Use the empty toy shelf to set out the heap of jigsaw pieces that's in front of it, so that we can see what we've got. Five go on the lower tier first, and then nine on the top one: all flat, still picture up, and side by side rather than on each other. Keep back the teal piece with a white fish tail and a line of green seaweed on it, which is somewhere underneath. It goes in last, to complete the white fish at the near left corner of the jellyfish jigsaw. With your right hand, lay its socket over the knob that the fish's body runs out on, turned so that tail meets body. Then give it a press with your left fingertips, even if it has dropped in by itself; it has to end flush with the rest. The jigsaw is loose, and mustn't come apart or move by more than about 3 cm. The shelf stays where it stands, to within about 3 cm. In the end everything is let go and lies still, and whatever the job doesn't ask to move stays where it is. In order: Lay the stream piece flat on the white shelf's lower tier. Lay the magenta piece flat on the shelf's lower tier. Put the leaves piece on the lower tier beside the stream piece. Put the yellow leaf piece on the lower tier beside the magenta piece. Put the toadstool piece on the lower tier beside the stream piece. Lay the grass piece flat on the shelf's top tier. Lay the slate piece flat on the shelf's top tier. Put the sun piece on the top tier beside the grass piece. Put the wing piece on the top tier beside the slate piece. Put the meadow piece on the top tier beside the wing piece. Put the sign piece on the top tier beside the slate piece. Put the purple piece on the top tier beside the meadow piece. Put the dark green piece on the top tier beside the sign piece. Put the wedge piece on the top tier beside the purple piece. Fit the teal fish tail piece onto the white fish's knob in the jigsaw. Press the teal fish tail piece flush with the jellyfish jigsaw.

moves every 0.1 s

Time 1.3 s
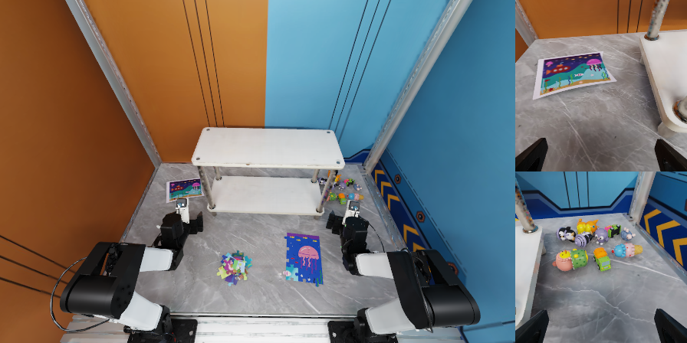C547 R589682362530537588595494470096 L429685370496541591600509500096

R495496488500499500495
R490491476499498500495
R481487466499497500492
R476486464500497499492
R476493463498498499492
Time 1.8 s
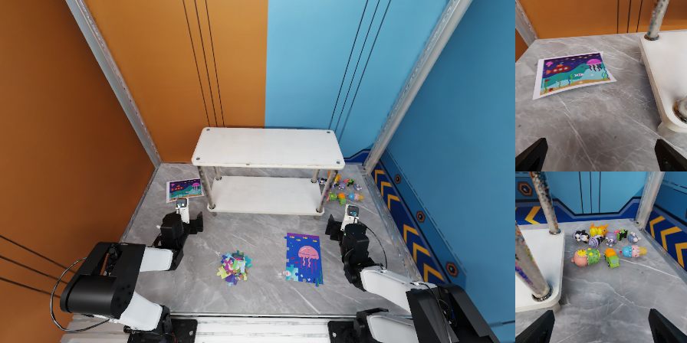C547 R581675353524534591597494476085 L429685370496541591600509500096

R488503471495500499492
R488506475493495498492
R483507476491489496492
R470508475490482495492
R460509477490477495492
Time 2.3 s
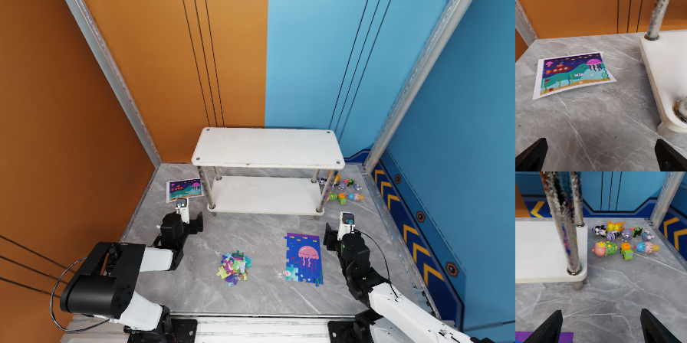C547 R572672344512537592599493490070 L429685370496541591600509500096

R456514480489475494492
R454514482489474493492
R467509487492481495492
R466502489494481496492
R462495491496480497495
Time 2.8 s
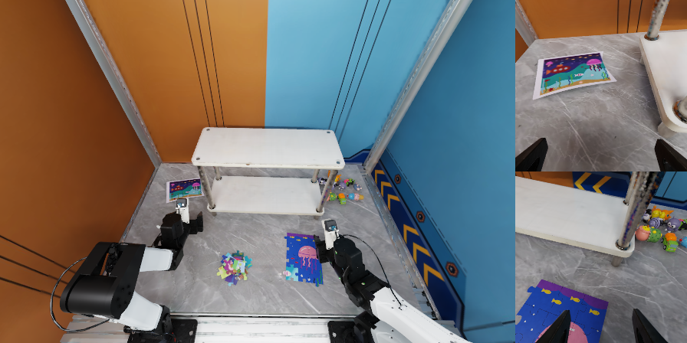C547 R558678338490549587598488518056 L429685370496541591600509500096

R467492494498483498500
R464492493498481498500
R461496491497480497500
R467495493497483498500
R463494492497481498500
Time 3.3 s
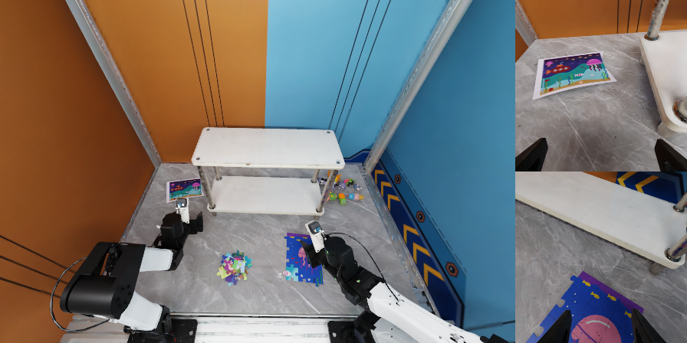C547 R545678335473554580591488539055 L429685370496541591600509500096

R461494491497480498500
R467494492498483498500
R464494491498481498500
R461494490497479498500
R466493492498482499500
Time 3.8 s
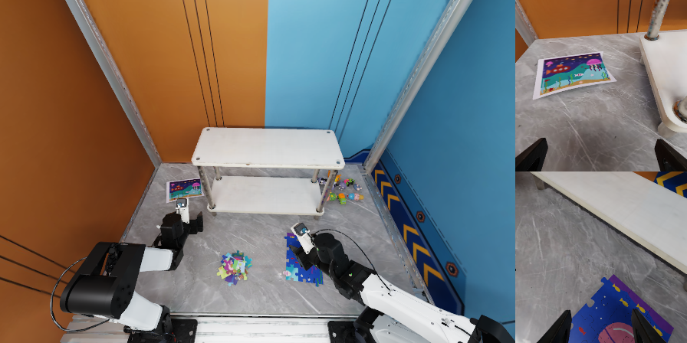C547 R532679332458560568579488559055 L429685370496541591600509500096

R462493490498480499500
R460494488497479499500
R466494491498482499500
R463494489498480499500
R461495487497478499500
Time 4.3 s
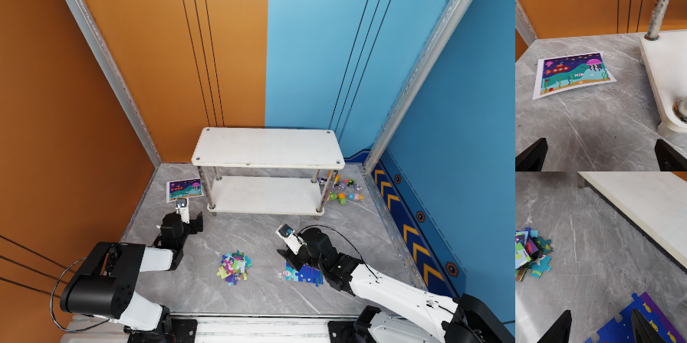C547 R520679329446564554565490576055 L429685370496541591600509500096

R466495489498482499500
R463494488497480499500
R461495486496478499500
R467495488497482499500
R465496486497480499500
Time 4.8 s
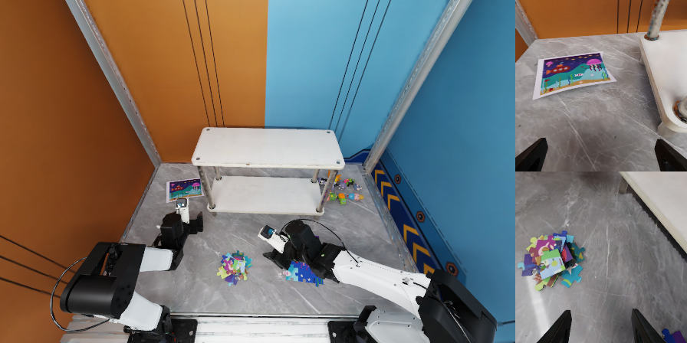C547 R507679327437568538546494588055 L429685370496541591600509500096

R462498483496477498500
R467498487497481499500
R465499484496479499500
R465501481495477498500
R470500485496481499500
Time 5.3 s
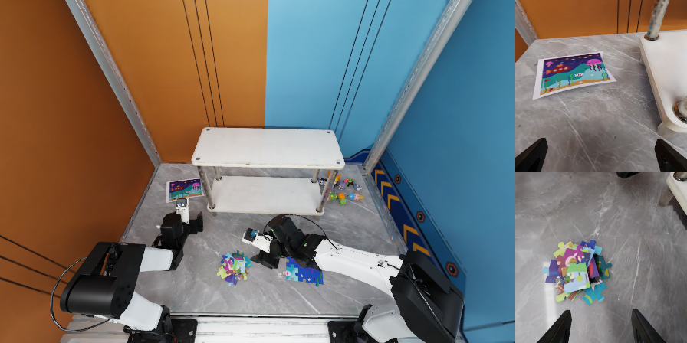C547 R494680324432571519525498597055 L429685370496541591600509500096

R471503484497484499500
R475505483497488499500
R472505485497489499500
R474504488498491500500
R479502490498492501500
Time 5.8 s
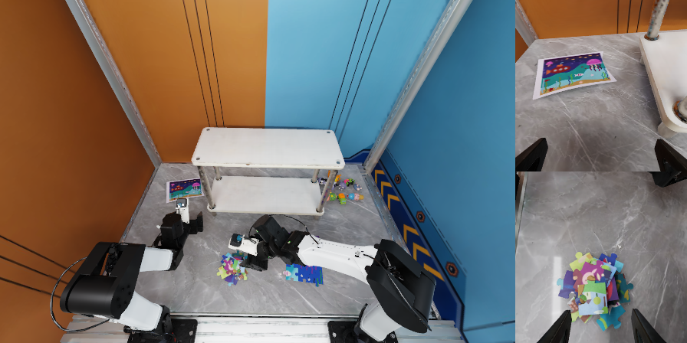C547 R484683320432573508513501599055 L429685370496541591600509500096

R482501492499493501500
R485500493499494501500
R488501494500495501500
R492503495500496501500
R493505496500497501500
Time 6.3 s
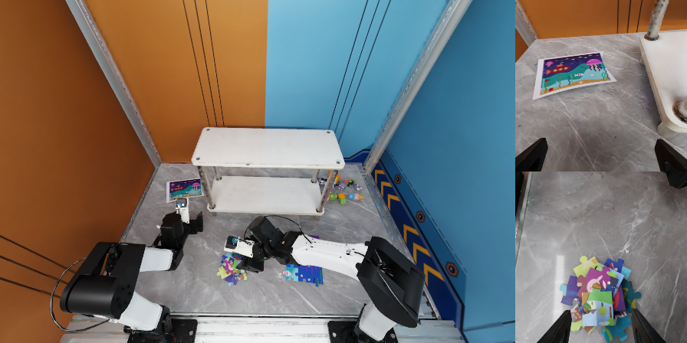C547 R482684319432573506510502599055 L429685370496541591600509500096

R494507496500497502500
R494506496500497502500
R495505496500497502500
R496504495499497501500
R497504494499497501500
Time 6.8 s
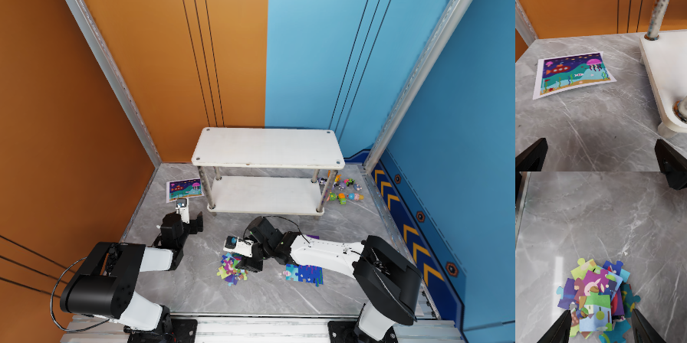C547 R481685320431572506510501599055 L429685370496541591600509500096

R498504494499497500500
R497503494499497501500
R498504494499497500500
R498504494499497500500
R498504494499497500500
R498504494499497500500
R498504494499497500500
R498503494
R498501496
R499500498
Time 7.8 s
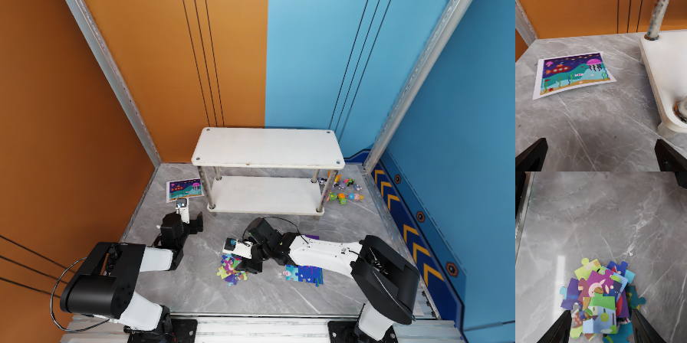C547 R480686319431573504508502600055 L429685370496541591600509500096

hold
hold
R498508499503500501500
R496515499506500500500
R496519498508500500500
R496515502508501500500
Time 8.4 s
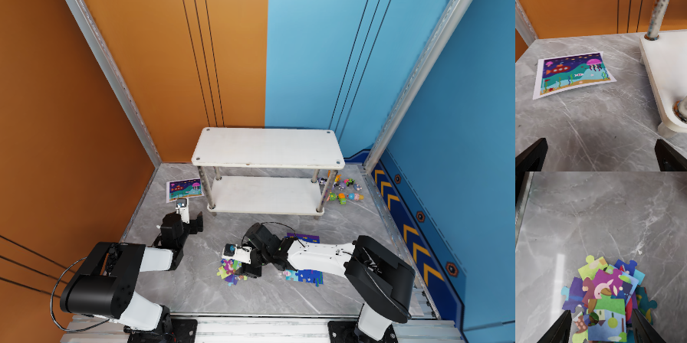C547 R479691316432573504506500600055 L429685370496541591600509500096

R496509506507502501500
R496505509506502501500
R497506508505502501500
R499507505503502500500
R500508504503502500500
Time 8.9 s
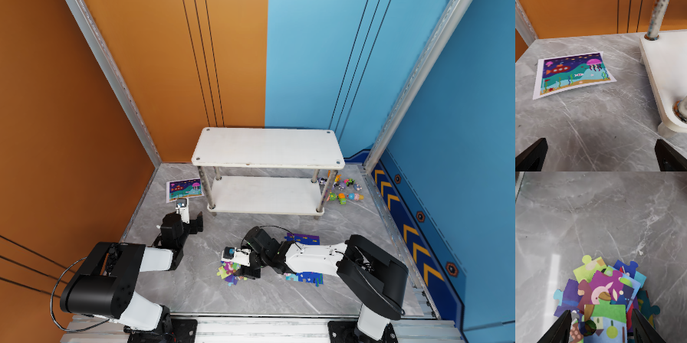C547 R478694317431572507506496600055 L429685370496541591600509500096

R500508504502502500500
R500506504502502500500
R500505505502502500500
R500502504502502500500
R501502504502502500500
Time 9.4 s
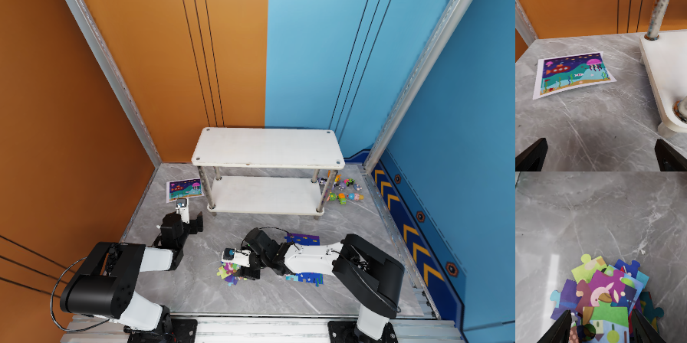C547 R478696317431572507506496600055 L429685370496541591600509500096

R501502504502502499500
R501502504502502499500
R501501504
R501501504
R501501504
R501501504
R501501504
R501501503
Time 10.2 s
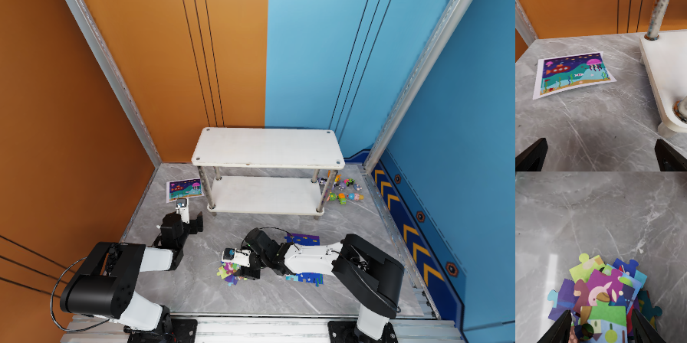C547 R478696317431572508507495600055 L429685370496541591600509500096

R501501502
hold
hold
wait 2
R500500500500500500495
R499499500500500500495
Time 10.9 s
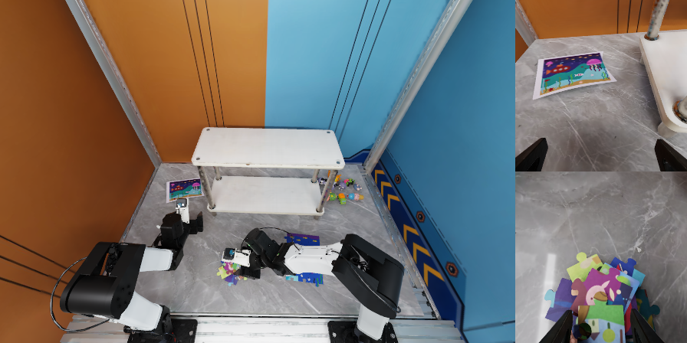C547 R478696318431572509507494600053 L429685370496541591600509500096

R499499500500500500492
R499499500500500500492
R499499500500500500492
R499499500500500500492
R499499500500500500494
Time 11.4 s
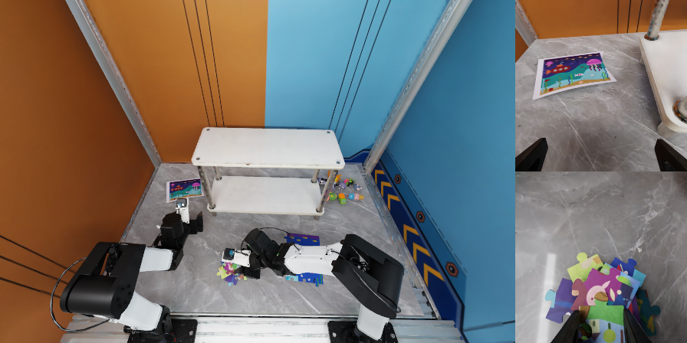C547 R478696318431572509507494600039 L429685370496541591600509500096

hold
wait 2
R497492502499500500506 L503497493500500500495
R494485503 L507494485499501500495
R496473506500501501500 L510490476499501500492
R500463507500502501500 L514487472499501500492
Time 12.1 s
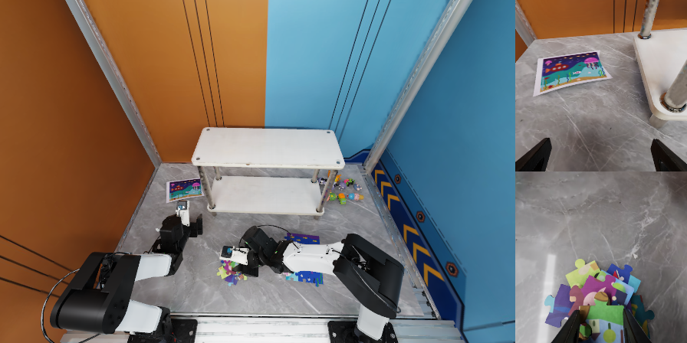C547 R477694319431572509507494600039 L430683366498541591600510498089

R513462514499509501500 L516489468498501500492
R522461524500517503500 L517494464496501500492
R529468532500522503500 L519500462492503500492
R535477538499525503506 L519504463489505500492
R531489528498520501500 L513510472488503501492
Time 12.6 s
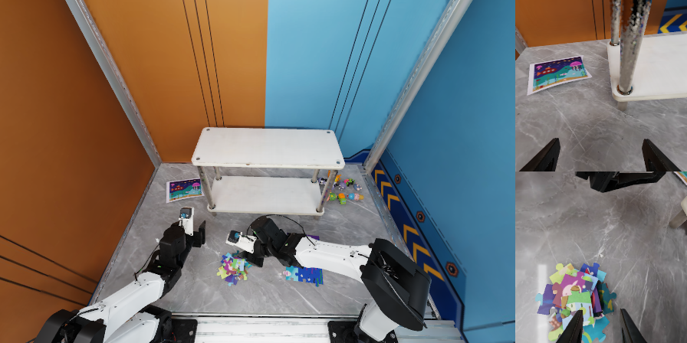C547 R484682327432570523525493597033 L440675353506540591599509490072

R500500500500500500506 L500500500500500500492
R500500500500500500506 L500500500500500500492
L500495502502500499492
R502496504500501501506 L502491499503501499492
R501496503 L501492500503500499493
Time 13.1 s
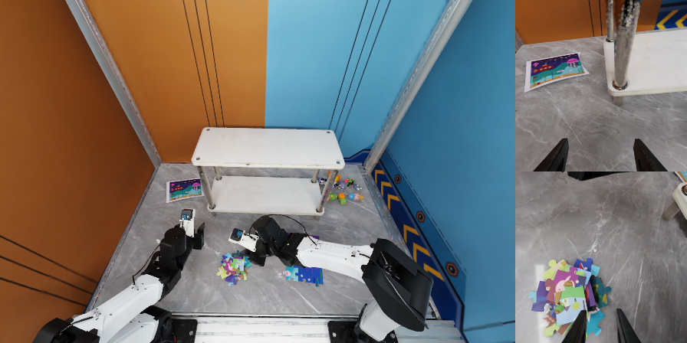C547 R485683328433571524527493596027 L441675352507541591599509489057

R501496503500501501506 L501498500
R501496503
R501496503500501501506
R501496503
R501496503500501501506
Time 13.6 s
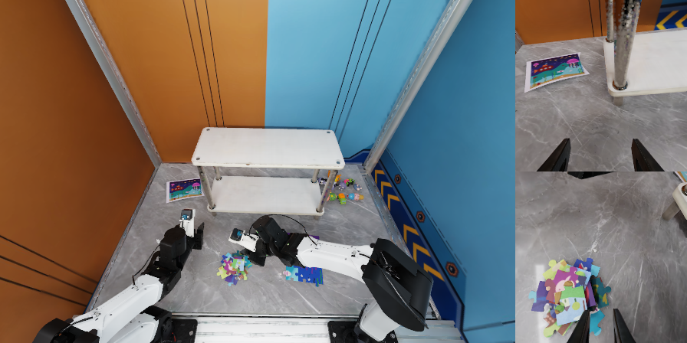C547 R485683328433571524527493596021 L441675352507541591599509489055

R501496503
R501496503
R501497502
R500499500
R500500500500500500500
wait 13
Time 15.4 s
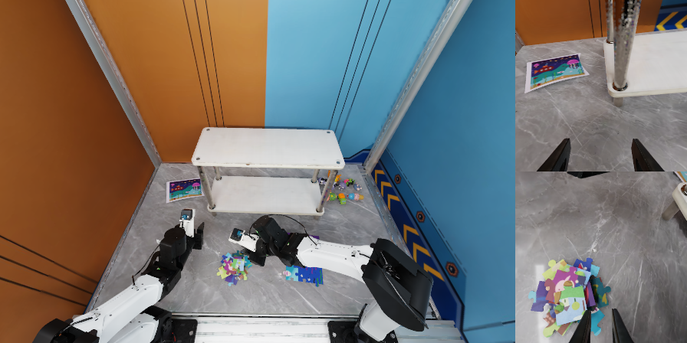C547 R485683328433571524527493596019 L441675352507541591599509489055

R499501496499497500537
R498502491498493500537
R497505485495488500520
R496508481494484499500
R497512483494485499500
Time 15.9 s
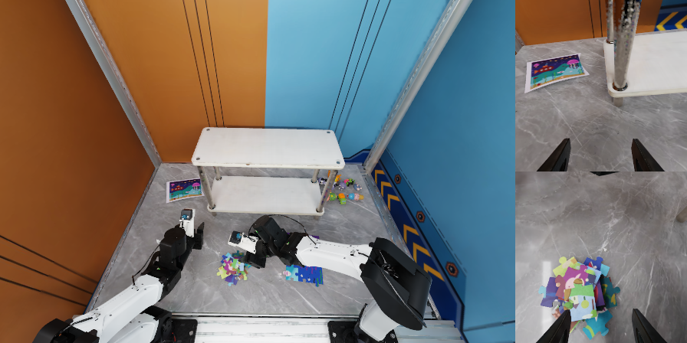C547 R484684325432571516518496598056 L441675352507541591599508489055

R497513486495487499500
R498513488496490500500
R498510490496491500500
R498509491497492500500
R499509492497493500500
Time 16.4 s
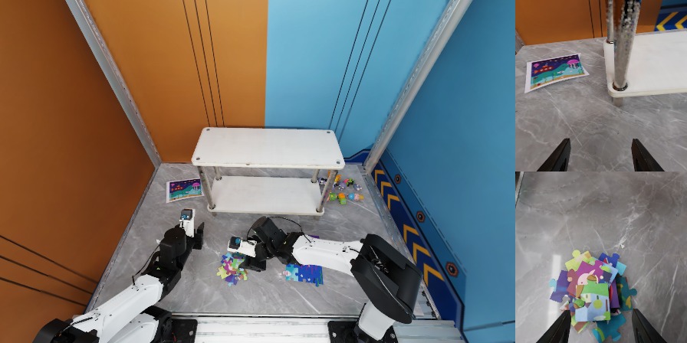C547 R483688321431572507509500600056 L441675352507541591599508489055

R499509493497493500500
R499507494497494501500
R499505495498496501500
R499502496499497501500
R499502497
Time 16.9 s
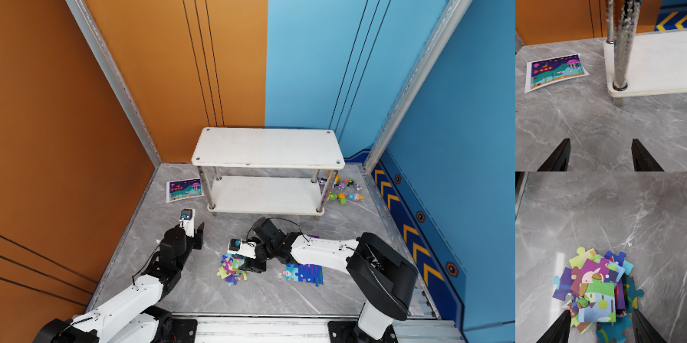C547 R483690320431573503505501600056 L441675352507541591599508489055

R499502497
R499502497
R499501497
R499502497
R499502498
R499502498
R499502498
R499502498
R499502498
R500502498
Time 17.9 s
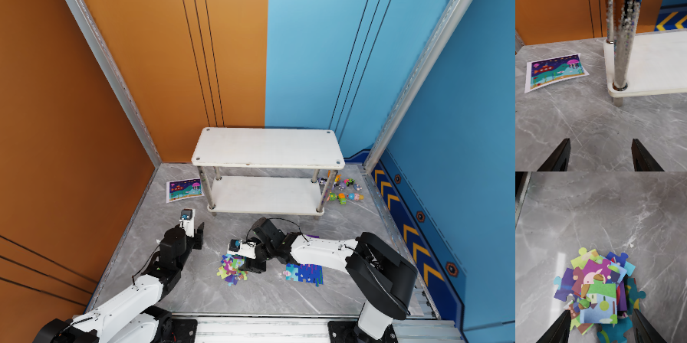C547 R483690320431572502504502600056 L441675352507541591599508489055

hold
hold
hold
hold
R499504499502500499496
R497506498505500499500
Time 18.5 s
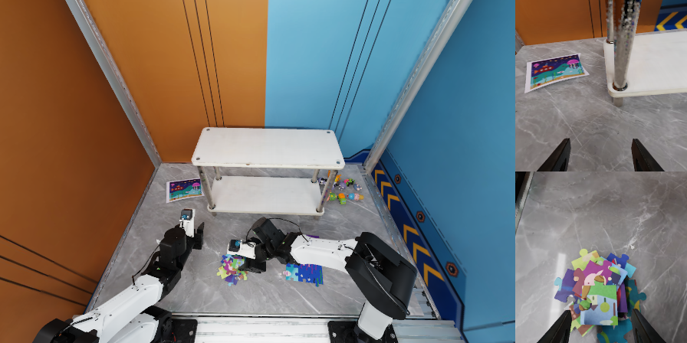C547 R482690320430571501503501600054 L441675352507541591599508489055

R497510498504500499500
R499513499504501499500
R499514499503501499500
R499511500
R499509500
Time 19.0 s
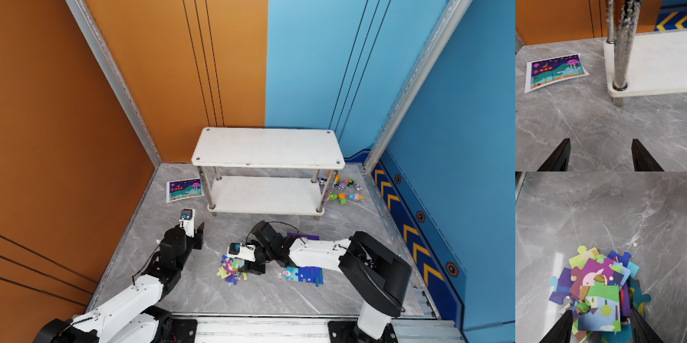C547 R482694319430571503503499600053 L441675352507541591599508489055

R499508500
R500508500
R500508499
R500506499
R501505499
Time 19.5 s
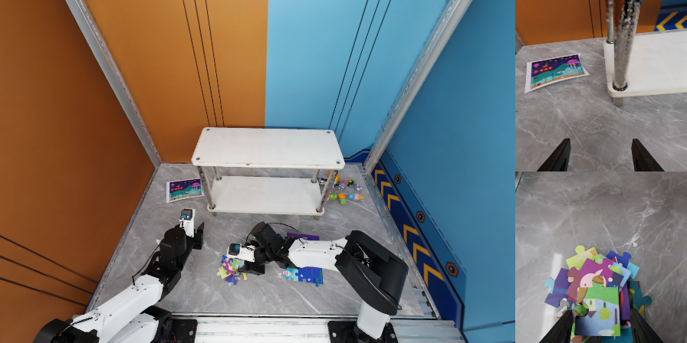C547 R482695320429571503503498600053 L441675352507541591599508489055

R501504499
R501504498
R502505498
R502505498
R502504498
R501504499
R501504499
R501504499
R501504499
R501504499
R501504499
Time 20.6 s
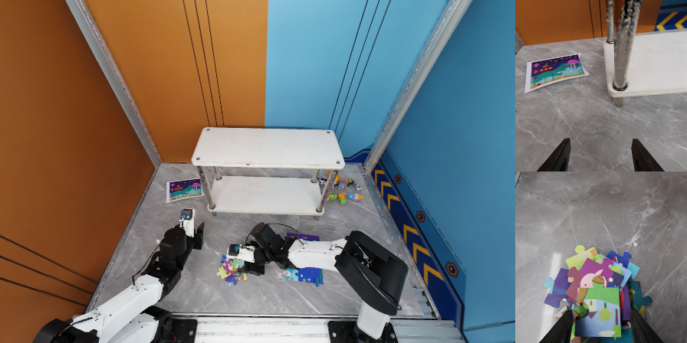C547 R482695320430571504503497600053 L441675352507541591599508489055

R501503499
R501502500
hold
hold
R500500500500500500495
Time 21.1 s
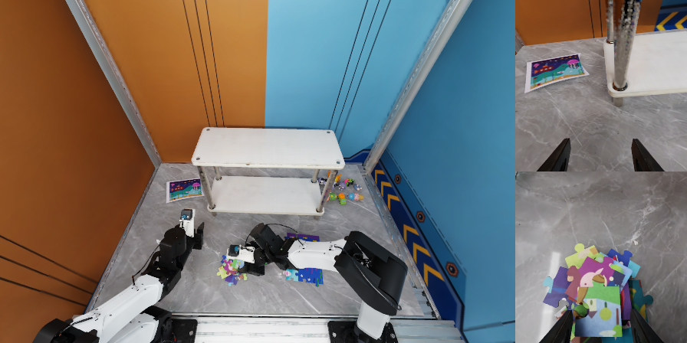C547 R482696319430572505503497600051 L441675352507541591599508489055

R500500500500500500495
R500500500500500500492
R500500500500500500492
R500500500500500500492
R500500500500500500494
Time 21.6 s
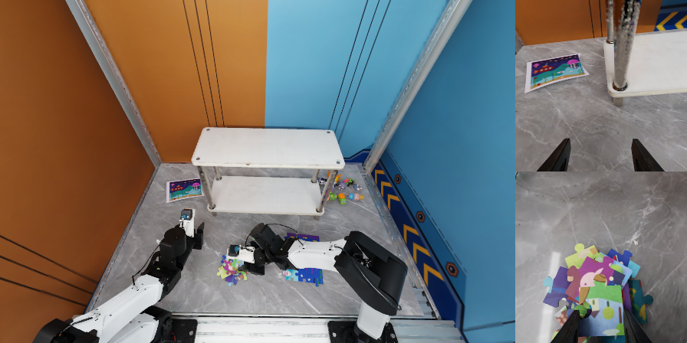C547 R482696319430572505503497600040 L441675352507541591599508489055

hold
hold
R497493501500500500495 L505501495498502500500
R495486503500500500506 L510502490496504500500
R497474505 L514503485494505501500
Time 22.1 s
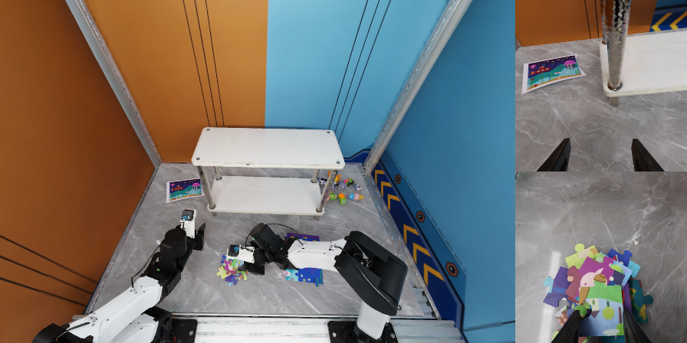C547 R482695320431572504503497600039 L443674350509541591599508486055

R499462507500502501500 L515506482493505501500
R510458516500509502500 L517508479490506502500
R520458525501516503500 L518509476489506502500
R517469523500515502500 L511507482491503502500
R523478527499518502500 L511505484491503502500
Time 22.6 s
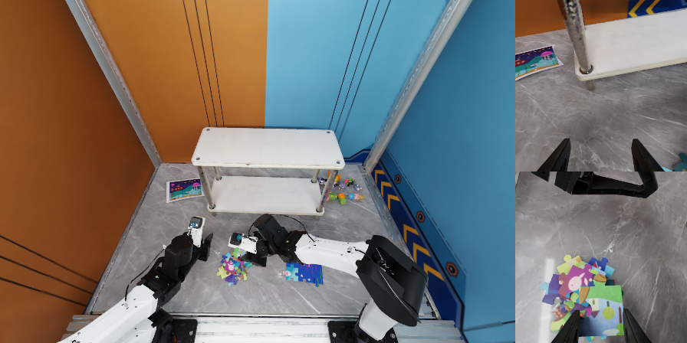C547 R484684325430570513513495599039 L451676342518548586597508475055

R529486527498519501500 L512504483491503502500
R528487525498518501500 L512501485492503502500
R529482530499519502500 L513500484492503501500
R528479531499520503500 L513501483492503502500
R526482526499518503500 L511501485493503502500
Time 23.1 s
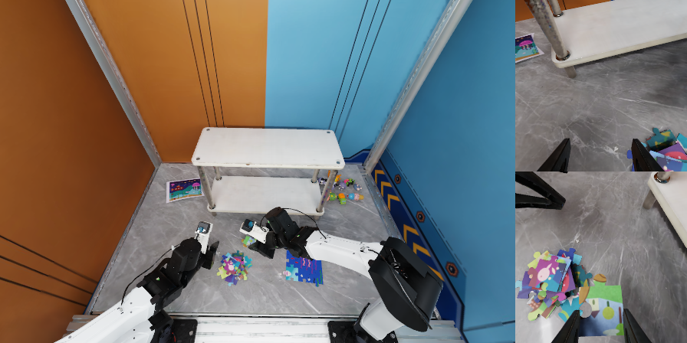C547 R494682335433570526534497594039 L458677335525556579594507466055

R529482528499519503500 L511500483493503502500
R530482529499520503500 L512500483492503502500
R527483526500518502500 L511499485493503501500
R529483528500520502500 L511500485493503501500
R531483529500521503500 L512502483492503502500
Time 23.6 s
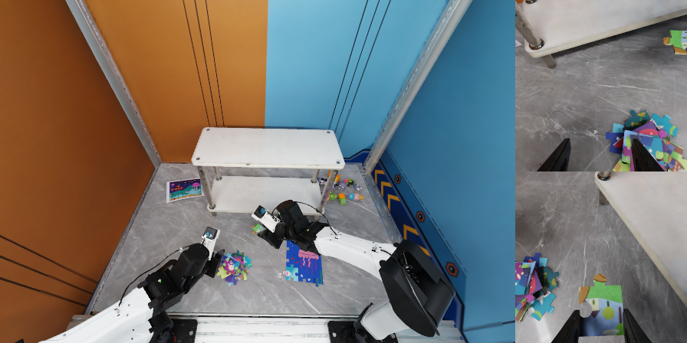C547 R503678345439569540553498585039 L464678327530562572591505458055

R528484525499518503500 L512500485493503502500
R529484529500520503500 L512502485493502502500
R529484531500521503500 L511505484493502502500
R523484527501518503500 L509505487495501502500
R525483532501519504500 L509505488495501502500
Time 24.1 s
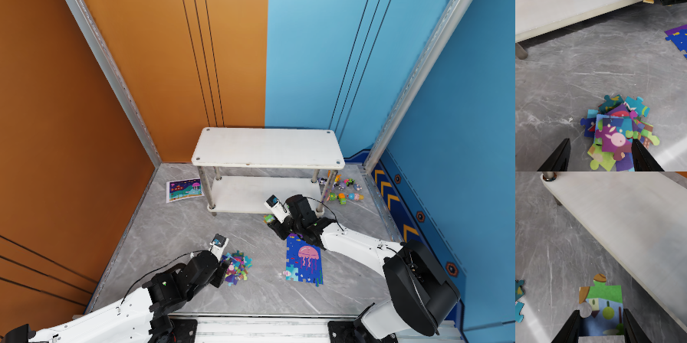C547 R514678353449569551570500571039 L470680320535568565587502451055

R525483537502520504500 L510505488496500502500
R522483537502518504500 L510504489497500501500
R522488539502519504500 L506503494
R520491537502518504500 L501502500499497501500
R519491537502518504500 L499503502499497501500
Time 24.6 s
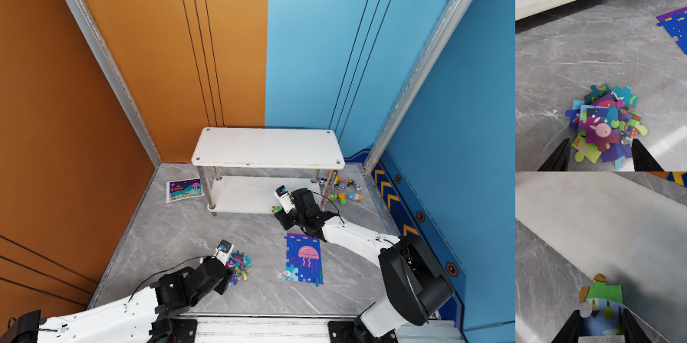C547 R522678364459570559583502556039 L473684316535571561586501449055

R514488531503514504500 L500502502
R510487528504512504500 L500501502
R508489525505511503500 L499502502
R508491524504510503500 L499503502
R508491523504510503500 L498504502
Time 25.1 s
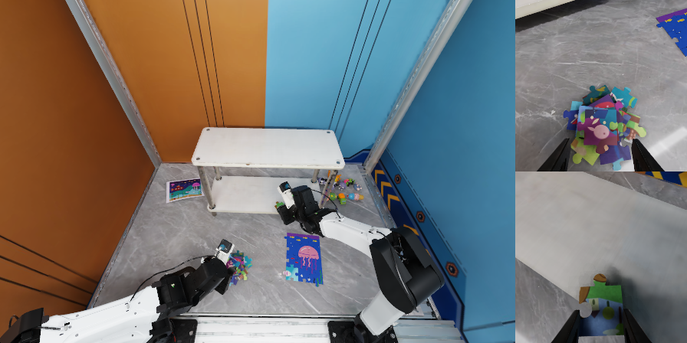C547 R525680369466570563589502546039 L474684316536571561586500449055

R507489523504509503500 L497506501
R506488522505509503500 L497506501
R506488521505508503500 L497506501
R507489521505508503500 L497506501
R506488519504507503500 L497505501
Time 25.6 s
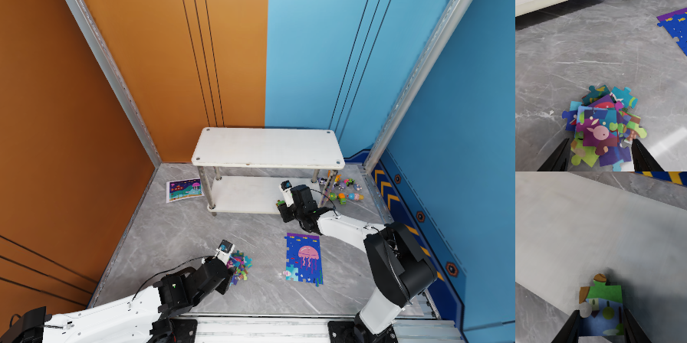C547 R526682373469570565591502541039 L474685316536571561586500449055

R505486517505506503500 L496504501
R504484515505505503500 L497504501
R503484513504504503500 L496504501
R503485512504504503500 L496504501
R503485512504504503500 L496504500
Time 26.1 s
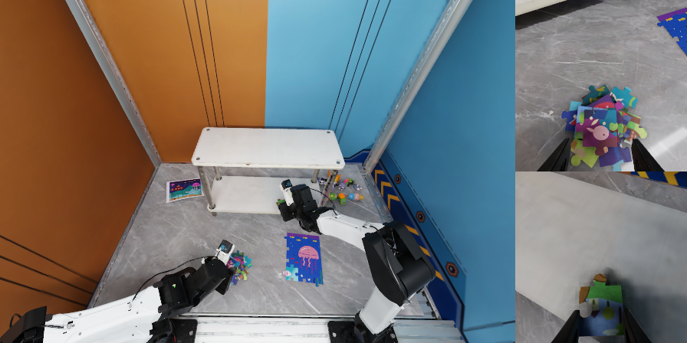C547 R527682374470569566592503539039 L474685316536571561586500449055

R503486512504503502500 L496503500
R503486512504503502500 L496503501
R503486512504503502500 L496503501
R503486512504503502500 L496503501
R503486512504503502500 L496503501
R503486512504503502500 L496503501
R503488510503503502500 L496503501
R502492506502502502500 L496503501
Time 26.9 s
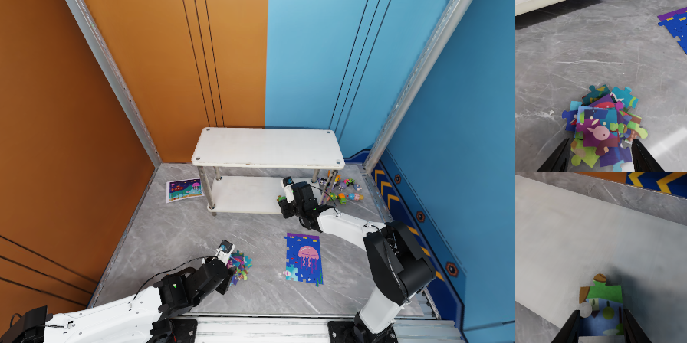C547 R527679376471567568593503537039 L474685316536571561586500450055

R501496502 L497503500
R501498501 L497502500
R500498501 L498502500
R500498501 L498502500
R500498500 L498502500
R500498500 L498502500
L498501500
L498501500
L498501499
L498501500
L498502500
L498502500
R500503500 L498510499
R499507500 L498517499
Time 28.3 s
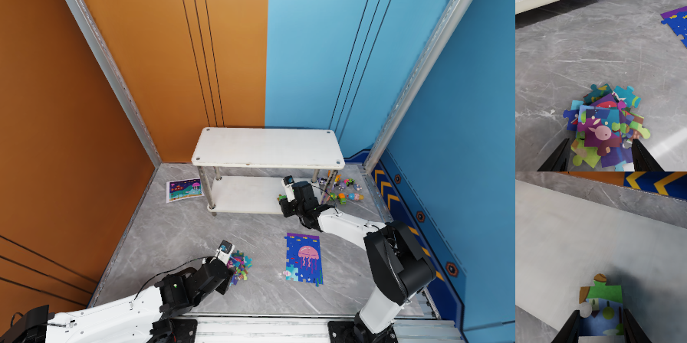C547 R528679377471566569593503536039 L473687316534571561587501450055

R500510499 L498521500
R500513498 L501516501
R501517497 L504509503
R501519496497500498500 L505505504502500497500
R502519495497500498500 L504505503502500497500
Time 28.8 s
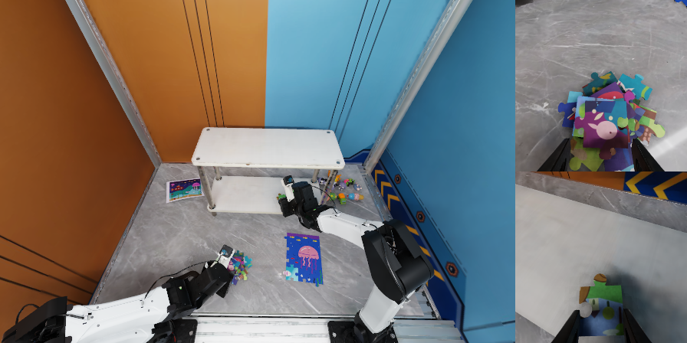C547 R527679378470564571593504536039 L472694316533573560587502450055

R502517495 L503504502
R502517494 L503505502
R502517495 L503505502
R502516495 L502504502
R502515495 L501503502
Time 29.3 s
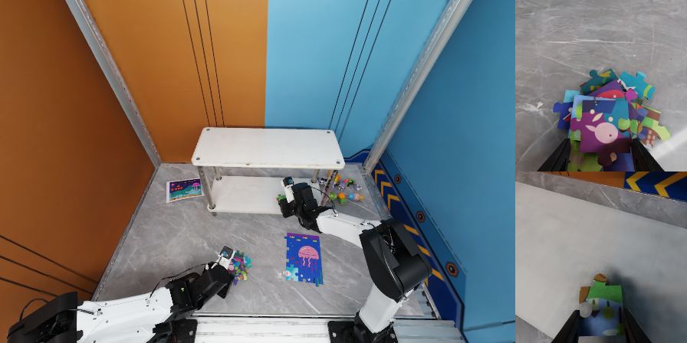C547 R527681378470564571593504536039 L473696316534572561587502450055

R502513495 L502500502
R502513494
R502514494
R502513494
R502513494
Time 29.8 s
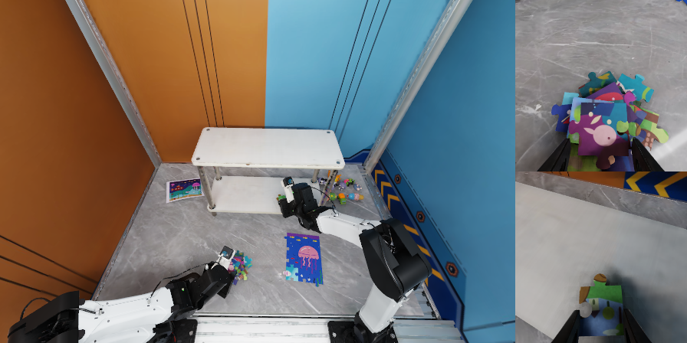C547 R527681378470564571593504536039 L473696316534571561587501450055

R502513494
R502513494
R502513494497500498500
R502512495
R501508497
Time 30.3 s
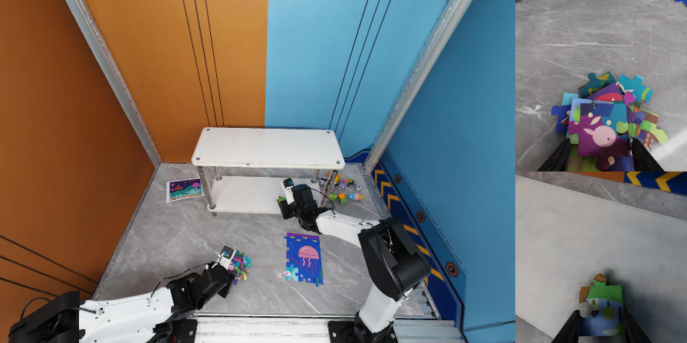C547 R528683377471565570593503536039 L473696316535571561587501450055

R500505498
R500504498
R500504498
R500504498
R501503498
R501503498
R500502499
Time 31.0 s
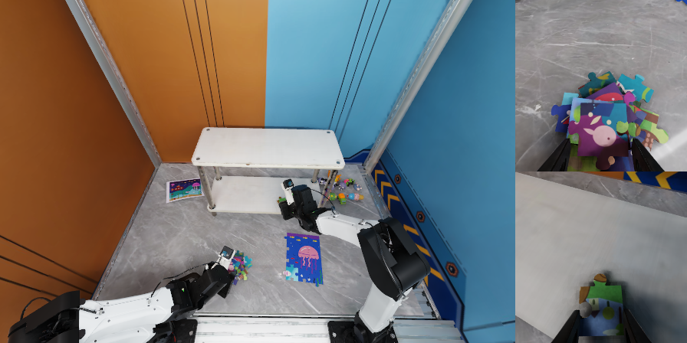C547 R528684377471566569593503536039 L473696316534571561587501450055

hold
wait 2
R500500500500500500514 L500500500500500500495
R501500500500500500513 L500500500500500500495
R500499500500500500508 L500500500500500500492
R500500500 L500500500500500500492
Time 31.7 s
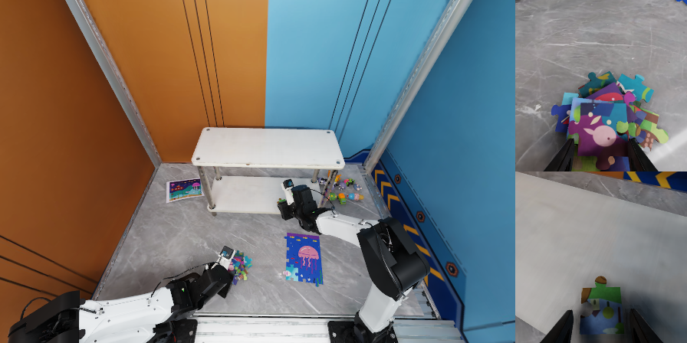C547 R528684377471566569593503536052 L473696316534571561587501450048

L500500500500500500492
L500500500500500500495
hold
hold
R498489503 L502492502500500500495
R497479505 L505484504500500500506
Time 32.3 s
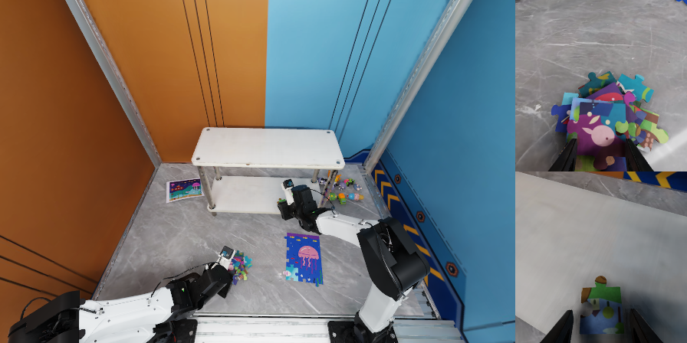C547 R528684377471567569593503536052 L473696316534571561587501450043

R501474499 L506471507
R504470491 L507460510
R501475480 L508461521502500498500
R495479474 L508470528502500499500
R491487471501499500500 L509479533501501500500
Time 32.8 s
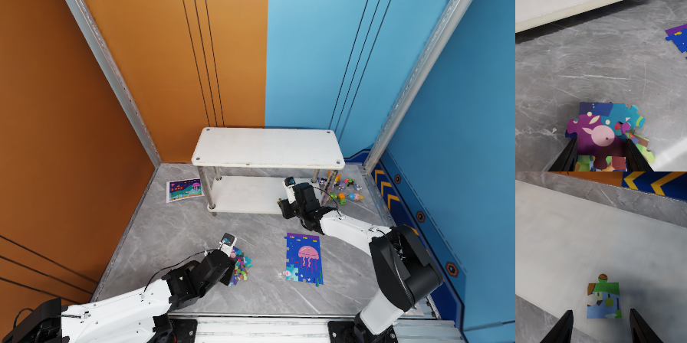C547 R528677373471566570593503536052 L476685324533569564588501453043

R483493464 L514482535502503499500
R480493461500498500500 L519477538504504496500
R479490460 L522475540505504495500
R485488471 L520476532505504494500
R485490473501498500500 L520476533505504494500
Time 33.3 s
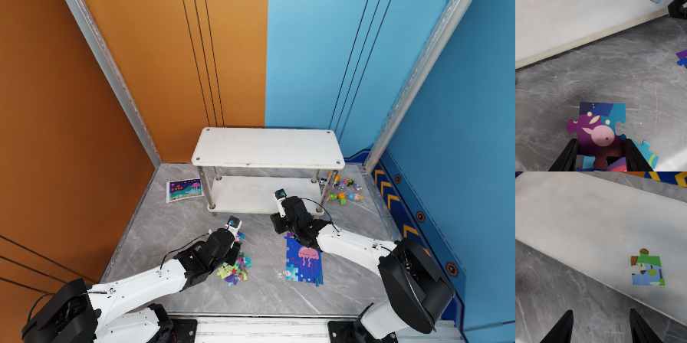C547 R518677360468567568591502540052 L479681337533568565588503453043

R482493472501495498500 L519476535505503494500
R476495466500491497500 L520475542506503494500
R481494472500492498500 L518477534506503494500
R480494474500492498500 L517478534506503494500
R479495473501491498500 L517479537506503495500
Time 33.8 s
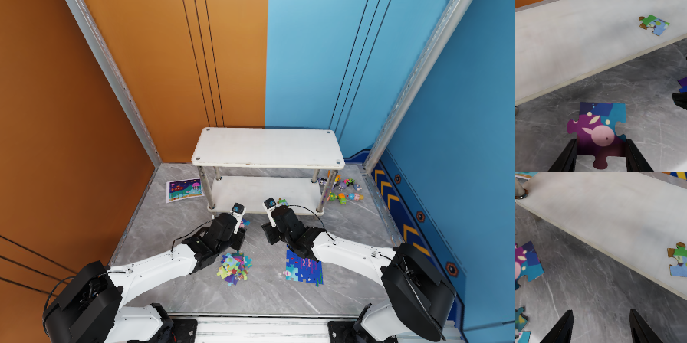C547 R509678350463568564587500550052 L484677349535565567588502452043

R471496468501488497500 L518478545506502494500
R477495474501490498500 L515480536506502495500
R478496476501490497500 L514482536506502494500
R476496476501490497500 L513484538506502495500
R468497472501487496500 L514485547506502494500
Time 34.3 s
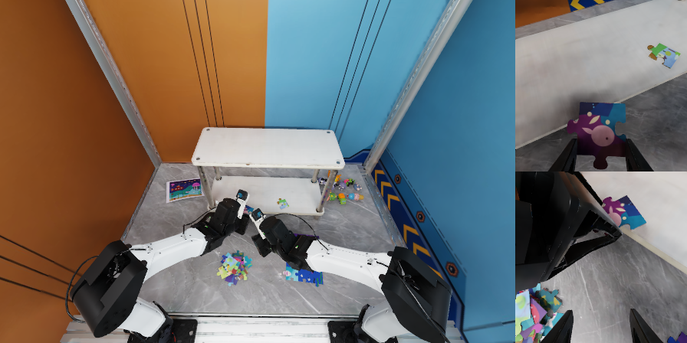C547 R499678340457569559580499560052 L487676361536562569588501453043

R472496477501489497500 L512485538506502495500
R472496479501489497500 L511486537506503495500
R471497478502488497500 L512487539506503495500
R465497473502486496500 L512488547507502494500
R472497478502488497500 L510489538506502495500
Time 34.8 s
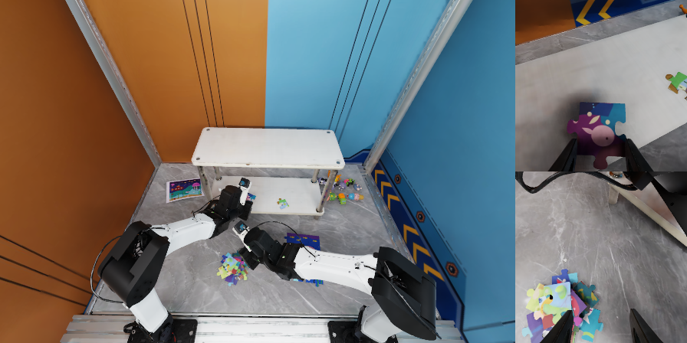C547 R486680329450571550569497573052 L490676378537558572589501454043

R473500479501490497500 L510489537506503495500
R472504479501491497500 L510488540506503495500
R468507475501491497500 L511488546507502494500
R473506478501492498500 L508490538506502495500
R484502489502495499500 L509493531505502496500
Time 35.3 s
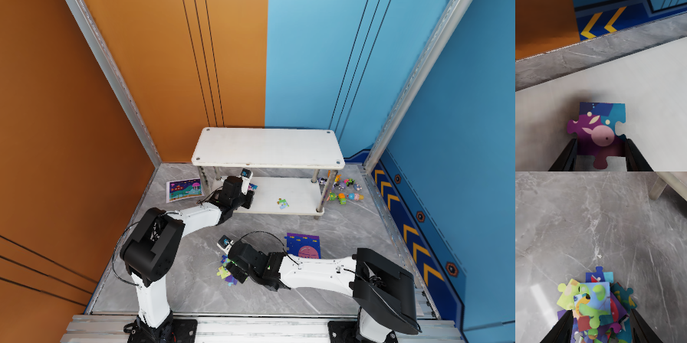C547 R476685320448574544560495580052 L492677391538555575589500454043

R492497499502498501500 L509493526505503496500
R493494503503499502500 L509493526505503496500
R494495502503499502500 L507495523505502496500
R495497502 L506494521504502496500
R496498501 L507493518504502496500
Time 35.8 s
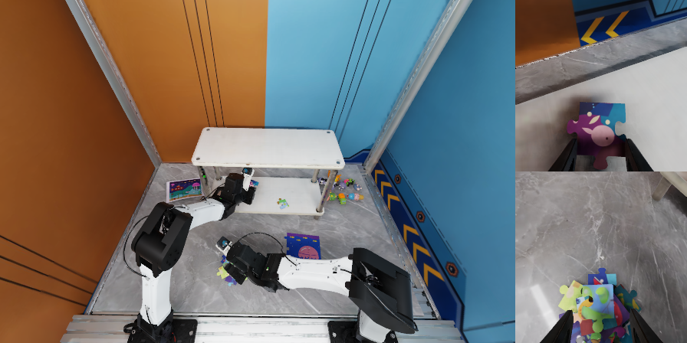C547 R475686320448573544560495580052 L493679397539553575589500454043

R497499501 L506492517504502496500
R497500500 L506492517504502497500
R498501500 L505492517504502497500
L505493516504502497500
L504493512503502497500
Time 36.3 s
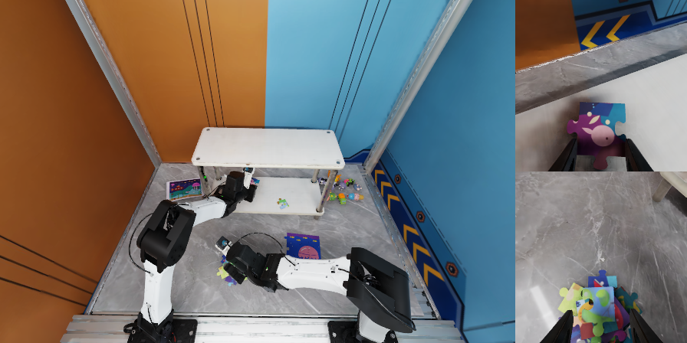C547 R474686321447572544560495580052 L494680401540551576589500454043

L504492510503502497500
L504491509503502497500
L504490508503502497500
L504491508503502497500
L503491508503501498500
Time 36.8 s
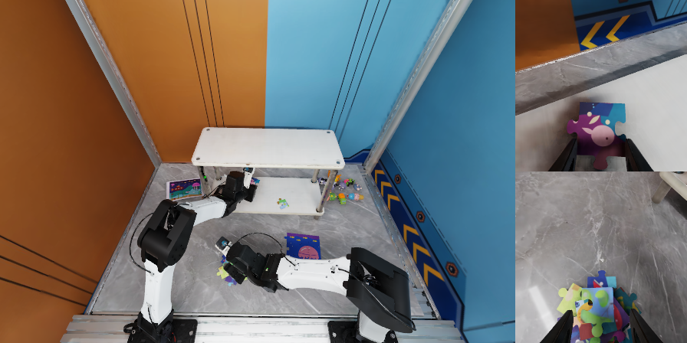C547 R474686321447572545559494580052 L495680401540551576588500453043

L503491508503501498500
L503491508503501498500
L503491508503501498500
L504491508503501497500
L503493507502501498500
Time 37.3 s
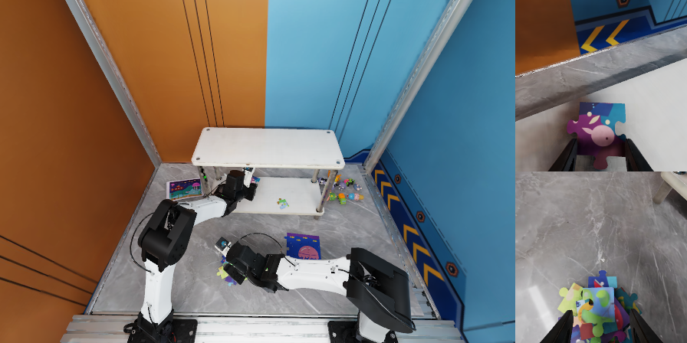C547 R474686320447572545559493581052 L495678402541550577588500453043

L502496504
L501499503
hold
hold
hold
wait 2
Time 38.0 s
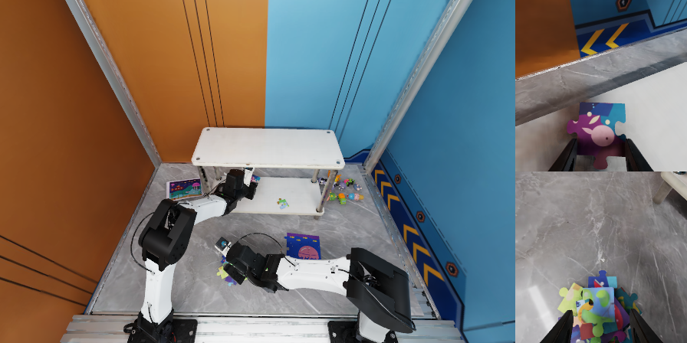C547 R474686320447572545559493581052 L495678403542549577588499453043

hold
hold
hold
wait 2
R500509500498500501500 L500505500
R500516500497500502500 L500509499
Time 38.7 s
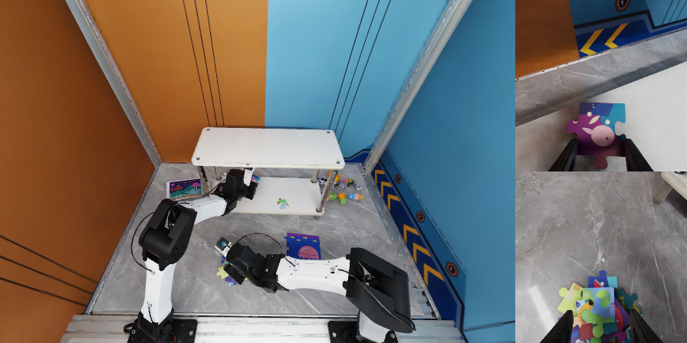C547 R474687320447572545559493581052 L496678403542549576588499452043

R500520500496500502500 L500512499
R499516500496500503500 L500512499
R496509501497500504500 L499511498
R495505501497500505500 L499510498
R496506502498501504500 L499510497
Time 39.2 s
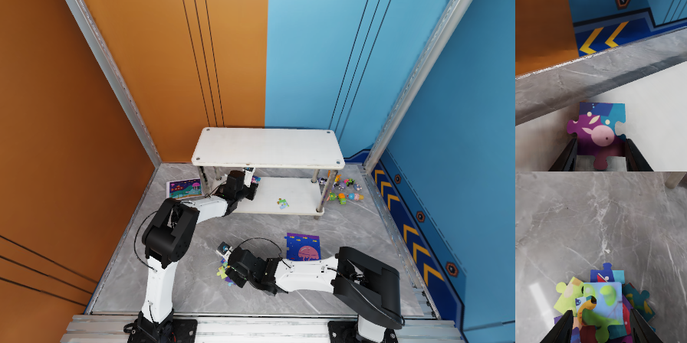C547 R474694319446573543558495581052 L496680404542548577588499452043

R498506502498501503500 L498511496
R498506502498501502500 L498512496
R498506502498501502500 L498513495
R498505502498501502500 L498512495
R499504502498501502500 L497511495
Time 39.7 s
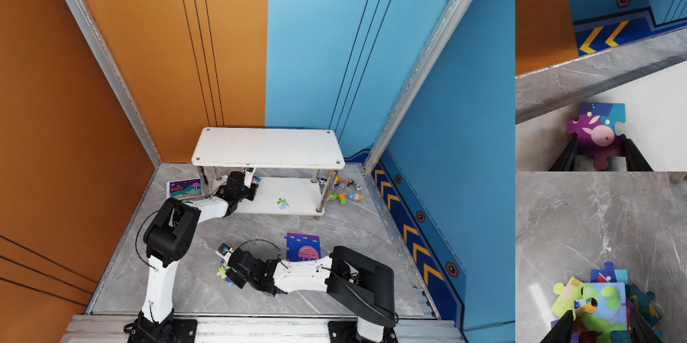C547 R474696319446573543558495581052 L496681404542548577588499452043

R499502502498501502500 L498509495
R499500502498501502500 L497509495
R499500502498501502500 L497509495
R500501501498501502500 L498509495
R500501501498501502500 L498509495
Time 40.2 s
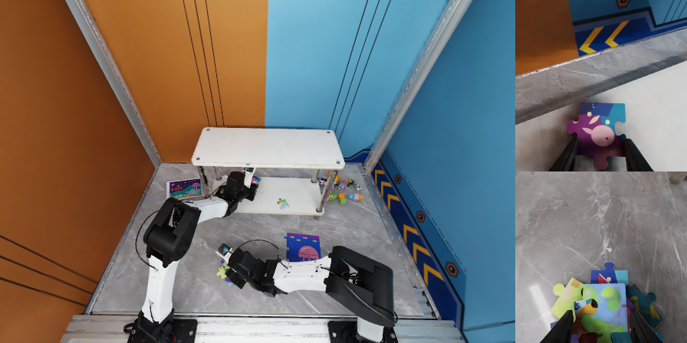C547 R474697319446572543558495581052 L496681404542547577588499452043

L498509495
L497509495
L497509495
L498508495
L499506497
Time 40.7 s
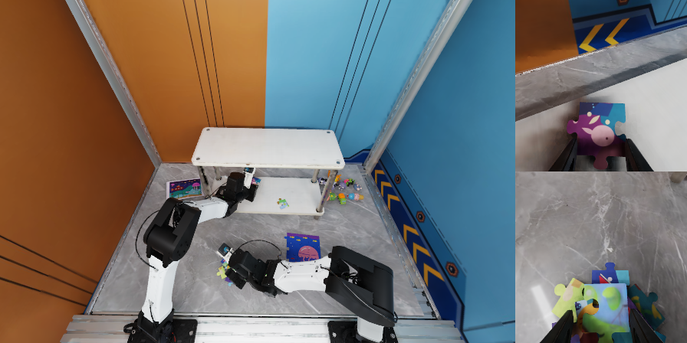C547 R474697319445572542558497581052 L496682404542548577588499452043

R501501502 L498505497
L499505497
L499505497
L498505497
L498505497
L499505497
L499505497
L498505497
L498505497
L499505497
L499505497
L498505497
L499505497
L499505497
L498505497
R500500500500500500495 L499503498500500500514
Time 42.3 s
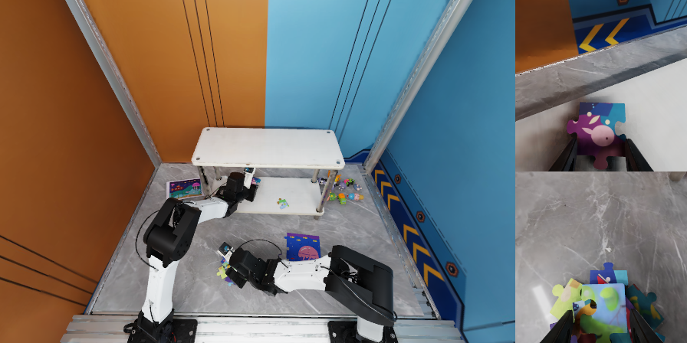C547 R474697320445572542559498581051 L496682404542548577588499452045

R500500500500500500495 L500500500500500500512
R500500500500500500492 L500500500500500500507
R500500500500500500492
R500500500500500500492
R500500500500500500495
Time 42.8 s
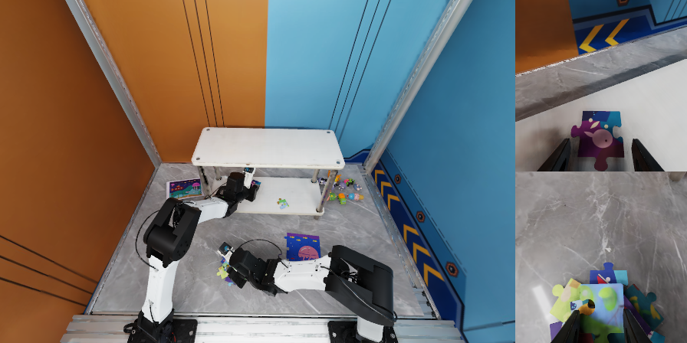C547 R474697320445572542559498581039 L496682404542548577588499452055

hold
hold
R497493501500500500495 L501490502
R494486503500500500506 L503480505
R498473505 L499474498
R501460507500501500500 L494472488
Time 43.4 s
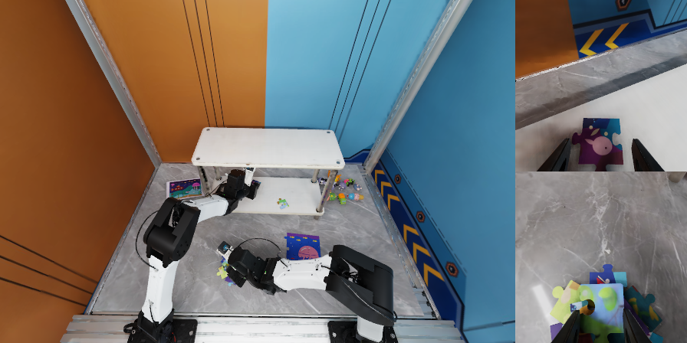C547 R474696320445573542559498581039 L497680405542548577588499452055

R514459513501505501500 L492479477
R524459519501509503500 L492479471
R532466523501511503500 L495479470
R528480517501509501500 L499481478
R531488515500510499500 L499481473502499499500
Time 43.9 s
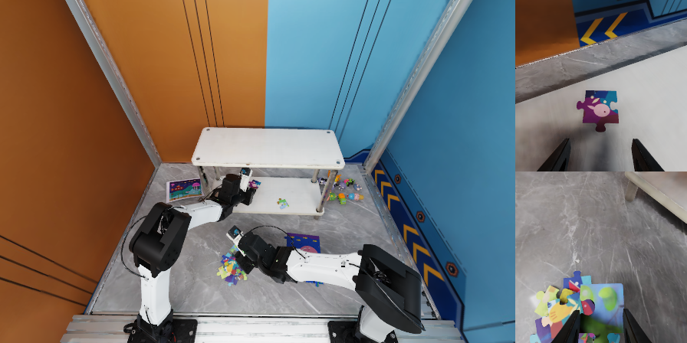C547 R481685328447571548566499575039 L492679396541551575588499452055

R533489516500510499500 L500480465
R539485521501512500500 L499480455
R531483519502510501500 L501477467503499498500
R530482518502510502500 L499476469504498497500
R531484518502510502500 L497480467503497497500
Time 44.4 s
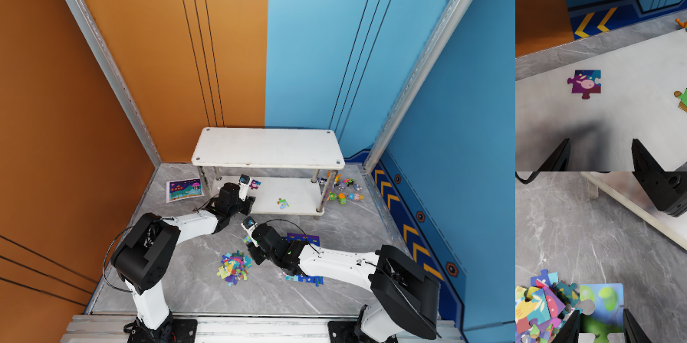C547 R493682335454571553575499566039 L491677384542552574587500451055

R538484521501512502500 L495486456502497498500
R530485518501510501500 L498484467502497498500
R529484517501510502500 L497483468503497498500
R530485516501510501500 L494486466502497498500
R537484519501511501500 L492491456501497498500
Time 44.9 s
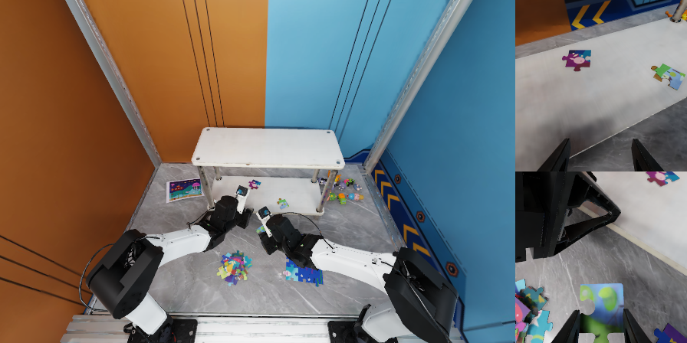C547 R507679344461570560584499554039 L489676367541553574587500451055

R530485516501509501500 L494490466501497498500
R529486516501509501500 L493492467500496499500
R529488516501509501500 L490496465497495501500
R535488520501510502500 L487502455494495502500
R528487516501508502500 L488501465495495502500
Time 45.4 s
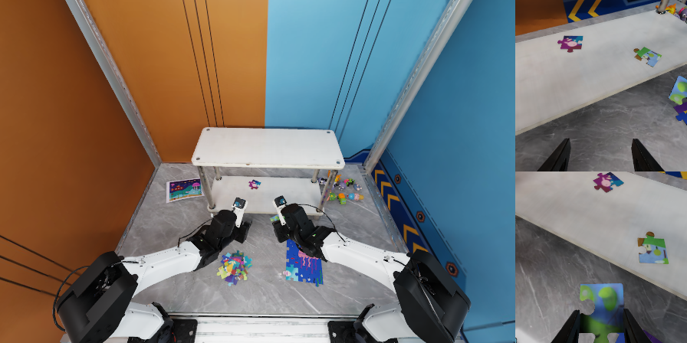C547 R521677353470569566591500541039 L487674353541554573588499452055

R525489516501507502500 L486504465494494502500
R524490519501507502500 L483509462493493504500
R528490525502509502500 L481512453491494505500
R522490521502507501500 L483508464493494504500
R518491524502507502500 L481509465493493504500
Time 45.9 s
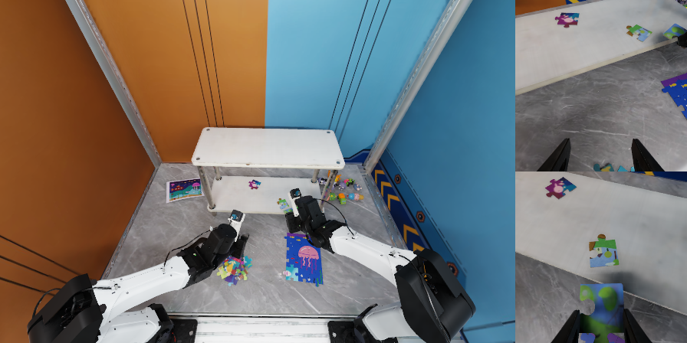C547 R533677360479569569596501528039 L484675340538560571589498454055

R516490530503507502500 L479513462492493505500
R519490537504509503500 L478516454491493506500
R516488531504507502500 L480512465493494504500
R511490528505506503500 L479514470494493504500
R507492526505505503500 L479517472495493505500
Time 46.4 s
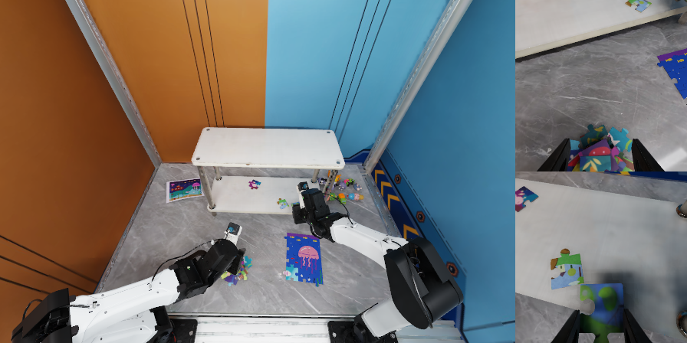C547 R541679369486569571598502518039 L481678327534567566590498456055

R506494527505505503500 L479518472496493505500
R507494526505505502500 L482514475497494504500
R504490523505504503500 L482511482498494503500
R503488521505504503500 L483509485498494502500
R502487518505504503500 L485507488499495502500
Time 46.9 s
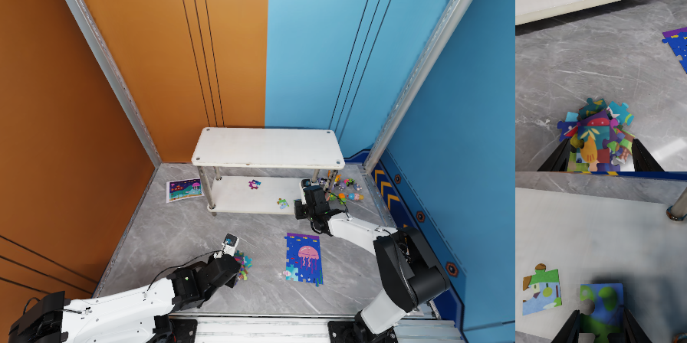C547 R545682375489569572599502513039 L478683319531571564591498458055

R500487514505503502500 L487508492500496502500
R498487510504502502500 L488509495501496502500
R498486509504501502500 L489511497501496502500
R498486509504501501500 L492510498501497501500
R498486509504501501500 L494507500502497501500
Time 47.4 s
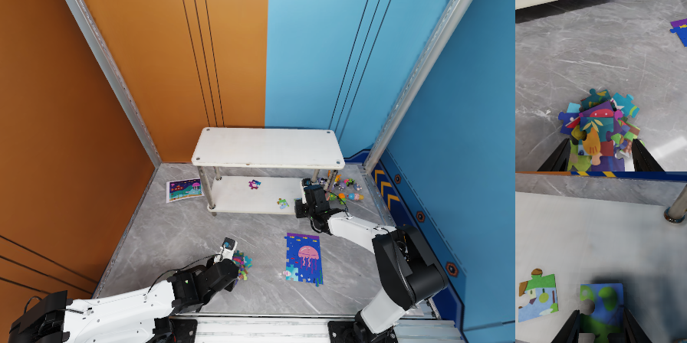C547 R545682376490569572599503512039 L476686318529572563592499460055

R497486509504501501500 L495504500502498501500
R498487508504501501500 L495502500502498501500
R498487508504501501500 L494501500502498501500
R498488508504501501500 L493502499502498501500
R498488508503501501500 L493502499502498501500
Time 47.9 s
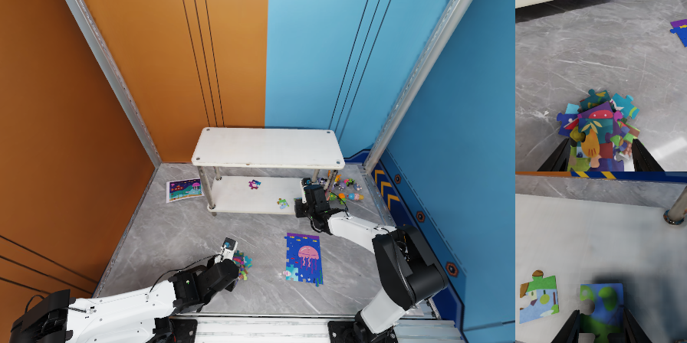C547 R545682376489568572599503512039 L477687318529572563592498460055

R498488507503501501500 L493502499502498501500
R498488507503501501500 L493501499502498501500
R498489507503501501500 L494500499502498501500
R498489507503501501500 L493501499502498501500
R498489507503501501500 L493501499502498501500
R498488507503501501500 L493501499502498501500
R498489507503501501500 L494500499502498501500
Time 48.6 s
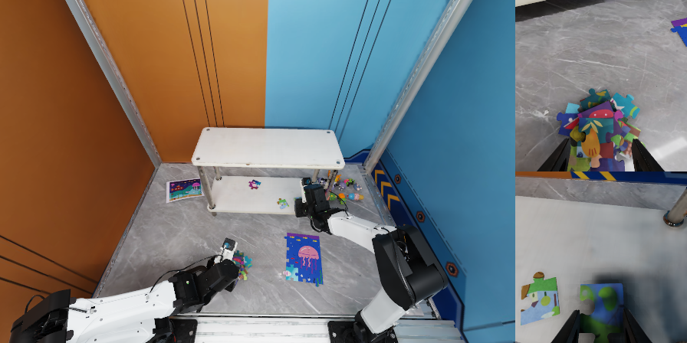C547 R545681377489568573599503512039 L477687318529572563592498460055

R499490506503501501500 L494500499502498501500
R499492504 L495499500
R499492504 L495499500
R499492504 L495499499
R499492504 L495499499
R499492504 L495499499
R499492504 L495500499
R499492504 L495500499
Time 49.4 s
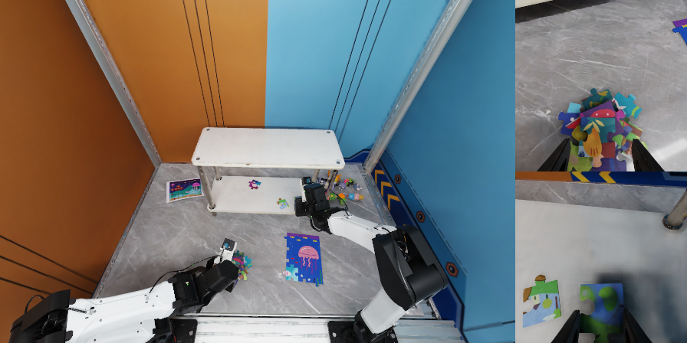C547 R545681377489567573599503512039 L476687318528571564592499460055

R499493504 L496500499
R499495502 L497500500
R500497501 L497500499
L497500500
L497500500
R500503500 L497508499
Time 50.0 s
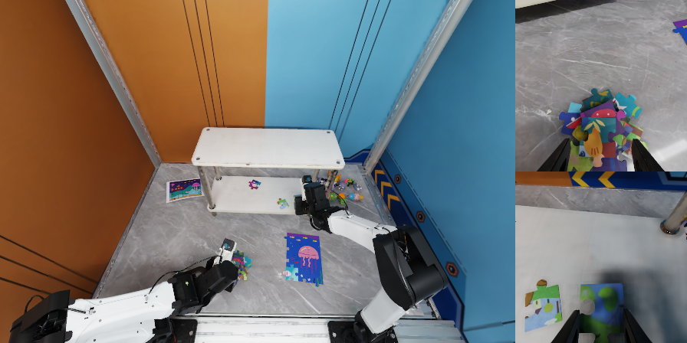C547 R545679378489566574599503511039 L476687318528571564592499461055

R500507500 L497515499501499502500
R500511499 L497519500
R500514498 L498516500
R501517496 L500510502
R502518494497500499500 L502506502
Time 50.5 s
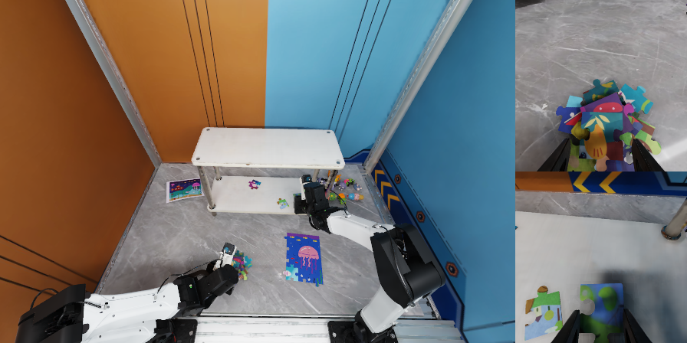C547 R544679380489564576599504511039 L475693317526572564592501461055

R502518494497500499500 L501507502
R502517493497500499500 L500506502
R502517493497500499500 L500507501
R502517493497500499500 L500507501
R502516493497500499500 L499506501
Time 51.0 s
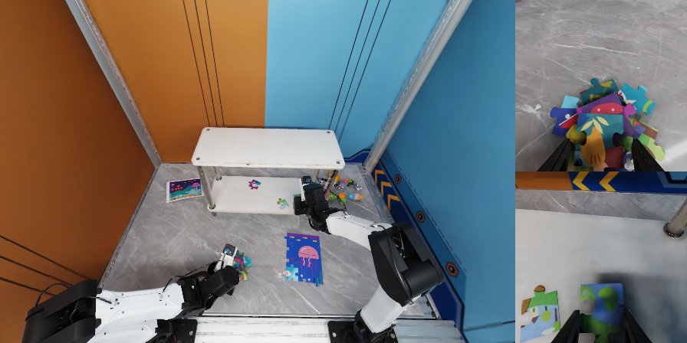C547 R544681380489564576599504511039 L475696318527572564592501461055

R502515493497500498500 L499504501
R502514493497500498500 L499502501
R502513493497500498500 L498501500
R502513493497500499500 L497502500
R502513493497500499500 L497502500
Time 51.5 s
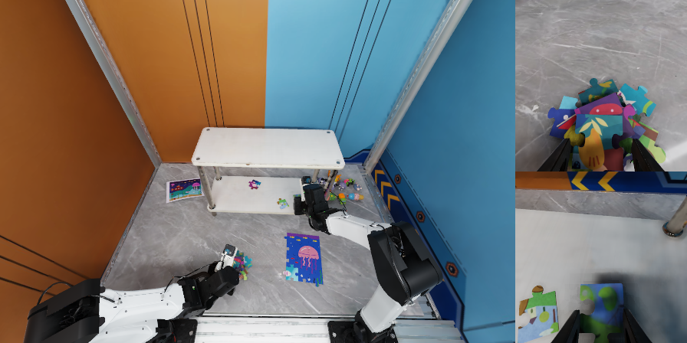C547 R545681380489564576599504510039 L475697318528571565592500461055

R502513493497499499500 L497502500
R502514493497499499500 L497502500
R502514492496499499500 L497502500
R501514492496499498500 L497502500
R501514492496499498500 L497502500
R501514492496499499500 L497502500
R502514492496499499500 L497502500
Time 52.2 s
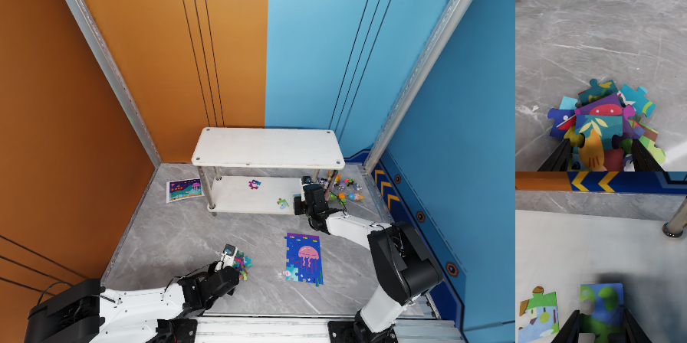C547 R545681380489563577599504510039 L476697318528571565592500461055

R502514492496499498500 L497502500
R501514492496499498500 L498501499
R501514492496499498500
R501514492496499498500
R502514492496499498500
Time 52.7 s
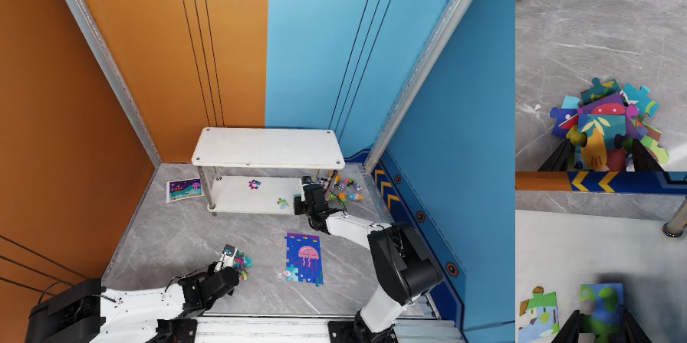C547 R545681380489563577599504510039 L475697318527571565592501461055

R502514492496499498500
R502513493496499499500
R502511493497499499500
R501511493497499499500
R501511493497499499500
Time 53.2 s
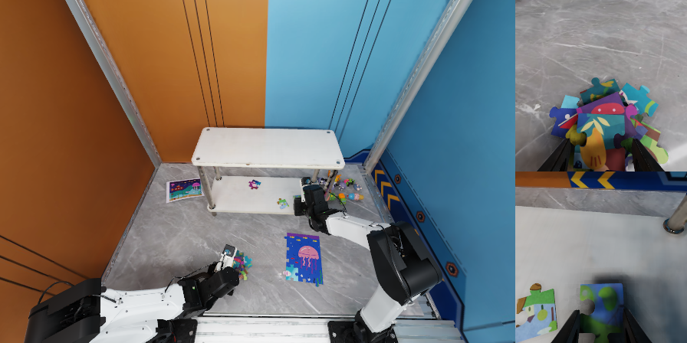C547 R545682380490564576599504510039 L475697318527571565592501461055

R500510494497499499500
R500509495
R501509495497499499500
R501509495
R500509495 L500500500500500501495
R500509495 L500500500500500501495
R500509495 L500500501500500500492
R500509495 L501499501500500500492
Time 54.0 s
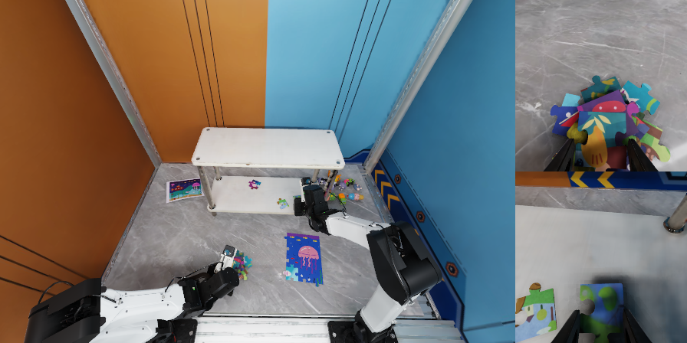C547 R545682380490564576599504510039 L475697317526571565592502461046

R500508495 L501499501500500500492
R501508495 L501499501500500500495
R501507495
R501506495
R500506495
R500506495 L501499501500500500507
R500506495
R501506496
R501505496
R500505496
R500505496
R500505496
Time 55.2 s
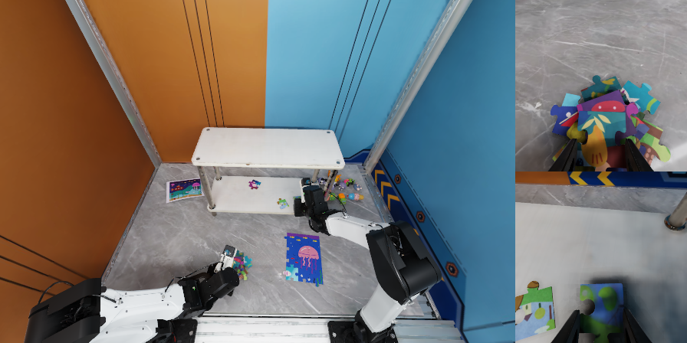C547 R545683379490565575599504510039 L475697317526571565592502461043

R500505496
R500505496
R500505496
R500505496
R500504497
R500503498
hold
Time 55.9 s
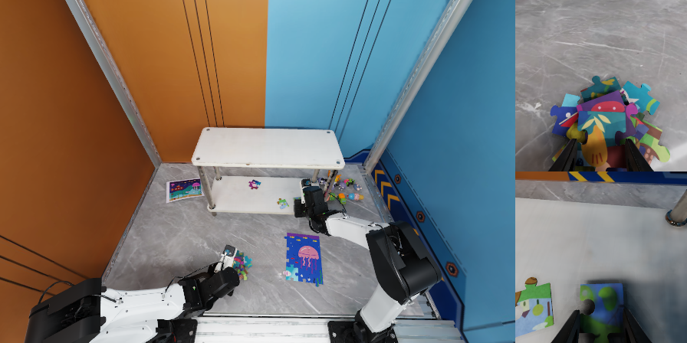C547 R545684379490566575599503510039 L475697317526571565592502461043

hold
hold
R500501499500500500514 L503491503
R500501499500500500513 L505484505
R499490502500500500508 L505472507
R498479506 L501465507
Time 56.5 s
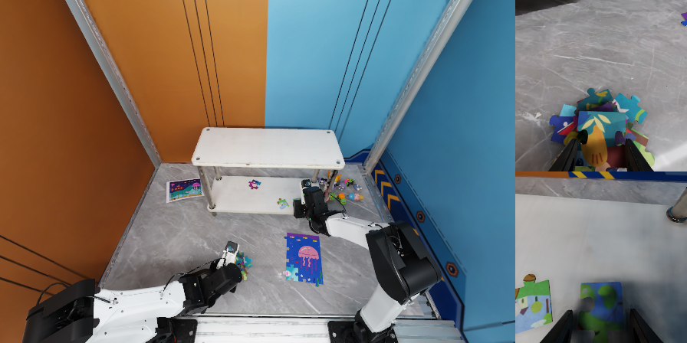C547 R545685378490567574599503511052 L477693319527570566592501461043

R499474502 L497468517501499501500
R500472497 L496476525501498502500
R501471491503500501500 L496484531501498503500
R497473486504499501500 L499487534501499503500
R492479481503498501500 L503486536502500502500
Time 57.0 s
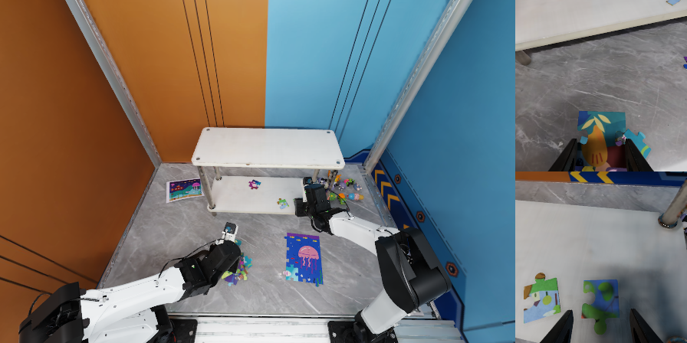C547 R545679375490567573599503511052 L477680332522568570595502468043

R488487477502498500500 L506483539504500500500
R490489483 L507487527503502499500
R488488480503499500500 L508486529504501498500
R485486475503499501500 L508485532504501498500
R479486467503498501500 L508482541505499498500
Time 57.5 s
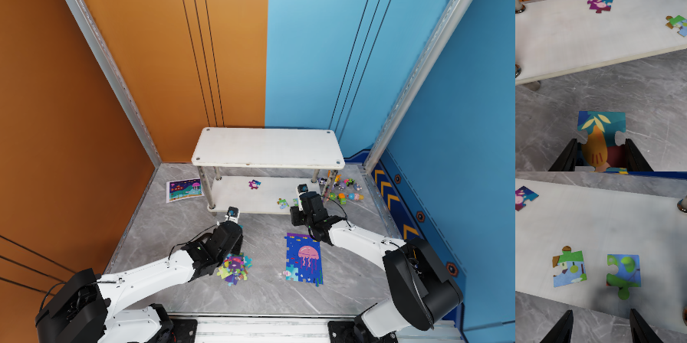C547 R539680366486569571598502517052 L479676345520566573596504471043

R485485477504500501500 L507485530504500497500
R487486481504499501500 L506487531505501497500
R488489482503498500500 L504489534505501498500
R484490478503495500500 L503489544505499498500
R486488484503496501500 L504490533505500498500
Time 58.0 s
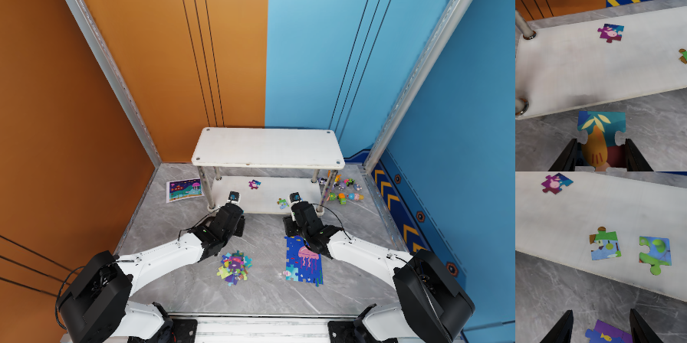C547 R531679356481568570597502525052 L479672359517562576597504475043

R489488488503494501500 L504491533505500497500
R489489490503491501500 L502493536505500497500
R485490486503487500500 L500494546506499497500
R485490488503488500500 L500495534505500497500
R482489489503487501500 L501496533505501497500
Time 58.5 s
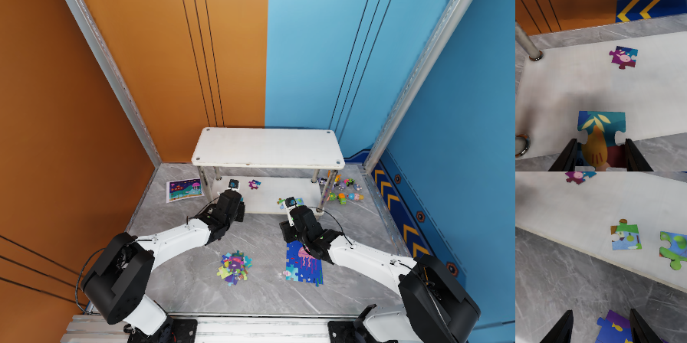C547 R527679352475569568594501534052 L479672372515560579598504479043

R481489489504485501500 L501495536506501497500
R478489486504483501500 L500495546507500497500
R482488489504486501500 L499497535506500497500
R480486491505486502500 L500497534506500497500
R479486491505485502500 L500495537506500497500
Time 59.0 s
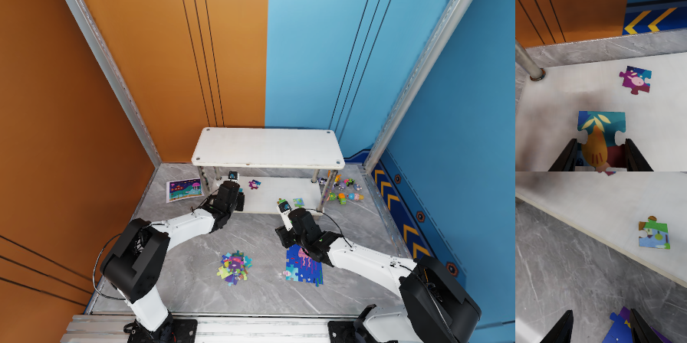C547 R522680348465570562587500549052 L478673386514556582598503481043

R475486488504482502500 L499495547507499497500
R479486491504486502500 L498497535505500498500
R478487491504485502500 L498502533505500498500
R477487490504484502500 L500506534505500498500
R474488489504482502500 L500509542506500498500
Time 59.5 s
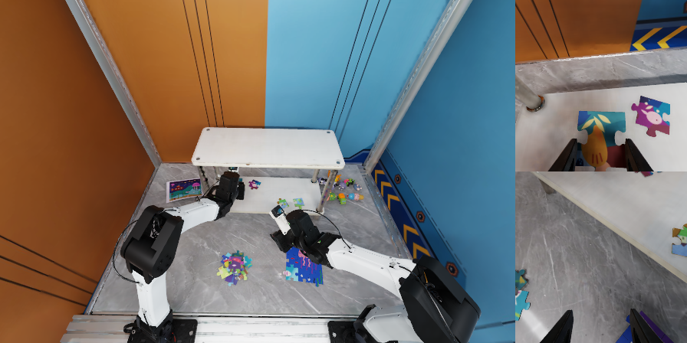C547 R517681344457571556579500561052 L477674399512552585599502485043

R469488485504478501500 L499507531505500498500
R465489483504475501500 L499502516503501499500
R461489482504473501500 L502495506503502498500
R460489481503472501500 L504492505504502498500
R461490479503471501500 L503493505503502498500
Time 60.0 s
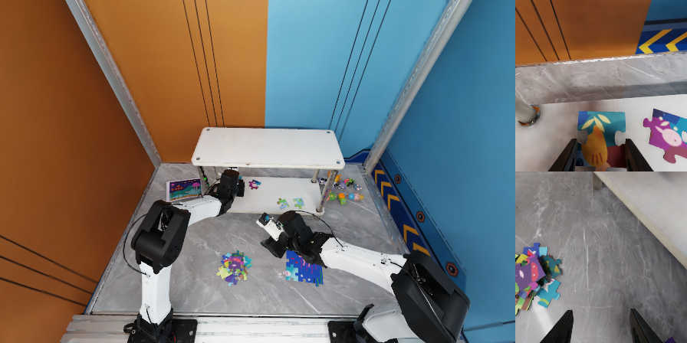C547 R505681337443571541557499582052 L476678406511551586599502486043

R462490478503471500500 L503494504503502498500
R463491477502470500500 L503494504503502498500
R463492476502470500500 L503495504503502499500
R465494476502470500500 L502495504502502499500
R467496475501470500500 L502495503502502499500
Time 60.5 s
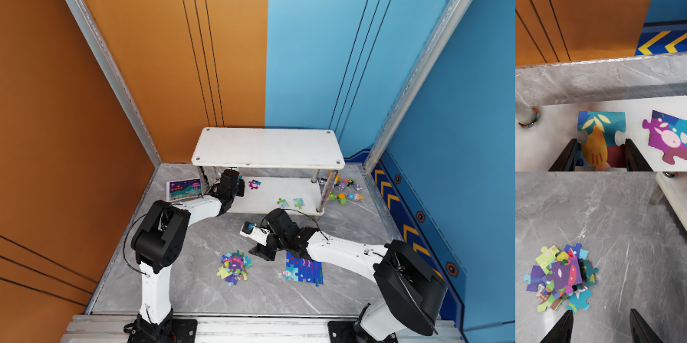C547 R493682330434572520527498596052 L477677406511550586599502486043

R469499476501475501500 L502495503502502499500
R472500478501480501500 L502496503
R475500479501484501500 L502496503
R478498484501487502500 L502496503502502498500
R481495489501490503500 L502496503502501498500
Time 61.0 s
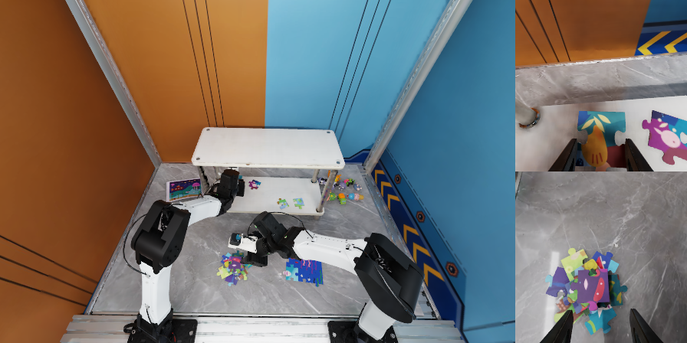C547 R484686323433574506507498600052 L477677406511550586599503486043

R483494491501492503500 L502496503
R486493494501494503500 L502496503
R488494496501495503500 L502496503
R490495498501496503500 L502496503
R491497499501497503500 L502496503
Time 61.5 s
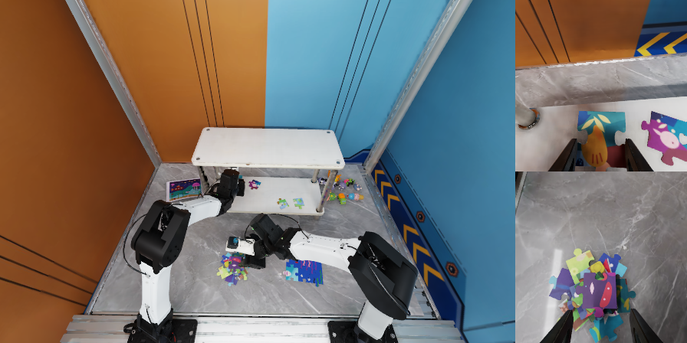C547 R483688322433574503503499600052 L477677406511549586599502486043

R491498499501497504500 L501497502
R491497499502497504500 L501498502
R492496498501497504500 L500499502
R493496497501497503500
R494496497501497503500
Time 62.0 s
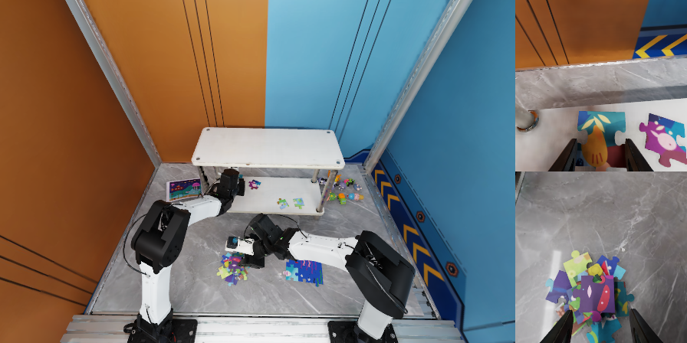C547 R482688323432574504503498600052 L477676406512549587599502485043

R494497496500497503500
R494497496500497502500
R495497496500497502500
R495497496500497502500
R495496496500497502500
R495496496500497502500
R495496496500497502500
R495496496500497502500
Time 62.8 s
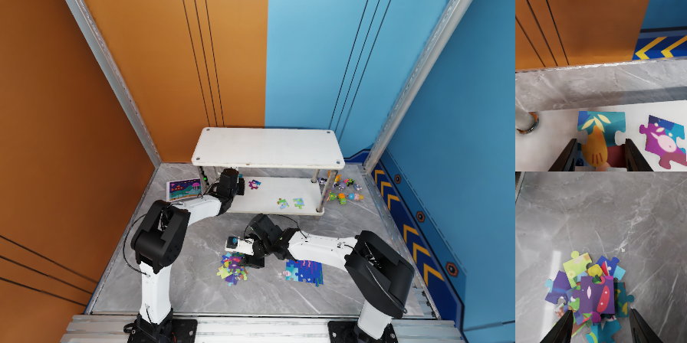C547 R482688323432573503503498600052 L477676407513548587599501485043

R495496496500497502500
R495497497500498502500
R496497498
R497497500
R498497501
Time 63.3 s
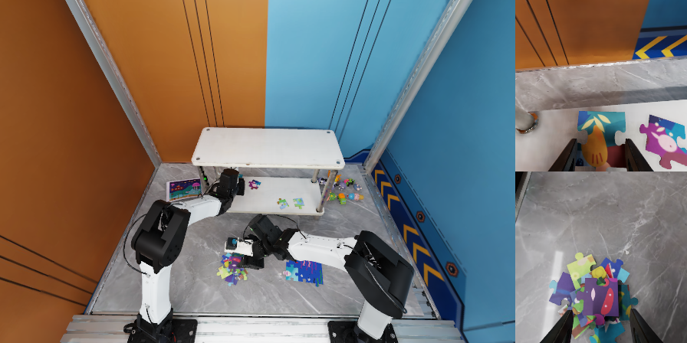C547 R481688321432573502501498600052 L477676407513548587599501485043

R498497501
R498497501
R498497501
R498497501
R498497501
R498498501
R499498500
R499498500
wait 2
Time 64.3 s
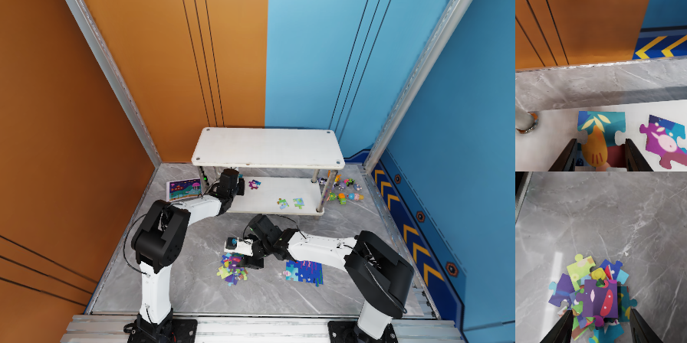C547 R481688322431572502501498600052 L477676407513548587599501485043

R491501497501500500514 L500508499
R482503494502500500514 L500516499
R483504495502500500508 L500516499
R489509502 L499516498
R497511509502504500500 L499514496
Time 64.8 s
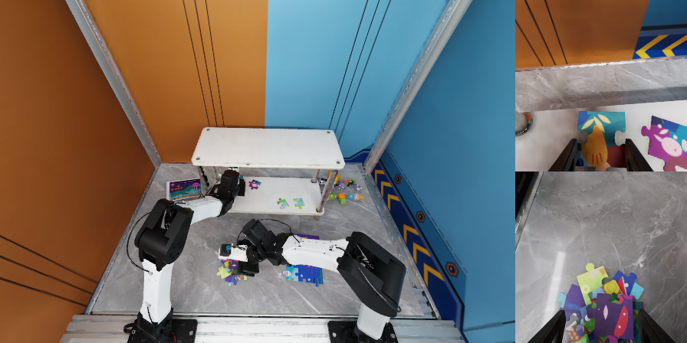C547 R476690317431572499496497600065 L478678408513547587599501485043

R499514510502504500500 L498512495
R501512509501505500500 L498512495
R504513507500504499500 L498513494
R505514506500504498500 L498513495
R505515506500504498500 L498514494
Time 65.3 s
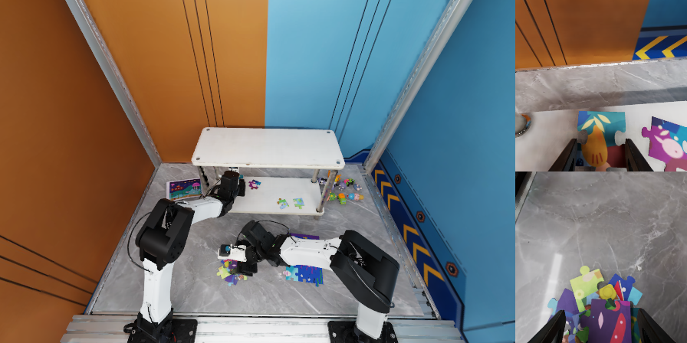C547 R475693319429571501496495600065 L478679408513546588599500485043

R505515505500504498500 L498513494
R506514505500504498500 L498513494
R506513506500504498500 L498511494
R506512506500504498500 L498511494
R506512506500504498500 L498511494
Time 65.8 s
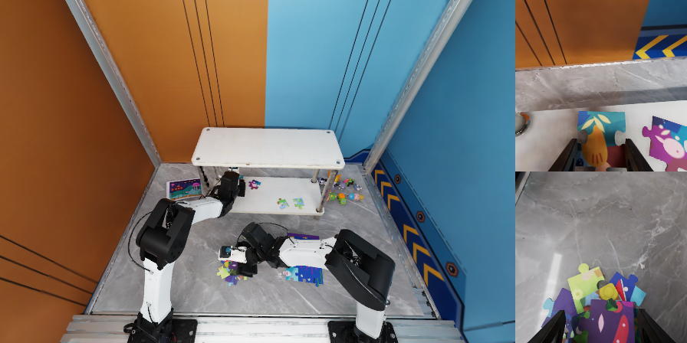C547 R475695319429571501496495600065 L478679408513546588599500485043

R506510505499504498500 L498511494
R506509505499504498500 L498511494
R506508505499504497500 L498511494
R506507504499504497500 L498510495
R506508504499504497500 L498508496
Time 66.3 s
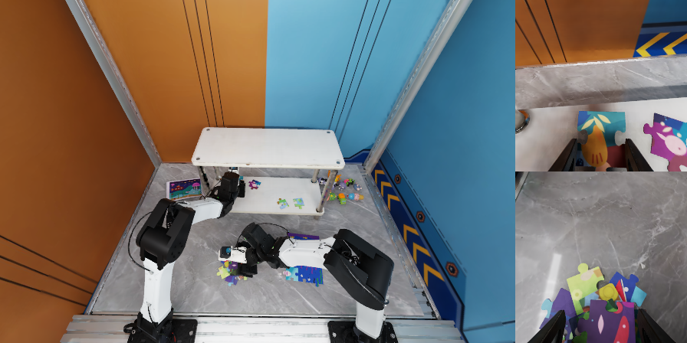C547 R474696319429570501496495600065 L478680408513547587599501485043

R506507504499504497500 L498507496
R506507505499504497500 L499507496
R506507505499504497500 L499507496
R506507505499504497500 L499507496
R506508505499504497500 L498507496
R506508505499504497500 L499507496
R506507503499504498500 L499506497
R505505503499503498500 L499504498
R505505503500503498500 L499504498
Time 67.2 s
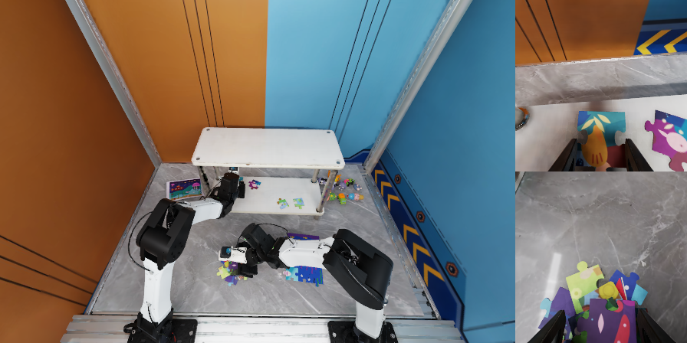C547 R475697319429571501497496600065 L477681407513548587599501485043

R504504503500503498500 L499503498
R504504503500503498500 L499503498
R505504503500503498500 L500502499
R504504503500503498500 L500502499
R505504503499503498500 L500502499
R505504503
R505504503
R504504502
R504504502
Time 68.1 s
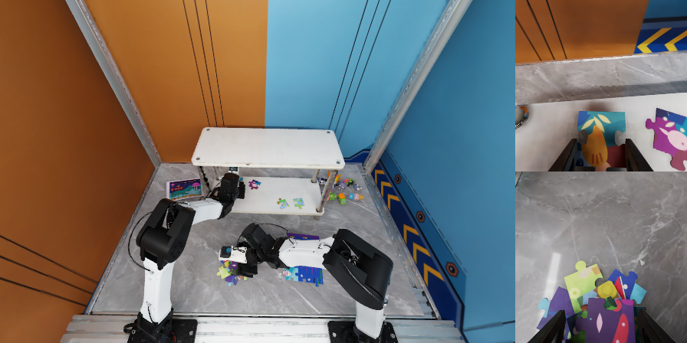C547 R475697319430571502498495600065 L477682407513548587599501485043

R504504502
R504504502
R504504502
R503503501
R503503500
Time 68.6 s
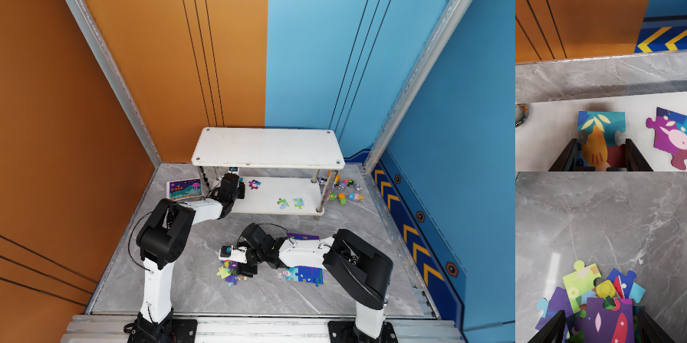C547 R475697320430571503499495600065 L477682407513548587599501485043

R503503500
R503503500
R503503499
R503504499
R502503500
R502502500
R502502500
R501502500
R501502500
R501502500
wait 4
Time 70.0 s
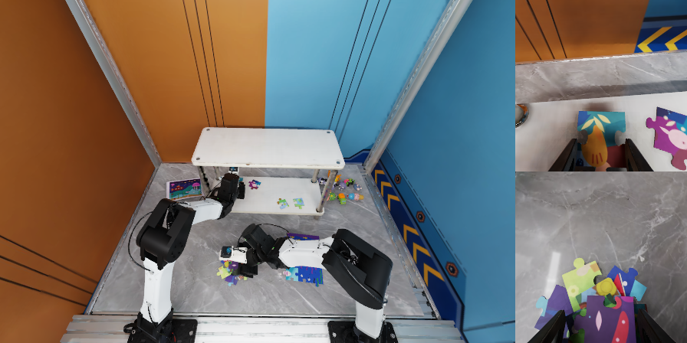C547 R476698320431572503500496600065 L477682407513548587599501485043

hold
R501500500500500500495
R500500500500500500495
R500500500500500500492
R500499500500500500492
R500499500500500500492
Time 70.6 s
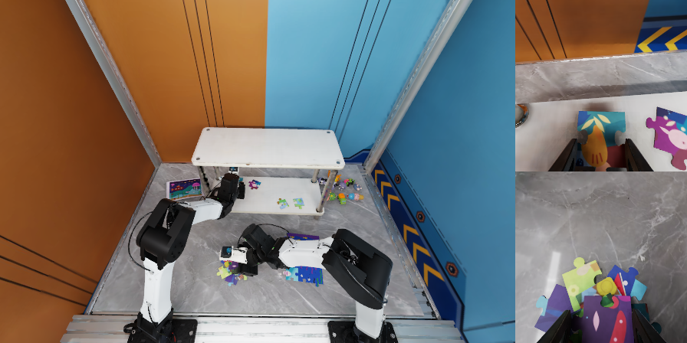C547 R476698319431572503500496600054 L477682407513548587599501485043

R499499500500500500494
hold
hold
R497492502500500500495 L500500500500500500514
R494485503500500500506 L500500500500500500513
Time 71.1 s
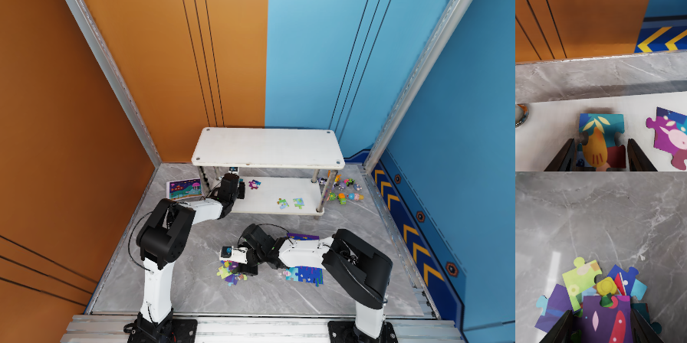C547 R476698319431573502500497600052 L477682407513548587599501485051

R496472506500501501500 L500500500500500500507
R497459509501503502500
R505455519502511503500 L501490503
R511451530503518505500 L502480506
R516456539503523506500 L500475498
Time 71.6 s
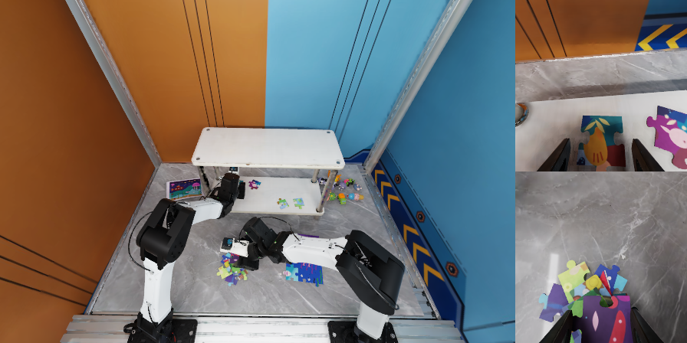C547 R478691323433574507507498600052 L477683406512549586599501485055

R520464543503525505500 L499469491
R516475532502519503500 L498472488
R517478531502520503500 L499471478502501499500
R519477532502521504500 L501474471502502499500
R516476528502518504500 L503479473502502499500
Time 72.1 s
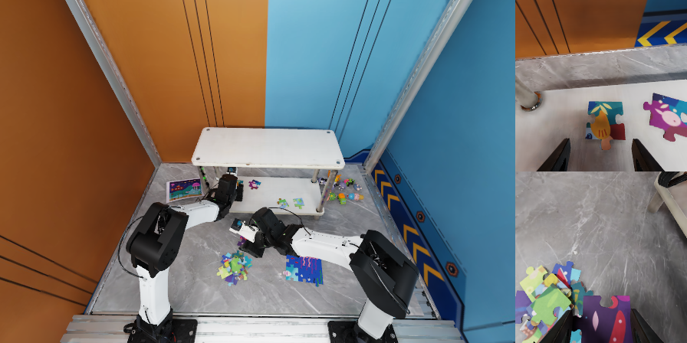C547 R486684337437573527536497593052 L475680400512552585599503484055

R515474528503517505500 L506479470503503499500
R513474527503516505500 L506478466503503499500
R514473528504517505500 L505478458503504499500
R511474524504513505500 L506474470505503498500
R510473525504514505500 L506474472505502497500
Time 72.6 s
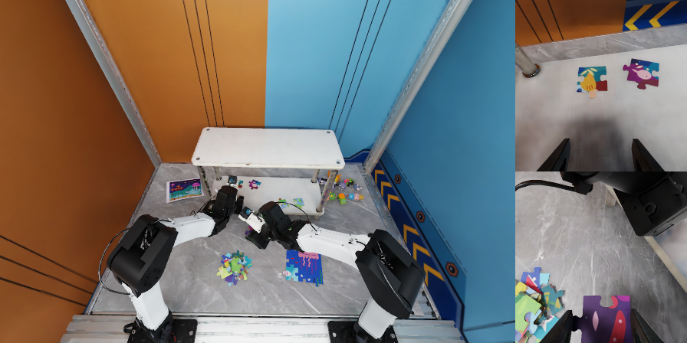C547 R492683345443573538554498584052 L477679385516554583598504479055

R510472527505515505500 L505477469505502497500
R511470531505517505500 L505481460503503498500
R507469528506513505500 L505479470503502498500
R506469530506514506500 L504479471504502497500
R507472531506515505500 L502484467502501498500
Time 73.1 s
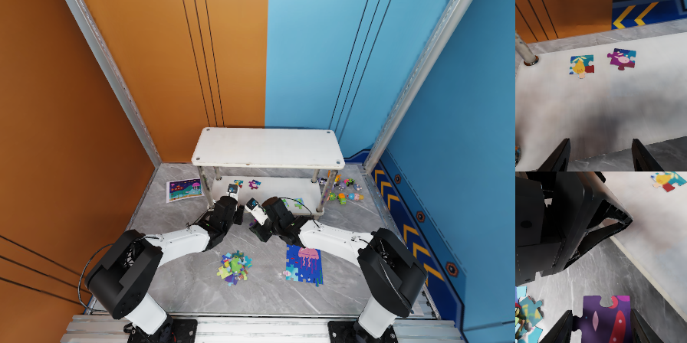C547 R497680352449572548567498574052 L478677371520553583597504474055

R510474535505517505500 L502490457501502499500
R507477530505514505500 L503487468
R509483536504517504500 L502489469500506499500
R511488541503520504500 L500493468498511500500
R509488537504517503500 L500496471497511501500
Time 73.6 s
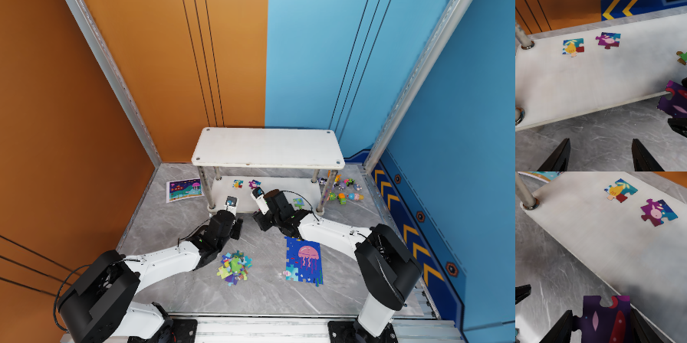C547 R501678363458570558580499559052 L478676358525554581595504468055

R512488540504520503500 L504497468496517502500
R512488543504522504500 L507499465495521503500
R509488539504518504500 L506501469495519503500
R510495540504519504500 L506501466495521503500
R510501540504520503500 L507503463494523504500
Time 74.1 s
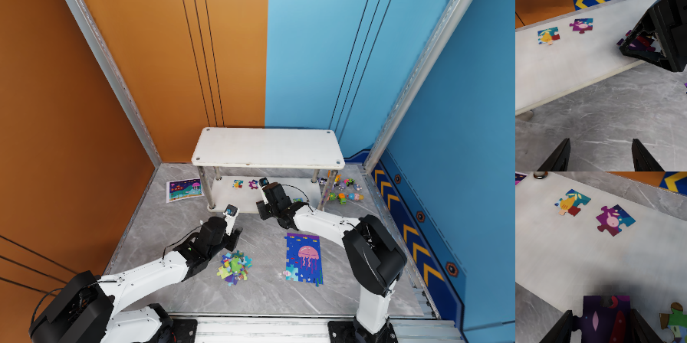C547 R506680376471569566592500540052 L478676347538559571586505450055

R506499535504517503500 L506504467495519503500
R504493524505512503500 L506504465494521503500
R502485515505507503500 L505506461493524504500
R500481512506504503500 L504508455492527504500
R498481511506503503500 L503508453492529504500
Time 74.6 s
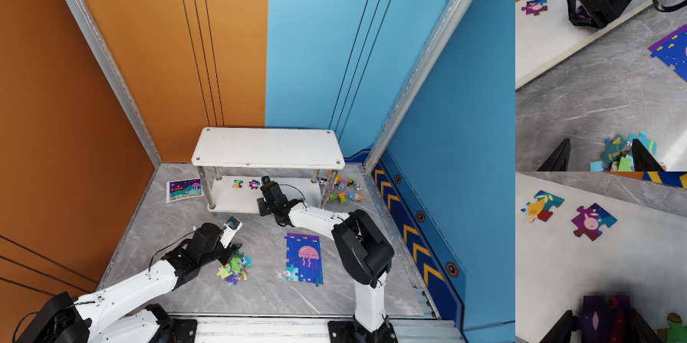C547 R508684380479570568595500530052 L479679334551565555571505429055

R498482510506502502500 L503506465494522503500
R498482510506502502500 L503509468495518503500
R497482510506502502500 L503510471496514502500
R497482510506502502500 L502510472496513501500
R497482510505501503500 L502506475497511500500
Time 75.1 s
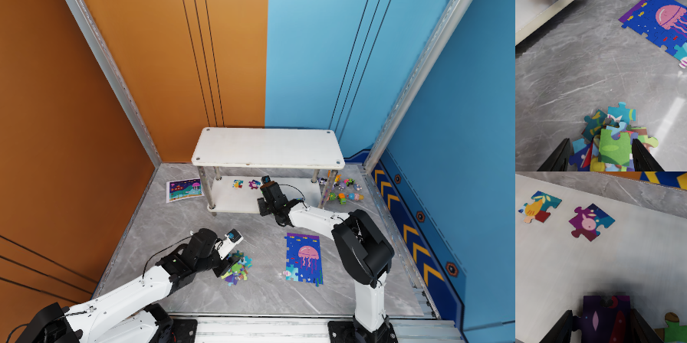C547 R508684381479570568596500529052 L478684325556571542558503418055

R497482510505501503500 L504503479498510499500
R496482509505501503500 L504500481499509499500
R496482510505501503500 L504501486499507499500
R496482510505501503500 L504503490500506499500
R496482510505501503500 L503504492500504498500
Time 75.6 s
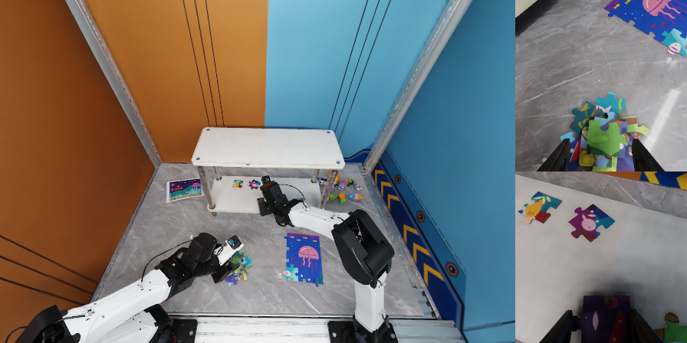C547 R508684381479570569596500529052 L478687321557573538553502415055

R496483509505501503500 L504505494500504498500
R497483509505501503500 L505502496500504497500
R497485508505501502500 L506498498501504497500
R498486507504501502500 L506495498501503497500
R498486507504501502500 L506493498501503497500
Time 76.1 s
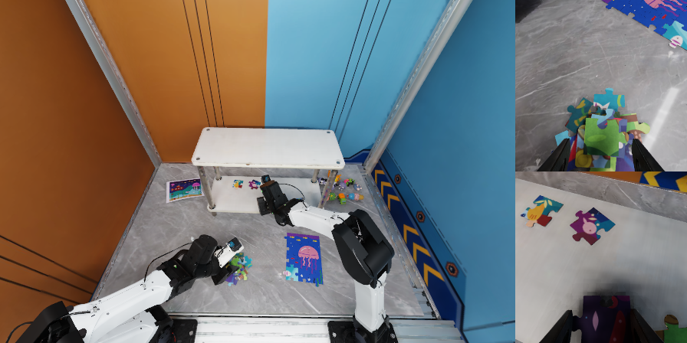C547 R508683381479569569596500529052 L478689320557573537552502415055

R498486508505501502500 L505494498501503497500
R498486507504501502500 L505494498501503497500
R498486507504501502500 L505494497501503497500
R498486507504501502500 L504495497501503498500
R498486507504501502500 L504495497500503498500
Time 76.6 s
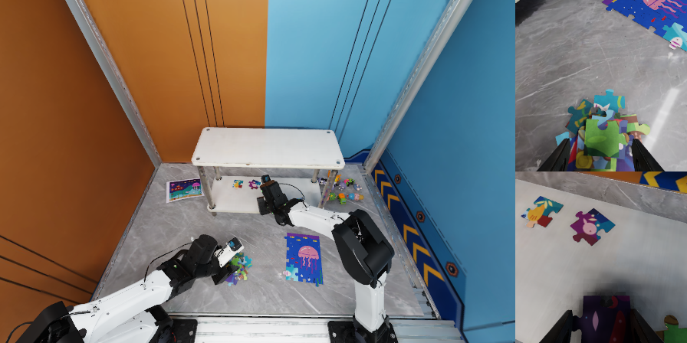C547 R508683381479569569596500529052 L478689320558573537552502415055

R498487507504501502500 L504495497500503498500
R499488506504501502500 L504495497500503498500
R499491505503501501500 L504495497501503498500
R500492504503501501500 L504495497501503498500
R500492504503501501500 L504495497501502498500
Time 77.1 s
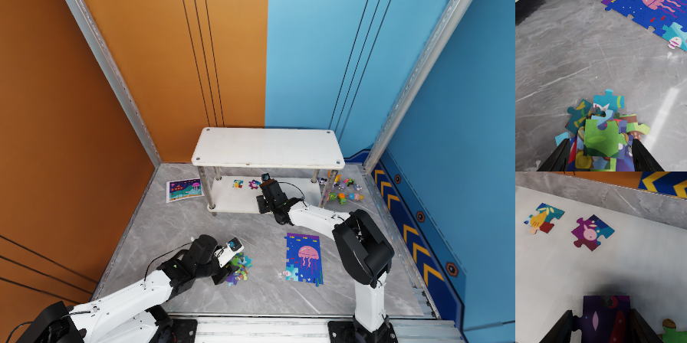C547 R508681382479568570596500529052 L478689320558573537552502414055

R499493503 L504495497500502498500
R499493503 L503495497500502498500
R499493503 L503495498
R499493503 L503495498
R499493503 L503495498
R499493503 L503495498
R499494502 L503495498
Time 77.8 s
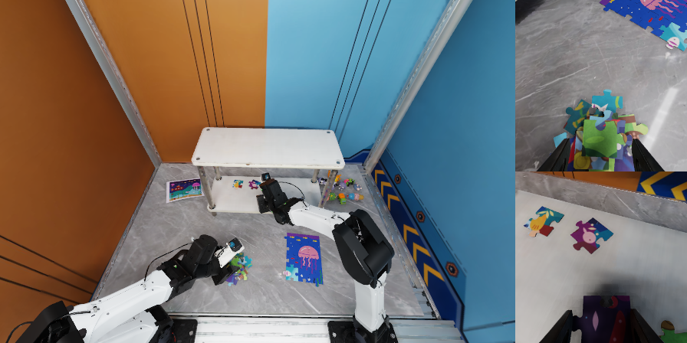C547 R508681383479567571596500528052 L479689320558573536551502414055

R499495501 L502495498
R500496501 L502495499
R500496501 L502495499
R499496500 L502495499
R500497500 L502495499
R500502500 L502503499502501499509
R500506500 L502510499502501499509
R500509500 L501515499502501500505
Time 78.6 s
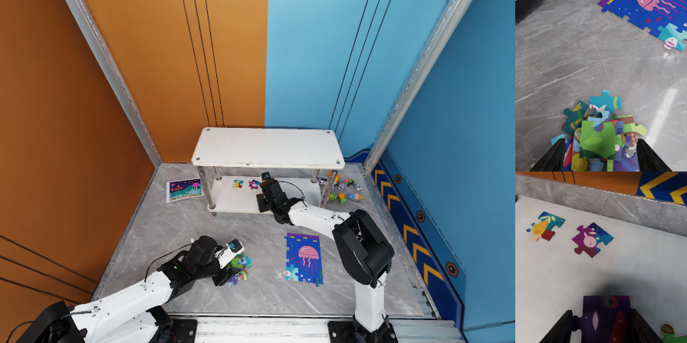C547 R507679384479565573596501528052 L479690319559572536550501414063

R501512498 L501514500
R502516497 L502510502
R503520496497499498500 L502507504503500499500
R503522495497499498500 L501509503
R504523495497499498500 L501508502
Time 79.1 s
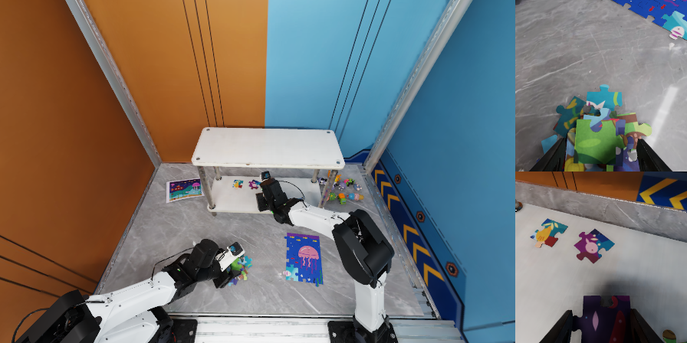C547 R506679385477563574596502528052 L479695319559572535550501413063

R504524495496499497500 L501508502
R503524495496499497500 L501507503
R503522495496499497500 L500507502
R503520495497499498500 L500505502
R503518495497499498500 L500503502
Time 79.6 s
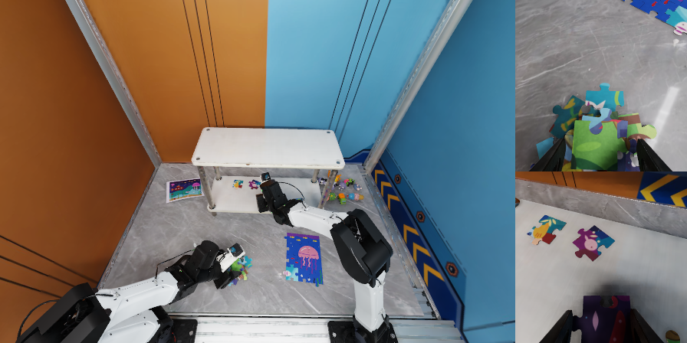C547 R507680385478563574596502528052 L479697319560572536550502413063

R503518495497499498500 L500502501
R503518495496499497500 L499503500
R504518495496499497500 L499503500
R504519494496499497500 L499503500
R504519494496499497500 L499503500
R504519494496499497500 L499503500
R504519494496499497500 L499503500
R504519494496499497500 L499503500
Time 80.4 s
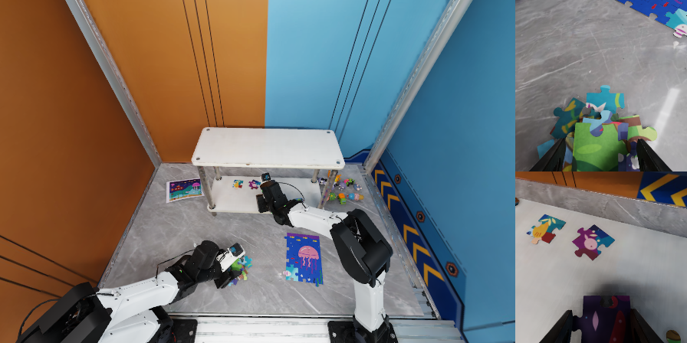C547 R507681384478564574596501528052 L480697319560571536550502413063

R503517495496499497500 L499503500
R502512497497499498500 L498502500
R501505498
R500502498
R500502498
R500502498
R500501498
R500502498
R500502498
R500502498
R500502498
R500502498
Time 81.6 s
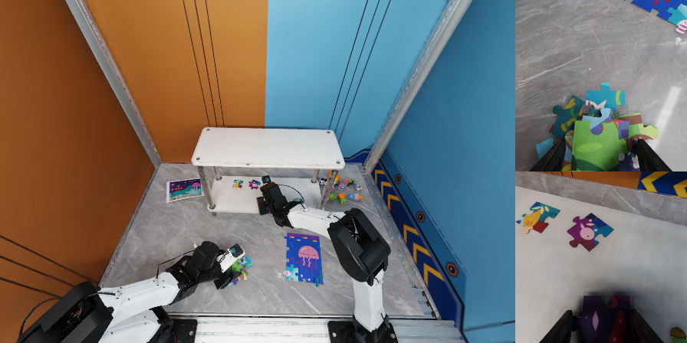C547 R508685384479566572596501528052 L479698319559572537550503413063

R500501498
hold
hold
L501501500
L500502500502500501500
hold
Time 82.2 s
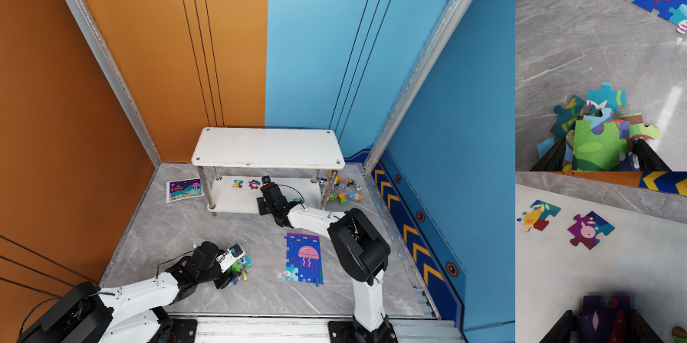C547 R507685383478566572596501528052 L479698319559571537550503414063

hold
hold
hold
hold
hold
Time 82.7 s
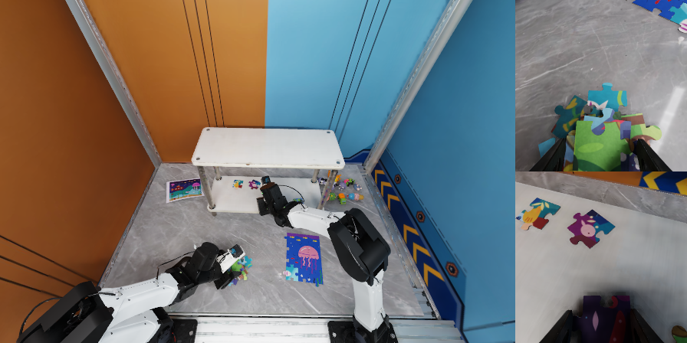C547 R508685383478566572596500529052 L479698320559571538550505414063

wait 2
L500501500499500500495
L500500500500500500495
L500500500500500500492
L500499500500500500492
L500500500500500500492
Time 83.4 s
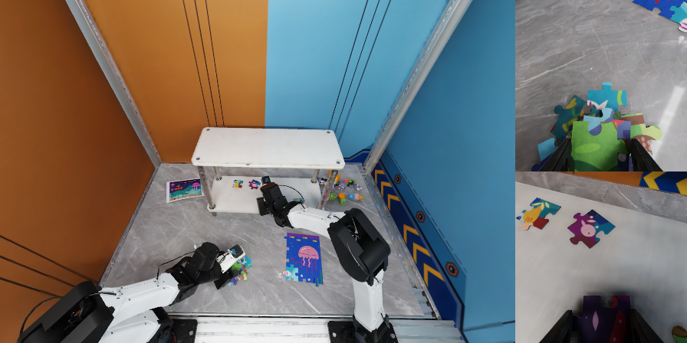C547 R507685383478567571596500529052 L479698320559571538550505414052

L500499500500500500495
hold
hold
R500499500501501500514 L502493502500500500495
R500499500501501500513 L504486505500500500506
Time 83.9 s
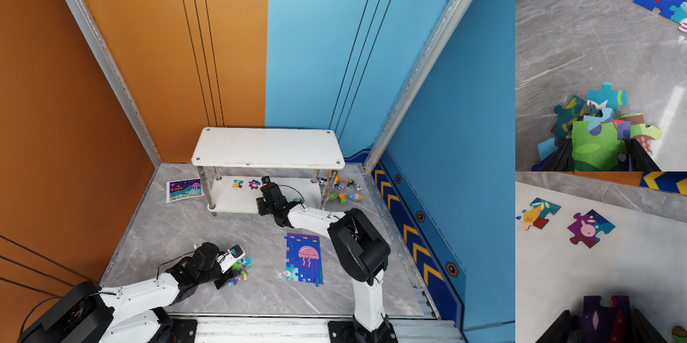C547 R508685383478567571596501529057 L479698319559571538550505414052

R499493502501501500508 L504472505
R498486503 L504459506501499499500
R498481503 L502453508502497498500
R498477502 L498456508500495499500
R498472502 L495462508498493501500
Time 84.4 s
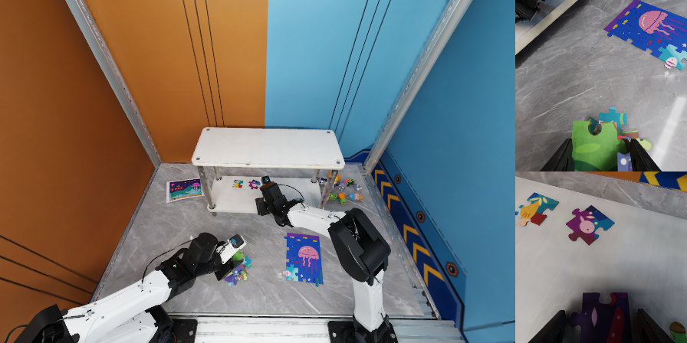C547 R508685382480569570596499529065 L482681323561567543551508415052

R497472502503501502500 L494476505497493501500
R497471500504501503500 L494473507497492500500
R498472497504501503500 L494469510498491499500
R499473493504501503500 L495457515500490498500
R500478495504501502500 L497464512501492498500
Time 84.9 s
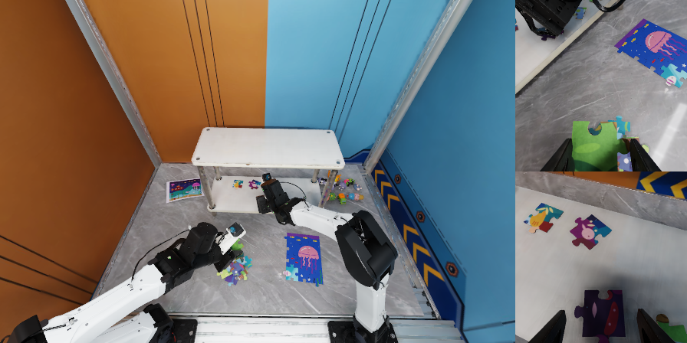C547 R509679381479568570596500529065 L482669327558566547557508418052

R498485489503501502500 L495465511500492498500
R495491484 L493466511499491498500
R493492479 L494457515500490497500
R492489485 L494466513501491497500
R492486482503501503500 L494468513500491498500
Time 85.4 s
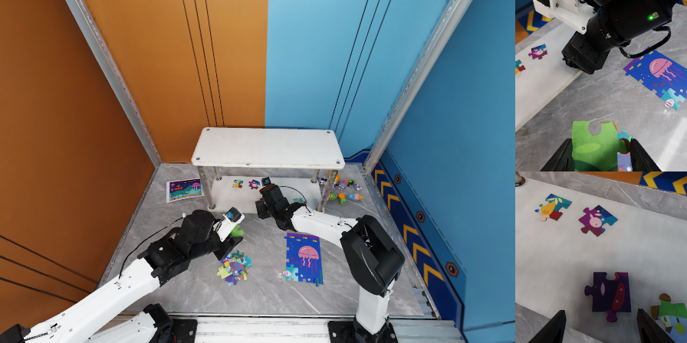C547 R508679375479568570595499530065 L482655331557562553563508423052

R492486478503502502500 L493469513499491499500
R491488471502502502500 L494459517500490498500
R491487478503502502500 L494466514500491497500
R492489477502502502500 L493468513500491497500
R493492476502503502500 L492469513499490498500
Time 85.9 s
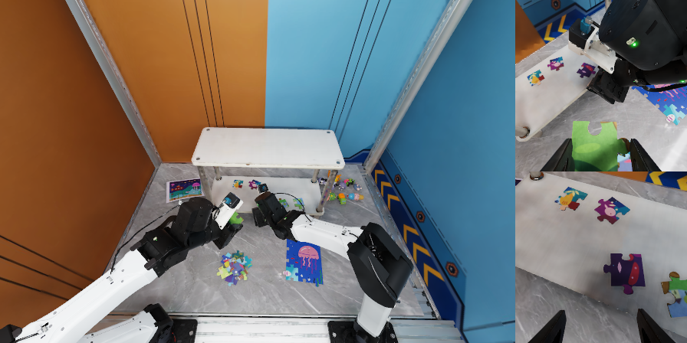C547 R505678367478568570595499531065 L483643336555559558568508427052

R491493470501502502500 L493459517500489498500
R492492477502502502500 L493467514500491498500
R492492477502502502500 L492467513500490497500
R492493477502502502500 L491469513499490498500
R489495470 L492460516500489497500
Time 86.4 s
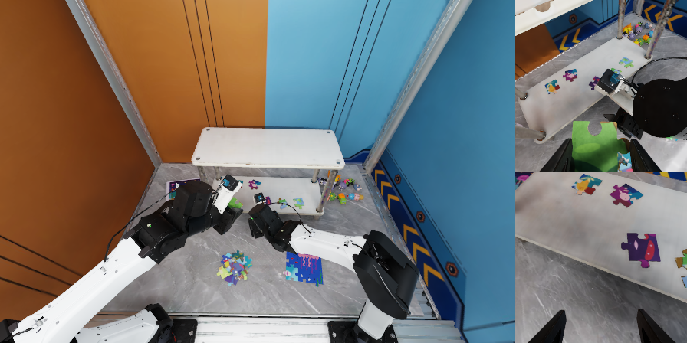C547 R500678355478569569595498532065 L483628341551557564574508434052

R491494477 L492468513501491497500
R491494478501502501500 L491469513500490498500
R492495478501502501500 L490469514500490498500
R489495472500502500500 L491460519501489497500
R491495477 L491470514501491497500
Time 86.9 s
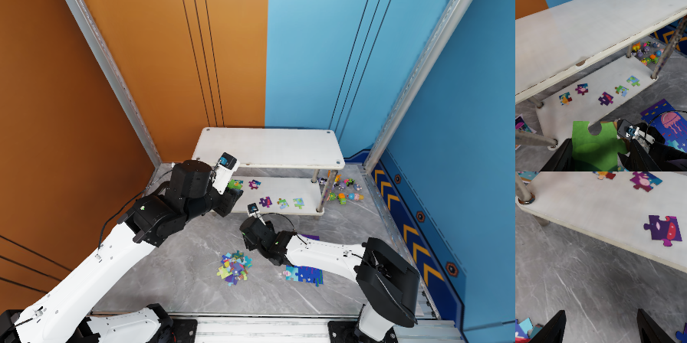C547 R495679345477570568594498535065 L483614347548552571580508440052

R491496478501502501500 L490473518500490498500
R491495478501502501500 L491475523500489498500
R488496473 L492468531501487497500
R490496478 L491477522501490497500
R491496479501501501500 L490482525501490497500
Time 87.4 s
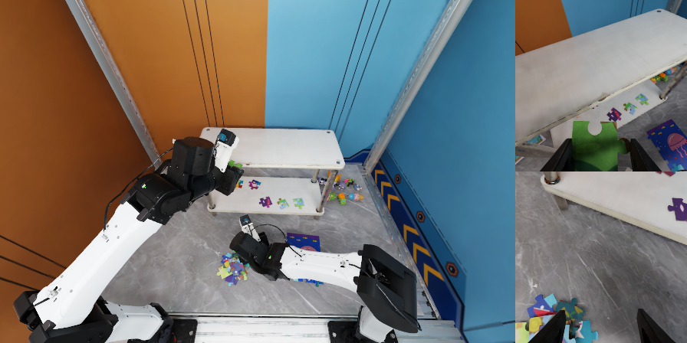C547 R490680335476571566593497537065 L483604356542549576585507448052

R491497479 L489486531501489497500
R488498474500501500500 L491481542502488496500
R488497479 L493487532501490497500
R488499481 L492492532501491496500
R487502481501503501500 L492495534502490496500
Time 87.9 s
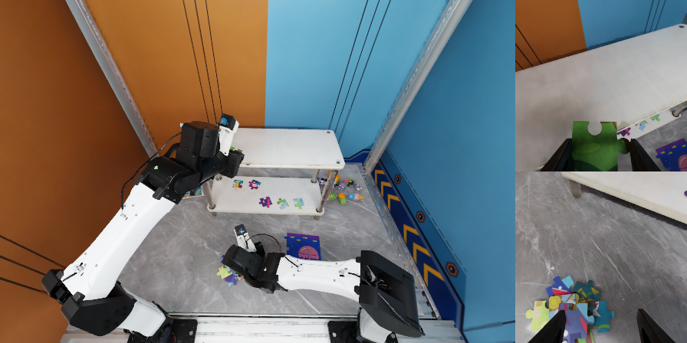C547 R486681326475572565592497539065 L483601369536547580590506457052

R484505476501502500500 L491493544503489495500
R487506480 L494493536504491496500
R489506485 L494494537504491495500
R490507488502503501500 L493492538505491495500
R489508486502503501500 L493489544506490494500
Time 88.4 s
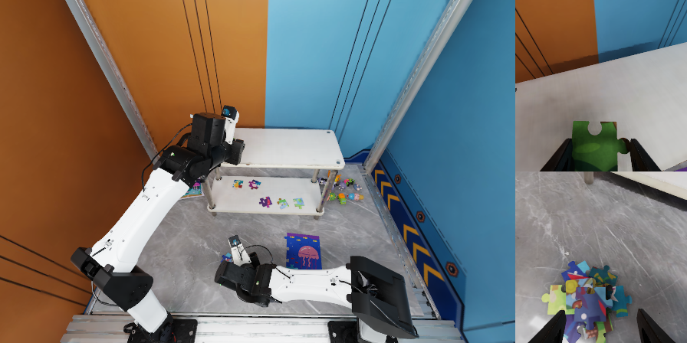C547 R482685318475573563591497540065 L483602383530545584593505465052

R489507487 L493491537505492495500
R492504493502502501500 L494497531504493495500
R494501500502503502500 L494497526504494496500
R495501502502503502500 L494495525505494495500
R495501502503503502500 L494495523505494496500
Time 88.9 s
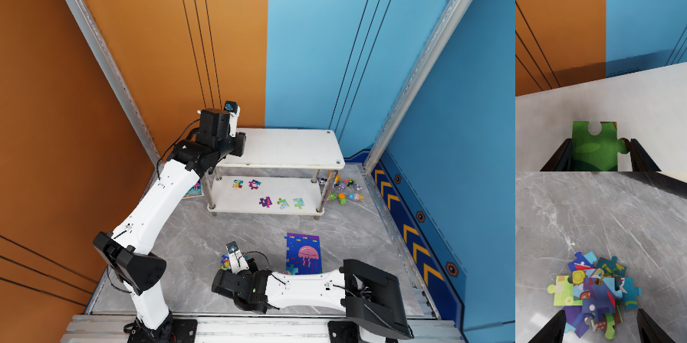C547 R481687315475574563591497540065 L484605393526543586595503470052

R495502502503502501500 L494496520504494496500
R495502502503502501500 L494495518504495496500
R495502502502502501500 L493493517503495496500
R495502501502502501500 L493493516503495496500
R495502502502502502500 L493494516503495496500
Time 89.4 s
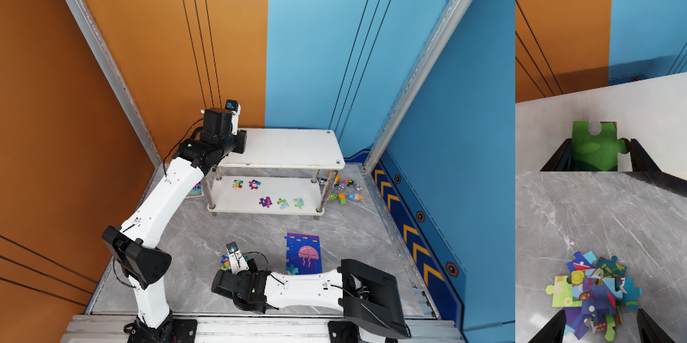C547 R481688315475574563592496540065 L484606397524541588596502472052

R495502501503502502500 L493497514503495497500
R495501501503502502500 L493496512502496497500
R496502501502502501500 L493495510502496497500
R497502501 L493494508502496497500
R497502501 L493494507502497498500
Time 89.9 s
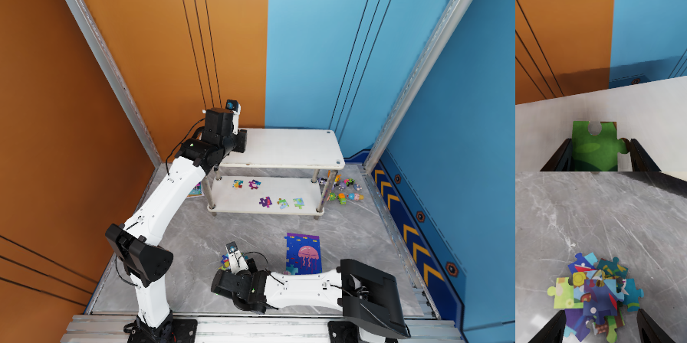C547 R480688315475573563592497540065 L484606399524541588596502473052

R497502501 L493494507502497498500
R497502501 L493493507502497498500
R497502501 L493494507502497498500
R497502501 L493494507502497498500
R497502501 L493495507502497498500
R497502501 L493495507502497498500
R497501501 L493495507502497498500
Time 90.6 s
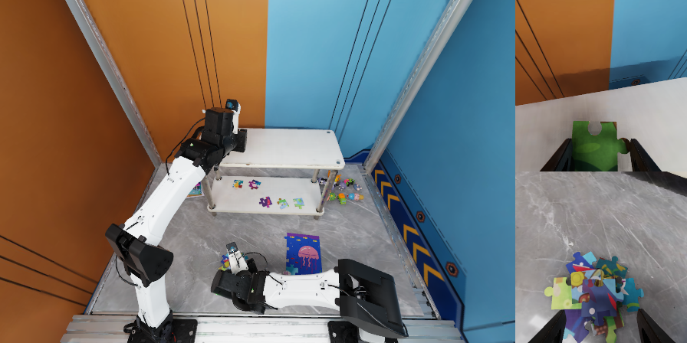C547 R481689315476573564592496539065 L484606399524541588596502473052

R496498500 L493495506502497498500
R496496500 L493496506502497498500
R497496500 L494496506501497498500
R497496501 L495497505501498498500
R497497500 L495498504
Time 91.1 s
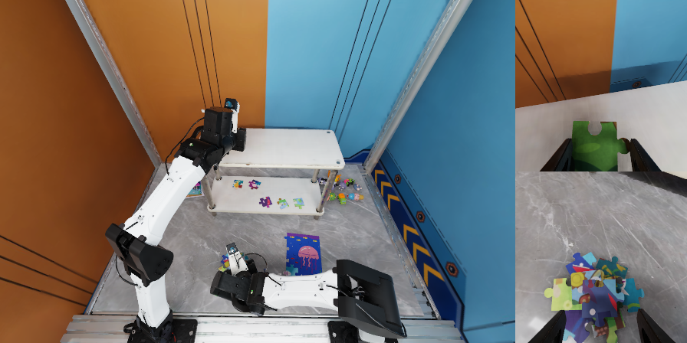C547 R480689315476573565592496538065 L484605400523539589597502474052

R497497500 L495498504
R497497500 L496498504
R497497500 L496499503
R497497500 L496499503
R498497500 L496499503
L496499503
L496499503
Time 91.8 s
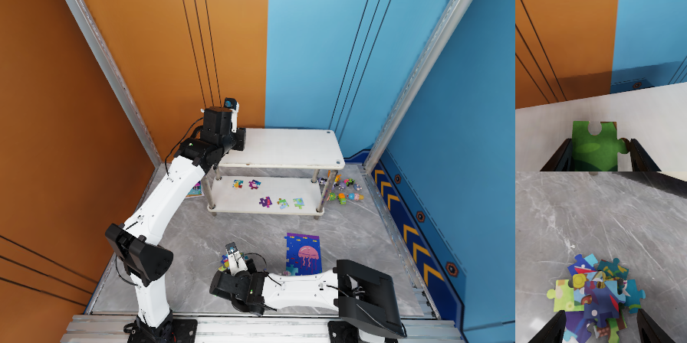C547 R480688316476572565592497538065 L483605400523539589597501475052

L497499503
L498499502
L498499502
R500508500500500501495 L498504502
R500515500500500501495 L498508502
R500521500500500501492 L498511502
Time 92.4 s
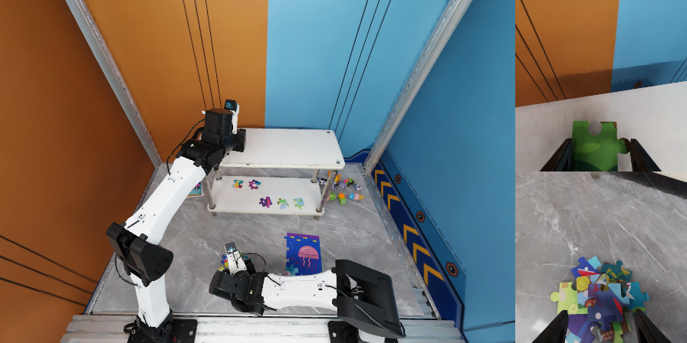C547 R479688316474571565592498538061 L483607401523539589597501475052

R504525499499500499494 L497506500
R506523499 L496496498503499498500
R505518499 L496491497503499498500
R505516499 L495491496503499498500
R505515499 L495492495502499498500
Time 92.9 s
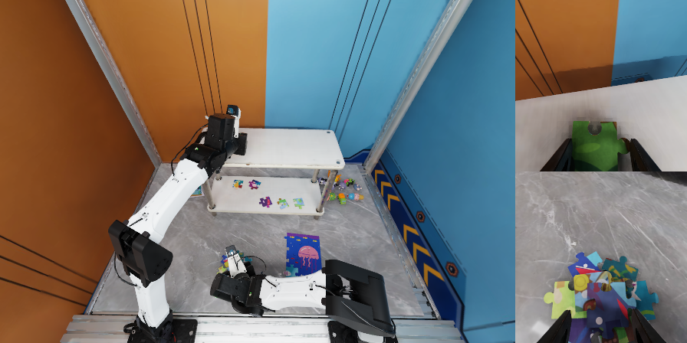C547 R478694316474571565592499538055 L484612402522540589597501475052

R506516499 L495493495
R506516498 L494495494
R507515498 L494495494
R508515498 L494495494
R507512498 L494495494
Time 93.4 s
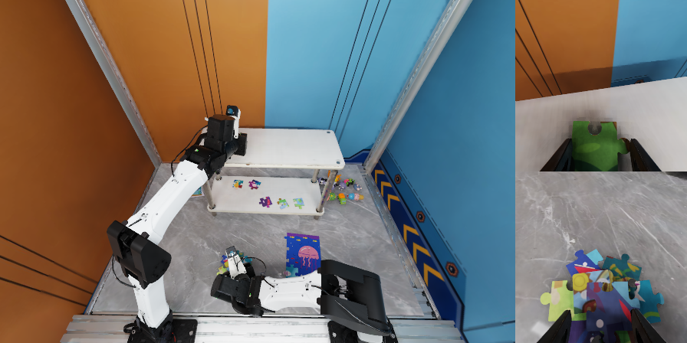C547 R478696316474571565592499538055 L484612402523539589597501475052

R507511498 L494495494
R507510498 L495495495
R507510498 L495495496
R508510498 L495495496
R508510498 L495495496
R508510498 L495495496
R508510498 L496495495
R508510498 L496496496
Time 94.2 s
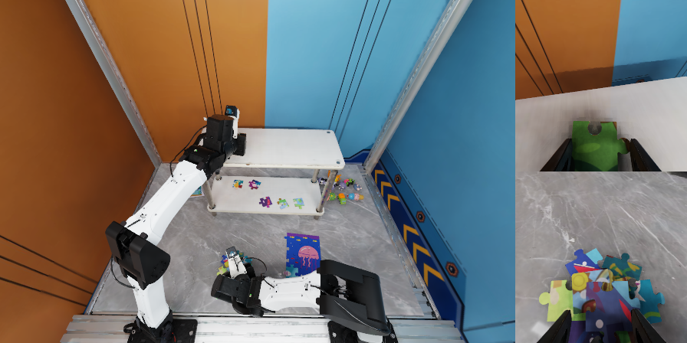C547 R478697316473571565592499538055 L483612402522539589597501475052

R507509498 L497496496
R504506499 L498496497
R501503499 L499497497
L499497498
L499496498
L499496498
L499496498
L499496498
L499496498
L499496498
L499496498
L499496498
L499496498
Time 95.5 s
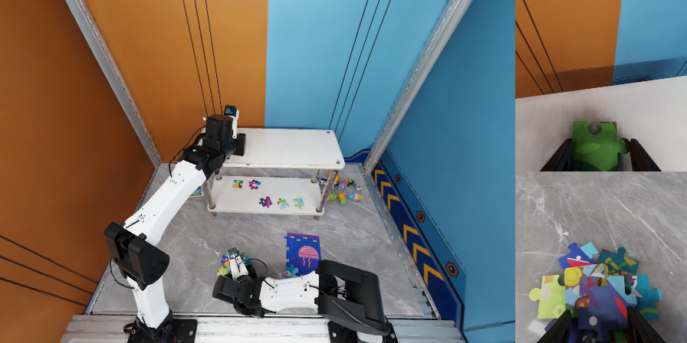C547 R480699316475572565592498538055 L483611401522539589597500476052

L499496498
L499498499
hold
hold
L500502501
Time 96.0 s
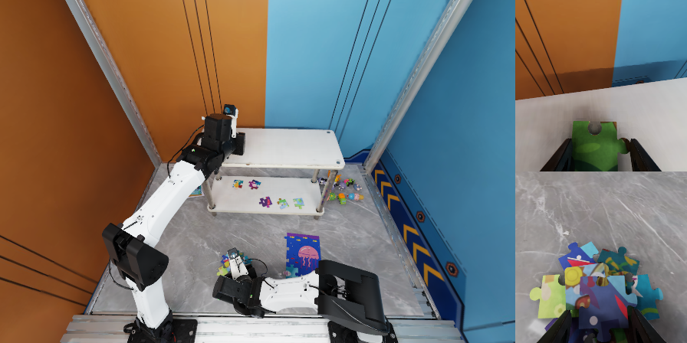C547 R480699315475572565592498538055 L483610401522539590597500476052

R500500500500500500495 L500501500500500500514
R501500500500500500495 L500500500500500500513
R501500500500500500492 L500500500500500500508
R501500501500500500492
R500499501500500500492
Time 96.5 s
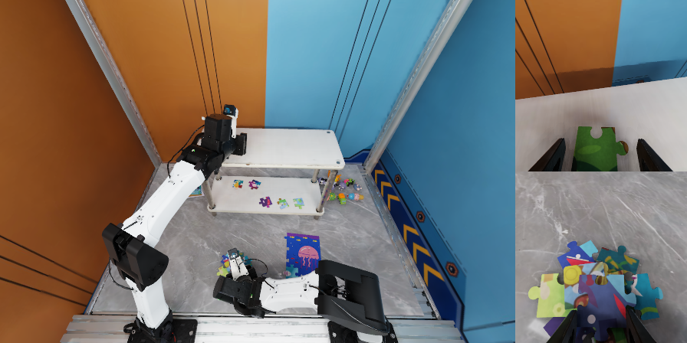C547 R480699315475572565592498538044 L483610401522539589597500476064

R499499501500500500494
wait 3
R500499501501500500506
R500499501
hold
hold
R497492502 L501490503
R494485503 L502481506
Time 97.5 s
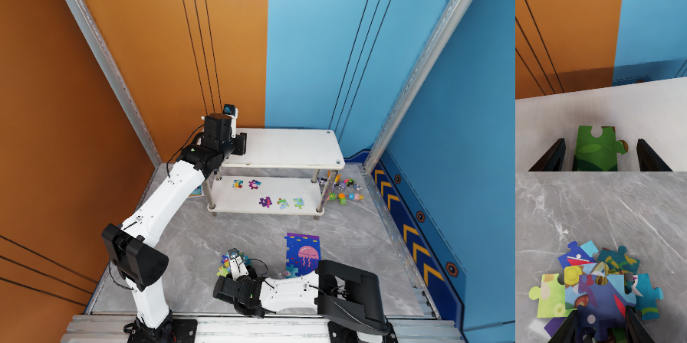C547 R480699315475572565592498538043 L482610400522539589597500476064

R495471504 L501474499
R497459505 L500483494
R505450509 L500507487493502504500
R510443512502501502500 L502515482492504505500
R513440515503500502500 L503514478492506505500
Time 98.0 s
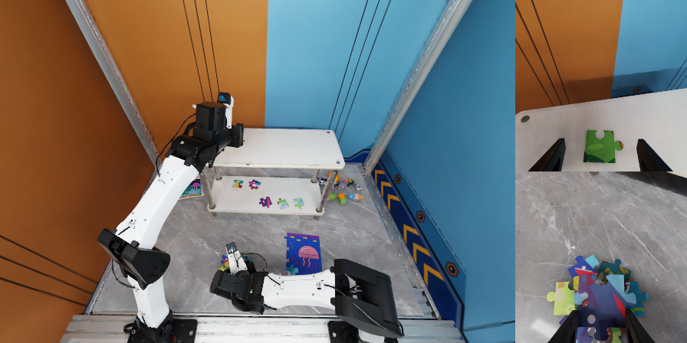C547 R480688317475572565592498538043 L480600397522538590597500476064

R511456513 L504508481495506503500
R513459513502500500500 L505501474496509503500
R515459514502500500500 L506504467496512504500
R517451517503500501500 L507507460494515506500
R512455514503500502500 L507506470495512505500
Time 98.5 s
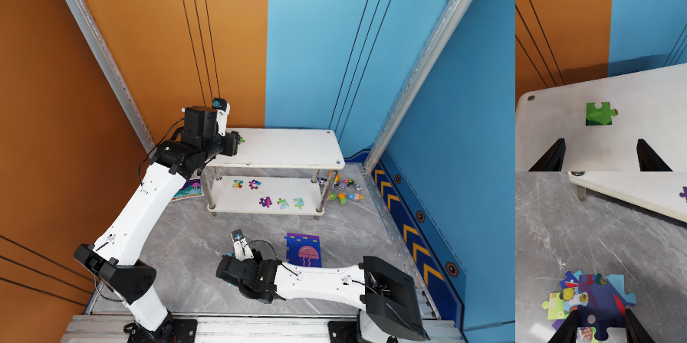C547 R485677321476570567593497536043 L478599387527542587595501470064

R511453514503499502500 L508505469495513505500
R513454514503499501500 L509510466494514506500
R518450517 L509514458492517507500
R514456513503500502500 L510511467494514505500
R514455512503499502500 L510511466494515505500
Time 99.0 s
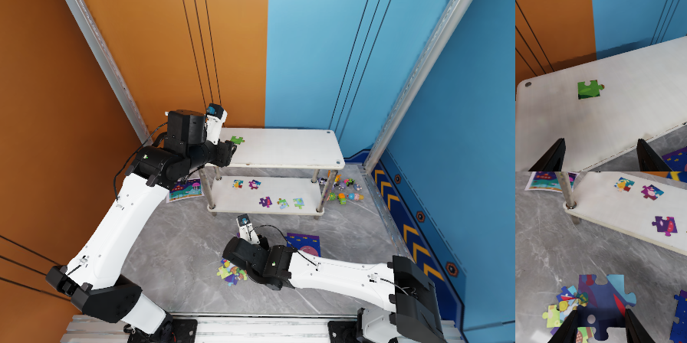C547 R489663327475568569594498535043 L477597374536547581591503458064

R516456512 L511516465493515506500
R519450516503499501500 L511523460492517507500
R515456512503500502500 L511519469493514506500
R515455510503499502500 L510522471494514505500
R516455510503499501500 L510527472495513504500
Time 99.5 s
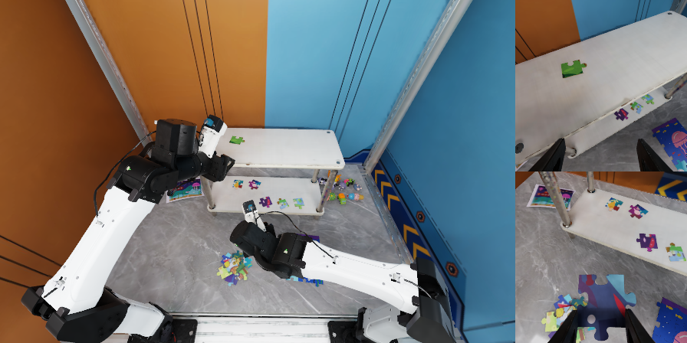C547 R493651332475566571594498534043 L476601361543553573584505446064

R520450514503499501500 L510536468494514505500
R517456511503500502500 L510524477497512503500
R518455510503499502500 L511522482499511502500
R518455510502499502500 L511528484499510501500
R521450513503499502500 L511539482498510502500
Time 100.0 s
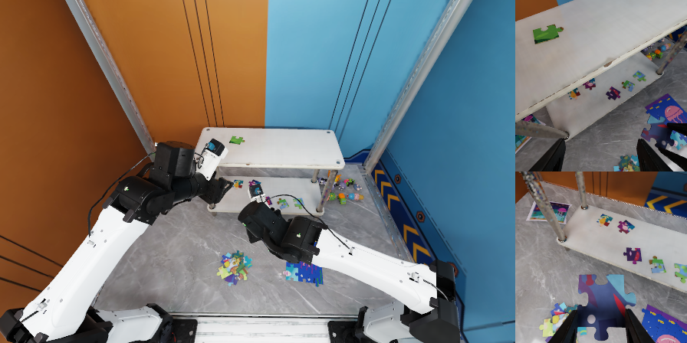C547 R498638338476564573594499533043 L475614351547560565579505438064

R518457509503499502500 L511527488499509501500
R518458507503498501500 L512523490501509500500
R519457507502498501500 L512525491502509500500
R522450512503499502500 L511537486500509501500
R518460509503499501500 L511526490500508500500
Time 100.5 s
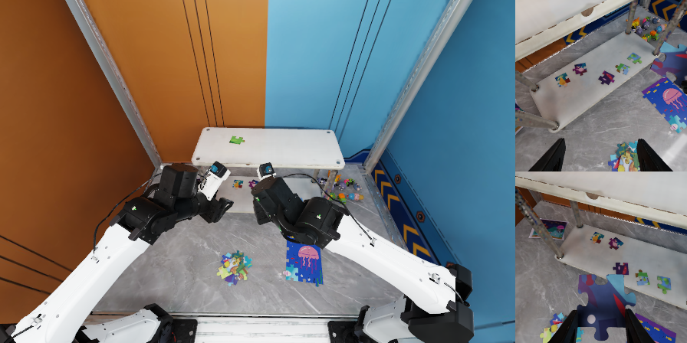C547 R504623344475560576595501531043 L475627344549563560575505434064

R518466509502498500500 L511524491501509500500
R518468510501498499500 L511526491502509500500
R521461516502499500500 L510537486500510501500
R516469511 L510527490500508500500
R517475513502498499500 L511526491501509500500
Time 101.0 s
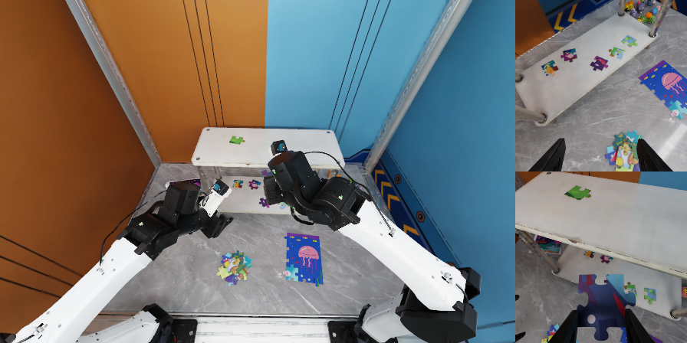C547 R510611349475557578595501530043 L474639340551565556571505430064

R519479518501498499500 L512528490501509499500
R523473526502499500500 L511537485500510500500
R517477518 L511526489500509500500
R515481518503497500500 L511525490500509500500
R517486522502496500500 L511527489501509500500
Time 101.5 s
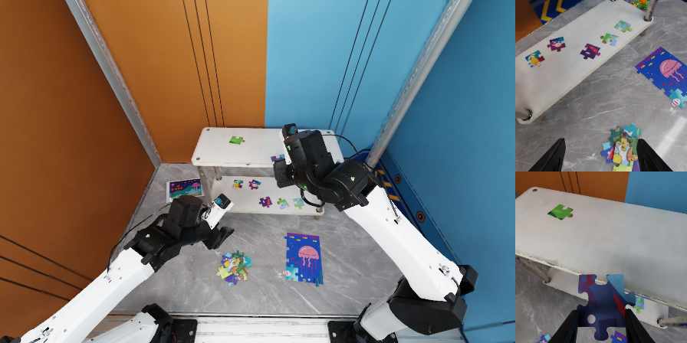C547 R517605358476556579596501528043 L474649336553566553568505427064

R520485531503497500500 L509538484500510500500
R517486524503498501500 L509528487500508500500
R513488522504496501500 L509526489500508500500
R512489525504496502500 L510527489501509499500
R514487534506496503500 L509537484499510500500
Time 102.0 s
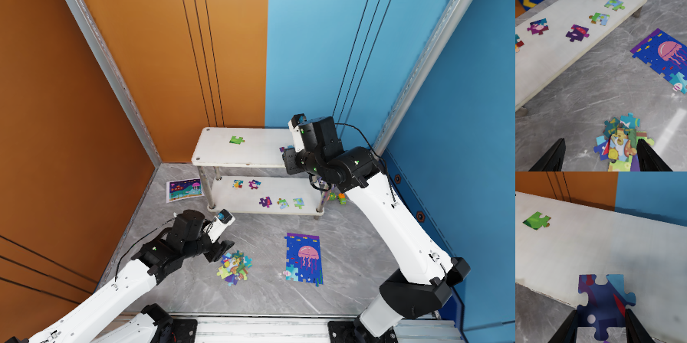C547 R526605370477557579596501527043 L474664330554568548563504423064

R512486529506498503500 L509529487499509500500
R510486528507497503500 L510526487500509500500
R510484529508496503500 L510527487501509499500
R513482533508496504500 L509534484500509500500
R513483529508498503500 L508528487499508500500
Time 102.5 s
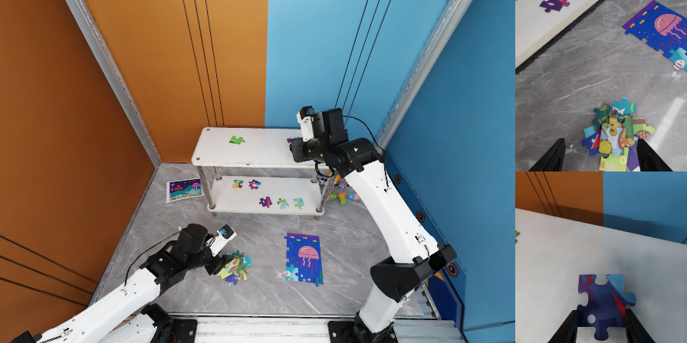C547 R533607383478556580597501525043 L474677325555571543559503419064

R508486524507497503500 L509522490500508499500
R502488518507496503500 L509518492501508499500
R501487517507496503500 L508521490500508499500
R502487517507497502500 L507520489499507500500
R503487515507498502500 L507517490499507500500
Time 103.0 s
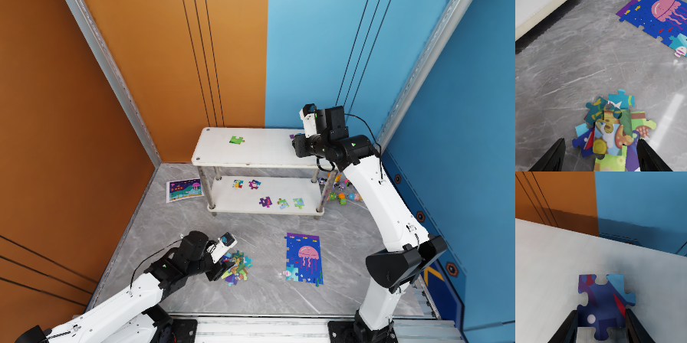C547 R535610390477555580597502526043 L474683322557571542556504417064

R502486513507498502500 L508514491499507500500
R502485511507498502500 L507514492499506500500
R503485511507498502500 L507515491498506500500
R503487511506498502500 L506515491498506500500
R503488510506498502500 L506514491498506500500
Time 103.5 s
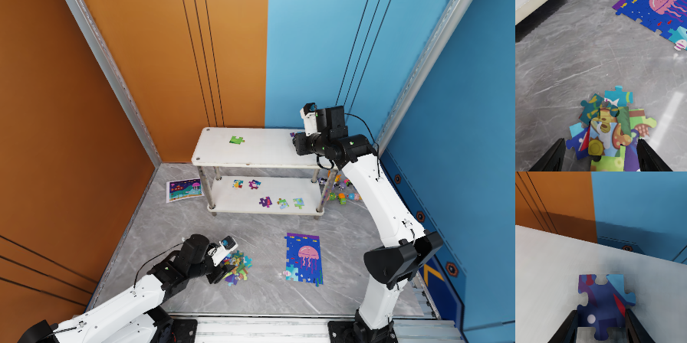C547 R536610394477553581597502526043 L474687321558571541555504416064

R502487508506498501500 L506511492498506500500
R501485505506498501500 L506508493499505500500
R500486503505498501500 L506507493499505500500
R500487503505498501500 L505507493498505501500
R500487503504498501500 L504507493498505501500
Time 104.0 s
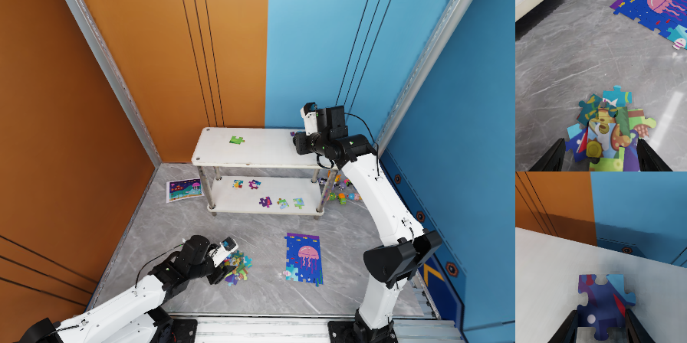C547 R537610394477553582596502526043 L474687321558570541554504416064

R500487503505498501500 L504507493498505501500
R501487503504499501500 L504507493498504501500
R501486502505499501500 L504507493498504501500
R501486502505499501500 L504507493498504501500
R501486501504499501500 L503508493498504501500
R501486501504499501500 L503507493498504501500
R501486501504499501500 L503507493498504501500
R501486501504499501500 L503507494498504501500
R501487501504499501500 L503507493498504501500
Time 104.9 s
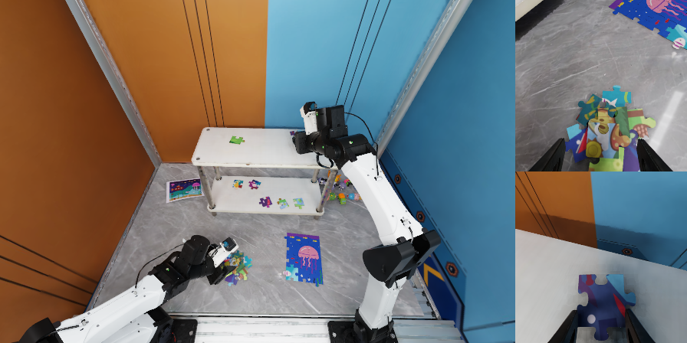C547 R536610395476552582596502526043 L475687321559570540553504416064

R501488501504499501500 L503507493498504501500
R501491501503499501500 L503507493498504501500
R501490501503499501500 L503507493498504501500
R501491501503499501500 L503507494498504501500
R501491501503499501500 L503507494498504500500
R501490501503499501500 L503506495498503500500
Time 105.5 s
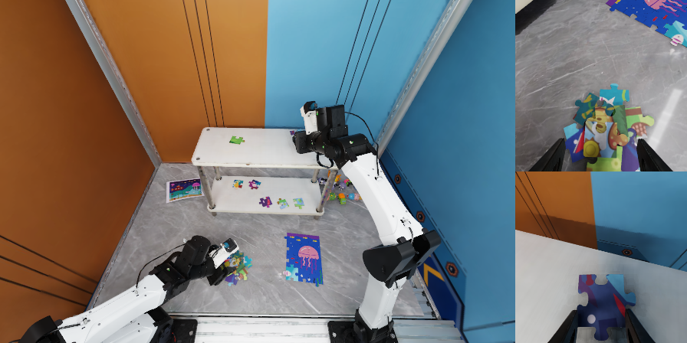C547 R536609395476552582596502526043 L475688320559571539552504415064

R501491501503499501500 L502504496
R501490501503499501500 L502503498
R501491501503499501500 L502503498
R501490501503499501500 L502503498
R501491501503499501500 L502503498
R501496501503499501500 L502511498
R501499501503499501500 L502518498500501501500
R502503500503499501500 L502522498
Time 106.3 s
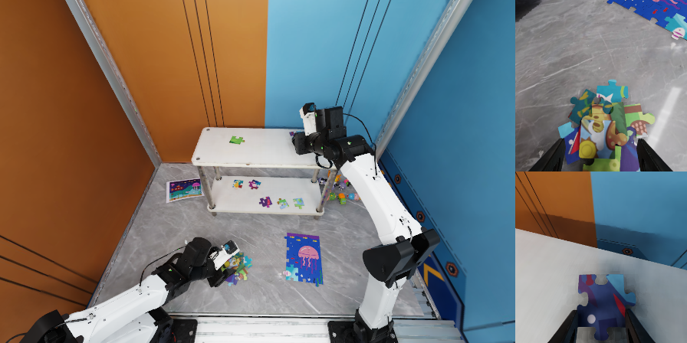C547 R536611396476552582596502526043 L475691319559572538551503414064

R502498498504499501500 L503517500
R503491497505499502500 L504510504503500499500
R503493496504499501500 L504507505504500499500
R503494496503499501500 L503507505503500499500
R503495495 L502506504
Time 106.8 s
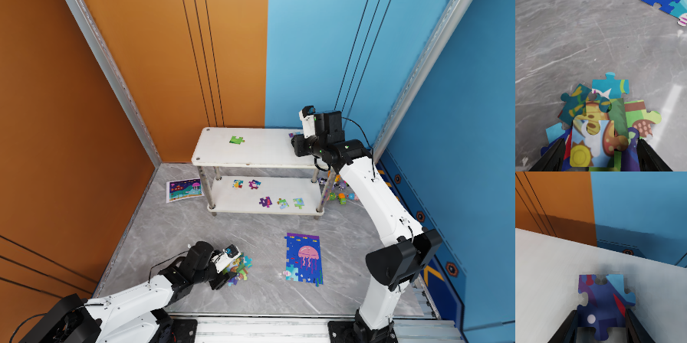C547 R536613396476550583596502526043 L475697319559572537550503414064

R503496495 L502506503
R504498495 L501507502
R504498495 L500507502
R504498495 L500506501
R504498495 L501503502
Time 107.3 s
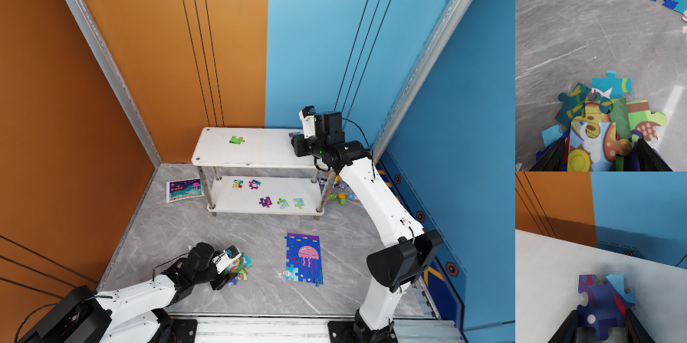C547 R536613397476549584596502527043 L476699319559571538550504414064

R504499494 L500502501
R503498494 L500502501
R503499495 L499503500
R502499496 L499503500
R502499496 L499503500
R502499496 L499503500
R503498496 L499503500
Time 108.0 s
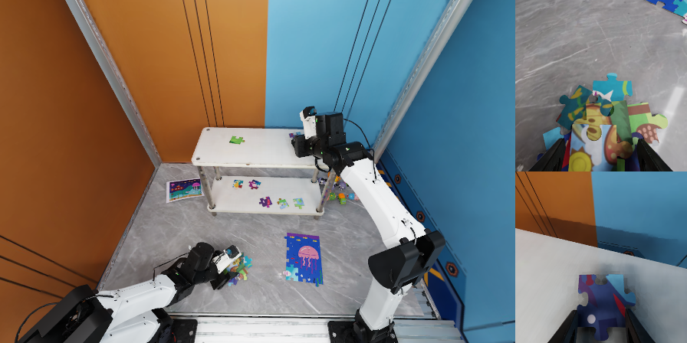C547 R536613396475548584596503527043 L476699320560571538550504414064

R502499496 L499503500
R502499497 L499502500
R502499497
R502498497
R502499497
R502498497
R501499497
R501498498
R502498498
R501499498
R501498498
R501498498
R501498498
R501498498
R501498498
R501498498
R501498498
R501499499500500500514 L500500500500500500495
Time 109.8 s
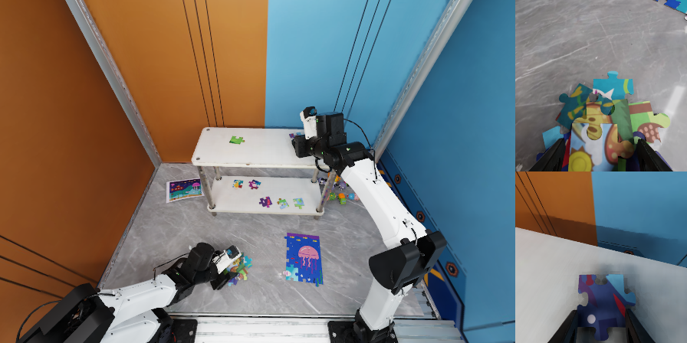C547 R536613396475549584596502527045 L476700320559571538550504414063

R500500500500500500512 L500500500500500500495
R500499501501500500507 L500500500500500500492
R500498501 L500500500500500500492
R500498501 L500500500500500500494
R500498501
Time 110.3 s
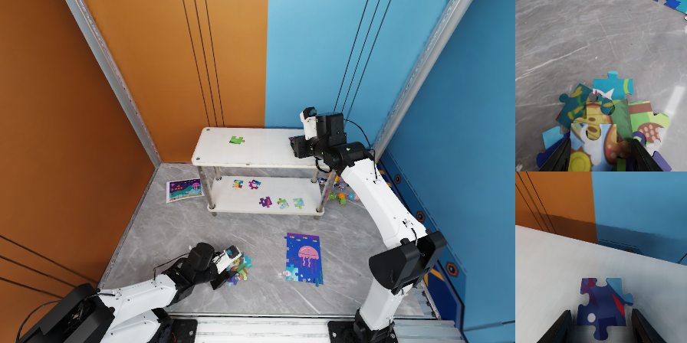C547 R536614395475549583596502528055 L476700320559571538550504414053

R500498501
R500498501
R500498501
R500498501
R500498501
R500498501
R500498501
R500498501
R500498501
R500498501
R500498501
R500498501
R500498501
R500498501
R500498501
R499498501
R499498501
R499498501
R499498501
R499498501
R499498501
R498488504 L502493502500500500495
R497478506 L504486504500500500506
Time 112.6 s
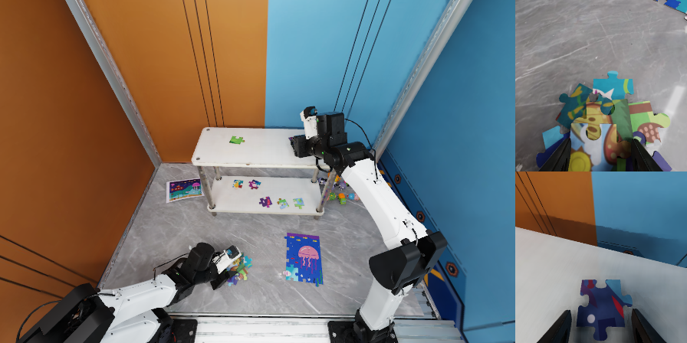C547 R536611396475547584596502528055 L476700319559572538550504414053

R500472498 L504472505
R504481487497500499500 L504459506
R500501478492499497500 L501452508501497499500
R494509475491498496500 L496455508500495500500
R489509472492497497500 L492461507498493501500
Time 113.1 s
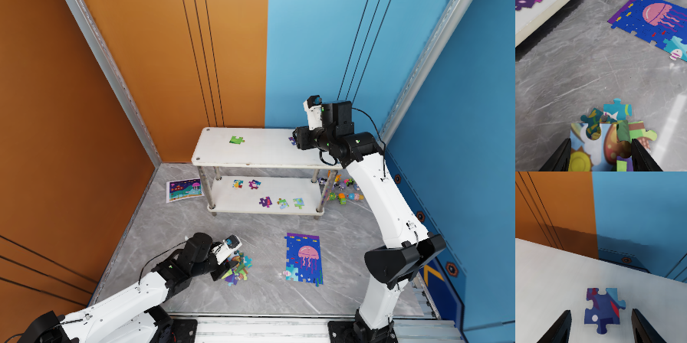C547 R536604393474547584596502528055 L478683324561567542551507415053

R490503475495497498500 L493475503496494501500
R486499467496497498500 L491472507497492500500
R484500462495497497500 L491467510497491499500
R479504457494496496500 L491456514500490498500
R484505466494497497500 L494462512501492497500
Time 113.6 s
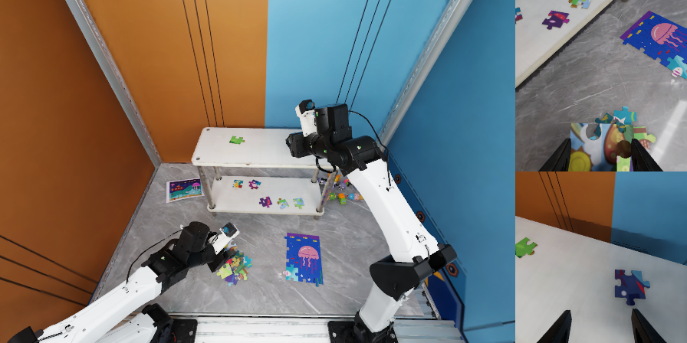C547 R528601382469550581594501535055 L476671328558567547558507419053

R487507466494498496500 L493464510500492498500
R487508465493499496500 L491464510499492498500
R483509459492498495500 L491455514500491497500
R486507466494498496500 L493463512500492497500
R489508466494498496500 L493466511499492498500
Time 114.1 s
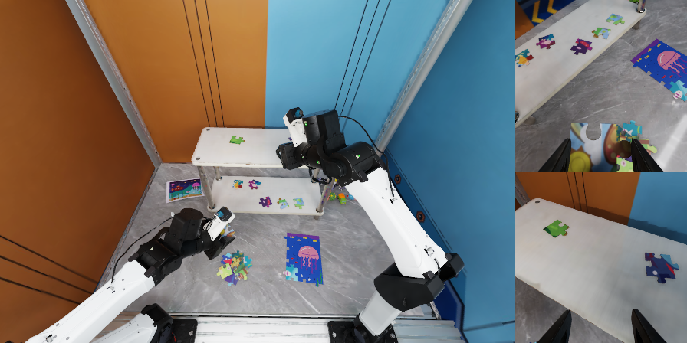C547 R520601370466554577592500540055 L475657333556564553564508423053

R490510465494499496500 L492467510498492498500
R485512459493498495500 L491458514499490498500
R487511467494498495500 L492465511500492498500
R489517471494499496500 L492465510500492498500
R491525472495500495500 L490466510499491498500
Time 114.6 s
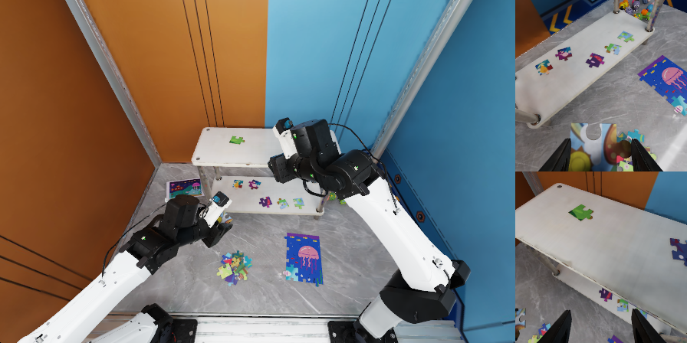C547 R514604359464559572589499545055 L474644337553562558569507428053

R487530468495500495500 L490458513500490497500
R488519475497500497500 L492465511500492497500
R489518483499501500500 L491466510500492497500
R490523488500502500500 L491466510499491498500
R488532486500501500500 L490457513500490497500
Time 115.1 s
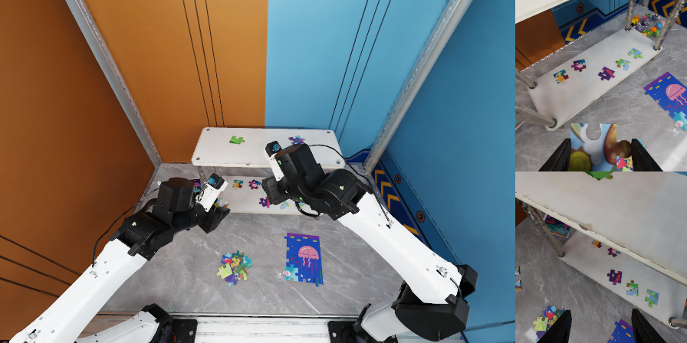C547 R508617349466565568588497547055 L473630343550560563575507434053

R487521488 L491464510501492497500
R488520490501501501500 L490466510500492497500
R488520491502501502500 L490467511499491498500
R486529487501500501500 L490459515500490497500
R489522490 L491467510500492497500
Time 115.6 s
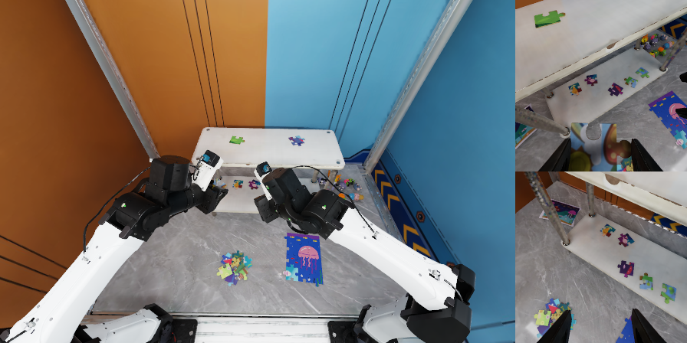C547 R504628345465567566587497550055 L472617349546557568580506440053

R488521491 L488471513500491497500
R487522491502501502500 L488473518500490497500
R485531487501500501500 L488467526501489497500
R488522490 L490474519501491497500
R488521491501501501500 L489479523501491497500
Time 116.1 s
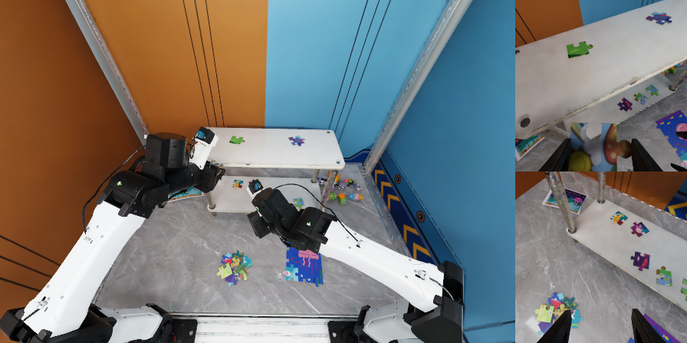C547 R498641340464568564585497552055 L470605358541553574586505449053

R487523490501501501500 L488483527501490496500
R485533487 L488481537502488496500
R489528489 L490485529501491497500
R488528491500501499500 L491489530502491496500
R487531492 L490491532503491496500
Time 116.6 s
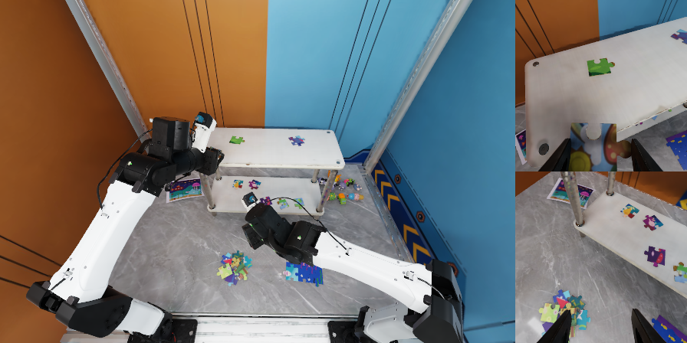C547 R494650335462567563585498553055 L468603371535553578590504457053

R484542489499500498500 L489491540503490495500
R488537490499500497500 L491489534504492496500
R488535490 L492490536505492496500
R487533490500501499500 L492489536505492495500
R485540487499500498500 L491487543507491495500
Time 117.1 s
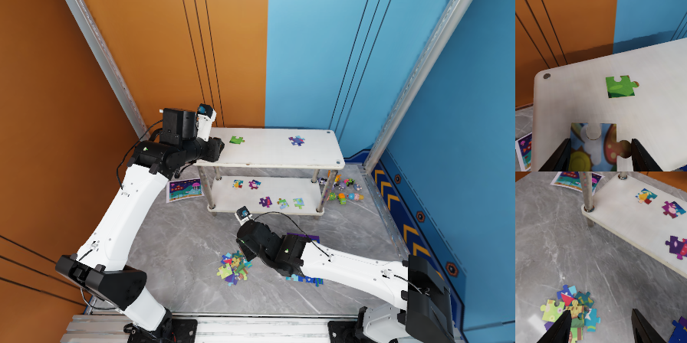C547 R488662331461569561583498555055 L467604385529551581594502465053

R489535490 L491489535506492495500
R489536490 L492496534505492496500
R488537489500501498500 L494498535505492496500
R486541487 L494497539506492495500
R490536489 L494497533505493496500
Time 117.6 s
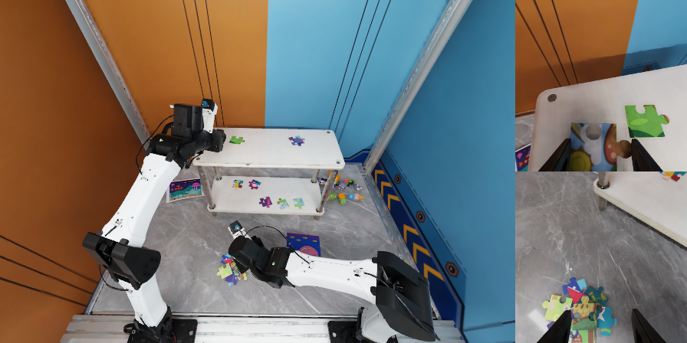C547 R483676326461571559582497557055 L466608399524549584596501472053

R493530492500501498500 L493494520504494496500
R494524494 L494487509505496497500
R494524493500501498500 L494482503506497497500
R495525492499501497500 L494483502505497497500
R498524493499501497500 L494485501504497497500
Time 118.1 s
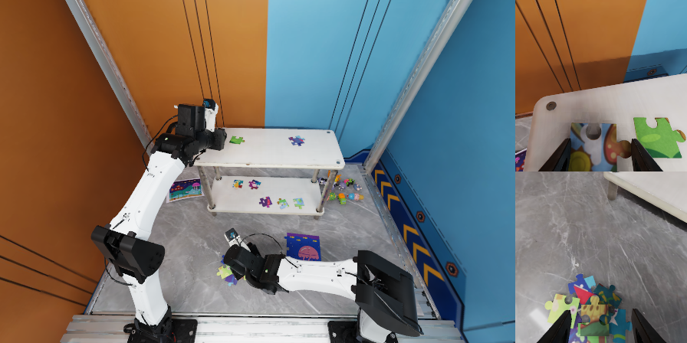C547 R479682324460571558581498558055 L466609402523548584596500474053

R499521494500501497500 L494486501504497498500
R500520494500501497500 L494486501504497498500
R500520494500501496500 L495486500504497498500
R501520494500501496500 L495486500503498498500
R502520494500501496500 L495487500503498498500
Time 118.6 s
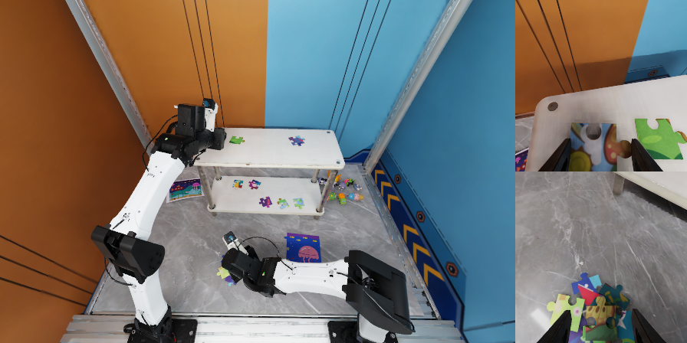C547 R477686323459571558581499558055 L466609403522548585597500474053

R503517495500501496500 L495487500503498498500
R504515496500501496500 L495487500503498498500
R505513496500501496500 L495487500503498498500
R505513496500502496500 L495487500503498498500
R505514496500502495500 L496488500503498498500
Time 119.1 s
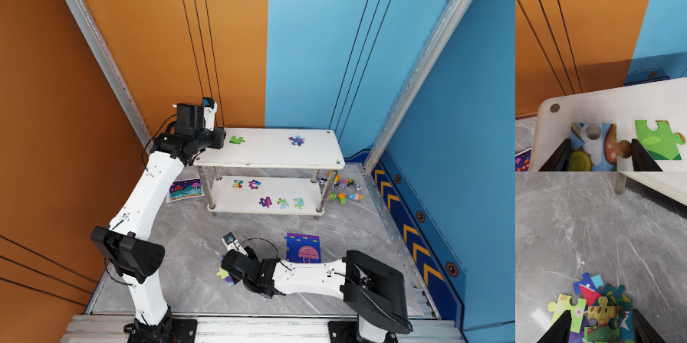C547 R477686323459570558581500558055 L465608403522547585597500475053

R505513496500501495500 L497491500502498498500
R505514497500501495500 L498495499
R506513497500501495500 L499495499
R506513497500501495500 L499496499
R506513497500501495500 L499496499
R506513497500501495500 L499496499
R506513497500501495500 L499496499
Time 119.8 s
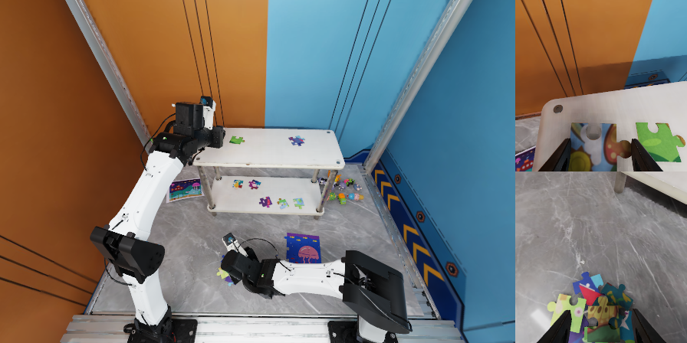C547 R477687323459571558581499558055 L465607403522546586597499476053

R505512497500501495500 L499496499
R505509497500501496500 L499496499
R504505498 L499496499
R504503500 L499496499
R504503499 L499496499
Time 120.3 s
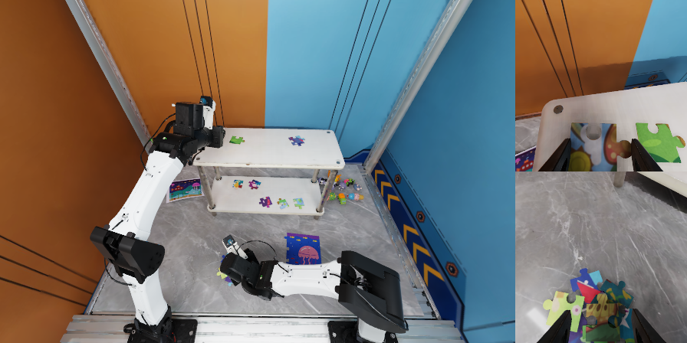C547 R478689322461571559582497558055 L465607403522546586597499476053

R504503499 L499497499
R503503499 L499497499
R503503499 L499497499
R503503499 L499497499
R503503499 L499497499
R503503499 L499497499
R503503499 L499497499
R502502499 L500497498
L500497499
L500497499
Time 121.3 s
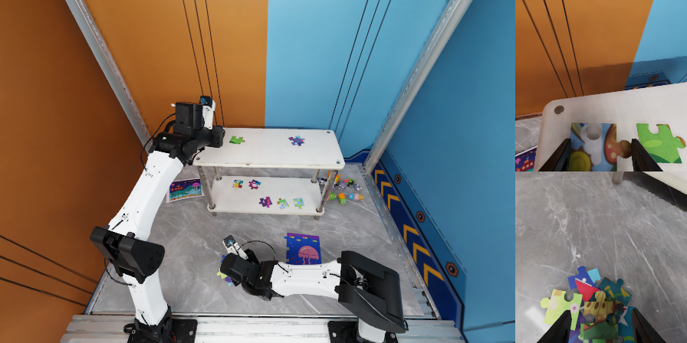C547 R478689322462572558582496557055 L465607403522546586597499476053

L500497499
R507504491 L500504498
R513507484 L500510499
R512505484 L500511498
R504501493501500504500 L500507499
R495495502502501507500 L500502499
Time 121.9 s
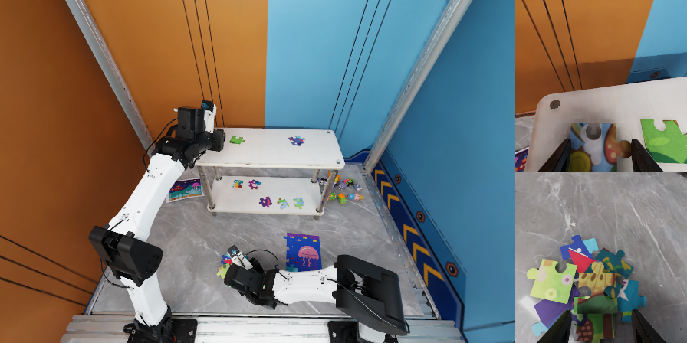C547 R483697316466575556581492559055 L465611403521547586597499476053

R493496504502501508500 L500501498
R493495504502501507500 L499499497
R494499504502501505500 L499499497
R495502504501501504500 L500500497
R496505503501501503500 L500502497
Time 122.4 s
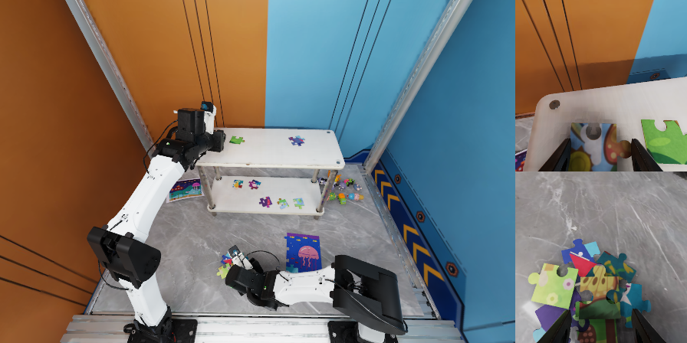C547 R482698317464573558581494558055 L465611403522545586597499476053

R497504502 L500502497
R497503503501500503500 L500501497
R496503503501500503500 L500500497
R496502503501500503500 L500500497
R496502502 L499500497
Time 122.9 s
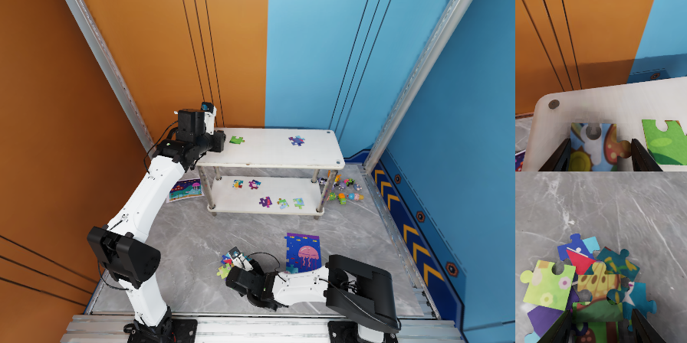C547 R483700317464573558582495558055 L465612404522545587597499476053

R496499502 L500500497
R497499502 L500500496
R498499502 L500500496
R498499502 L499500496
R498499502 L499500496
R498499502 L500500497
R498499502 L500501497
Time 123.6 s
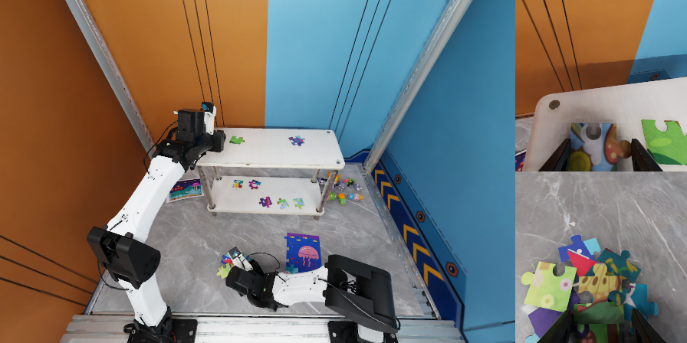C547 R482700317463573558582495558055 L465612403522545587597499476053

R498499502 L500501497
R499499502 L500501497
R499499501 L500501497
L500501497
L500500497
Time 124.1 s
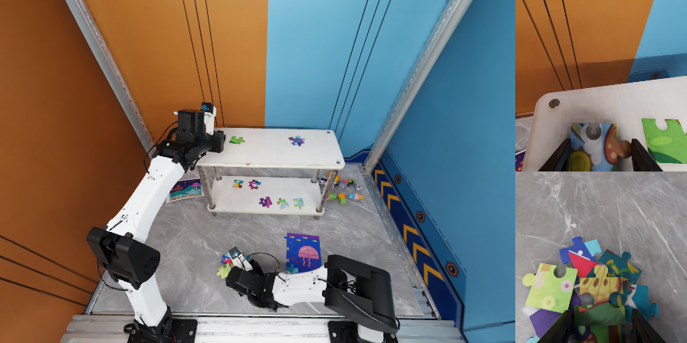C547 R482700317463572558582496558055 L465612403522545586597499476053

L500499498
hold
hold
hold
R500500500500500500495
R500500499500500500495
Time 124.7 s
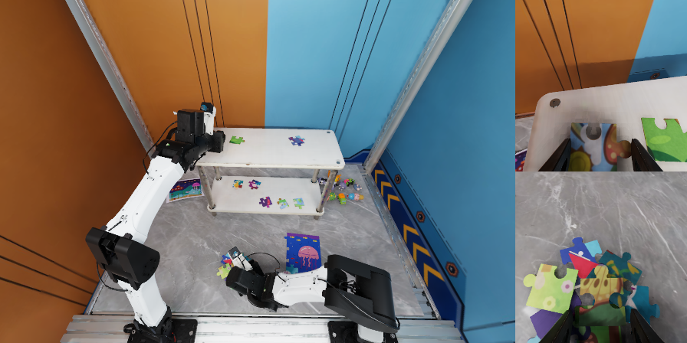C547 R482700317462572558582496558052 L465612403522545587597499476053

R500500499500500500492
R500500500500500500492
R500500500500500500492
R500500500500500500492
R500500500500500500494
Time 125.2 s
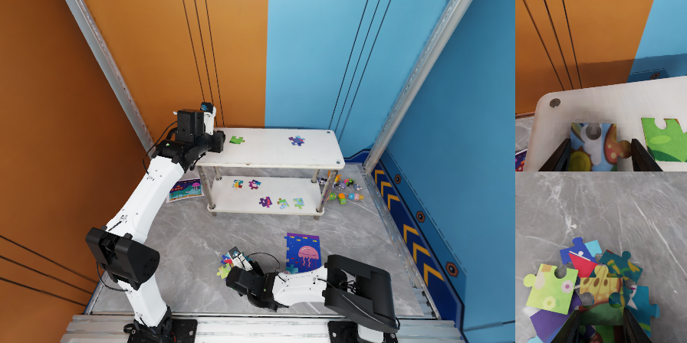C547 R482700317462572558582496558040 L465612403522545587597499476053

hold
hold
R498493501500500500495 L500501499500500500514
R495486503500500500506 L500501499500500500514
R496473504 L501491502500500500509
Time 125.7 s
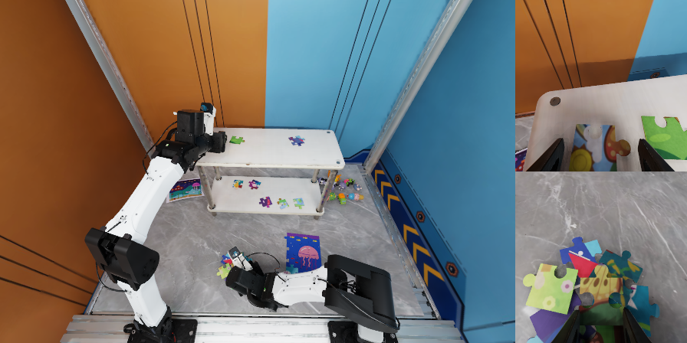C547 R482700317463573558582496558039 L465612402522545586597499476066

R496460504 L502480506
R500448507501501502500 L501475501
R503441511501501503500 L500485497
R508442514502502502500 L499504492493500502500
R508459511 L500513495492500502500
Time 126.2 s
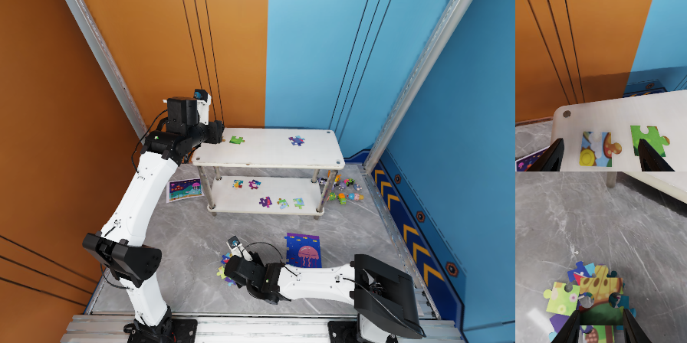C547 R482684321462570560583497556039 L464599400522541589597498477066

R509462510 L501512490494503502500
R511460511501501499500 L503513485494506503500
R512450515 L504512478494509504500
R508455511 L504503481497508503500
R508454510501500502500 L504500473497510503500
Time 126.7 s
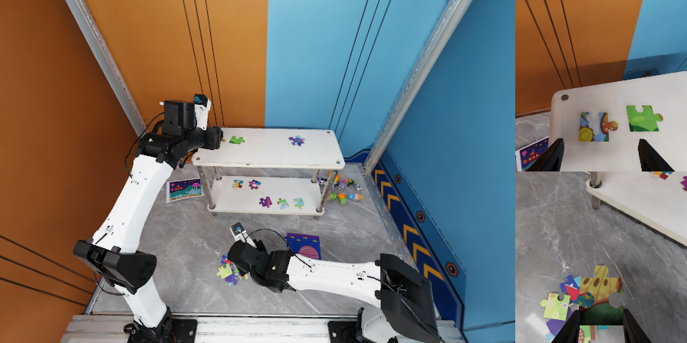C547 R485672326465570563585496553039 L463601394525546585596500472066

R510457509501500501500 L504502466496513504500
R512451512 L505507458494516505500
R509457509 L504506469496513504500
R509455509501499503500 L505505468496514504500
R511456508501499502500 L506508467495515505500
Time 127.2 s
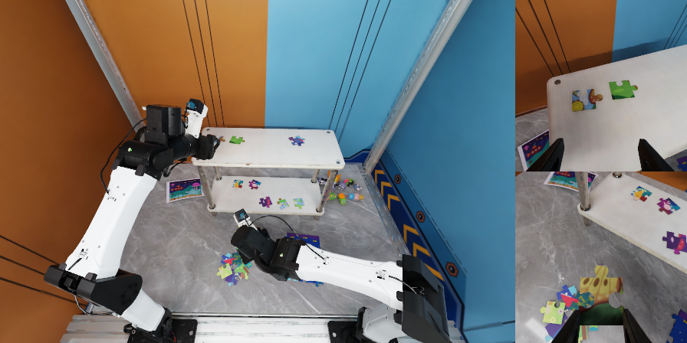C547 R488661330466568564586496550039 L463598381533548581592502461066

R513450511501500502500 L507512460493517506500
R510456508 L506510469494514505500
R510454508501499503500 L506511468494515504500
R512455507501499502500 L506516468493516505500
R514449510 L506521462492517506500
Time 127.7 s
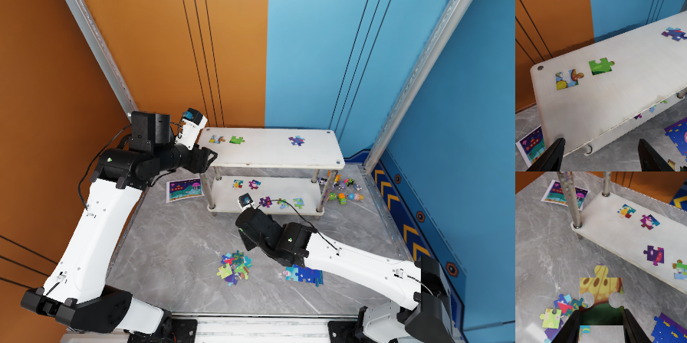C547 R492647336467567567588496548039 L463600367543554573584505447066

R511457507 L506517471494514504500
R512457506501499502500 L506521471495513503500
R514458505 L506527472495512503500
R515450508501500502500 L506535470495512503500
R512460506 L506523480497510502500
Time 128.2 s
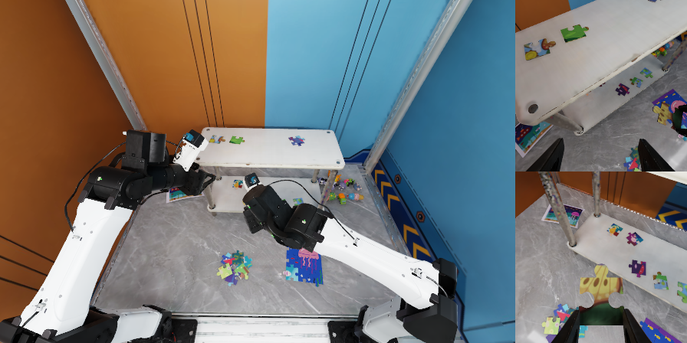C547 R495633341467564569589497545039 L463607355548560564578505437066

R512465506 L508524484499510501500
R513468506499499499500 L509527488500510501500
R514460510 L508540485498510502500
R511468506 L508526490499508501500
R512471507499499499500 L509523491501508500500
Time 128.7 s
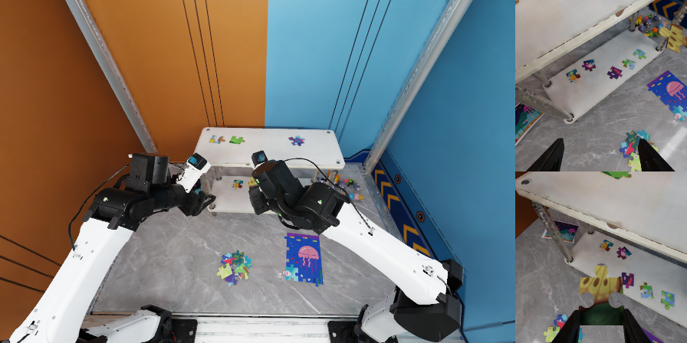C547 R499617347467561572591499542039 L462621347551564558573504432066

R514474508499499498500 L509525491502509500500
R516467514499500499500 L509536486500510500500
R514474508 L509525491500509500500
R516477511500499500500 L510524492501509500500
R519482514 L510526491501509500500
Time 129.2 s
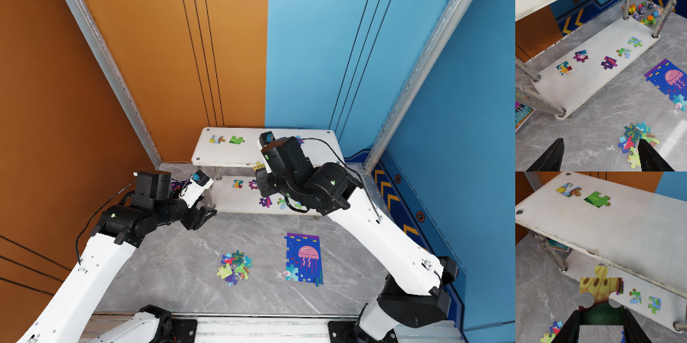C547 R504608352469560574592499540039 L462631342553565555569505428066

R521478523500499500500 L510537485500510500500
R524483528500499501500 L510538482500510500500
R524492528500498501500 L511537483500511500500
R523499528500498500500 L511536484500511500500
R513499518500497500500 L510523490501509499500
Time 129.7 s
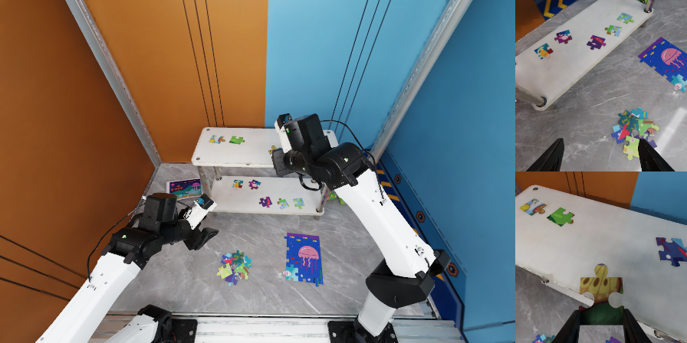C547 R516604366473560575594499534039 L462647335555567550564505424066

R506502520501496502500 L510525489501509499500
R504503523503496503500 L510527487501510499500
R505505530504496504500 L510536483499511500500
R504502523504497503500 L510539482498511500500
R498495513504496504500 L511538482499511500500
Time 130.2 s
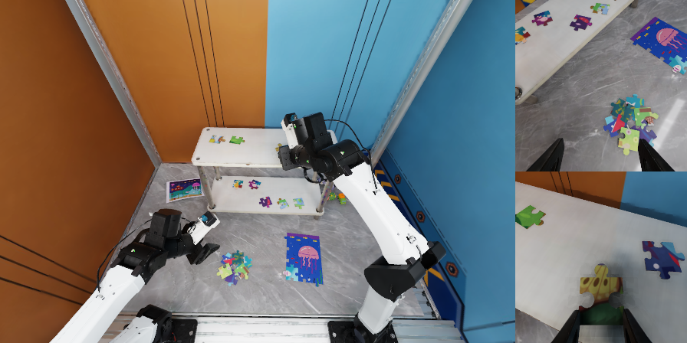C547 R522610376475561575595499532039 L463661329557569545559504420066

R493490503504495503500 L511538481500511500500
R493490500503496503500 L510537481500511500500
R494491499502496502500 L510537482500511500500
R495492499502497502500 L509534483500510499500
R495492499502497502500 L509524487500509499500
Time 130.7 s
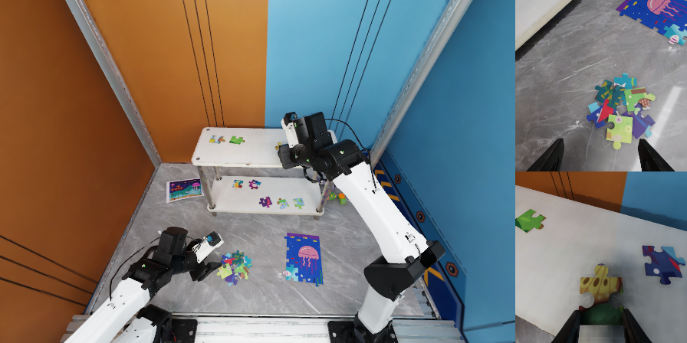C547 R522610377474560576594499533039 L463679320558571539552504415066

R496491498502497502500 L509518490500508498500
R495491498502497502500 L509515491500508498500
R495491498502497503500 L508517489499508499500
R495491498502497503500 L508517489499507499500
R495491498502496503500 L508513490499507499500
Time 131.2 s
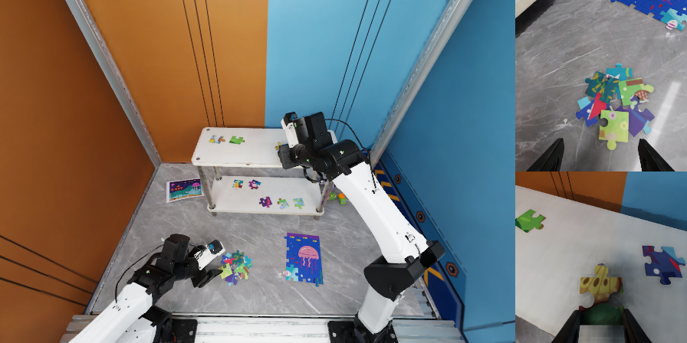C547 R522610377474560576594499533039 L464685318560571537549505413066

R495491498502497502500 L507511491499506499500
R495491498502497502500 L506509492499506499500
R496491498502497502500 L506509492499506499500
R495491498502497502500 L506510492498506499500
R495491498502497502500 L506510491498506499500
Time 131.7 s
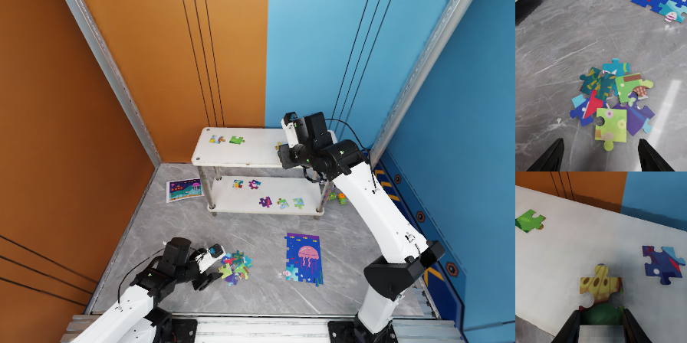C547 R522610377474560576594499533039 L464688317560571536547505412066

R495491498502497502500 L506508492498505499500
R495491498502496503500 L506506492498505499500
R495491498502496503500 L506504493497505499500
R496491498502497502500 L505504494497504499500
R497492498502498502500 L505504494497504499500
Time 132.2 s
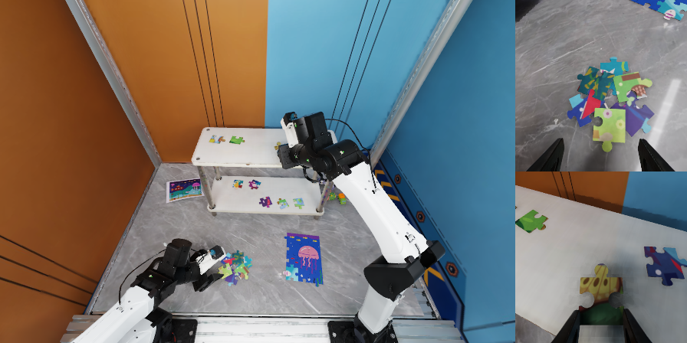C547 R521610377473560576594500534039 L465689316561571536546506411066

R497492499502498502500 L505503494498504499500
R498492499502498502500 L505504494497504499500
R498492499502498502500 L505504493497504499500
R498492499502498502500 L505505493497504499500
R497492498502498502500 L505504493497504499500
R497492498502498502500 L504505493497504499500
R498492498502498501500 L504504493497504499500
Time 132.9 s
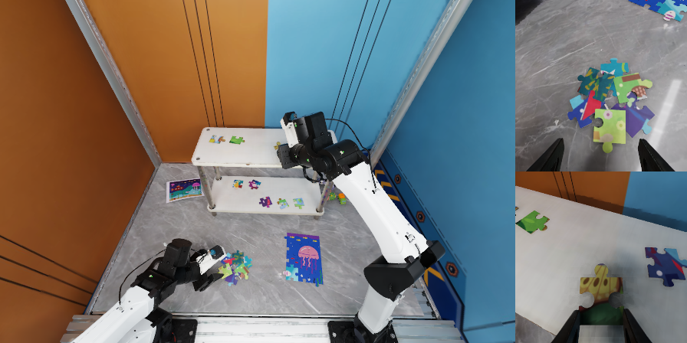C547 R521610377473560576594500534039 L465689316561571536546506411066

R499492499 L504504493497504499500
R499493499 L504504493497504499500
R499492499 L504504493497504499500
R499492499 L504504493497504499500
R499493499 L504504494497504499500
R499493499 L503503495497503500500
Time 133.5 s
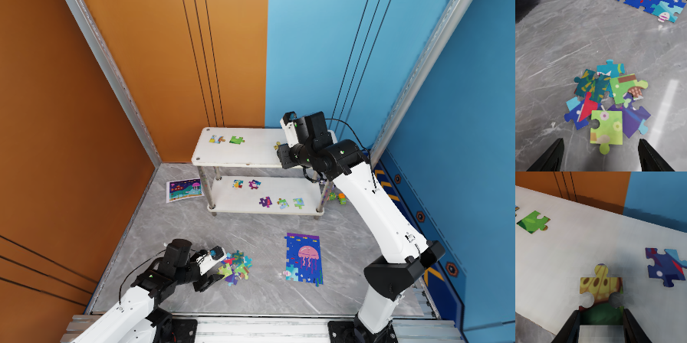C547 R521609377472559576594500534039 L465689315562570534544505410066

R499493499 L502502497
R499493499 L501502498
R499493498 L501500498
R499493498
R499493499
R499493499 L501501498
R499493499 L501501498
R499500499 L501507499498500499495
R499506499 L501513499497500499495
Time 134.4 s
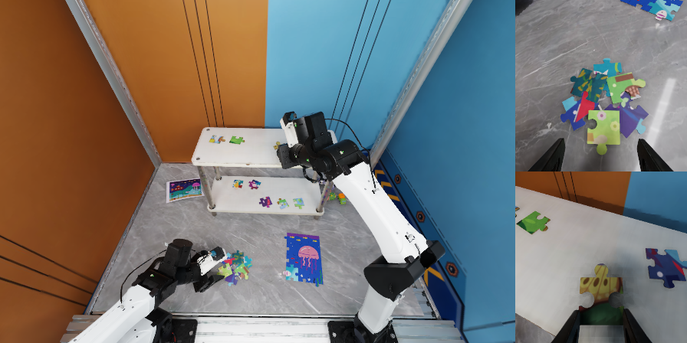C547 R520611378473560575594500534039 L466690315563571532543504410063

R499509498 L500519499498500499492
R501501496503499502500 L500518500499500499492
R502494494503499502500 L501511503502500499493
R502495494 L502506506503500498500
R502496494 L502504507504500498500
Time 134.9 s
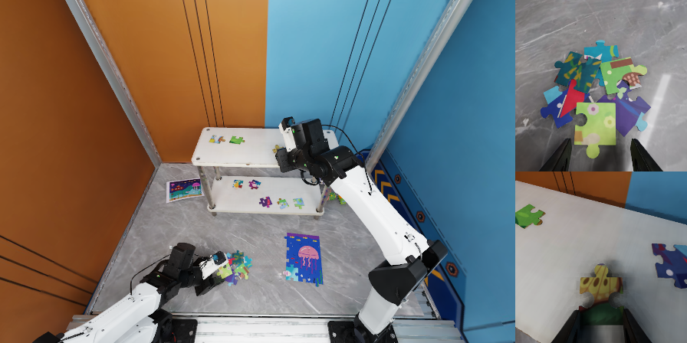C547 R520614378472559576594500534039 L466698313563573528542500409053

R502496494 L502506505503500499500
R502497494 L501505504
R502497493 L501504505
R503497493 L500505505
R503497493 L499505504
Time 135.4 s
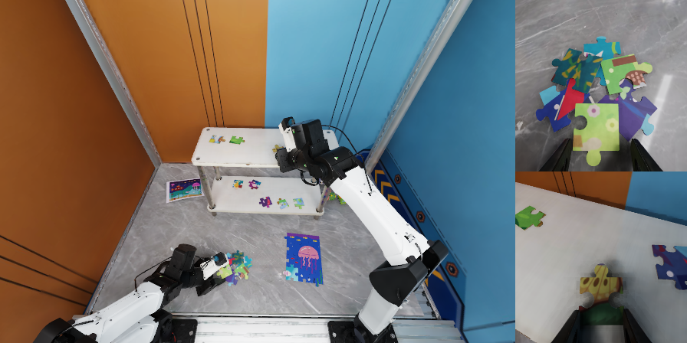C547 R520614379472558577594500534039 L466701313563572529541500409053

R503497493 L500503503
R503497493 L500502503
R503497493 L499502502
R503497493 L499501501
R502497493
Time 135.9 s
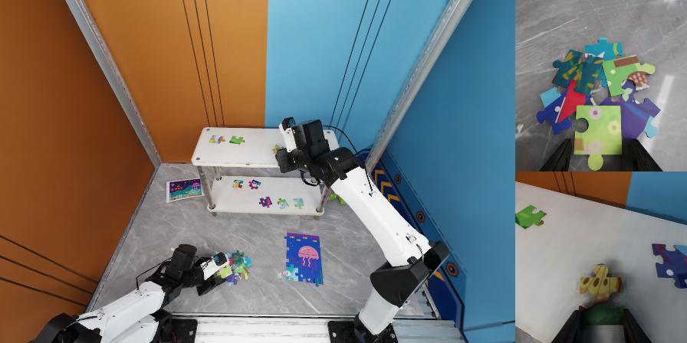C547 R520614378472558576594500535039 L466701314563571530541501409053

R502497494
R502497496 L498502500
R501497497 L498501501
R501497498
R501497498 L499501500
R501497498
R501497498
R501497498 L498501500
R501497498 L498501500
R501497498
R501497498
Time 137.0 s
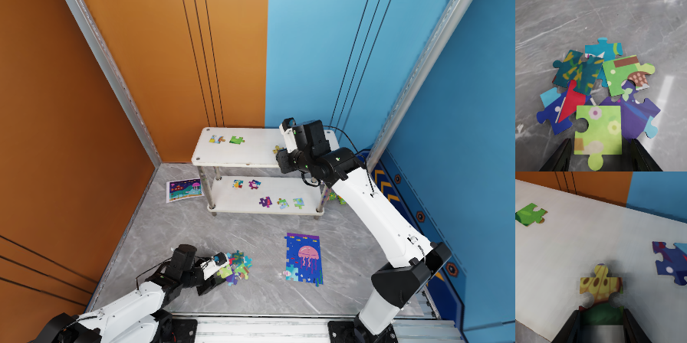C547 R520614377471558576594500535039 L466701314564571530541501409053

R501497498
R501497499
R500497499
R500497500
R500497500
R500497500
R500497500
R500497500
R500497500
R500498501
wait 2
L500501500500500500495
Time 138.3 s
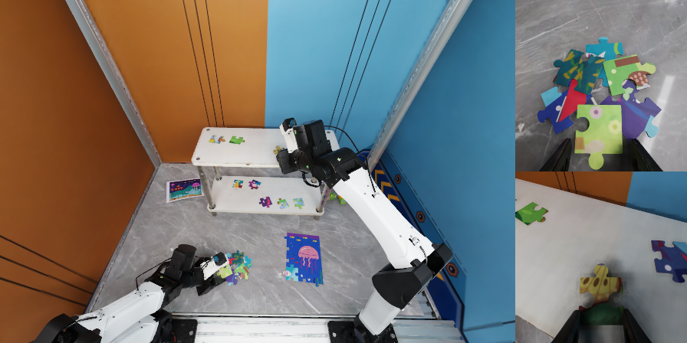C547 R521614377471559576594500535039 L466701314563571530542502409052

L500500500500500500495
L500500500500500500492
L500500500500500500492
L500500500500500500492
L500500500500500500494
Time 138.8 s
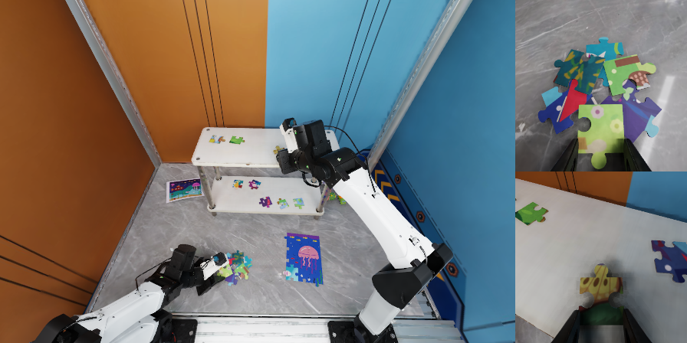C547 R521614377471559576594500535039 L466701314563571530542502409040

hold
hold
hold
L500500499500500500507
hold
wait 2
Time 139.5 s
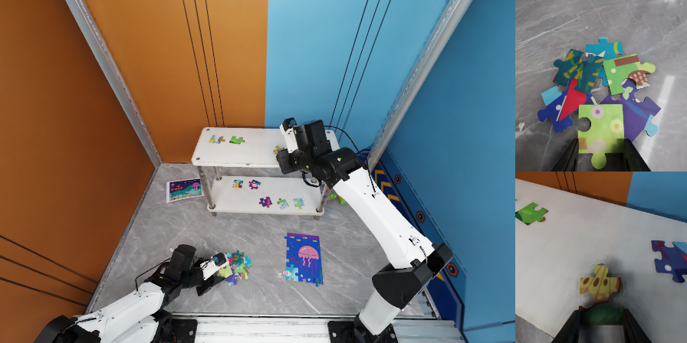C547 R521614377471558576594500535039 L466701314563571530541502409040

hold
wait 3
R499500500500500500514 L502491503
R499500500500500500513 L504483505
R498490503500500500508 L505469507
R497481506 L505457509501499499500
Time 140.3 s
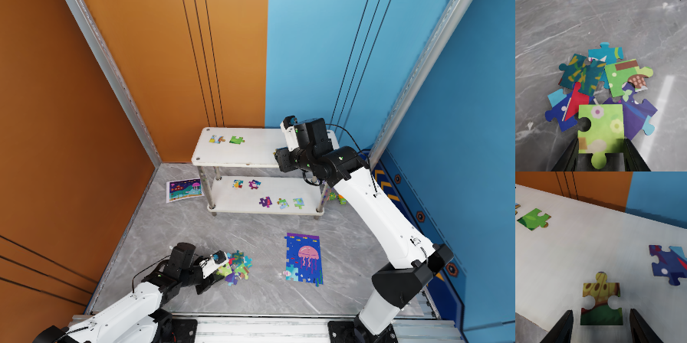C547 R520612377471557577594500535052 L466698314563572530542502409040

R500481501 L507452511501497498500
R504496493495500497500 L507455510499494498500
R507511486491500495500 L507458511498493499500
R505516490491500495500 L505471508497494499500
R499517486492499495500 L505468512499493499500
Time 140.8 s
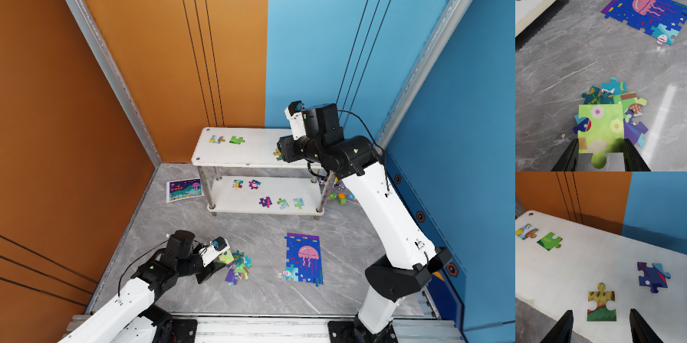C547 R521599375469552579593501536052 L469681319563570535546503412040

R494519481492498495500 L507464514500492498500
R490519475492497495500 L510454519502491497500
R493516478493497496500 L508462517502493497500
R494515471493497496500 L507464517501492498500
R493516465493497496500 L507464517501492498500
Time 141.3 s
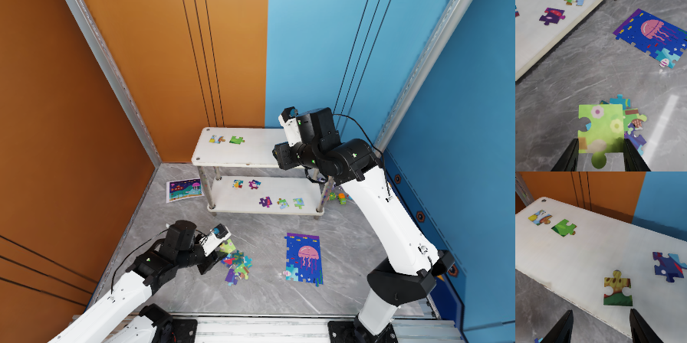C547 R517601369466556576591501540052 L471670323561568540553503415040

R489518457492495495500 L510455520502491497500
R492516467493497496500 L508462517503493497500
R495523472494499496500 L507462517502492497500
R495533473493501496500 L507462517502492497500
R490540469493500496500 L510453520502491497500
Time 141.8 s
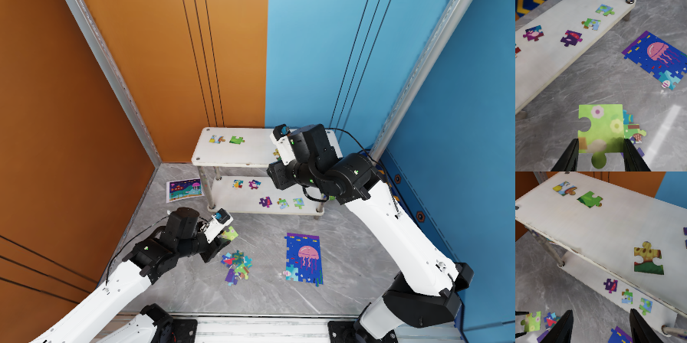C547 R511607354462563568587500549052 L474656329558567547560503420040

R491526479497501498500 L508461517503493497500
R493525485499502499500 L508462517503493497500
R494529489500503500500 L507462517502492497500
R491538485499502499500 L510454520503491497500
R492529489 L508461516503493497500
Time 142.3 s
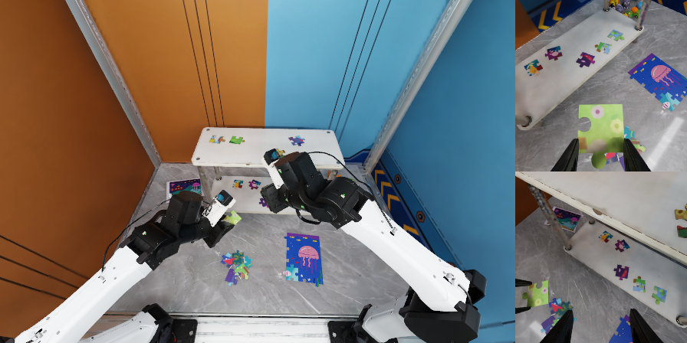C547 R507619345462566565586499552052 L477641335556564553566504425040

R492527491500502501500 L507462516503492497500
R492529491500502501500 L506462516502492497500
R492538486 L509454520503491496500
R493528489 L507462516503493496500
R493529490499502500500 L507463515503493497500
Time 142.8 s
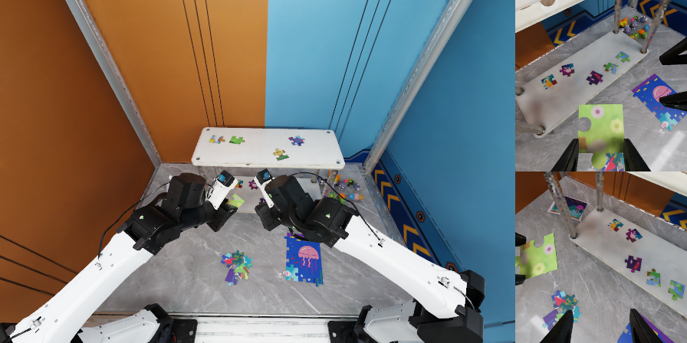C547 R503630340461567563584499554052 L480629340553562558571504430040

R493530490 L507463516502492497500
R492539485499501500500 L510455519503491497500
R494531488 L508463515503493497500
R494530490 L507465516503492497500
R493530490500502501500 L507466519502491497500
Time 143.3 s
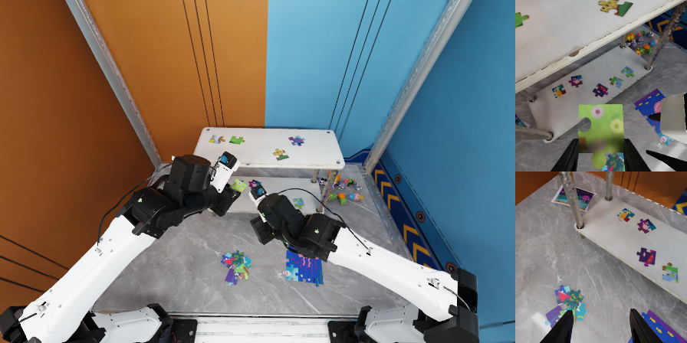C547 R499642335459568561583500556052 L483616346549560563577504436040

R492540485 L510459524503489496500
R495532488 L508468519503491497500
R494531489500502500500 L508473522503491497500
R493532489500502500500 L510476527502491497500
R492542485 L514471536503490496500
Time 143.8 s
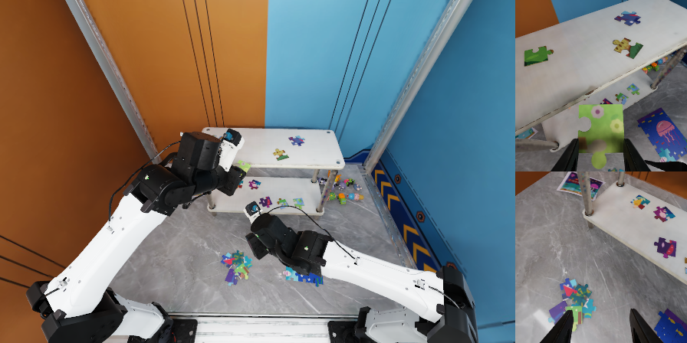C547 R495652329457568560582500558052 L486605354545557569582503444040

R496535489 L511479528503492497500
R495537490499502498500 L511489529503492498500
R494540490499502498500 L511495532503491498500
R493549485498502497500 L516493542504490496500
R496542488498502496500 L513495534503492496500
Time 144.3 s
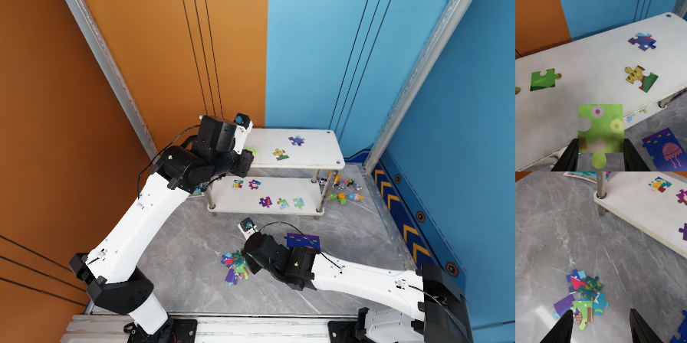C547 R491664323455569558580501560052 L492602366539556573587503451040

R496541489498502497500 L512501534504493496500
R495540489499502498500 L512502535505493496500
R495546486499502497500 L514501539507492495500
R498542488499502496500 L513499536506493495500
R500536491499503497500 L508495525506495495500
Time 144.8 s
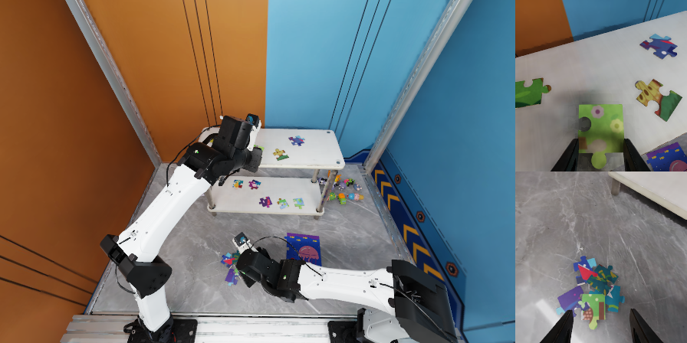C547 R486677317455571554578501563052 L498610377534557574590503456040

R501530493500503498500 L503486516506496495500
R502530493500503498500 L500481511507496494500
R504530493499503497500 L500482510507497495500
R505528494499503496500 L500484509506497496500
R506525495499503496500 L500485509505497496500
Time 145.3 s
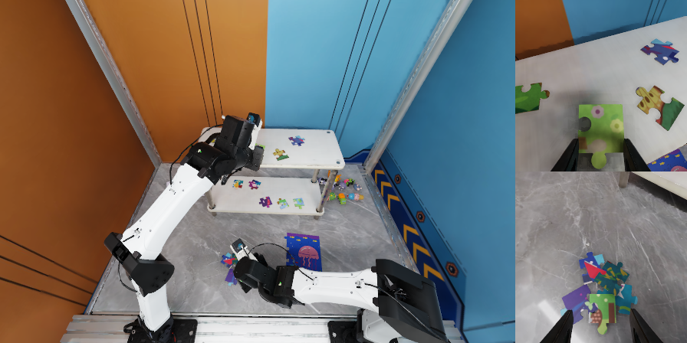C547 R484683315453570554577503563052 L499609378534556576590502457040

R507524495500503496500 L499486508505497496500
R508525495500503495500 L499486508505497496500
R509526495500503495500 L499488508505497497500
R509526496499503495500 L500488508505497497500
R510523497499503495500 L500488508505498497500
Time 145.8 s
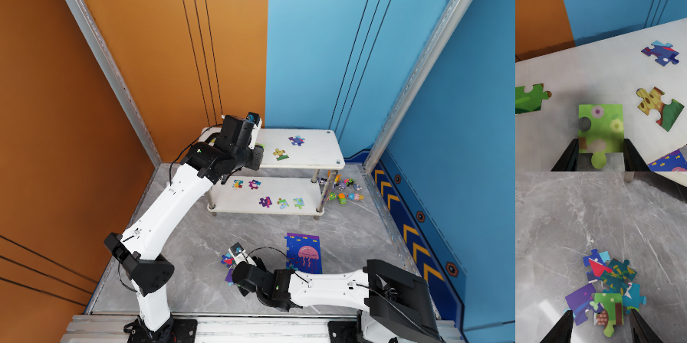C547 R482686314453570554577503563052 L499609378534555576591502458040

R511520498499503495500 L500488508504498496500
R511518498500503495500 L500488508504498496500
R512518498500503495500 L500488508504498496500
R512518498500503494500 L501488508504498496500
R512519498499503494500 L501488507504498496500
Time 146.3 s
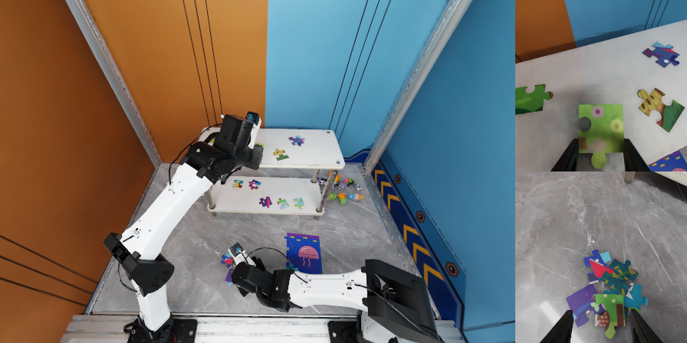C547 R482686314452569554577504563052 L498608378534555576591502458040

R512519498499503494500 L501489507504498497500
R513519498499503494500 L501492507504498497500
R512519498499502494500 L501493507504499498500
R512518498499502494500 L501493507503499498500
R512519498499502494500 L501494506503499498500
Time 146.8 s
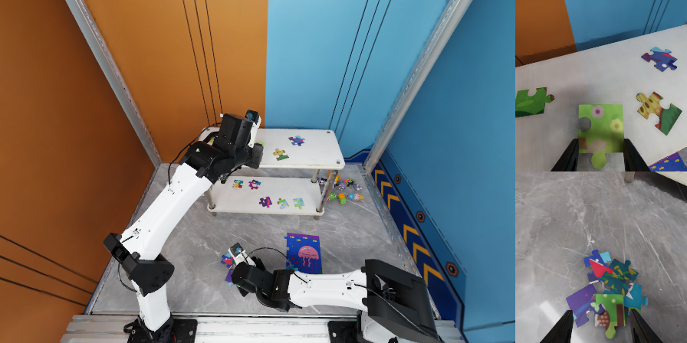C547 R482686314452569554577504563052 L498607379534553577591501458040

R512519498499502494500 L501495506503499498500
R512519498499502494500 L501495506503499498500
R512519498499502494500 L501495505503499498500
R512518498499502494500 L501495505502499499500
R511516499500502495500 L500496505
R508510499500502496500 L500495505
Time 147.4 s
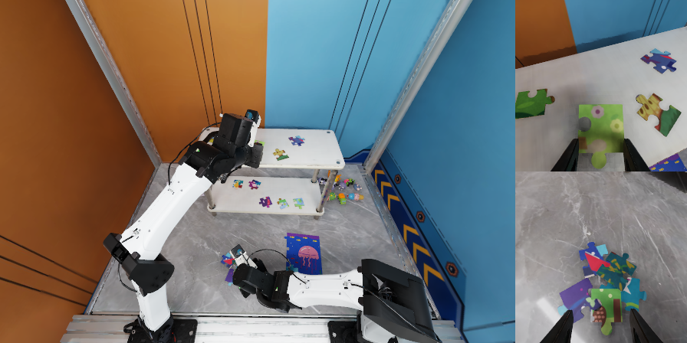C547 R484689313455571554578502563052 L499607379535553577591501458040

R506506500500502497500 L500496505
R505505500 L500496505
R505505500 L500497505
R505505500 L500497505
R505505500 L500497505
R505505499 L501497505
R504504499 L500497505
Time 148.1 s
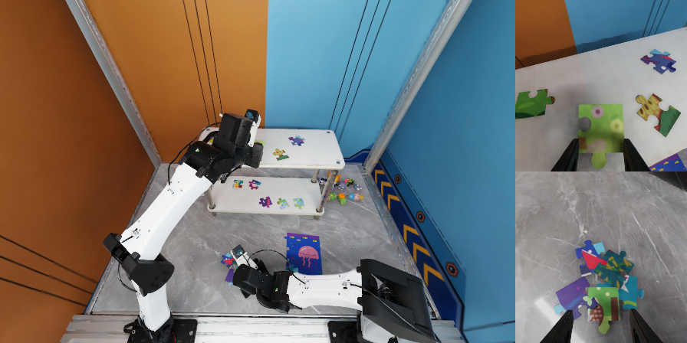C547 R484690313456572554579501562052 L498607379535553578591501458040

R503503499 L500497505
R502502500 L500497505
R502502500 L501498505
R501511499 L500503505
R501518499500500500500 L501507505
R501522499 L500510505
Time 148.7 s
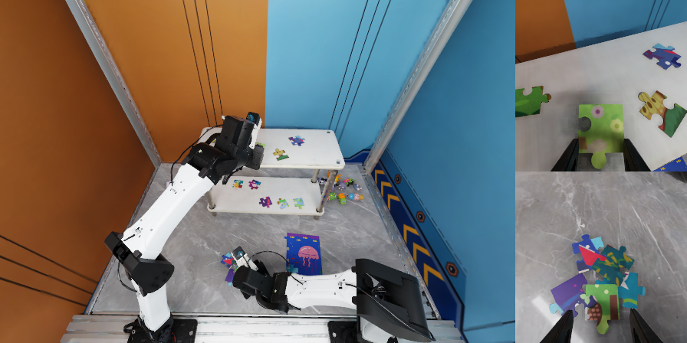C547 R486694313458573554579499562052 L499611379534555576591502458040

R500518500499500502500 L499503503503499498500
R496506501500500504500 L498490502506499496500
R494502501500500505500 L497489500505499497500
R495504501500500504500 L498491501504499497500
R497508501500500503500 L498493501504499497500
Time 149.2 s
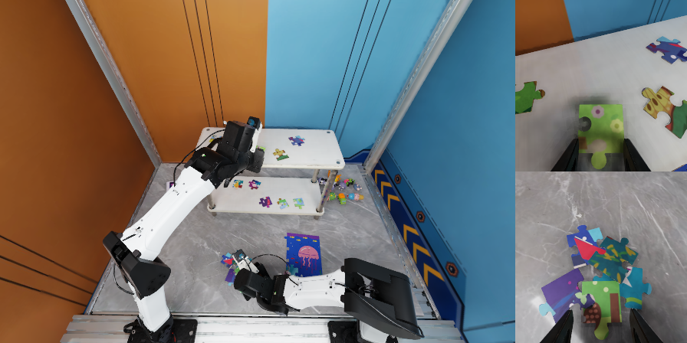C547 R486698313458573554579500561052 L499613380534554577591502458040

R498508500 L498493501504499498500
R498506500 L497495501503499498500
R497504501 L497496501
R497504501 L497496500
R498504501 L497496500
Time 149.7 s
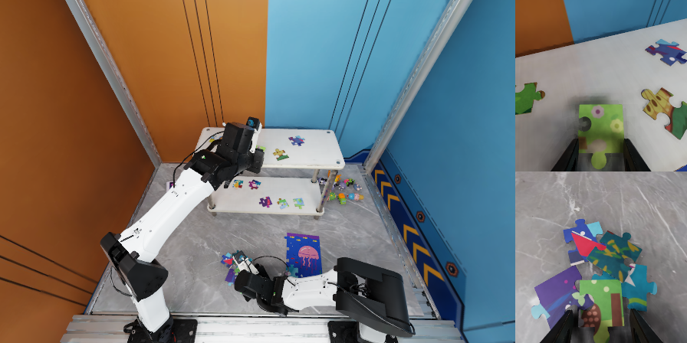C547 R486701313458573554579500561052 L499613380535552578591501459040

R498502500 L497497500
L497497500
L497496500
L497497500
L497497500
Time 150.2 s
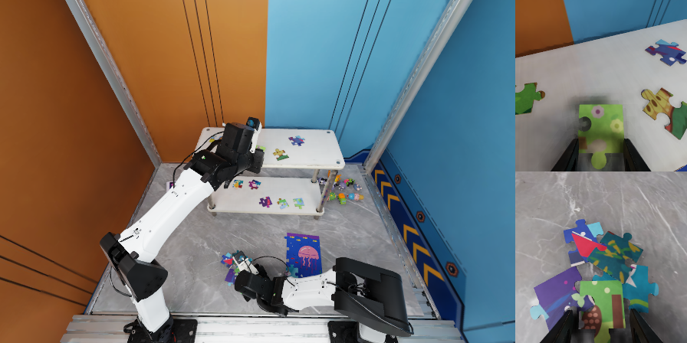C547 R485701313457572554579501561052 L499613380535552578591501459040

L497497500
L497496500
L497497500
L497497500
L497497500
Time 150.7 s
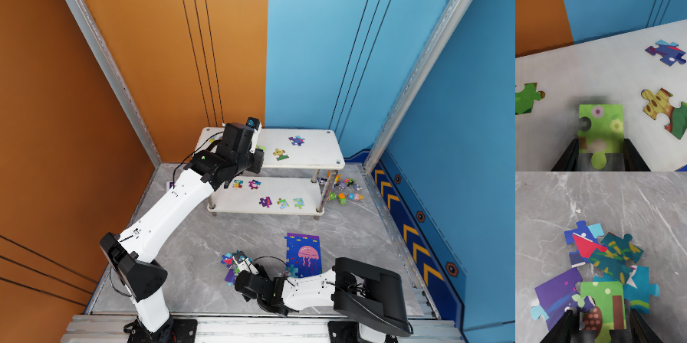C547 R485701313457572554579501561052 L499613380535552578591501459040

L497496500
L497497500
L497497500
L497497500
L497497500
L497497500
L497497500
L498497500
L499497500
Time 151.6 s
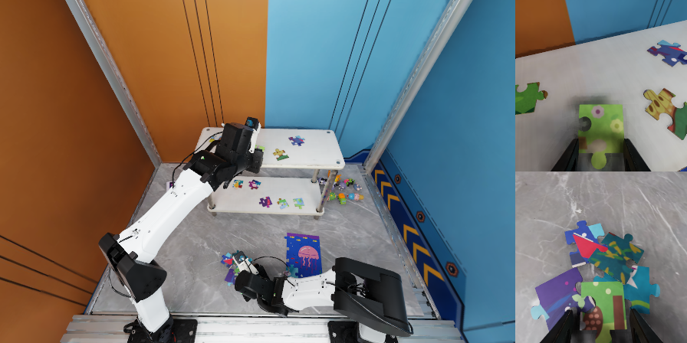C547 R485701313457572554579501561052 L499613380535552578591501459040

L500497500
L500497499
L500497499
L500497499
L500497499
L500497499
R500501500500500500495 L500497499
R500500500500500500495 L500497499
R500501500500500500492 L500497499
R501501500500500500492 L501498500
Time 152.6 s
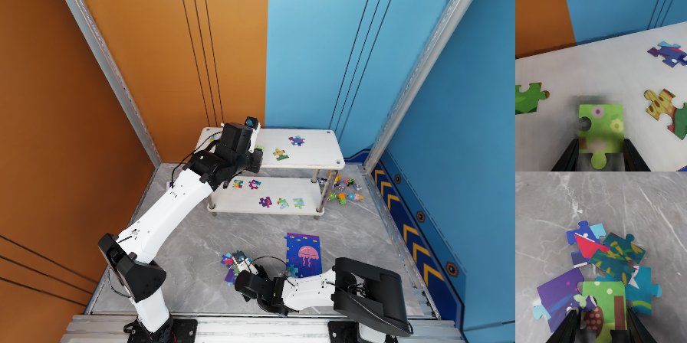C547 R485701313456572554579502562043 L498613380534551579591501459040

R501501500500500500492
R501501501500500499494
R501501500500500499495
hold
hold
R502501501501500499506
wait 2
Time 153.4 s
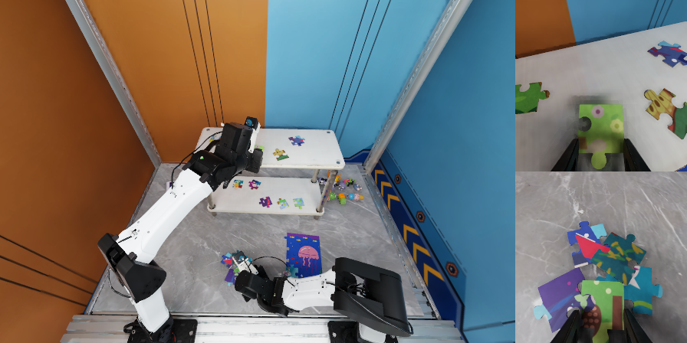C547 R484701313456572554579503562040 L498612380534551579591501459040

hold
hold
hold
hold
hold
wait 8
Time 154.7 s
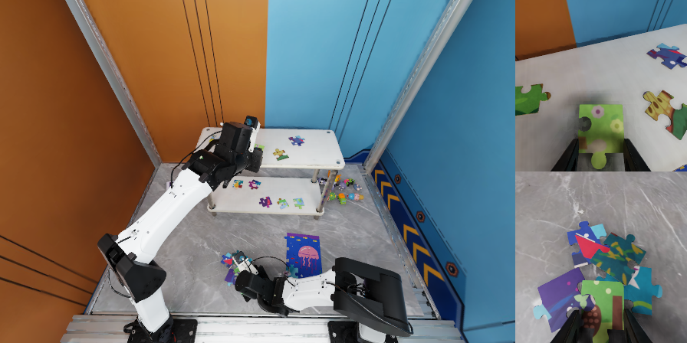C547 R485701313455571554579502562040 L498612380535551579591501459040

hold
hold
R498488501 L500502500500500500514
R495476502 L500501500500500500513
R496463503 L500502500500500500508
R496451504
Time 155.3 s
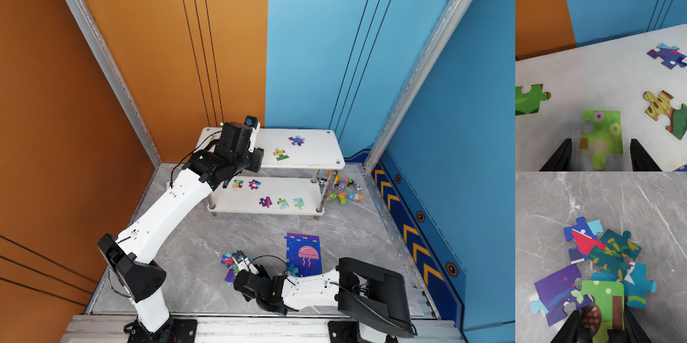C547 R486699312460575553579499562040 L498612380535551579591501459052

R496439509502502505500
R498435514502504507500
R503436518503505506500
R502452514503504505500
R503453514503504505500 L501495502
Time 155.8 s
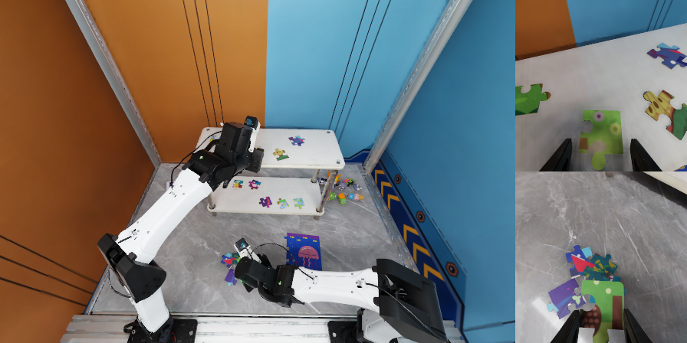C547 R488684316461574555581499559040 L498612380534551579591501459052

R505451516503505505500 L502488504
R506441521504506506500 L503481505
R501445518504504508500 L503488504
R502445516505504508500 L498495496497500502500
R506446516504504506500 L495499489495500503500
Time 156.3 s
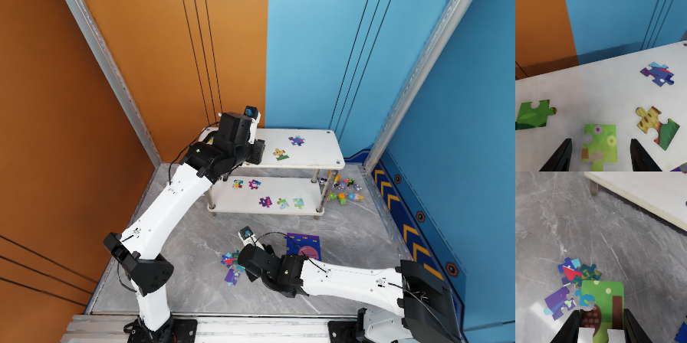C547 R492673321465573558584498554040 L499604381536548580591500460052

R508440519504505506500 L493494486496500503500
R504445517505504507500 L495495490497500502500
R506445515505504508500 L495501485496499503500
R509446515505504506500 L495506478495499503500
R511439519505505507500 L495505471495500503500
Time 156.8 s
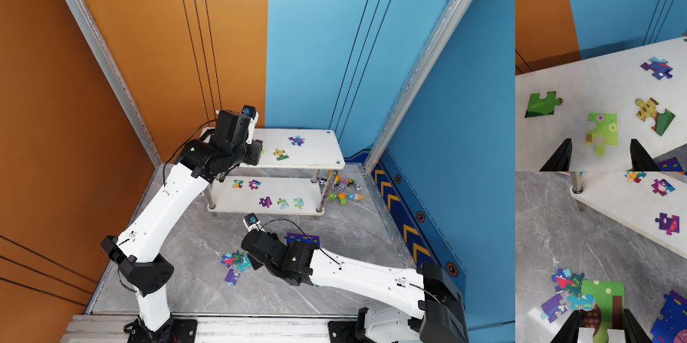C547 R496661326468572561587497549040 L497603377534552579592501460052

R506445516505504508500 L494500475496500502500
R508444514505504507500 L490495468497499501500
R510445514505504506500 L487496461496498501500
R512439518505505506500 L486501451495499502500
R509448514505504507500 L488499461496499502500
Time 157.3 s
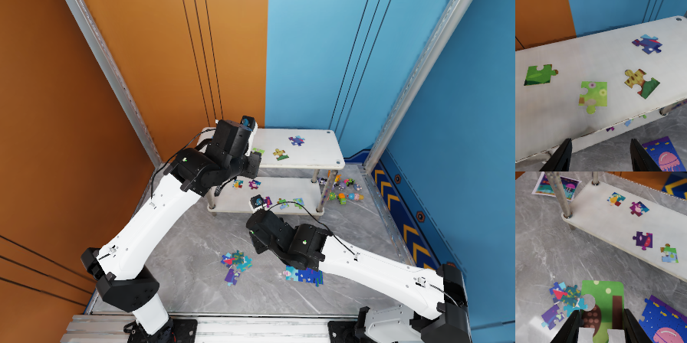C547 R500647332470570565590498543040 L495604364533556576592501460052

R511449513505504506500 L487507466496498502500
R513449513505504505500 L488518468496497502500
R514440517505505506500 L488529463495498503500
R510449514505504506500 L492516473
R510454513504504505500 L492512480
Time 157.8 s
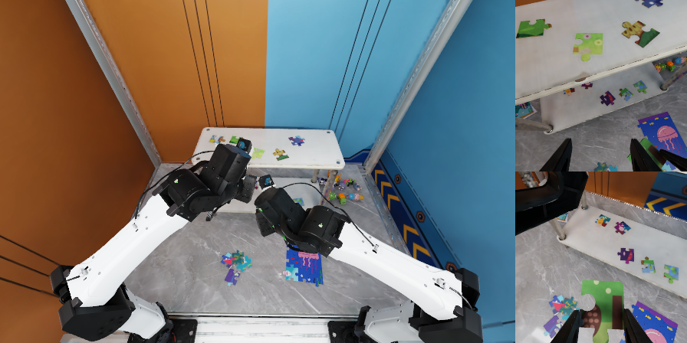C547 R505632337472567569592499538040 L491613351530562572592502460052

R512458513503504503500 L492516483501498497500
R514450517504505504500 L492529479
R511456512505503505500 L496518485
R512456511505503504500 L497517487501498498500
R513457512504503503500 L497519487502498498500
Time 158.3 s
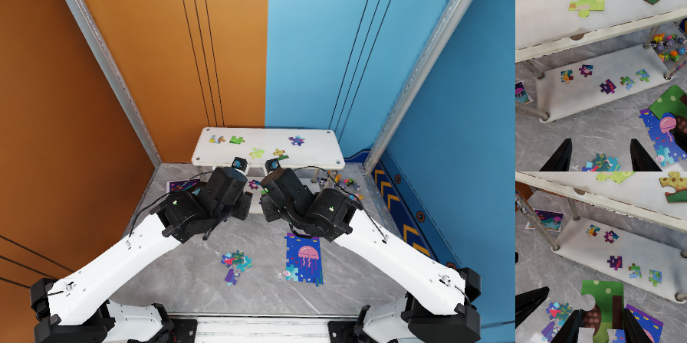C547 R509621342476566571594498533040 L488624344529564571592502461052

R515449517504505504500 L494530482
R513457513504504505500 L494520486
R515462513504504504500 L495517487501498498500
R518465516503504503500 L496518487501498497500
R520459522504505504500 L494531482
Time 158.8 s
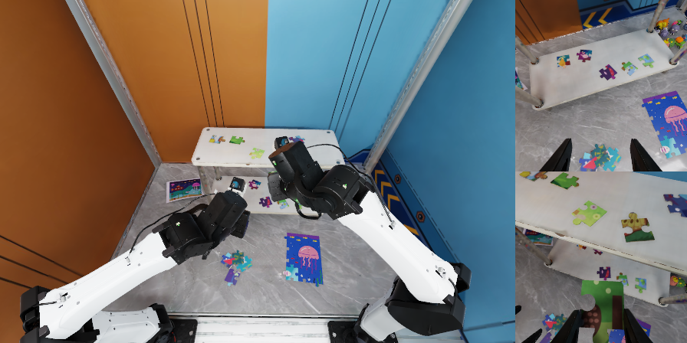C547 R515609350481564574597499525040 L486637338528565570592502462052

R516465516504503504500 L495523486
R517472516504502504500 L495521487501498498500
R519477519503502504500 L496521487501498498500
R522476528504503505500 L493531482
R515477521504501505500 L495522487
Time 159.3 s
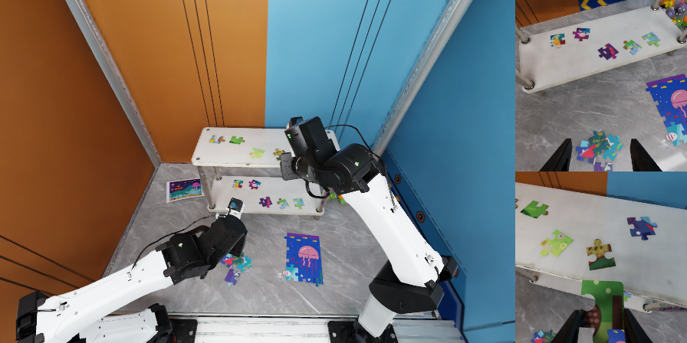C547 R524603361488563577599498517040 L483650330527567569592503461052

R514482520505500505500 L495522488500498499500
R515486522505500505500 L495523488501497498500
R518487529506501505500 L493532483500498499500
R513486526506501506500 L494523487
R506491528507499506500 L495522488500498499500
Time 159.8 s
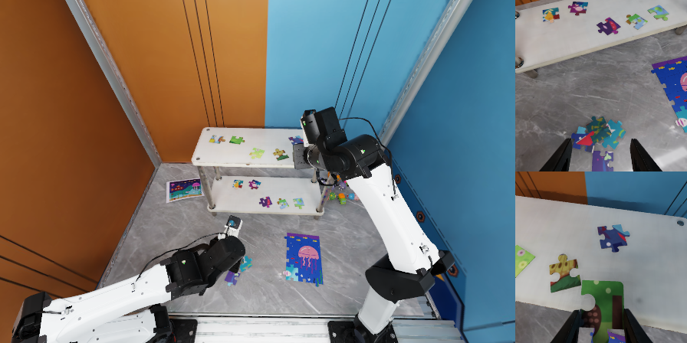C547 R534604369493564577599497511040 L481661325526569568592503461052

R503493530508499506500 L495524487501497499500
R505495535509500507500 L492534482500498500500
R505488529510500507500 L493525487
R499482519510499507500 L493523489500497499500
R492478510509497507500 L495523488500497498500
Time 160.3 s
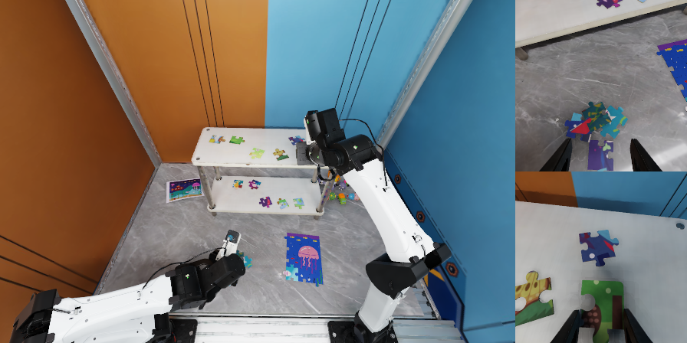C547 R538610378495564577600498508040 L480674318526570567592502462052

R491477506509497507500 L493531484
R492478505508497506500 L493525488
R492478504508497506500 L494520491501497499500
R493479504507497505500 L496515493501497499500
R493479504507497505500 L495516492
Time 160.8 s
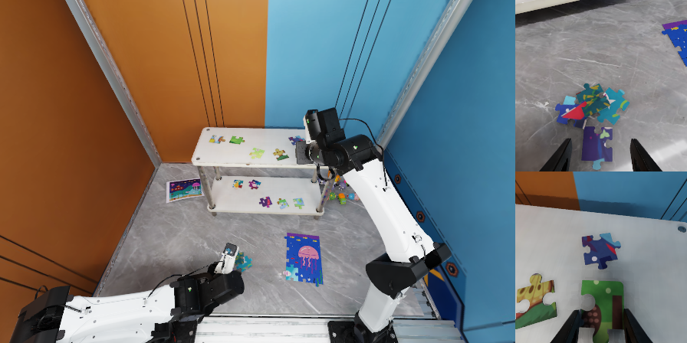C547 R538610378495563577600498509040 L478684313527570566593500462052

R493479504507497505500 L494516494500497501500
R493478503508498506500 L494515495500497502500
R494476502508498506500 L494512496500498502500
R495477502508498506500 L494511496
R496478501507498505500 L493510497501498502500
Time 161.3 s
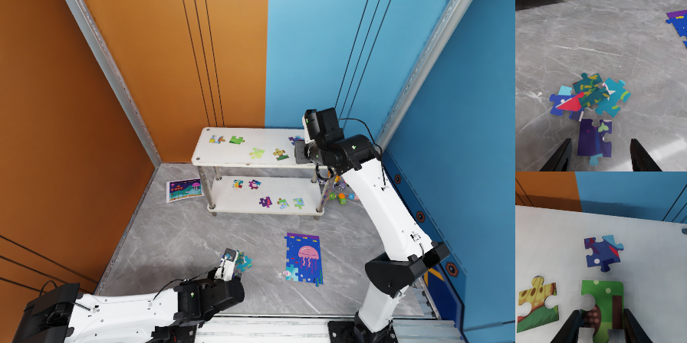C547 R537609379493563578600499509040 L478688310527571565593499463052

R496479501507498505500 L494510497501499503500
R497479500506499504500 L493511497501499503500
R497479500506499504500 L493509498501499503500
R497480500506499504500 L494506499501499503500
R498484500505499504500 L495503500501499503500
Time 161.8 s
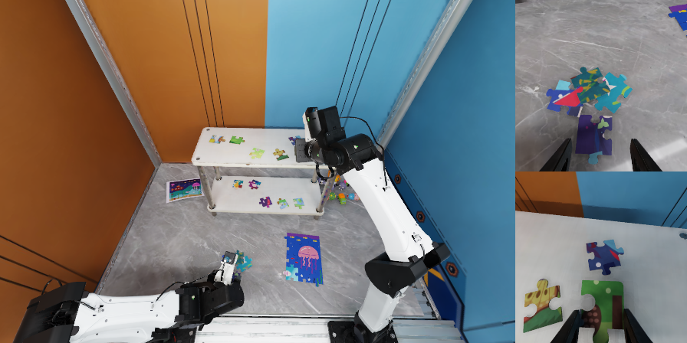C547 R537608379492561579600500510040 L477690309527571565593499463052

R498486500505499503500 L494503500501499503500
R498486500505499503500 L494503500501499504500
R497486500504499503500 L494503500501499504500
R498486500504499504500 L494503500501499504500
R498486500505499504500 L494502500501499504500
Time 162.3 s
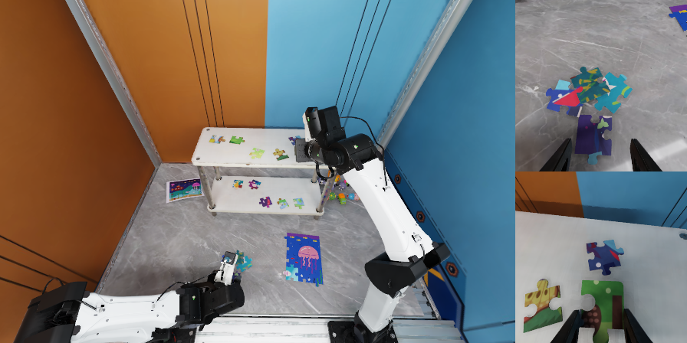C547 R537608379492561579600500510040 L477691309527571565593499464052

R498487500504499503500 L494502500501499504500
R497487500504499503500 L494502500501499504500
R497486500505499503500 L494502500501499504500
R498486500505499504500 L494502500501500504500
R498486500505499503500 L494502500501500504500
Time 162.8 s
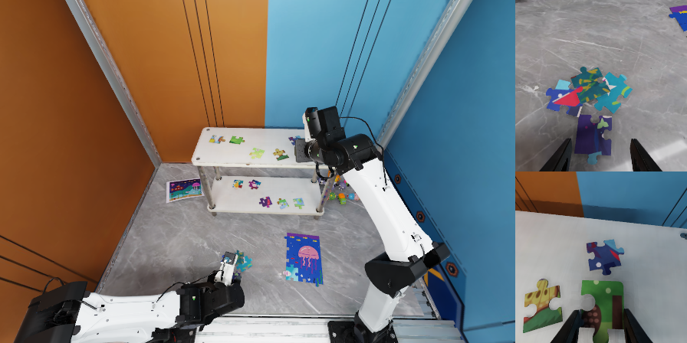C547 R537608379492561579600500510040 L477691309526571566593498464052

R498486500505499503500 L494502500501500504500
R497485499505499504500 L494502500501500504500
R498485500505499504500 L494502500501500504500
R498485500505499504500 L494502500501500504500
R498485499505499504500 L494502500500500504500
R497485499505499504500 L495502500500500504500
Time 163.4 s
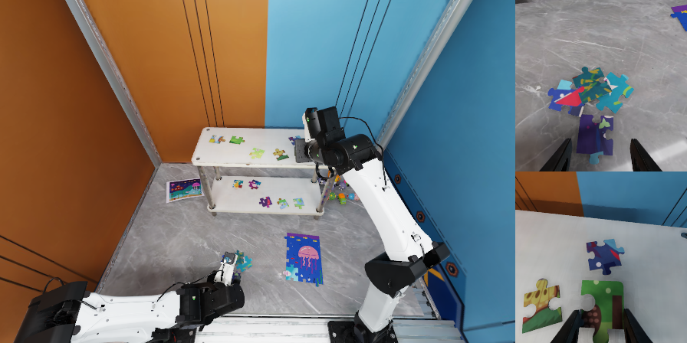C547 R537608379492562578600500510040 L477691309526571566593499464052

R497485499505499504500 L496502500
R498484499505499504500 L497501500
R498484500505499504500 L498501500
R498484499505499504500 L498501500
R498484499505499504500 L498501500
R498484499505499504500
R498484499505499504500
R497493499505499504500 L498509500
R497499499505499504500 L497515501
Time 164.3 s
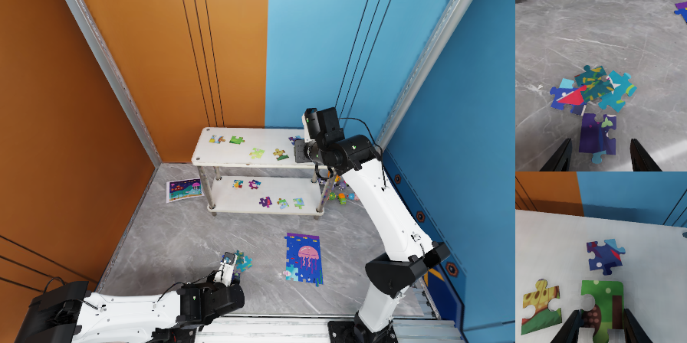C547 R536610380492562578599499510040 L476692309524571566593501465052

R498503498505499503500 L497519501
R498495499506499504500 L499515501
R499487499507499505500 L503510502
R499489499506499504500 L504508502501500497500
R499491499505499504500 L503508502
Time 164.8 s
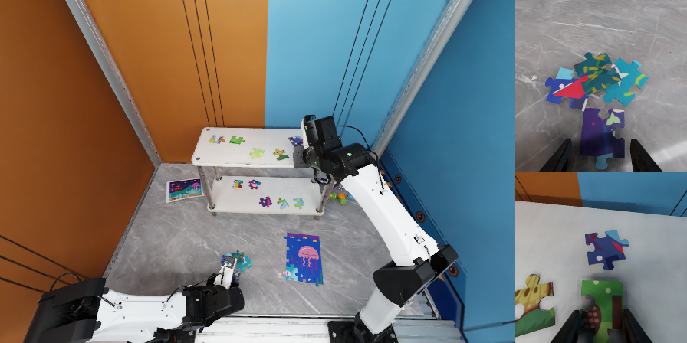C547 R536614380492561579599500510040 L475698309523572566593503464052

R498492498504499503500 L502507502
R499493498503499503500 L502506502
R499495497503499502500 L502506502
R500495497502499502500 L502505501
R499495496 L501504501
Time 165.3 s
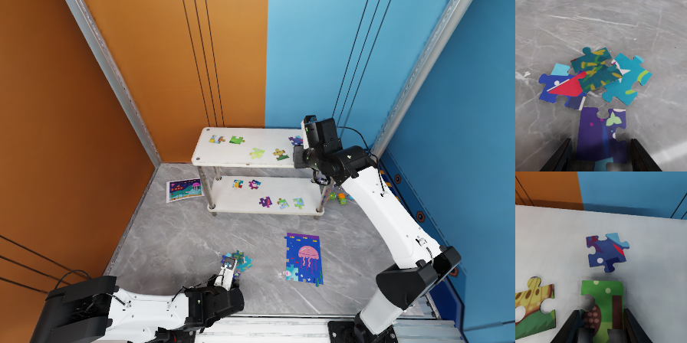C547 R536614380491559580599501510040 L475701309523571566593502464052

R500495496 L502502501
R500495496 L501501501
R500495496
R499495496
R500495496
R500495496 L499501501
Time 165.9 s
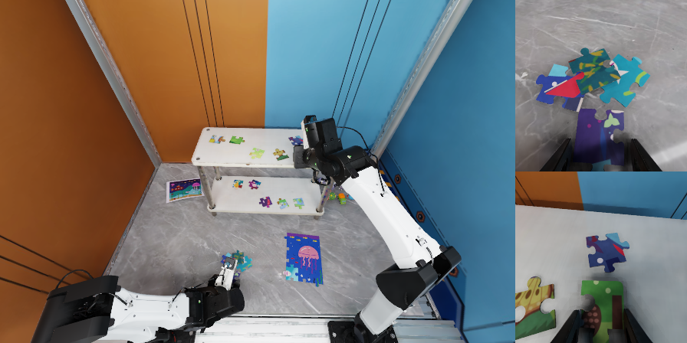C547 R536614380491559580599501510040 L475701309524571566593501464052

R500495496
R500495496
R500495496
R500495496
R500495496
R500495496
R500495496
R500496496
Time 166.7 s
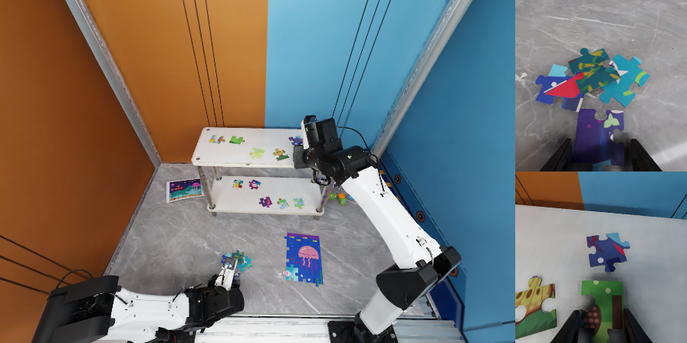C547 R536614380491559580599501511040 L475701309524571566593502464052

R500496497
R500496498
R500495499
R500496499
R501495499
R501495499
R500495499
R500495499
R500495499
R501495499
R500496499
R500496499 L500501500500500500495
R500496499 L500500500500500500495
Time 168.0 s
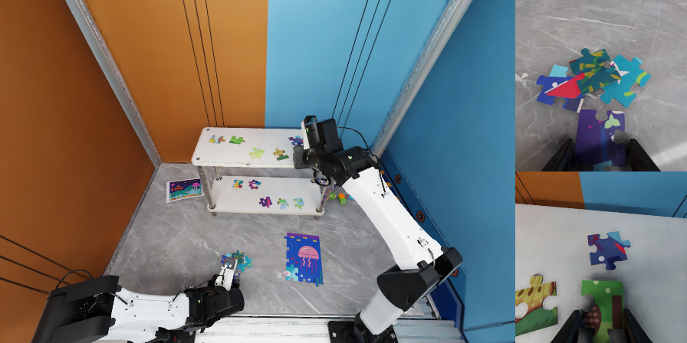C547 R536614380490559580599502511040 L475701309524571566593502464049

R501496499 L500500500500500500492
R501496499 L501500499500500500492
R500496499 L501500499500500500493
R500496499
R501496499
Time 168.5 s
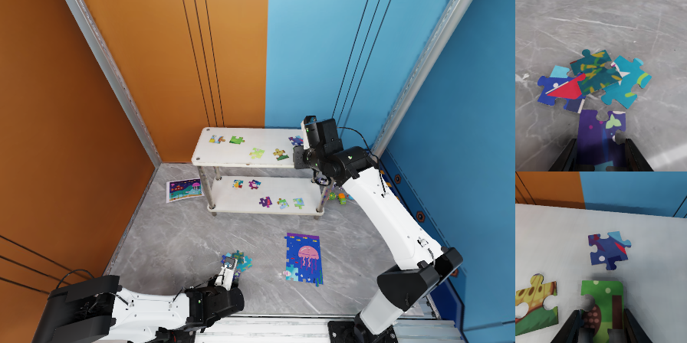C547 R536614379490559580599502511040 L475701310524570567593502465043

R501496499
R501496499 L501500499499501500506
R501496499
R501496499
R501496499
R501496499
R500497499
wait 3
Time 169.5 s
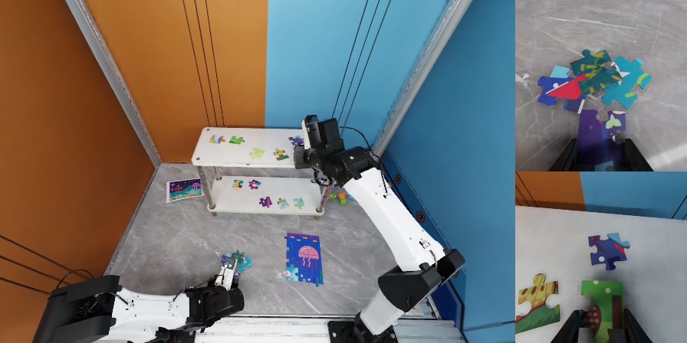C547 R536613379490558581599502511040 L475701310524571567593502464043

hold
R501500501500501500514 L503491501
R501500501500501500512 L505481503
R499490504500501500507 L505468504
R498480507 L505458506
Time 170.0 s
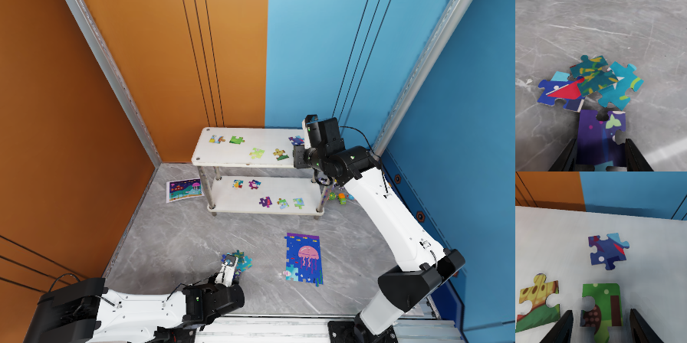C547 R536612379490558581599502511052 L476697310525572565593501463043

R500475502 L502454510503499500500
R501485496 L498456514503498502500
R504499489495501497500 L496458517503498503500
R503506493495501497500 L496470513503498503500
R498508493495498497500 L498468513503499502500
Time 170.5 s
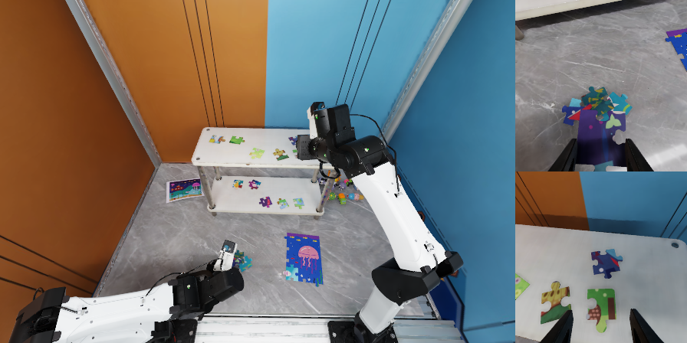C547 R537601377489556582599503511052 L477680314524570567594501465043

R494508492496495497500 L499465515503499501500
R490505490497492497500 L501455521504499499500
R490503491498492498500 L503463516504499498500
R486502486498489498500 L503464515504500499500
R484502482498486498500 L502463516504500500500
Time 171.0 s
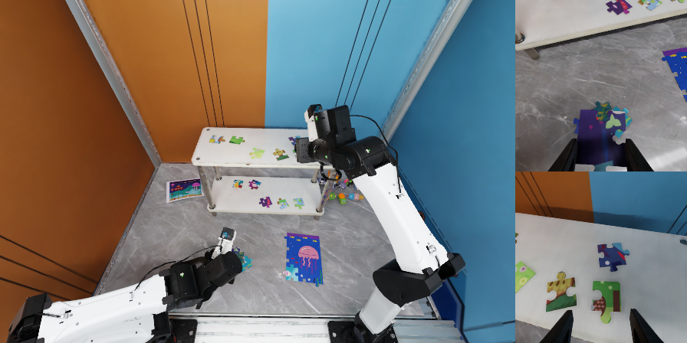C547 R535602374484558580598502518052 L477668320523570568594502466043

R480502479498483497500 L502455521504499499500
R484502483498486497500 L503463517504499498500
R483502483498486497500 L503466516504500500500
R482504482497485497500 L502466516503500501500
R480504478497482497500 L503457521504499500500
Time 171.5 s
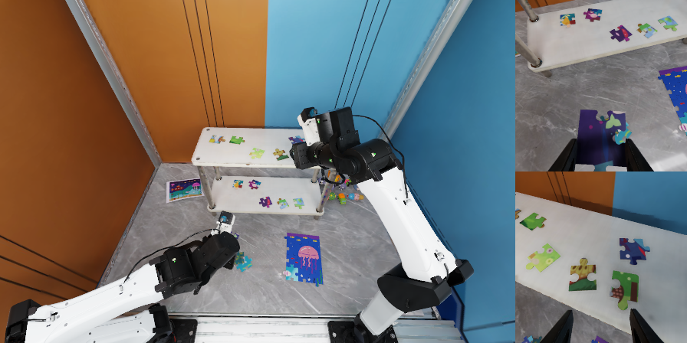C547 R530602369473559576594500533052 L477654326522568570595502468043

R484504482498485498500 L504463517504499498500
R484504481498485498500 L503465517504499499500
R483505481498484497500 L502465517503499500500
R479506480497482497500 L503457522504498499500
R483506483497485497500 L503464517504499498500
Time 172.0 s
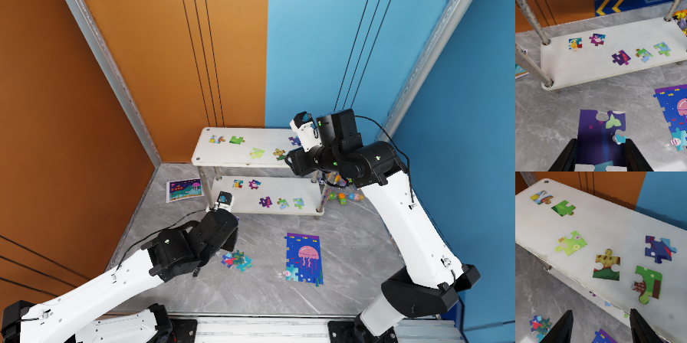C547 R525602363461561569587499549052 L478640333522565572595501469043

R484507483497485498500 L503465516504499499500
R483507483498484498500 L502465517504499500500
R482508481498482498500 L503456522504499499500
R485508483498485498500 L502465518504499499500
R482514481498485498500 L502465517504499499500
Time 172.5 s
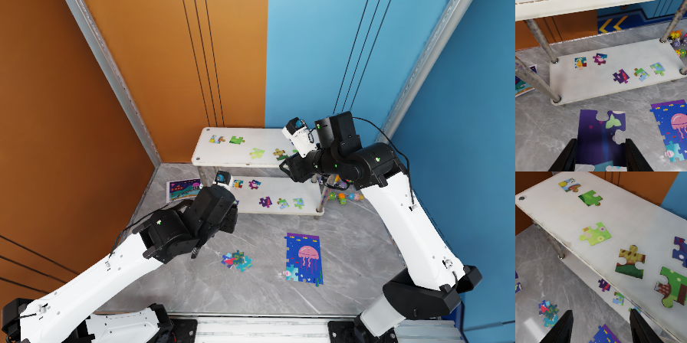C547 R521603358453562562579499561052 L478628339522563574596501471043

R478520479498484498500 L502466517503499500500
R474523476498483498500 L503457521504498499500
R478513484500486500500 L502466517504499498500
R478516488502487501500 L501468518504499499500
R478522490502487501500 L500468520503499500500
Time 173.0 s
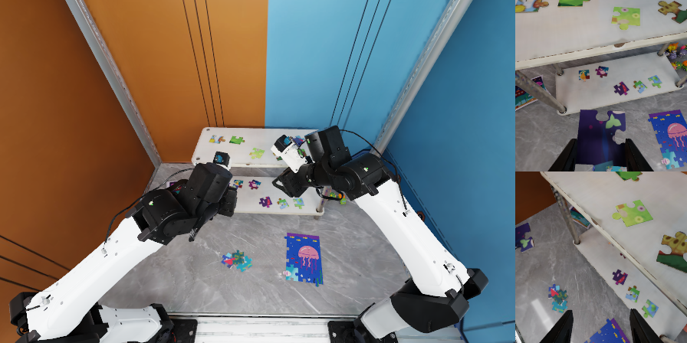C547 R515614351446567550568500573052 L478615345521562576596502471043

R476531488501486501500 L503460527504498499500
R478519492502488502500 L503469521504499499500
R478519494503488502500 L502475524504499499500
R477520493504487503500 L501478529503499500500
R475529489502486502500 L502472538505498499500
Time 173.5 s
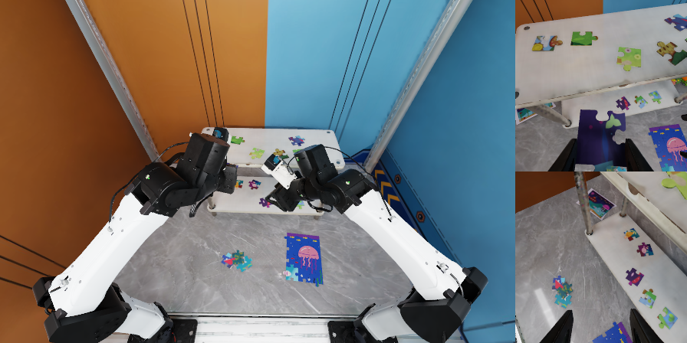C547 R509627347441569542558500581052 L479603355520559578596501474043

R479521492502488502500 L504479530504499499500
R479519493502488502500 L504490531504500499500
R478521493503487503500 L503496535504500499500
R476532489501486502500 L503495546505499498500
R480524490501488502500 L506493539506499498500
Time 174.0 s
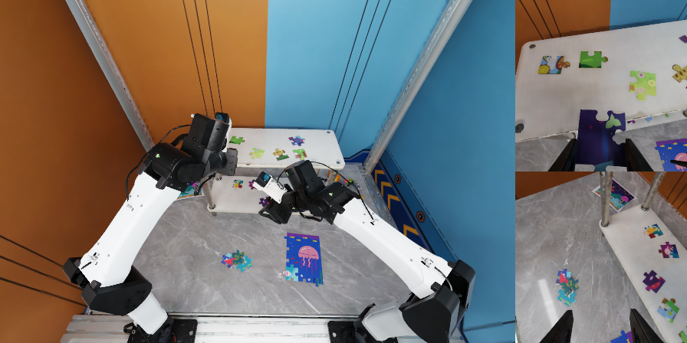C547 R504640343437570533547501588052 L478603368518560578597503476043

R478522491502488502500 L509497539507500497500
R477524492502487503500 L509500539507500497500
R475536489501485501500 L507502547508499496500
R480529491500488501500 L507502540507499497500
R478531492499488501500 L508497527507500497500
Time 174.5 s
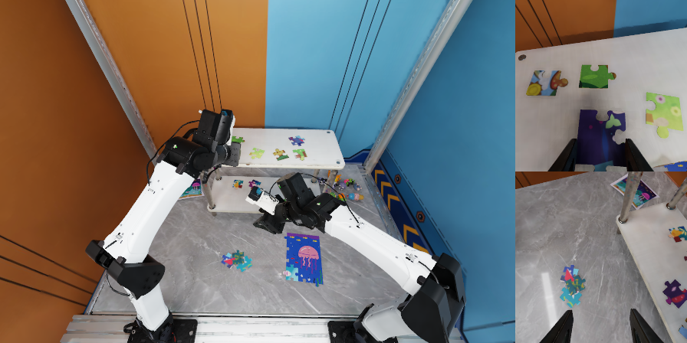C547 R498649340433570526536500593052 L479608379517560578597503476043

R477534491499487501500 L508488515508500496500
R474543488499485500500 L506484510508500496500
R474549486498484499500 L505486509507499497500
R474548486498484499500 L504488508506499497500
R475545487499485500500 L504488508506499497500
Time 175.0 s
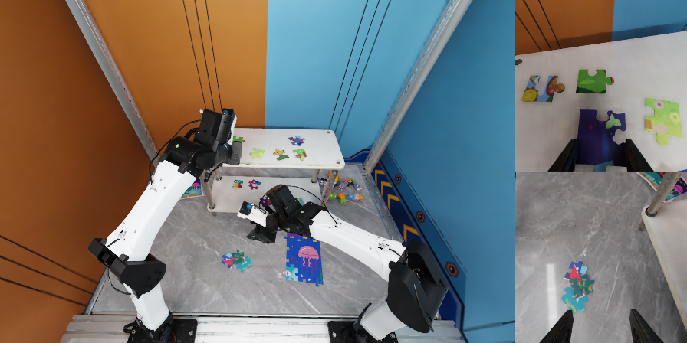C547 R492663336432571516524501597052 L480608380518559579597503475043

R480531490499488501500 L504488508506499497500
R481532489499488501500 L504488508506499497500
R480535488499487501500 L504488508506499497500
R479542486498486500500 L504489507506499497500
R483538486497488499500 L503491506504499498500
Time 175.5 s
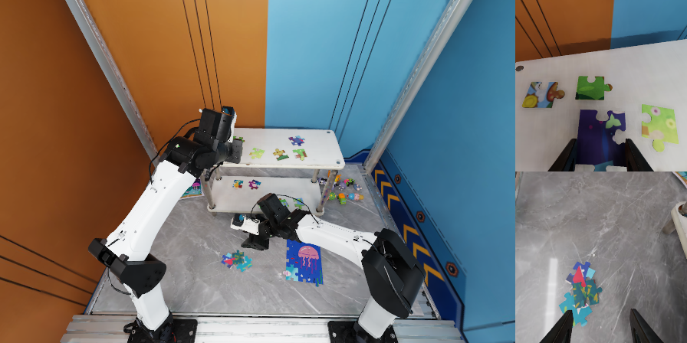C547 R485676333431572507510500599052 L481606382520556581597501475043

R485532487497489500500 L501495504503499499500
R487526489498490501500 L501497502
R487526488498490501500 L501498502
R489527488497491500500
R491525488496492499500
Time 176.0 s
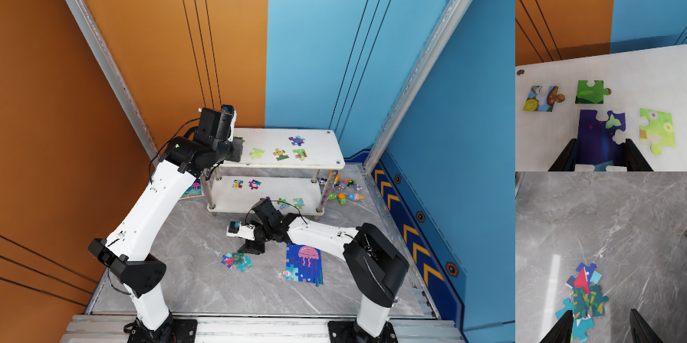C547 R482683332430572501502500600052 L481605382520554581597501475043

R492522489496493499500
R493520489497494499500
R492518489497494500500
R492517490497494500500
R493519490496494499500
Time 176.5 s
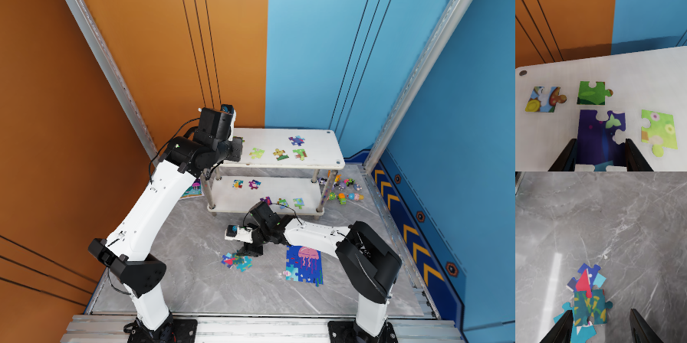C547 R480687331430572499498500600052 L481605383519554582597501476043

R495518490496495499500
R496514491496496499500
R495510492497496500500
R496510492497496500500
R496510492497496500500
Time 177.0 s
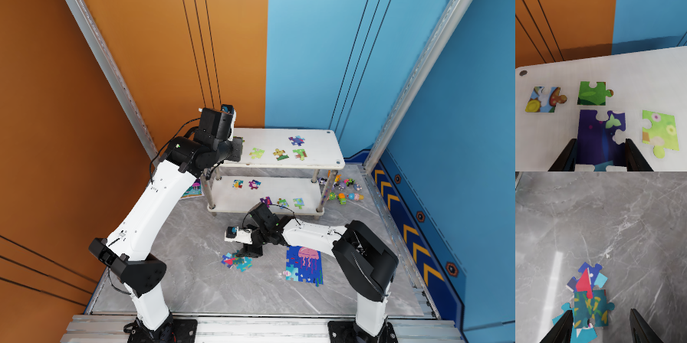C547 R480688331431572498497500600052 L481605383519554582597502477043

R496510492496496500500
R497510492496497499500
R497511492496497499500
R497511492496497499500
R497511492496497499500
R497511492496497499500
R497511492496497499500
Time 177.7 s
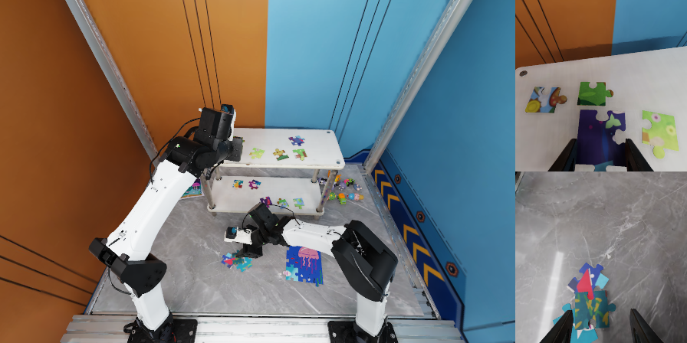C547 R480689330431572497496501600052 L481605383519554582597502477043

R498509493497497499500
R498504496
hold
hold
hold
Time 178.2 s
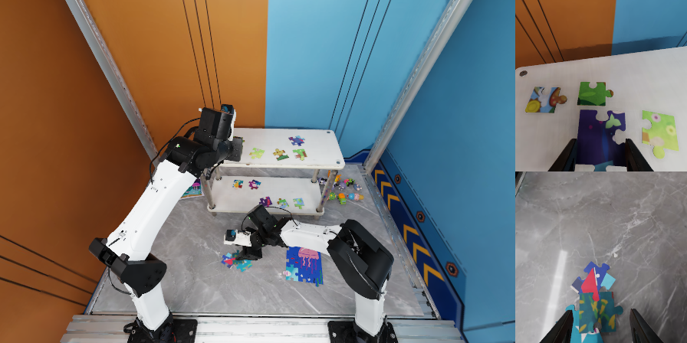C547 R479691329431572494494503600052 L481605383519554582597502477043

R499507500499500500513 L500507500
R499514500499500500513 L500512499
R499519500500500500508 L499516499
R500518500 L498509496
R501515499 L497496495503500498500
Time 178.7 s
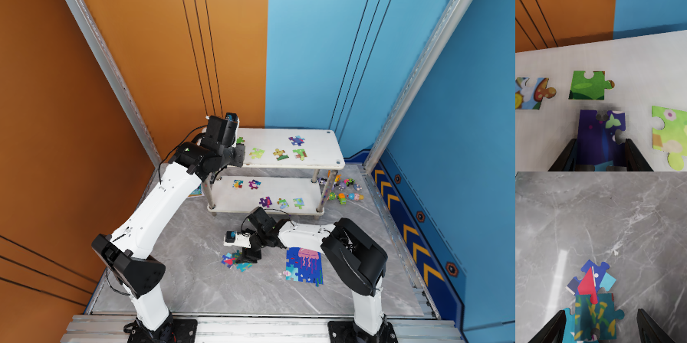C547 R479695329431572493494504600065 L482613384517557580597503477043

R502514499 L497490493504500497500
R502513499 L496493494503500498500
R502513498 L496495494
R502512498 L497496494
R502512498 L497496493
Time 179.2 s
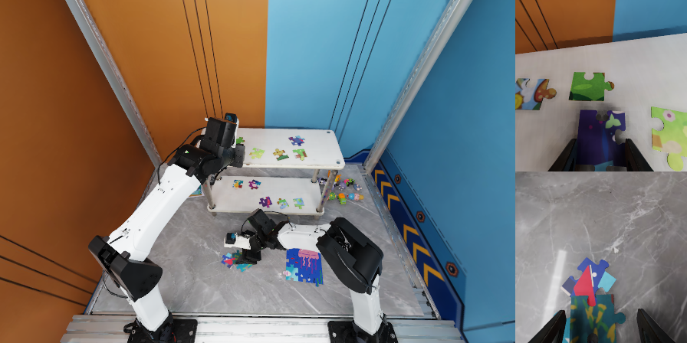C547 R478698329431572494494503600065 L482613384518555581597502477043

R503511498 L497496493
R503511498 L496496493
R504509497 L496496493
R503508497 L496496493
R504506497 L496496493
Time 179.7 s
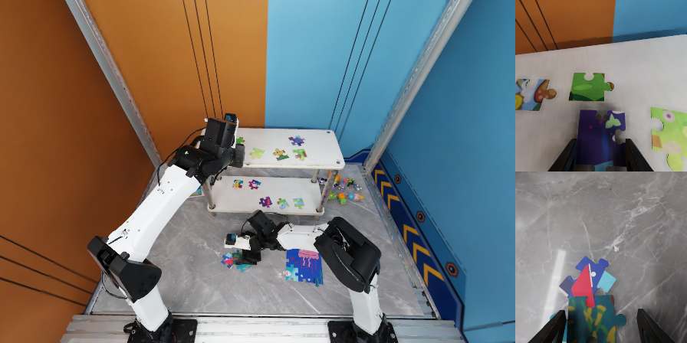C547 R478700329430572494494503600065 L482613384518555582597502477043

R503506497 L496496493
R504506497 L496496493
R504506497 L497497494
R504506497 L497497495
R504506497 L497497495
R504506497 L497496495
R504506497 L497496495
R504506497 L497496495
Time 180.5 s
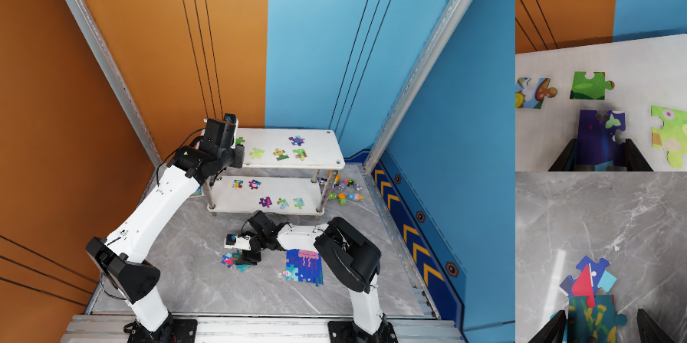C547 R478700329431572494494503600065 L481613384519555582597502477043

R503505498 L497496495
R501503499 L498496495
L498496494
L498497495
L497498496
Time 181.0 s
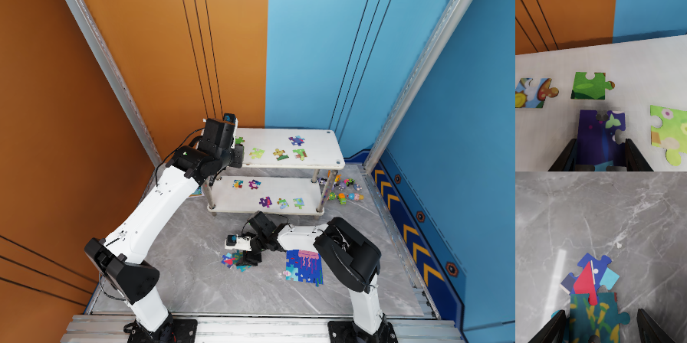C547 R479701328431572494494503600065 L481612384519554582597502477043

L497499496
L498499496
L498498496
L498497497
L498497497
L499497496
L499497496
L498498497
L498497497
R501501500498500500500 L498498497
R501501500497500499500 L499497496
L498498497
L498497497
L498497497
L499497496
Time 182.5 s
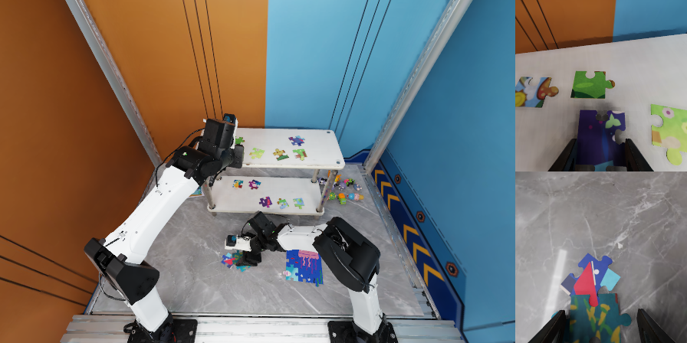C547 R478701328431572493494504600065 L481613384519554582597502477043

L498497496
R502501500 L498497497
R502501499 L498498497
R502501499 L498497496
R502501499 L499497496
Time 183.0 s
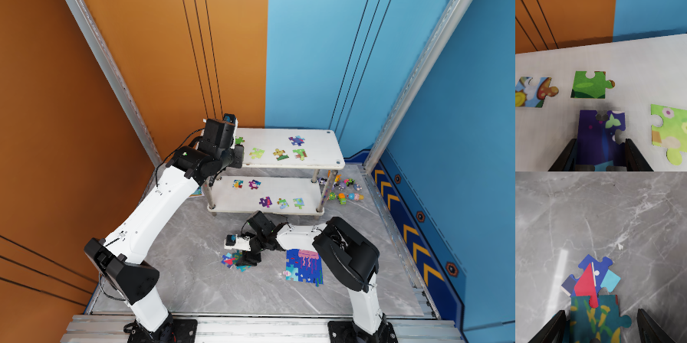C547 R478701328431572492493505600065 L481613384519554582597502477043

R502501499 L499497497
L498497497
L498497497
L498497497
L499497496
L498498496
L498498497
L498497497
L499497497
L499497496
L499497497
L498497497
L498497497
L498497497
L498497497
L499497497
R501501500500500500495 L499497497
R500500500500500500495 L499498497
R500500500500500500492 L499498497
R500500500500500500492 L499498497
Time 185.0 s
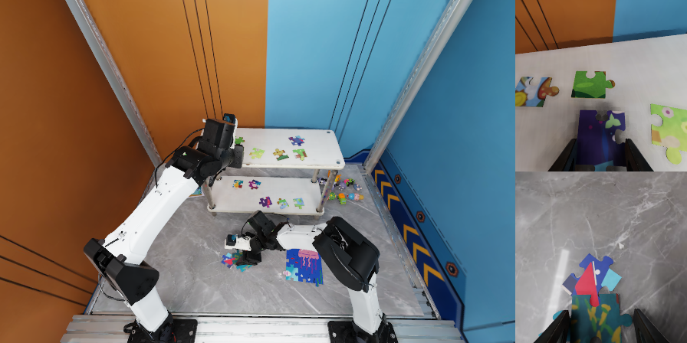C547 R479701328431572491493505600057 L481612383519554582597502477043

R499500499500500500492 L499498497
R499500499500500500495 L499498497
L499498497
L499499498
L499500498
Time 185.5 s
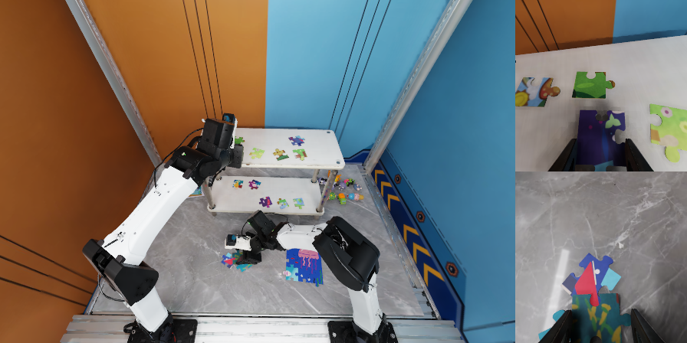C547 R479701328431572491493506600053 L481612383519554582597502477043

R499500499500500500506
hold
L499500499
L499500499
L499500499
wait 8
R497487502 L500501499500500500514
R495473504 L500501500500500500513
R496460505 L501492502500500500508
R497447507503501503500 L502483505
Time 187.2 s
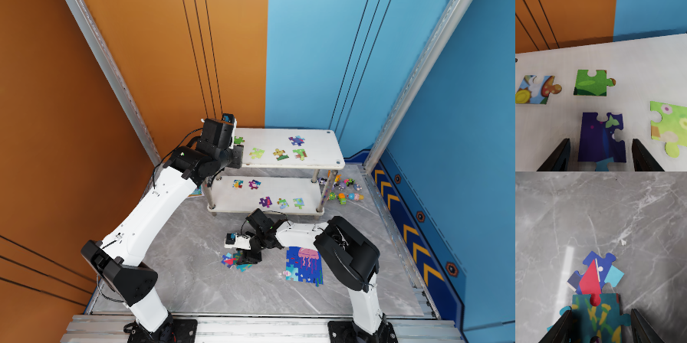C547 R480699327434574488494511599053 L480610382519554582597502477055

R501436511506505505500 L502478502
R505430514508508507500 L502486500
R508429517509511507500 L501501496495500502500
R506444517508509506500 L501509499494500503500
R510449517507510505500 L502511495495501503500
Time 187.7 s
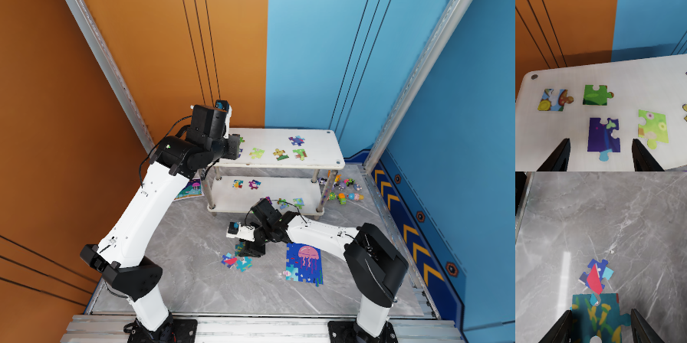C547 R483683329433574495502509600053 L479599380520551584597500477055

R512450517506511505500 L503512490495502503500
R515442519507513506500 L503510484495503503500
R510444517508510507500 L502504484496503502500
R510443517509510507500 L499500477497504501500
R511443517508511506500 L498501470497506501500
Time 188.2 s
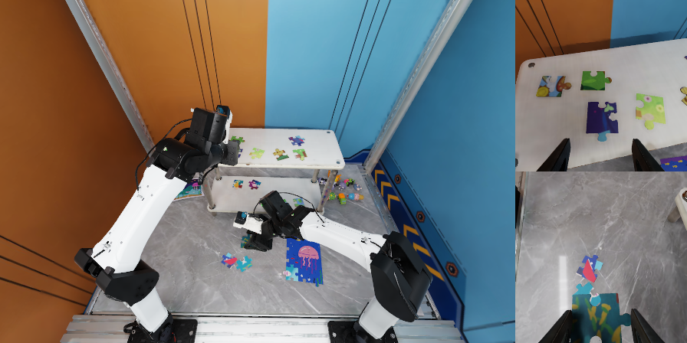C547 R490671331433574505517509598053 L478602374520556580597502474055

R515438519509513506500 L499505463496507502500
R511443518509510507500 L501504472497507501500
R512441517510510507500 L502510474497507501500
R514442516509511506500 L502519475496507502500
R518438517509513506500 L503526471495508503500
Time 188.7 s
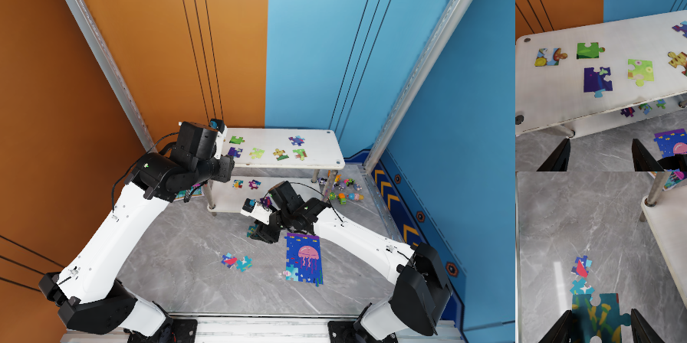C547 R496659335435574515530507595053 L475606360525561576595501468055

R514442515509510506500 L505515479498507502500
R514441515510510506500 L505516484500506501500
R516442514509511506500 L505522487500505500500
R520438515509513506500 L504533485499506501500
R516444513509511506500 L506523490500505500500
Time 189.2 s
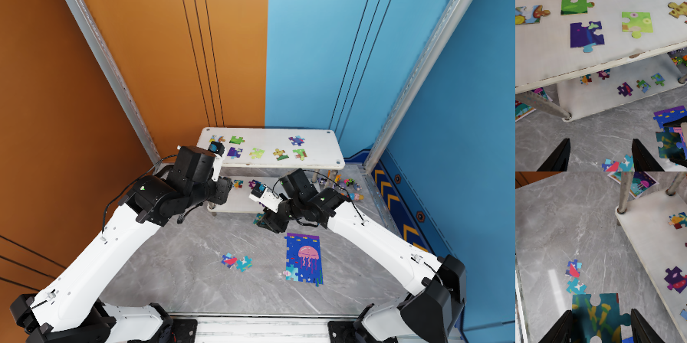C547 R503645339437573526543505590053 L474617351527565571593502463055

R516441513510511506500 L507521494502505499500
R518442512509511505500 L507523496502504499500
R522438514509513505500 L506534493501505500500
R518445512510510505500 L507524496501504499500
R519446510510510505500 L507523497502505499500
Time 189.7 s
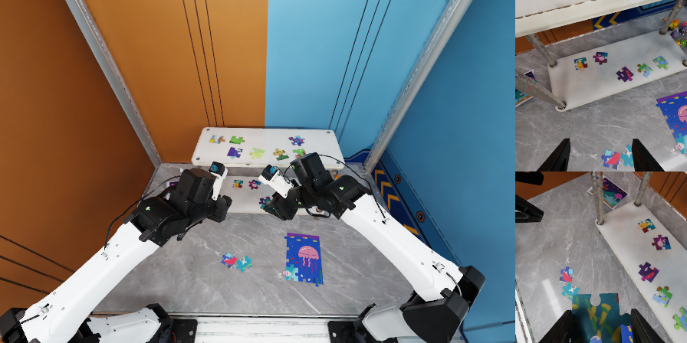C547 R509631343441572536555504584053 L473629346528567569592502460055

R520445509509511504500 L508523497503505498500
R524438512510513505500 L506533493502505499500
R519445511510511505500 L507524496502504499500
R520453512508511504500 L507523497502504499500
R522457513506512503500 L508524497502505499500
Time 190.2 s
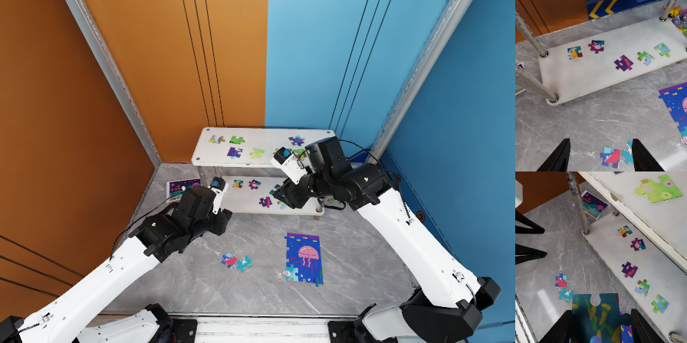C547 R515618345444569545564502577053 L472640342530568567591501458055

R526451517507514503500 L506534493501505499500
R521458514507512503500 L506525495501505499500
R524463516507512502500 L507524496502505499500
R528466519507513502500 L508525496502505499500
R533463526507516502500 L506534493501505499500
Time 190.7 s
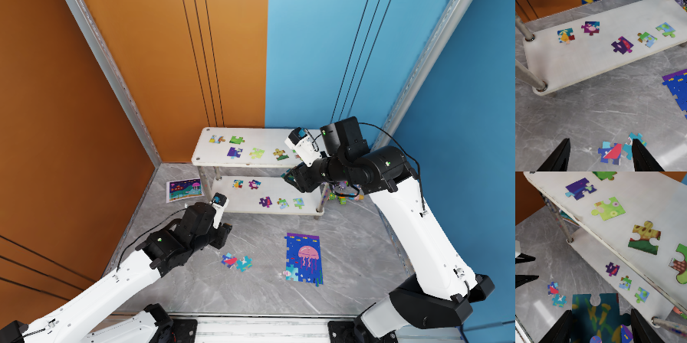C547 R525606352452569555577502564053 L471655338532569565589501454055

R526467520508512503500 L506525495501504500500
R526472521508512503500 L506524496502504499500
R529479523507512502500 L507525496503505499500
R534477531509514502500 L505534492502505499500
R526477526509510502500 L505526495501504500500
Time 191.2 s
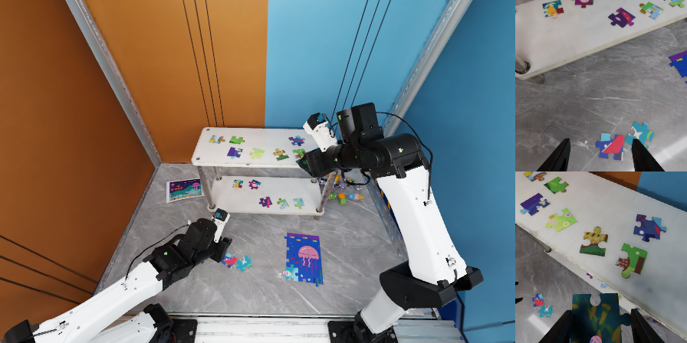C547 R537603361462568562587502550053 L470669333533571562588501452055

R526480526510510502500 L506523496501504499500
R527481528510510503500 L507524496502504498500
R530481531511511503500 L505532492501505499500
R524481530511509502500 L505527493501505499500
R516483529512507502500 L506519497502504499500
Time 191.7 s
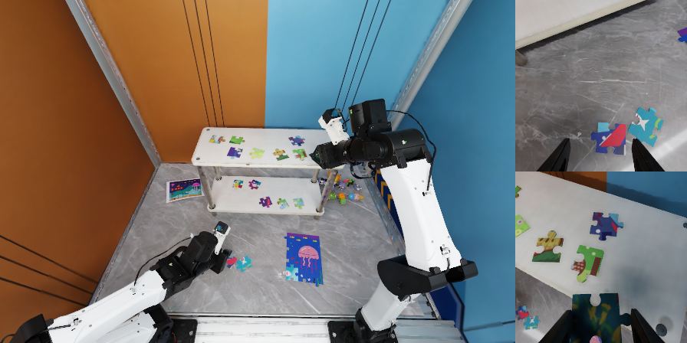C547 R547605368471569566592502539053 L469681329534573559586501449055

R512482527513506502500 L508514499503504498500
R511480525514506502500 L507516498502504499500
R511480524513506502500 L505517497501504500500
R509479522513505502500 L505514498501503500500
R508479520513504501500 L505512499501503500500
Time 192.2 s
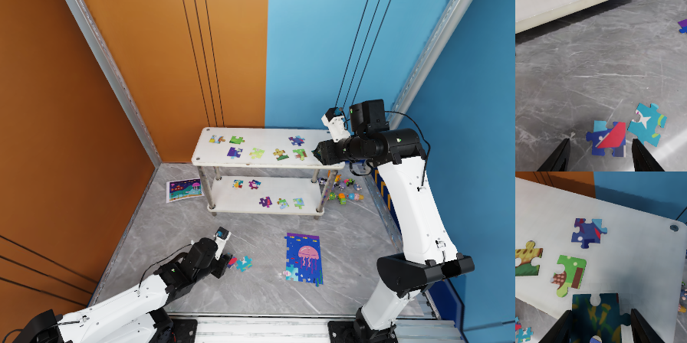C547 R551607374474568568594503533053 L470687327537571560585500448055

R507481519512504501500 L505511499
R507482518512504501500 L504511499
R507482518511504501500 L503511498500503501500
R508482518511504501500 L503511498
R506478515512503501500 L503509499
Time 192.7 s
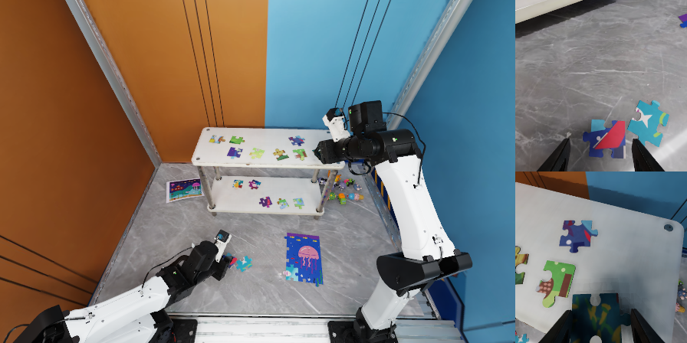C547 R552609377476568569595503530053 L470689327537571560585500447055

R505476513512502501500 L503507499
R504476511512502501500 L503505500
R503477510511501500500 L503504499
R503477510511501500500 L502505499
R503477510511501500500 L502505499
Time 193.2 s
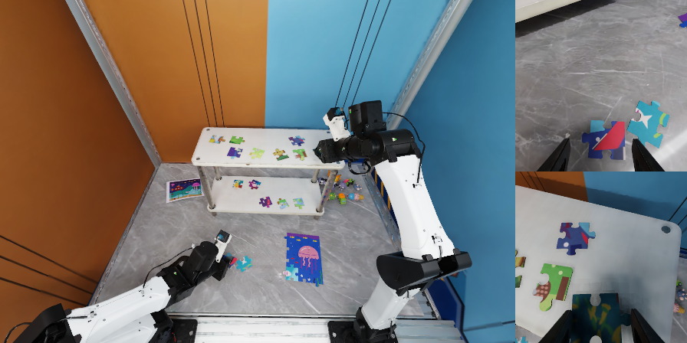C547 R553609378477568570596503529053 L470690327538571560585500447055

R503477510511501500500 L502505499
R503476509512501500500 L502505499
R503476508511501501500 L502505499
R503477507511501501500 L502505499
R503479506510501501500 L502505499
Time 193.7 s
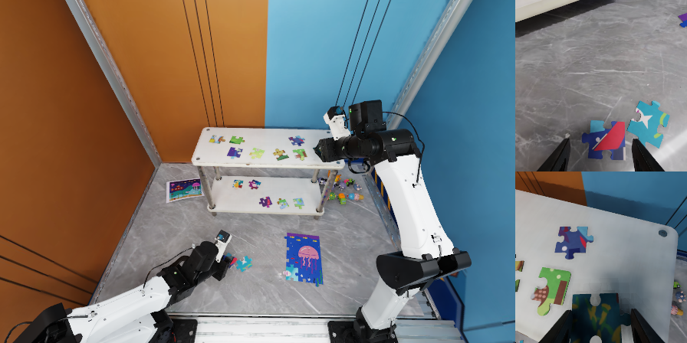C547 R553608379477567571596502528053 L470690327538571560584500446055

R502479505510500500500 L502505499
R502479504509500500500 L501503499
R502480504509500500500
R502479504509500500500
R502479504509500500500
R502479504509500500500
R502479504509500500500
R502479504509500500500
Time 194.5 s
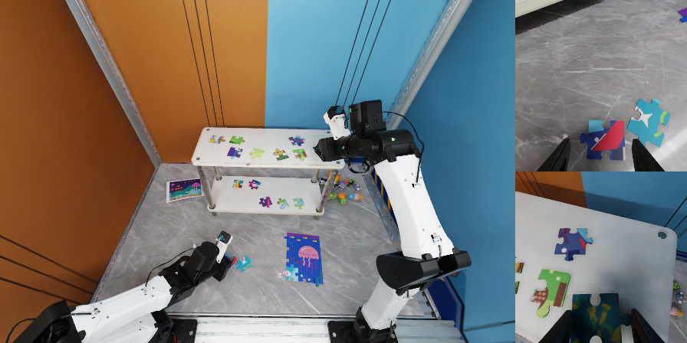C547 R553608379477566572596502528053 L471691327538571559584501445055

R502480503508500501500
R502483502507500500500
R501487500505500500500
R501490499504500500500
R501491498503500500500
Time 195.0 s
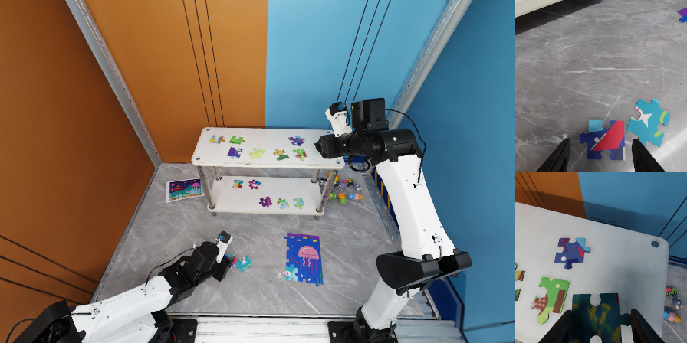C547 R553605381478563575596501528053 L471691327538571559584501445055

R500491498503500500500
R500492497503499500500
R500492497
R500493497
R500493497
R500493497
R500503497 L500508500500500500511
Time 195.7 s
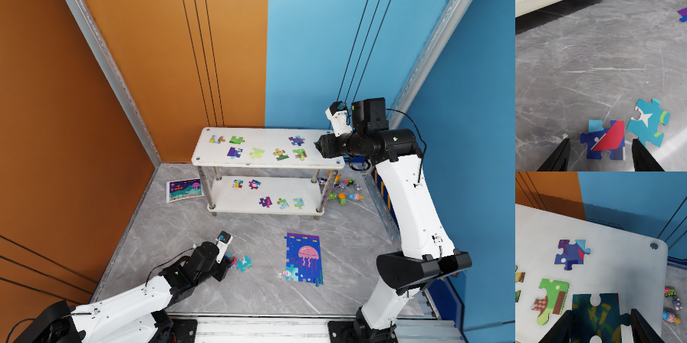C547 R553605381478562575596501528053 L471691327538571559584501445058

R500510497 L500514500499500500511
R500515496 L500518500499500500506
R500509498503499500500 L502513502
R500500500505499500500 L503504504502500497500
R500496500505499500500 L504502505503499497500
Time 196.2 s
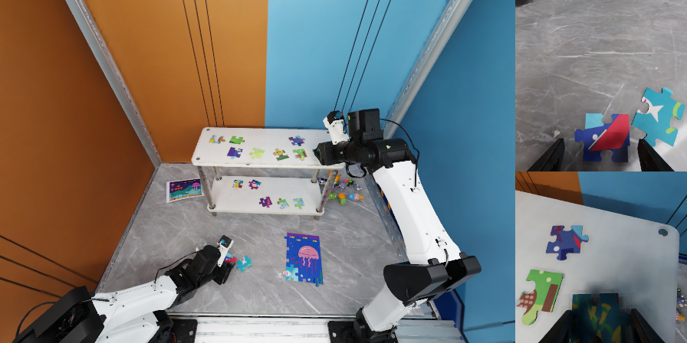C547 R554612380478563574596501528053 L470698326537573557583501445066

R500496499504499500500 L503502505503499497500
R500498498503499500500 L501505504
R500499497 L501504503
R500500497 L502502504
R500499496 L501503504
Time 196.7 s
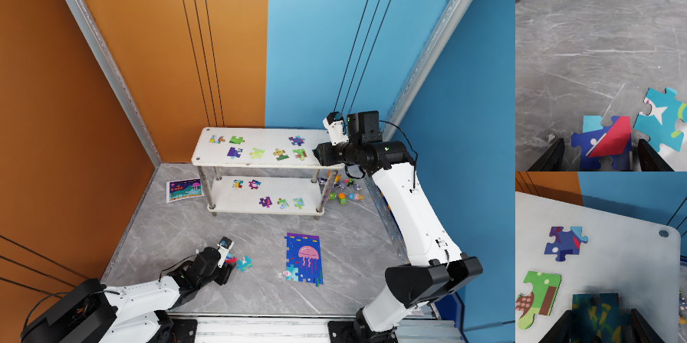C547 R553613381478562575596501528053 L470701326538572558583500444066

R500498496 L501503503
R500497496 L500502503
R500496496 L500502502
R500497496 L499502501
R500497496 L498502500
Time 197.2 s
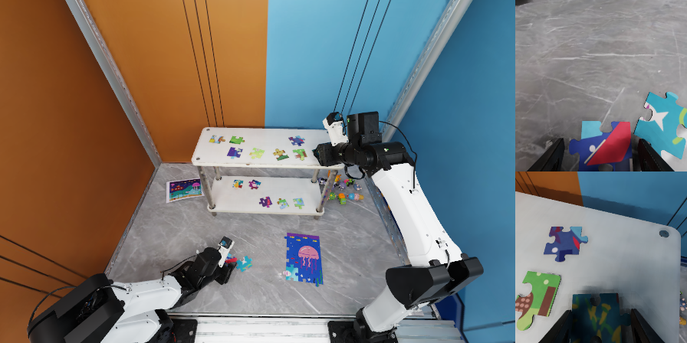C547 R553613381478562575596501528053 L471701327539571559583500445066

R500497496 L498502499
R500497495 L498502499
R500497495 L498502499
R500497495 L498502499
R500497496 L498502499
R500497496 L498502499
R500497496 L497502500
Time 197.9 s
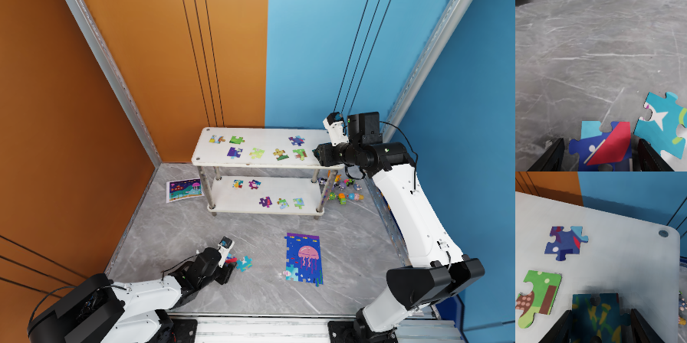C547 R554613381478562576596501528053 L471701327539571559583500444066

R500498497 L497502500
R500498497 L498502499
R500499497 L498502499
R500499498 L498502500
R500499498 L498502500
R500498498 L498502500
R500498498 L497502500
R500498498 L498502500
R500498498 L498502500
R500498498 L498502499
R500498498 L498502499
R500498498 L498502499
R500498498 L498502499
R500499498 L498502500
R500499498 L498502500
L498502499
L498502499
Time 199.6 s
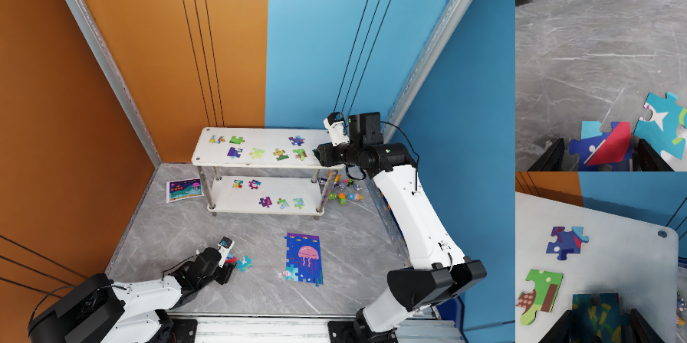C547 R554612380478561576596500528053 L471701327539570559583500445066

L498502499
L498502499
L498502499
L498502499
L498502499
L498502499
L498502499
L498502499
L499501500500500501495
L500500500500500500495
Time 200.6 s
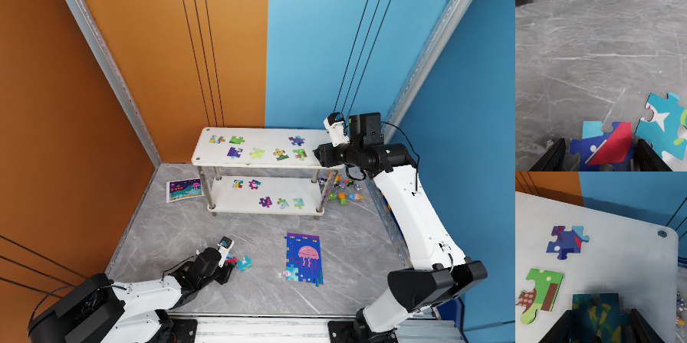C547 R554612380478561576596500528053 L471701327539570559584500445064

L501500500500500500492
L502500499500501499492
L502500499500501499492
L503500499499501499495
L503500499
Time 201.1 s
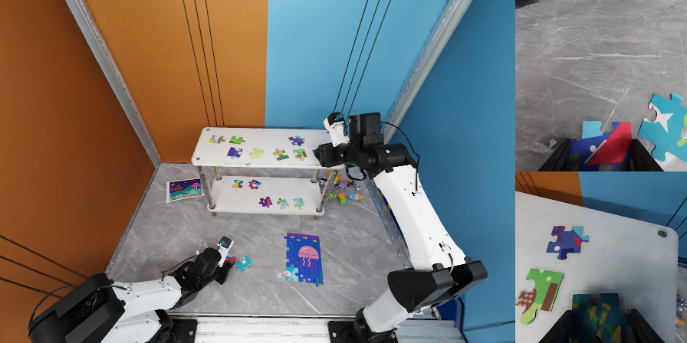C547 R554612380478561576596500528053 L470701327538570560584501446054

L503500498
L503500499
L503500499499502499507
L503500498
L503500498
L503500498
L503500499
L503500499
L502500499
L503500499
L503500499
L503500498
L502500499
L502500499
L502500499
L503500498
L503500498
L503500498
L502500499
L502500499
R500500500500500500514 L504488501
R500500500500500500513 L507476503
R499490503500500500508 L506464504
R499480506 L507453507
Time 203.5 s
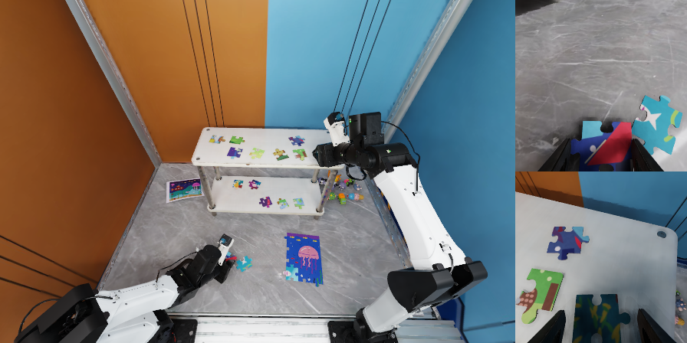C547 R554610380478560577596500528066 L472695327539571559584500445054

R500475501 L503450509502500499500
R502484494 L499453509501499500500
R504497486494500499500 L496454510501498501500
R499505485493497498500 L495453511501498501500
R494508485494494498500 L496450513502498500500
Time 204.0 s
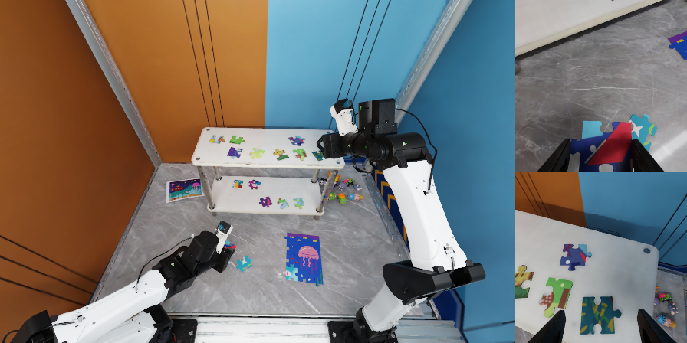C547 R554601378477558579596499528066 L472678331538570560585499447054

R489509484495491497500 L496448514503498500500
R483506479496487497500 L495447514503498500500
R479504474497484497500 L495447513503498500500
R476502470497481497500 L495446514504498499500
R472502468497479497500 L495447514504499499500
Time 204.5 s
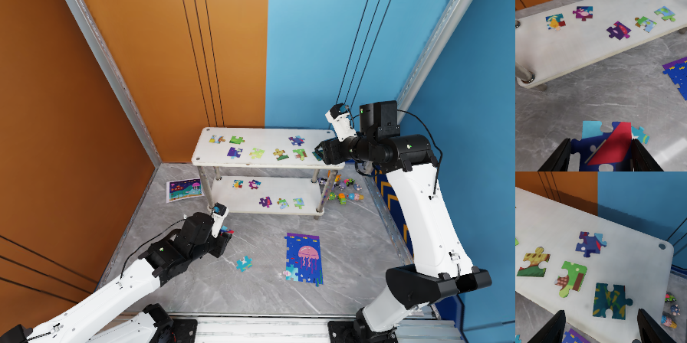C547 R551601372470560574591496541066 L471660336536569563587499451054

R471503468497478497500 L495449514503499500500
R471505469497479496500 L496450514503499500500
R472506469497479496500 L496449513503499500500
R472507468497478496500 L496448513503498499500
R474508469496478497500 L495448513503498499500
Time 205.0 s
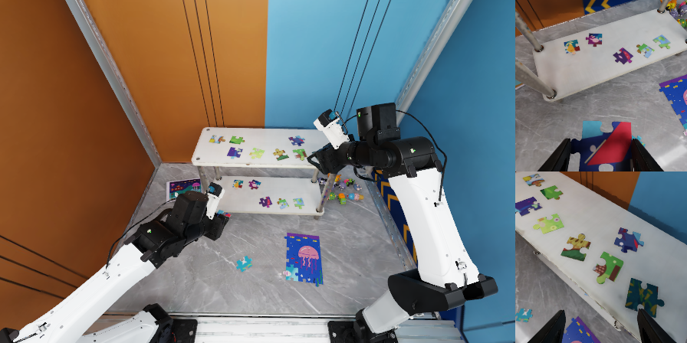C547 R543601364458561567581492558066 L469644341534568565589500454054

R474511470496478497500 L495448513504498499500
R474513471496479497500 L494449512504498500500
R474514470496478497500 L494449512504499500500
R472520469496478496500 L494448513504499500500
R471526468496479495500 L493449513503498500500
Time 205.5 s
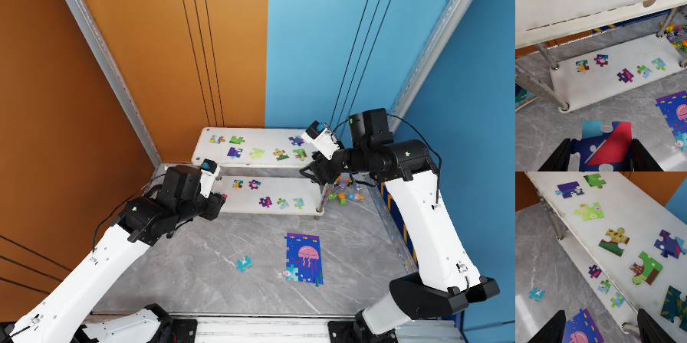C547 R535604357447564555565490575066 L468626346532566568591500458054

R469532468496479495500 L494450512503498500500
R470533473497480496500 L493452513503498500500
R472533479499481497500 L492454515503498500500
R472534482499481497500 L491455517503498500500
R478523487500485499500 L493468512503499500500
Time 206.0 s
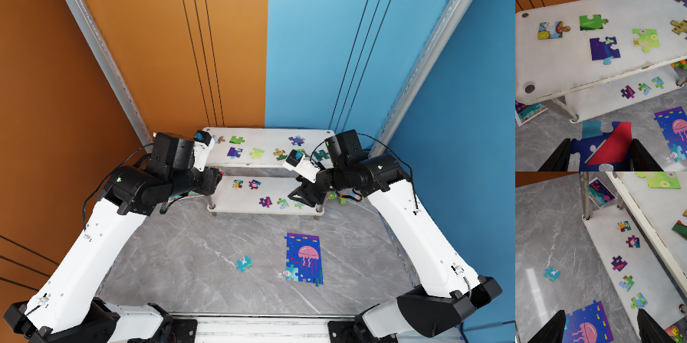C547 R525621347442573537545491589066 L467607354529564571593500462054

R478522487500485499500 L493474517503499500500
R477525486500484499500 L492478522
R474532482499482498500 L492471533504498499500
R478524484499485499500 L494477525504499499500
R478524485499486499500 L495486526504500500500
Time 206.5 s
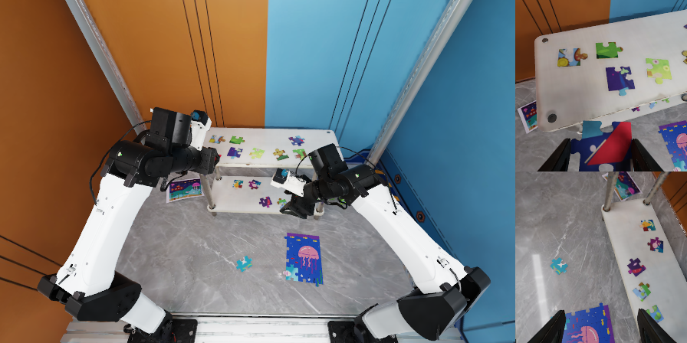C547 R519632343440576527530490595066 L465601365527564572594499466054

R477527485499485499500 L493492529504500500500
R474536482498483498500 L492491539505499499500
R479527484497486499500 L494492532505500499500
R479528486497485498500 L498495531506501499500
R477533486497485498500 L499497531507501499500
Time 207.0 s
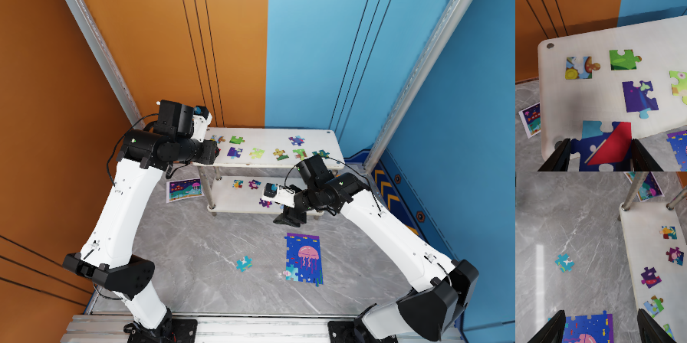C547 R513641340439577519515488598066 L463605376525566571595499468054

R474544482495482496500 L499497539509500498500
R479538484494486497500 L499496534508500499500
R479535485495486497500 L500493524507500499500
R479535484496485497500 L500487513507501499500
R475542480495482496500 L500481508509501498500
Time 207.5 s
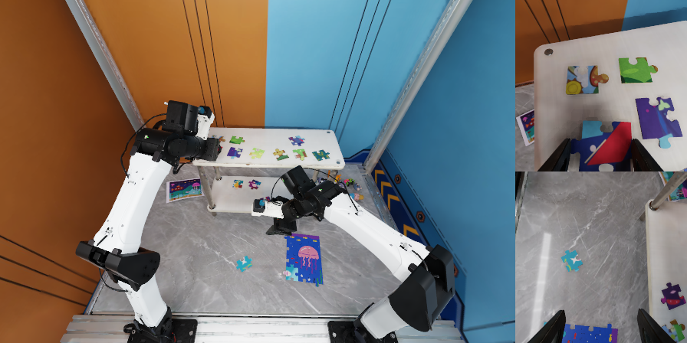C547 R506654336441580508498489599066 L463609383524566571595499469054

R480536482494486497500 L499479507509501498500
R481537482494486496500 L499480507509501499500
R481537481495485497500 L499481505508501499500
R477543479494483496500 L498482505508501499500
R483537480493486496500 L498482505507501499500
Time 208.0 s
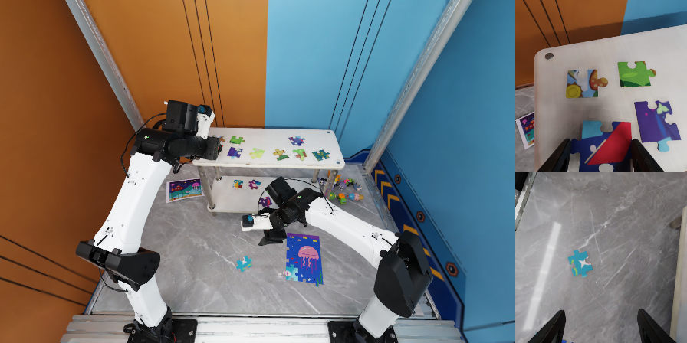C547 R499667332445583497482491598066 L464608384524565572595499469054

R483537480493486496500 L498482505507501499500
R483537479494485496500 L498482504507501499500
R480541476494484495500 L498482504507501499500
R484537478493486495500 L498482504507501499500
R486531480494488496500 L498482504507501499500
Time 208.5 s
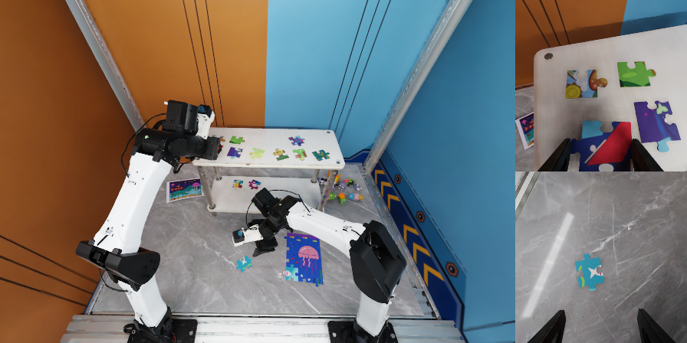C547 R493680328451586487466495594066 L464608384524565572595499469054

R489525484495490497500 L498482504507501499500
R488522485495490497500 L498483504507500499500
R489521485495491497500 L499485503506500499500
R490518486495492497500 L500490501504500499500
R492515486495493498500 L499492500
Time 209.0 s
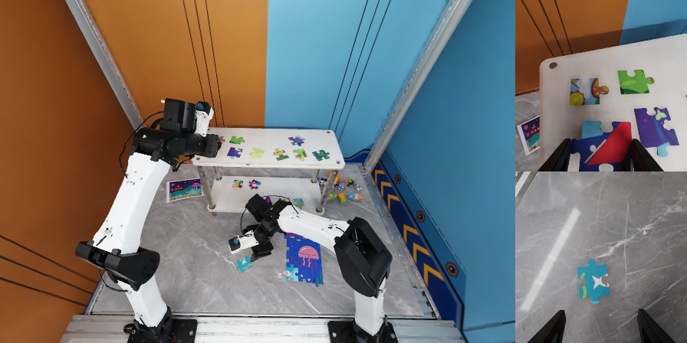C547 R490687326454587482458496591066 L464606385525562575595499468054

R493513487495494498500 L499493499
R493513487495494498500 L499493499
R493513487494494497500 L499493498
R493514487494494497500 L499494498
R495512487494495497500 L499494498
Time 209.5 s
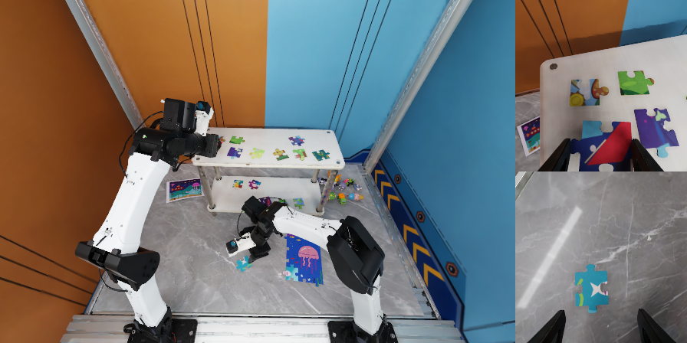C547 R487689326455587481454496589066 L464606386525561575595499468054

R498510487494497497500 L499493498
R499507487494497497500 L499494498
R499506488494498497500 L499494498
R499507488494498497500 L499494498
R499506488494498497500 L499494498
R499507488494498497500 L499494498
R499507488494498497500 L499494498
R499506488494498497500 L499494498
R499506488494498497500 L499494498
R499507488494498497500 L499494498
R499507488494498497500 L499494498
R499506488494498497500 L499495498
R499506488494498497500 L499495498
R499506488494498497500 L500496498
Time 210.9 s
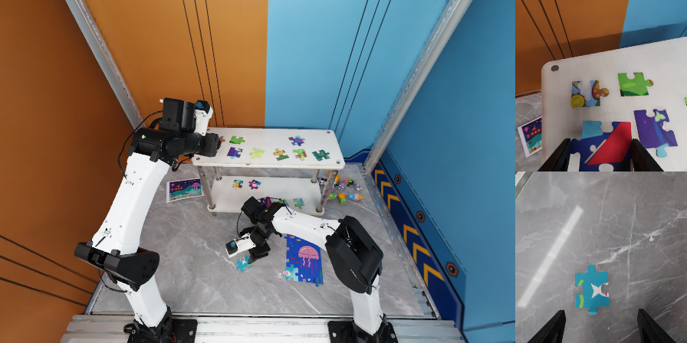C547 R487690325456587481454496589066 L463605386525560576595500469054

R499506488494498497500 L500497499
R499506488494498497500 L500497499
R500506488494498498500 L500497499
R502505490495498498500 L500497499
R502502494496499499500 L500497499
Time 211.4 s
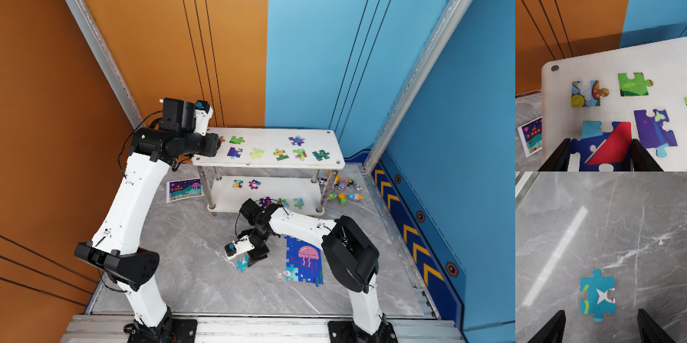C547 R487691323457588477452500588066 L463605385525560576595500469054

R501501496 L500497499
R500501497 L500497499
R501501497 L500498499
R501501497
R501501497
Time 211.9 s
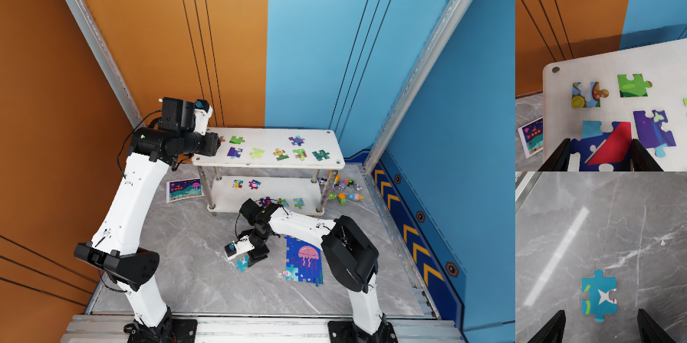C547 R487691323458587476452501588066 L463604385525560576595500469054

R501501497
R501509497499500500495 L500509499
R501516498499500500495 L500515499
R501521498499500499493 L500520499
R501522498499500499495 L501517503
R501519498 L501513505
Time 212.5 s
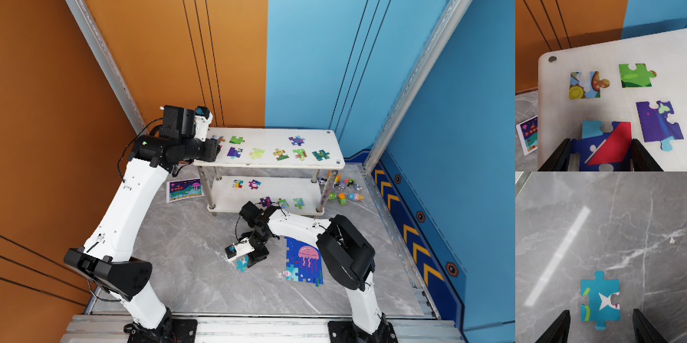C547 R487696323458587475452502588057 L463609384525560576595500469054

R501516498 L501510505
R501514499 L501509504
R501513499 L501507503
R501512498 L501508502
R501512498 L501509502
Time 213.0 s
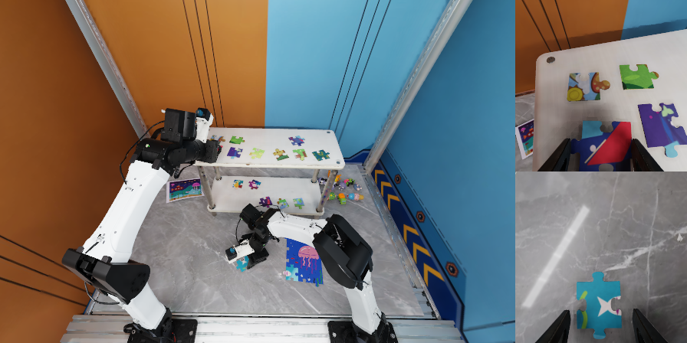C547 R487699323458587476452501588057 L463610385526559577595500469054

R501511498 L500510501
R502511498 L500508501
R502509497 L500507501
R502507497 L500507501
R502506497 L500507501
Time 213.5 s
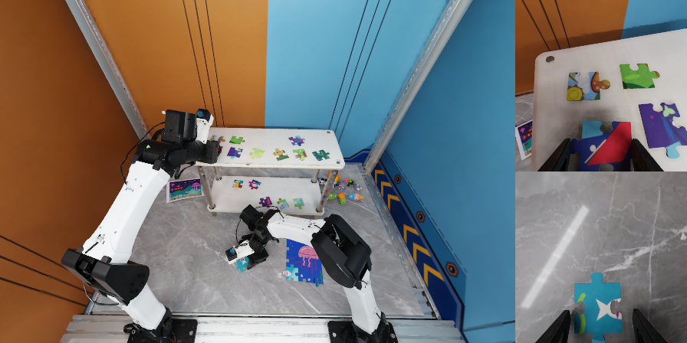C547 R486701323457587476452501588057 L463611385526559577595500469054

R502506497 L500507500
R503506497 L500507500
R503506497 L500507500
R503506497 L500508500
R503506497 L500508500
R503506497 L500508500
R503506497 L500508501
R503506497 L500508501
R502505498 L500507501
R501502499 L500506501
R501502499 L500506501
R501502499 L500506501
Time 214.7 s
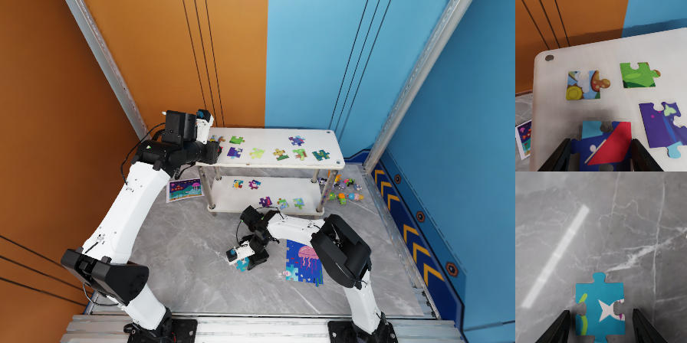C547 R487701323458587475452501588057 L463611385526559576595500469054

R501502499 L500505501
R501502499 L500503501
R501502499
R501502499
R501502499
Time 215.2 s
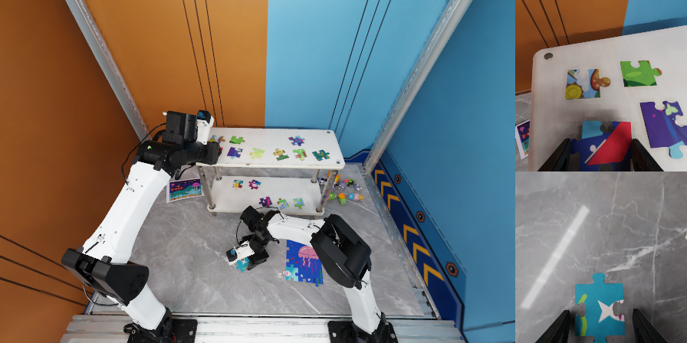C547 R487702323457587476452501588057 L463612385526559576595500469054

R501502499
R501502499
R501502499
R501502499
R501502499
R501501500500500500495
R500500500500500500495
R501500500500500500492
R501500499500500499492
R502500499499500499492
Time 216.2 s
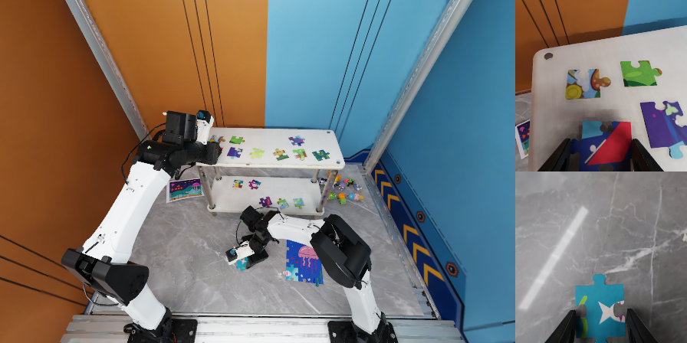C547 R486702323456587476452500588045 L463612385526559576595499469054

R502500499500500499493
R502500500500500499495
hold
R502500500
R502500500
R502500500500500499507
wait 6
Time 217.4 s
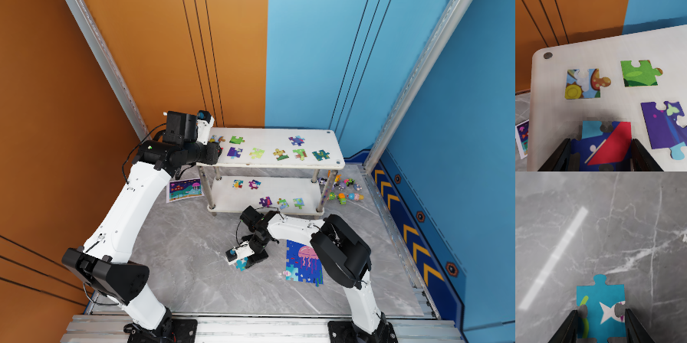C547 R486702323456587476452500588043 L463612385526560576595499469054

hold
hold
R500490501 L500500499500500500514
R498480502 L500500499500500500513
R500473501500509499500 L501493501500500500508
R499466502501517501500 L501487503
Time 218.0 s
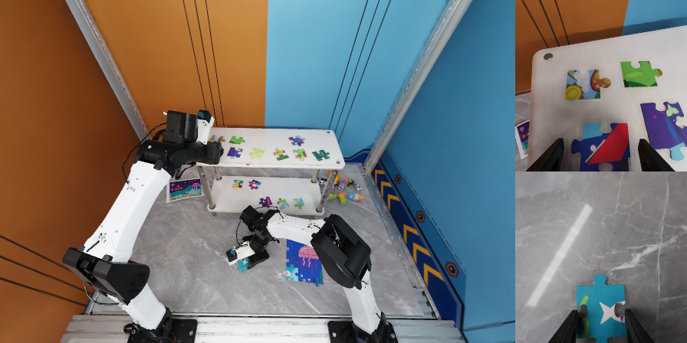C547 R488701322459588474453504588043 L463612385526560576595499469067

R497468503502523503500 L500481500
R494470505504527505500 L499481494
R489476509505529506500 L496485484497500501500
R487481511505530506500 L494488477496500502500
R486481513506531506500 L491497469495501502500
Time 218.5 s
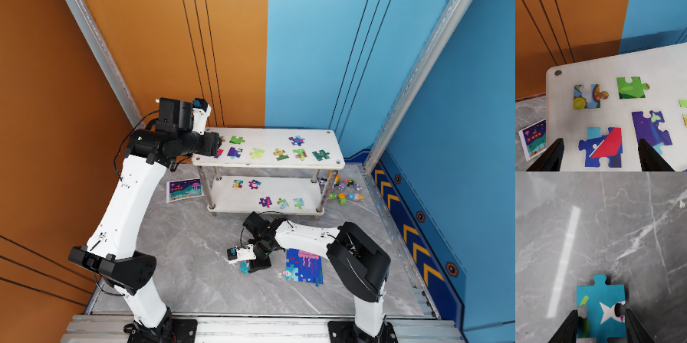C547 R491698318459590486483507598043 L463602384526558577595500468067

R485478515507531507500 L490501463494501502500
R485476516507530508500 L487501454495501502500
R484475517507529509500 L485495447496501501500
R485476517507524509500 L487494453
R485477516507524509500 L487500455498501501500
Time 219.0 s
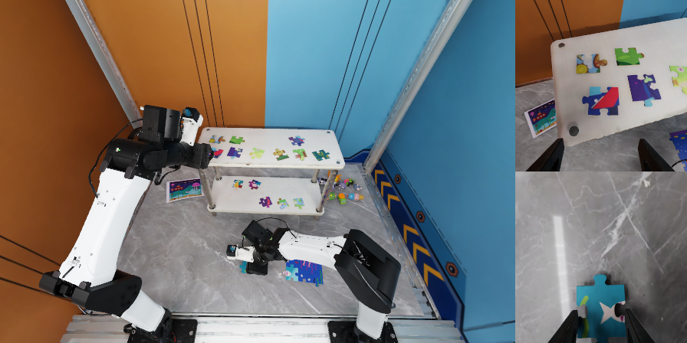C547 R490699318459591500511505599043 L459602371526562574595500468067

R486477515507525509500 L487511457497502501500
R486476514507522509500 L488515463496502501500
R485475514507522509500 L488517465497501501500
R485474515507524510500 L489519466
R486475514507521510500 L491519471
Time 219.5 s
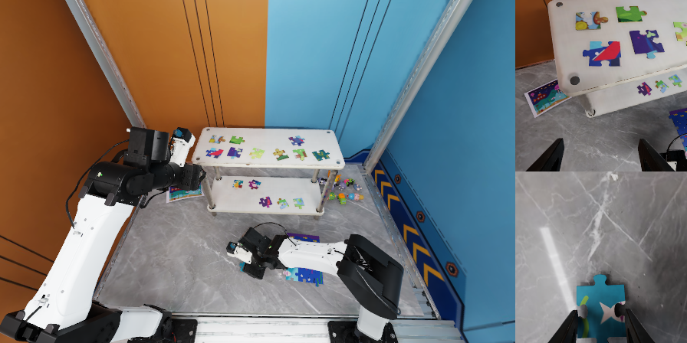C547 R490699318463592513537502593043 L453611356525568569594500466067

R487475513507522510500 L491520474501501500500
R486475514507523510500 L491521478
R486474514507521510500 L493522481
R486474513507522510500 L493523482502502499500
R487474514507524510500 L493523483503502499500
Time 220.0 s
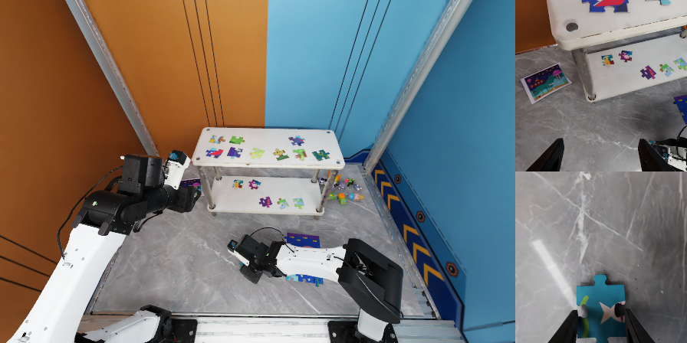C547 R490699317468592522554499584043 L449621348525569568594500466067

R487474514507522510500 L494523485
R487474514507523510500 L494525483
R487475514506524509500 L494526483503502499500
R486475513506522509500 L494525484
R485476513506523509500 L494526483
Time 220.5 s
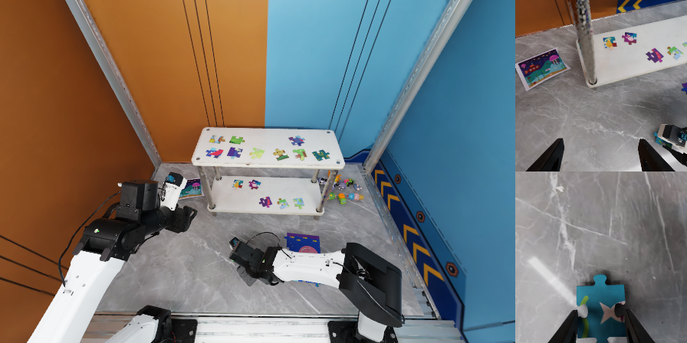C547 R489697317474591532574497567043 L444635340525570567594499466067

R487479513506524508500 L494527483502502500500
R489483513506522507500 L494526485
R490484512505523506500 L494527484
R490484512505524506500 L494530483
R490483512505522506500 L495528484501502500500
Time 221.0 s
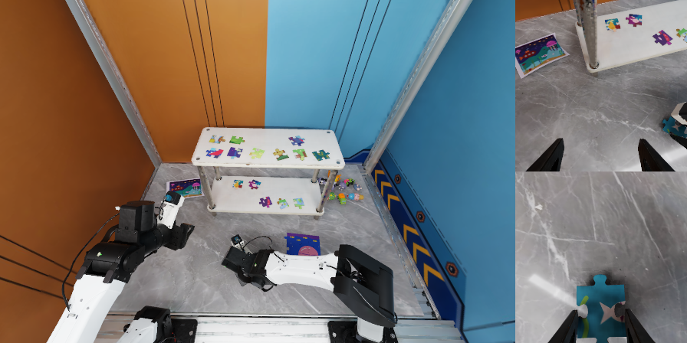C547 R488697318483590539588496548043 L440647333524571567594500466067

R490489512506523506500 L495528483
R492495511506524506500 L495529484501503500500
R492497511506522505500 L495530484
R492499510505516506500 L496531482
R491497511506511507500 L497528484501503499500
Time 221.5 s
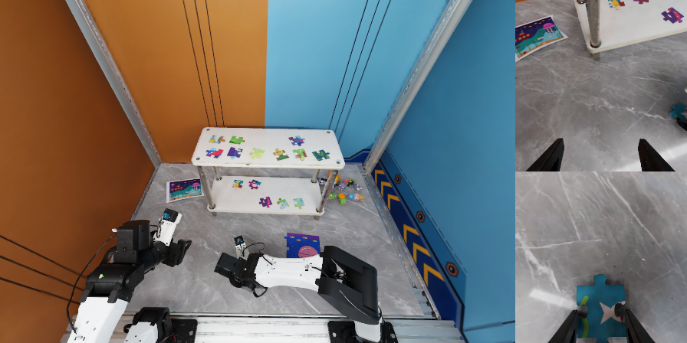C547 R488701318493590542595494529043 L437659327524571567594500466067

R490497512506507507500 L497529484501503499500
R490495512506505507500 L499520489501503499500
R490496511505504506500 L501517491501504500500
R491496510505503506500 L502514492501504500500
R492496510505503505500 L501516491
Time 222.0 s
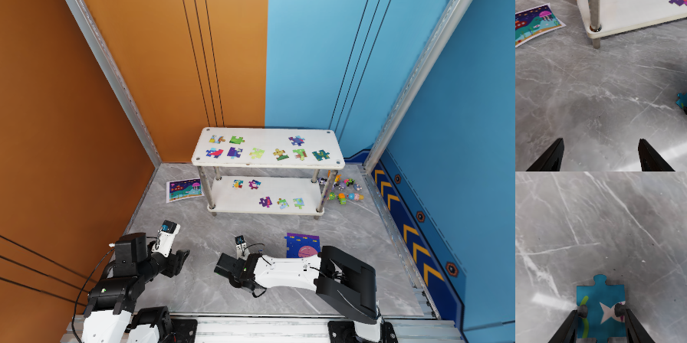C547 R488701318493589544596495526043 L435666323525571566594501465067

R492497509504503505500 L500515491
R492497509504503505500 L501513492
R493497509504502505500 L502511493
R493497509504502505500 L502512493
R493498509504502504500 L502512492
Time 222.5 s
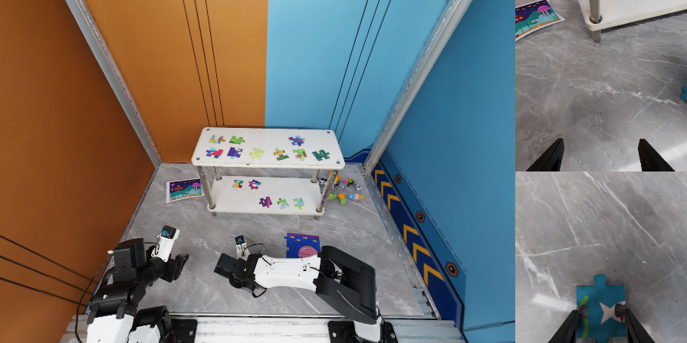C547 R488701319492589544596496526043 L434670322525570567593501464067

R493498509504502504500 L502512492
R493497508504502504500 L503509494
R493497509504502504500 L503508495
R493497509504502504500 L504507495
R493497509504502504500 L504506495
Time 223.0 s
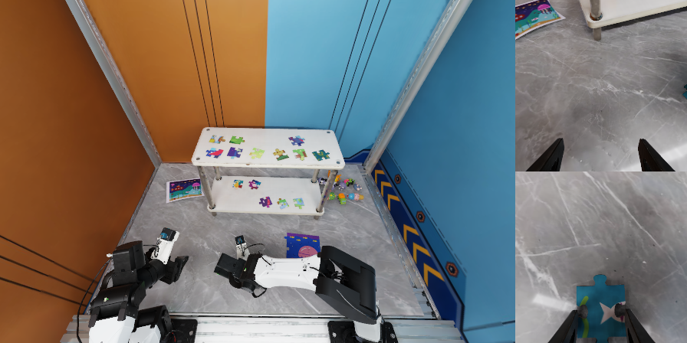C547 R488701319492589544596496526043 L433671321525570567593502464067

R493497508504502504500 L504506495
R493497508504502504500 L504506495
R494497507503502504500 L504506495
R494497507503502504500 L504506495
R496497506503502503500 L504506495
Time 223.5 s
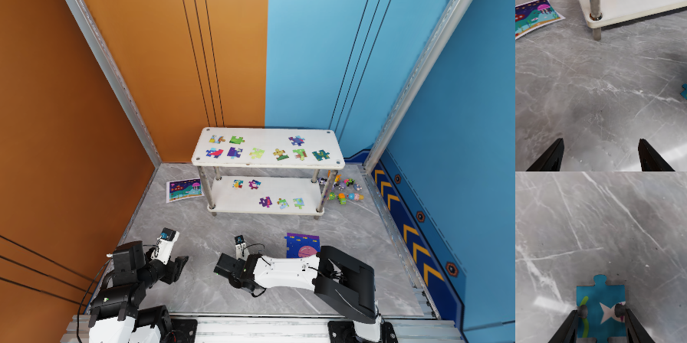C547 R487701319491589546597496526043 L433671321525570567593502464067

R496497506503502503500 L504506495
R497497506502502502500 L504506495
R497497505502502502500 L503505496
R497497505502502502500 L503504497
R497497505502502502500 L502502498
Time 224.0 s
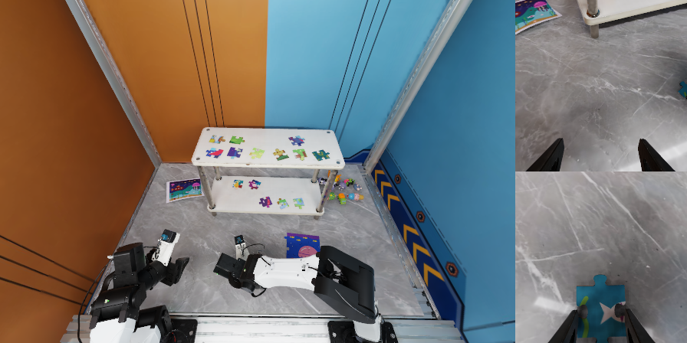C547 R487701319491588546597497525043 L434672320526570567593501463067

R497497505502502502500 L501501499
R497497505502502502500
R497497505502502502500
R497497505502501502500
R497497504
R497497503
R497497503
R498497503
R498497503
R498497503
R498497503
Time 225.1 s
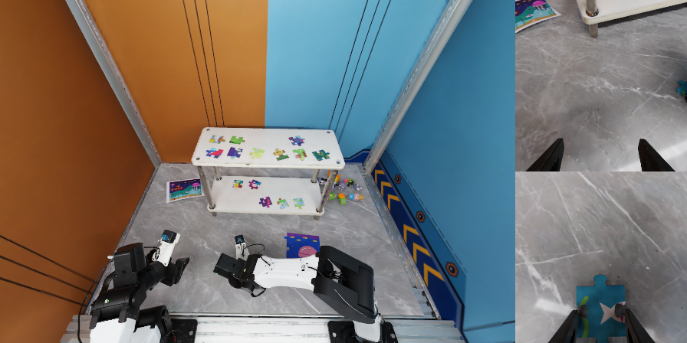C547 R486701320491588547597497524043 L434672320526570566593500463067

R498497503501500501515
R498497502501500501515
R498497501501500501509
R498497501
R498497501
R498497501
R496488503
R493478504
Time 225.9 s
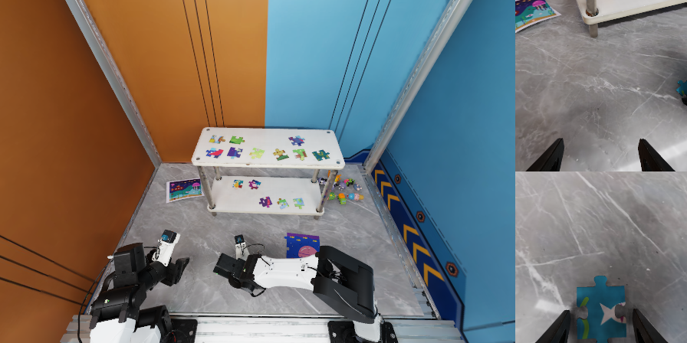C547 R486701320491588547597497524057 L434672320526570566593500463067

R493472504501495501500
R494469503501490501500
R500469501500483501500
R501463501500478502500
R500466501499474503500
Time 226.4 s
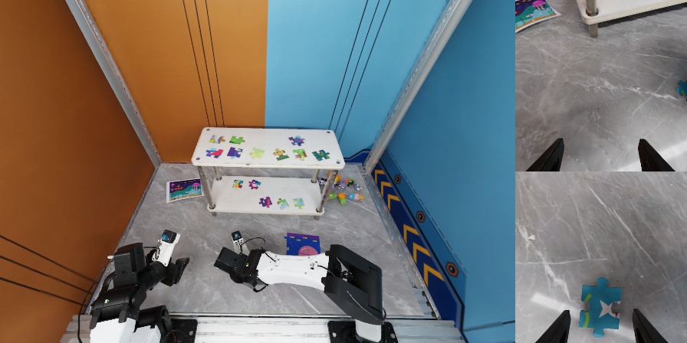C547 R486694321486588546593496536057 L434672320526570566593500463067

R497472499499471503500
R495480498499469503500
R495483496499468503500
R494481496499467505500
R492479497500467506500
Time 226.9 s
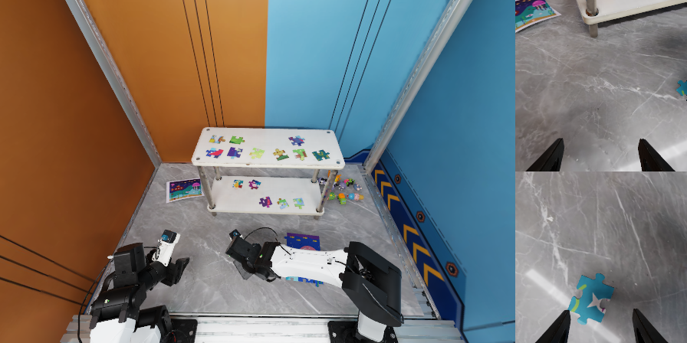C547 R489692322475590537577496564057 L434672320526570566593500463067

R491478497500467507500
R491479496500467507500
R492480495500467506500
R493481495500466506500
R493481494500466507500
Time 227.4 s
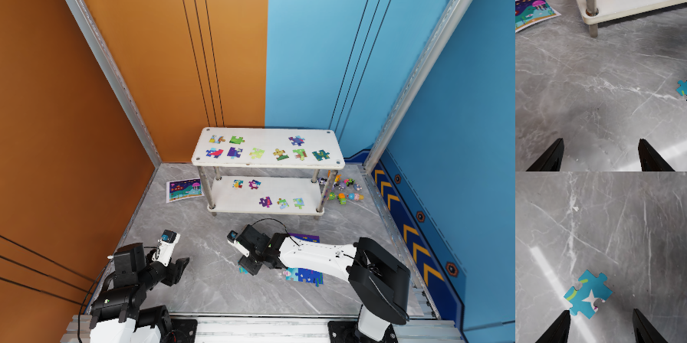C547 R489691323464590524552497585057 L434672320526570566593500463067

R494482493500466507500
R494483493500466507500
R494484492500466506500
R494486492499466506500
R493487493499466506500
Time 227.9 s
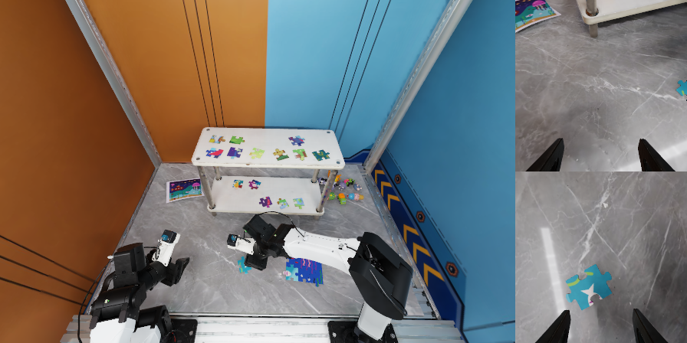C547 R490691324457590510520499598057 L434672320526570566593500463067

R494493492498466505500
R496497491498466505500
R496498489497468505500
R496497489497470505500
R495494490497475505500
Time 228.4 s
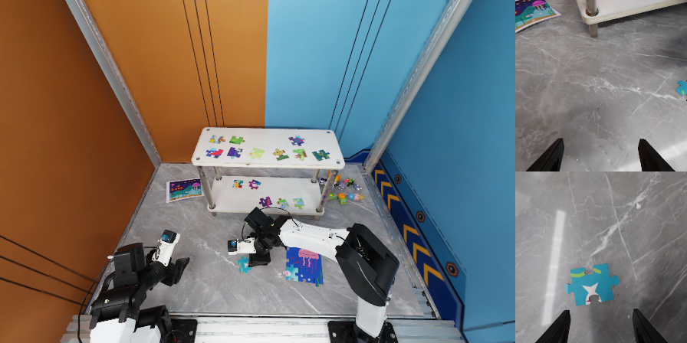C547 R491694324457590494488500599057 L434672320526570566593500463067

R495491491497482506500
R495489491497488506500
R495488492497492506500
R495488493497494505500
R494488494497495505500
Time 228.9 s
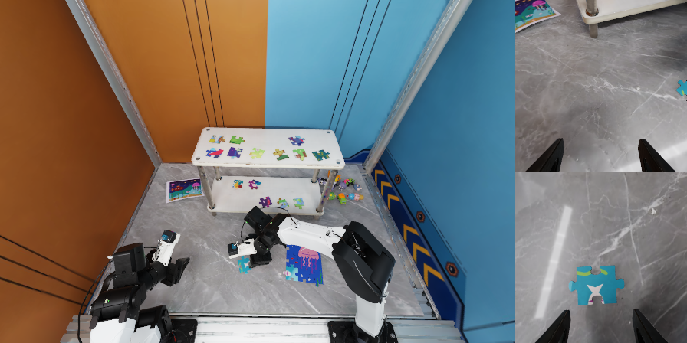C547 R491694323457590490478500597057 L434672320526570566593500463067

R494488495497496505500
R494488495497496505500
R494488495497497505500
R494488495496497505500
R494488495496497505500
R494488495496497505500
R494488495497497505500
R494488495497497505500
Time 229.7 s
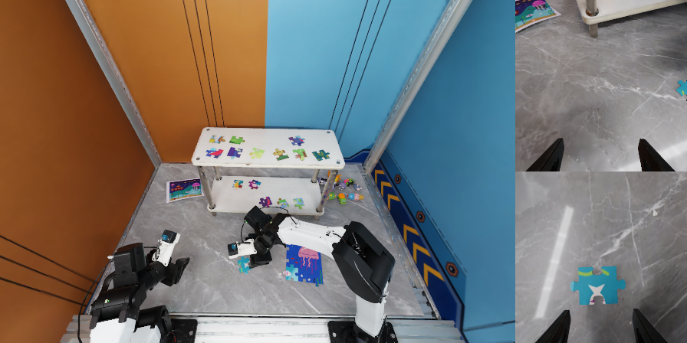C547 R490694323457590489477500597057 L434672320526570566593500463067

R495489496497497505500
R495490496497497504500
R496490497498498504500
R496491497498498504500
R496492496498498504500
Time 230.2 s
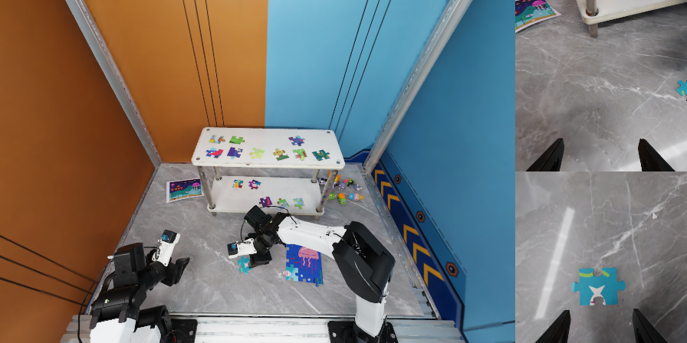C547 R490693322456589489476501597057 L434672320526570566593500463067

R496492496498498504500
R496492496498498504500
R496492496498498504500
R496492496498498504500
R497492497498498503500
R498493499
R499494500
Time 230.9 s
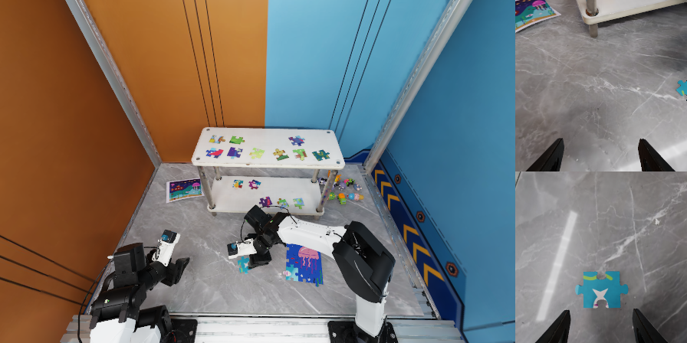C547 R489693321454588486475502597057 L434672320526570566593500463067

R499495500
R499496500
R499496500
R499504500
R499511501
R499516501
R500520499
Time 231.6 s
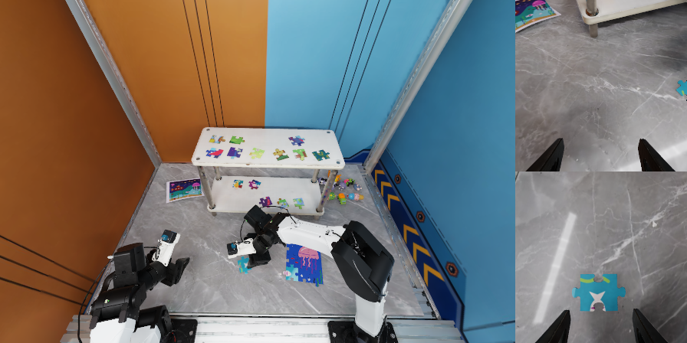C547 R489693322453587487474501597057 L434672320526570566593500463067

R502521498
R502518499
R501515500
R500513499
R501513499
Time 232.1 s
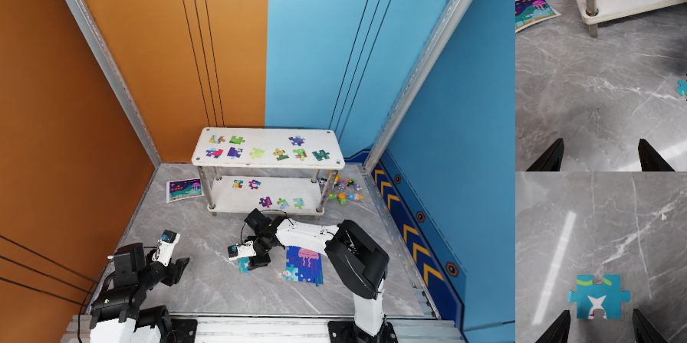C547 R489698322453587486474501597057 L434672320526570566593500463067

R502514498
R502513498
R502512498
R502509498
R502508498
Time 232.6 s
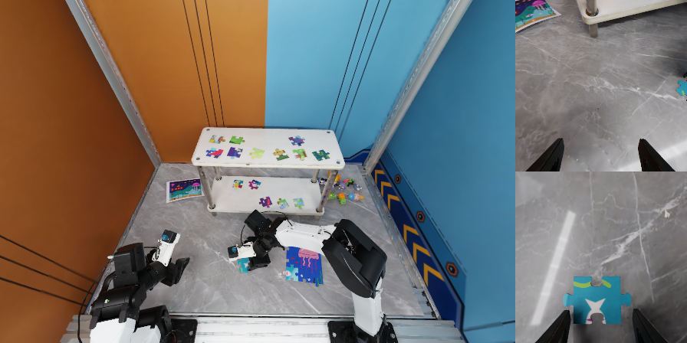C547 R488700322453587487474501597057 L434672320526570566593500463067

R503507498
R503507497
R503507497
R503508497
R503507497
R503507497
R503507497
R503508497
R503507497
R503507497
R502505498
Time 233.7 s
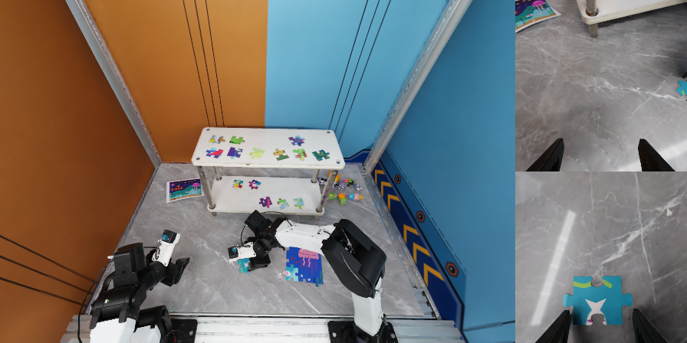C547 R489701322453587486474501597057 L434672320526570566593500463067

R502505498
R502505498
R502504498
R502505498
R502505498
R502505498
R502504498
R502504498
R502504498
R502504498
R502503498
R501503499
R501503499
R501502499
R501502499
R501502499
R501502499
R501502499
R501502499
R501501500500500500495
R500500500500500500495
R500500500500500500492
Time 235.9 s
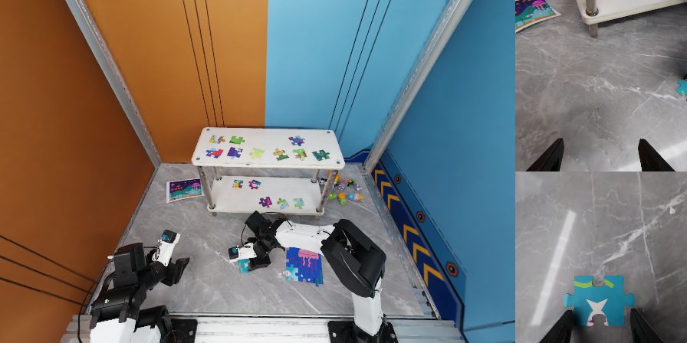C547 R489701322453587486474501597051 L434672320526570566593500463067

R501500500500500500492
R501500500500500500492
R501500500500500500494
hold
hold
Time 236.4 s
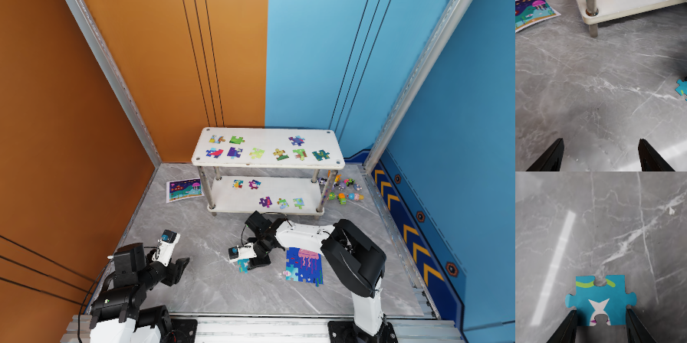C547 R489701322453587486474501597044 L434672320526570566593500463067

R498491501500500499495
R496482503500500499506
R498471502500501499500
R499461502
R514462497501508500500
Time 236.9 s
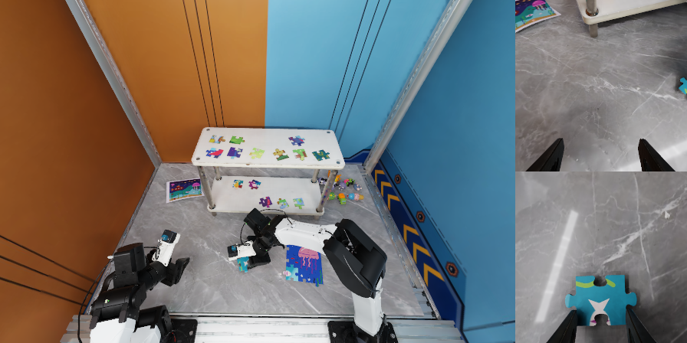C547 R489698322454588485474503597044 L434672320526570566593500463067

R527461493501514501500
R538468491502519501500
R542479492502521500500
R532487498502519500500
R530490500503519500500
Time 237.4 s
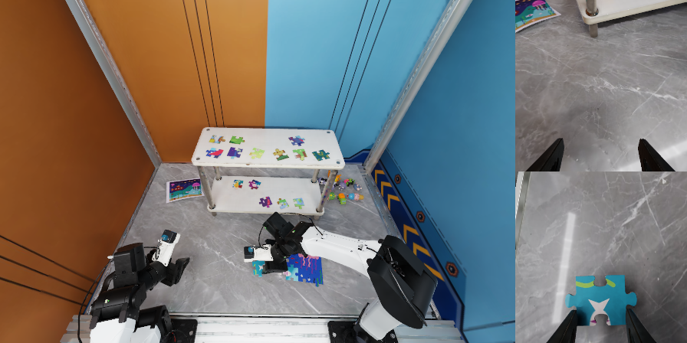C547 R504690315453588492492505600044 L434672320526570566593500463067

R529489501504520501500
R525489501504518501500
R521491503505515502500
R516496506505512502500
R516500505504511501500
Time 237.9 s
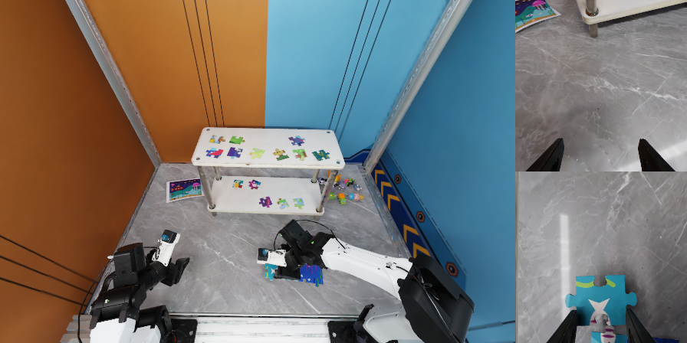C547 R515691311453588500508505600044 L434672320526570566593500463067

R513499506504509501500
R509496507505508502500
R506494508505507502500
R503496508505505502500
R500497509505504501500
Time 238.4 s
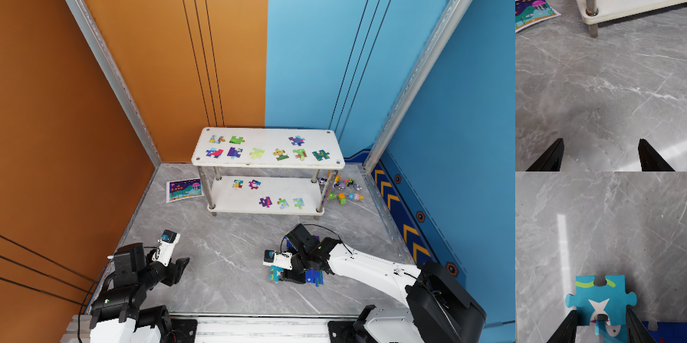C547 R519693310453588502513505599044 L434672320526570566593500463067

R499500509505504501500
R498501509504504501500
R498501508504503501500
R498499508504503501500
R498498508504503501500
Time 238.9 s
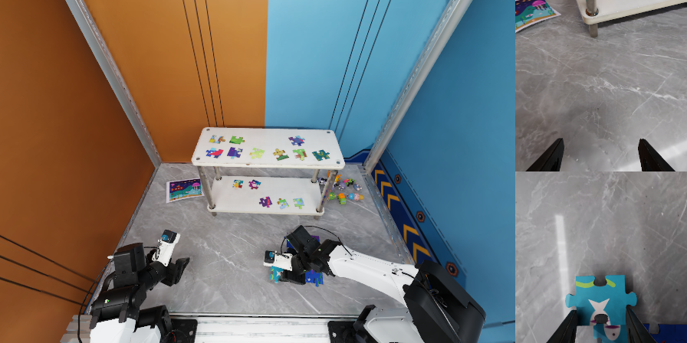C547 R519694310452588503514504599044 L434672320526570566593500463067

R498497508503503500500
R498497508503503500500
R498496508503503500500
R498496508503503500500
R498495508503503500500
R498496508503503500500
R498496508503503500500
R498496508503503500500
R498495508503503500500
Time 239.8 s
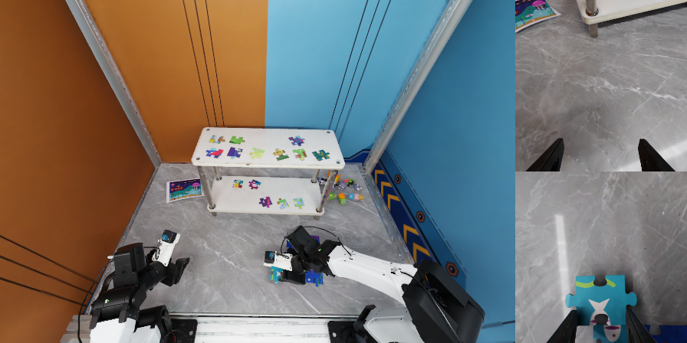C547 R519695310452588503514504599044 L434672320526570566593500463067

R498495508503503500500
R498495507503502501500
R498495507503502501500
R497495507503502501500
R498495506503502501500
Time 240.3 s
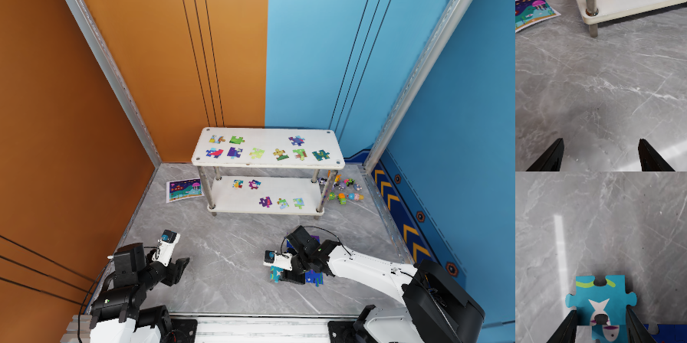C547 R519695311452588504515503599044 L434672320526570566593500463067

R498495506503502501500
R498495506503502500500
R498495506502502500500
R498495505502502500500
R498495505
R498495505
R498495505
R498495505
R498495505
R498495505
R498495504
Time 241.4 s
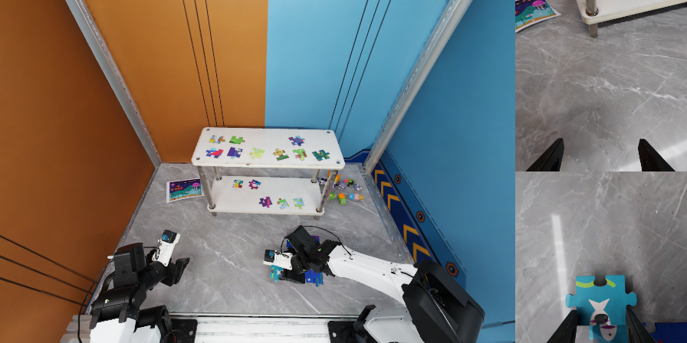C547 R519695311453588506516502599044 L434673320526570566593500463067

R498496503
R498496502
R498496502
R502501503
R506504504500499502500
R508507504
R508508501
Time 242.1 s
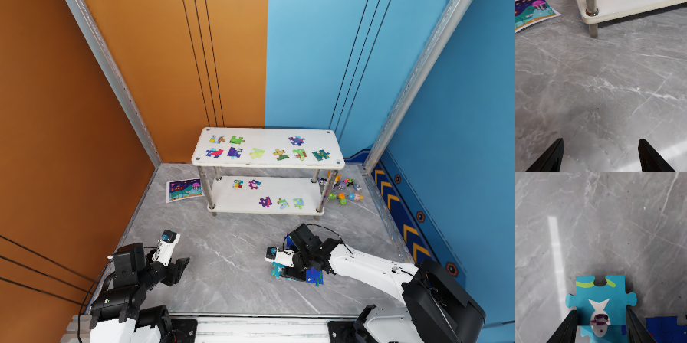C547 R521695314453588508519502598044 L434673320526570566593500463067

R505511496499496501500
R502511495499496501500
R502512496499496501500
R501509496499497502500
R501508496499497502500
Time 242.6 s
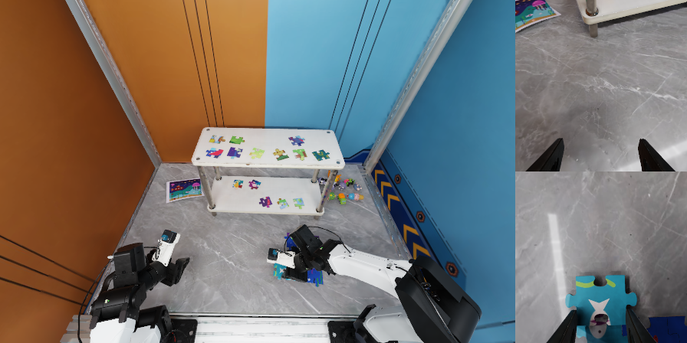C547 R522698314453588507518502598044 L434673320526570566593500463067

R500507496499497502500
R499507496499497502500
R500508495499497502500
R500506495499497502500
R500504495499497501500
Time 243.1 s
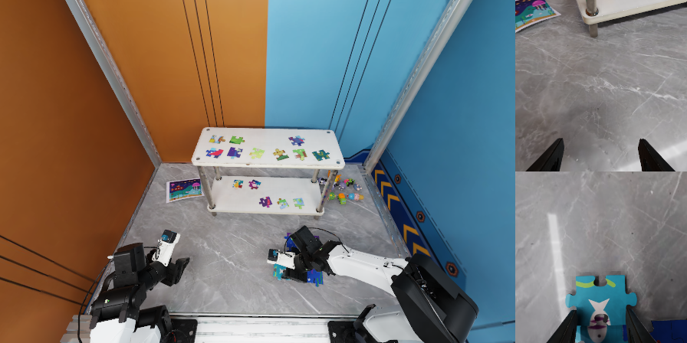C547 R522700314453588507518502598044 L434673320526570566593500463067

R500503496499497501500
R500503496
R500503496
R500502496
R499502496
R499502496
R500502497
R500502497
R500502497
R500502497
R500502497
R500502497
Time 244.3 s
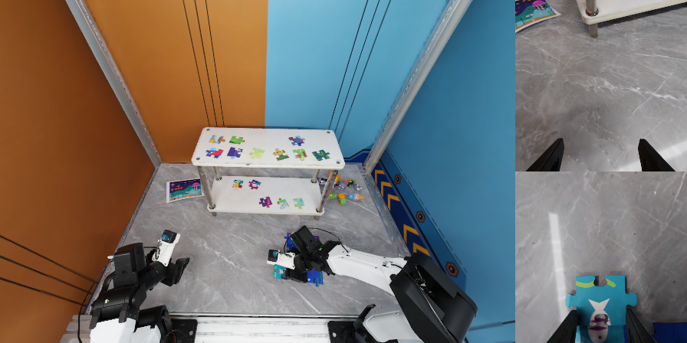C547 R522700314452588506516502599044 L434673320526570566593500463067

R500502497
R500501497
hold
hold
hold
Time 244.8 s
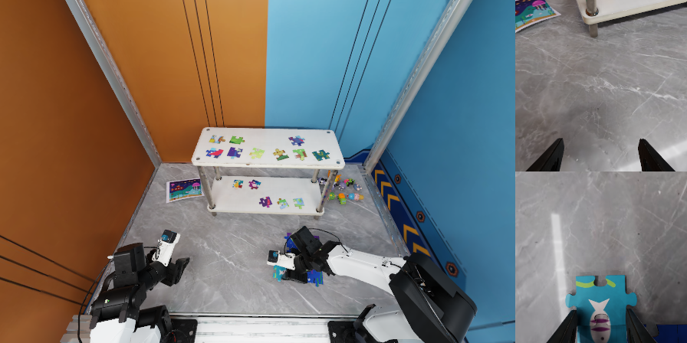C547 R522700313452588505515503599044 L434673320526570566593500463067

R500501500500500500514
R500502499500500500506
R500502500
hold
hold
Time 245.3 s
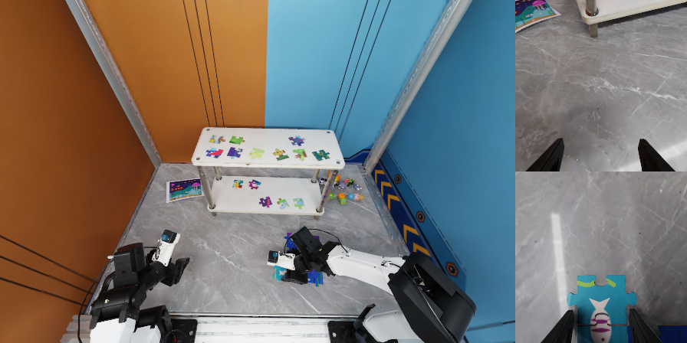C547 R522701313452587505515503599051 L434673320526570566593500463067

hold
hold
R500500500500500500512 L511502500498504501495
R500500500500501500512 L523504499497507503495
R499494501500500500507 L535506500496511504492
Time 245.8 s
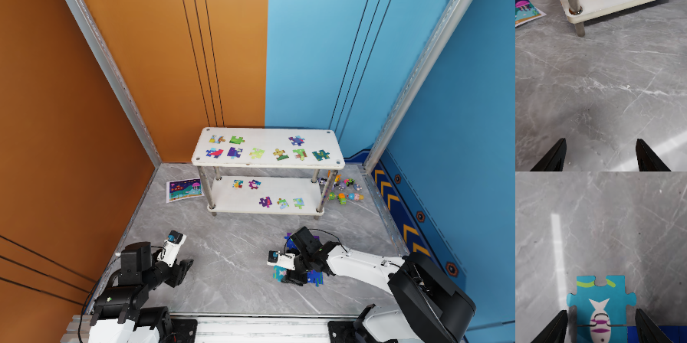C547 R522701313452587505515503599062 L440673318532572562589501454061

R497489503 L535507502496509505492
R496486503 L524506505497503505492
R497476504501502501500 L524504507498502506492
R500468503501503501500 L528502509499503505492
R502466502501503501500 L528499509500504504492
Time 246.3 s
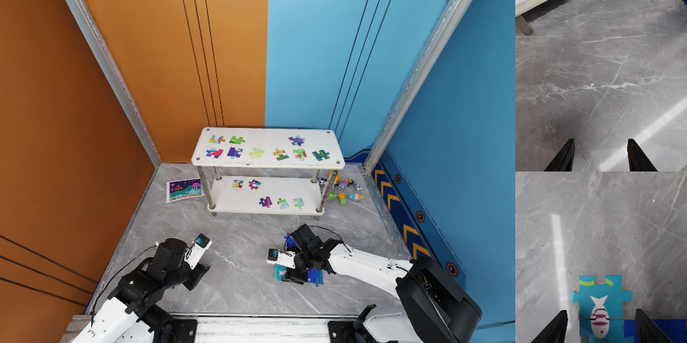C547 R521696313451587506515502599062 L455679315536580547578502437046

R508468503501509500500 L531495511501505503492
R514474502500515500500 L535492513503506503492
R517480500499517499500 L534491513503506502492
R521482501499520499500 L538493511502508502492
R526487500499522498500 L539494511502508502492
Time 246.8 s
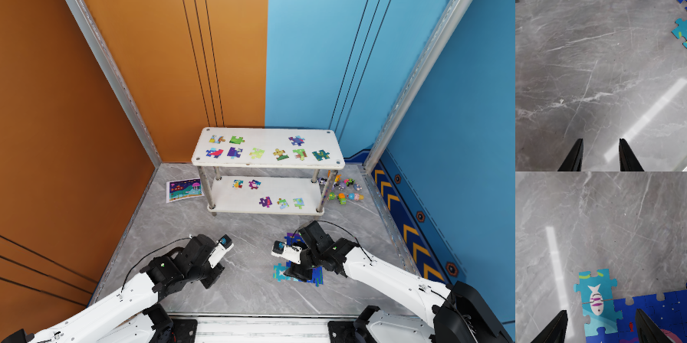C547 R524686314449585513526501596062 L467682315536585538569503427032

R527491499498522497500 L538492510502508501492
R527489500499522498500 L541493509502509501492
R528489501499523498500 L542495508501510502492
R527490501499522498500 L539496507501510502492
R528490501499522498500 L540497507500511502492
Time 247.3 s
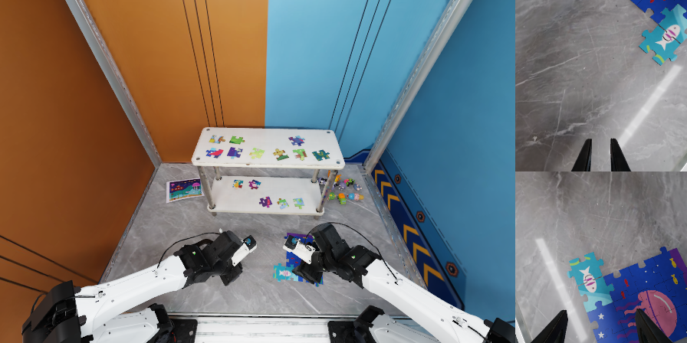C547 R533680314453584526550501587062 L484684315536589528555504417016

R529490501499523498500 L541498505499513502493
R527491500499522498500 L539498504499512502494
R528490500499522498500 L541500502499514503495
R529489501499523498500 L542501501498515503495
R528490501499522498500 L539502500498514504495
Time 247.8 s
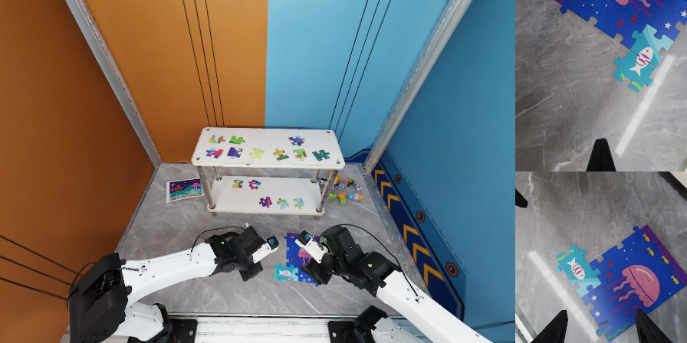C547 R541676314460584536568501573062 L500685317537591520541503409000

R528487502500523498500 L538505498497514505500
R529485502501523499500 L537507496496515506500
R527484504502522499500 L533507496496513505500
R525483504503522500500 L532510496496511505506
R523484505503521500500 L527512495497509504500
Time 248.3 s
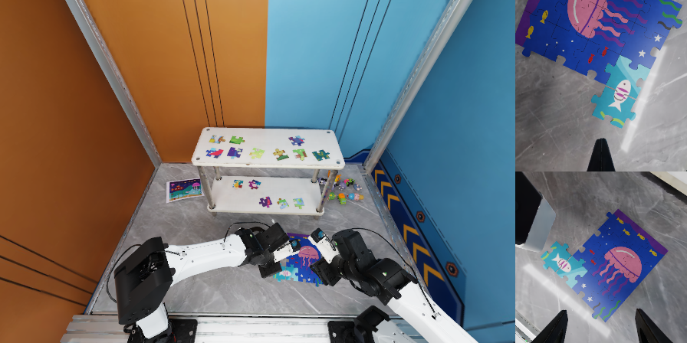C547 R549674313469585543583502556062 L515688316535593511527501404000

R522485505503520500500 L526512495497508504500
R519485505503517499500 L519510495498506503500
R519489505503516499500 L511507497498504503500
R519492505504514500500 L504506497499502502500
R519495505504514500500 L501505498
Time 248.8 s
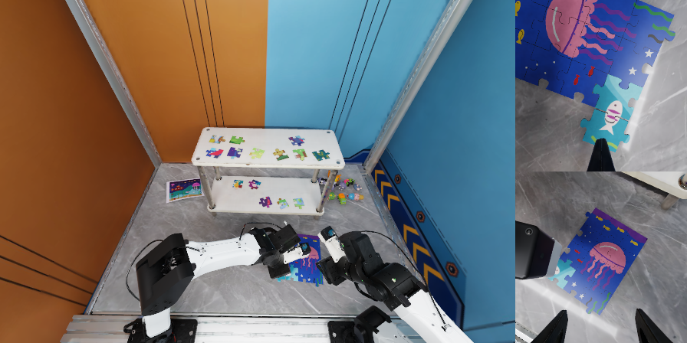C547 R554671313475583549591502542062 L521691316534594508522500402000

R518498504503512499500 L500506498
R516502502502510499500 L500507498
R516503502501510498500 L500508498
R515502502502509499500 L500509498
R515501502502509499500 L499510497
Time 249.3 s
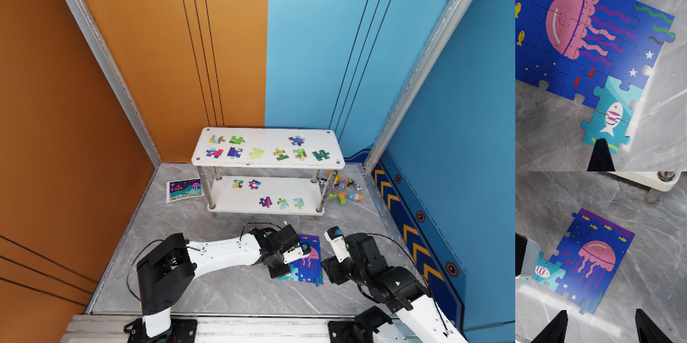C547 R558672313479583551593502536062 L522692316534594508522500402000

R513500502502508499500 L498510497
R509498502502506499500 L498509497
R506498501502504499500 L497509497
R506498501502504499500 L497508497
R506498501502504499500 L497508496
R506498501502504499500 L497508496499501503500
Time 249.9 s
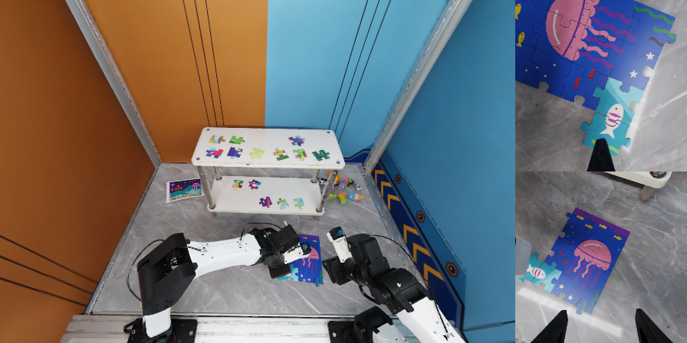C547 R559673313480583552595502532062 L522692316534594508522500402000

R506497501502504499500 L497508496499501503500
R506497501502504499500 L497508496499501503500
R505498501502504498500 L497508496499501503500
R505498501502504498500 L497508497499501503500
R506498502502504498500 L497507497
R506498502502504499500 L497505498
R505498501502504499500 L497503498
R505498501502503499500 L497502499
R505497501502503499500 L497503499
R505497502502503499500 L497503499
R504497501502503499500 L497502499
R504497501502503499500 L497503499
R504497501502503499500 L497502499
R505497501502503499500 L497503499
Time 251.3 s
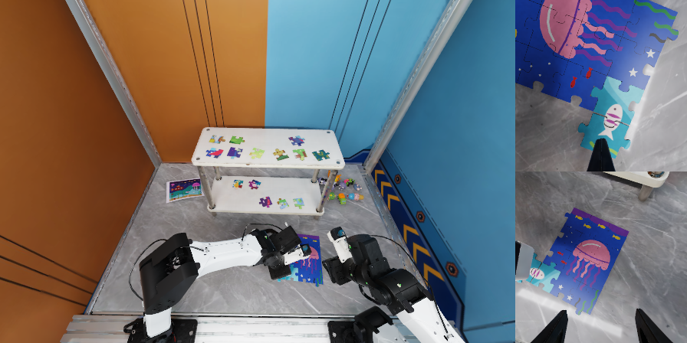C547 R560673313481583553595502532062 L522693315533594507521500402000

R505497502502503499500 L497503499
R505498501501503499500 L497502499
R504498501501503498500 L497502499
R504498501501503498500 L497503499
R504498501501503498500 L497503499
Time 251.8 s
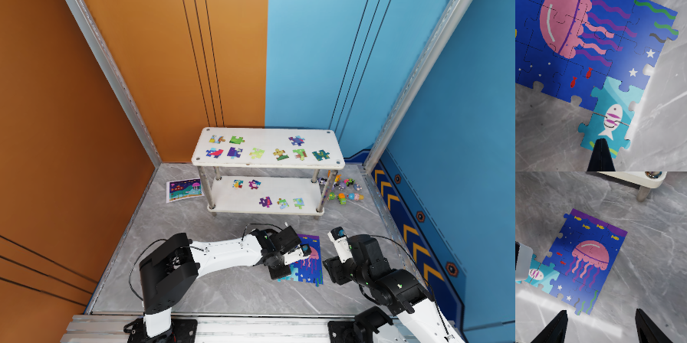C547 R560673313482583553595501531062 L522693315533594507521500402000

R504498501501503499500 L497502499
R504498501 L497502499
R503498501 L497502499
R503498501 L497509497
R503498501 L496516495
R503498501 L497515495
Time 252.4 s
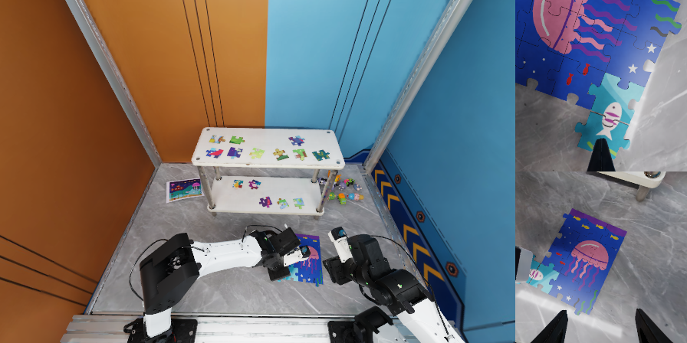C547 R560673313482583553595501530062 L521696314532595507521500402000

R503498501 L499515497
R503498501 L502512501
R503498501 L502509502
R503498501 L501508502
R503498501 L501508502
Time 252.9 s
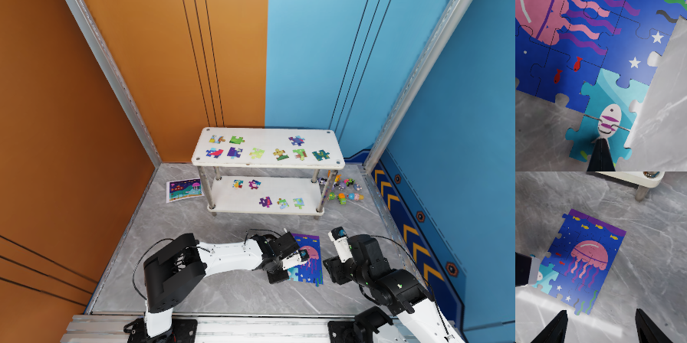C547 R560673314482583553595501530062 L521700313532595506520500402000

R503498501 L502509501
R503498501 L502510501
R503498501 L502508501
R502498501 L502510501
R502498501 L502513501
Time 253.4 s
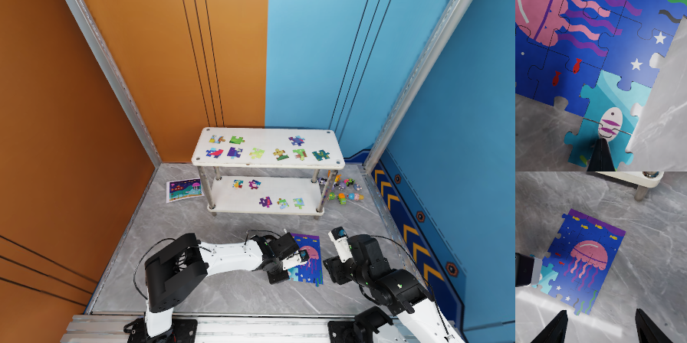C547 R561673314482583554596501530062 L521701314532594507520500402000

R502498501 L502513501
R502498501 L502513501
R502498501 L502513501
R502498501 L502513500
R502498501 L502513501
R501498501 L502513501
R501498500 L502513501
R501498500 L502513500
R501498501 L502513500
R501498501 L502513501
R501498501 L502513501
R501498501 L502513501
R501498501 L502513501
R501498501 L502513500
R501498501 L502513500
R501498501 L502513501
L502513500
L502513500
L502513501
L502513500
L502513500
L502513501
L502513500
L502513500
L502513501
L502513501
L503509501
L505505501
L505485501
L506465502
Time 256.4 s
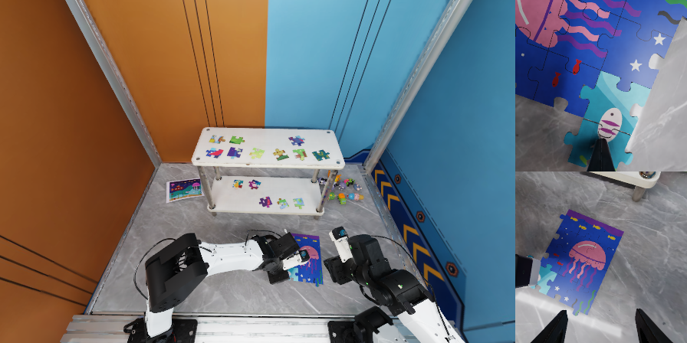C547 R561673314483582554596501529062 L522700313532595506520500402000

L503454502
L497448502501498498500
L478449501502492496500
L463449502504486493500
L455459503505482491500
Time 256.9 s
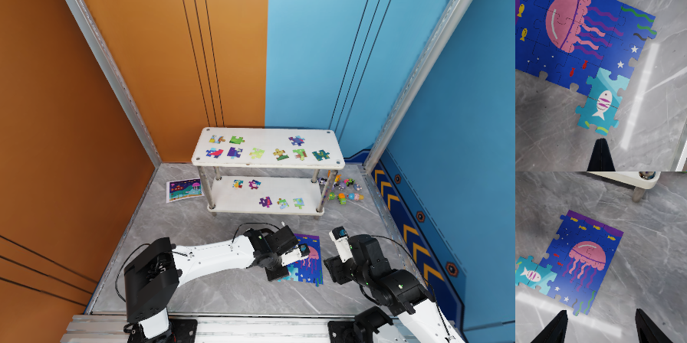C547 R561672314483582554596501529062 L520686312535593508522500402000

L451471507505480491500
L456481510505480492500
L459484511505480491500
L461482512506481490500
L464480512506482490500
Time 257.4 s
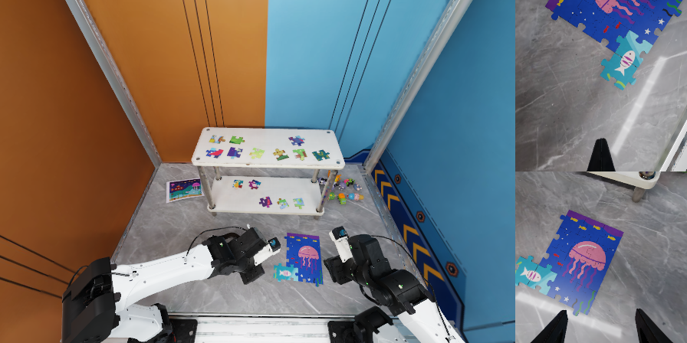C547 R561672314483582554596501529062 L498680313539590519544500410000

L476482512506486491500
L481485511505487492500
L481488509505489494500
L480489509504489494500
L482487509505490494500
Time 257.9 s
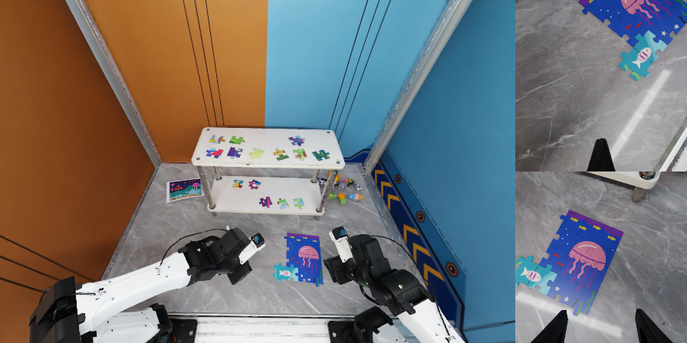C547 R561672314483582554596501529062 L490677314542587526553500415000

L486488509504491495500
L488490508504492496500
L489491507503492496500
L488492507503493496500
L488491507503493496500
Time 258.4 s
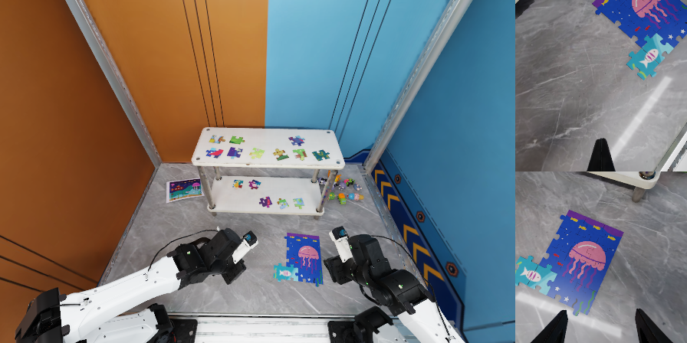C547 R561672314483582554596501529062 L486676315543585531559499419000

L489491507503493496500
L492492505503495497500
L494494505503495498500
L496494505502496498500
L496495505502496498500
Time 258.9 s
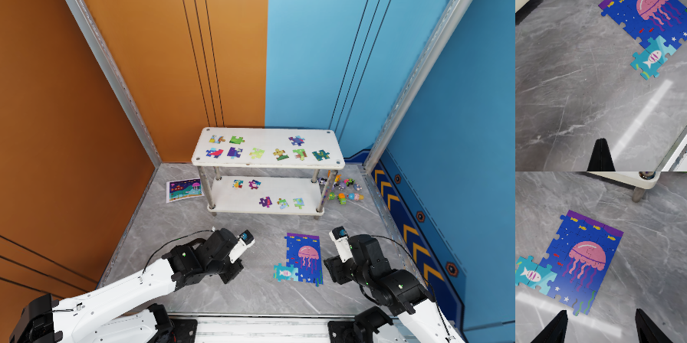C547 R561672314483582554596501529062 L484675315544584532560499420000

L497494505502496498500
L497494505502496498500
L497494505502496498500
L497494505502497498500
L497494505502497498500
L497494505502497499500
L498495504502497499500
L498495504502497499500
L498495504502498499500
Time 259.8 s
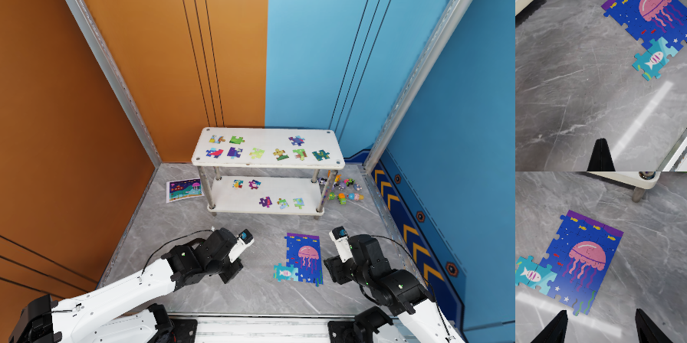C547 R561672314483582554596501529062 L484675316544584533561499421000

L498495503502498499500
L498495503
L498495503
L498495503
L498495503
L499496503
L499497502
L499499502
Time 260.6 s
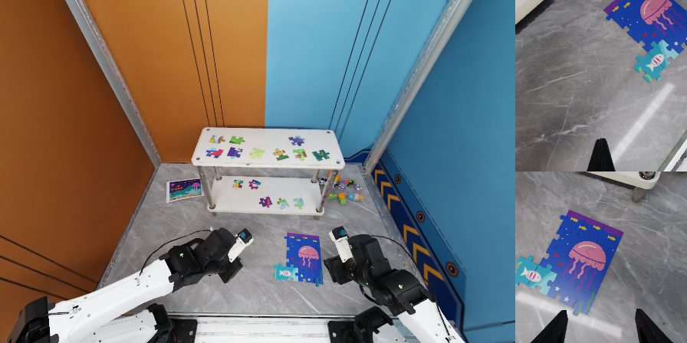C547 R561672314483582554596501529062 L483674316544583535562500422000

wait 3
L500500500500500500540
L500500499500500500540
L500500499500500500533
L500500499500500500511
L500501499500500500505
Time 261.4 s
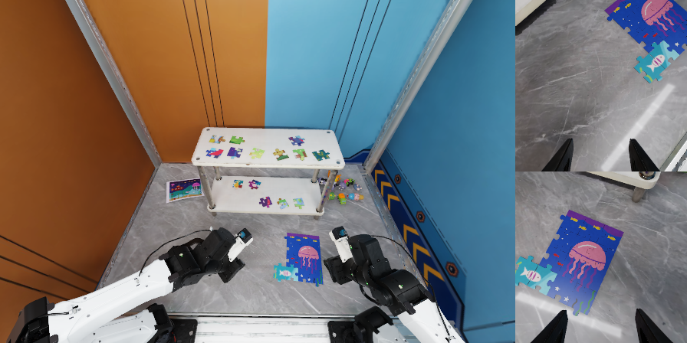C547 R561672314483582554596501529062 L483674316544583535563500422050

hold
hold
hold
hold
hold
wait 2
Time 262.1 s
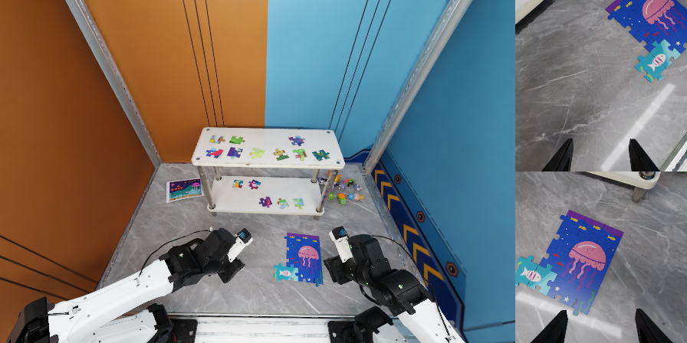C547 R561672314483582554596501529062 L483674316543583535563500422050

hold
hold
hold
hold
hold
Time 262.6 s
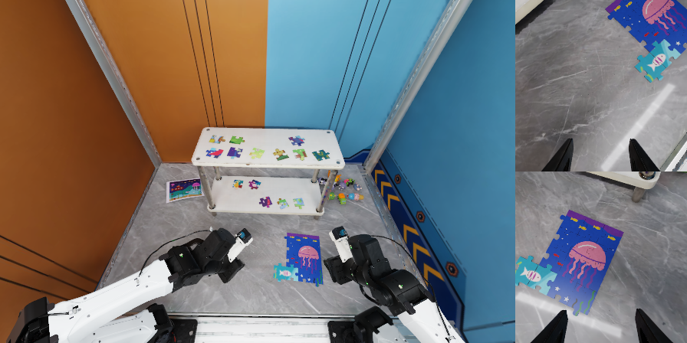C547 R561672314483582554596501529062 L483674316543583535563500422050

hold
hold
hold
hold
hold
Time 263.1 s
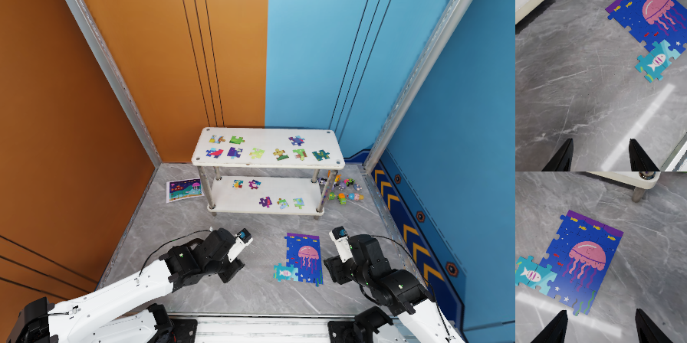C547 R561672314483582554596501529062 L483674316544583535563500422050

done
